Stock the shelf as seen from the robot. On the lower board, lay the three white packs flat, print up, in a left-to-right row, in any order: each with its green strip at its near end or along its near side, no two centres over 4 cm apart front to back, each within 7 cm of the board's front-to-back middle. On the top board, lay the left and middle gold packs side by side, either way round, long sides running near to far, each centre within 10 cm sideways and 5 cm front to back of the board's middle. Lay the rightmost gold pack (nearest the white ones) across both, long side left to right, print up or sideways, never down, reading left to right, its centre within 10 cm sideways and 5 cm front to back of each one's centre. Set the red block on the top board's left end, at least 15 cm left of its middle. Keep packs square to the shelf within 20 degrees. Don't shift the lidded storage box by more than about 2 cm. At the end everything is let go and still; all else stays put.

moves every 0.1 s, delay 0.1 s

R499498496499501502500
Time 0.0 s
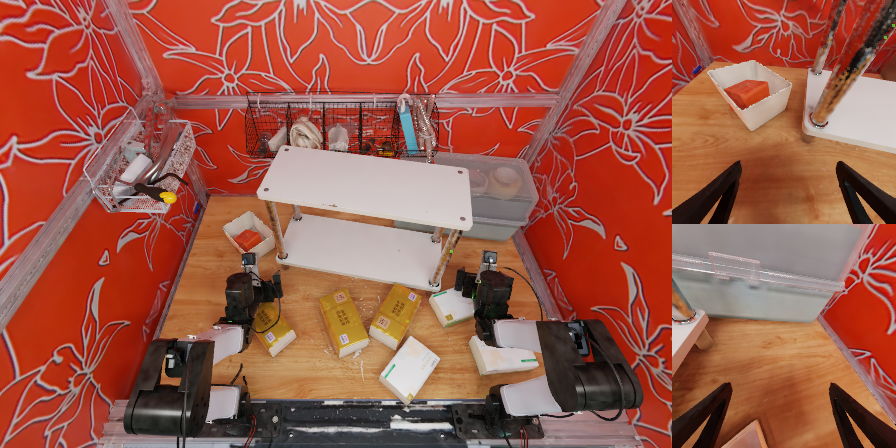C550 R606703373530539587595487473094 L445700373502544590600492501094

R499496493498503504500
R498492485496505508500
R498488479495508511500
R498490474492510514500
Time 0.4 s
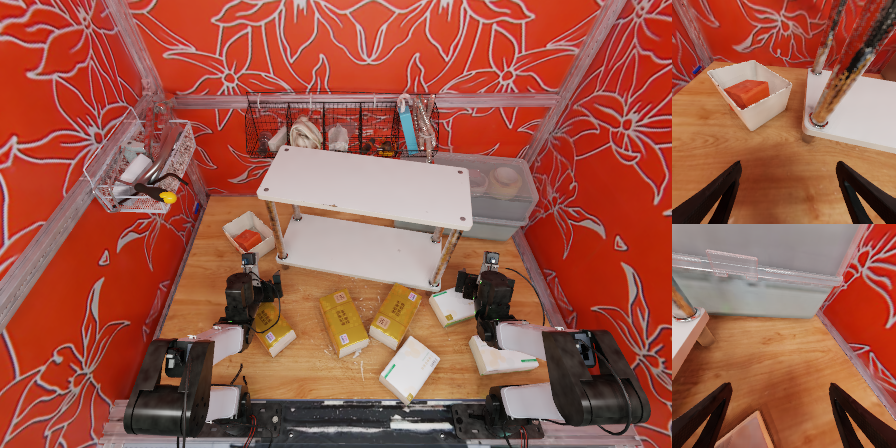C550 R605702370530542586595491471094 L445700373502544590600492501094

R499494471490511515500
R500502467486513517500
R500507463483514518500
R500509464481514519500
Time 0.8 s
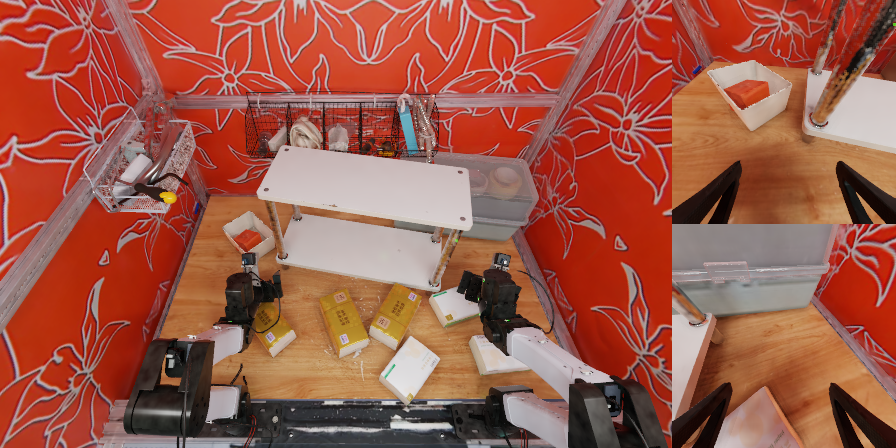C550 R604698363530551580593503463094 L445700373502544590600492501094

R500508466480515519500
R498507470480514519500
R496506472480514519500
R495505476480514519500
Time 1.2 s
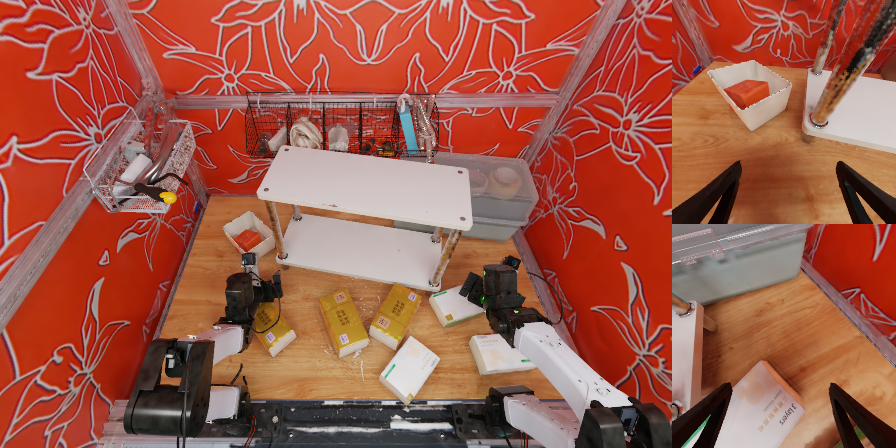C550 R603697356529568567586512451094 L445700373502544590600492501094

R495505479479514519500
R494505482479515519500
R493503484480515519500
R492502486480515519500
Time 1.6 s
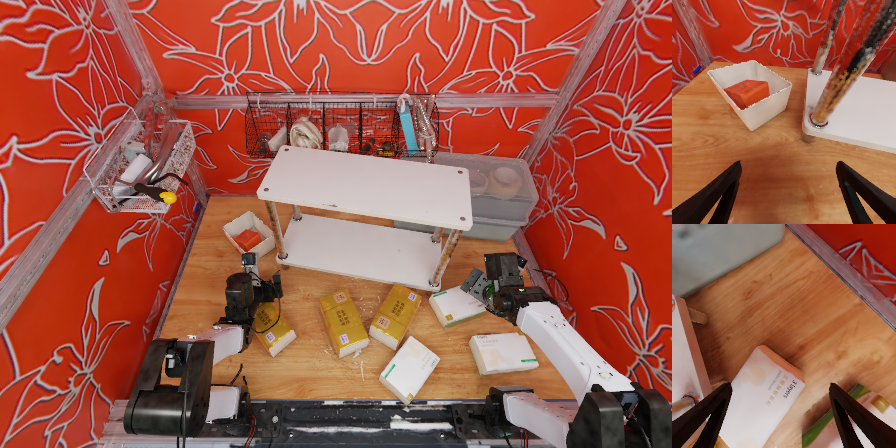C550 R601697353523583550576517437094 L445700373502544590600492501094

R491502487480515519500
R489501489480515518500
R488501490480514518500
R487501492480515518500
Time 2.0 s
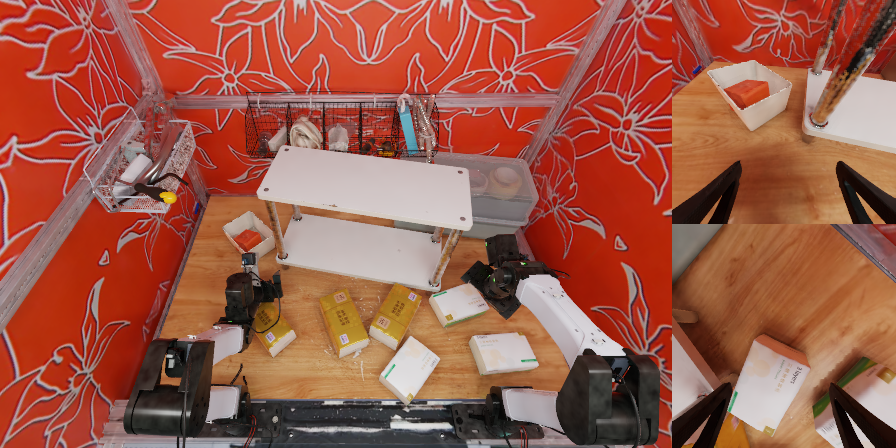C550 R599697353513594533563517424094 L445700373502544590600492501094

R487500492479515518500
R485500493479515517500
R485500493479515516500
R488500491484512512500
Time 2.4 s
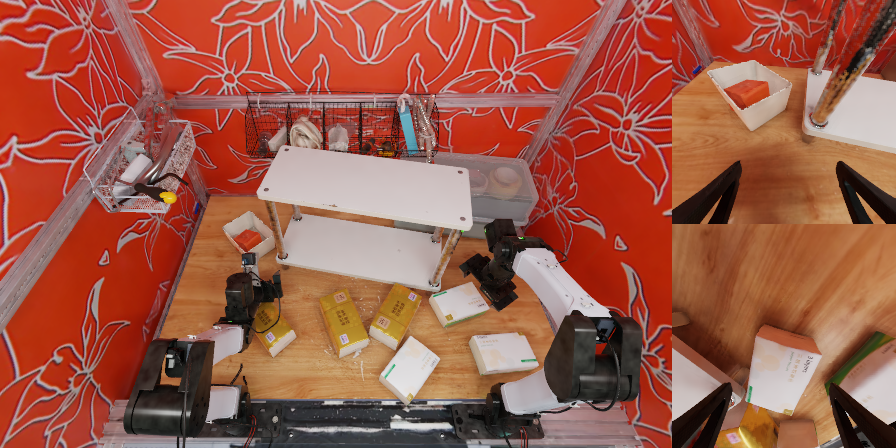C550 R595697356501599516549514414094 L445700373502544590600492501094

R489499489485510510500
R490498488486509509500
R490498492486509509500
R493499492488507507500
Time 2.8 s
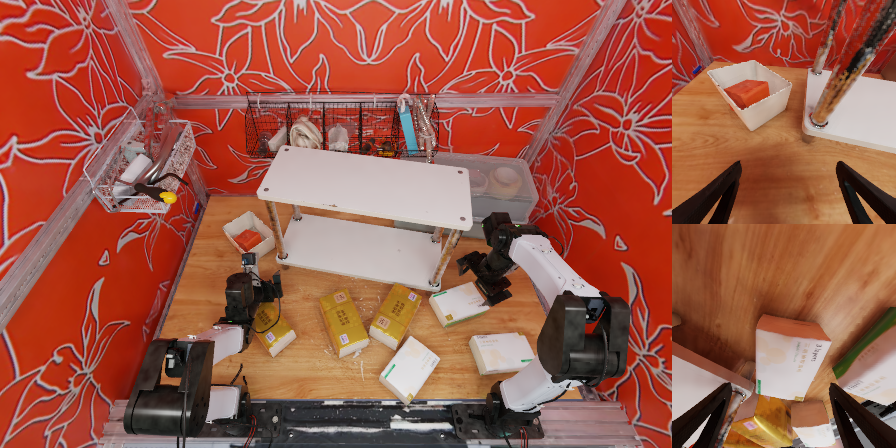C550 R592697356492599506540509409094 L445700373502544590600492501094

R493499491489507506500
R492498491489506506500
R494497492491505505500
R496497492492503503500
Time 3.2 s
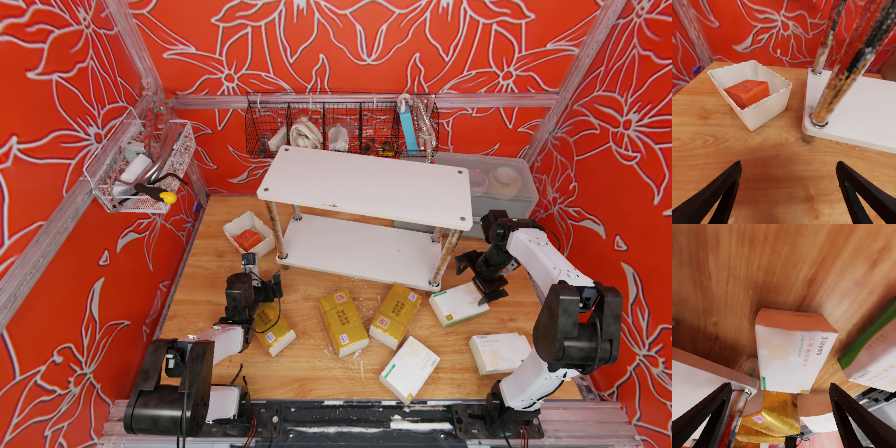C550 R590697357486599500535505406094 L445700373502544590600492501094

R498497490493502502500
R499497490494502501500
R500498491494501501500
R500498491494501501500
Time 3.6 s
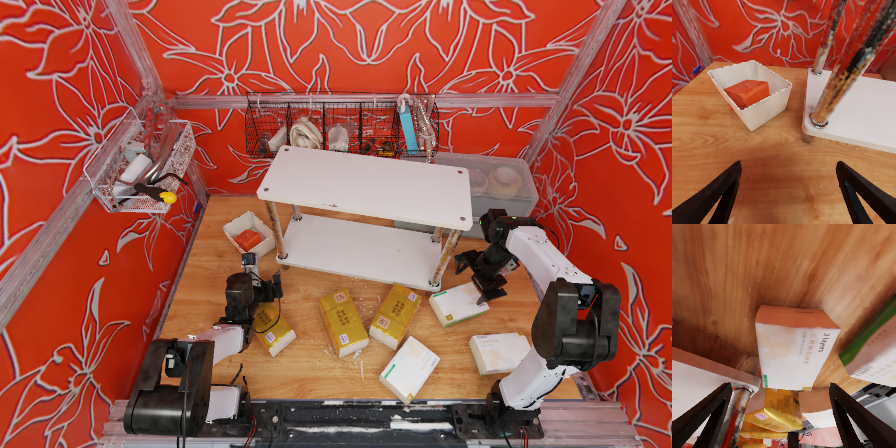C550 R589697357485599499533504406094 L445700373502544590600492501094

R500498491494501501500
R500498491495501501500
R500498491495501501500
R501498491495501500500
R501498491495501500500
R501498491495501500500
R500498491495501500500
R500498492495501501500
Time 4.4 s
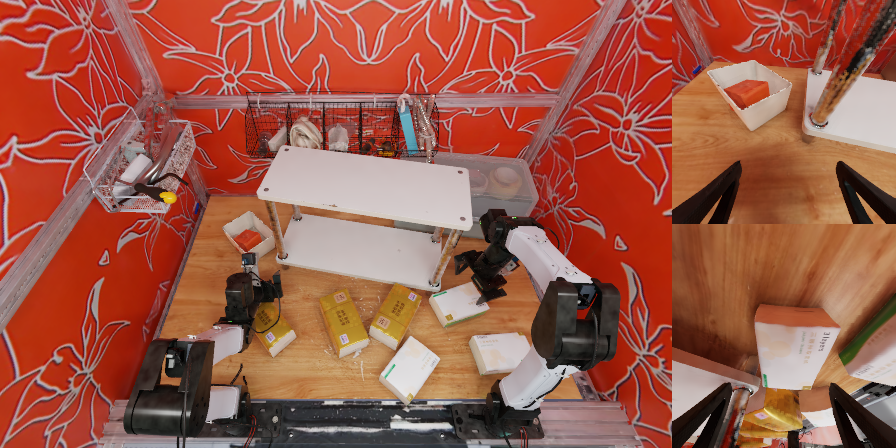C550 R589697357484599498533504406094 L445700373502544590600492501094

R500498493496501501500
R500498494496501500500
R501498494496501500500
R501498494497501500500
R500498495497500500500
R500498495497500500500
R500498495497500500500
R500498495497500501500
R500498495497500501500
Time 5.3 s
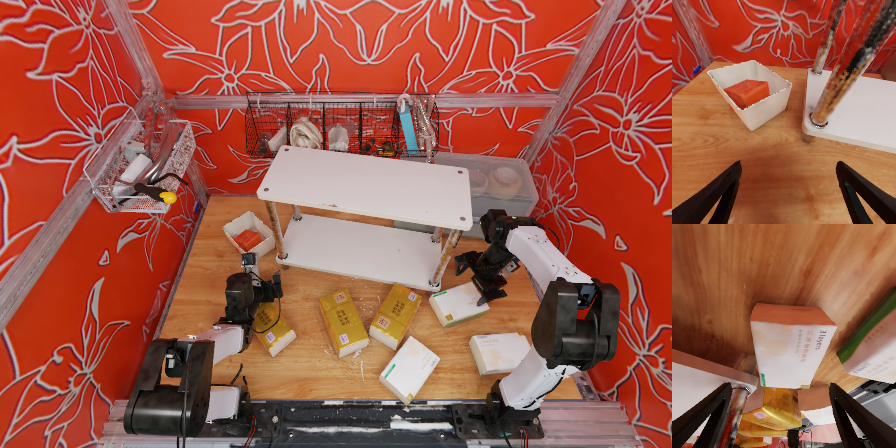C550 R589697356484599497533502405094 L445700373502544590600492501094

R500499495497500501500
R501499496
R501499496
R500499497
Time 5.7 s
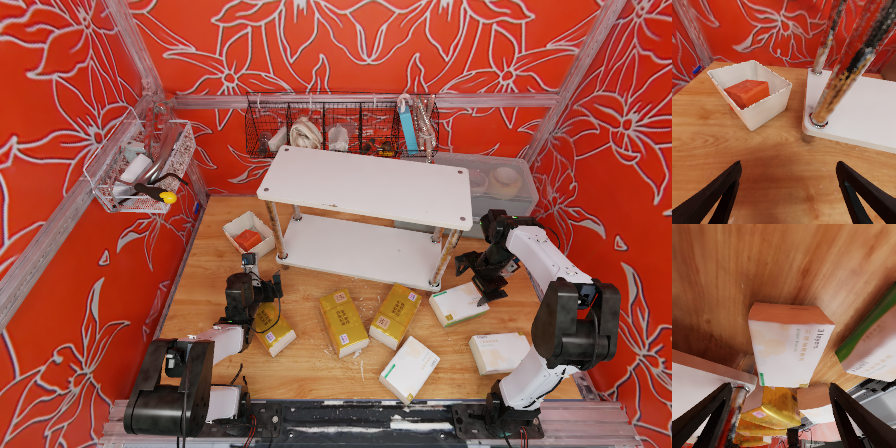C550 R589697356484599496532502405094 L445700373502544590600492501094

R500499497
R500499497
R500500497
R500500496
R500500497
R500500497
R500500498
R500500498
R500500498
R500508496499501500500
R499517493499502500500
R502527494
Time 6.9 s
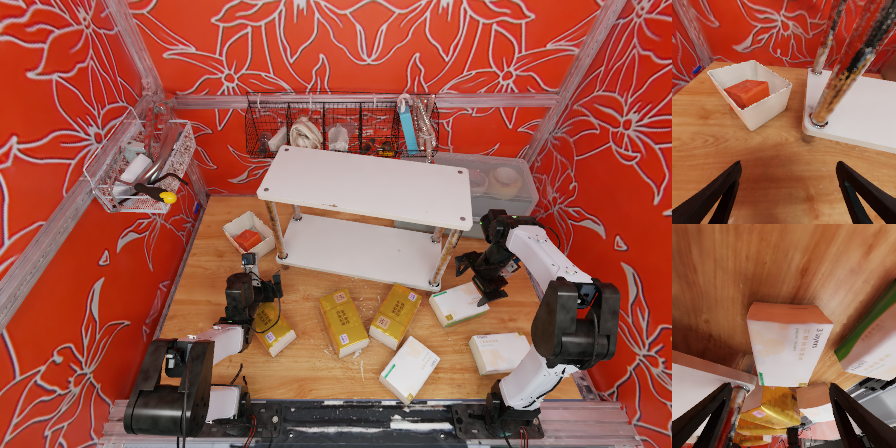C550 R589697355484599496532501405094 L445700373502544590600492501094

R504531497
R507531503
R508533506
R508534504
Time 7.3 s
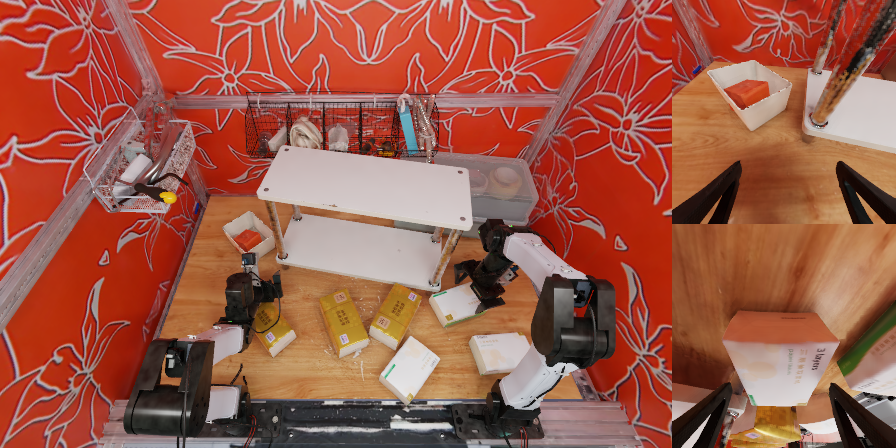C550 R590706354484598494530499405094 L445701373502544590600492501094

R507532504
R505522503
R503514502
R502509501501499499460
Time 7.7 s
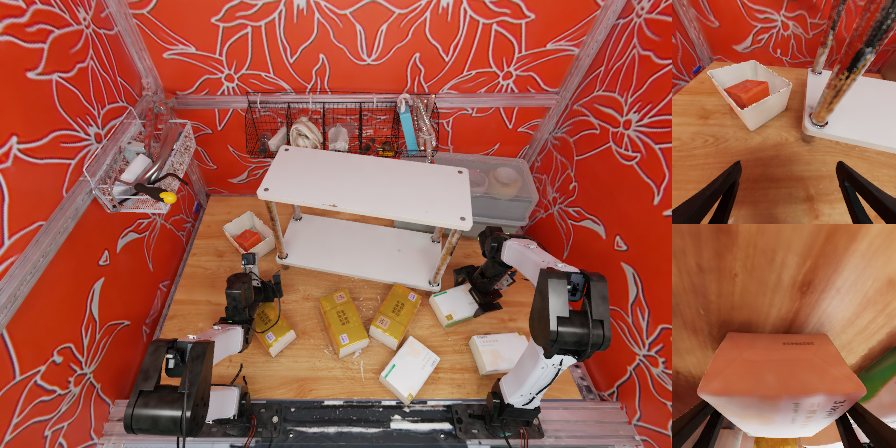C550 R592713355483598494529500404094 L445701373502544590600492501094

R502507499500499499460
R502507498500499499460
R502507498500499499460
R502507498500499499460
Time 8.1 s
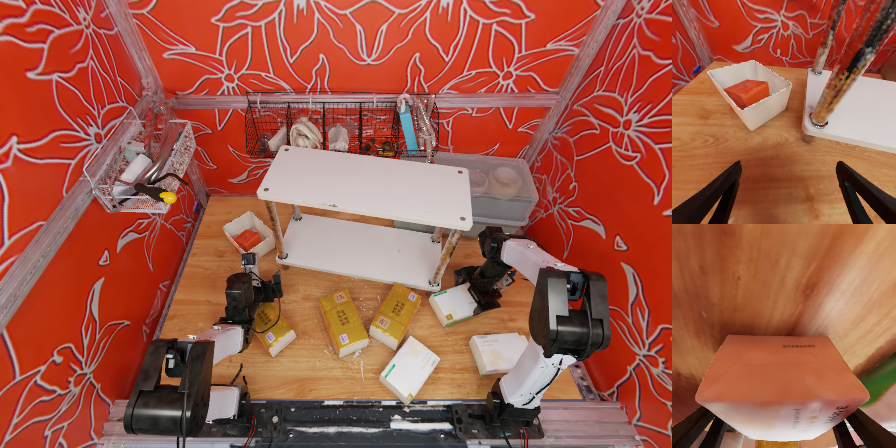C550 R592713356483598495529500404086 L445700373502544590600492501094

R504496494499498499490
R506484489499497499490
R510482482498493499490
R512480475497490499490
R508478487499486499490
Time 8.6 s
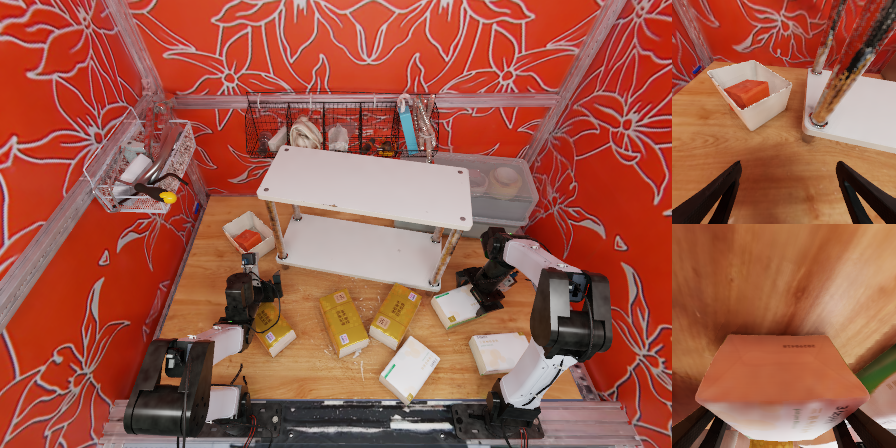C550 R593712353483598493532499405086 L445701373502544590600492501094

R502477500501484499490
R503478513502479500490
R507481519503476500490
R511491519500473499490
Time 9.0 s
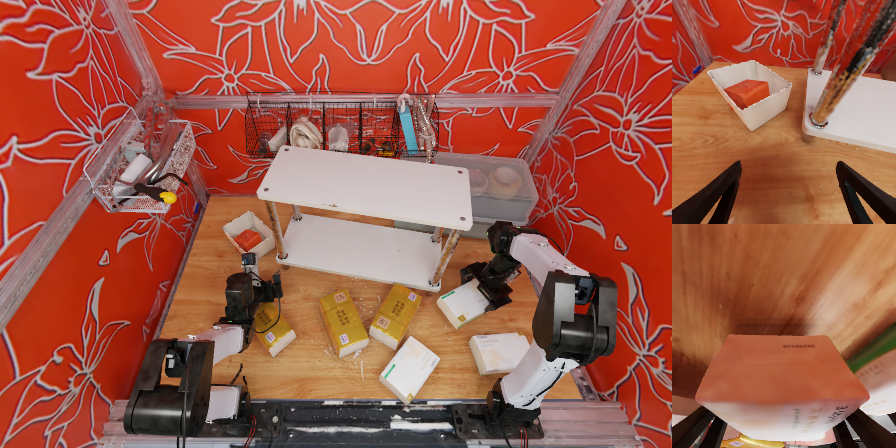C550 R596706355484599494545502411086 L445701373502544590600492501094

R512497517498471499490
R512506513497474499490
R512512511498478499490
R509518503497484500490
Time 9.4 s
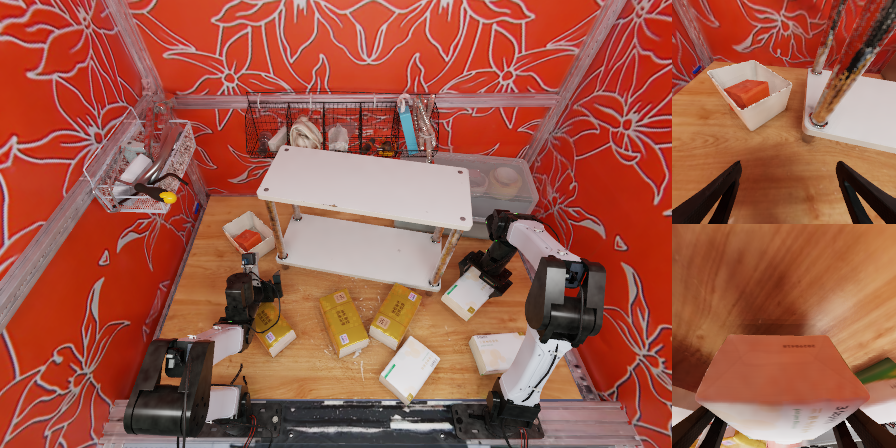C550 R599707362486599491566502424086 L445701373502544590600492501094

R506520501498489500490
R504513502500494500490
R502506501501496499490
R501503498500498499514
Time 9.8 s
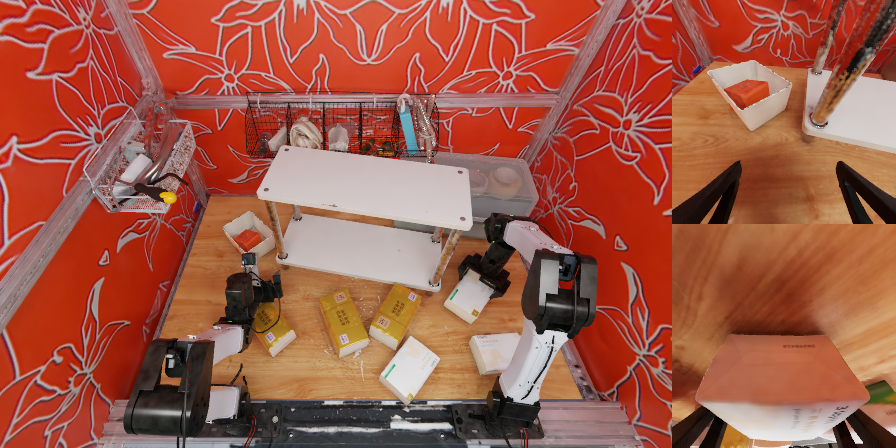C550 R600712363487598488573501431086 L445701373502544590600492501094

R501502496499498499509
R500501495499499500508
R501501495
R500501495
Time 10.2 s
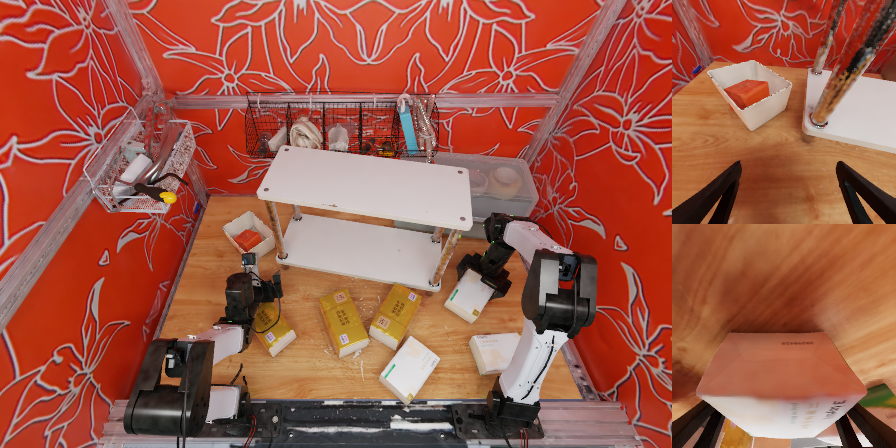C550 R600712363487598488573501432093 L445701373502544590600492501094

R500501495
R499490493502499497500
R497479491505499495500
R495470489508499492500
R494463489511500490500
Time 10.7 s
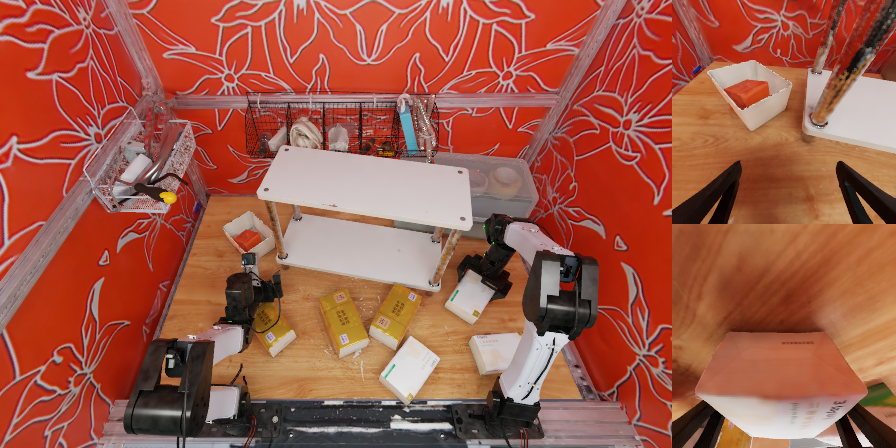C550 R600711362489599489573501432093 L445701373502544590600492501094

R492469489515500487500
R491480487517501484500
R492489487519501482500
R493490491521502482500
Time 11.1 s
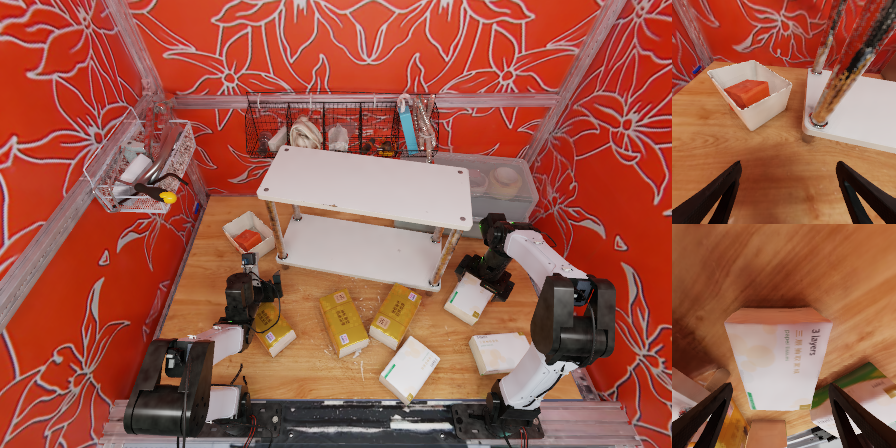C550 R597704357500600502575501434093 L445701373502544590600492501094

R495489496524503481500
R496487498526504481500
R496486498526504481500
R497485498526505481500
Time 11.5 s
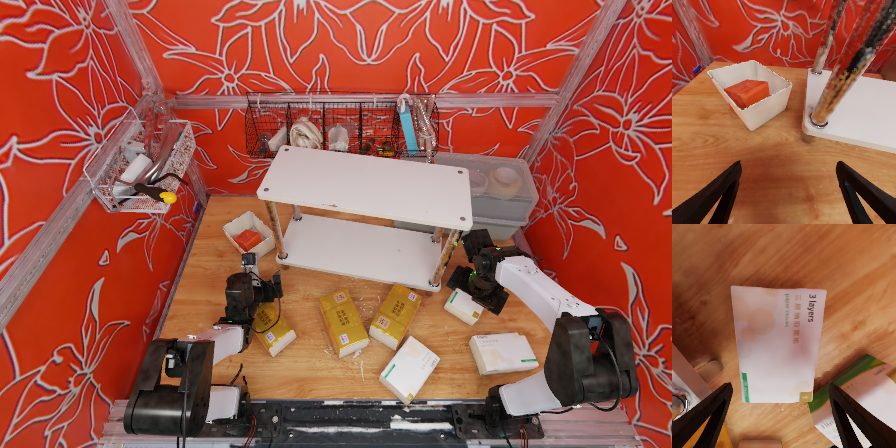C550 R592703351517597519577499437093 L445701373502544590600492501094

R498485499526505482500
R494485501525503483500
R499486502522505486500
R505487504517506490500
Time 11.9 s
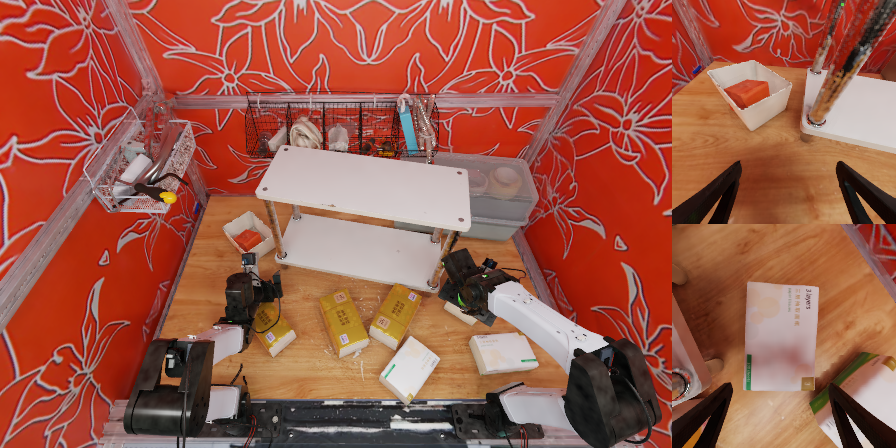C550 R589702348532587537578498438093 L445701373502544590600492501094

R504487503515506492500
R503488501515505492500
R500488498516504491500
R502489499514503493500
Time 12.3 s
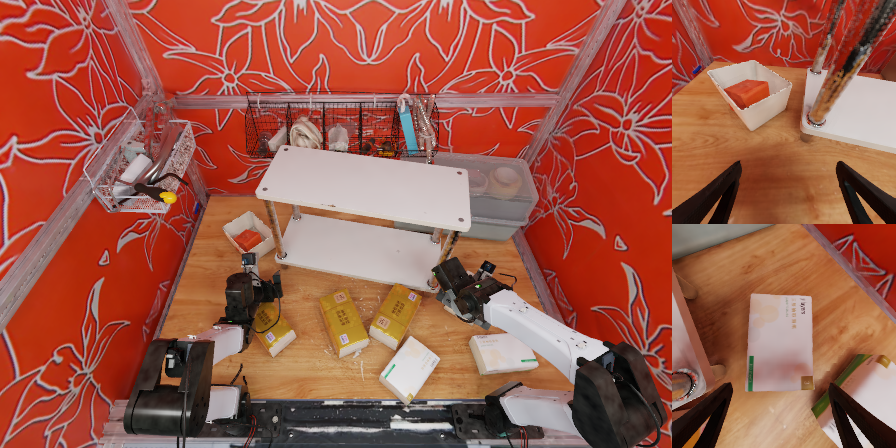C550 R588701347539580545577498436093 L445701373502544590600492501094

R503489500513504494500
R503489501513504494500
R502490501511503495500
R503491501509503497500
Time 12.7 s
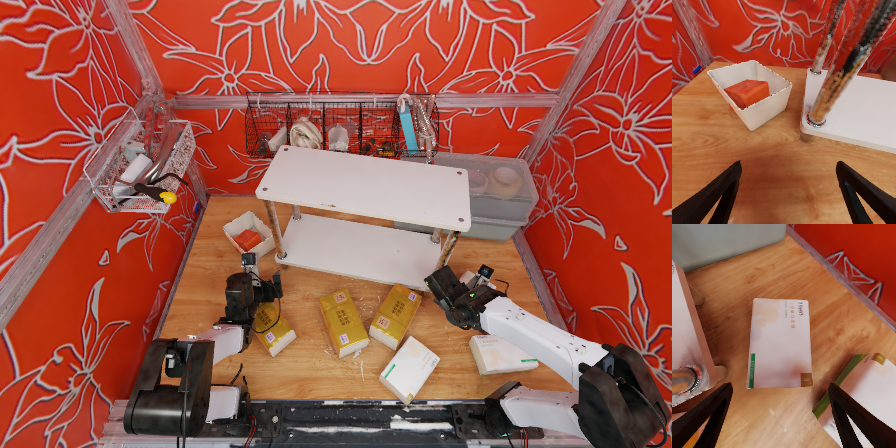C550 R587700347544574550577498436093 L445701373502544590600492501094

R505492502507503498500
R504492502506502498500
R504493502506501498500
R504493501505501499500
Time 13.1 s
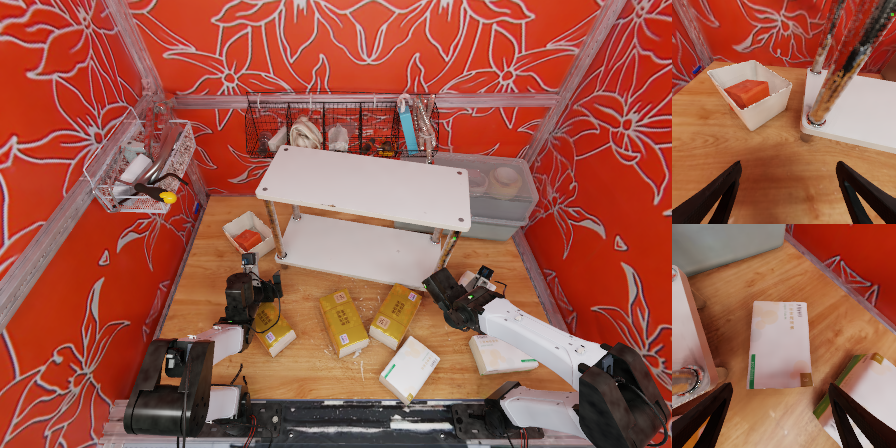C550 R588700347545573551576499435093 L445701373502544590600492501094

R503493501505501499500
R503493501505501499500
R503494501505501498500
R503494501505501498500
R503494501505501499500
R503494501505501499500
R503494501505501499500
R503494501505501499500
R503494501505501499500
R503494501505501499500
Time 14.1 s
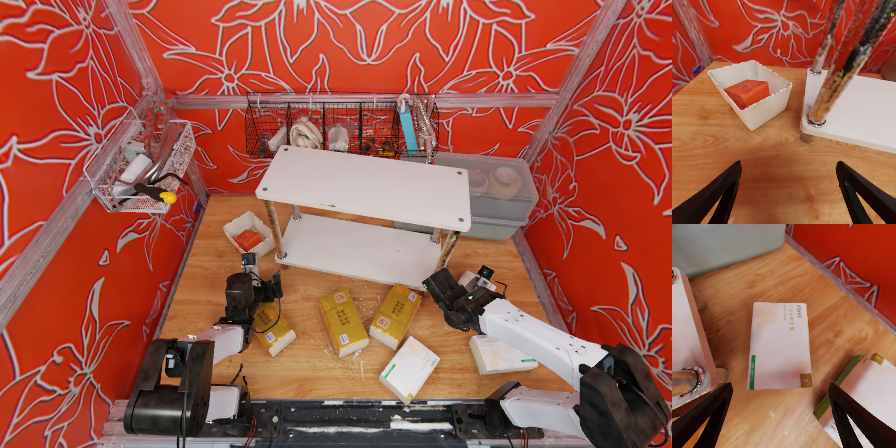C550 R588700347546572552576499435093 L445701373502544590600492501094

R503494501504501499500
R501496501503501499500
R500498501
hold
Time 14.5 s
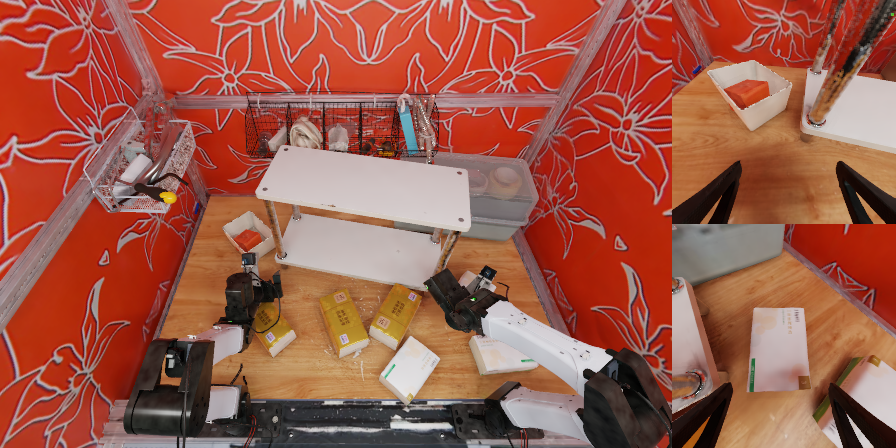C550 R588698347546570554575501434093 L445701373502544590600492501094

hold
hold
R502505504500498500500
R504510507500496500500
R505517510499495499500
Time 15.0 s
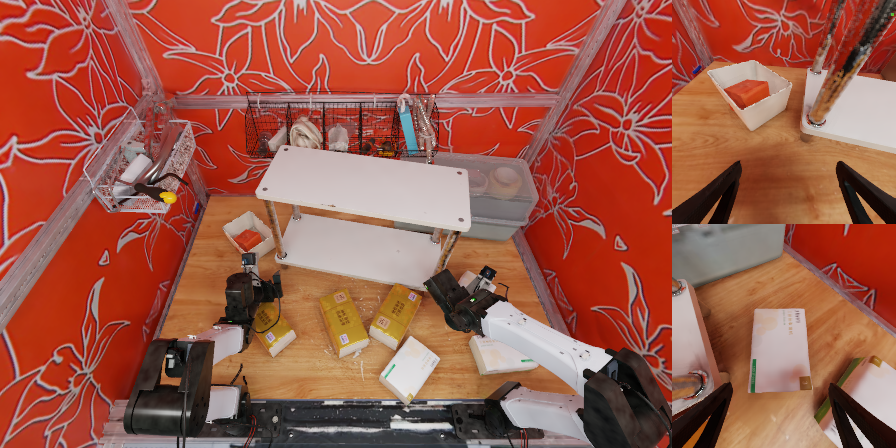C550 R589699347546569555575501434093 L445701373502544590600492501094

R504520512500495500500
R501523513500495501500
R500527512499496502500
R499529512499496502500
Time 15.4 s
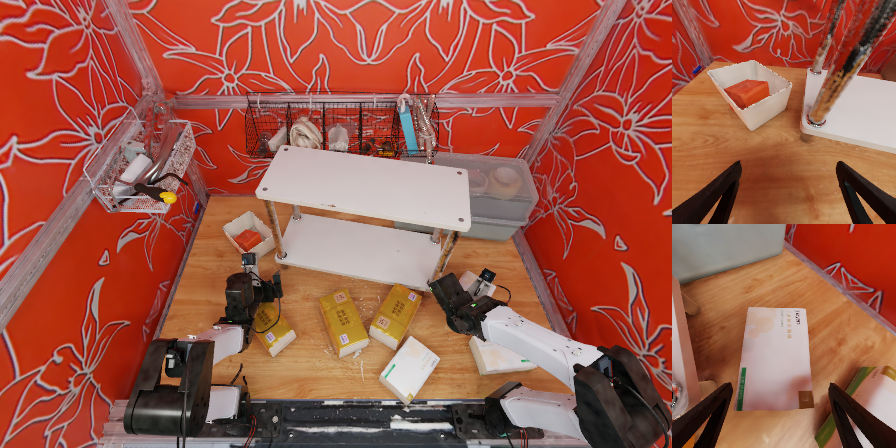C550 R592705349547568556577500436093 L445701373502544590600492501094

R498528512500497503500
R498528510499497503500
R500529507497497502500
R500522503497497502500
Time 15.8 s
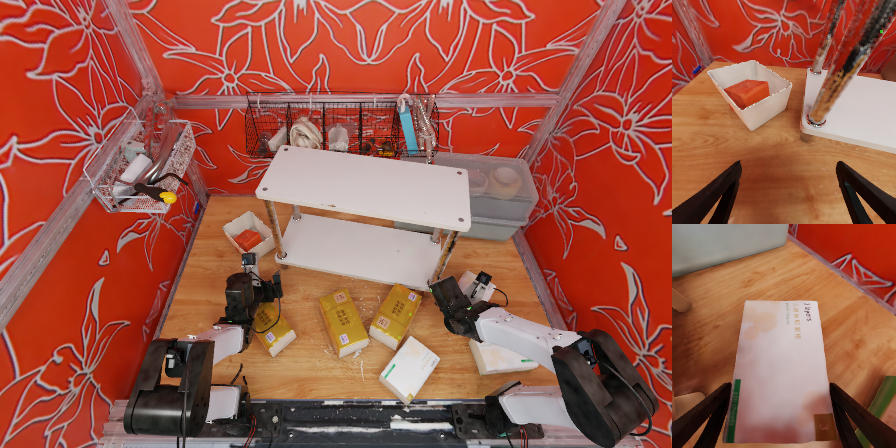C550 R592712352546568557577501436093 L445701373502544590600492501094

R498511504499497502500
R497506503499497502460
R497505503498498502460
R497505502498498502460
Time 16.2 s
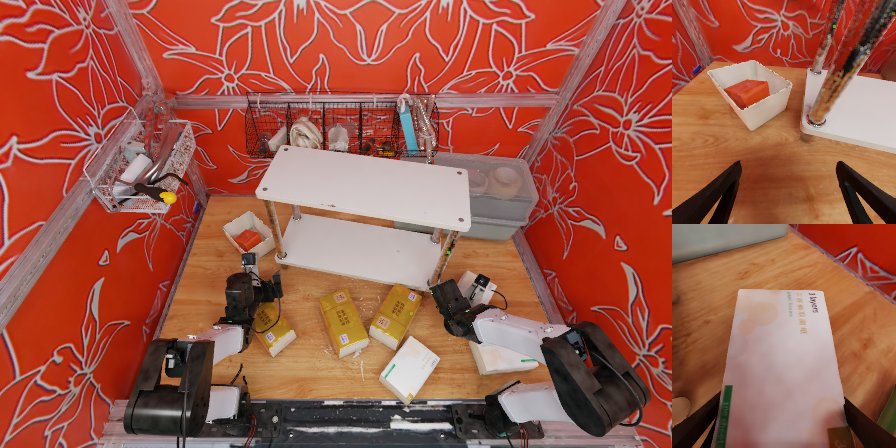C550 R593715352546568557578501437084 L445701373502544590600492501094

R497505501498498502460
R497505502498498502460
R497493500498498502490
R497482499498499502490
R496467497498499502490
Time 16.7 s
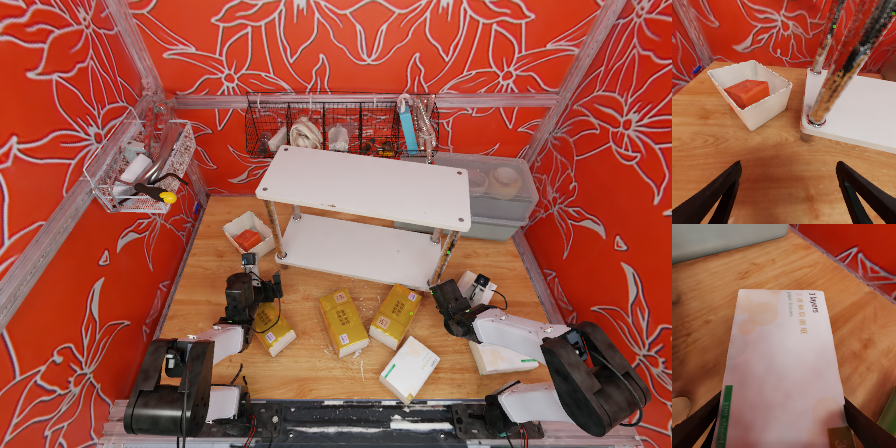C550 R593715352546568557578500437084 L445701373502544590600492501094

R495454498
R496447497
R496448492
R498457490497499501490
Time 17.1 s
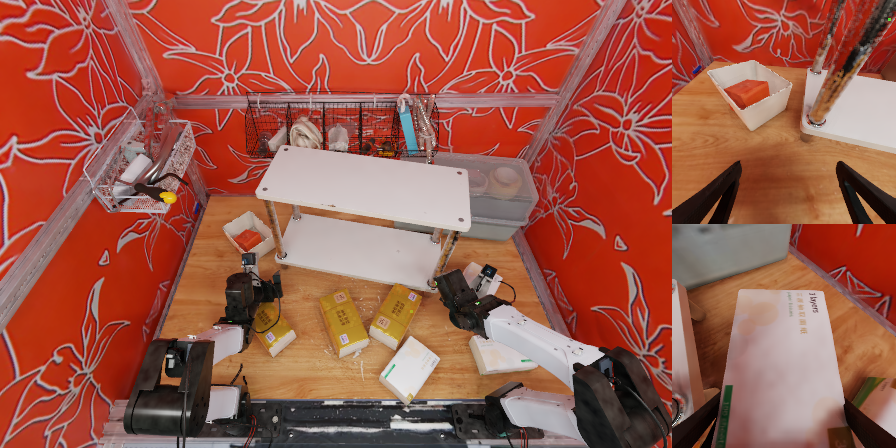C550 R592701352545568558578503437084 L445701373502544590600492501094

R499464489496499500490
R501479491496500500490
R500488495497500500490
R499494498
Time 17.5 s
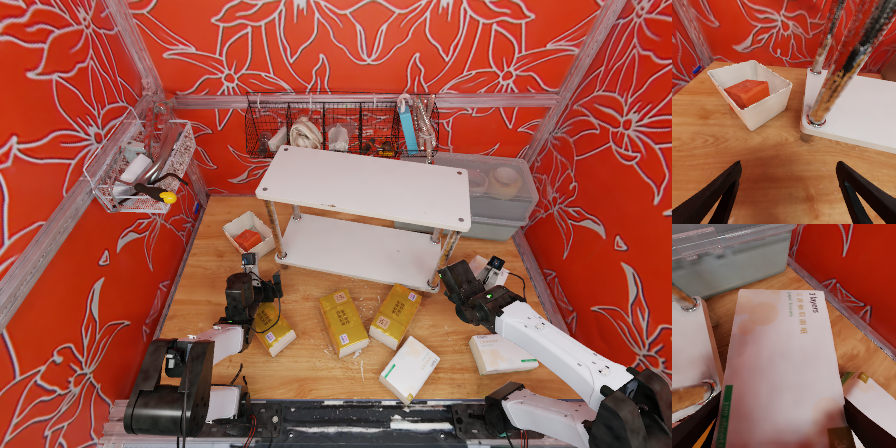C550 R592692349545569557578501438084 L445701373502544590600492501094

R498494500
R497493503
R496492504
R496492504
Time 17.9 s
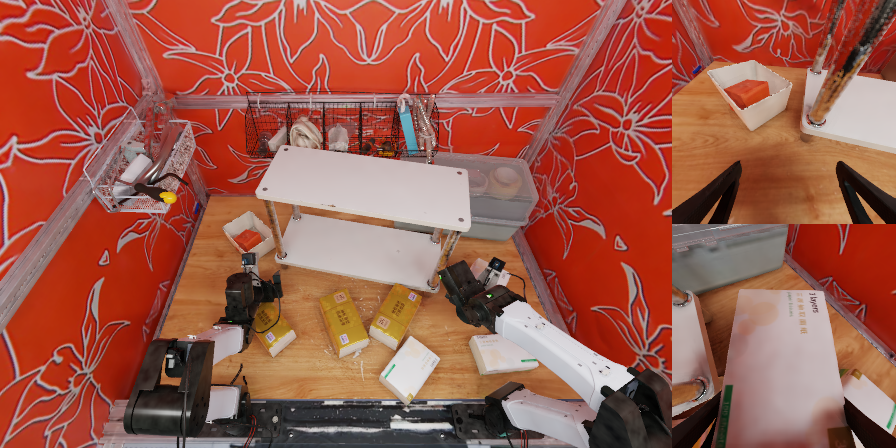C550 R593692348546570555578499437084 L445701373502544590600492501094

R496492504
R496492505
R496492505
R496492505502499502490
R496492505
R496492505502499502490
R496492505502499502490
R496492505502499502490
R496492505
R497495503
R498498501
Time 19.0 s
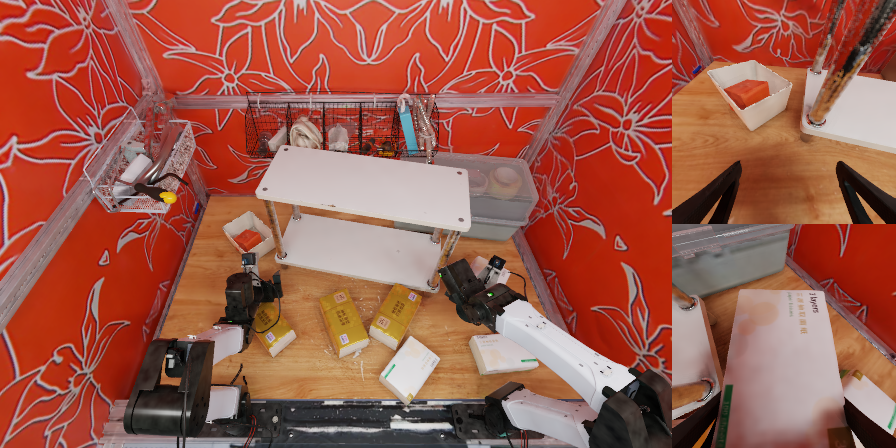C550 R592690349545569556578500437083 L445701373502544590600492501094

hold
hold
L509493500499502502500
L518487500499505503500
L531481496498508504500
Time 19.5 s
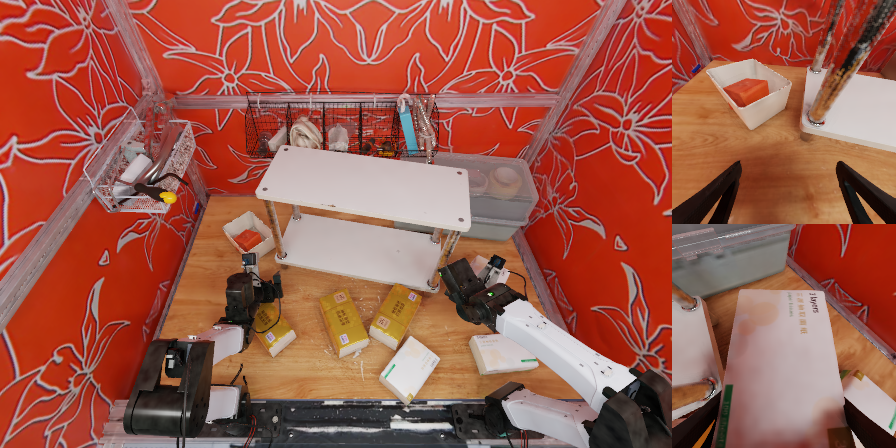C550 R592690349544570557578501438083 L446701372503545589600493500094

L537478494498509505500
L534483491497507506500
L532491486495506506500
L531498482494505507500
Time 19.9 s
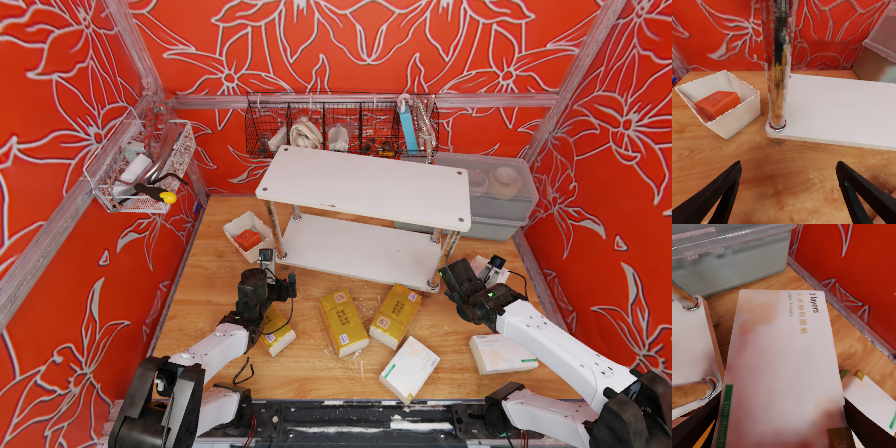C550 R592690349544570557578501438083 L459694371512546588599496489094

L533498480494506506500
L520497487496503504500
L519496487497501503500
L523496484497502503500
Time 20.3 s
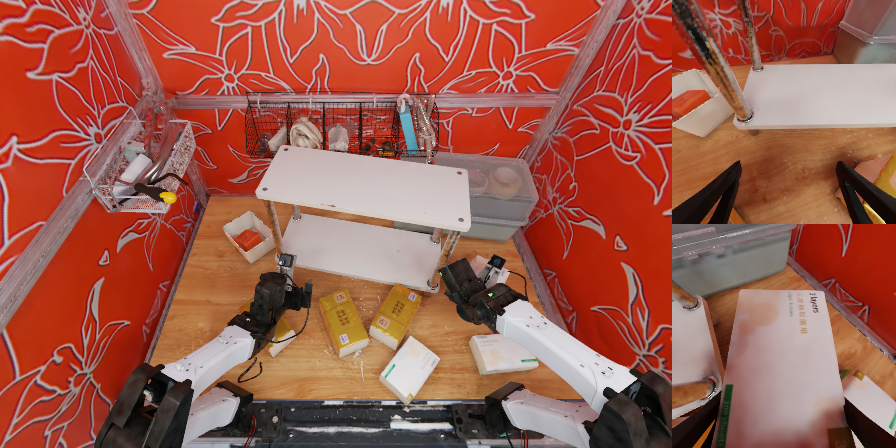C550 R592690349544570557578501438083 L470694365518551584598501479094

L531495479497504502500
L532493478497504502500
L530494478497503502500
L525495480497502502500
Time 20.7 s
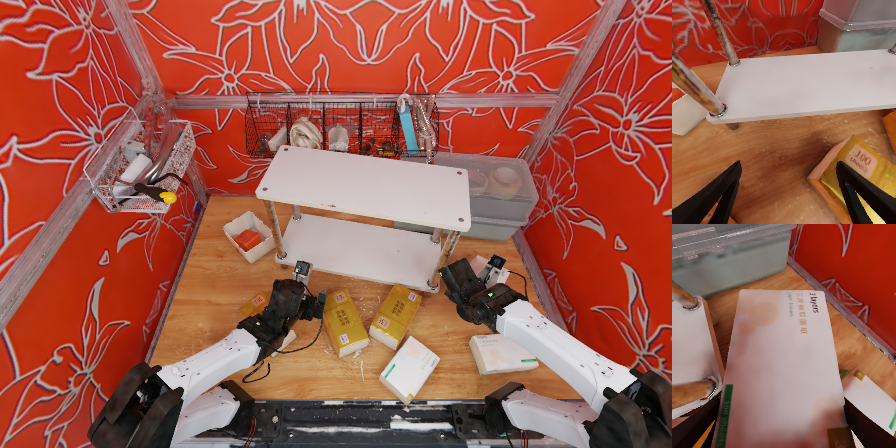C550 R592690349544570557578501438083 L481694357523555580595503470094

L524495479497502501500
L525496478497502501500
L524496480498502501500
L525496479498502502500
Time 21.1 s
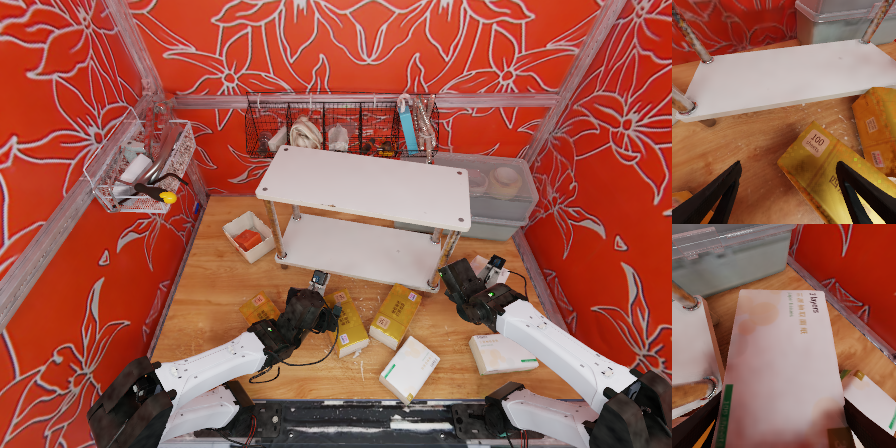C550 R592690349544570557578501438083 L492694349529558576593503462094

L524497478498501502500
L523496479498501502500
L523496478498501502500
L523497477498501502500
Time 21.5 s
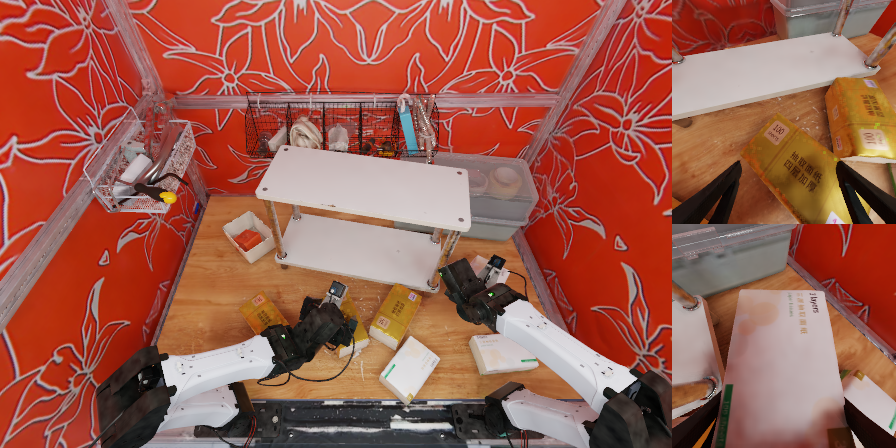C550 R592690349544570557578501438083 L501694341533561572589504456094

L522497477498502502500
L523497476498502501500
L523497476498502501500
L523497476499502501500
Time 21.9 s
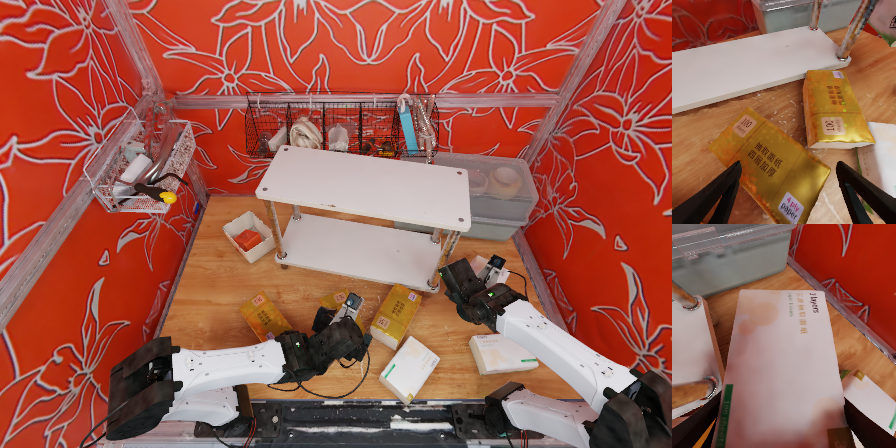C550 R592690349544570557578501438083 L511694332538563568586504449094

R496499495498500501490 L524498475499502502500
R491498489496500502490 L524498473499501502500
R489498486495500502490 L523498475499501502500
R484498476492500503490 L522500475499501501500
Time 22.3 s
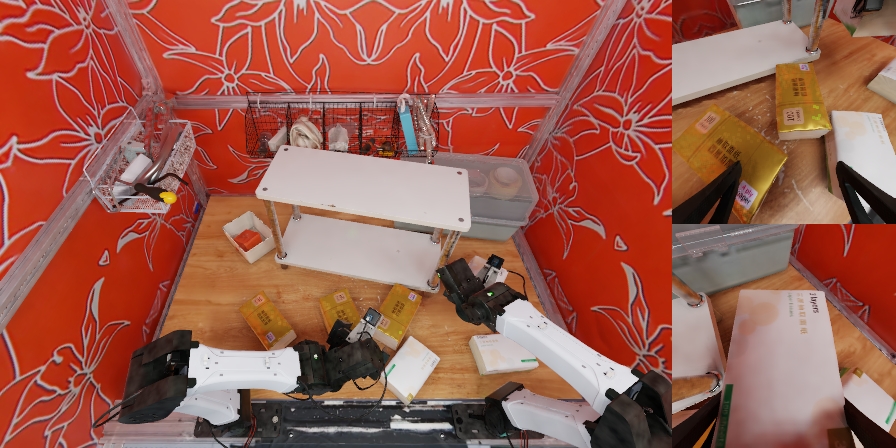C550 R589689348542571557580501439083 L520694322542565563582503443094

R480499467489500504490 L520501476499501501500
R478499462486500504490 L521502475499501502500
R478499460485501504490 L521503474499501502500
R479499460483502503490 L521503475500501501500
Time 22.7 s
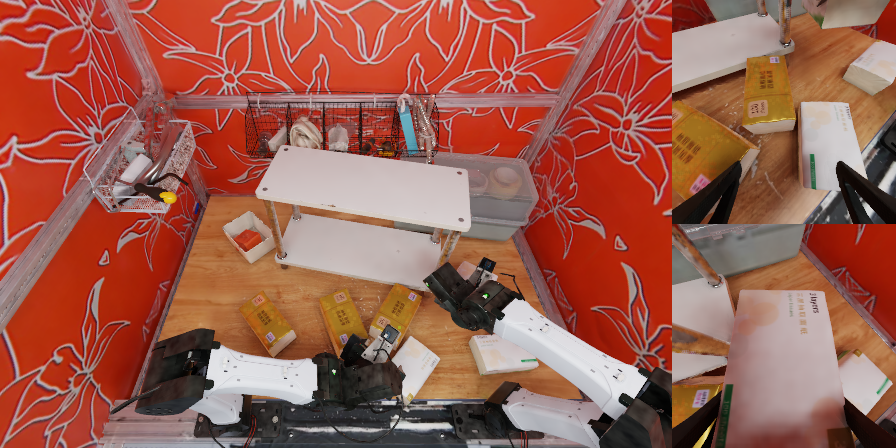C550 R580685341535576554583501444083 L529695313544567559578503438094

R477499459482502502490 L520504475500501501500
R488501469486504501490 L512503485
R486499475486503500490 L510501488501499501500
R482496480486502500490 L508501490501499501500
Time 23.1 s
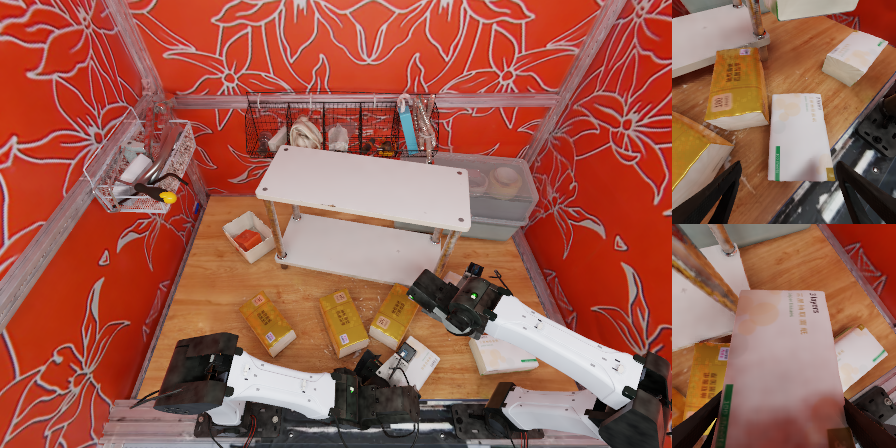C550 R570682333529584547585501447083 L535697304547569556576502434094

R481495484488501500490 L508500491
R476496492490499500490 L504500495
R475498497491498499490 L500499500502498501500
R470498503492497499490 L499498502502498501500
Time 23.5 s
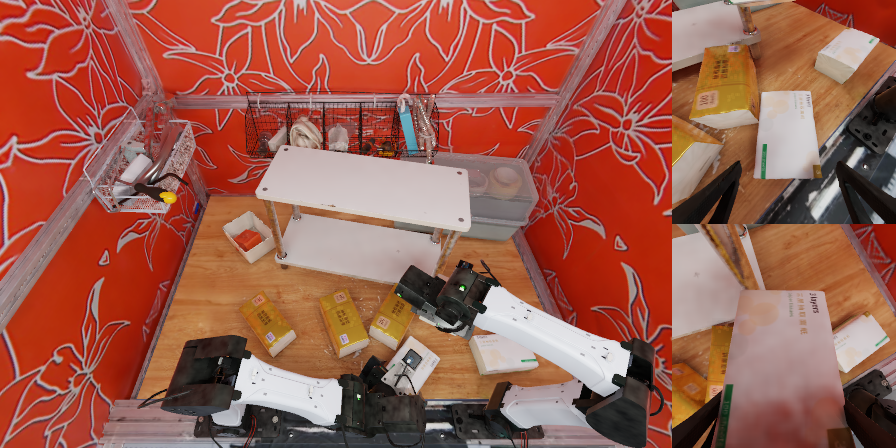C550 R561678331524588541586500448083 L538698301547569554575501434094

R466502509495496498490 L499498502502498501500
R467505512497495497490 L499498502502498501500
R466508515499494497490 L499498502502498501500
R476508512499496497490 L499498502502498501500
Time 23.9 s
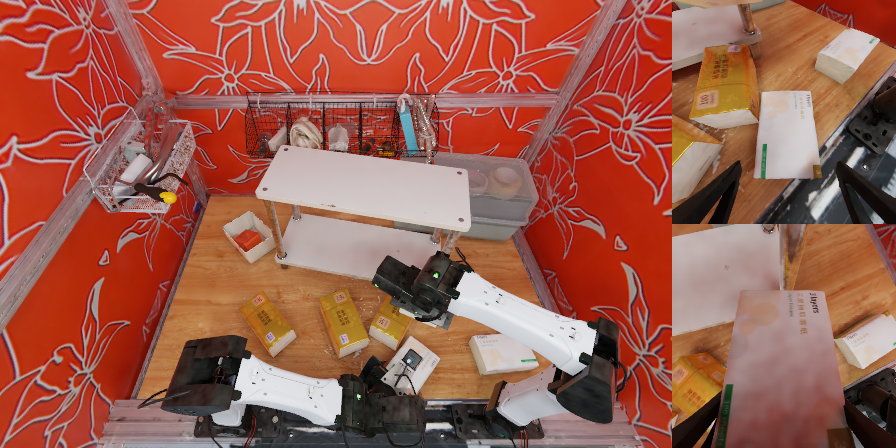C550 R549676335521589540588501453083 L538698301547569554575501434094

R476509517502496497490 L499498502502498501500
R475510522504495496490 L499498502502498501500
R470512529507494495490 L499500501
R477511525507495494490 L498501501
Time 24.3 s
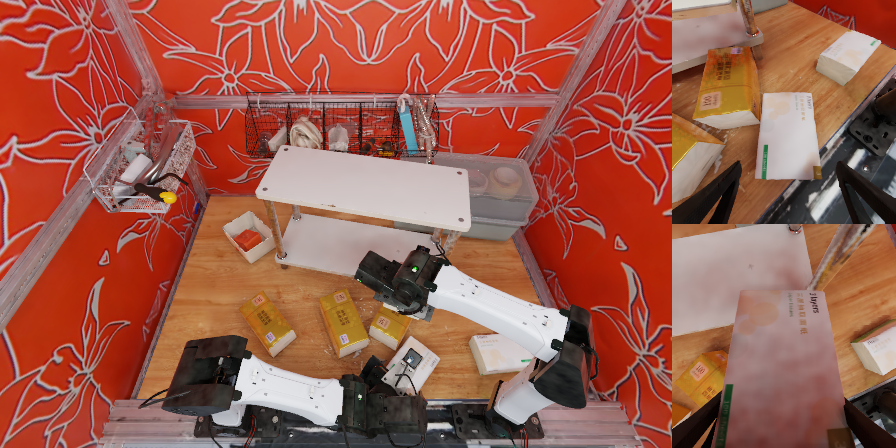C550 R540677340518588543590502457083 L538697301546569556576502435094

R478511528508495494490
R478510531510495494490
R474511537512495494490
R481511531510496494490
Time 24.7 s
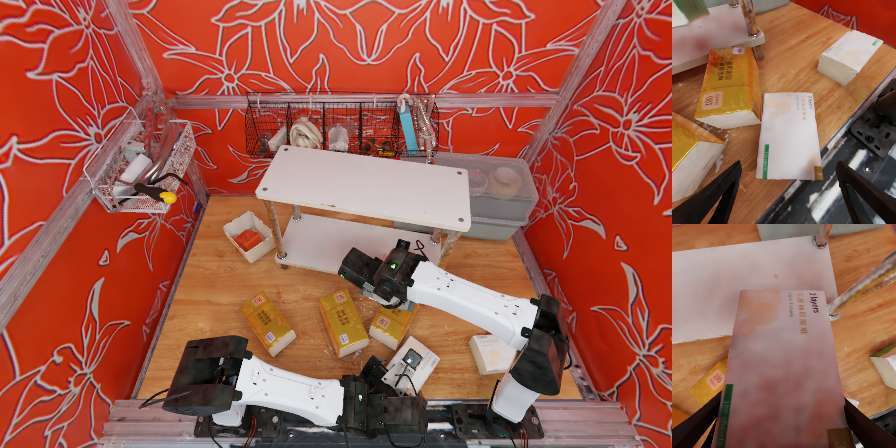C550 R532680348518585550592503462083 L537697302546569556576502435094

R481511533511496493490
R481510536512496493490
R478511542513496493490
R483511534511497494490
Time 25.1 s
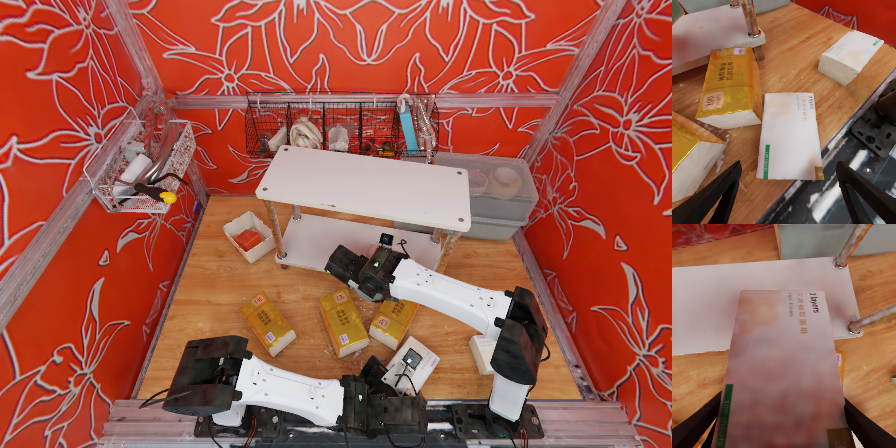C550 R525683356517579559594504467083 L537697302546569557576503435094

R485512535511497494490
R486512539512497493490
R483513547513497493490
R487513540511498494490
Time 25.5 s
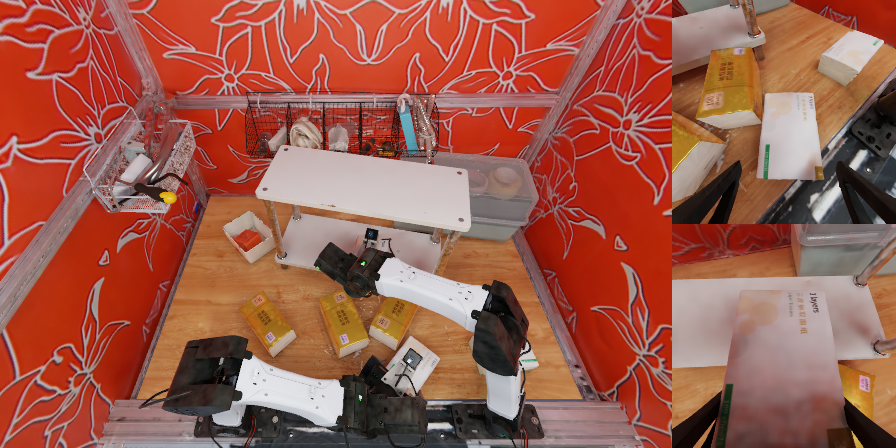C550 R518685365516573567596504472083 L537697302546569557576503435094

R492514539509499494490
R496512537508500495490
R497511537508500496490
R500512529506501496490
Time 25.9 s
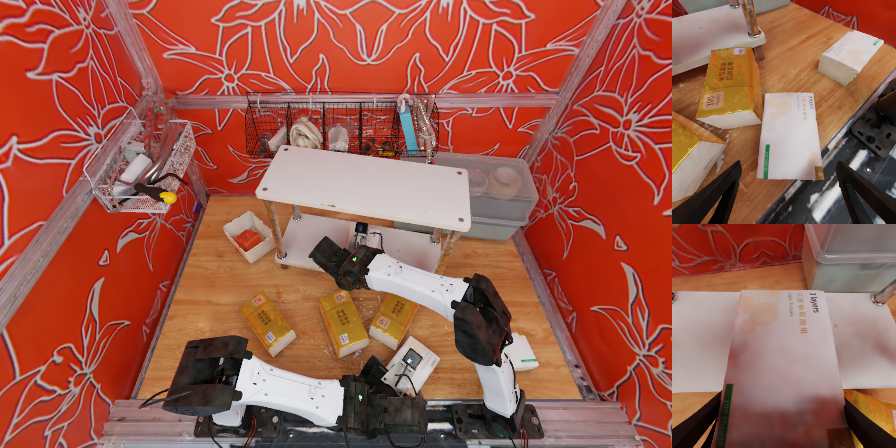C550 R515689375516567572597503475083 L537697302546569557576503435094

R502516520503501497490
R502518515500501498490
R502520513498501498490
R503519511498501498490
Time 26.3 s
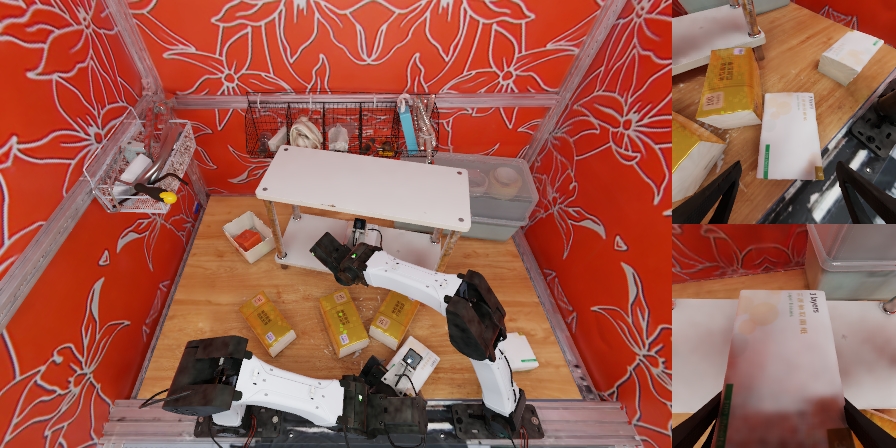C550 R515691380517566574597502476083 L537697302546569557576503435094

R502520509497501499490
R501521506496501499490
R501522506496501500490
R502524506495501500490
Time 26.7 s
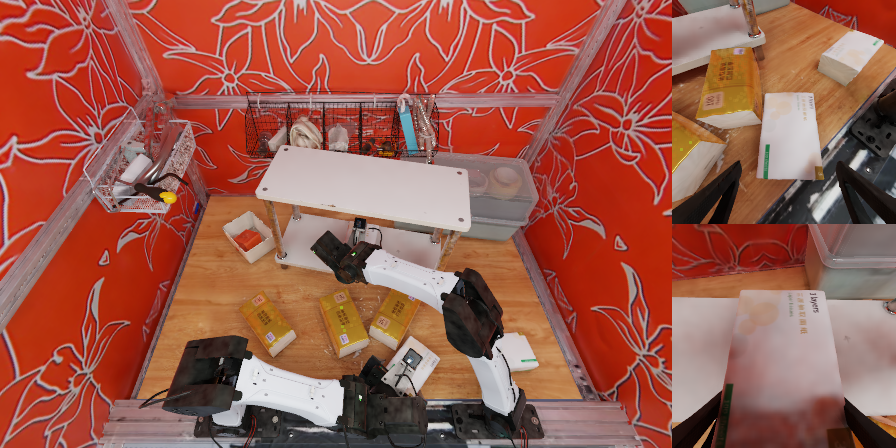C550 R515693381517567573597502476083 L537697302546569557576503435094

R503524505495501500490
R503521505496501500490
R502519504497501499490
R502517504
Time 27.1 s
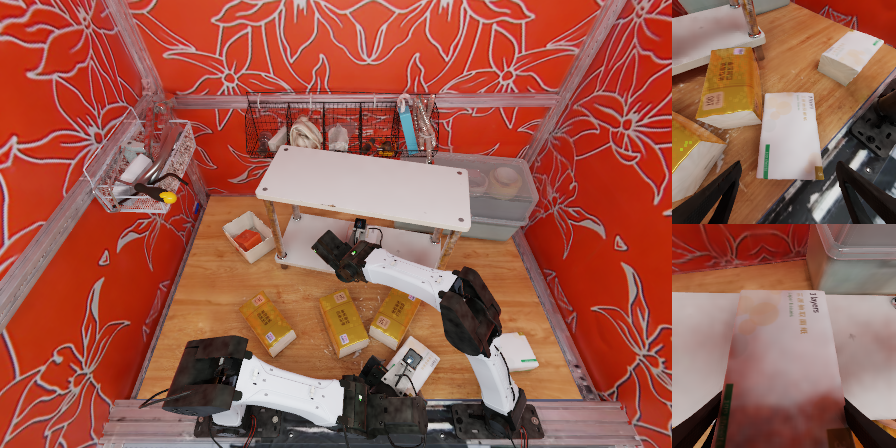C550 R515695382516569571597502475083 L537697302546569557576503435094

R502516504
R502516504
R502515504
R502515504
R502515504
R502515504
R502515504
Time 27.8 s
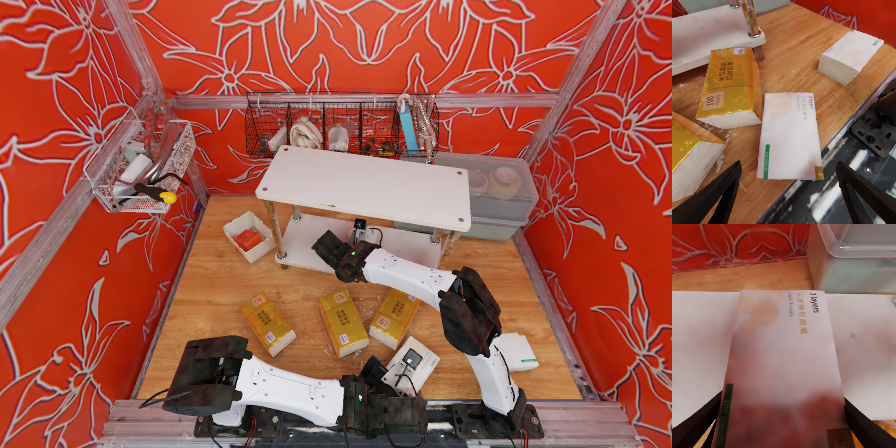C550 R515695382517569570597502475083 L537697302546569557576503435094

R502513503
R501508502
R501503501
R501503500
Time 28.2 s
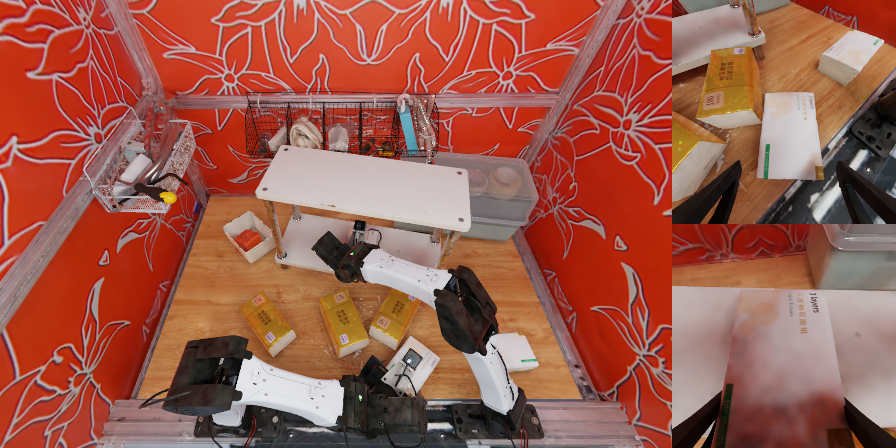C550 R515698383518570570597501475083 L537697302546569557576503435094

R501503500
R501503500
R501503500
R501503500
R501503500
R501502499
R501502499
R501502499
R501502499
R501502499
R501502499
hold
R501502499499500500514 L504508501500501500500
R501501499499500500512 L507517503500502500500
R501501499500500500511 L509525504
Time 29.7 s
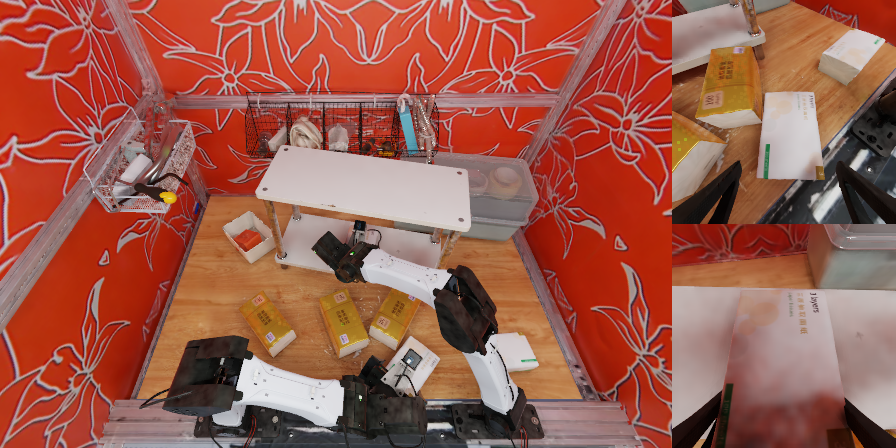C550 R515698383517570570597501475088 L537698302545569557576503435094

L510527506
R499489495 L513525506499502497500
R498478491 L514523507499502496500
R498468484499499499500 L513525507499502497500
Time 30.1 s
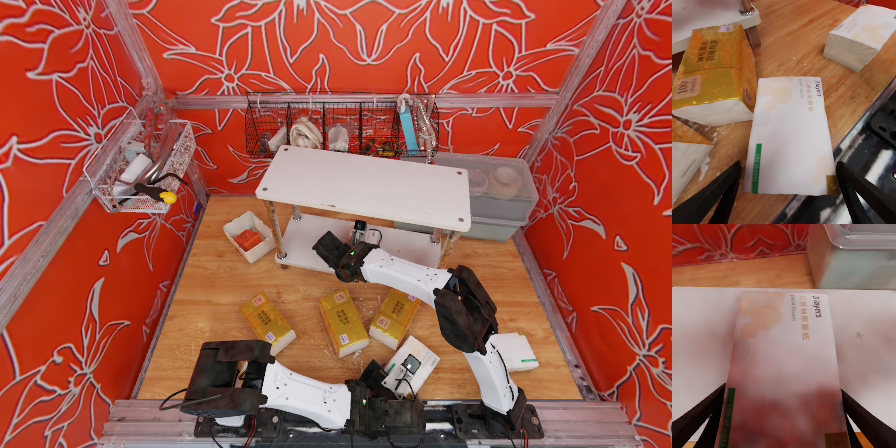C550 R516698383518570569597501475093 L538708303544569557575506435094

R499460480 L513523507499502497500
R507464471497495497500 L512513505498502496500
R516465464494492495500 L511503503498501496500
R527468461492489493500 L510497501498501496460
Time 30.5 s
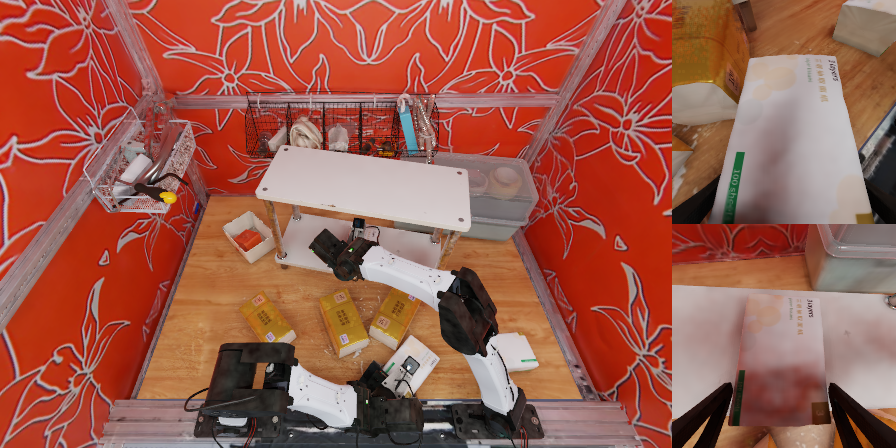C550 R515693379518571568597498476093 L539716304544570557575506434094

R535474460489486491500 L508496500499501496460
R531484466490486492500 L508497500499501497460
R532490467489485491500 L507497500499501497460
R533493468488484491500 L507497501499501497460
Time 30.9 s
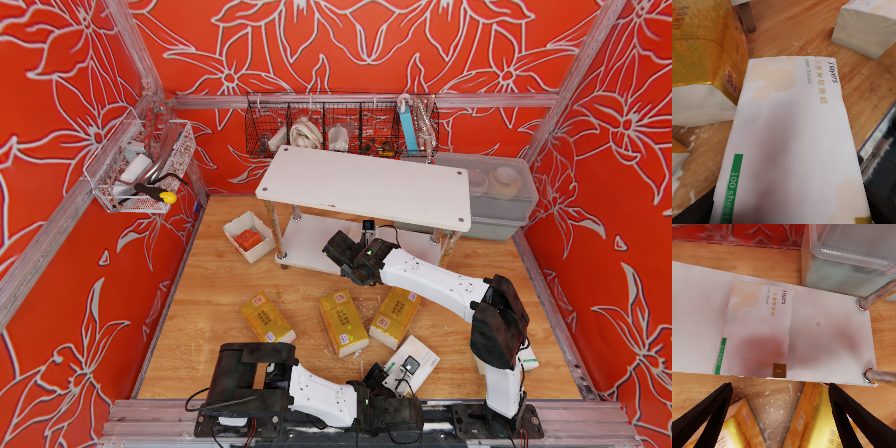C550 R524686369516576563599489487093 L540716305544569557575505434082

R531493472489485492500 L507497501499501497460
R533490472489484493500 L507497501499501497490
R535491470489483492500 L507497500499501497490
R532493471490484493500 L507497500499501497490
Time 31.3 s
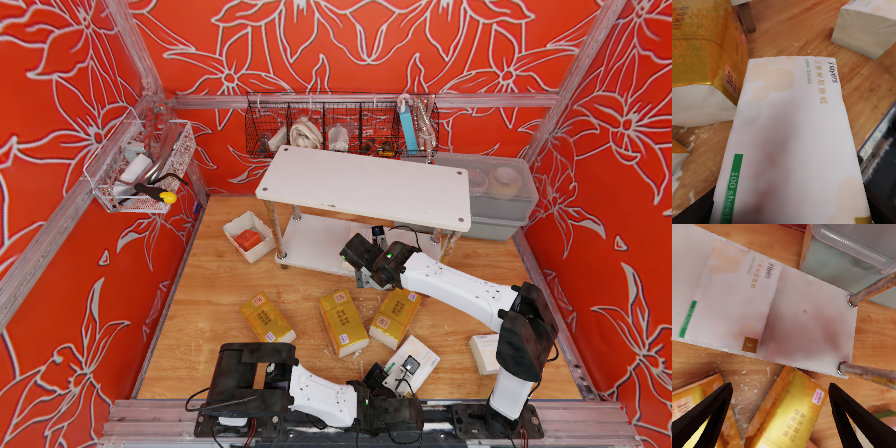C550 R534686361515581556598481502093 L540716304545569557575505434082

R533494470489483492500 L507486498
R534496470488482492500 L507476496
R531498472489484493500 L507472496
R533499471489483493500 L509459494499501497490
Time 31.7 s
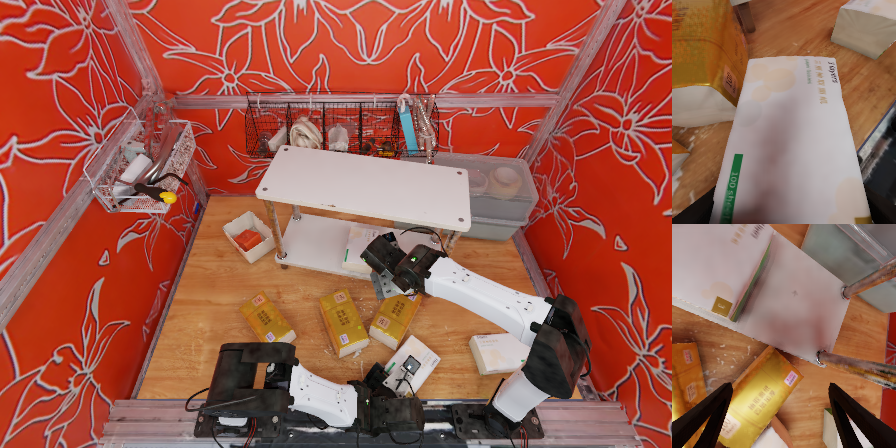C550 R544685354514586550595475517093 L540716304544570557575506434082

R535499470488481492500 L511449490499501496490
R530500473489483493500 L511452489499501496490
R532500473489481493500 L510450488499500496490
R532502472488480492500 L505451489
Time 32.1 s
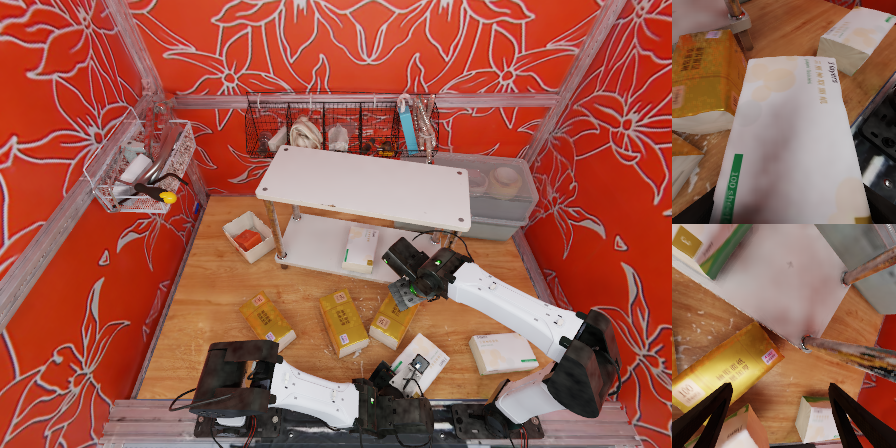C550 R554685348513590543590471533093 L543705302546570555574505433082

R528503474489482493500 L503458492
R530502474489481493500 L503457493500498497490
R533504472488478493500 L501458495501498497490
R527504476489483494500 L501465498501498497490
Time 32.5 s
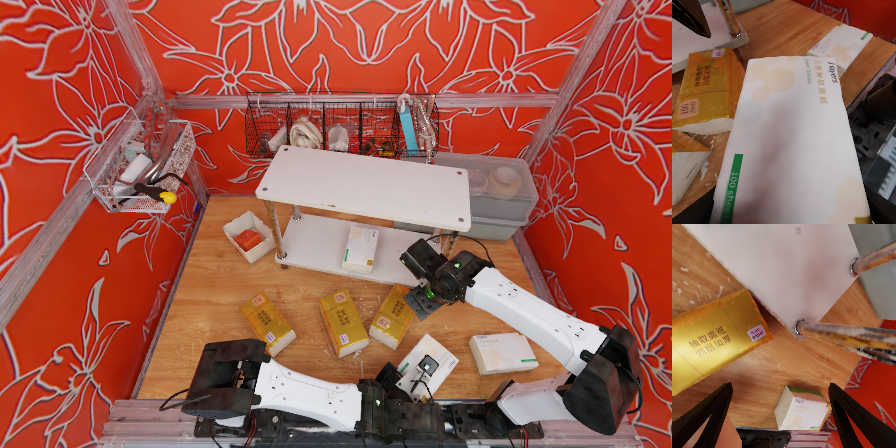C550 R564686343513592536582469548093 L544697298545571554573505432082

R529504475489481493500 L501471500501498496490
R530506475488478493500 L500477502501497496490
R537509471485475492500 L501480502501497495490
R540508470485474491500 L503478502501498494490
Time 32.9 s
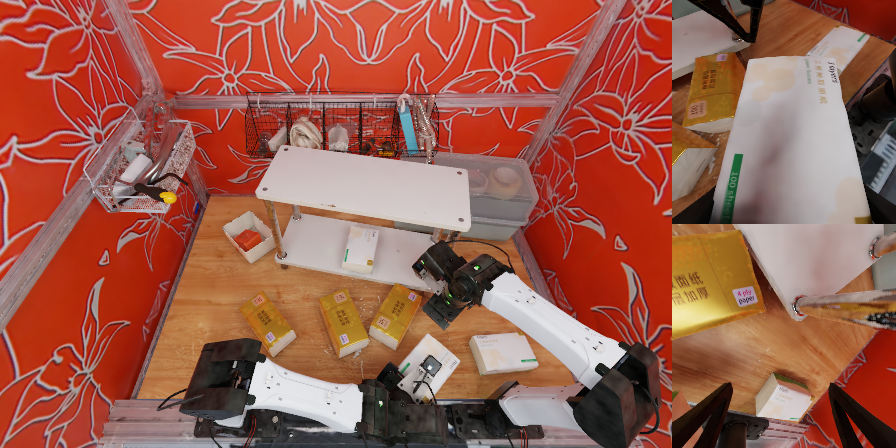C550 R574687338515595529572470563093 L544694298544572554573507432082

R538508469484472491500 L504478502501498494490
R537510468484471491500 L504478502501498494490
R537511469483471491500 L504478502501498493490
R536511469483470491500 L505478502501498493490
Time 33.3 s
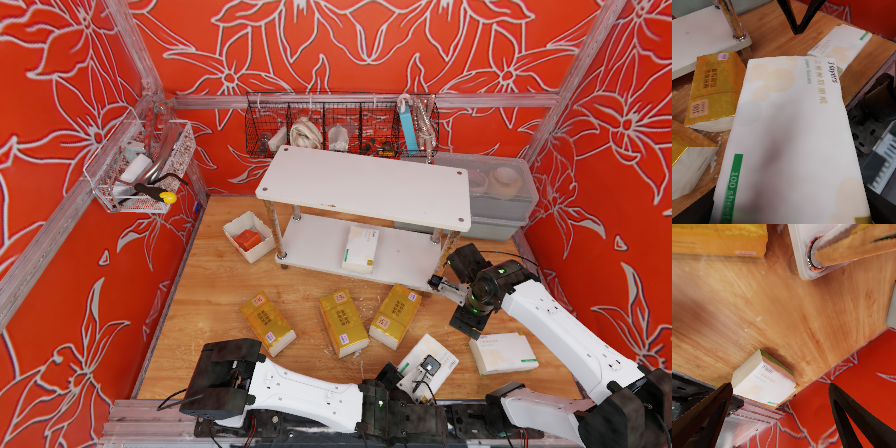C550 R588689332519596520555473579093 L543695298543572554574507433082

R534511469483470491500 L505478502501498493490
R534511469483470492500 L505477502501498493490
R532510470483471492500 L505478502501498493490
R528509473484473493500 L505478502501498493490
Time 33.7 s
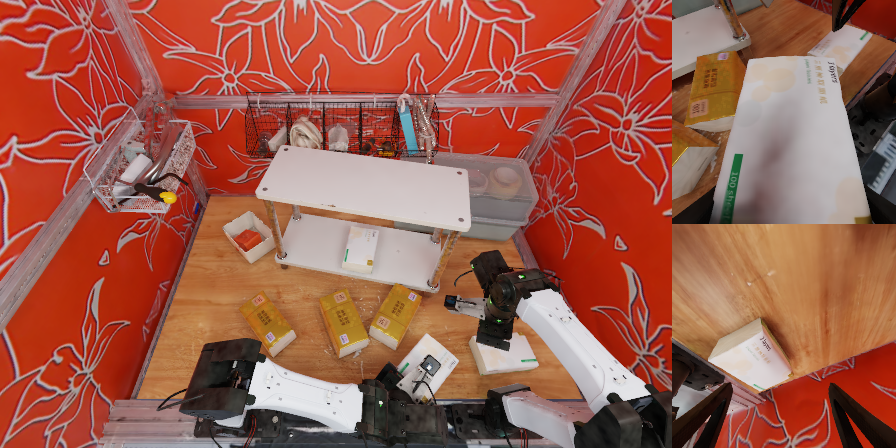C550 R601692326524597510533482592093 L543695298543572554574507433082

R522508476486476494500 L505477502501498493490
R518507478488479495500 L505478502501498493490
R515505481490482495500 L505478502501498493490
R512504483492485496500 L505477502501498493490
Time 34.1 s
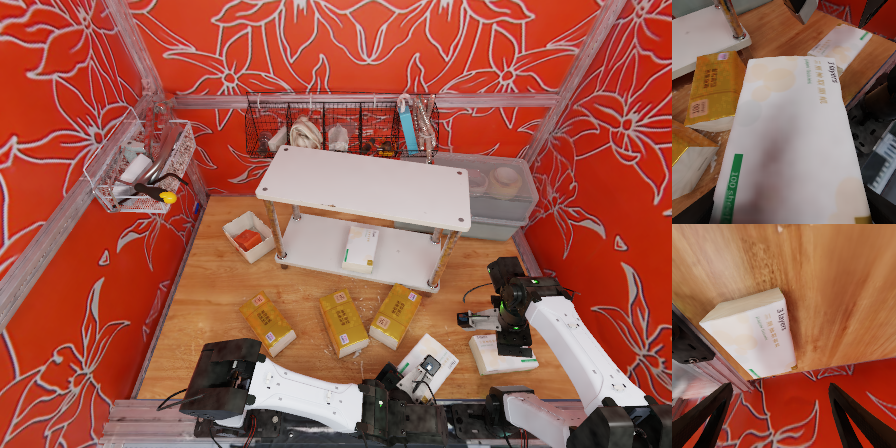C550 R609694322528596504515491599093 L543695298543572554574507433082

R510503485493487497500 L505478502501498493490
R508503486494489498500 L505477502501498493490
R505503488495492498500 L505478502501498493490
R504503488495492498500 L505478502501498493490
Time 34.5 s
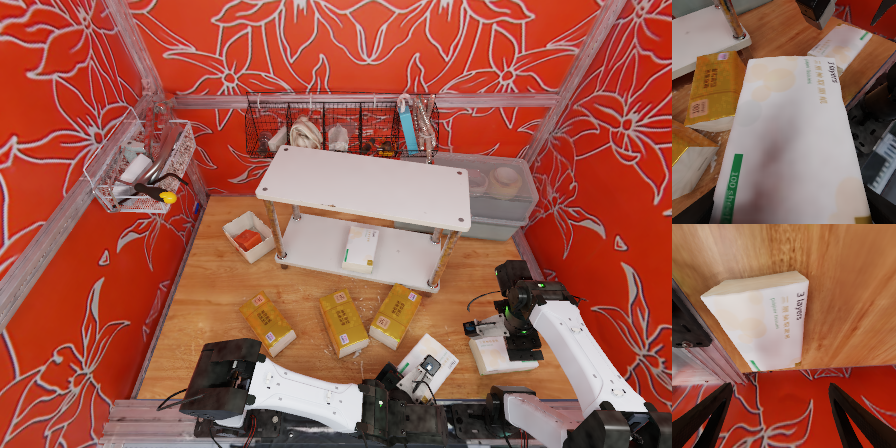C550 R612695320531595502505496600093 L543695298543572554574507433082

R505504487495493498500 L505478502501498493490
R507504486494493498500 L505478502501498493490
R505503487495494499500 L505477502501498493490
R502502489496495500500 L505479501501499494490
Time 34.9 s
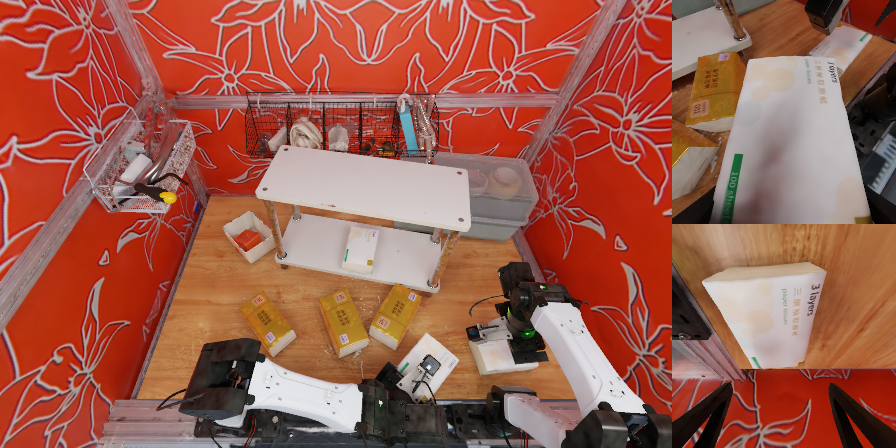C550 R615695319533594501500499600093 L543694298543571555574506433082

R499502490497496500500 L504484501501499495490
R498502490498497500500 L502491500
R498502490498498500500 L502494500
R498501490498498500500 L502494500
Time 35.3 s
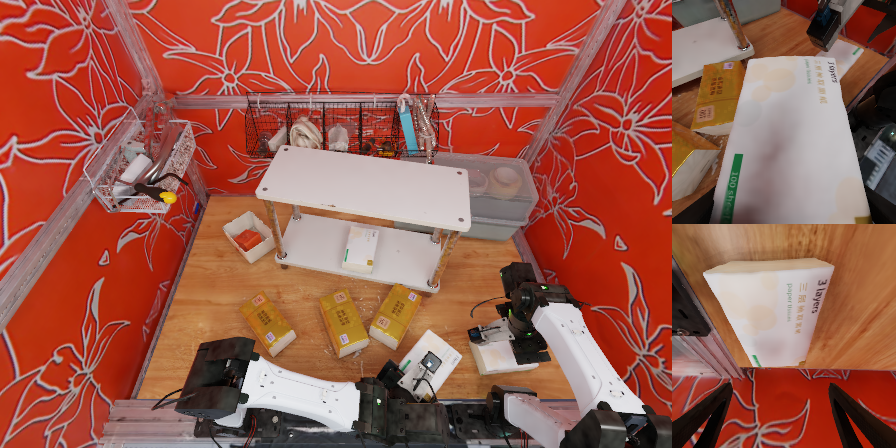C550 R615695319533594501498500600093 L544690298545570556575504434082

R498502491497498501500 L502494500
R498502490497498501500 L502494500
R498502491497498501500 L502494500
R498502491498498501500 L502494500
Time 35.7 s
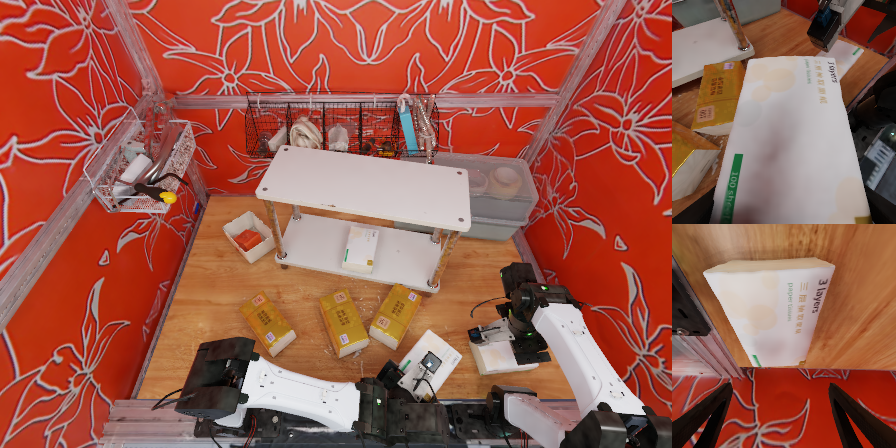C550 R615695319534594501498500600093 L544690298545569556575504434082

R498502491498498501500 L501495500
R498502491498498501500 L501496500
R497502490497498501500 L500498500
R497502490497499501500
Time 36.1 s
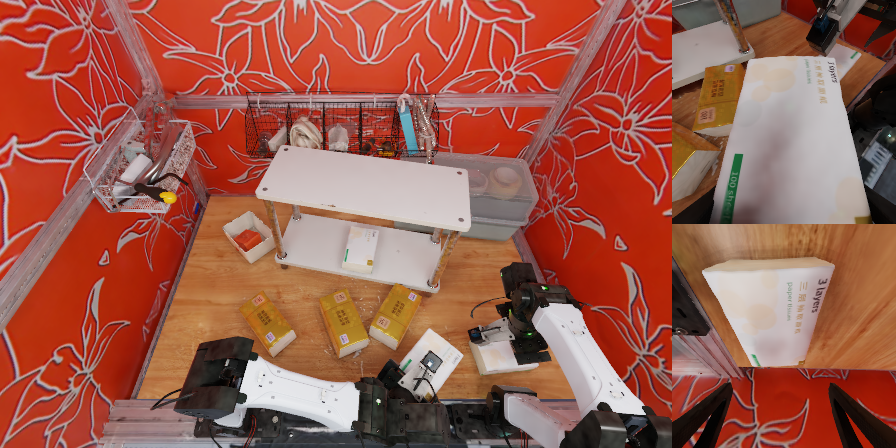C550 R615695319534594501498500600093 L544689298546569556575504434082

R497502490
R497502490
R497502490
R497502490497499501500
R498502490 L493498508500498500490
R498501491 L485497518500497500490
R498501494 L476497529500494500490
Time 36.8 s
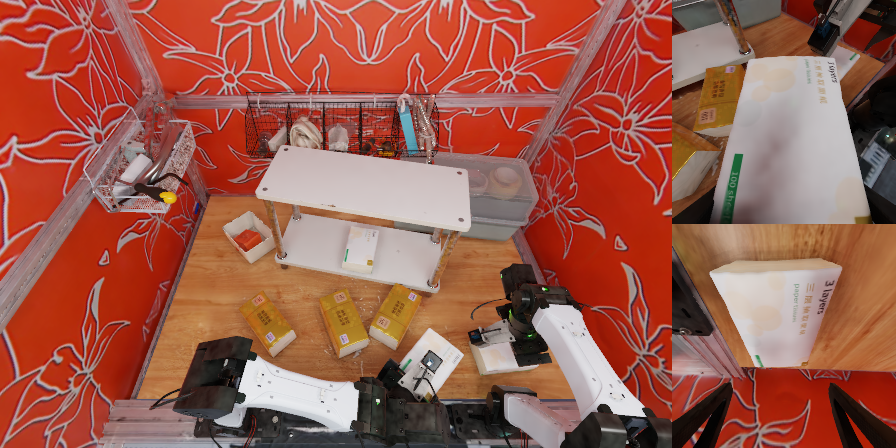C550 R615696318533594500498501600093 L544688298547568556575503434082

R498501496 L469500537501493502490
R499501497 L468504539501493503490
R499500497 L469506537501494504490
R499500497 L469506535501495504490
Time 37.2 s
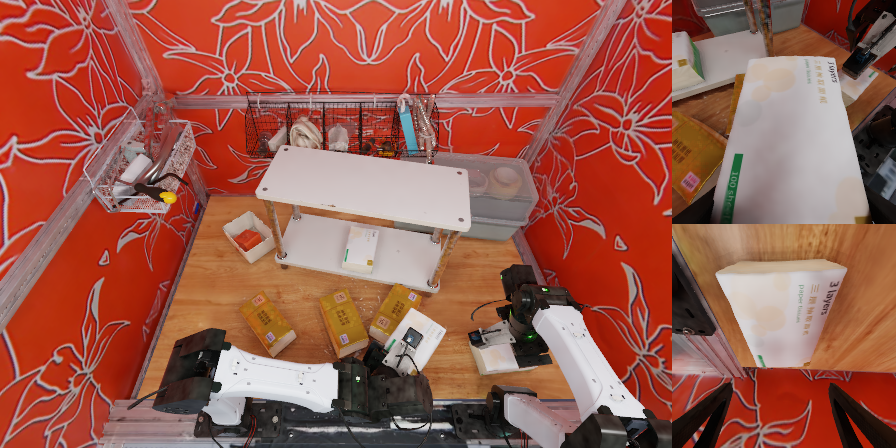C550 R615696317533594500498501600093 L536684309544567561581500441082

R498500497 L470505535500495504490
R498500498 L479507524500498503490
R498500498 L480507523499498503490
R499500498 L478509524499498503490
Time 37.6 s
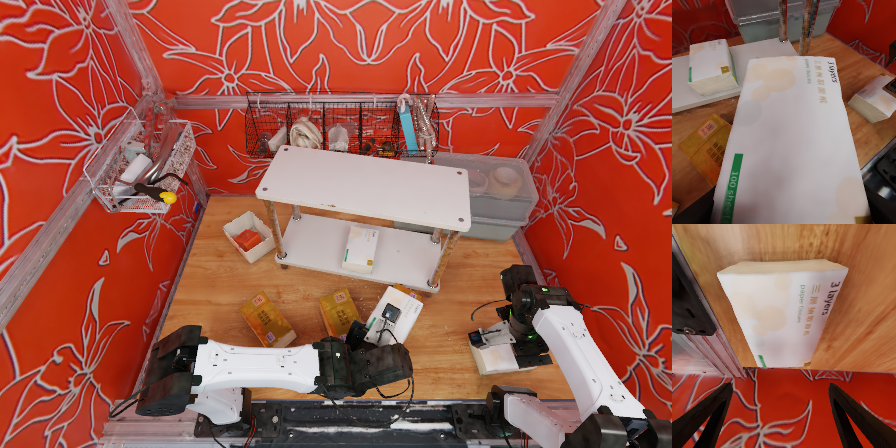C550 R615696317533594499498502600093 L527682320538565566586501449082

R499500498 L474508529499497503490
R499500498 L480508523499498503490
R498500498 L482507522499499502490
R498500498 L481507523499499502490
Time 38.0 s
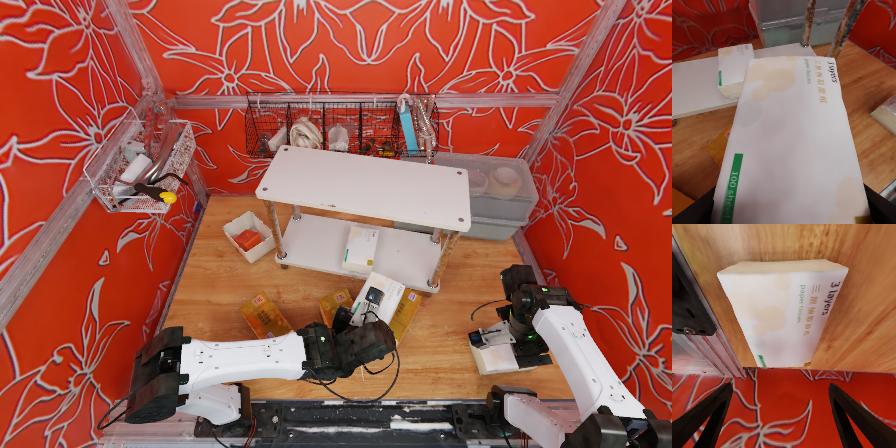C550 R615696317533594499498502600093 L519681330533564569590502456082

R498500498 L475507528499497502490
R499500498 L481507522
R499500498 L483507521499499501490
R499500498 L482508523499499501490
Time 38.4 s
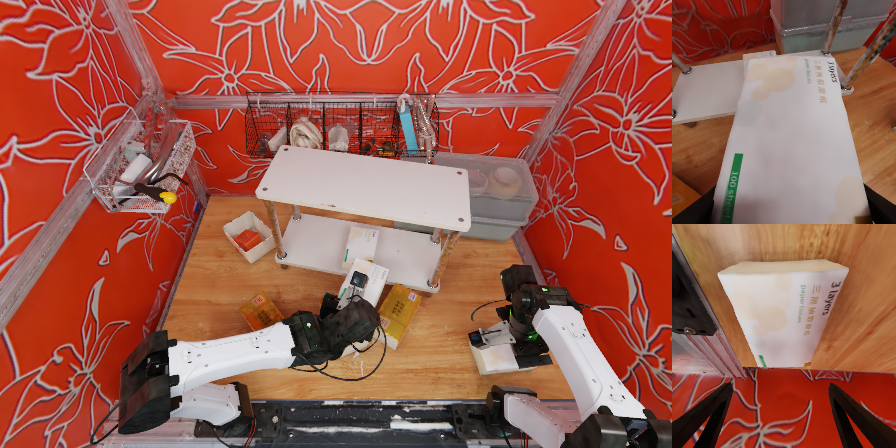C550 R615696317533594499498502600093 L511679338527563573593502463082

R499500499 L476508529499497501490
R499500499 L482507522
L484506521499500500490
L483507523499500500490
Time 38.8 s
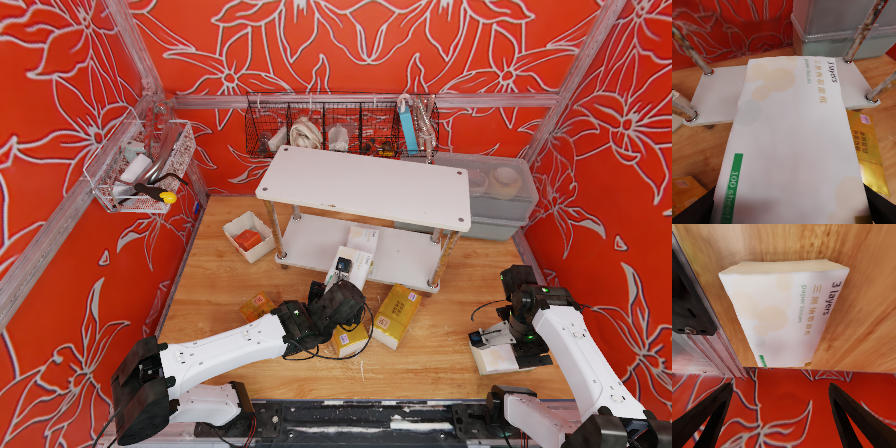C550 R615695317533594499498502600093 L503678347522562575595503470082

L479507527499498500490
L477508531500497500490
L479509531500498499490
L480510531500499499490
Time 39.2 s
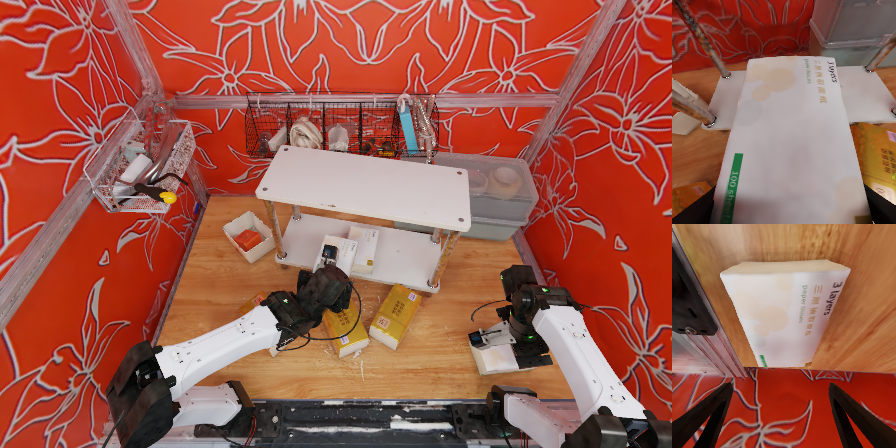C550 R615695317533594499497502600093 L494678356516561577598503478082

L482514533499499499490
L486519534499500500490
L490522532498501500490
L494526532498502500490
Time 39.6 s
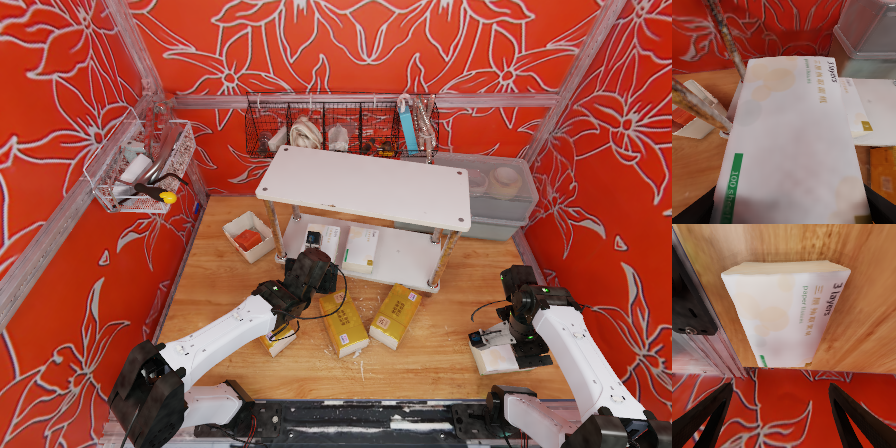C550 R615695317533594499497502600093 L485679367509561579599502487082

L497528534498502500490
L500527533499503499490
L504526533499504499490
L508519532501504498490
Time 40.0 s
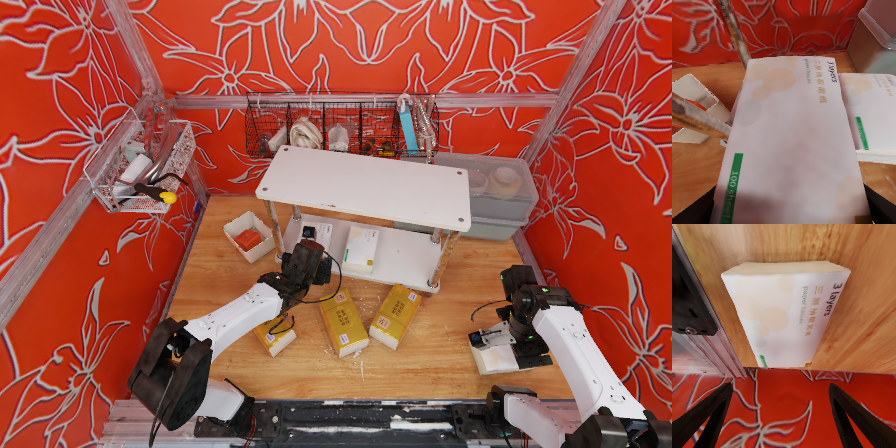C550 R615695317533594499497502600093 L481687376505564577599504490082

L511514531502505497490
L511507524502505497490
L510508517500505497490
L509510512498504497490
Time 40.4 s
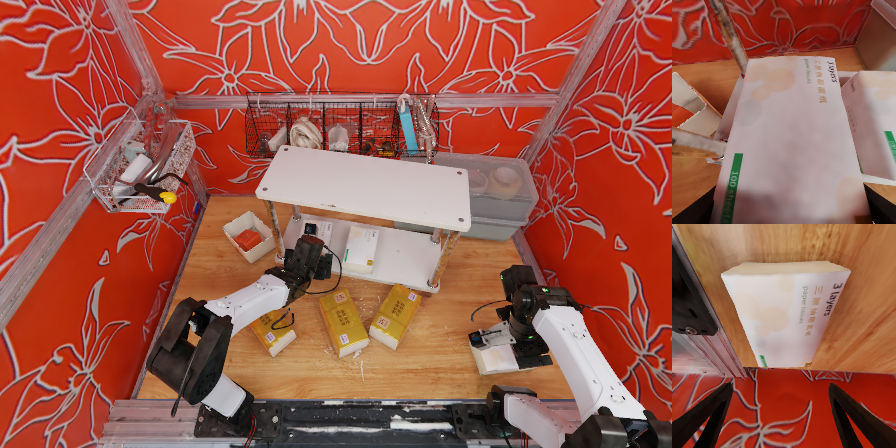C550 R615695317533594499497502600093 L481692382505564577599504490082

L508515510497504498490
L506515508497504498490
L506515507497504498490
L506513507497503498490
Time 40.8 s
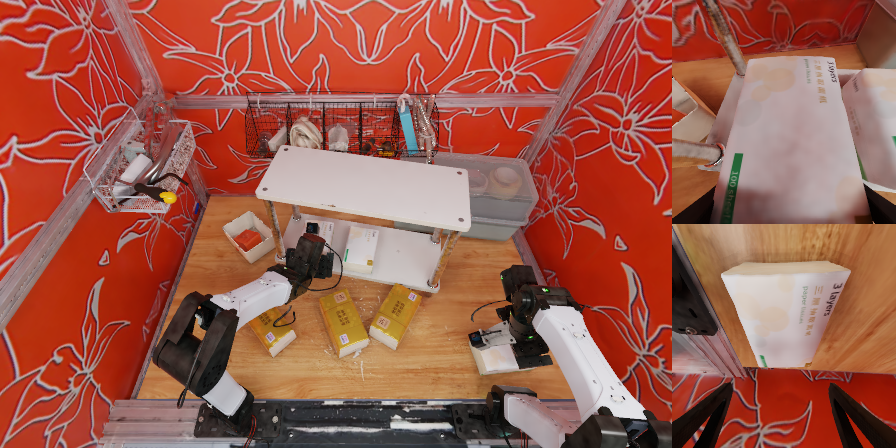C550 R615695317533594499497502600093 L482694384505566575599504490082

L506514507496503498490
L506515507496503498490
L505515506496503498490
L504514504496503499490
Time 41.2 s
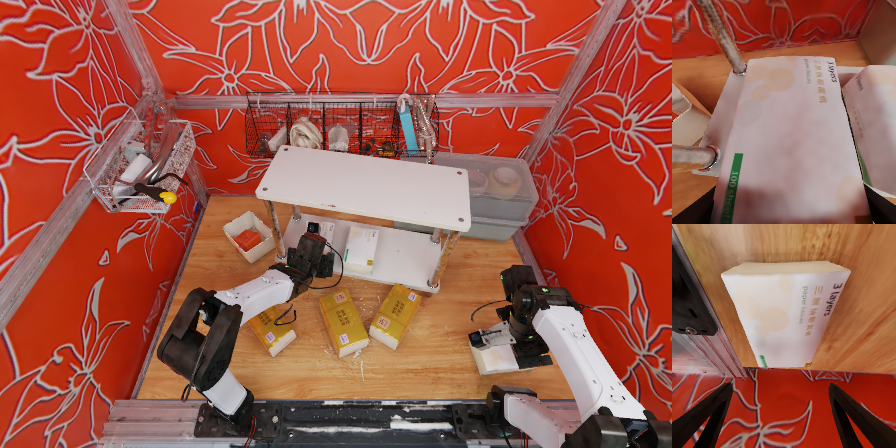C550 R615695317533594499497502600093 L483696385505567574599504489082

L504512504497503498490
L504510503497503498490
L504510503497503498490
L504509503497503498490
L504509503497503498490
L503510503497503498490
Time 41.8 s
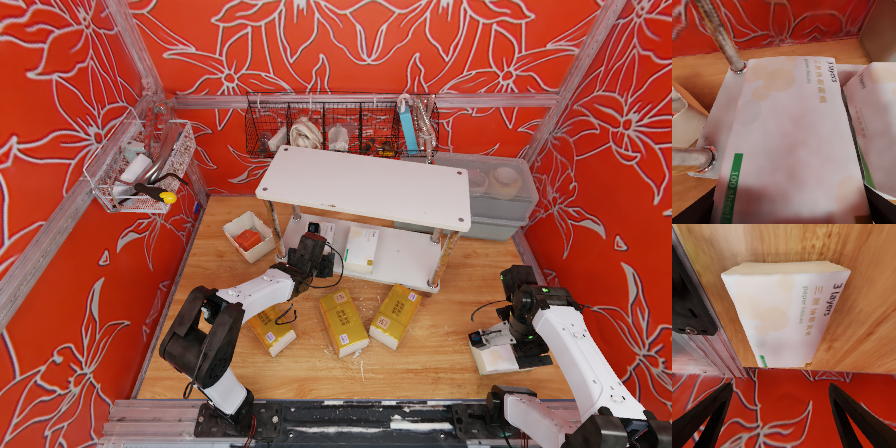C550 R615695317533594499497502600093 L483697385505568574599504489082

L503511502497503499490
L503511502497503499490
L503511502497503499490
L503511502497503499490
L503511502497503499490
L503509502498503499490
L503504502
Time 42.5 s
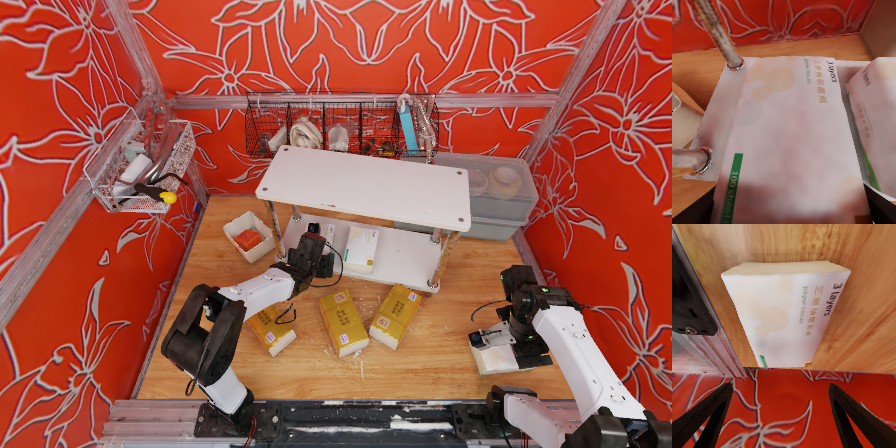C550 R615695317533594499497502600093 L483699385506569572599503488082

L503500502
L503499501
L503500501
L502499501
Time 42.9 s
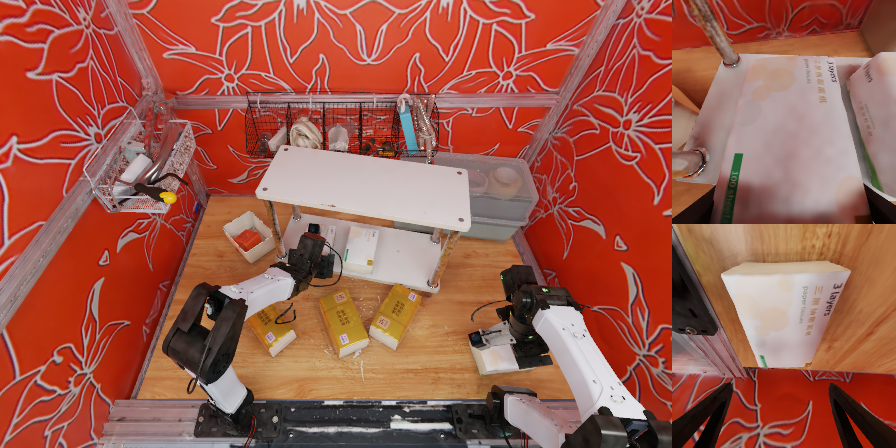C550 R615695317533594499497502600093 L483700385507570571599502487082

L502499501
L502500501
L502499501
L502499501
L502499501
L502499501
R503507501500498500500 L502499501500501499514
R506514502500496500500 L502499501500500499513
R505521503501496500500 L501500501500500500512
R502522505502496500500
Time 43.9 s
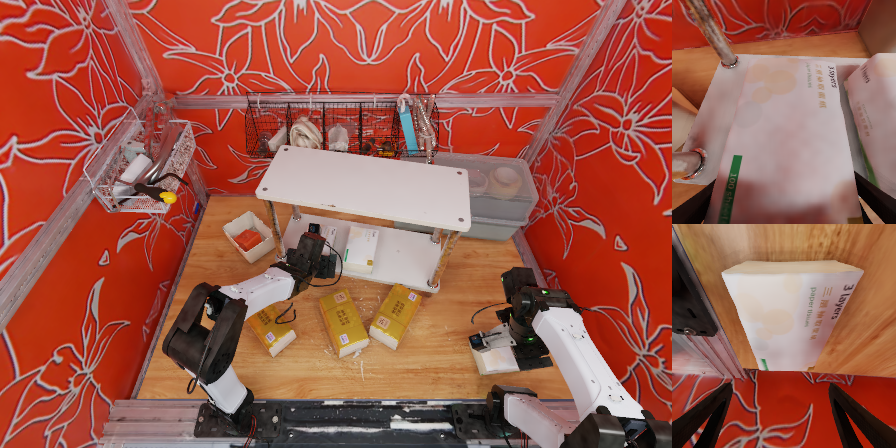C550 R616698316533594498496504600093 L484699385508570571599502487093

R498522508503497500500 L500490497
R495522508503498499500 L499479493
R494523508503499500500 L498472487
R493524507503500500500 L495467482
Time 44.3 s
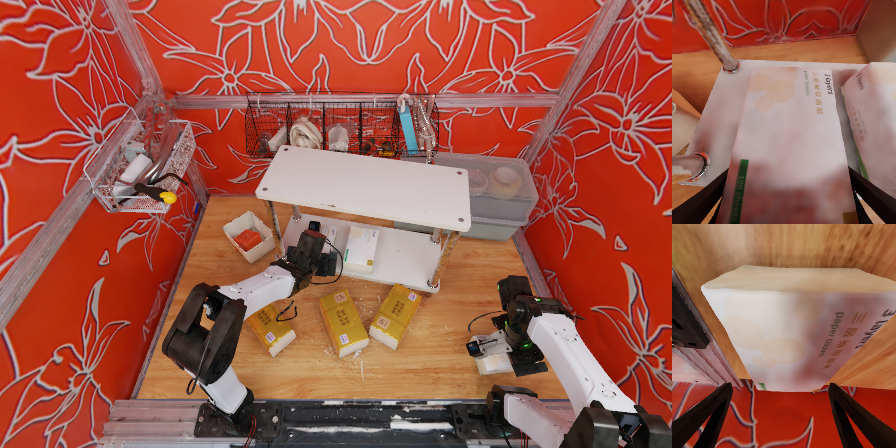C550 R615705315533594498493504600093 L484696386508569572599502487093

R494524506503501500500 L493471471499496501500
R494525503 L492477463497494502500
R495519501 L488488454495488502500
R497512500 L482497449494482503500
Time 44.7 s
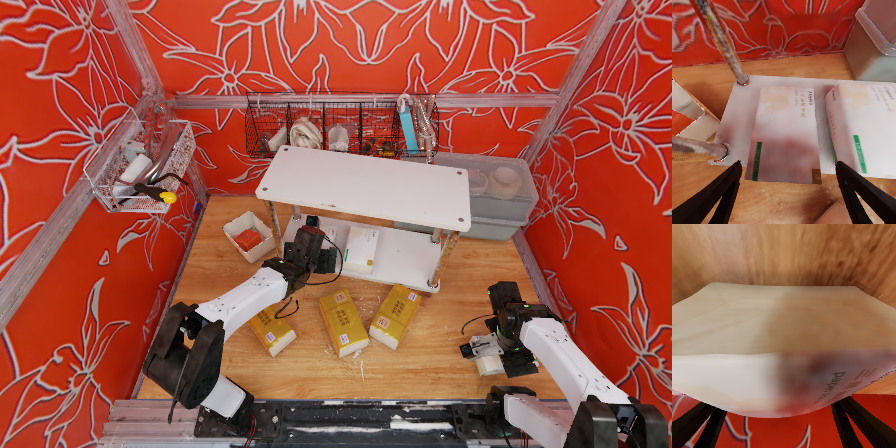C550 R614711317534594501492501600093 L484684380509566574599500488093

R498505503 L479506454494481504500
R498502504502501500460 L474515452493478505500
R498502503501501500460 L469519451493475505500
R499502503501501500460 L471517457495478505500
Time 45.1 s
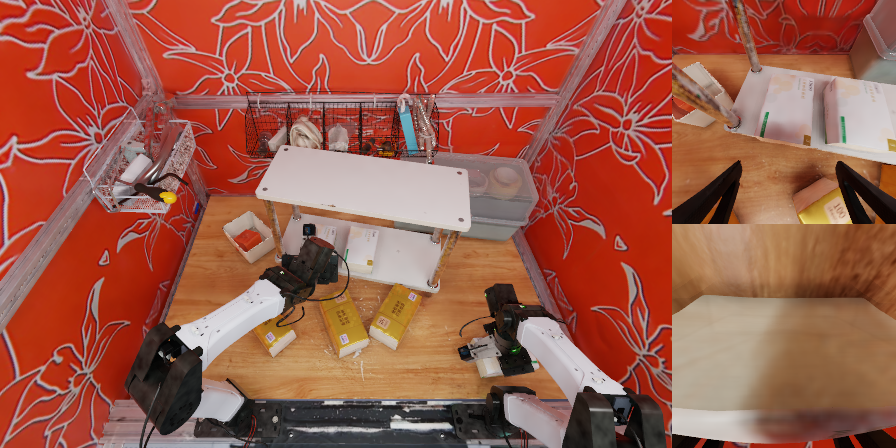C550 R613713316534594500493503600081 L483681368499568574600499501093

R499502502501501500460 L468516456497476505500
R499502502501501500460 L465516455498474505500
R500502502501501500460 L468515461498478505500
R500502502 L465515460499478506500
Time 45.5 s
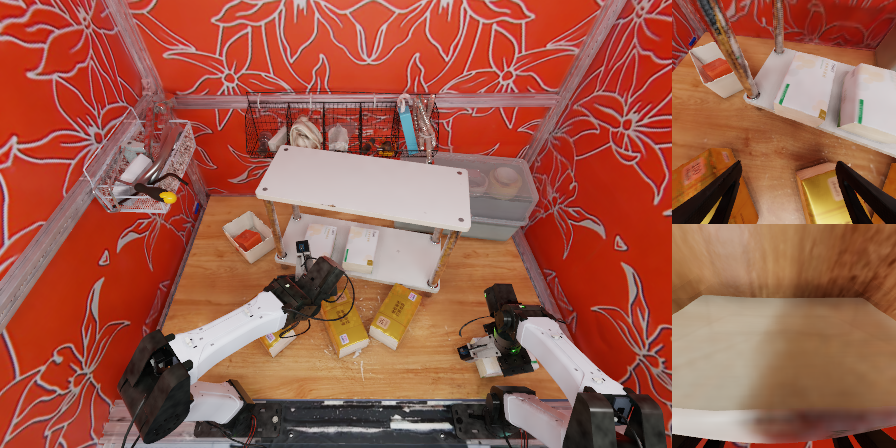C550 R613713316534594500493502600080 L480684357486569571598500519093

R500502502 L462515459500477506500
R500487504501503500490 L461516454501476507500
R500473506501505500490 L459515453502476508500
R500466512501513501490 L456513455503476508500
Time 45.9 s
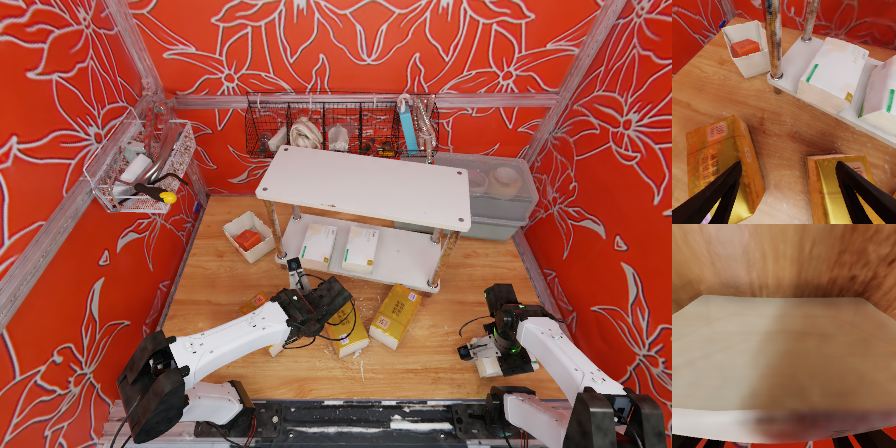C550 R613712316533594500494503600080 L475687346475570567593499536093

R500466517501519501490 L454512457503476509500
R500476516499524501490 L454511460504477510500
R499484513498527501490 L456509462504479511500
R499488514499529500490 L459506468503483511500
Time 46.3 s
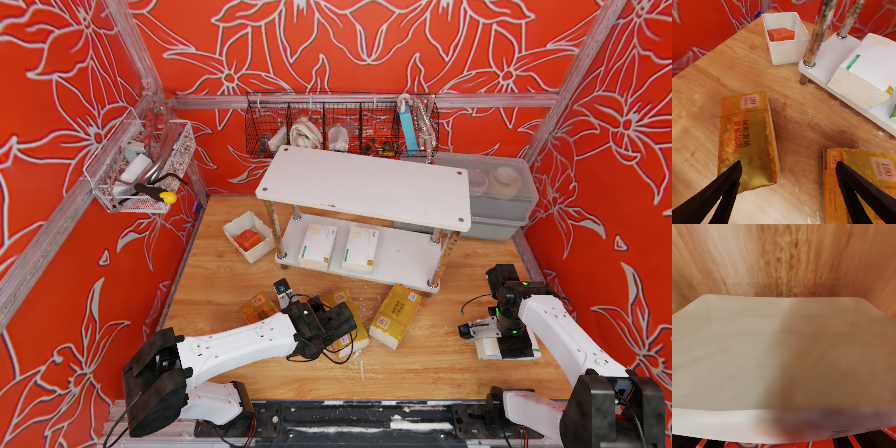C550 R613704322532595496509501600080 L469691335463569562584497554093

R500490515500530500490 L462502474503486511500
R500492517500531500490 L468499483503491511500
R500494517500531500490 L473498488501495511500
R499495518500531500490 L476497492500497511500
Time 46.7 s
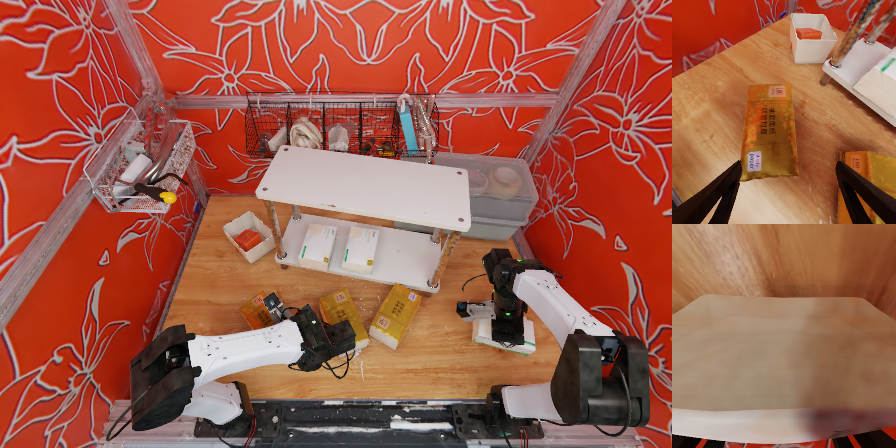C550 R612702328530594486536502593080 L465693329455567559577495564093

R498496517500530500490 L478497493500499512500
R498497517500530499490 L479497493500500512500
R498498517500531499490 L479497493499500512500
R498500517499531499490 L479497493499501513500
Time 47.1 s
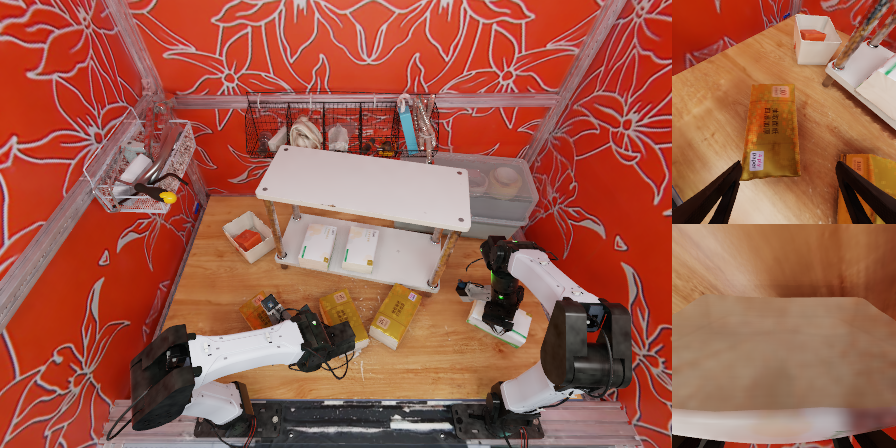C550 R611702334525594479560502580080 L465693329455567558575493566093

R498502517499531500490 L479497494499501513500
R498505517499531500490 L479497494499501513500
R498508516499530500490 L479497494499501513500
R498513514498527499490 L479497494499501513500
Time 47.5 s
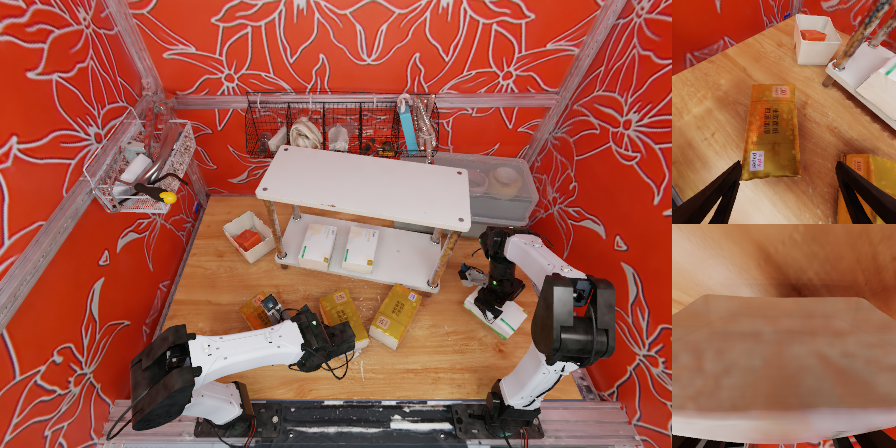C550 R610703341519594473580501560080 L465693329455567558575493566093

R497516512498524499490 L479497494499501513500
R498519507499518500490 L482497494499501511500
R499521505500513500490 L487496496499501508500
R500514505501508500490 L491496497499500506500
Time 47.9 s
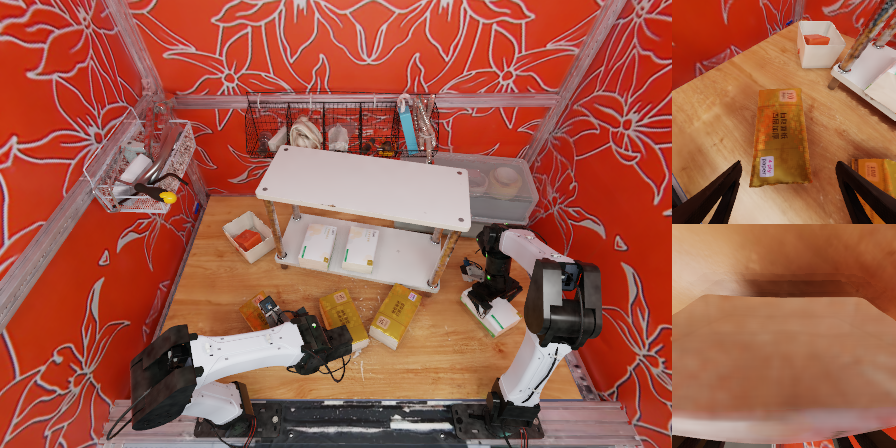C550 R609709344513594468591502542080 L461693328451564559576498565093

R500510502500505500490 L493497498499500504500
R500507500499503500515 L494497498499500504500
R500505499498502500515 L495498498499500504500
R500504498498502500513 L495498498499500503500
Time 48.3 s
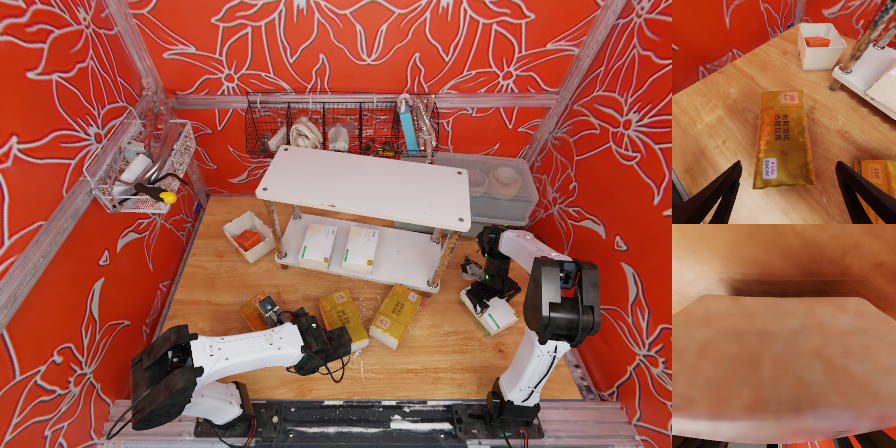C550 R609711345512594470592500538087 L461692328450563559576499565093

R500504497 L495498498499500503500
R500504497 L495498498499500503500
R500504497 L495498498499500503500
R501495496501501502500 L495498498499500503500
R501486495505501503500 L495498498499500503500
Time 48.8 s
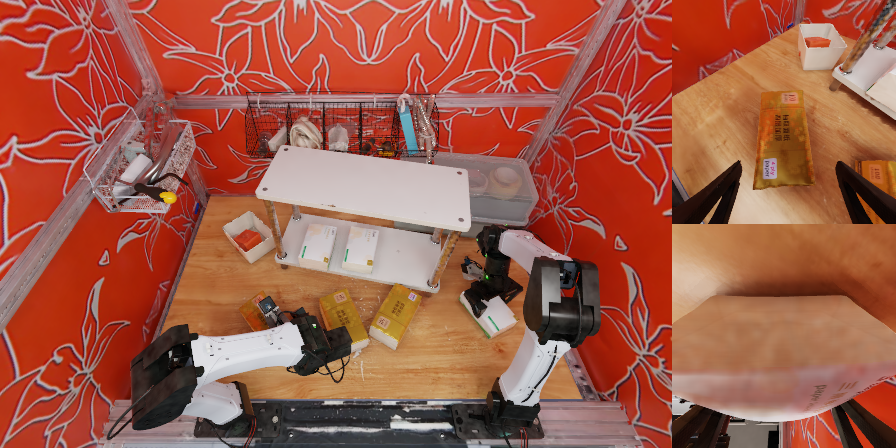C550 R609711345512594470593500538093 L461692328449563559576500565093

R502476494510501505500 L496498498499500503500
R502466496515500507500 L497499498
R501471497520499509500 L498499499
R500482495521498510500
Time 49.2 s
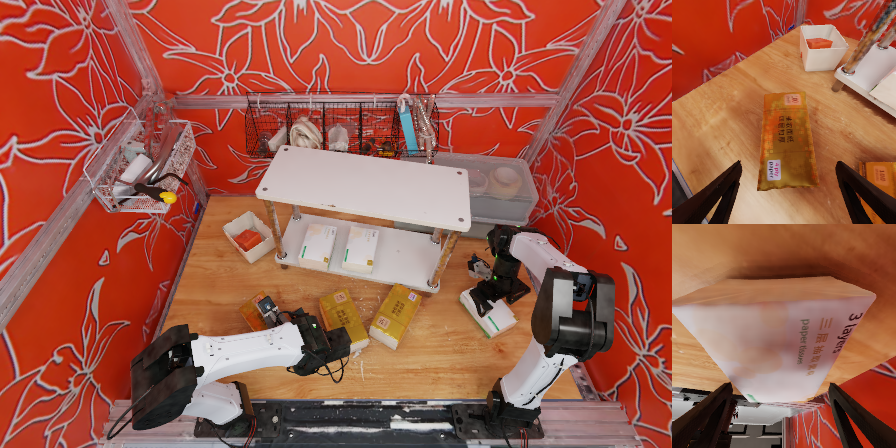C550 R610705343508597479594500535093 L460692327448563558575502566093

R499492495522497511500
R500494500525497512500
R500493505528497512500
R500491508530497511500
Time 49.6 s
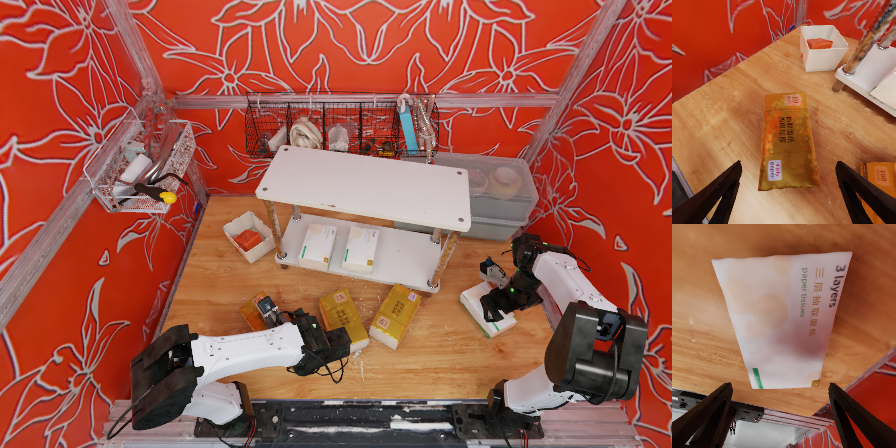C550 R611703338497600497594503534093 L459692327448562558575502566093

R499490510530496511500
R499490510531495511500
R499489510531495511500
R499488510531495510500
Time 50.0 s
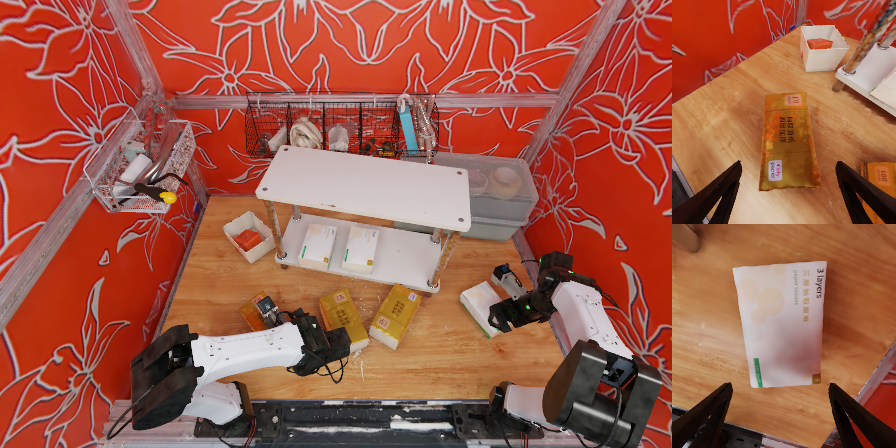C550 R612702335487597522594505532093 L459692327448562558575502566093

R498486511531494510500
R499486511531494509500
R498486511526494506500
R497486511525494505500
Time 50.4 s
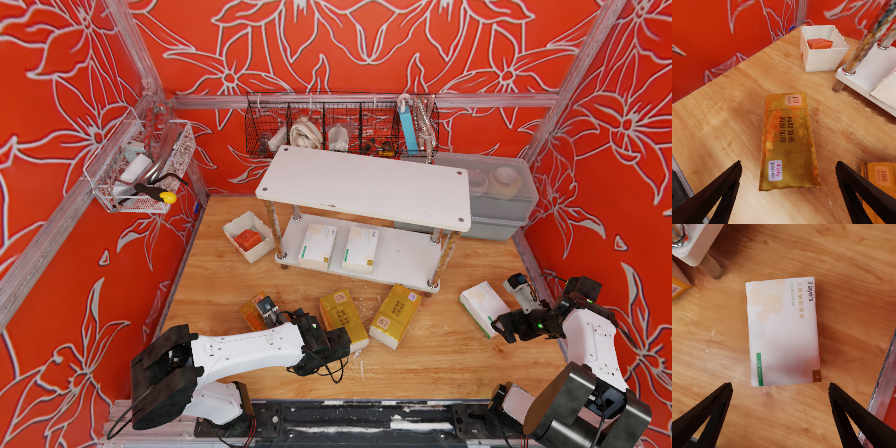C550 R613702334478587544594508532093 L459692327448562558575502566093

R498485510525494505500
R499486509522495505500
R499486508519495503500
R498487510515494501500
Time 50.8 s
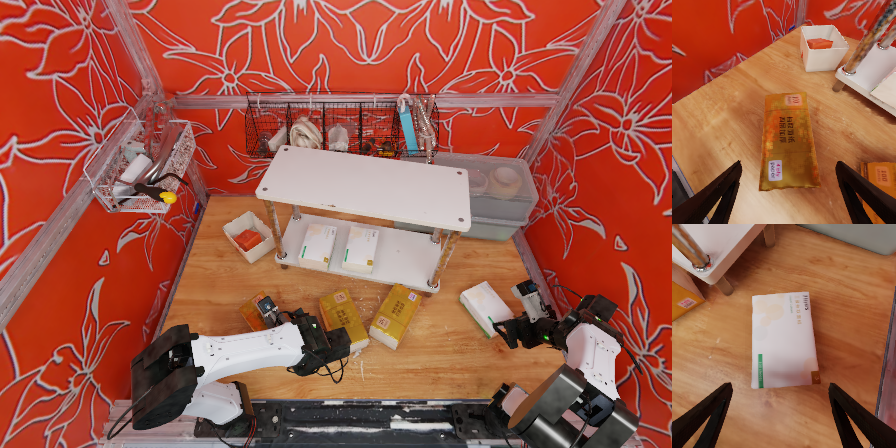C550 R613701334472577558594509534093 L459692327448562558575502566093

R498489509512495500500
R499490508509496499500
R499492507507497499500
R499493506506498499500
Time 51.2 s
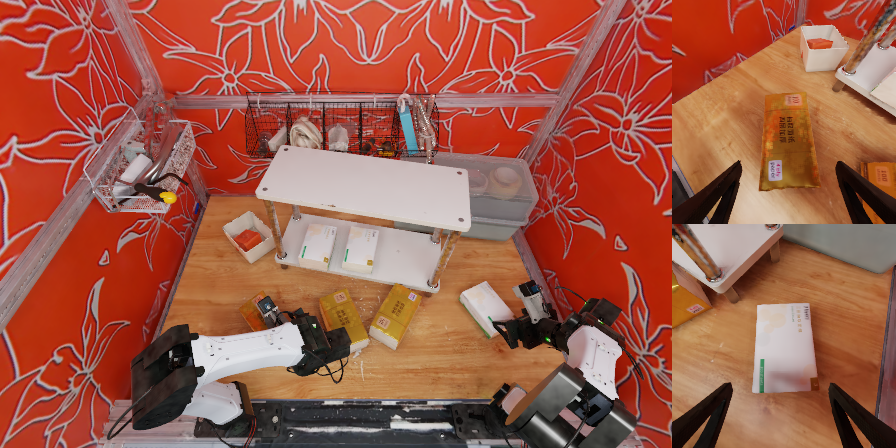C550 R612700335470573562593507537093 L459692327448562558575502566093

R500493505506498499500
R500493505506498499500
R500494505506499499500
R500494505505499499500
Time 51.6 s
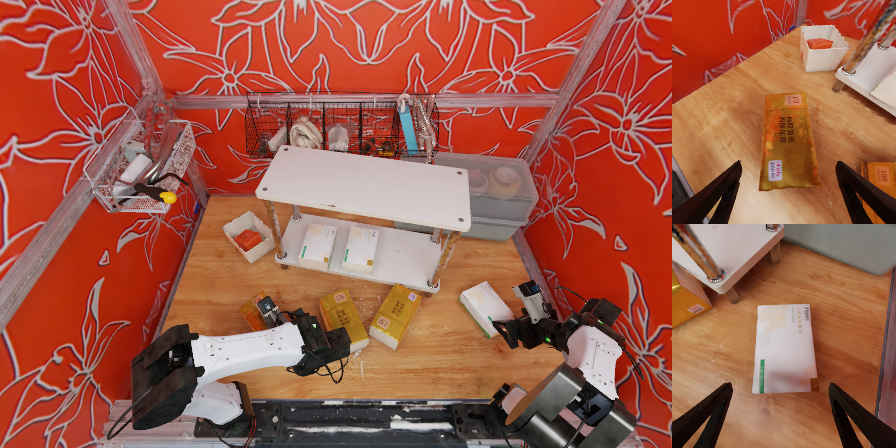C550 R612700335469572562592507537093 L459692327448562558575502566093

R500494505505499499500
R500493506505499499500
R501493506505499499500
R501493506505499499500
R501493506505499499500
R501493506505499499500
R501493506505499499500
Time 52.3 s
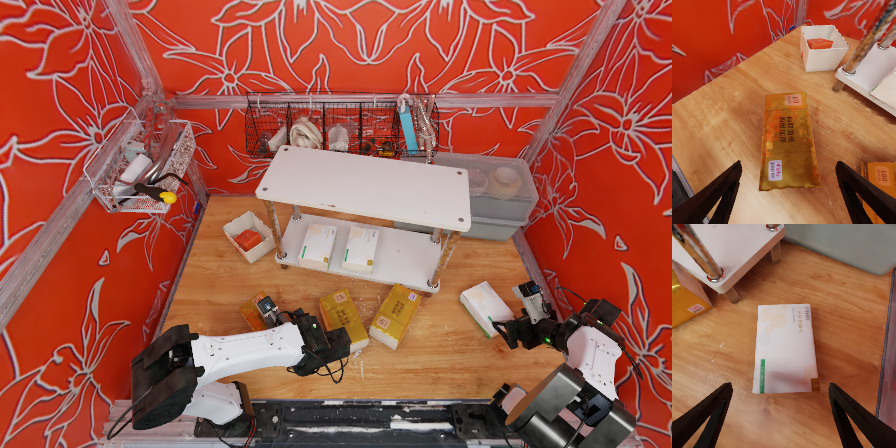C550 R612700335469572562592507537093 L459692327448562558575502566093

R501493505505499499500
R500494504504499499500
R500494504504499499500
R500502507504497500500
R500509510504496500500
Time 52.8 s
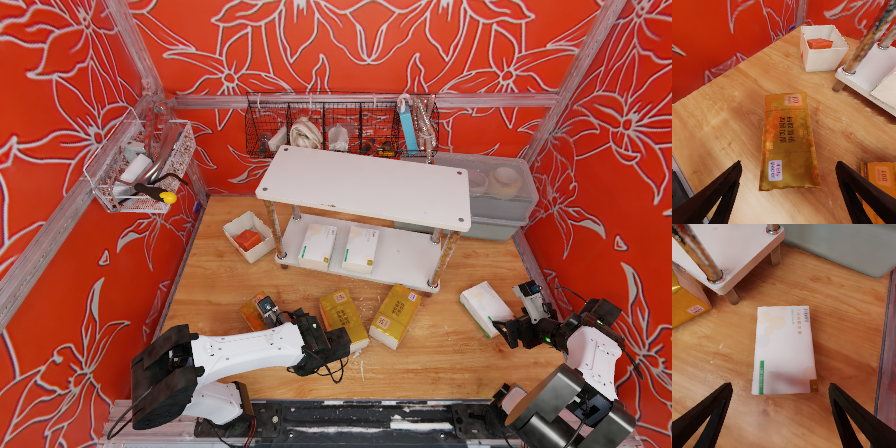C550 R612700335470572563592506538093 L459692327448562558575502566093

R499517511503496500500
R498520511503496499500
R498520512504497498500
R500519513505499498500
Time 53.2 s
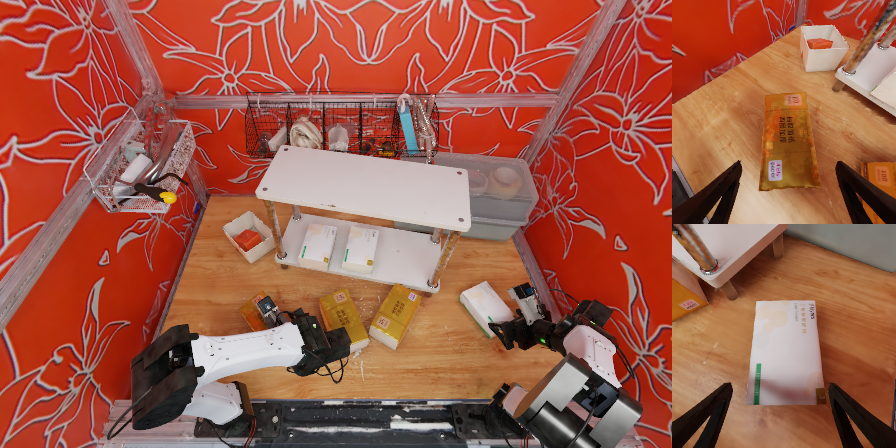C550 R611706336467571562591508540093 L459692327448562558575502566093

R501520513504500498500
R500522512503500499500
R499521511
R502517511503501498500
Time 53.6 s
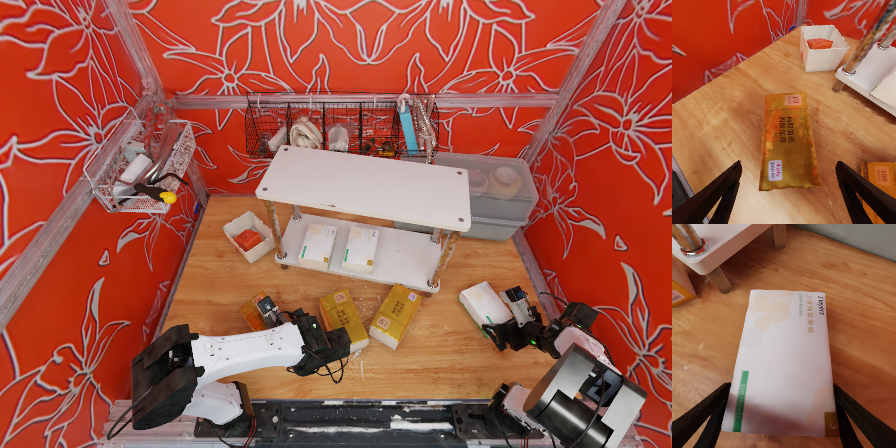C550 R610713338466571562591507542093 L459692327448562558575502566093

R504509510503501498500
R505503508503501497500
R505500506503501497460
R503500505502500498460
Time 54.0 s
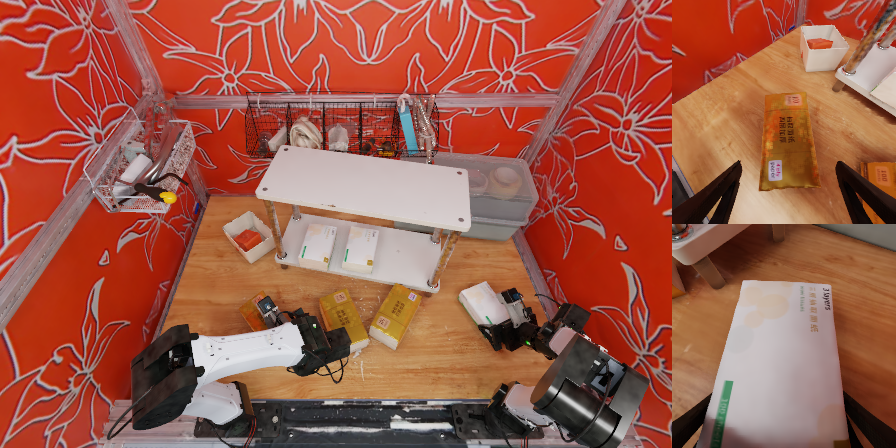C550 R610717340466570563591506541088 L459692327448562558575502566093

R503500503501500498460
R502500503501500498460
R502500503501500499460
R502500503501500499460
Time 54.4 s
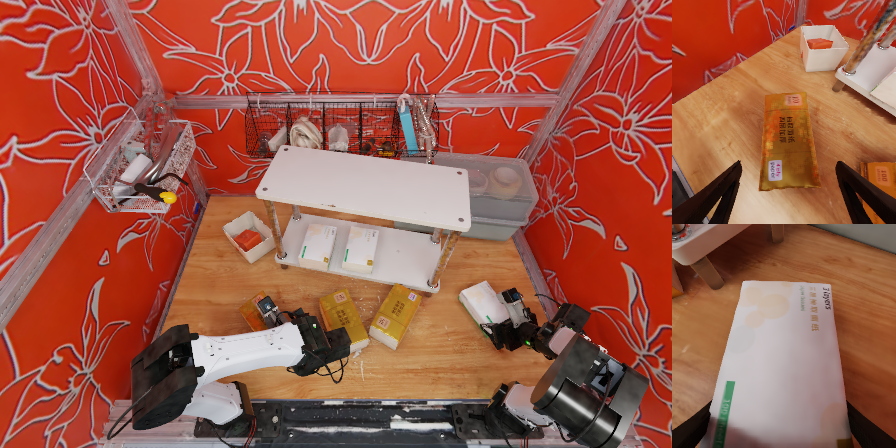C550 R610717340467570563591506541081 L459692327448562558575502566093

R502488502
R502477501
R502462499
R503450499502500498490
R502444497
R499445494
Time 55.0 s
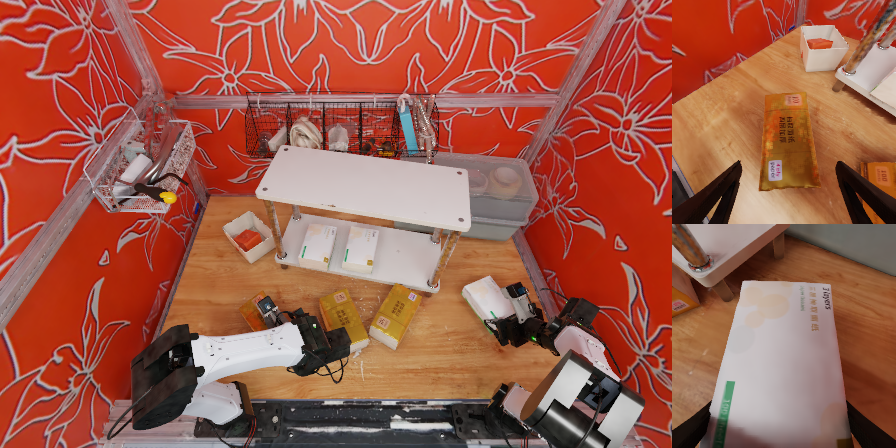C550 R610707340468570564591505541081 L459692327448562558575502566093

R497453492
R495460492
R496474493
R497484496
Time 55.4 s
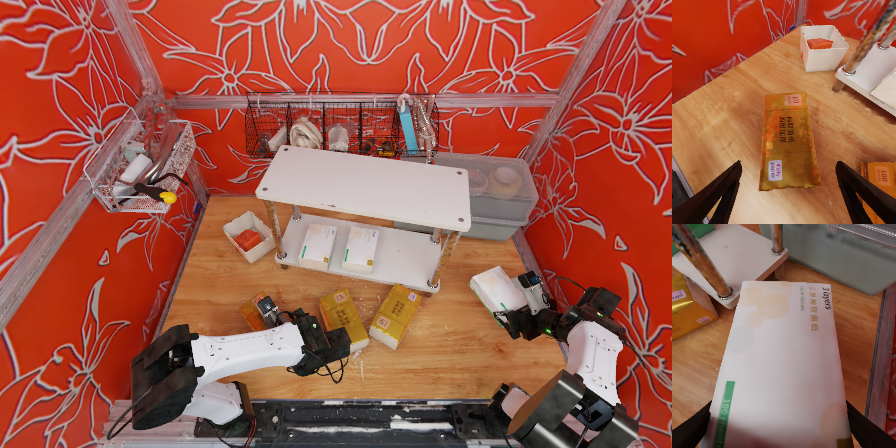C550 R610693338468570564591505541081 L459692327448562558575502566093

R498490499
R500490502503499499490
R502489504504499498490
R503489505504499497490
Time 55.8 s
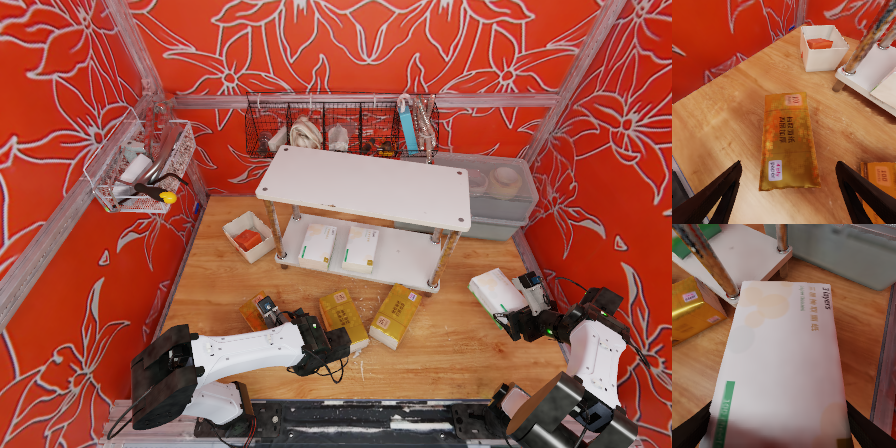C550 R609693336466571561591509540081 L459692327448562558575502566093

R503489505505499497490
R503489505505499497490
R503489505505499497490
R503489505505499497490
R503489505505499497490
R503489505505499497490
R504490505504499497490
R503490505504499497490
R503490505504499497490
R504490505504499497490
R504490505504499497490
R496488503503501497490
R489487502501503496490
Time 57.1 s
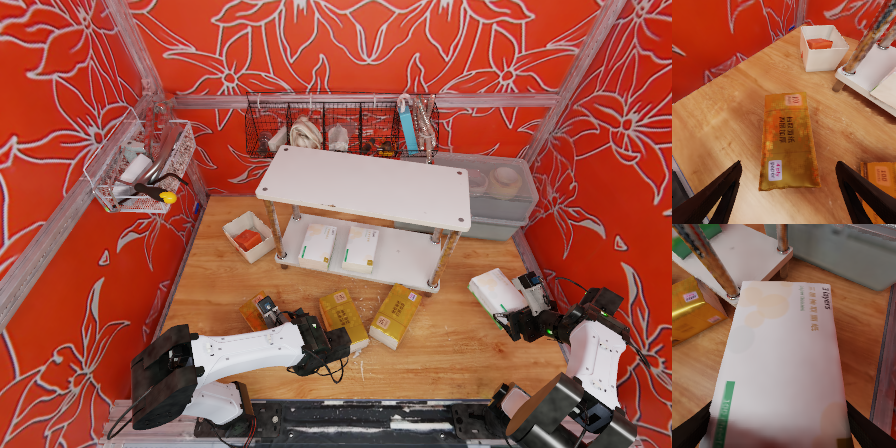C550 R609692336466571562591508540081 L459692327448562558575502566093

R478485497499506496490
R469488493496509497490
R466492488493513498490
R467495485492516500490
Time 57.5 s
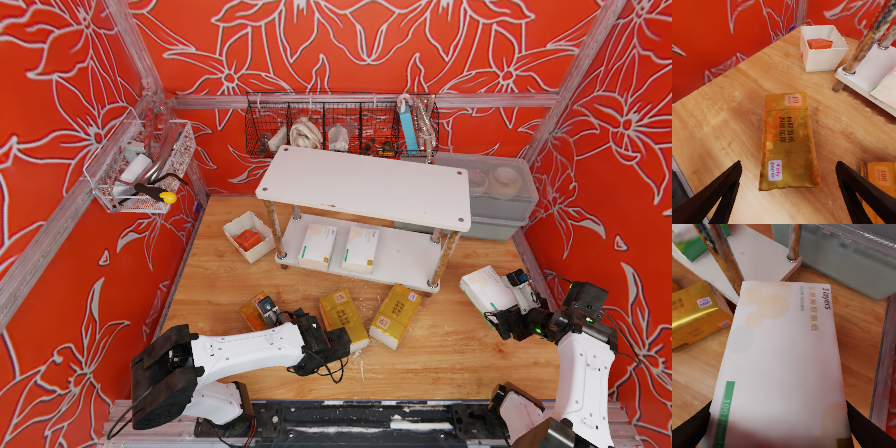C550 R600688335470573561591503541081 L459692327448562558575502566093

R473497485492519500490
R478498487493521501490
R482497491495521501490
R485497496497521501490
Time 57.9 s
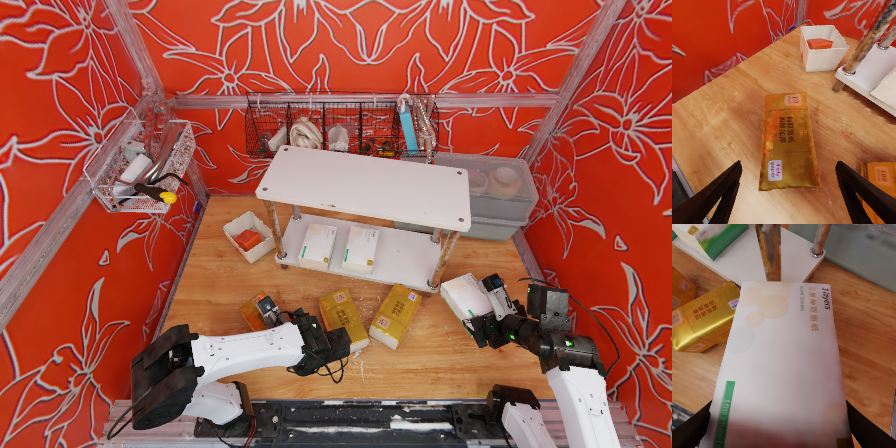C550 R585686329474578557593504536081 L459692327448562558575502566093

R486494500500521501490
R484491503502521501490
R481489504505520502490
R478487505507520503490
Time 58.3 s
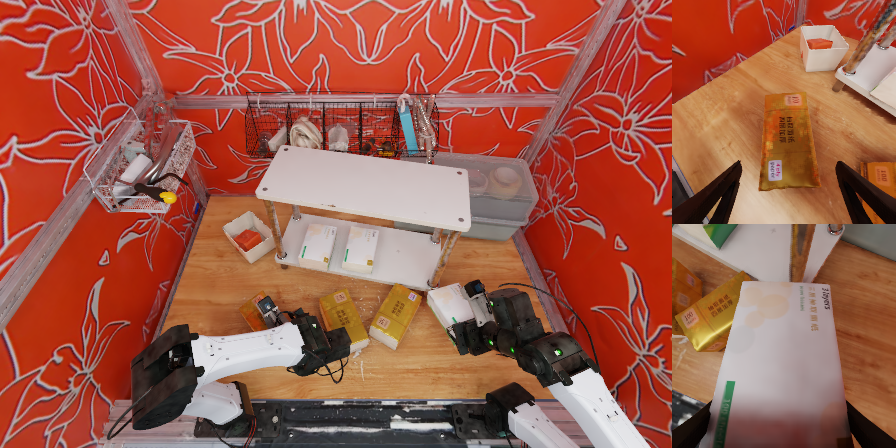C550 R576688324478582553595506530081 L459692327448562558575502566093

R473483509510520504490
R469480513512520505490
R477478517513519505490
R475476525516519506490
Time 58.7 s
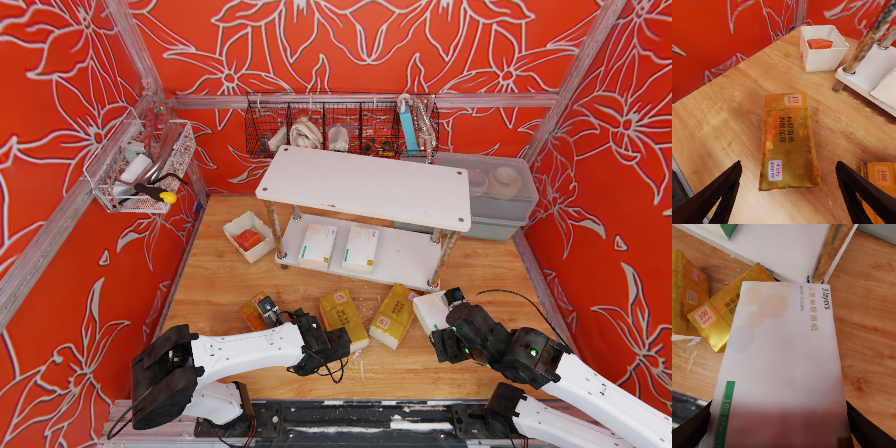C550 R565690320484584552597503525081 L459692327448562558575502566093

R470474531518518507490
R465474532518515507490
R462475539519514507490
R464476545520515507490
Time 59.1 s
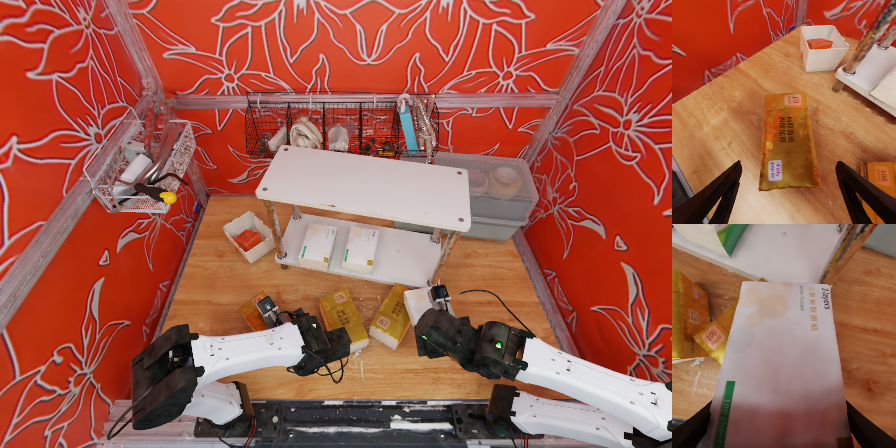C550 R557691324492581558599499514081 L459692327448562558575502566093

R469474544519513507490
R472474549519512507490
R477475554519512507490
R480477558519512505490
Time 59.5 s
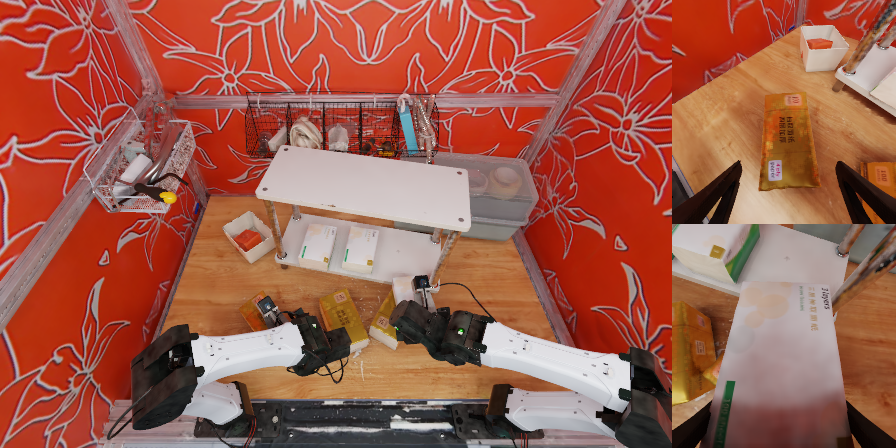C550 R549691334498576565600498505081 L459692327448562558575502566093

R484479560518511504490
R486479560518510503490
R489478562518510503490
R491478549516507503490
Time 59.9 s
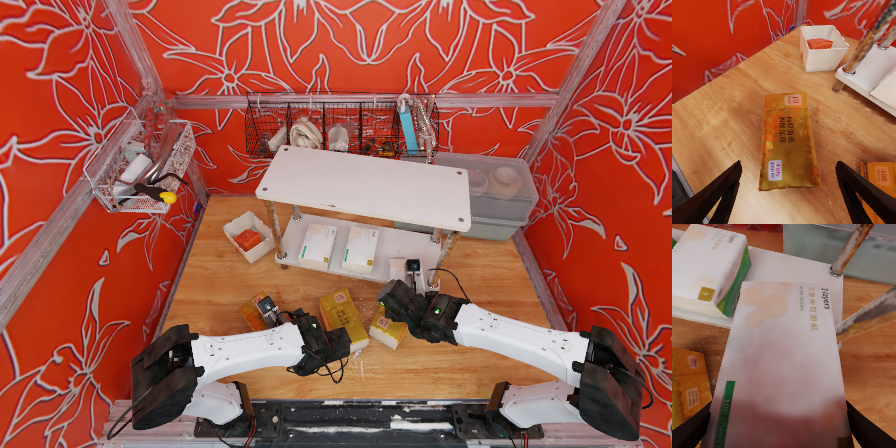C550 R546693348505571570600497495081 L459692327448562558575502566093

R493480549516507503490
R495482551515507503490
R497484557515508502490
R498486556514507502490
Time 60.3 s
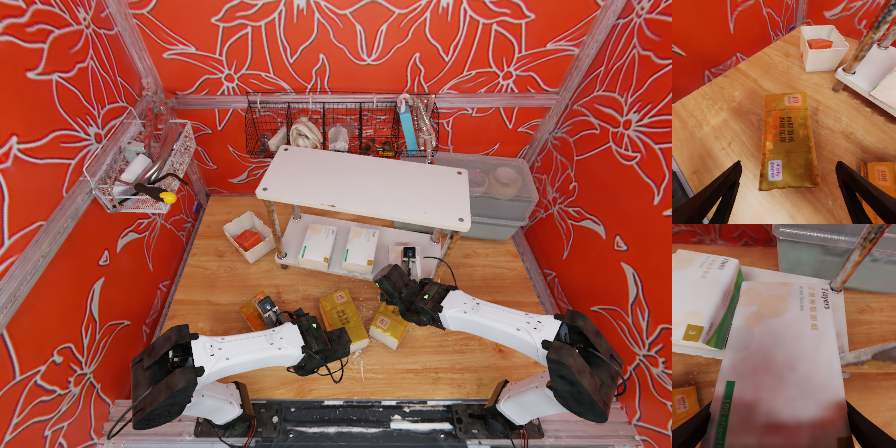C550 R546694360509568573599498489081 L459692327448562558575502566093

R498485550514505502490
R498484544513504502490
R496482534512503503490
R495486527509502503490
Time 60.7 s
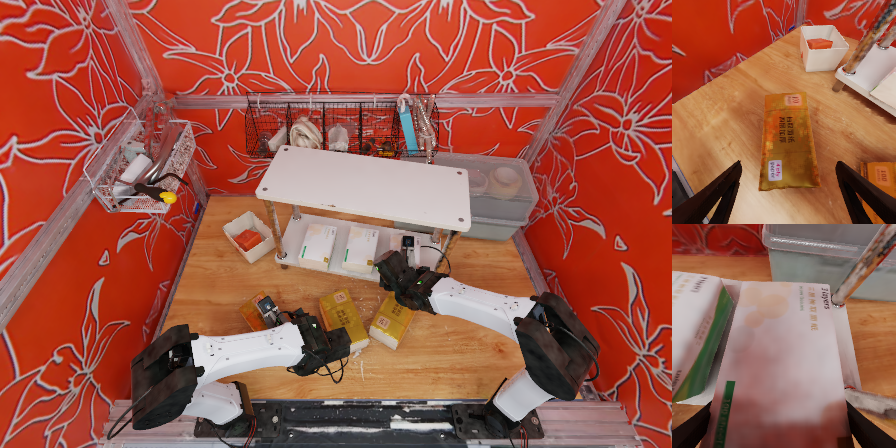C550 R547697371513565575599497485081 L459692327448562558575502566093

R494489522507502504490
R494493520505502504490
R495492518506502503490
R495491516506502504490
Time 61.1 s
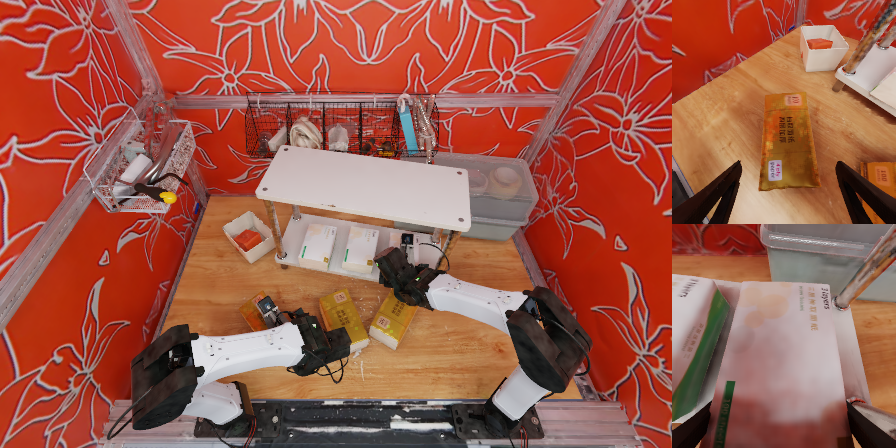C550 R548699374513566574599497485081 L459692327448562558575502566093

R495490516505502504490
R495493516504502504490
R495496516504502503490
R496497514503502502490
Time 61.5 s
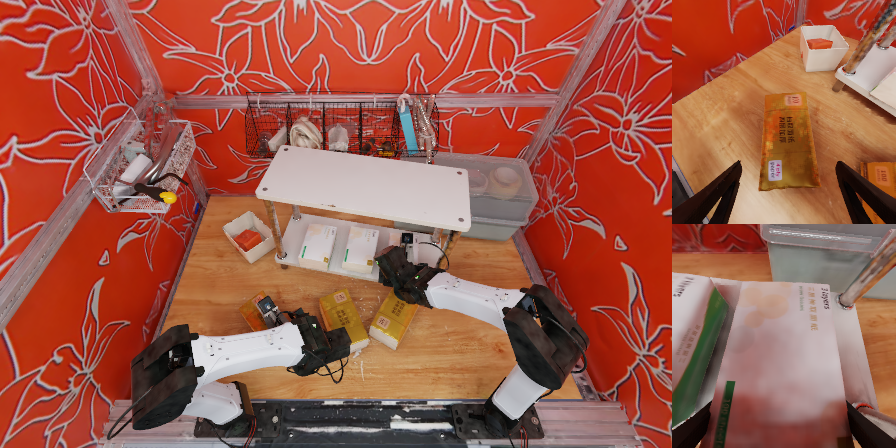C550 R547700375512567573599498485081 L459692327448562558575502566093

R497496512503502502490
R497495511503502502490
R498495510504502502490
R498495510504502502490
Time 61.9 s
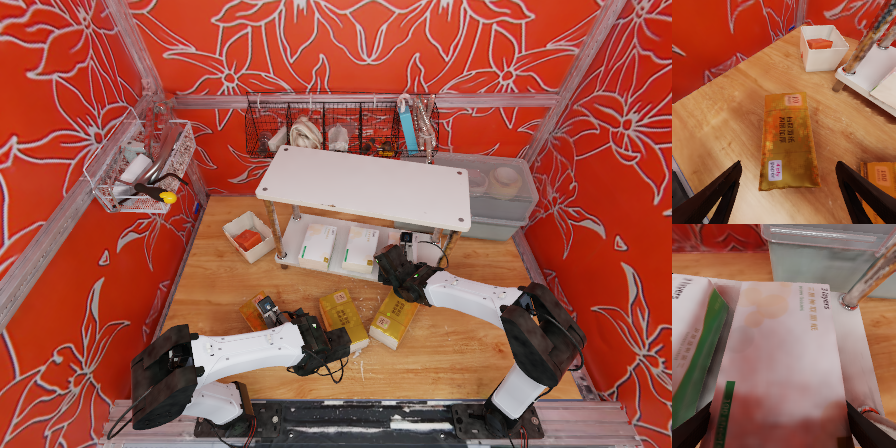C550 R547701376512567573599499485081 L459692327448562558575502566093

R498495510504502501490
R498495510504502501490
R498495510504502501490
R498495510504502501490
R498494510504502501490
R498495509504502501490
R499495506503502501490
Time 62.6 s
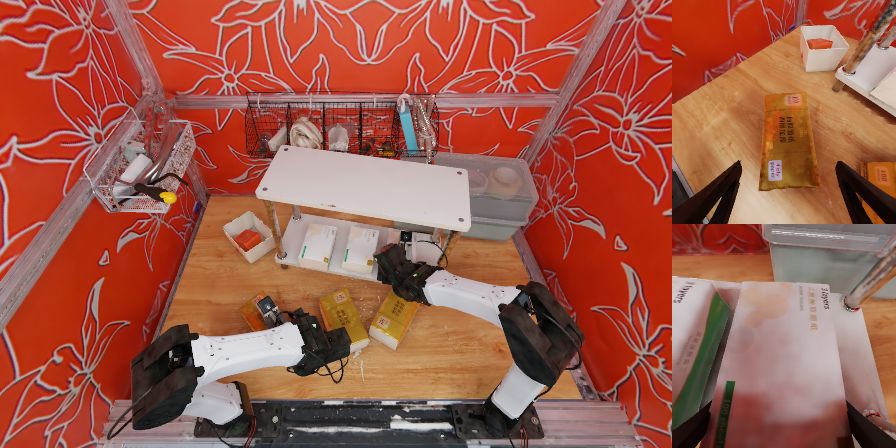C550 R546701377512567573599500485081 L459692327448562558575502566093

R501495505503502500490
R500495505503501500490
R501495505503501500490
R501495505503501500490
R501495505503501500490
R501495505503502500490
R500495504503501500490
R501495505503501500490
R501495505503501500490
R500495504503501500490
R501495504503501500514 L497507504500499500500
R501495504503501500514 L494515508500498500500
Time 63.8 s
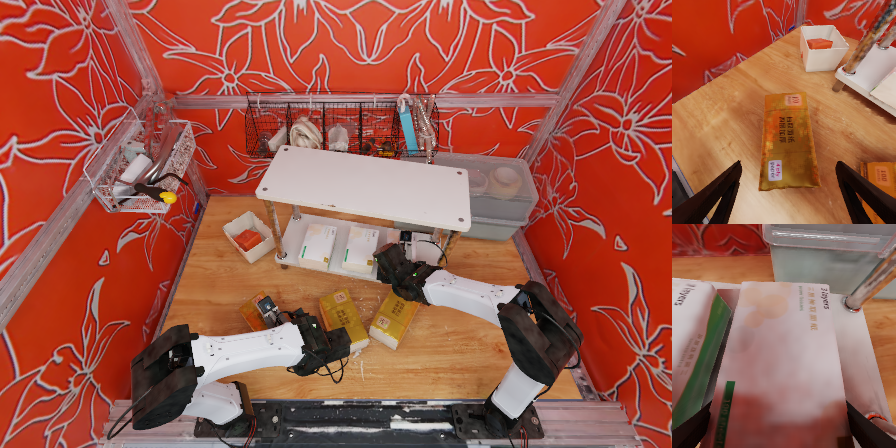C550 R546701377511567574599500484081 L459692327448562558576502566093

R501495504503502500513 L493523510
R501496504 L491529510500498501500
R500484500 L494531510
R500471495 L496531510
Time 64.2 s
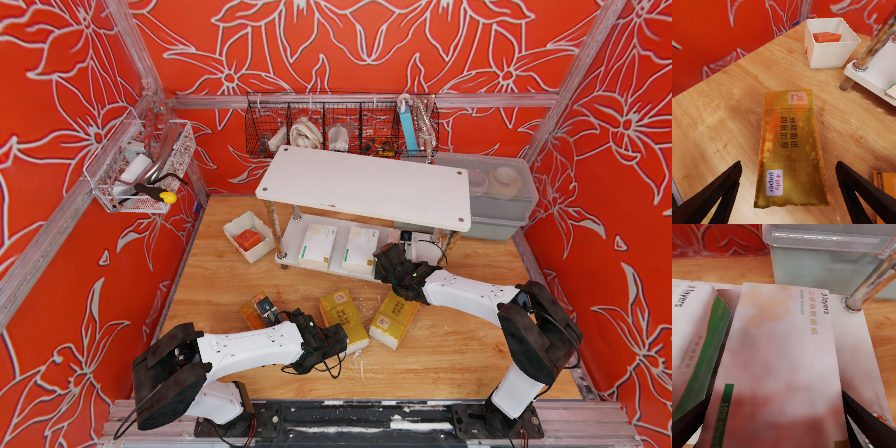C550 R546701377511567574599501484093 L457698329446563556574503568093

R498462489 L496530510
R497454484503501501500 L497530511
R493456473503499502500 L497527510
R490463465503497502500 L498525510
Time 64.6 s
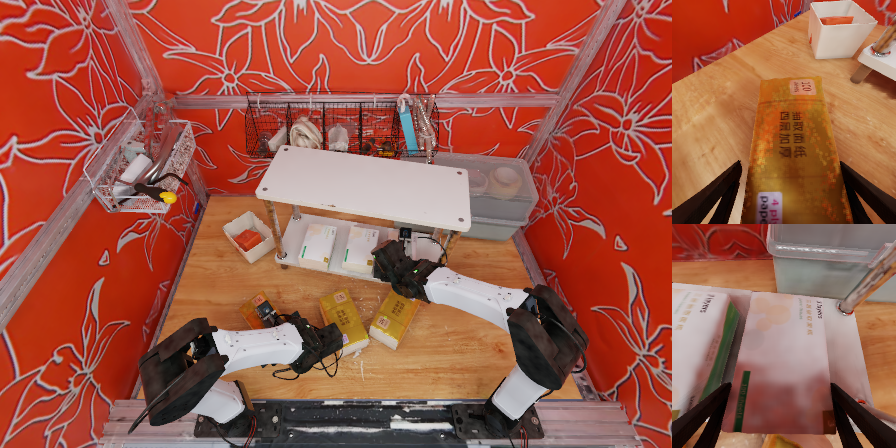C550 R544694374511567573599500485093 L455707331445563556573504568093

R493474469502497501500 L499518508
R502481466501496501500 L499511506
R511485463500496501500 L499505504
R513489469 L498503502
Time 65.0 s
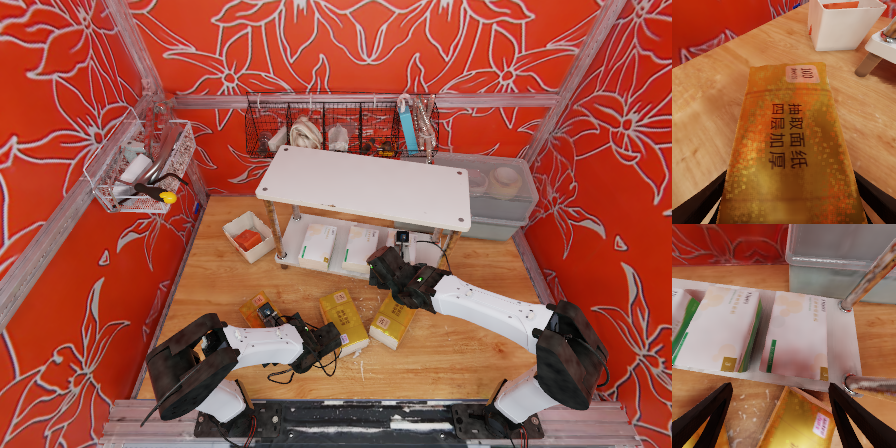C550 R540687365505567574600503491093 L455712333447563556574503567093

R516486468500495502500 L496503501501500501460
R520486468499493503500 L495503500500500501460
R525486462498491502500 L495503500500500501460
R527479464499488502500 L495503500500500501460
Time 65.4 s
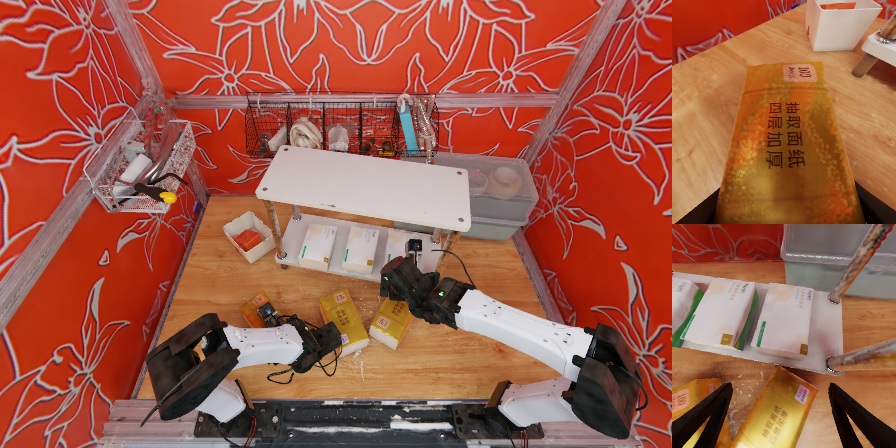C550 R545683355499567574600506495093 L456712333447563557574502567074

R527476468499486501500 L495503500500500501460
R529478469499484500500 L495503500500499501460
R530478474500482498500 L495502500
R529477477502479496500 L495502500
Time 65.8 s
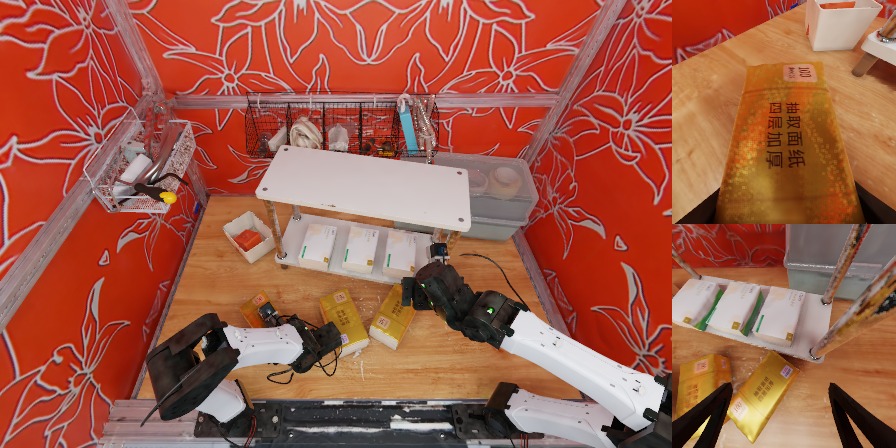C550 R554673346487566574599512507093 L456712333447563557575502567074

R524480481502479496500 L495502500
R518480484505477494500 L495494499
R513477487508475494500 L495486498
R507476491510476495500 L495473495
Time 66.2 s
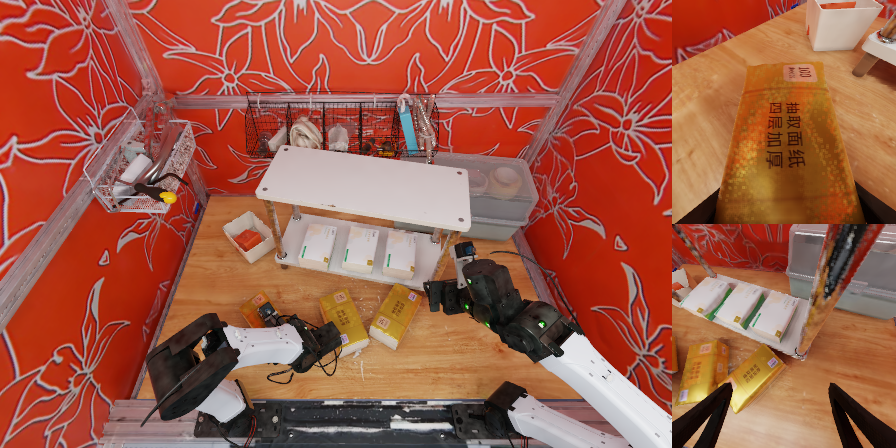C550 R564666342477564573597510522093 L455712333447563557574503567074

R502477493510479496500 L496462495
R495481494508483497500 L497467495
R493485495506487498500 L495471493
R494487496505492500500 L494476492
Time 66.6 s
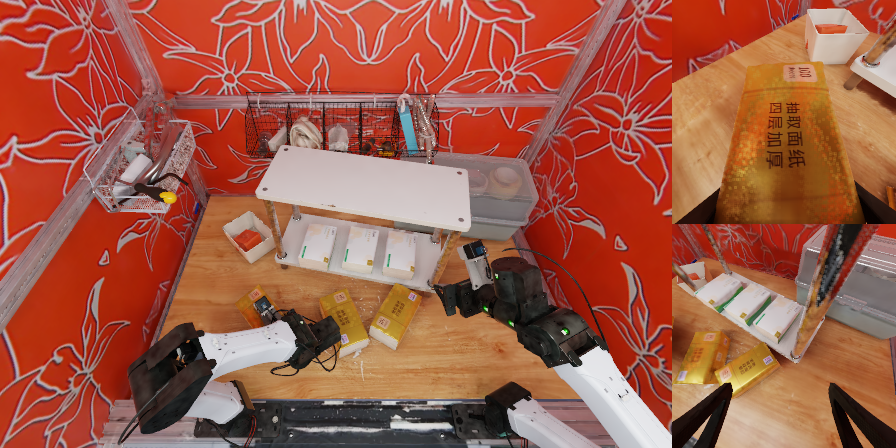C550 R567662341469561573593504536093 L455703333447563557574501567074

R496488497505495501500 L496475493
R497488498505497501500 L497476495
R498489498504497501500 L498482495
R498489499504498501500 L497485495
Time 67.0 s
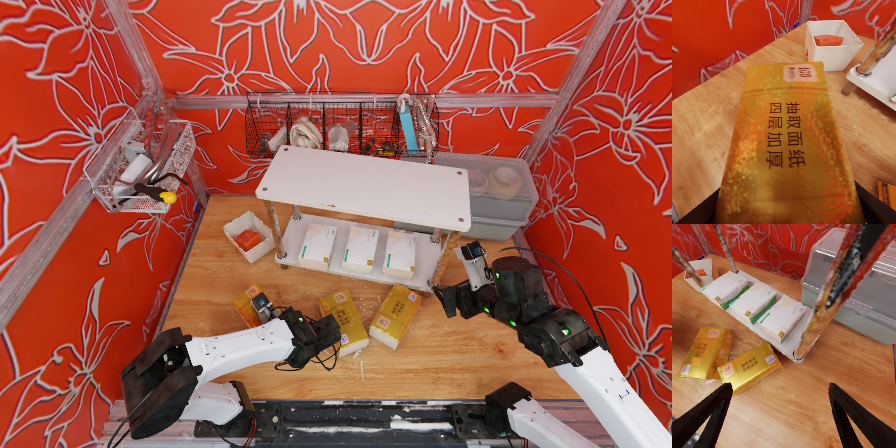C550 R566662340466561572591503540093 L455696331446563557574503567074

R498489498504498501500 L498487496
R499488499504498502500 L499486497
R499488499505498502500 L499486497
R499488499505498502500 L499487497
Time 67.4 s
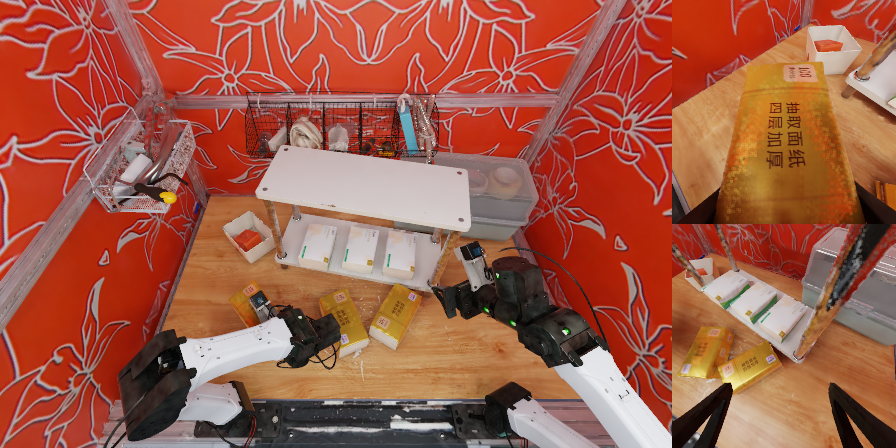C550 R566662340466561571591503541093 L454693331445562556574504567074

R498488499505498501500 L499487496
R498489499504499501500 L500490497
R498489499504499501500 L500493497
R499488499504499502500 L500495498
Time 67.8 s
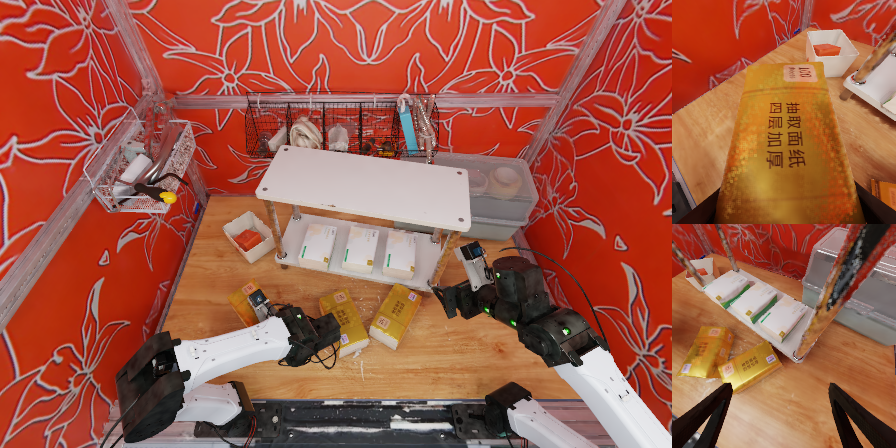C550 R566662340466561571591503541093 L454691330445562556574504567074

R499488499505499502500 L500496498
R499488499505499502500 L500496499
R499488499505499501500 L501496499
R499489500504499501500 L501496499
R499489500504499501500 L501496499
R499488500504499502500 L501496499
R499487499505499502500 L501496499
R499487499505499502500 L501497499
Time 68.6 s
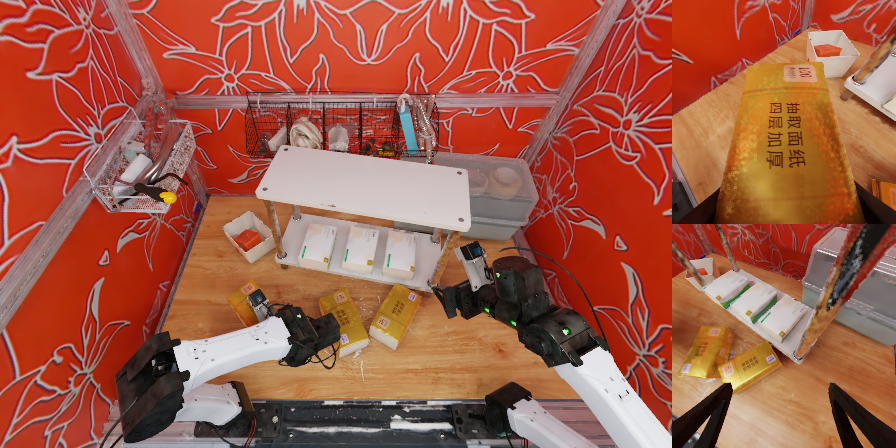C550 R566662340466561571591503541093 L454690330445562556574504568074

R499488499505499502500 L500498499
R499488499504499501500
R498489499504499501500
R498488499504499501500
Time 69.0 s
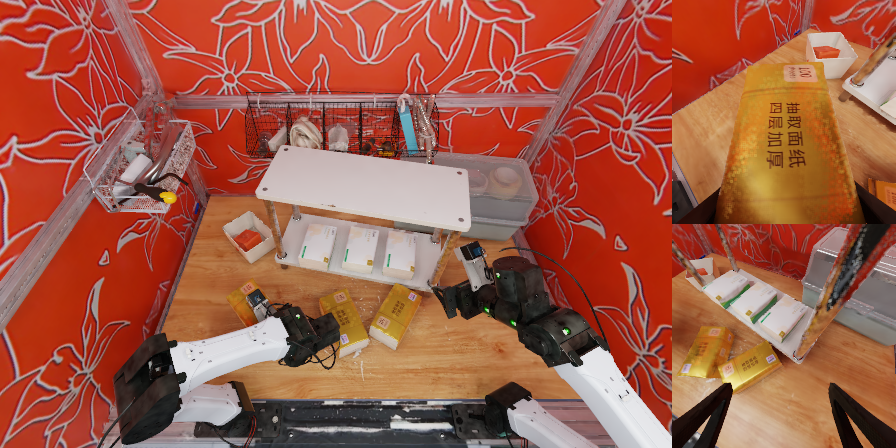C550 R566662340466561571591503541093 L454689330446562556574503568074

R499488499505499502500
R499488499505499502500
R490492498505499503500 L502488502501504499490
R481497498505499504500 L504476504501507498490
R471502497505499505500 L506463506502511498490
R468507498505501506500 L508457507501513500490
R468508499506503507500 L507457507500514503490
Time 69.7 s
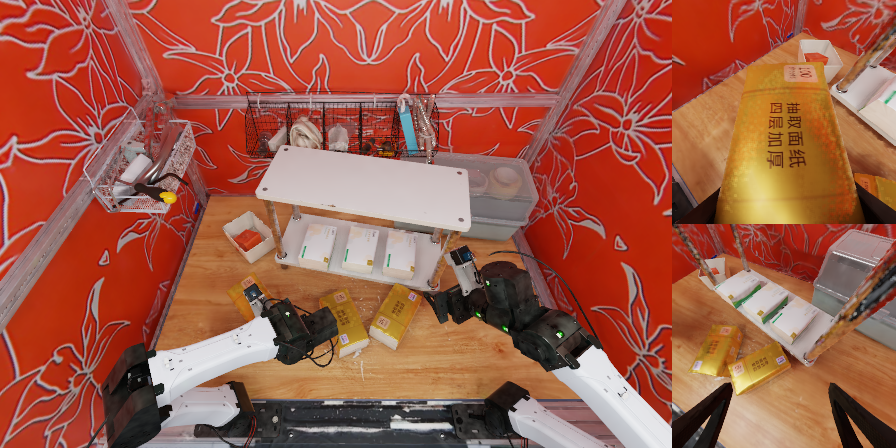C550 R559664338461561569588504546093 L455682331453564561577496564074

R479501502507505507500 L505469506499512506490
R479502503507506507500 L506469506500512506490
R476503502507507508500 L508467507501513506490
R469507499507505508500 L511458509502514504490
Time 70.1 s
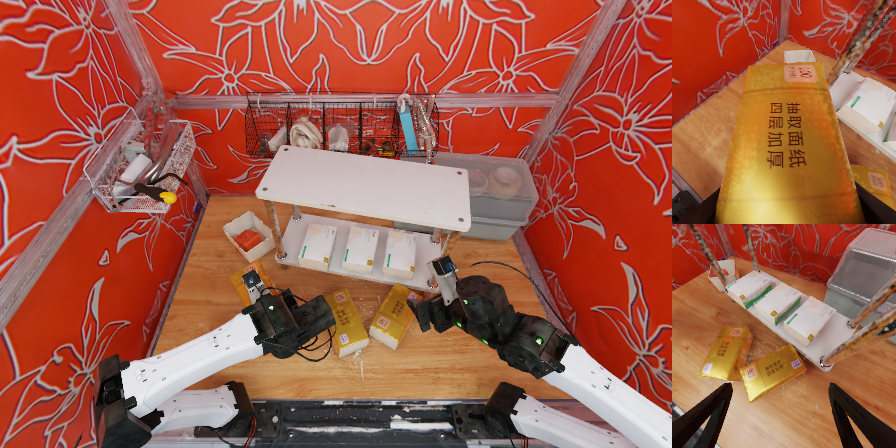C550 R550668336458558570588505548093 L458671333460564565583496555074

R476505501506506508500 L509464509503512503490
R477504501507507508500 L510464509503512504490
R475504499507507509500 L511464509503512504490
R470507495508506509500 L515458511504513503490
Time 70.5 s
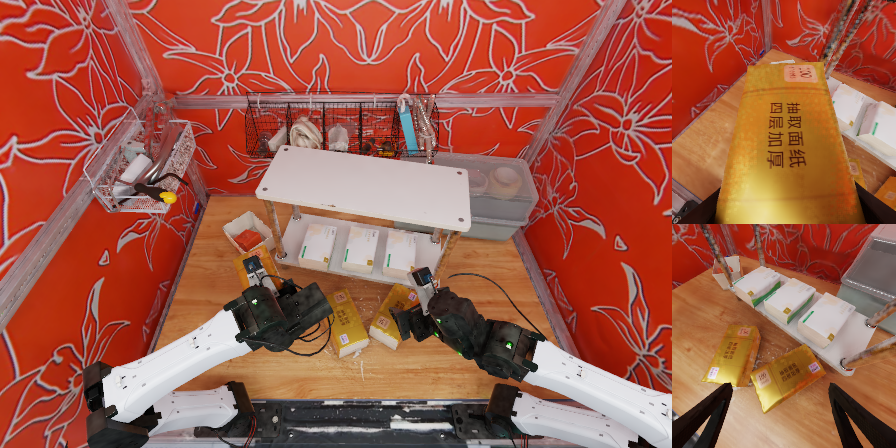C550 R541674334458557571588505547093 L460659334468563571589495545074

R478504498507506509500 L513466510503511503490
R480506498508507509500 L515468511503512504490
R479506496509508509500 L517467511502513504490
R473511492509507508500 L520460513503514503490
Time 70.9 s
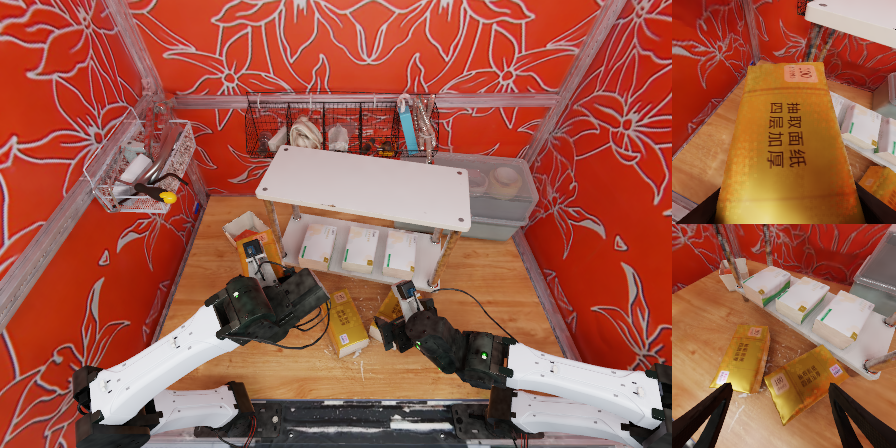C550 R532680331458553574588505547093 L463647336475561575593495535074

R480508495507507508500 L518467511503511501490
R484506498508507509500 L520469513503512502490
R485505498509507509500 L522469515502513502490
R482510494510505508500 L526463518503514501490
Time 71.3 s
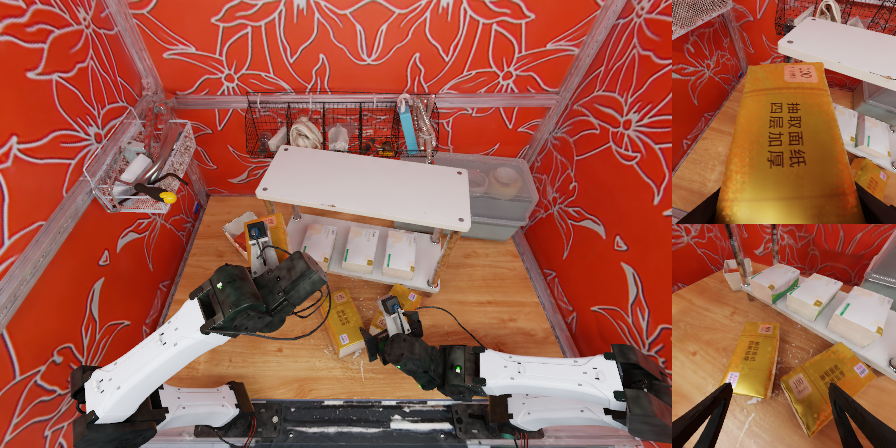C550 R525687327459548577589504545093 L467636339483559579597495524074

R486508496508505507500 L522468516503511500490
R485503499508506507500 L525471520504512500490
R480498502508507507500 L529472525503512500490
R475500500509506505500 L534468530504514500490
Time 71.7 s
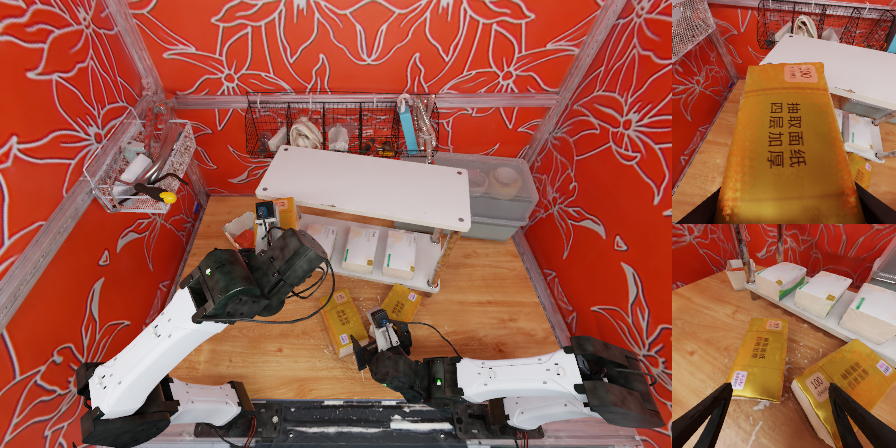C550 R519694325460544580590501544093 L472627342490559581599497514074

R475495501508505506500 L539469536505514499490
R478488502508505508500 L539472539505515499490
R481485503507505508500 L540475542505515499490
R485486502506505507500 L534479535505513498490
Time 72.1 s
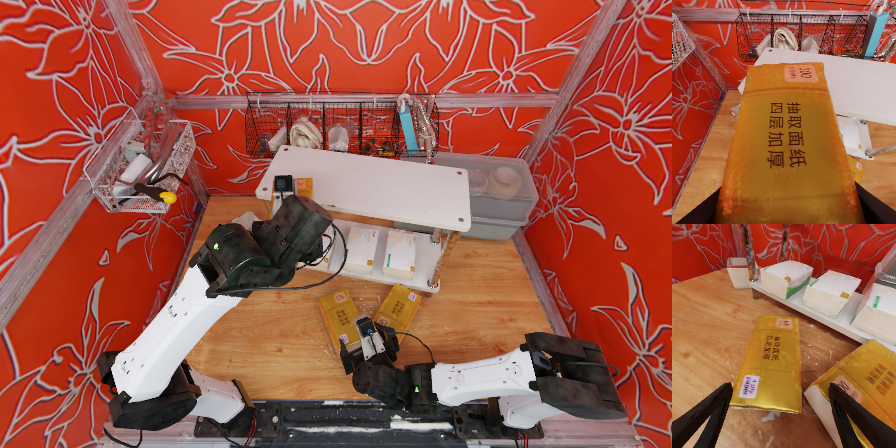C550 R513698325462540583591497542093 L479620351497559581600501503074

R491487501504504506500 L535481537506513497490
R496487501503503505500 L534482540506513497490
R498488501503503505500 L537480547507513496490
R498488501503502505500 L534482541507511496490
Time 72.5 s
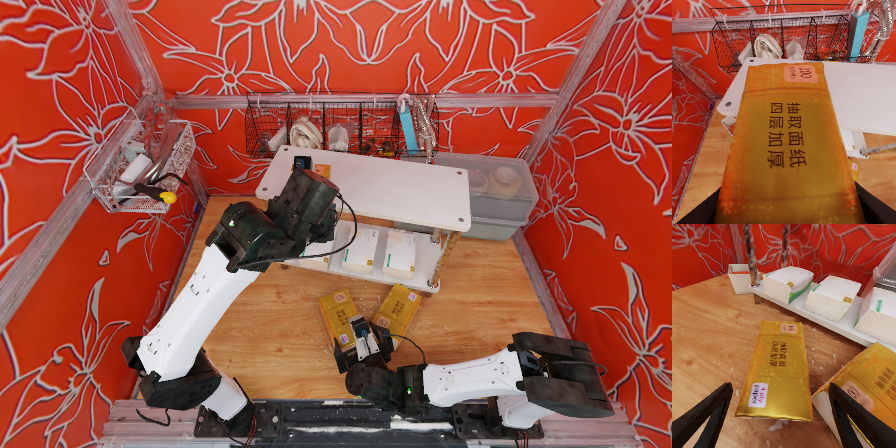C550 R510697325463538585591498541093 L486618360503560580600503494074

R498488501503502505500 L534485542508512496490
R498489500502502504500 L532486544508512496490
R499490500502502504500 L532484551509512495490
R499490500502502503500 L529484544510511495490
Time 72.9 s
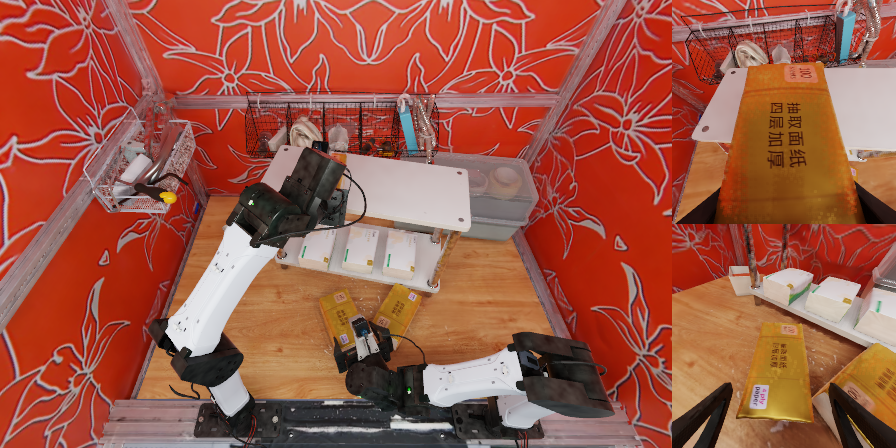C550 R510697326463537585591499541093 L492618370509560579599505485074

R499490500502502503500 L528488542509510495490
R499490500502502503500 L525490538509509495490
R499490500502502503500 L523488540510507494490
R499491500502502503500 L519488534510506494490
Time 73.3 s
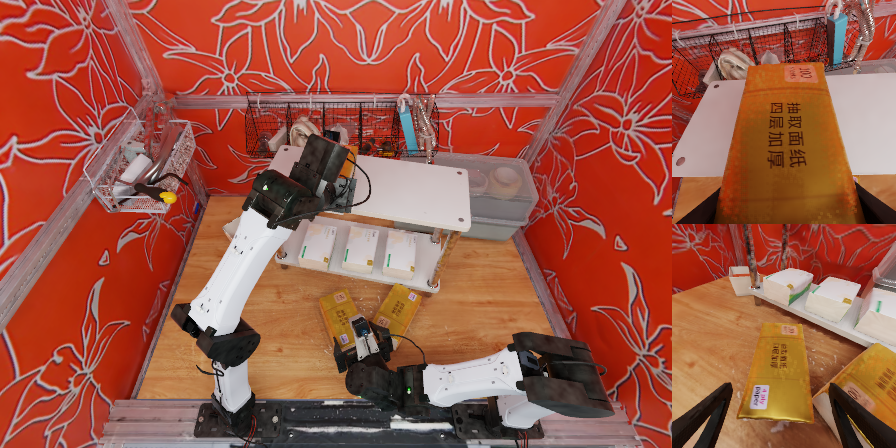C550 R510697326463537585591499540093 L497620379514561578598505479074

R499491500502502503500 L517491527508505494490
R500492500502502503500 L515491522507504494490
R500493500502501502500 L513494520505503494490
R500493500502501502500 L513495520505503494490
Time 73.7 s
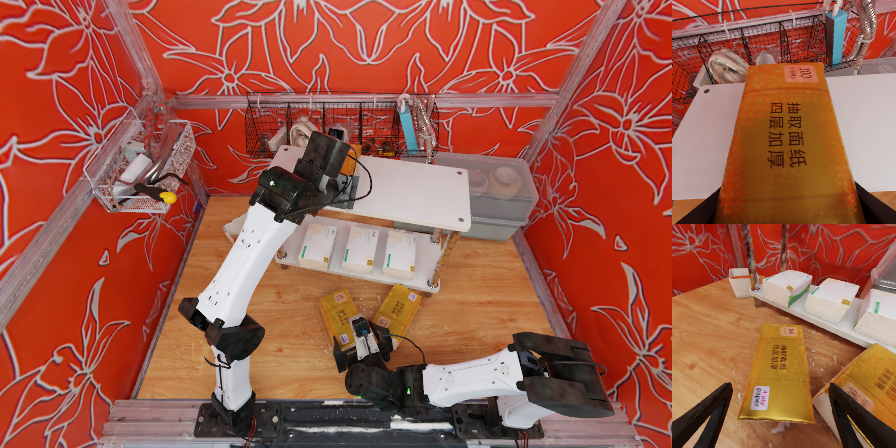C550 R510696326463537585592499540093 L499622383515561578597505477074

R500493500502501502500 L512495519505502495490
R500493500502501502500 L511495517505502495490
R500493500502501502500 L511496517504502495490
R499493500 L511499517503502495490
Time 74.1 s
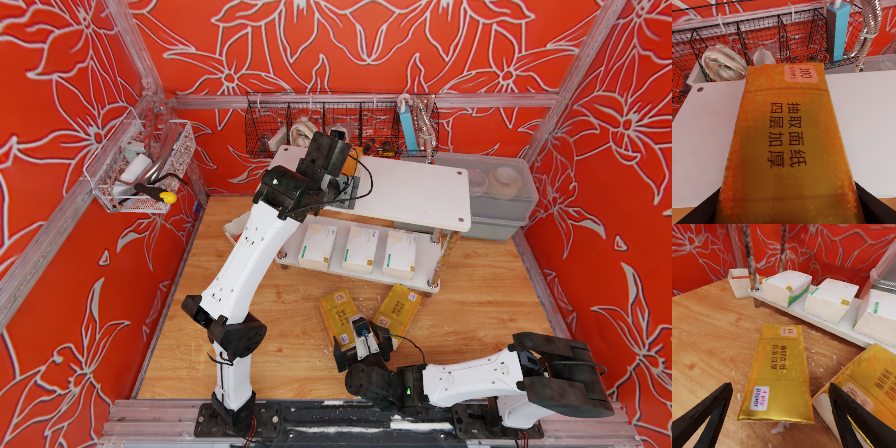C550 R510696326463536586592499540093 L499623384516562576597505476074

R499493500 L510501518503502496490
R499494500 L510499516503502496490
R499494500 L510499516503501496490
R499494500 L510499516504501496490
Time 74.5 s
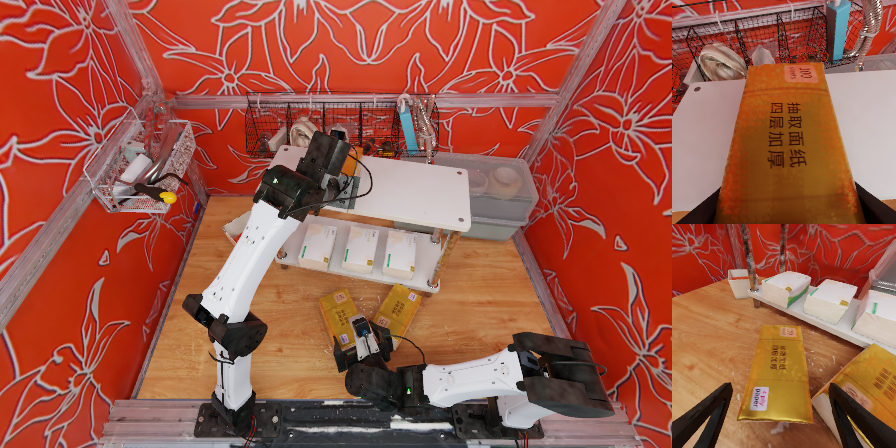C550 R510696326464536586592499539093 L499624385516563576597504476074

R499494500 L509499515504501496490
R499494500 L509499515504501496490
R499495500 L508498514503501497490
R499495500 L507498513503501497490
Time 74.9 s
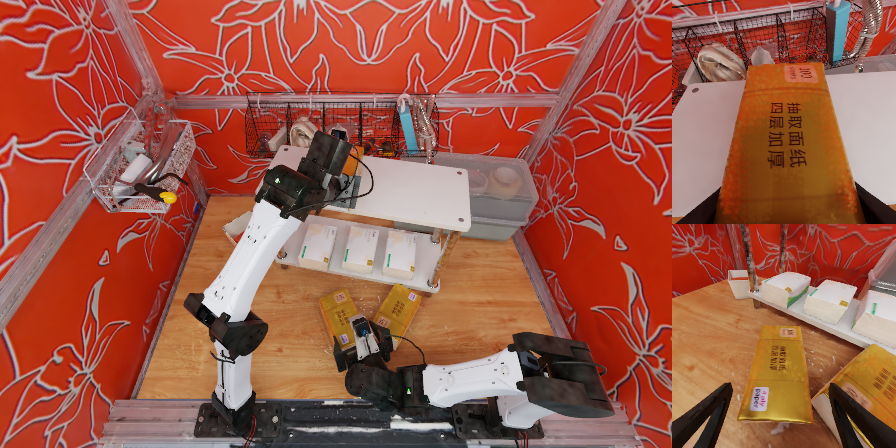C550 R510696326464536586592499539093 L500624385517563576597504476074

R499496500 L507498513503501497490
R499496500 L508498513503501497490
R500497500 L508498513503501497490
R500497500 L507498513503501496490
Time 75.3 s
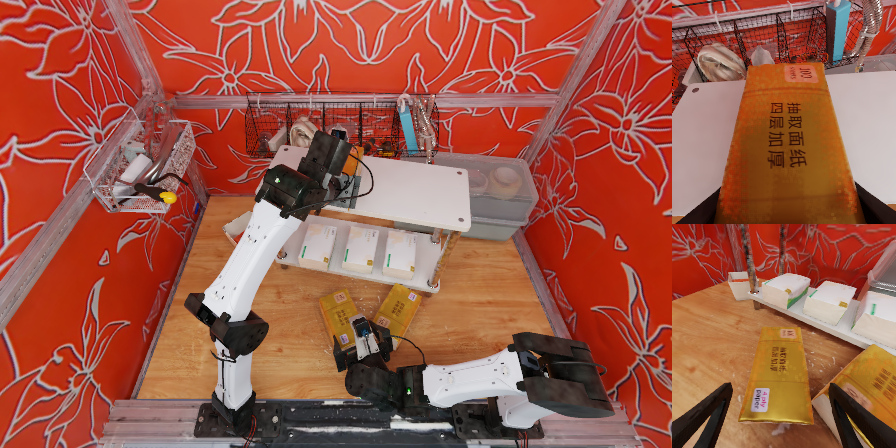C550 R510695326464535586592500539093 L500624385516563576597504476074

R499497500 L508498513503501496490
R500497500 L508498513504501496490
R500497500 L508498513504501496490
R500497500 L508498513503501496490
R500497500 L507498512503501497490
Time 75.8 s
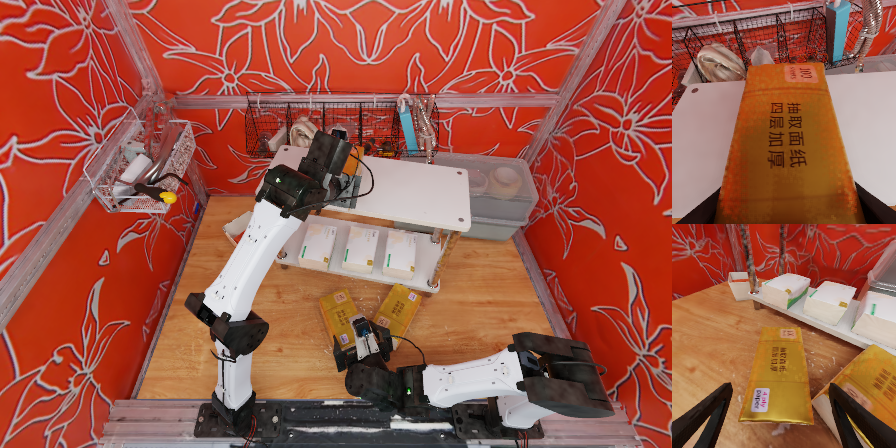C550 R510695326464535586592500539093 L500624386517563576597504476074

R500497500 L507498512503501497490
R500497500 L507498512503501497490
R500497500 L507498512503501497490
R500498500 L507498512503501497490
R500498499 L507498512503501497490
L507498512503501497490
L507498512503501497490
L507498511503501497490
L506498509503501498490
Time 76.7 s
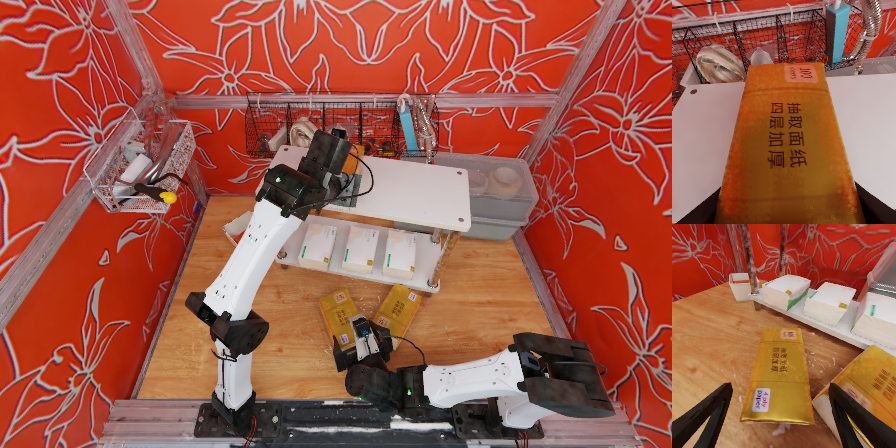C550 R510695326463534586592500539093 L501624387517562577597503476074

L504499506
L503499504
L503499503
L502499502
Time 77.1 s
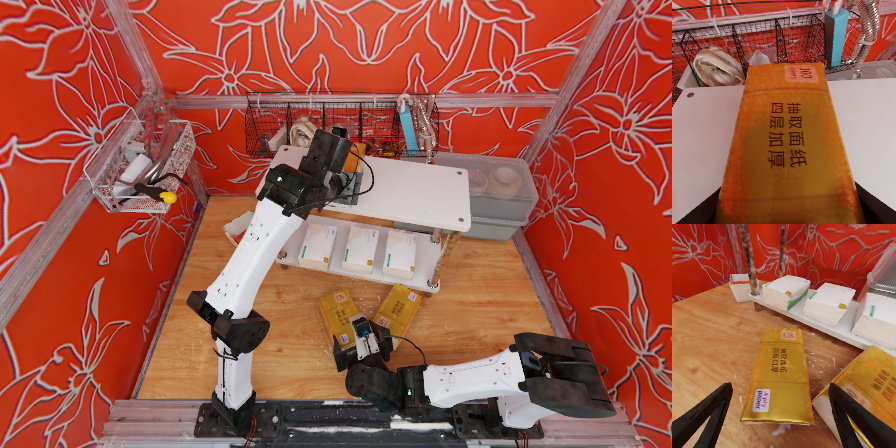C550 R510694326463534586592500539093 L501624388518561577597502475074

L502499502
L502499502
L502499502
L501498501
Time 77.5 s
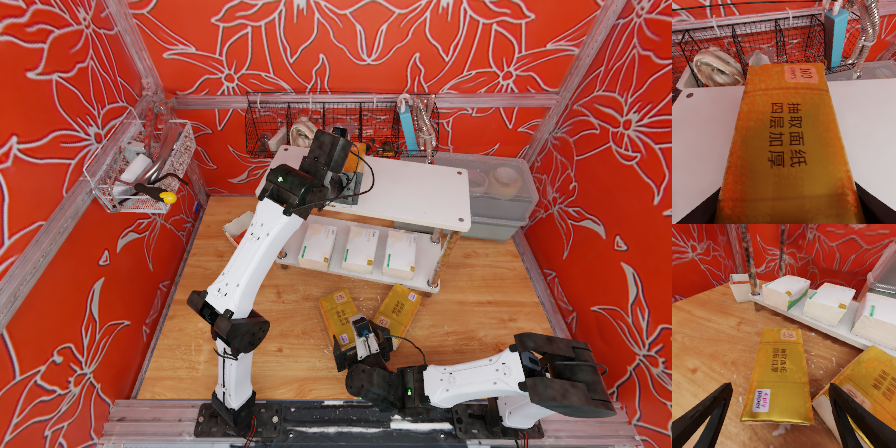C550 R510694326463534586592500539093 L502624388518561577597502475074

L501498501
L501498501
L501498501
L501498501
L501498501
L501498501
L501498501
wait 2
R498508503 L500499500500500499522
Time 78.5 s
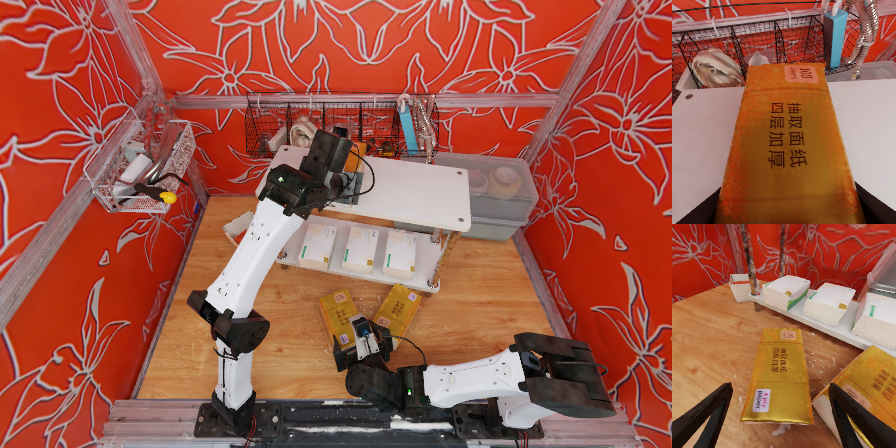C550 R510694326463534586592500539093 L502624388519560577597502475074

R495516506 L500499500500500499522
R494524508 L500499500500500499519
R494532509
R497535510 L499489494504500499500
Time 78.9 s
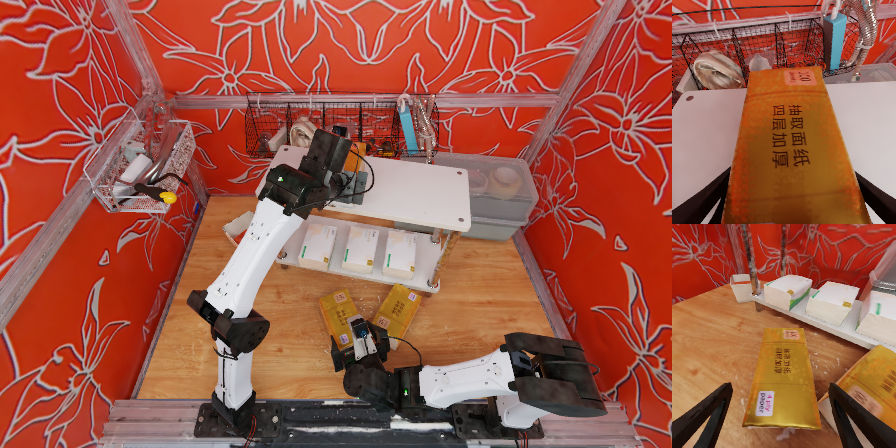C550 R508697326463533587592501539093 L502624389519560578597502475093

R497535510 L498478490508500498500
R496534509 L496465485513500497500
R496533508 L492449481518500495500
R496532508 L488446474519500494500
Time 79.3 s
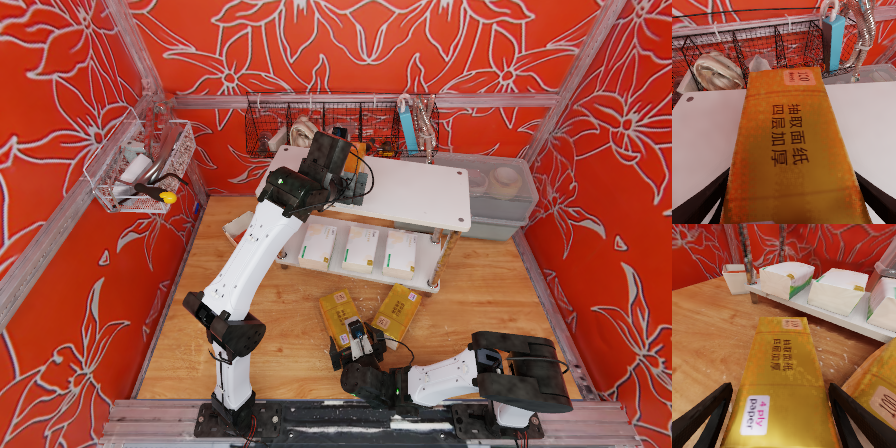C550 R507706329464534587593500538093 L502622388520557580597502475093

R497532508 L484452471517500495500
R498524505 L475468469511500497500
R500516503 L470480468507500498500
R501509501 L476489477504500499500
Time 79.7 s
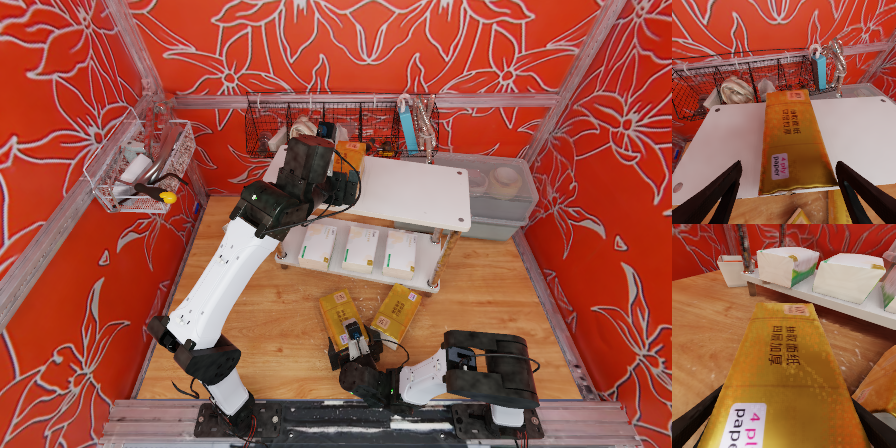C550 R506713331464534587593500538093 L497611380523545586596501473093

R502509501499499500460 L475499481502501500476
R503511501498499499460 L472508484500501501476
R503511501498499498460 L472515484499502502486
R503511501498499498460 L472516484498503502500
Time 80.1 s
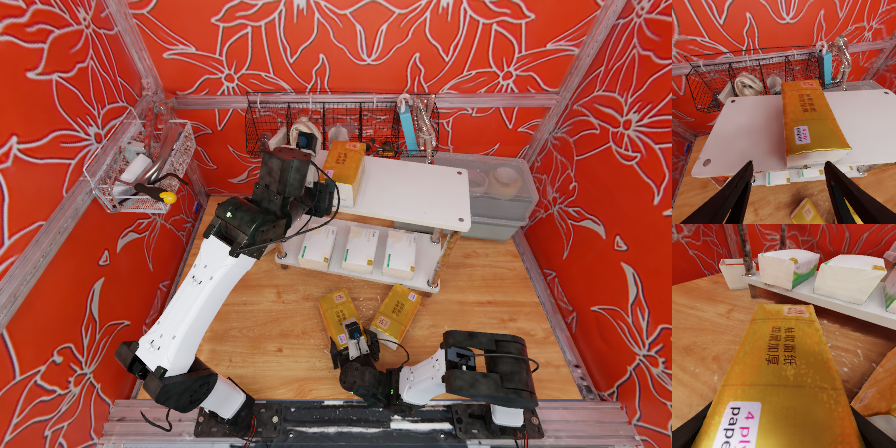C550 R506712331464533587592502538079 L487614374522545586597502475070

R503511501499499498460 L474517485499503501500
R503511501499499498460 L473522487498503502500
R503511501 L482516489499504501500
R503511501 L484516491499504501500
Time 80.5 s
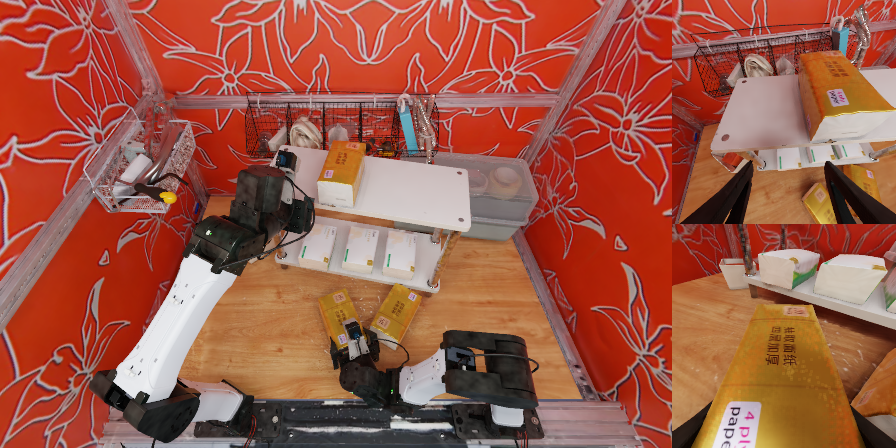C550 R506712331463533587592502538079 L477622370520550584597504475070

R503511501 L483519493499504501500
R504511501 L478527492498504502500
R504510500498499497490 L484519493499504501500
R503504498498499497490 L486518494499504501500
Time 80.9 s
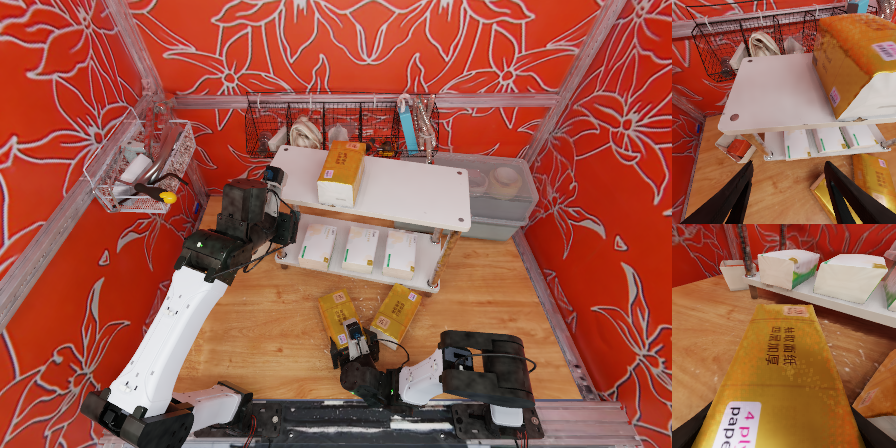C550 R505713331463532587592503538079 L469631369519555582597505474070

R502498497498499496490 L486519495500505501500
R501493495498499496490 L480528495498504501500
R501492495498499496490 L486521495499504501500
R498484494 L488519497499505501500
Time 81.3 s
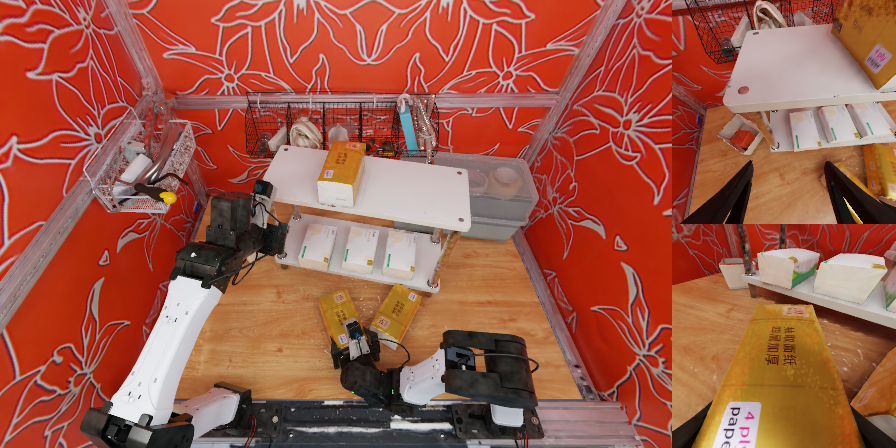C550 R506712331463533587592501538079 L462641368518559579596505474070

R495476492 L488520498500505501500
R493469490 L481528498499504501500
R492470491 L487522497500504501500
R492466492501501504490 L489520500500505500500
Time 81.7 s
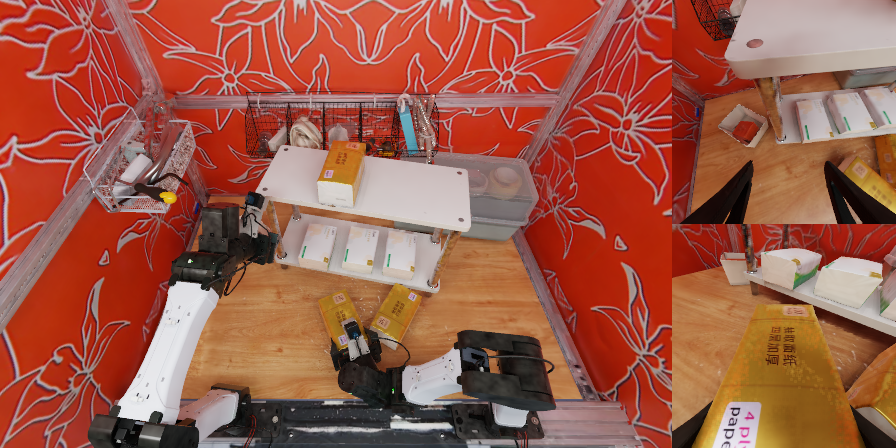C550 R506709329464537586592498540079 L455651369518562576596505473070

R493464492501501504490 L489520503501505500500
R493459491501502504490 L484527504500504501500
R494460494502503505490 L489521502500504501500
R495462496502503505490 L491521506500504501500
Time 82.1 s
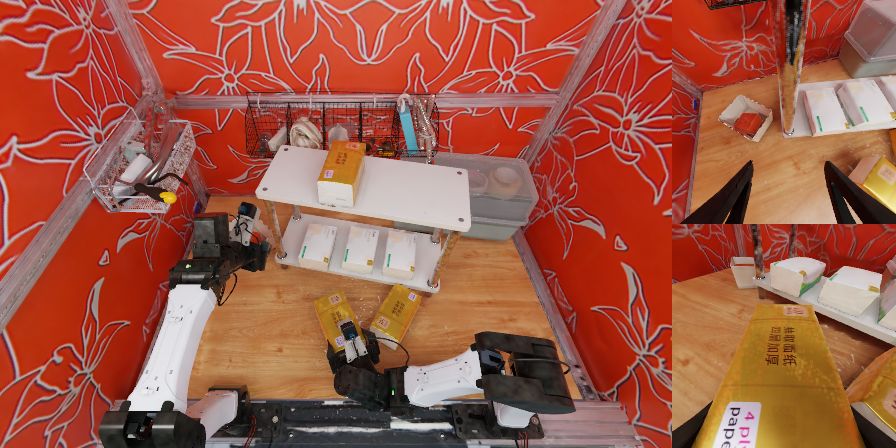C550 R504703326462538585591498541079 L449660369518565574596505473070

R498467497502504503490 L489523511500504500500
R499467496502503503490 L485531513498503500500
R498468497503503504490 L483533517497504500500
R499472499503503505490 L484529521497505500500
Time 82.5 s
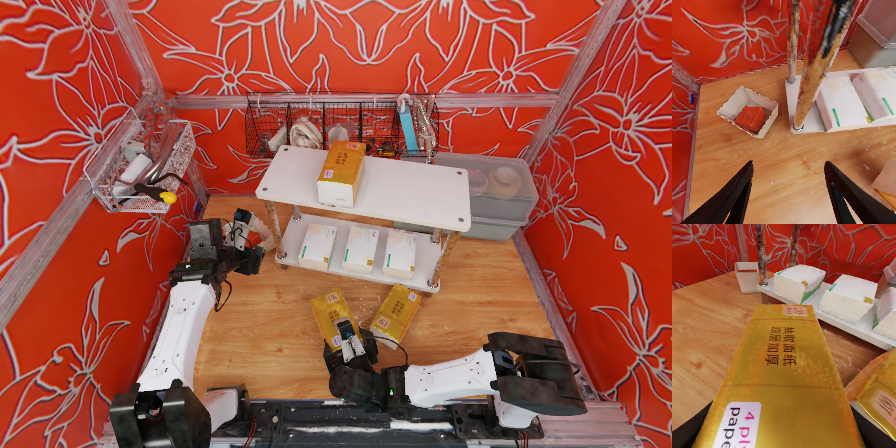C550 R503699325463539584591497541079 L443670372517567572596505472070

R500476501503504505490 L486523523499505500500
R499478501503504506490 L488519527499505500500
R498477501503503507490 L489514532500505500500
R498477501503503507490 L487511537500504500500
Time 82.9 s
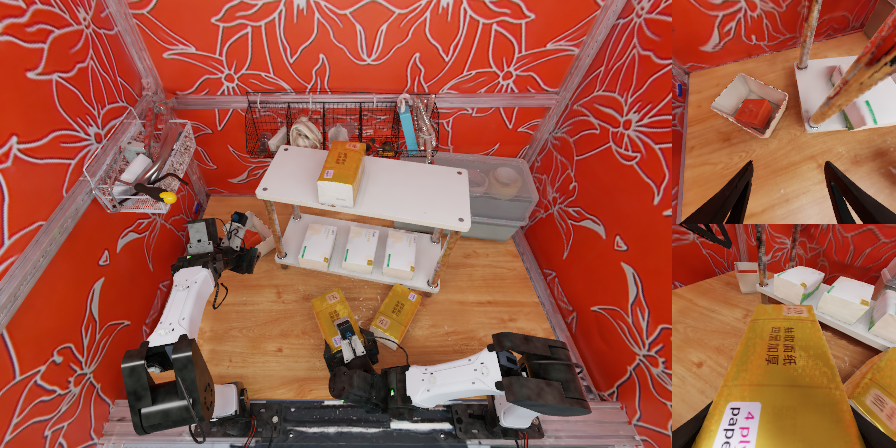C550 R503698324464539585591496541079 L437681379518572567596503471070

R497477501503503507490 L492501528502504500500
R497477501503503507490 L493501528502504500500
R497477501503503507490 L494502531501504499500
R497477501503503507490 L492506538500503499500
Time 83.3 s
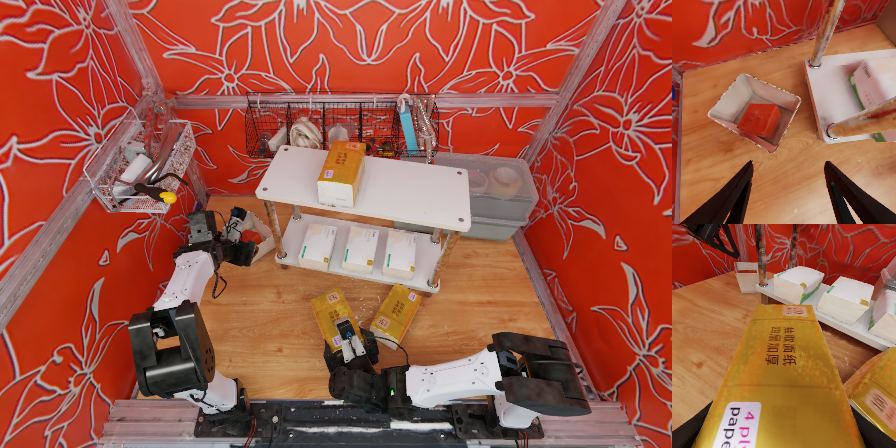C550 R503698324464539585591496541079 L433686388519573565595503469070

R497477501503503507490 L492509536500503498500
R498479500502502506490 L495508530500503498500
R499484500502502505490 L497503525501502498500
R500492500 L499501522
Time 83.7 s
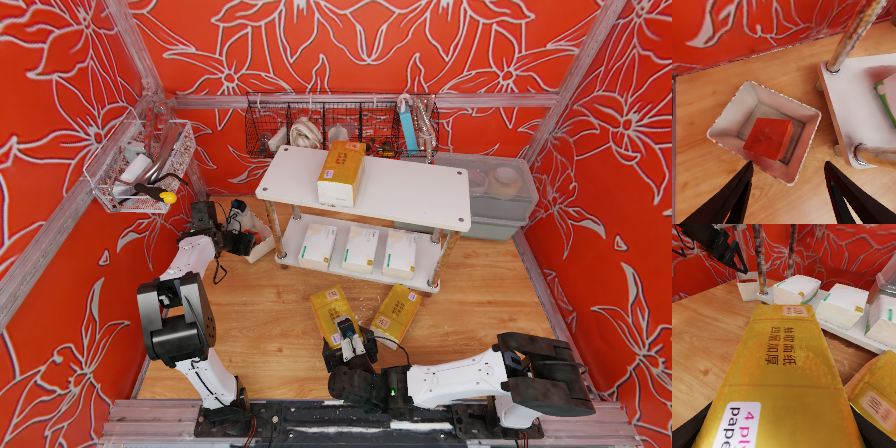C550 R502693325463535586592500539079 L430691399520575563595502468070

L500500518
L501498512
L501498511500502498500
L502497510
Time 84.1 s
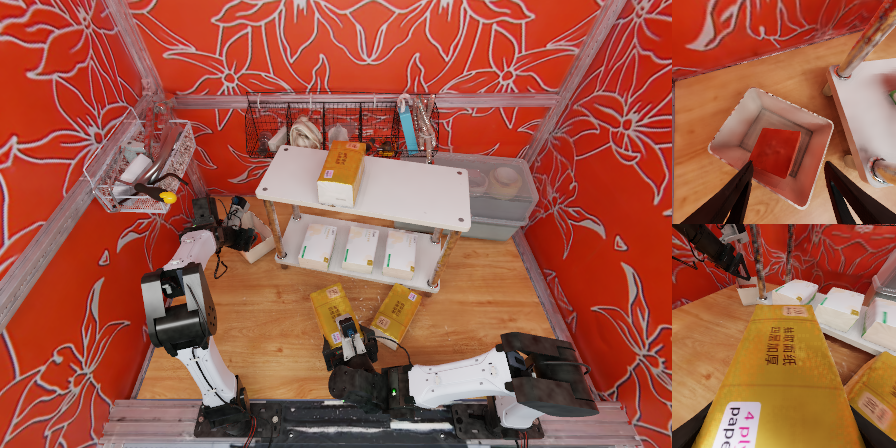C550 R502692325464534587592500539079 L429693404520574564595502468070

L502499511
L502502508499502498500
L502503507499502498500
L502502508499502498500
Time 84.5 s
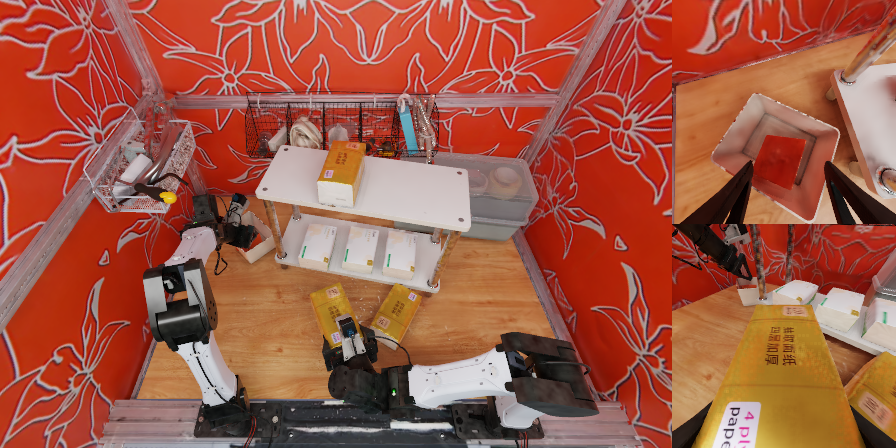C550 R502692325464534587592501539079 L428694407520574564595502467070

L502499506
L503498504
L504498501
L504498500
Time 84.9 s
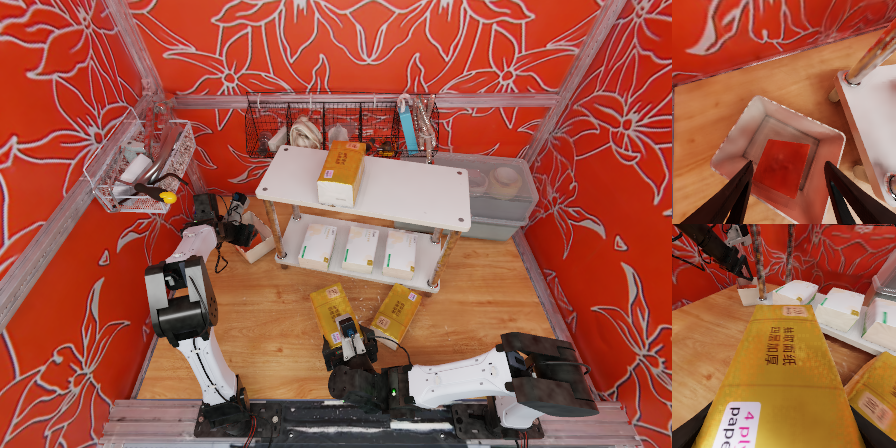C550 R502692325464534587592501539079 L428694409521574564594502467070

L504498500
L504498500
L504498500
L504498500
L504498500
L504498500
L503499500
L503501499
L502502498
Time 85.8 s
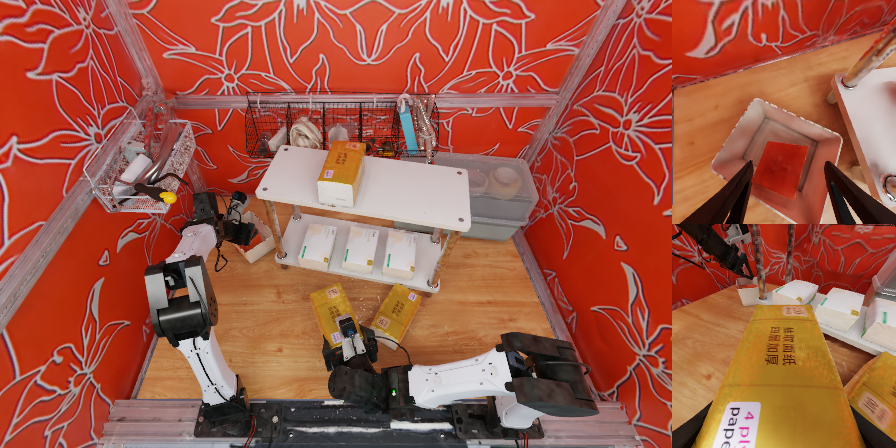C550 R502692325464534587592501539079 L428693409522573564594501466070

L501502498
L501502499
L501502499
hold
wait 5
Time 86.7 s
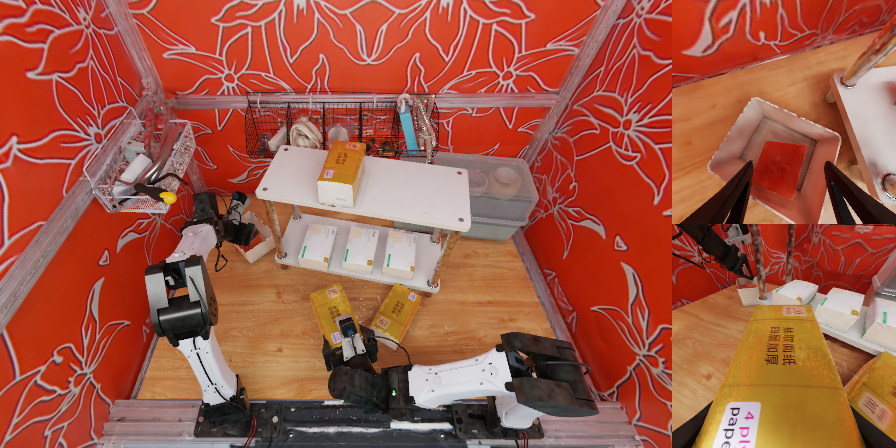C550 R502692325464534587592501539079 L429694409523574564594500466070

hold
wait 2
R502488501500501500490
R505476501501503500490
R509454502503506500490
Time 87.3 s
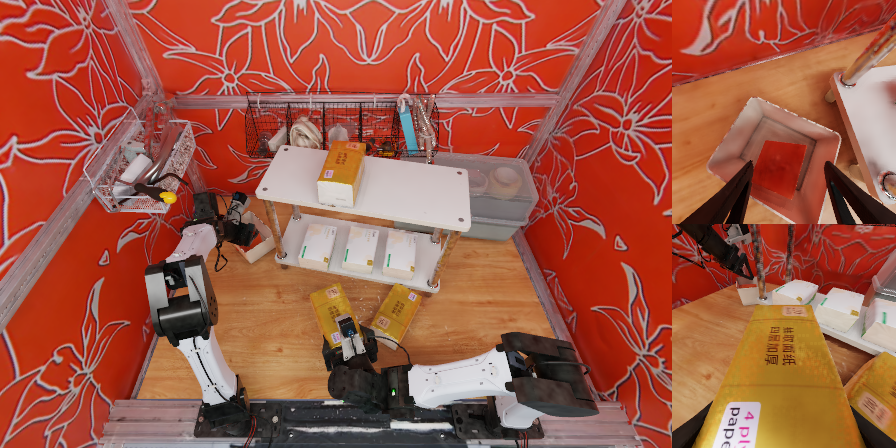C550 R502692325464535587592500538079 L429694409523574563594500466070

R515434503504509501490
R522421504505511501490
R528419505506512500490
R534425505506512497490
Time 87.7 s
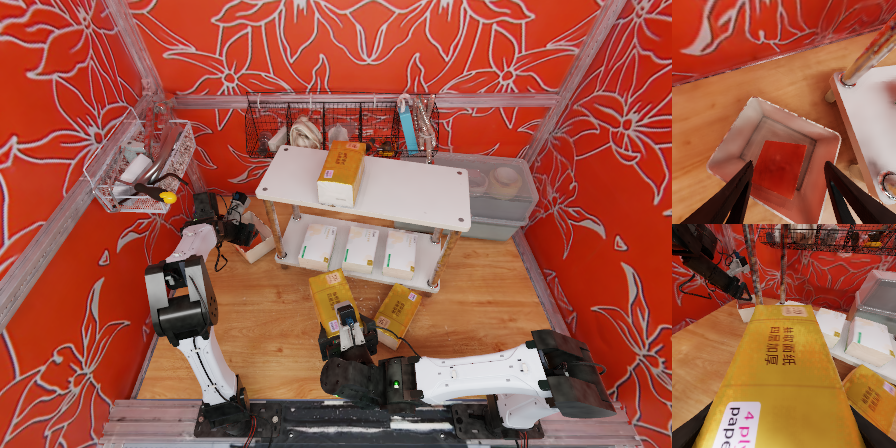C550 R502672325469530590595503532079 L429694409523574563594500466070

R536431505506512494490
R538433507505512494490
R540431508505512494490
R543432513505512494490
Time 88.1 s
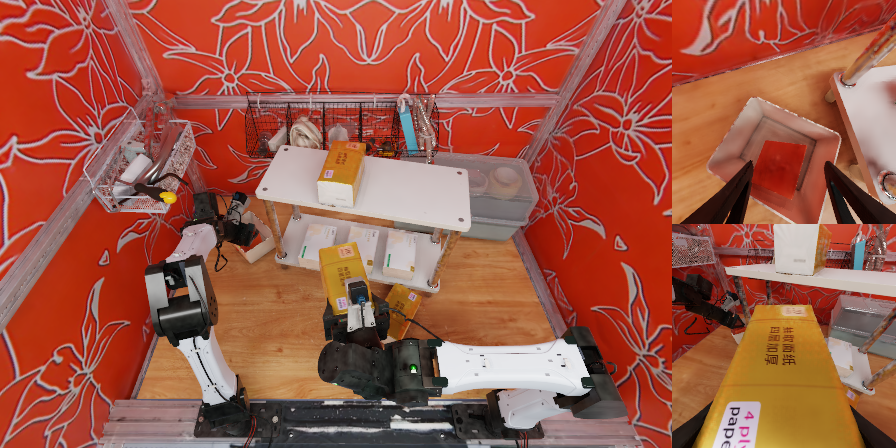C550 R507647327478525594597503522079 L429694409523574563594500466070

R545435517505513494490
R545447527504515492490
R543456534502516491490
R535474539500515490490
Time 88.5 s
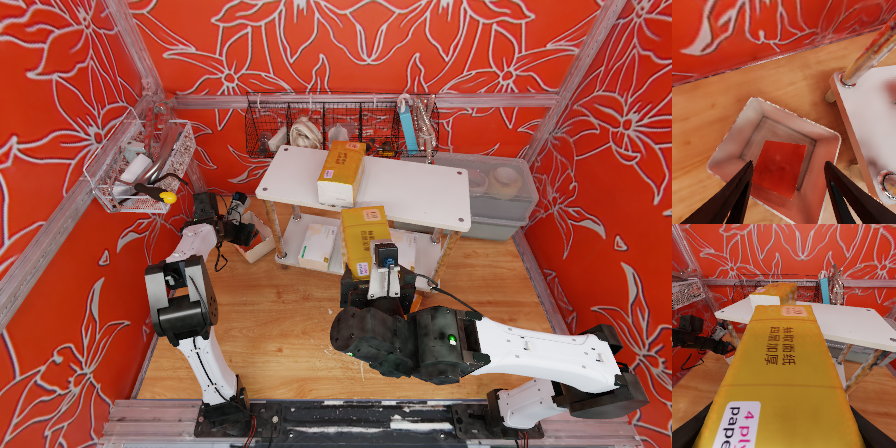C550 R517623332488521597599507511079 L429694409523574563594500466070

R528485539498513490490
R523492536497511491490
R517496537496508493490
R513498539495507495490
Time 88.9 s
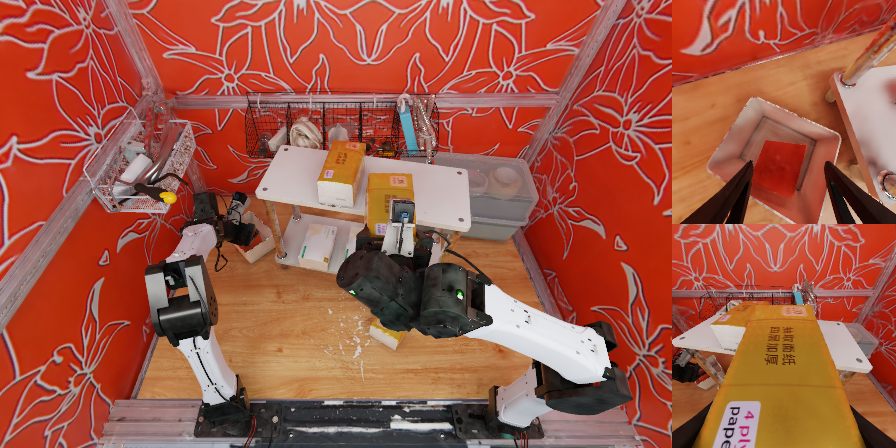C550 R526615345505521598600504494079 L429694409523574563594500466070

R511500542495506495490
R505500531496503497490
R503504532496501497490
R503504535496501499490
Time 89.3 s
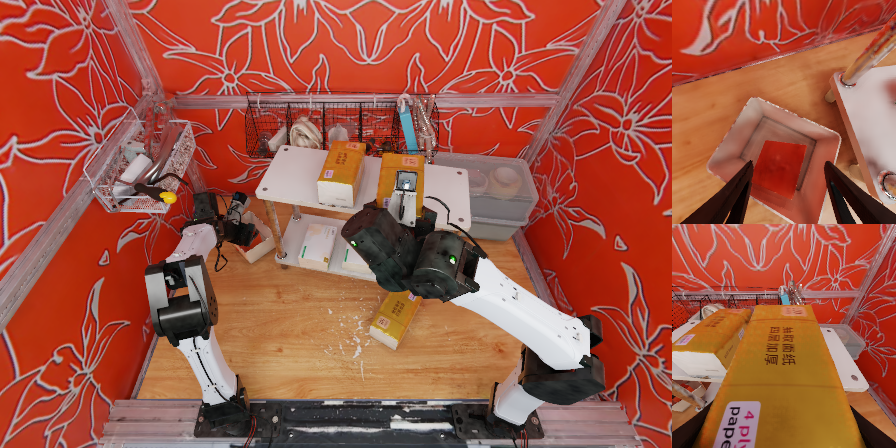C550 R531614358515523596599501484079 L429694409523574563594500466070

R503502542497501500490
R503502536
R501505532498499500490
R499505529
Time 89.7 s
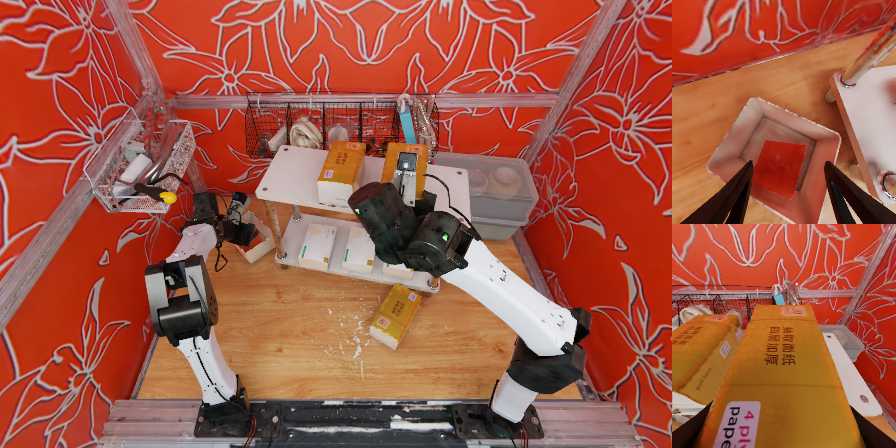C550 R534615369520525595598500479079 L429694409523574563594500466070

R499506529
R499506523
R496511516498497501490
R494517511496497501490
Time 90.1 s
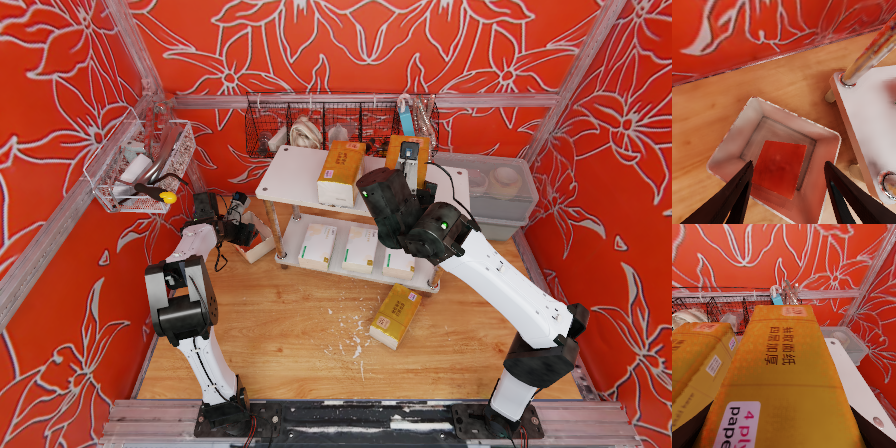C550 R536615376521525594598501478079 L429694409523574563594500466070

R494521510494497501490
R496519509495498500490
R497519507495498500490
R498518505494498500490
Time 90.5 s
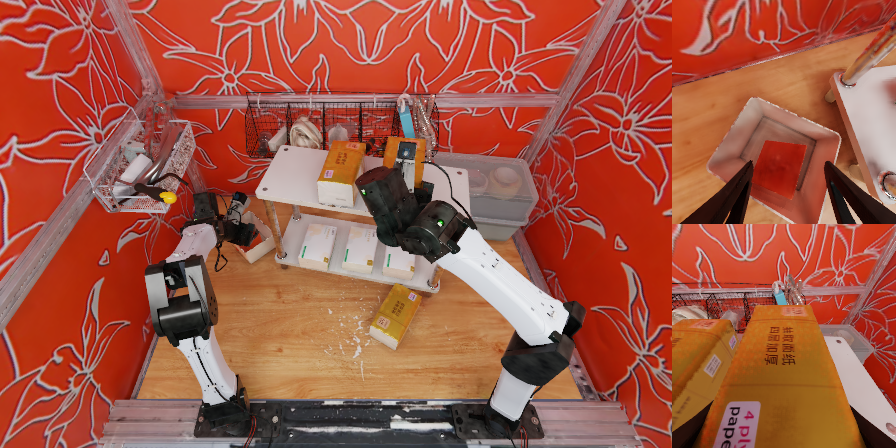C550 R535617378519528594598501479079 L429694409523574563594500466070

R498519505494498500490
R499520505494498500490
R499520505494499501490
R499517504495499500490
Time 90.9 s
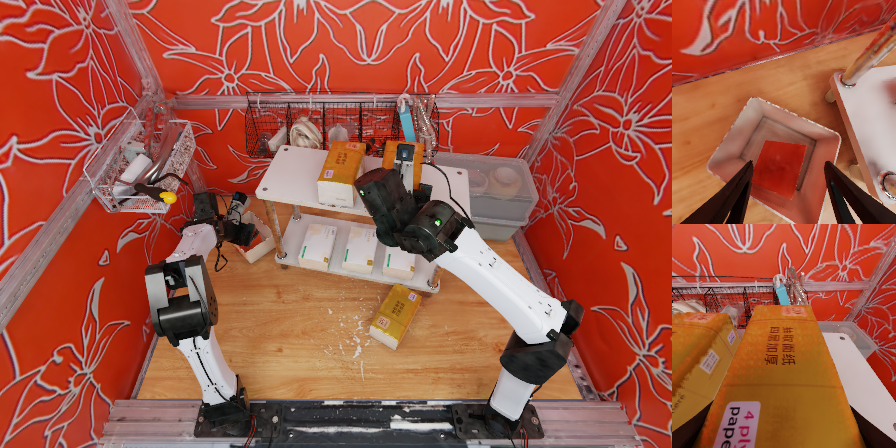C550 R534620378519530593598501480079 L429694409523574563594500466070

R500515504495499500490
R499513504496499500490
R500511503497499500490
R500509503497499500490
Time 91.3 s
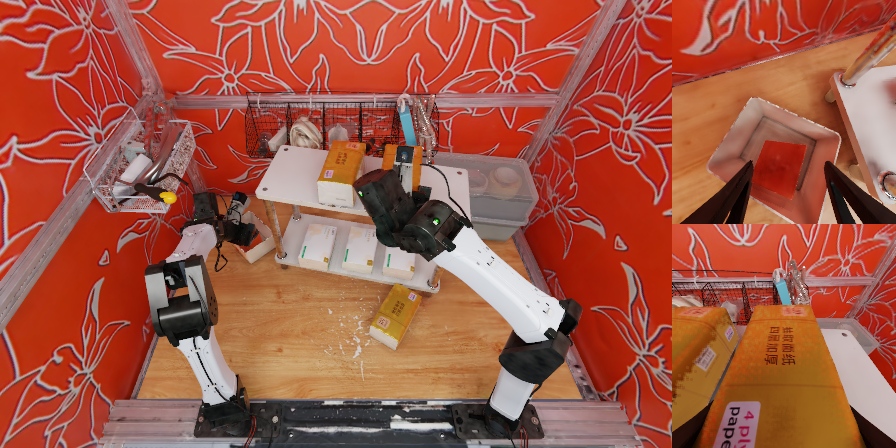C550 R534622378519532593598501480079 L429694409523574563594500466070

R500509503
R500509503
R500508503
R500508503
R500508503
R500508503
R500508503
R500507503
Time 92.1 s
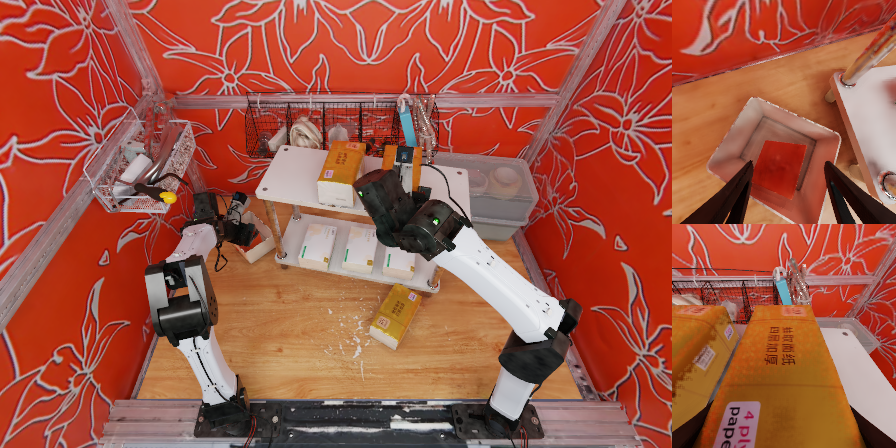C550 R534622378519533593598501480079 L429694409523574563594500466070

R499507502
R499507502
R500507502
R499506502
R499507502
R500506502
R500506502
R499506502
R500506502
R500506502
R499506502
R500506502499499500516 L498506504499504500507
R500506502499499500516 L497511509498508501507
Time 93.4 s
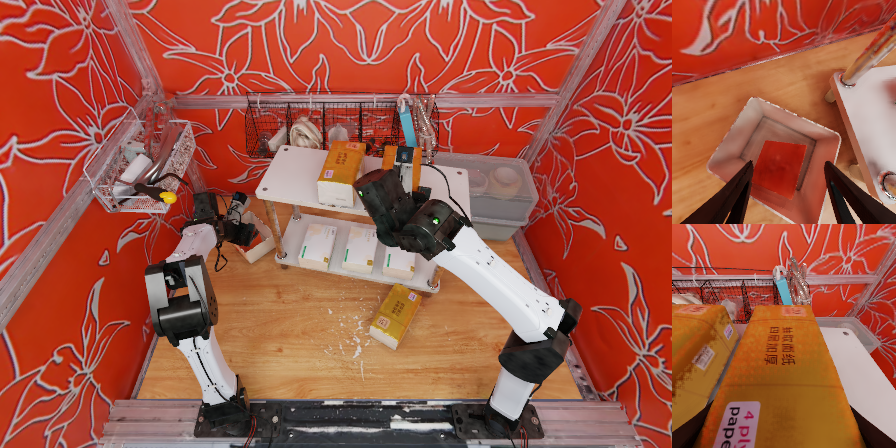C550 R534623379518533592598501480079 L429694409523574563594500466071

R500506502499499500515 L497520508497511501500
R500504502 L499527503496513501500
R500493497501499499500 L501531497495514501500
R499481491503499498500 L503531497496515502500
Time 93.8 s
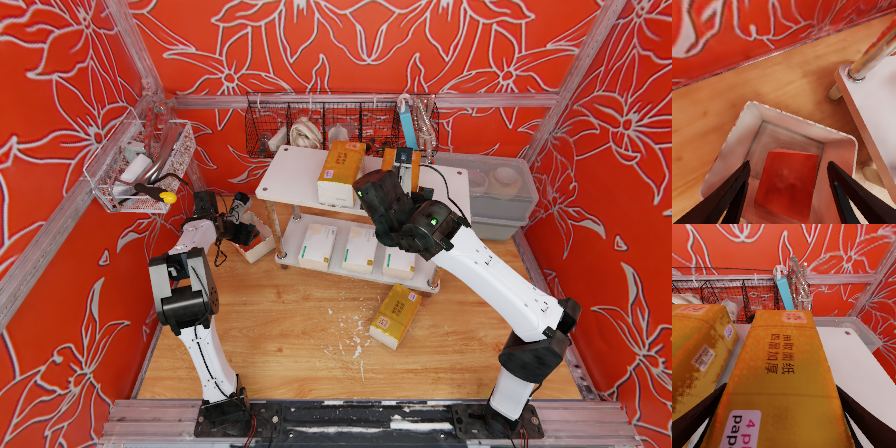C550 R534623379518533593598502480093 L428699413528575559590501457076

R498468486505499498500 L504527498496514502500
R499460483507500497500 L504524497497513501500
R497470477504498493500 L502517495497509501500
R496485473500497489500 L502515492496505500500
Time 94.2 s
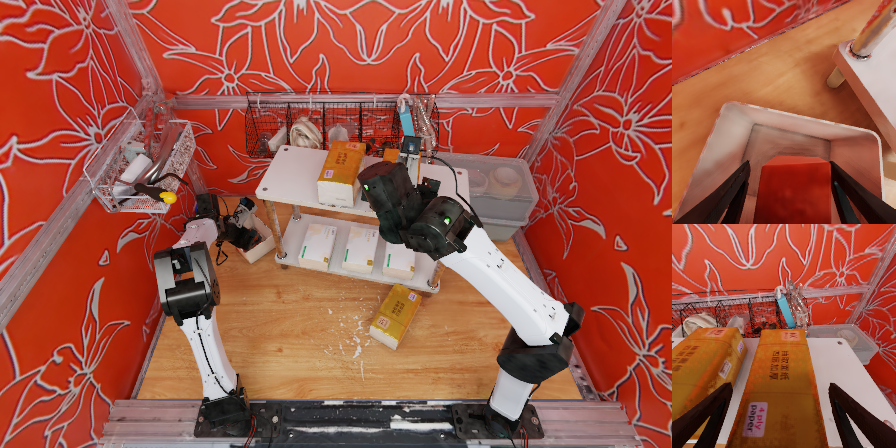C550 R534611376517526595598507481093 L429706415534576555583503445076

R496501467495493483500 L500513490495502499460
R499508462493489480500 L500512491495501499460
R503513461491487477500 L500512491495500499460
R510513461490485477500 L499511492495500499460
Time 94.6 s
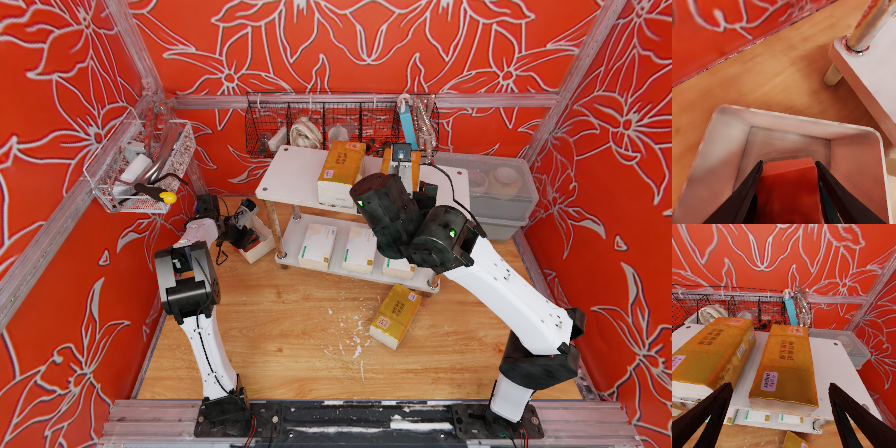C550 R530611366512527596599494489093 L430706414535576554582503442051

R512513465490484478500 L499511492495500499460
R510519468488483478500 L499511492495500498460
R506526471487482477500 L499504492496497498490
R503529473487481477500 L500498492498495497490
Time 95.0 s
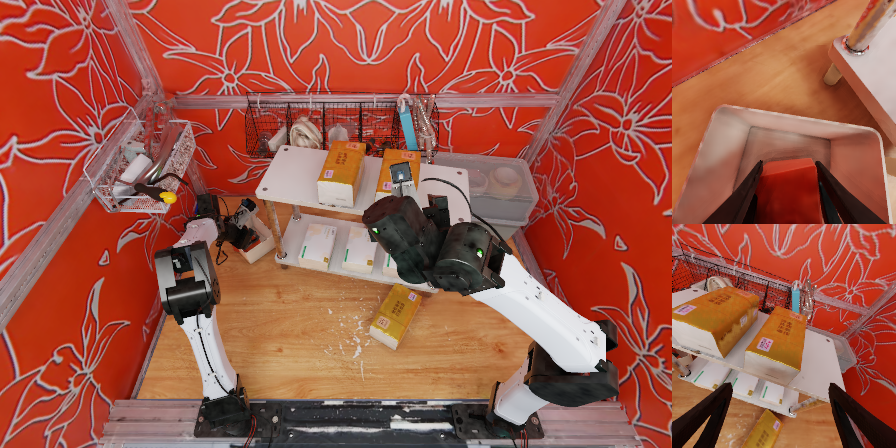C550 R534613356505533594597476504093 L430706414535576554582503442051

R503532475487480477500 L500487493500490496490
R503530477487480478500 L500476494503485495490
R504529478487479479500 L500464495505480494490
R503529478487479479500 L498454499509478495490
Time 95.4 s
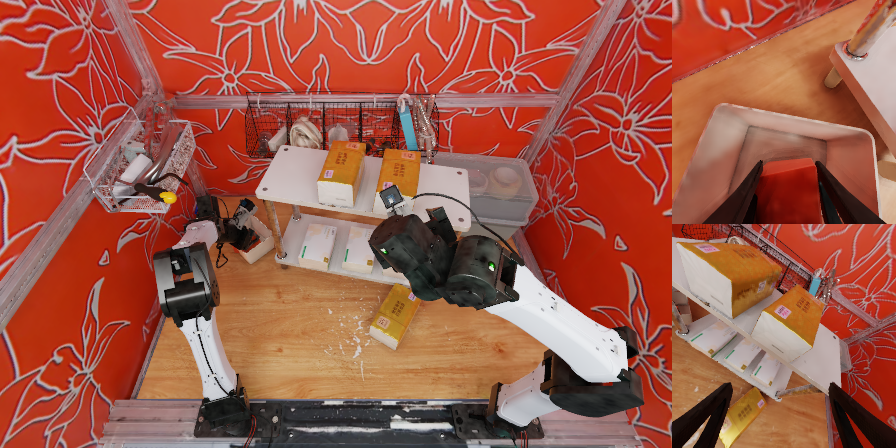C550 R535621349497543590588458523093 L430705413534575556586500448051

R503531479487478479500 L497447504512477496490
R503531480487478479500 L499446507513478497490
R503532481487477479500 L498453507512480497490
R503532482487477479500 L497461506510483497490
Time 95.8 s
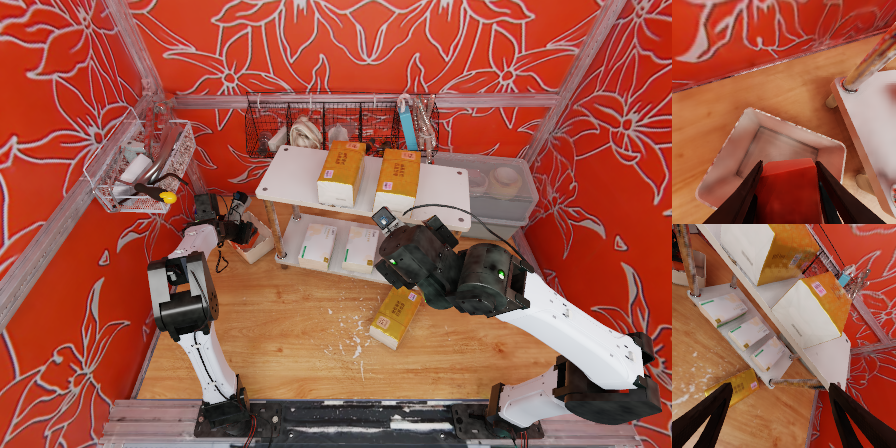C550 R537629344490554584573447543093 L430694412525570567594500465051

R503533483487477480500 L496473504507487498490
R504533485487477480500 L496481502505491499490
R504533485487477481500 L497485500505494500490
R504533486487476481500 L498486500505496501490
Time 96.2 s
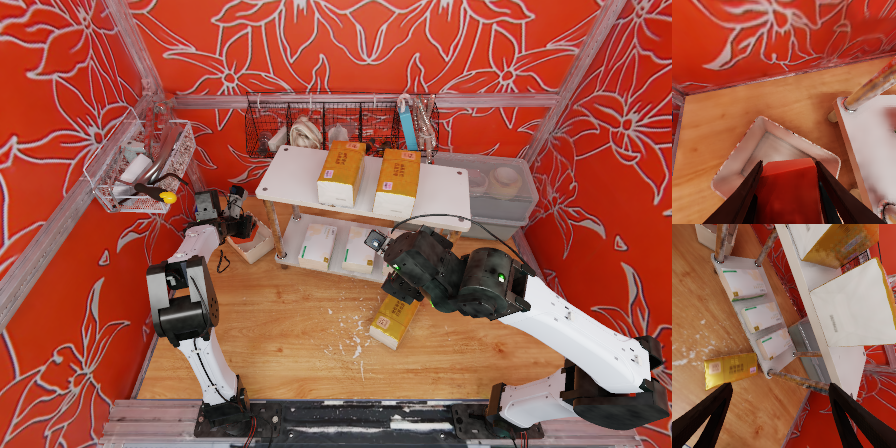C550 R538637341486565575553441561093 L429690414520567572597498475051

R504533486487476482500 L498485499505497502490
R504534486487475482500 L499483500505497502490
R503534487487475483500 L499483500505497502490
R502534487487474483500 L499483500505497502490
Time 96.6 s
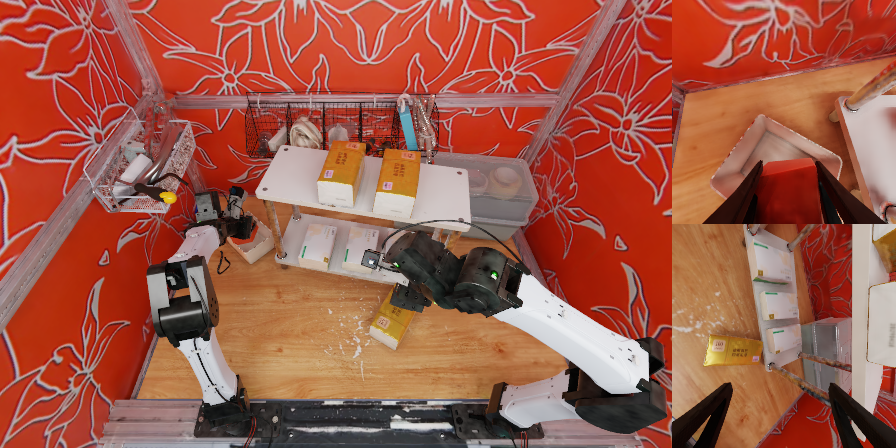C550 R539646340485575564529441576093 L429690414519567571597498476051

R502534488487474484500 L499483500505498501490
R501534488487474485500 L499483500505498501490
R500536489487473485500 L500483500505498501490
R499536490486473486500 L500483500505498501490
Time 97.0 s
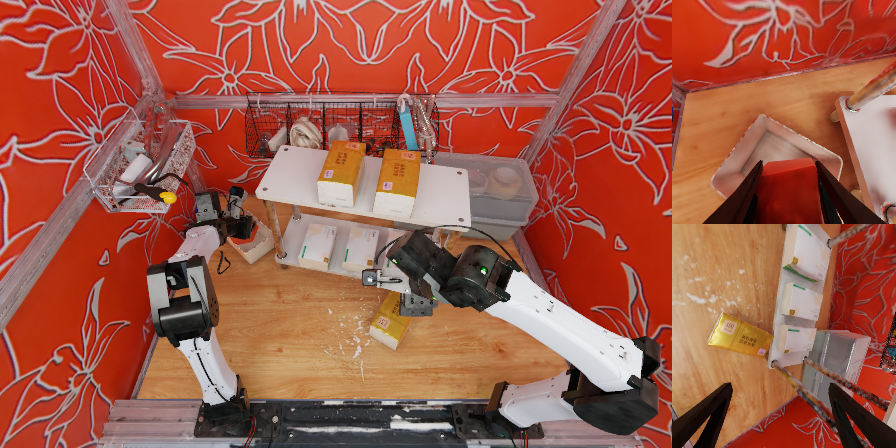C550 R541655339485584552503447585093 L429690414519567571597498476051

R498538492486473486500 L500483500505498501490
R498540493485473486500 L499483500505498501490
R498542493485473486500 L499483500505498501490
R499542492484472487500 L499484500505498501490
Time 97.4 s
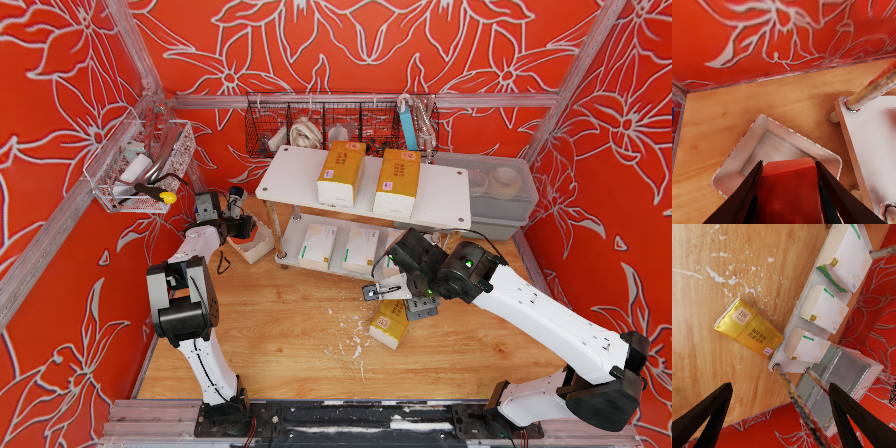C550 R542664339487591540478458588093 L429690414519567572597498476051

R499542493484472488500 L499488500504498501490
R500542493484472488500 L500490500503498501490
R501542493483472489500 L500490499503498501490
R502542493483472489500 L500490499503498501490
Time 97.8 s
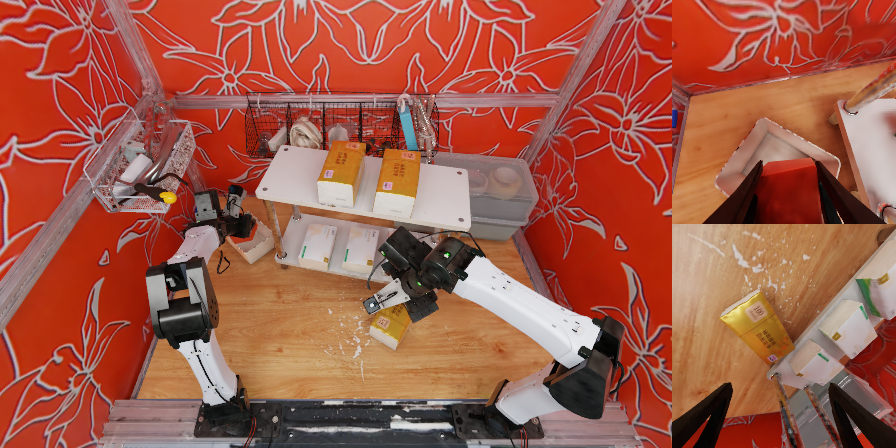C550 R542674341492596527454472584093 L429688414519566573597498476051

R503540493483473490500 L500490499503498502490
R504536493483475491500 L500490500503499502490
R504530492484479493500 L500490500503499502490
R505525491486482495500 L499490500503499501490
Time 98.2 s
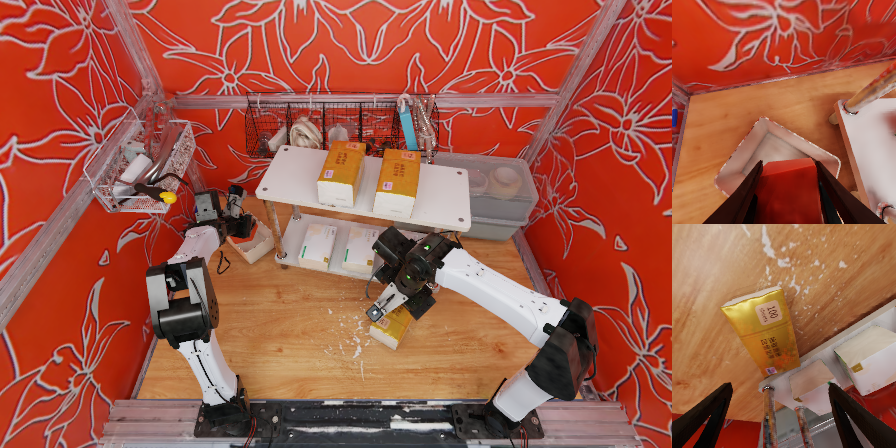C550 R543684344497599515435486575093 L429689414518566573597498477051

R505520490487485496500 L499490500503499501490
R504516490488487497500 L499489500503499501490
R505516489488489497500 L499490500503499501490
R504514489489490497500 L499489500503499501490
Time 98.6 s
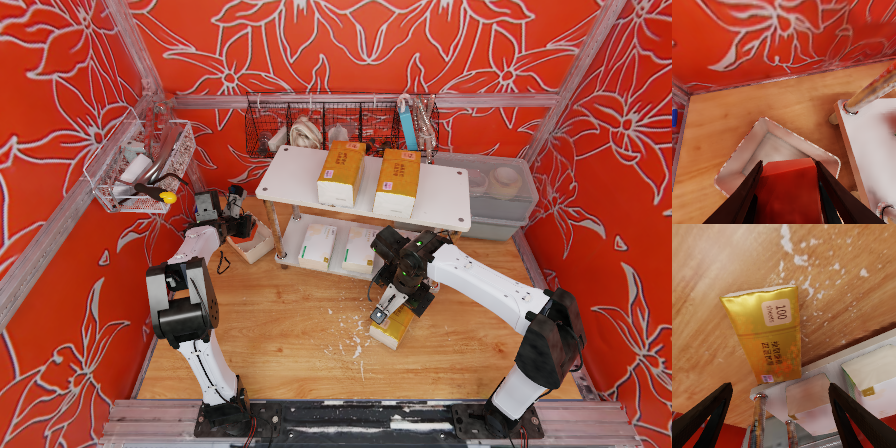C550 R543689346499600509426493567093 L429689414518566573597498477051

R504512489489491497500 L499490500503499501490
R504512490489491497500 L499490500503499501490
R504511490489493498500 L499490500503499501490
R504507489490495499500 L499490500503499501490
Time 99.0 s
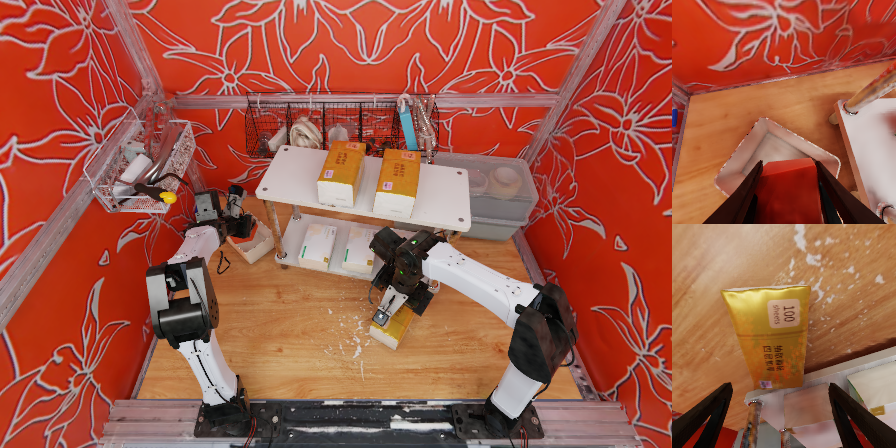C550 R544693347501600506421498561093 L429689414518566573597498477051

R503503488491496500500 L499490500503499501490
R502501487492497500500 L499490500503499501490
R502501487492498500500 L499492500
R502501488492498500500 L499497500
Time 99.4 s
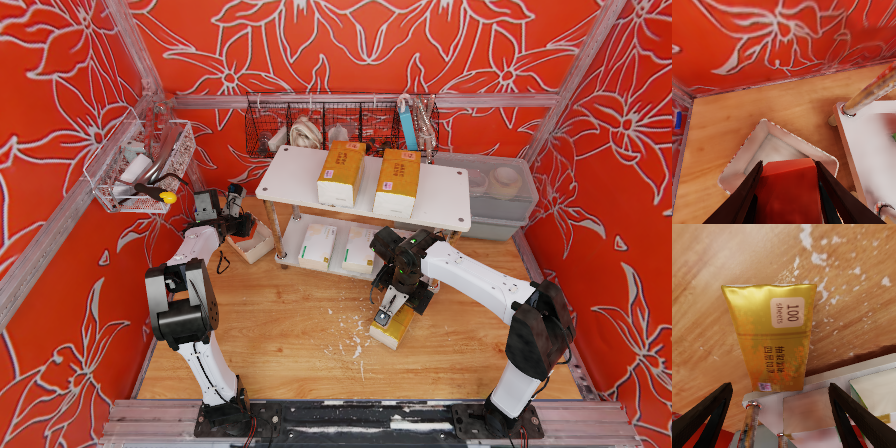C550 R544694347502600504420499560093 L429686414518565574597499477051

R502502487492498500500
R502501488492498500500 L500504499
R502502487492499499500 L500503499
R502502487492499499500 L500502500
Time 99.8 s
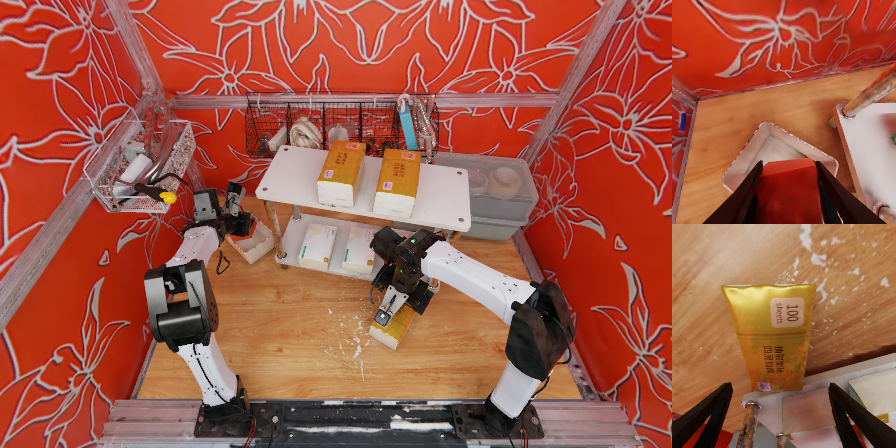C550 R544693347501600504419498559093 L428685414517564575597500477051

R503502487492499499500
R503503487492499499500 L501502500
R503503487492499499500
R503502487492499499500
R503503487492499499500
R503503487492499499500
R503503487492499499500 L501502500
R503503487492499499500
R503503487492499499500
R503502488493499499500
R503501490494499499500
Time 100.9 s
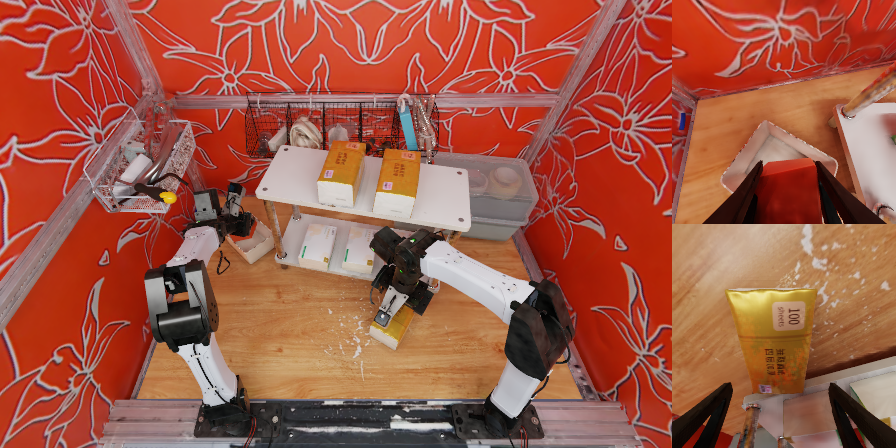C550 R544694346501600502419500559093 L429686414517564575597500478050

R502500494497499499500
R501499496
R501500497
R501500497
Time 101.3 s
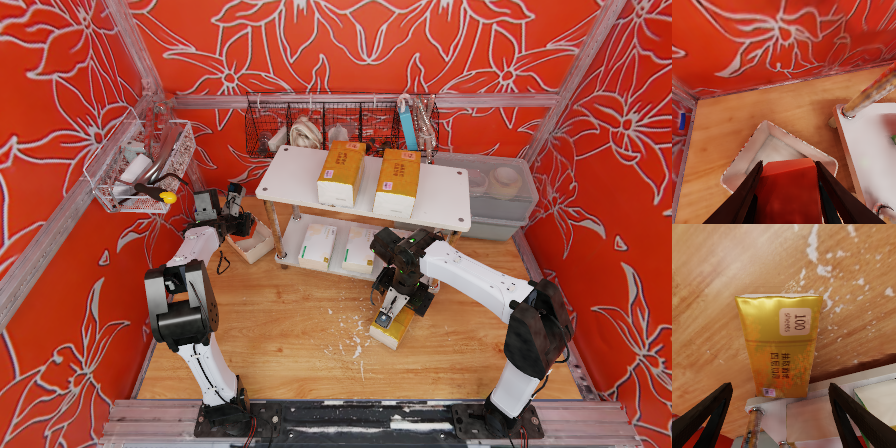C550 R544694345502600499419502559093 L429686414517564575597500478050

R501500497
R501500497
R501500497
R501500498
R501500498
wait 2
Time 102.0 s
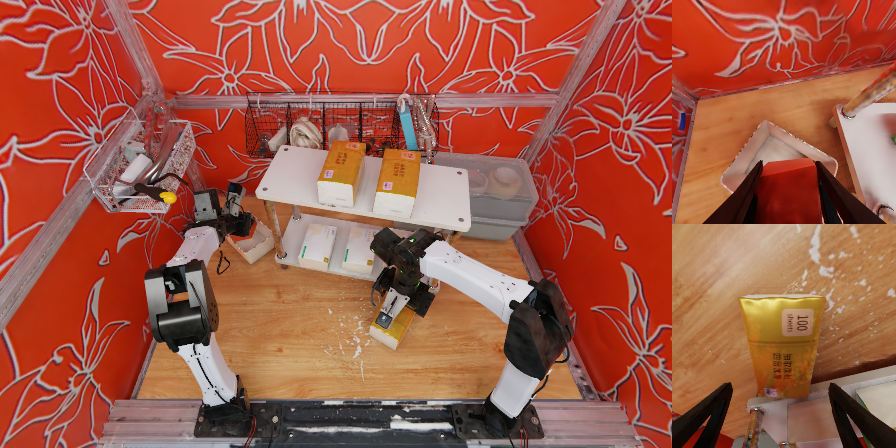C550 R545694344502600498419503558093 L429686414517564575597500478050

hold
L502498491
L505495482500498500490
L508489471
L510478466503497501490
L511470465505497501490
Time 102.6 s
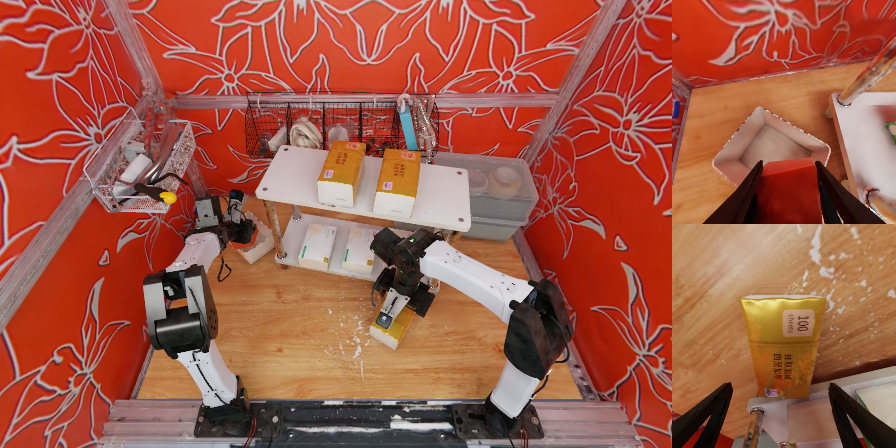C550 R545694344502600498419503558093 L431687407517566573598499479050

L511472463505496500490
L509479468504497500490
L509482468502496500490
L510482467502496500490
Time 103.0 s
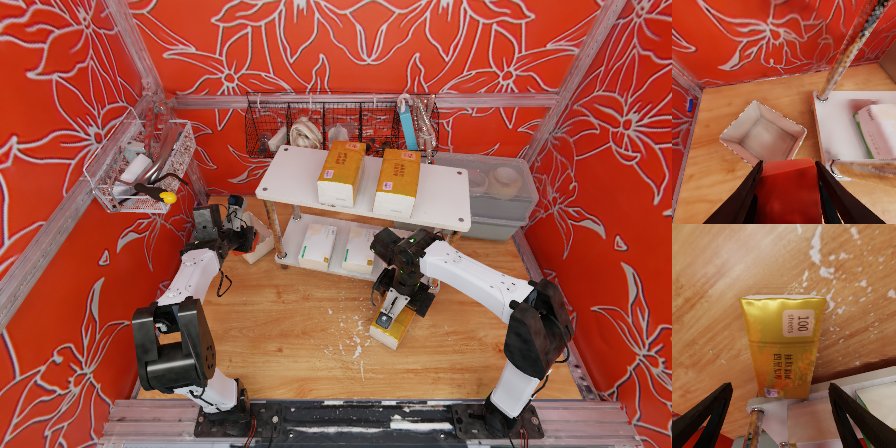C550 R545694344502600498419503558093 L434679395515562577598501481050

L512481463502496499490
L508486472501497499490
L509480472
L513476469500497499490
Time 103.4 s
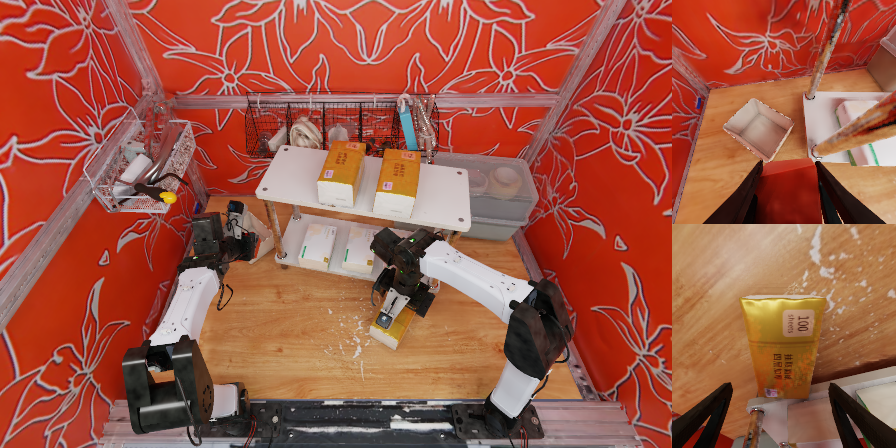C550 R545694344502600498419503558093 L438672385513559580599501483050

L519464465
L521451465500499500490
L518443473
L517437479499499500490
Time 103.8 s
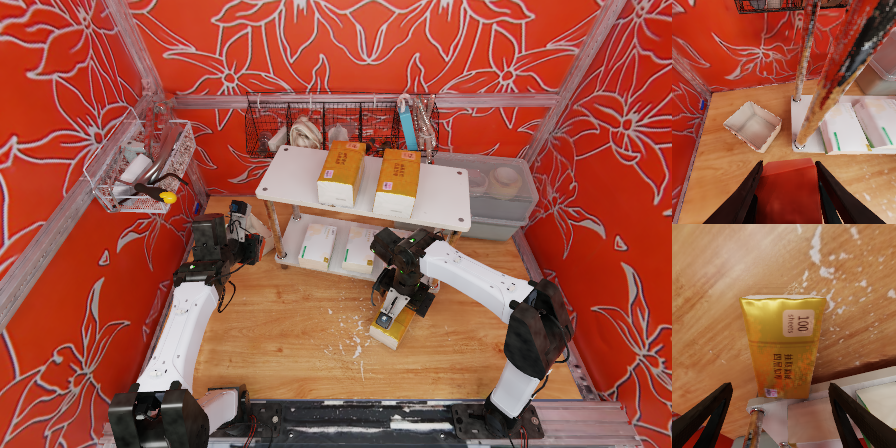C550 R545694344502600498419503558093 L445660376514557581598501482050

L515439483
L514444484497498500490
L514447489496498500490
L514449494495498500490
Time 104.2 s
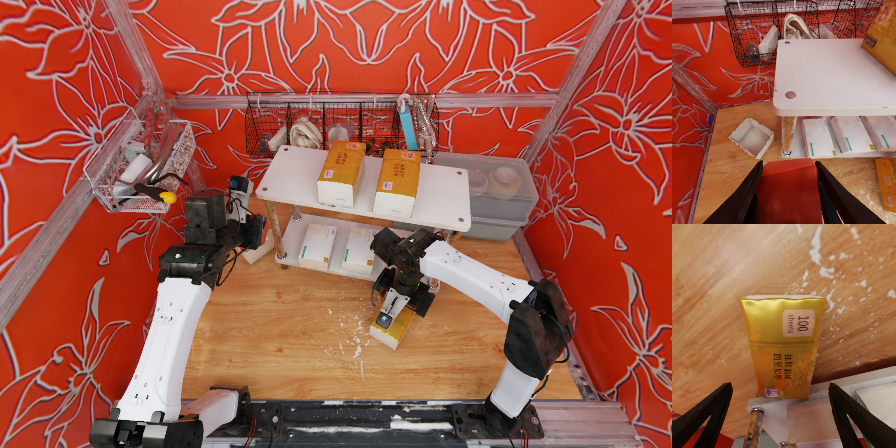C550 R545694344502600498419503558093 L453636372516553584598502480050

L514454501495498500490
L514457506496497500490
L515466516497497500490
L517472526497497501490
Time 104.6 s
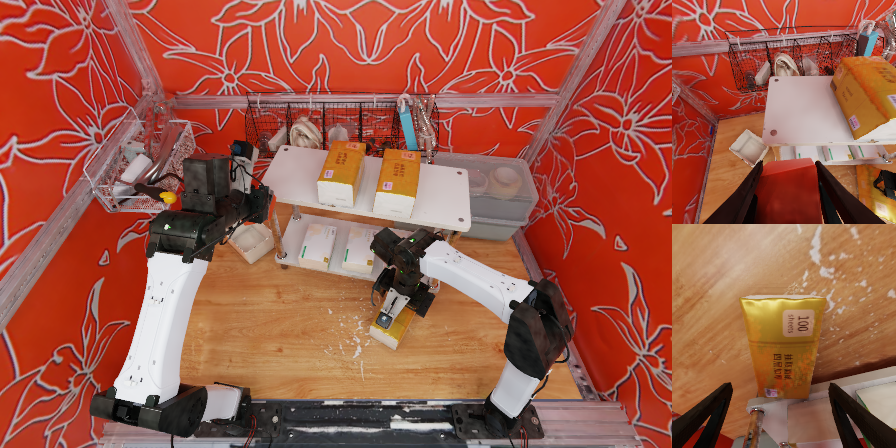C550 R545694344502600498419503558093 L460616374518551584598501479050

L516485533497496501490
L515493537498496501490
L511501532498496501490
L507503530499497501490
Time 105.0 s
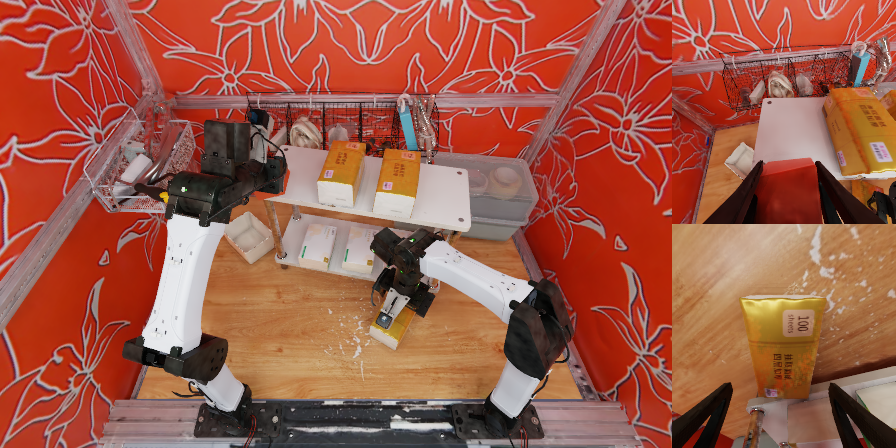C550 R545694344502600498419503558093 L467609385517550585598500480050

L505504527
L503505523
L502510516498498501490
L500513510496498501490
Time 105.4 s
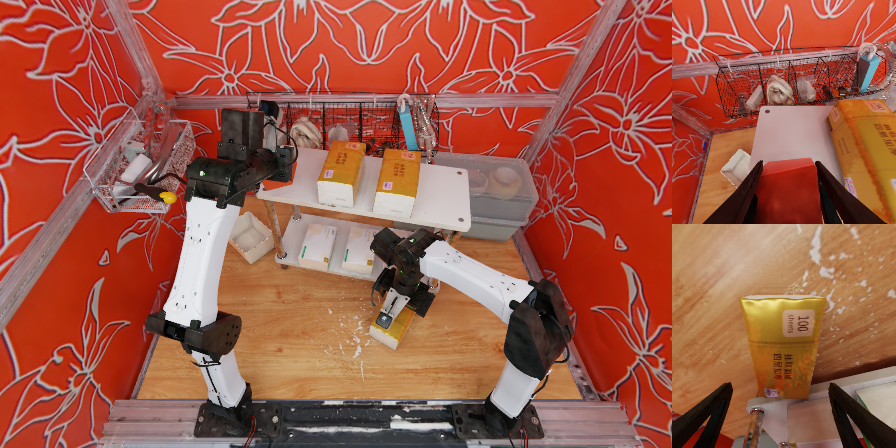C550 R545694344502600498419503558093 L470610394516551585598501481050

L499513507496498501490
L499511506497498501490
L499511506497499501490
L499513505496499502490
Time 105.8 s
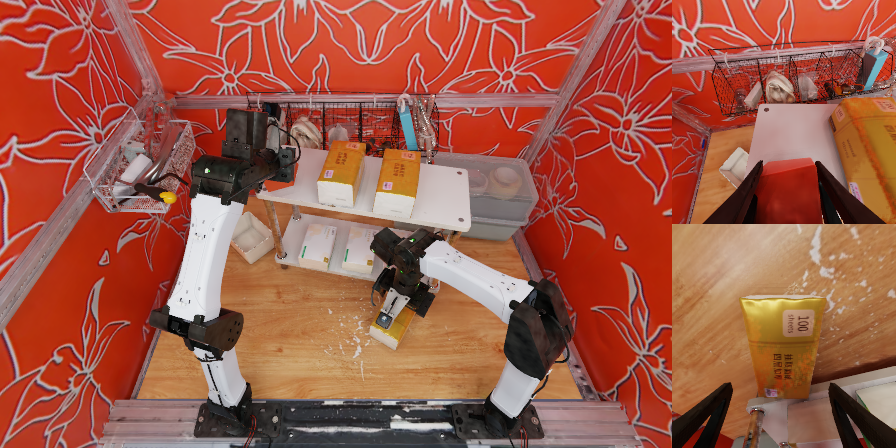C550 R545694344502600498419503558093 L470612395516553583598500481050

L499515506495499502490
L499517506494499502490
L499517506494499502490
L499512505496499501490
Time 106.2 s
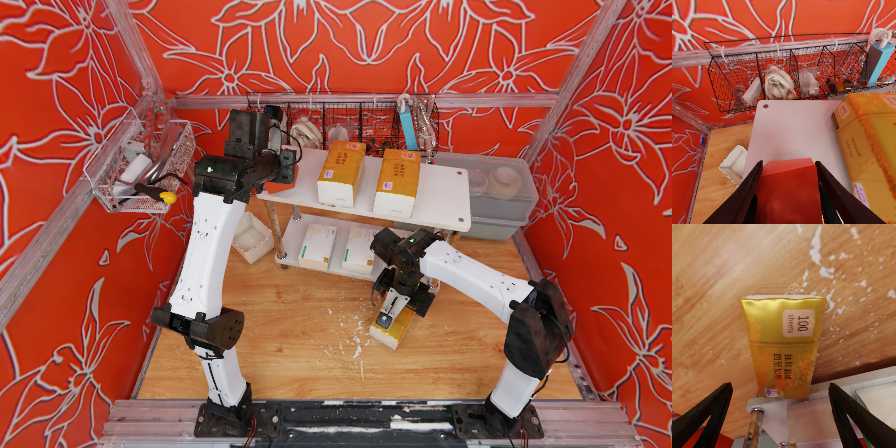C550 R545694344502600498419503558093 L470616395515556581598501481050

L498506503
L498502502
L498502502
L498502502
L498502502
L498502502
L498502502
L498502502
L498502502
L498502502
L498502502
L498502502
L498502502
L498502502
L499502502
L500502502
L500502502
L500502502
L499502502
L499502502
L500502502
L500502502
L500502502
R500508503500498500500 L500502502500500501540
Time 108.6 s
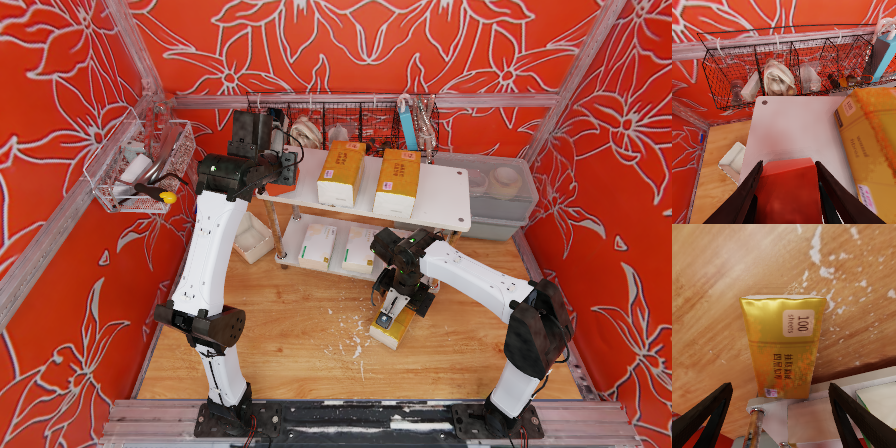C550 R545694344502600498419503558093 L470617396515558580598501481050

R501515505500495500500 L500502502500500501540
R501524505499496500500 L499502502500500501539
R501531504 L499502502500499501508
R500533504 L497497490
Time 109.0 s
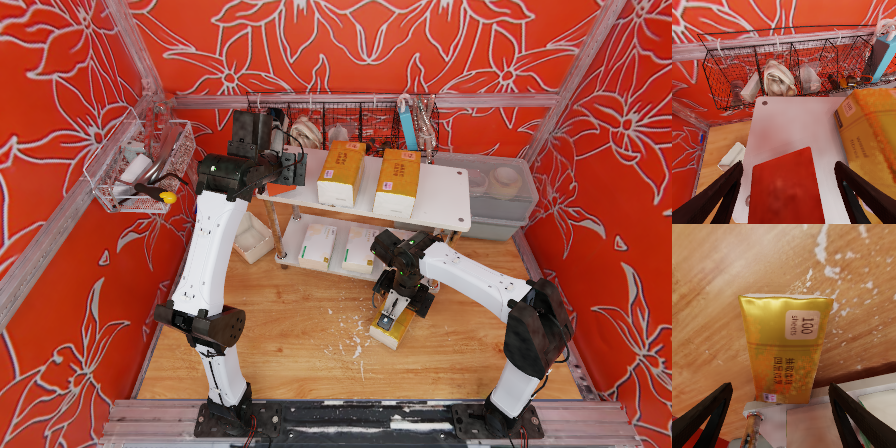C550 R545697344503600498417503556093 L470617396515558580598501482092

R498533504 L495491479
R497523505 L492484467
R498515505 L490476457
R499509503 L489477449
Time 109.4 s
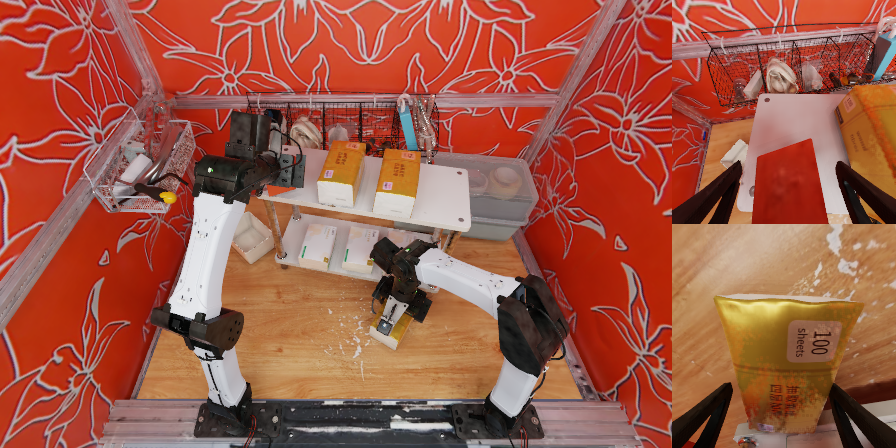C550 R545704345502600497417504555093 L469616393514558580598501483093

R500507503 L489481446
R501507502 L489488449
R501506501 L487499451499500500500
R501507501 L486508455500500500500
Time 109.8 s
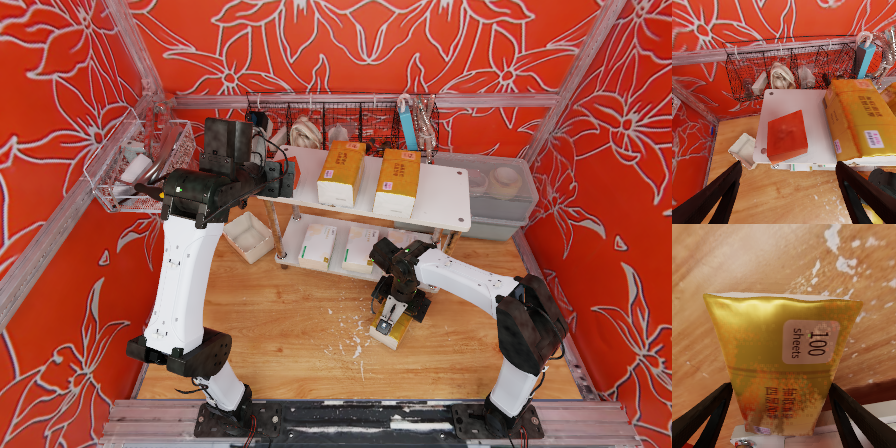C550 R545705345502600498416503555093 L465608378514555582598501483093

R501507501 L489511466
R501507501 L488506471505500499500
R501507501 L488507474509500498500
R501506501 L486517471509499499500
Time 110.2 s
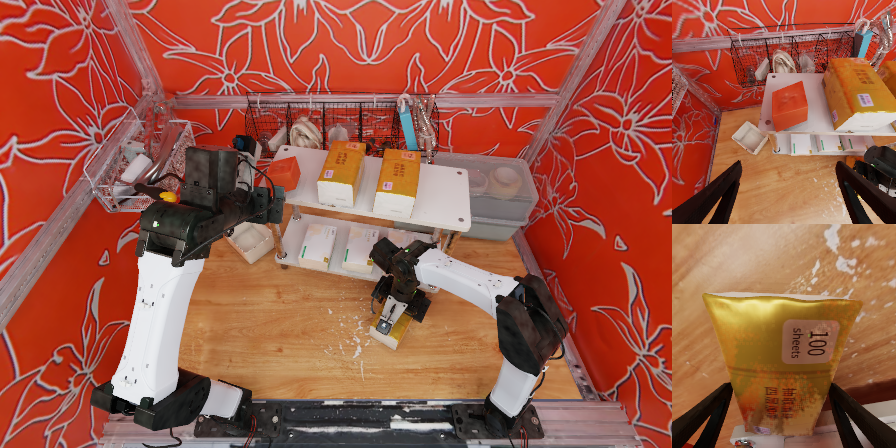C550 R545705345502600498416503555093 L461613365514556581599501483093

R502506500 L485514470512499498500
R501504500 L490503479512500498500
R501502500 L492503485512500498500
L494504489511501499500
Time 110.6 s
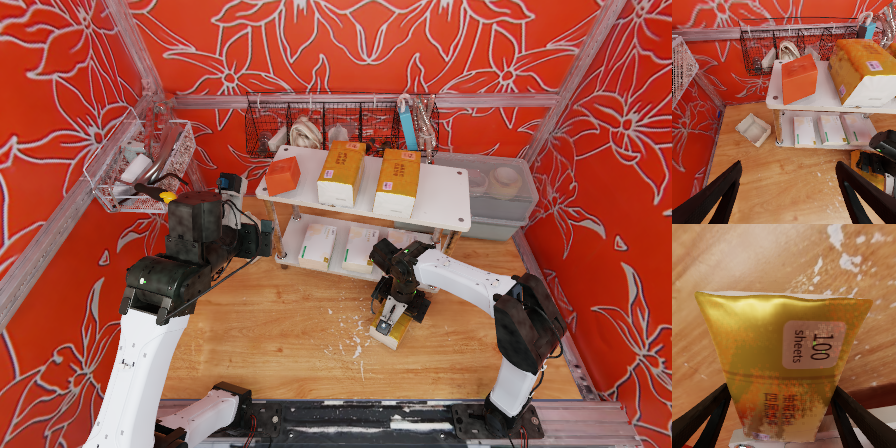C550 R545706345502600498417503555093 L456620354513550586599500486093

L495510490509501500500
L496508491507502500500
L498501493507502500500
L499500494506502500500
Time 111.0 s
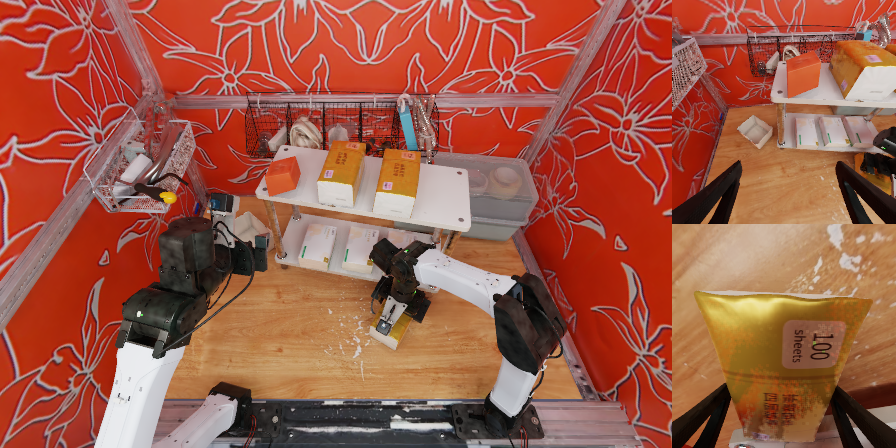C550 R545706346502600498417503555093 L453624349512543589599499487093

L500502495505502501500
L500504495504502501500
L499504495504502501500
L499503495504502501500
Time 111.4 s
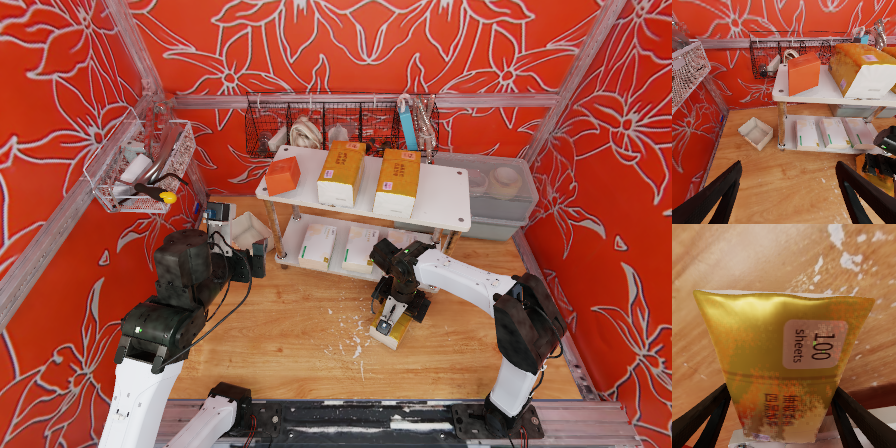C550 R545706346502600497417503555093 L453626347512540591599499487093

L499503494504502501500
L501501496503502501500
L501499498503502501500
L502498500
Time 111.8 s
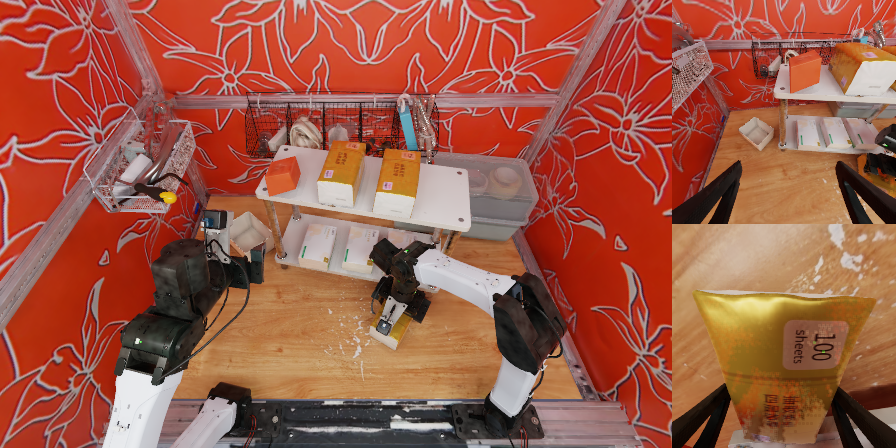C550 R545706345502600497417503555093 L452627346512538592599499487093

hold
hold
L501499499
L501499499
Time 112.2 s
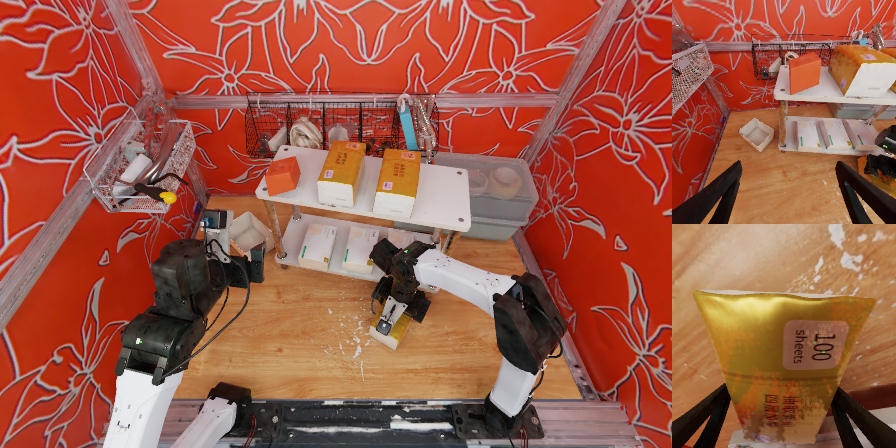C550 R545706345502600497417503555093 L452627346512537592599499487093

L501500499
hold
hold
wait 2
R500500500500500500460
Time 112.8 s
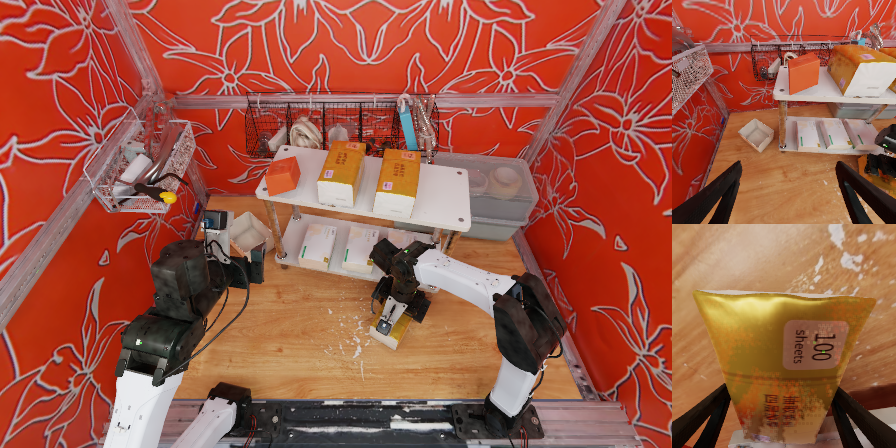C550 R545706345502600497417503555093 L452627346513536592599500487093

R500500500500500500460
R500500500500500500460
R500500500500500500460
R500500500500500500460
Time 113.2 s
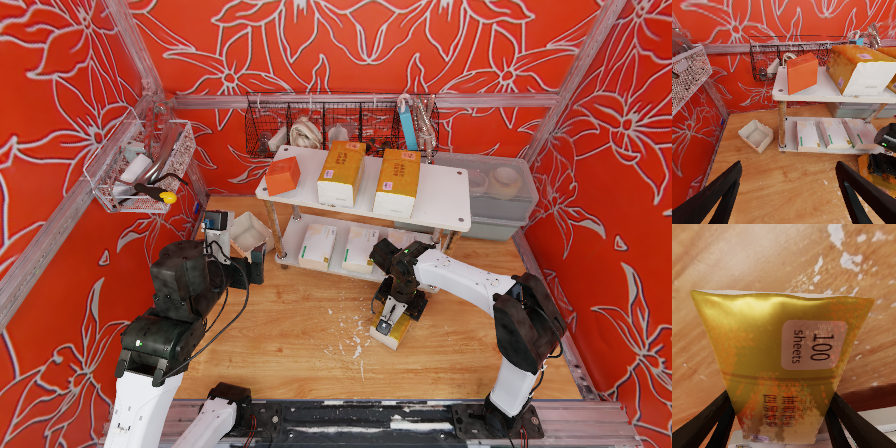C550 R545706346502600497417503555077 L452627346513536592599501486093

R500500500500500500460
R500492496
R500484493
R500470488
R500456483
R498444481
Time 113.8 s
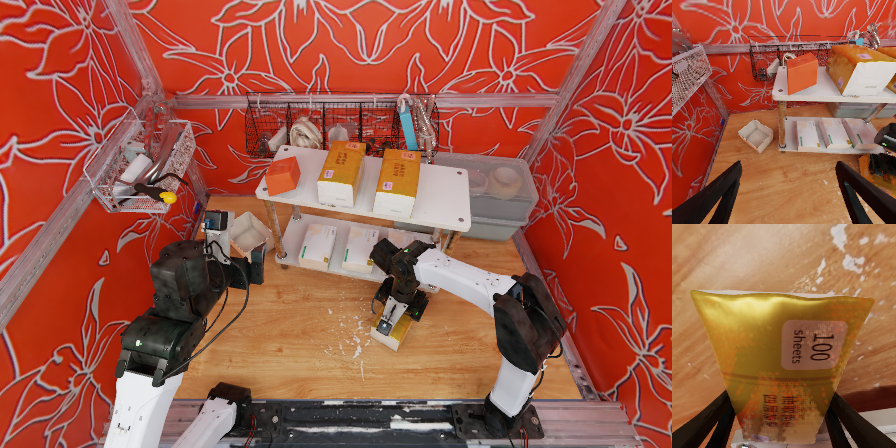C550 R546705344504600496417505555077 L452627346513536592599501486093

R497437480503500502490
R499442481503501502490
R502451481
R503466485
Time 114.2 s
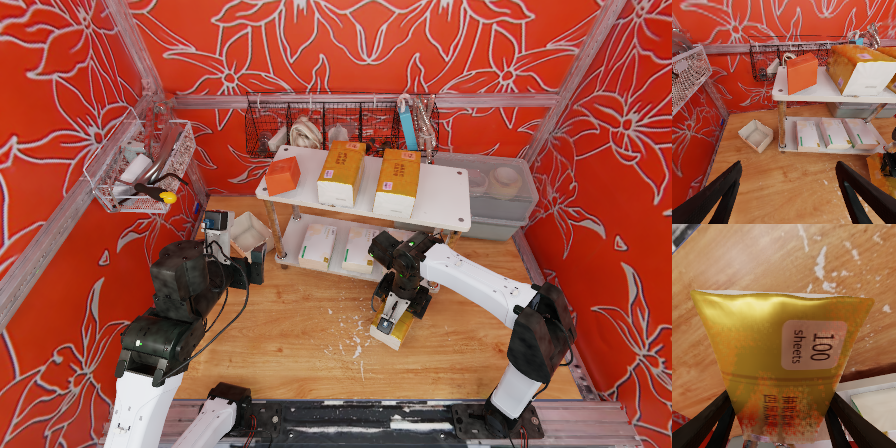C550 R544691340502600497416504554077 L452627346513536592599501486093

R503476490
R502482493
R500483496502501502490
R499483497503501503490
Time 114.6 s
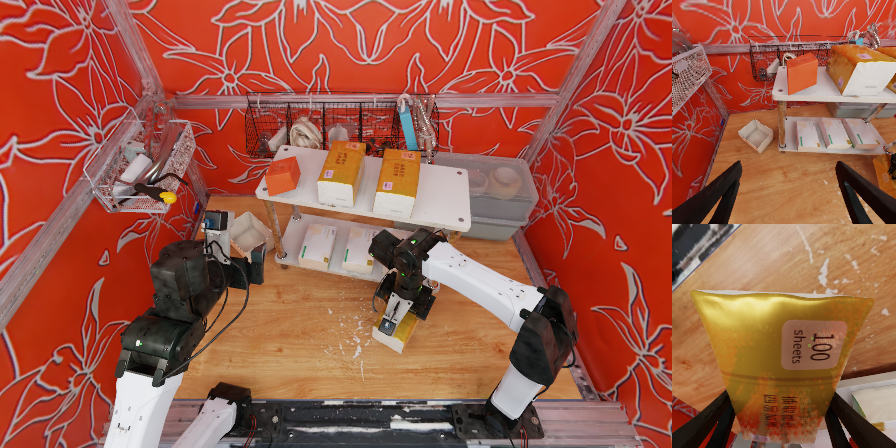C550 R545688338505600495416507555077 L452627346513536592599501486093

R498483498503501503490
R498483498504501503490
R498483498504501503490
R498483499504500503490
R498483499504500503490
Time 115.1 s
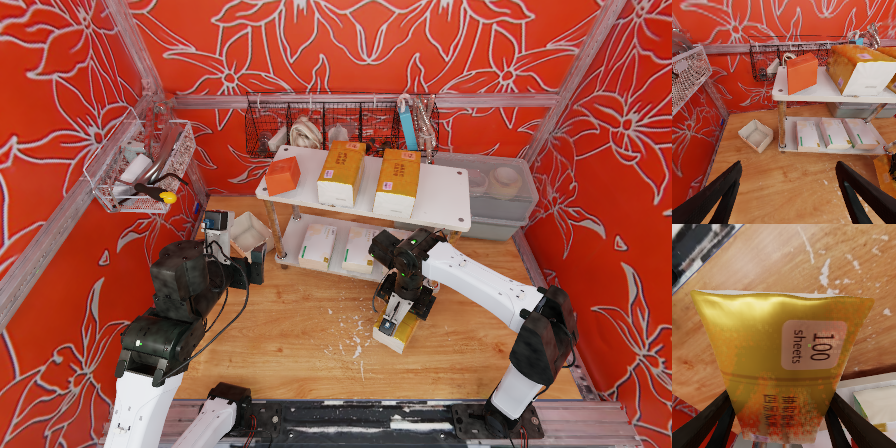C550 R545688338505600494417507555077 L452627346513536592599501486093

R498483499504500503490
R498483499504500503490
R498483499504500503490
R498483499504500503490
R498484499503500503490
R499489499502500502490
R500495499
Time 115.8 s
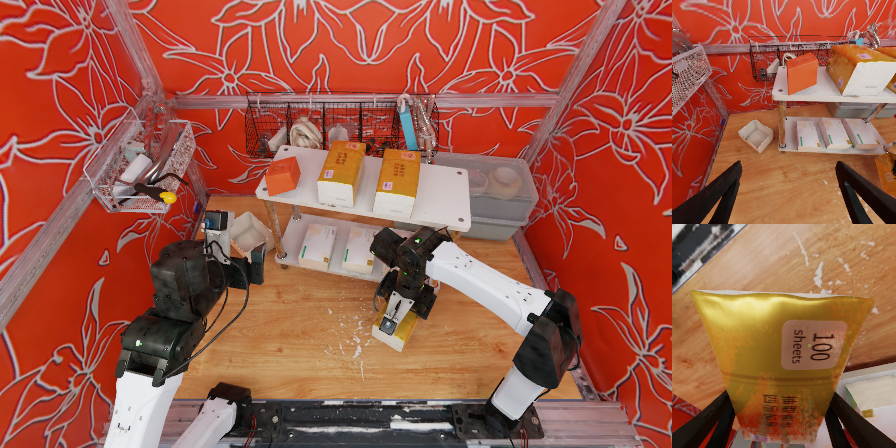C550 R544685338502600497416503555077 L452627346513536592599501486093

hold
hold
hold
hold
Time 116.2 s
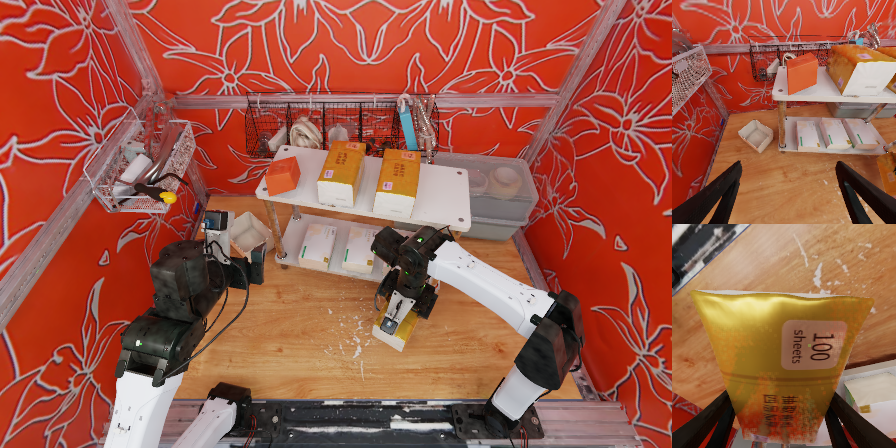C550 R545684337502600497416503555077 L452627346513536592599501486093

R498495499504502501490
R497488498507503502490
R496476497513505504490
R496466498518508505490
R496460499522510506490
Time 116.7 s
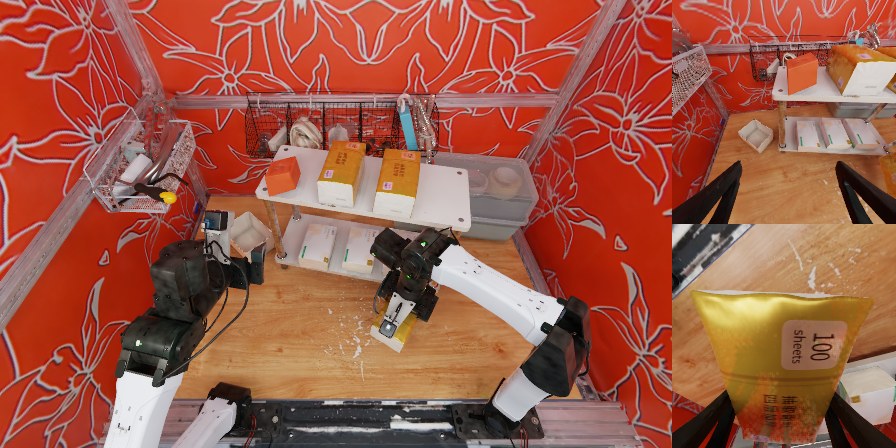C550 R543680335500600504417498556077 L452627346513536592599501486093

R496457501525511507490
R497458502525512508490
R497457504526513508490
R496457507526514509490
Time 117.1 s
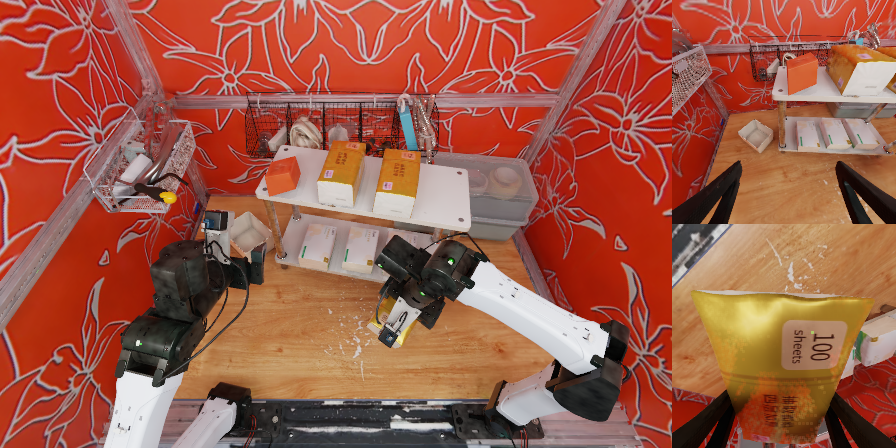C550 R542666331493597525422479558077 L452627346513536592599501486093

R496455510527515510490
R496455512527515511490
R497453513528515512490
R497451515528515513490
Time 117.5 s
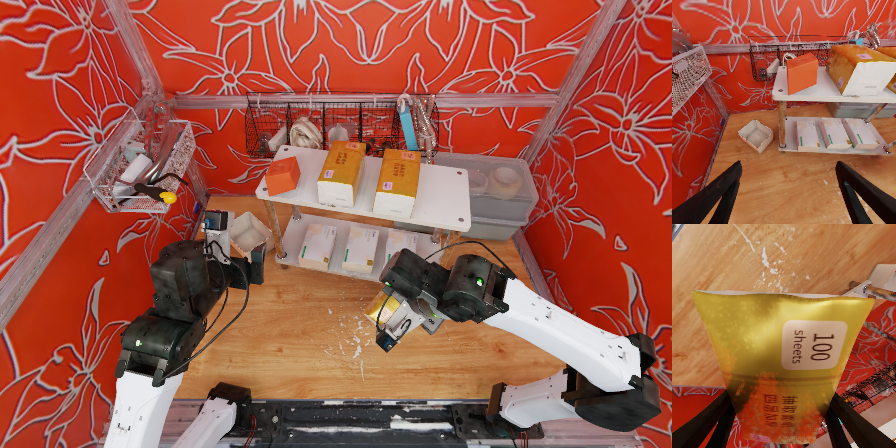C550 R541654329489588546429461558077 L452627346513536592599501486093

R496449517528515514490
R495446519529516515490
R494445521529516516490
R493443523529516517490
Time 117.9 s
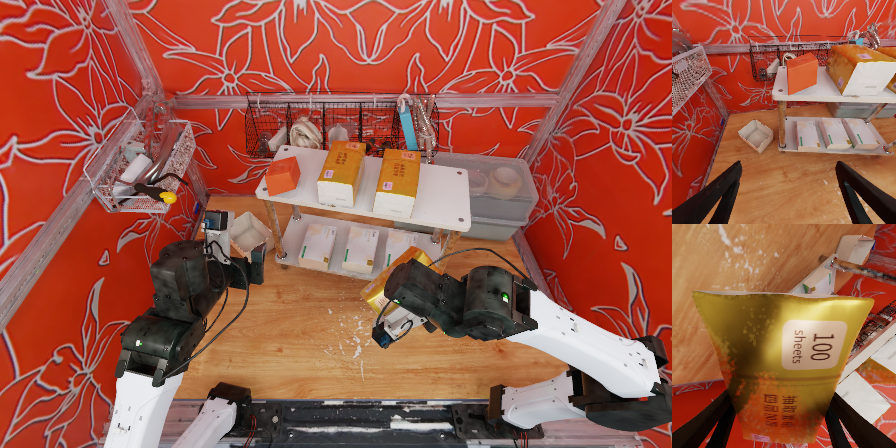C550 R540642330486574566438442553077 L452627346513536592599501486093

R492441525529516518490
R489438527529517518490
R485437528529517518490
R481437530528518518490
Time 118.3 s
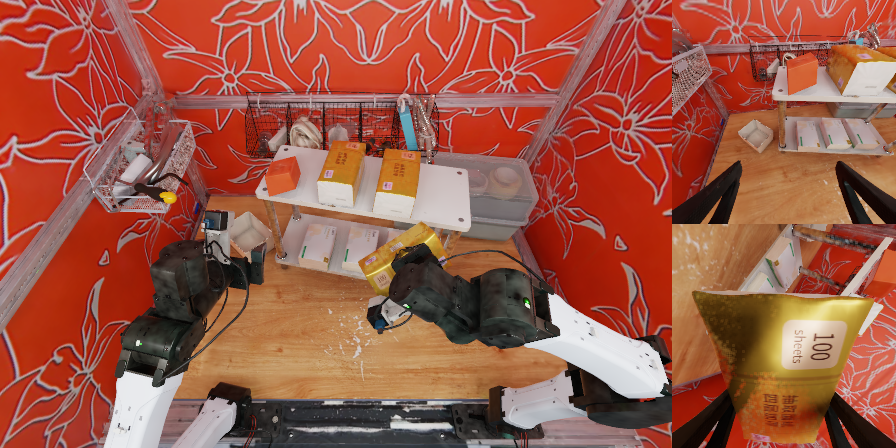C550 R539627333485556582452424543077 L452627346513536592599501486093

R480438530527518519490
R479438532526519519490
R479438534526520520490
R478442542524521520490
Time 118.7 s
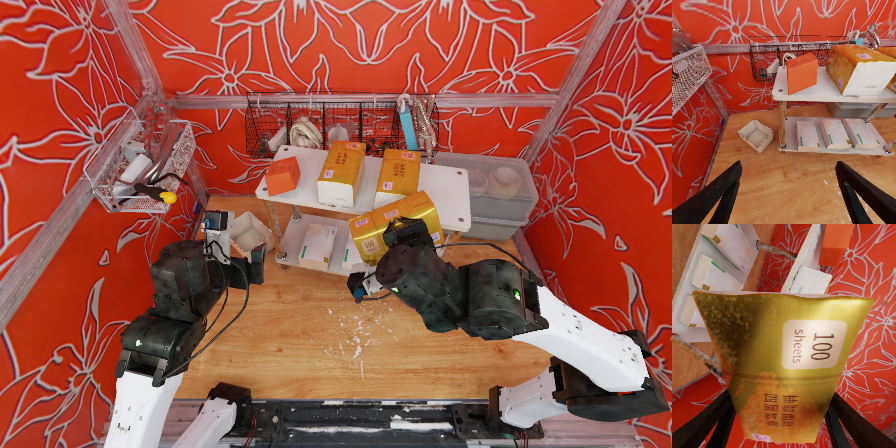C550 R532612340489535593467410530077 L452627346513536592599501486093

R478447548522523519490
R481458551519522518490
R483467550517519516490
R487476544514516514490
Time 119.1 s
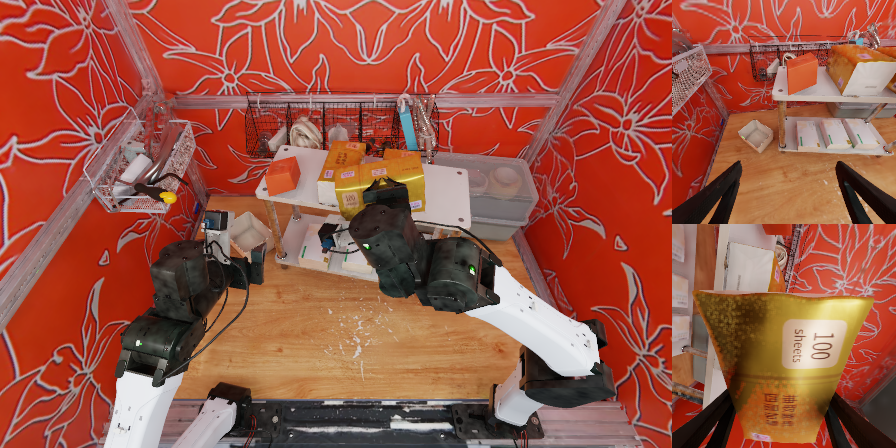C550 R525601353501519598483403518077 L452627346513536592599501486093

R490480544513514514490
R490483545513513514490
R491487546512512513490
R493491545511511512490
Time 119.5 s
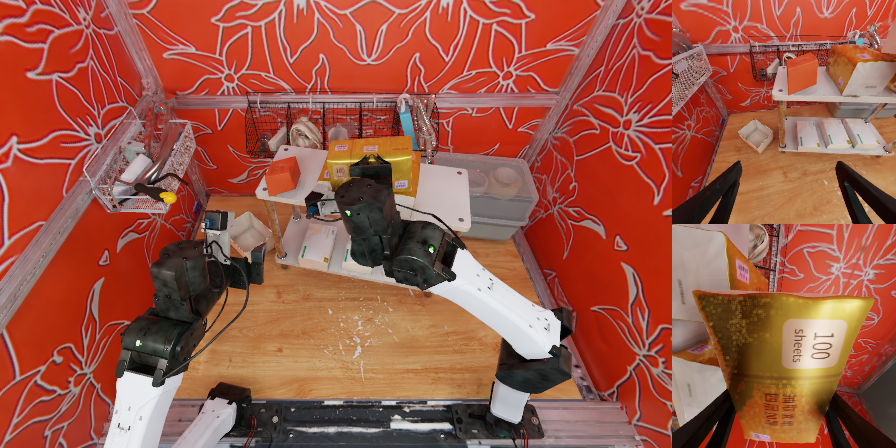C550 R521599366511511599490401512077 L452627346513536592599501486093

R495494540510508511490
R498495534509506510490
R499493526508505510490
R498499521507503509490
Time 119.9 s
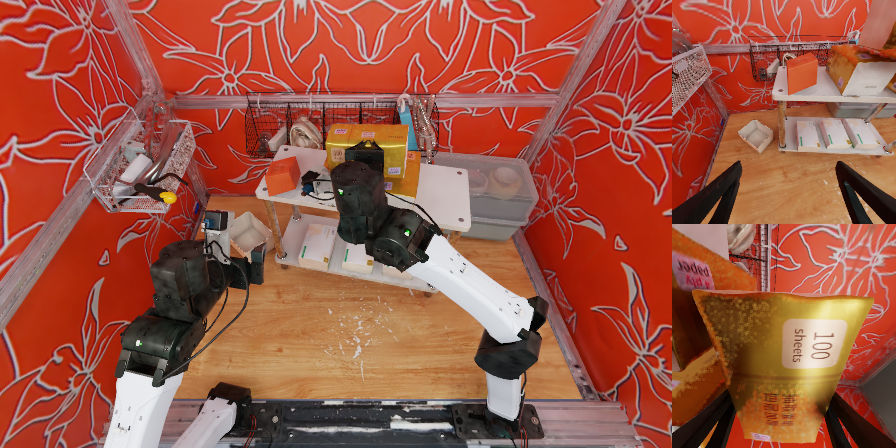C550 R521600377517507598494400508077 L452627346513536592599501486093

R496504517506502508490
R497507514505502507490
R499505512505502506490
R502502509505502506490
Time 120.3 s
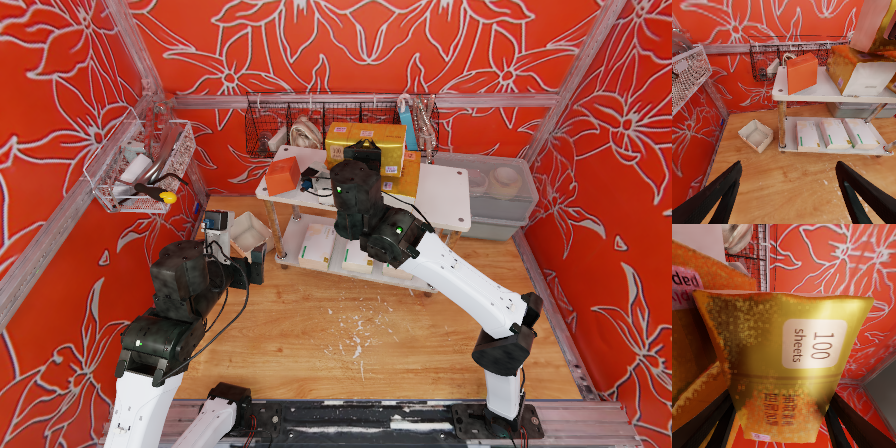C550 R520602381518505598497400506077 L452627346513536592599501486093

R503503508504502505490
R503504507503502504490
R503505507503502503490
R503504507502502503490
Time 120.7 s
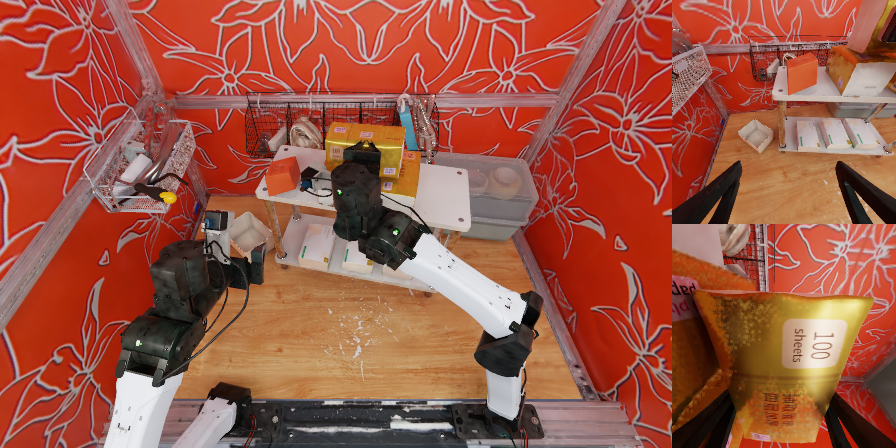C550 R519604382519504598499400504077 L452627346513536592599501486093

R503503507502502503490
R503503507502502502490
R503503506502502502490
R503503506502502502490
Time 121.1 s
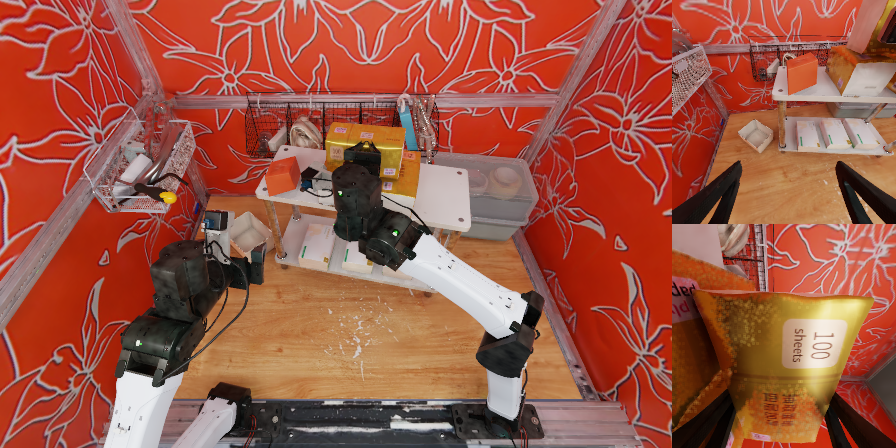C550 R520604382518504598500400504077 L452627346513536592599501486093

R503503506
R503502506
R503502506
R503502505
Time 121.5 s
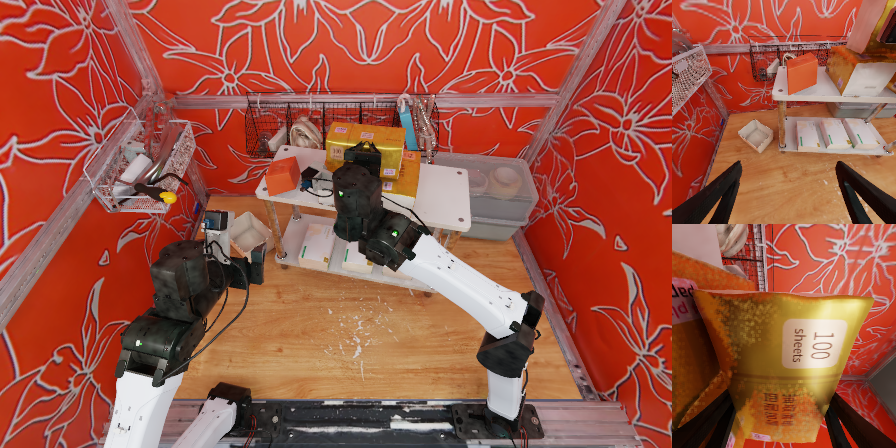C550 R520604382519503598501400503077 L452627346513536592599501486093

R502502505
R502502505
R502502505
R502502504
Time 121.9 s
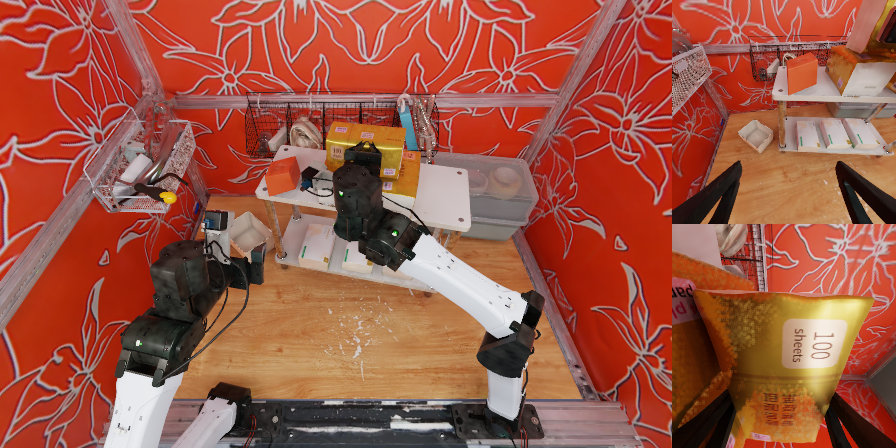C550 R520604382519503598501400503077 L452627346513536592599501486093

R502502504
R502502504
R502502504
R502502503
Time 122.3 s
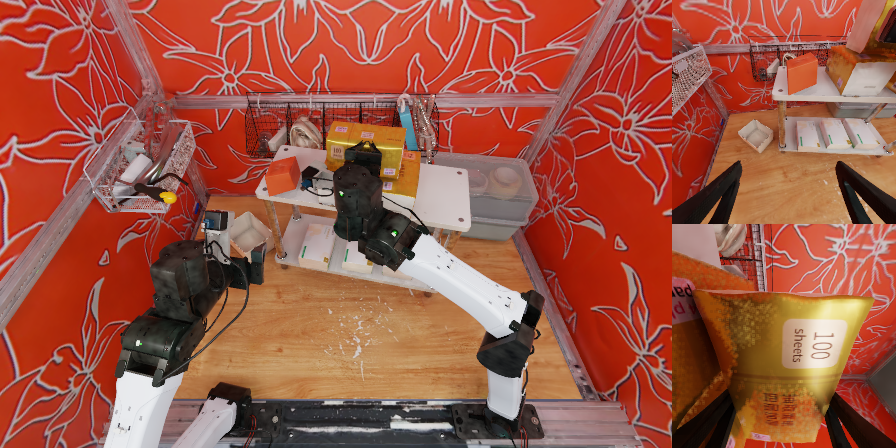C550 R520604383519503598502400502077 L452627346513536592599501486093

R502502503
R501501502
hold
hold
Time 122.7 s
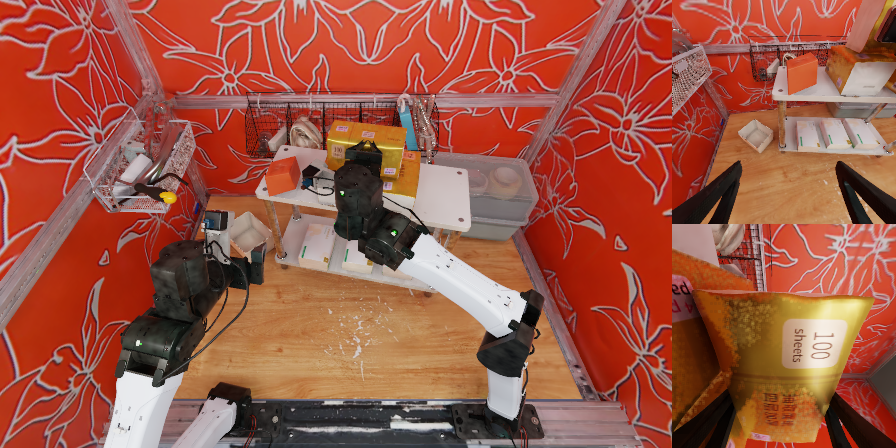C550 R520604383519502598502400502077 L452627346513536592599501486093

hold
R501501501500500500517
R500501500500500500517
R500501500500500500516
hold
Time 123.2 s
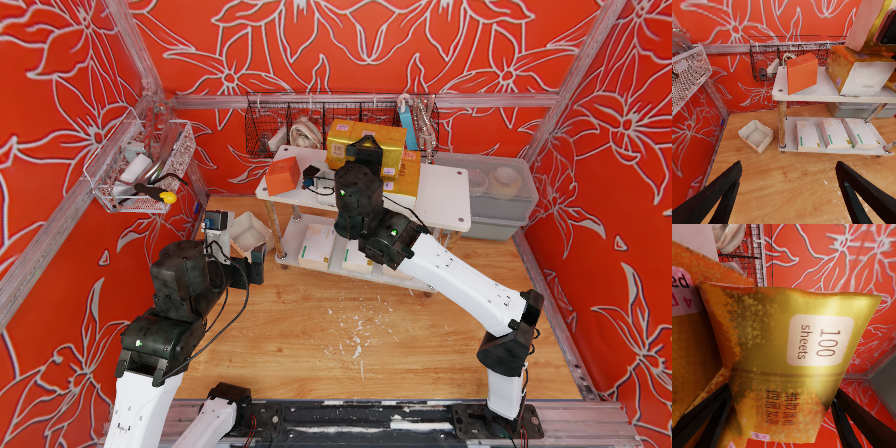C550 R520605384520502598501400502093 L452627346513536592599501486093

hold
hold
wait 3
R497499487
R495499474
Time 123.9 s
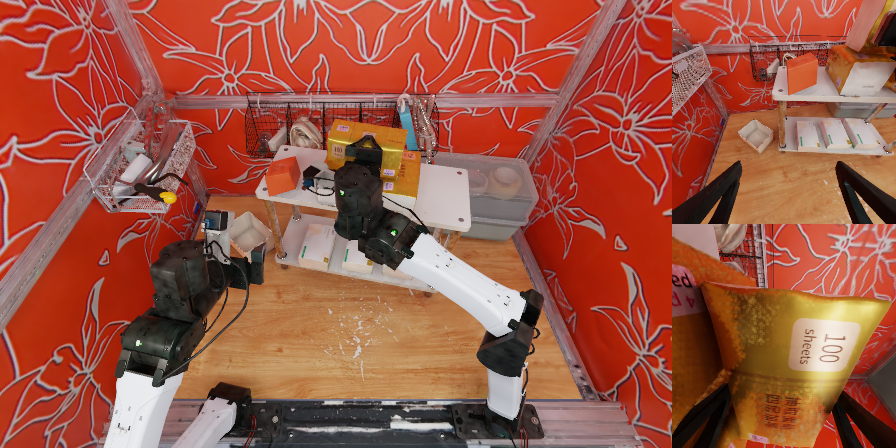C550 R520605384520503598501400502093 L452627346513536592599501486093

R494498464
R493496456
R496498456501500506500
R502500457501500511500
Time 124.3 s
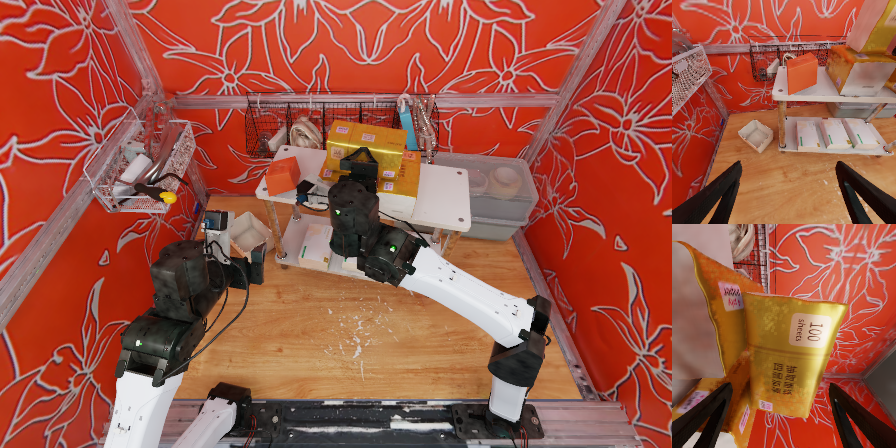C550 R517606373517503598500400503093 L452627346513536592599501486093

R517501465501500517500
R529501471501500521500
R541504480500501522500
R546505485500501523500
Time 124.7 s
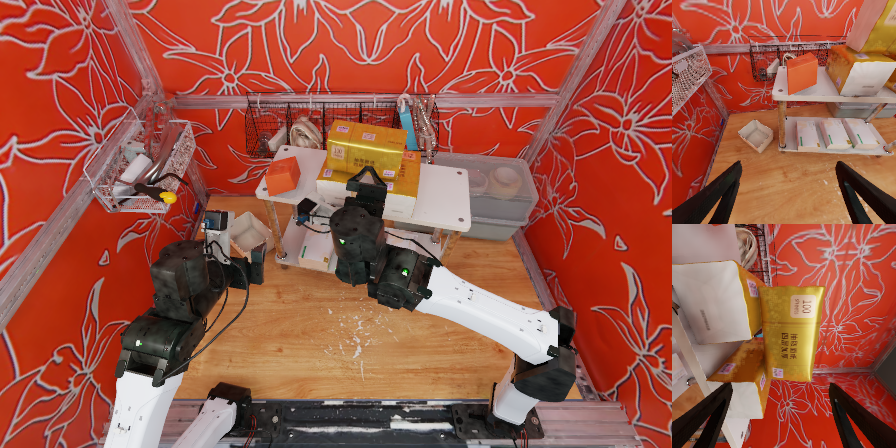C550 R520608362514505599512401503093 L452627346513536592599501486093

R543508490499500521500
R541511494498500520500
R540513496497499519500
R536515496496499518500
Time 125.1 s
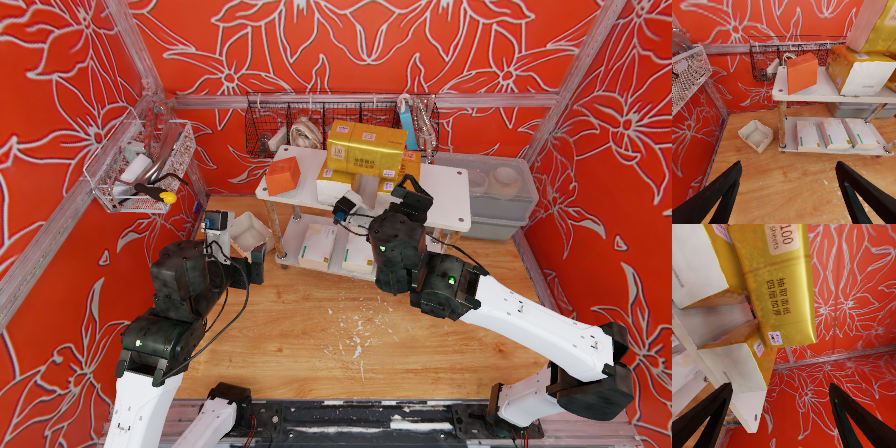C550 R535609359514508599532405503093 L452627346513536592599501486093

R537516496496499518500
R537516496495499520500
R535517496495499519500
R536516496495499519500
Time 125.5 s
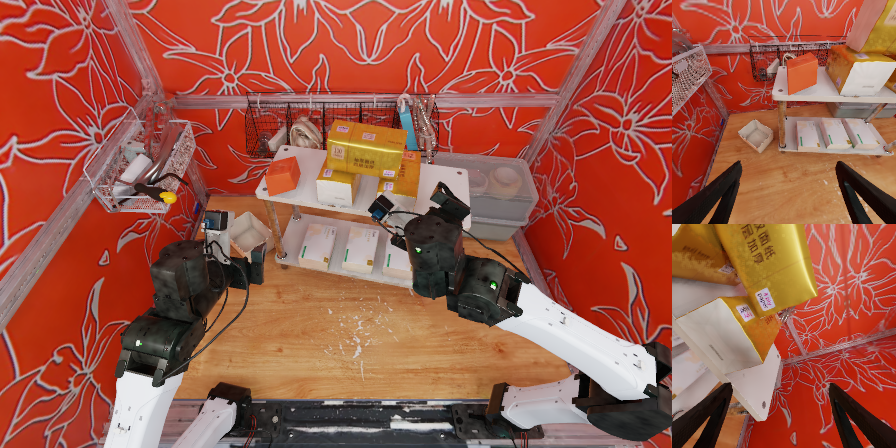C550 R548613357513513598549413505093 L452627346513536592599501486093

R536518495494499519500
R533518496494500518500
R533519495494500519500
R533521494493500520500
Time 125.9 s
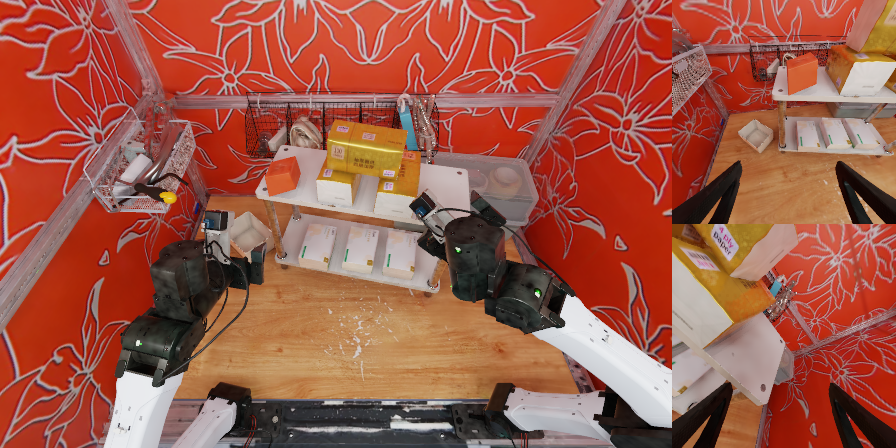C550 R562616356512519597565424507093 L452627346513536592599501486093

R529521495493500518500
R528520494493501520500
R528522493493501521500
R522521495493501518500
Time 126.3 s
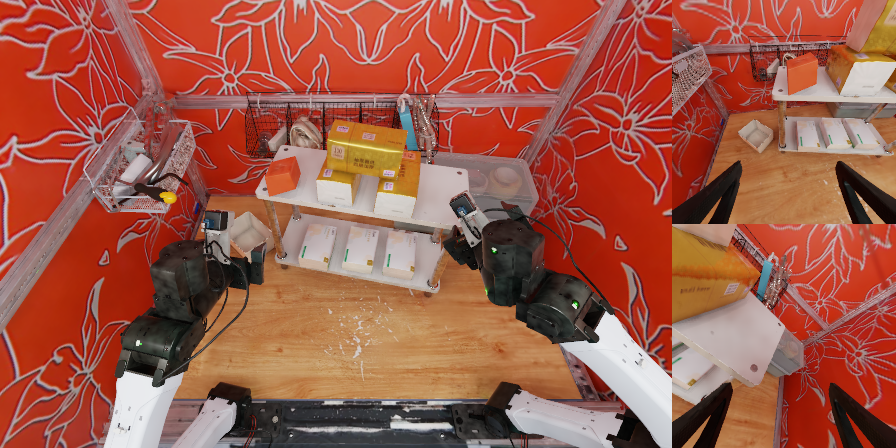C550 R574621353512525596578438506093 L452627346513536592599501486093

R523522493493501519500
R523523493493502521500
R519522495494502518500
R518522493494502519500
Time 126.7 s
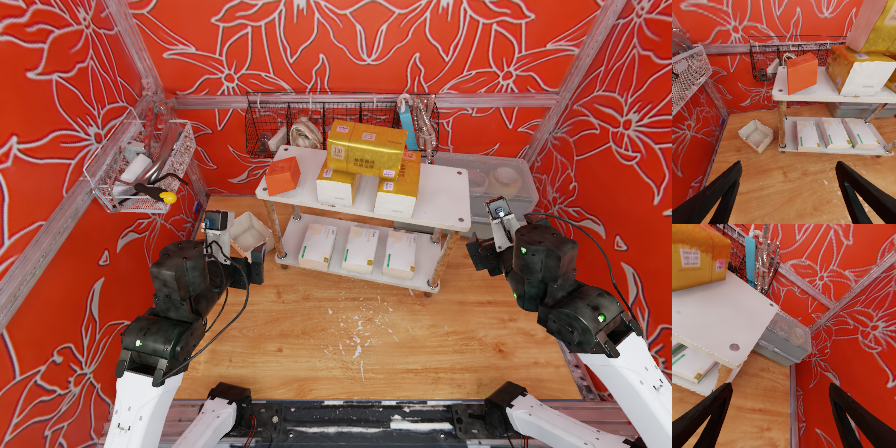C550 R585626351513532594589454503093 L452627346513536592599501486093

R519524494494503522500
R514520496494502517500
R513521495495502518500
R508519495496501518500
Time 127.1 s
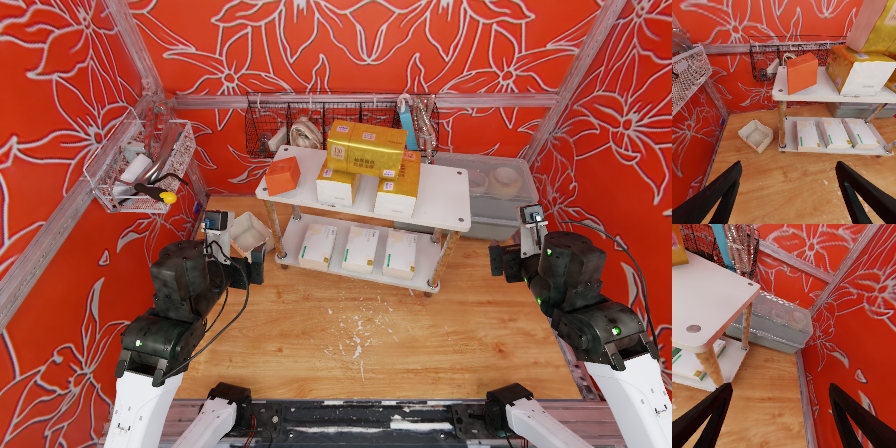C550 R594631348515537592596471496093 L452627346513536592599501486093

R511520495496503518500
R508518496496502516500
R504515497497501514500
R503513498497501513500
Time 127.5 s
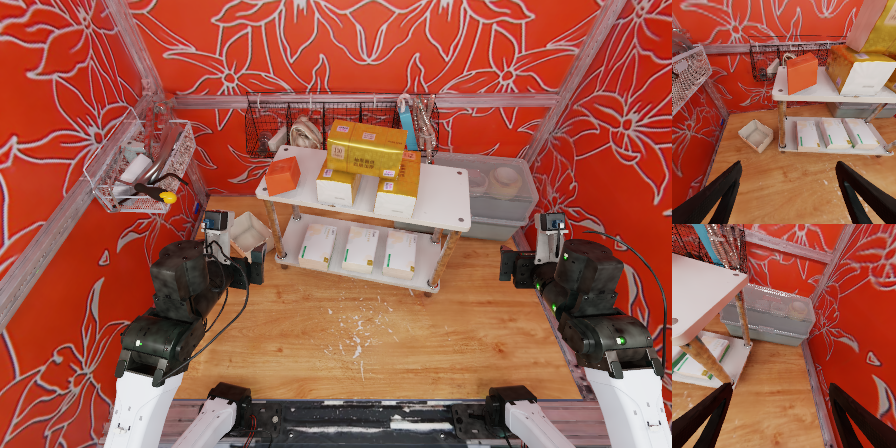C550 R600636345515541590599486491093 L452627346513536592599501486093

R502511498497500511500
R501510499498500509500
R499508499498499507500
R499507499498499506500
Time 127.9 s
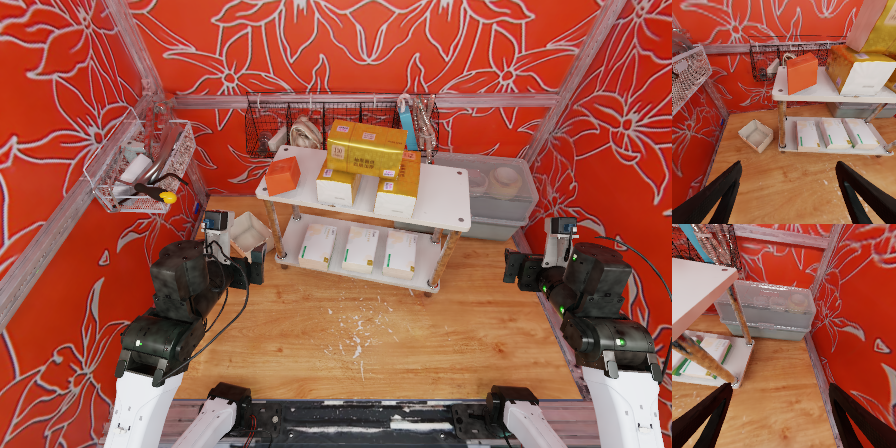C550 R602639344513544589599495488093 L452627346513536592599501486093

R501506500498500507500
R503507499498501507500
R502507499498501506500
R499506500498500504500
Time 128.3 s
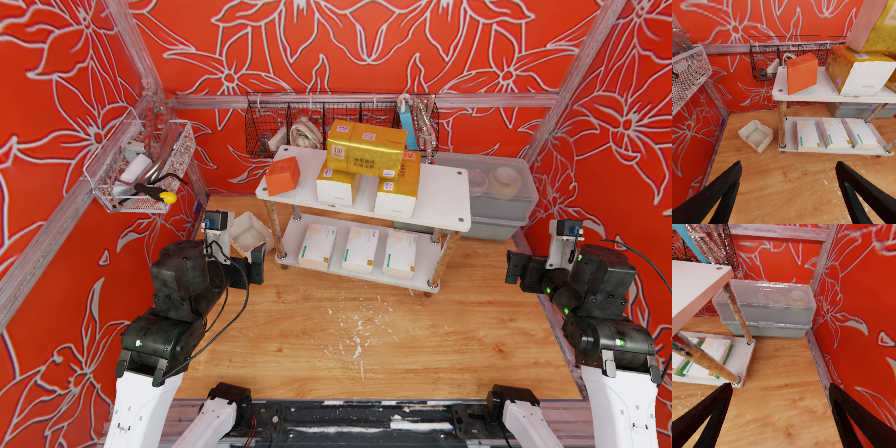C550 R603640344513545588599500486093 L452627346513536592599501486093

R497504500499499503500
R497503501
R497503501
R498502501
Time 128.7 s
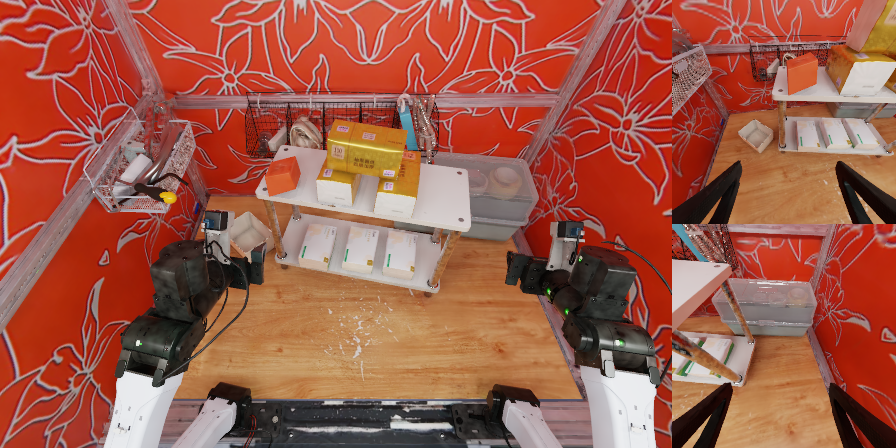C550 R603641344512546588599501485093 L452627346513536592599501486093

R498502501
R498501501
R498501501
R498501502
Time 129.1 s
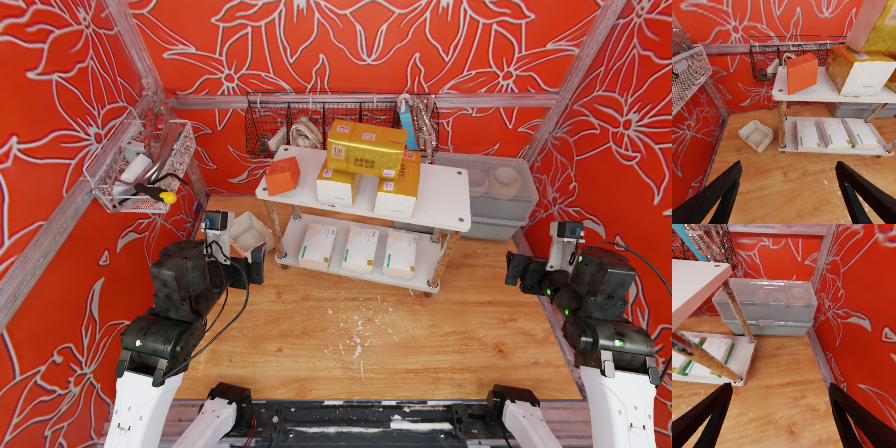C550 R603641344512546588599502486093 L452627346513536592599501486093

R498501502
R499501501
R499501501
R498501502
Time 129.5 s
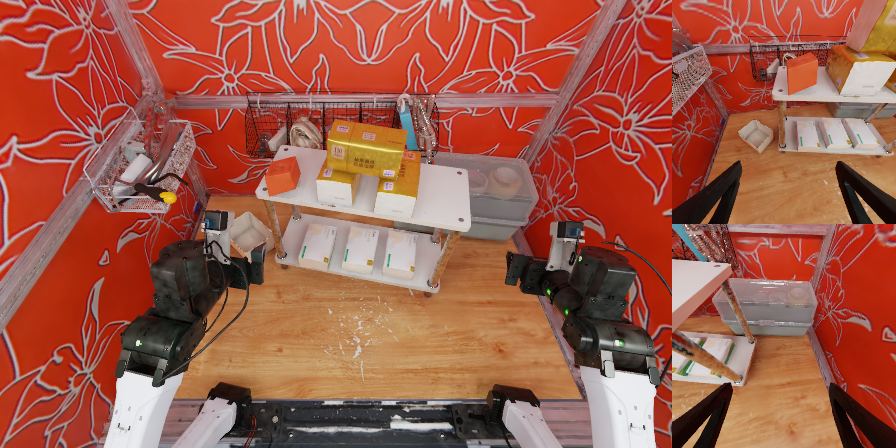C550 R603641344512546588599502486093 L452627346513536592599501486093

R499501502
R499501501
R499501501
R499501501
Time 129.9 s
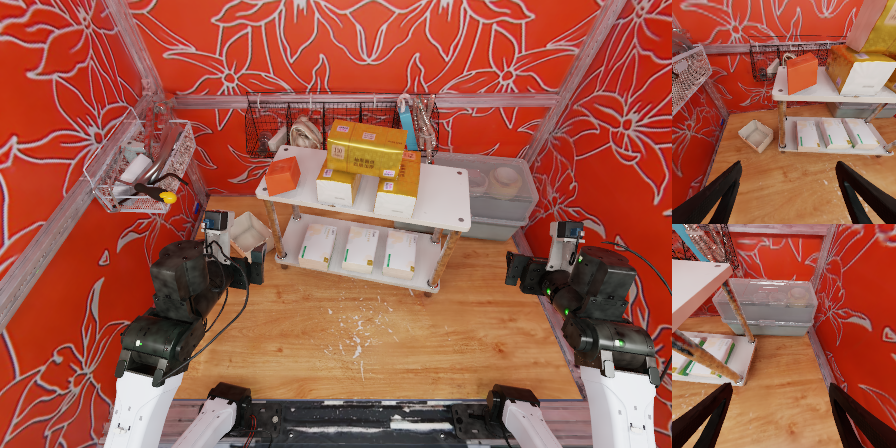C550 R603641344512546588599502486093 L452627346513536592599501486093

R499501502
R499501501
R499501501
R499501501
R499501501
R499501501
hold
R499501501
R499501501
done
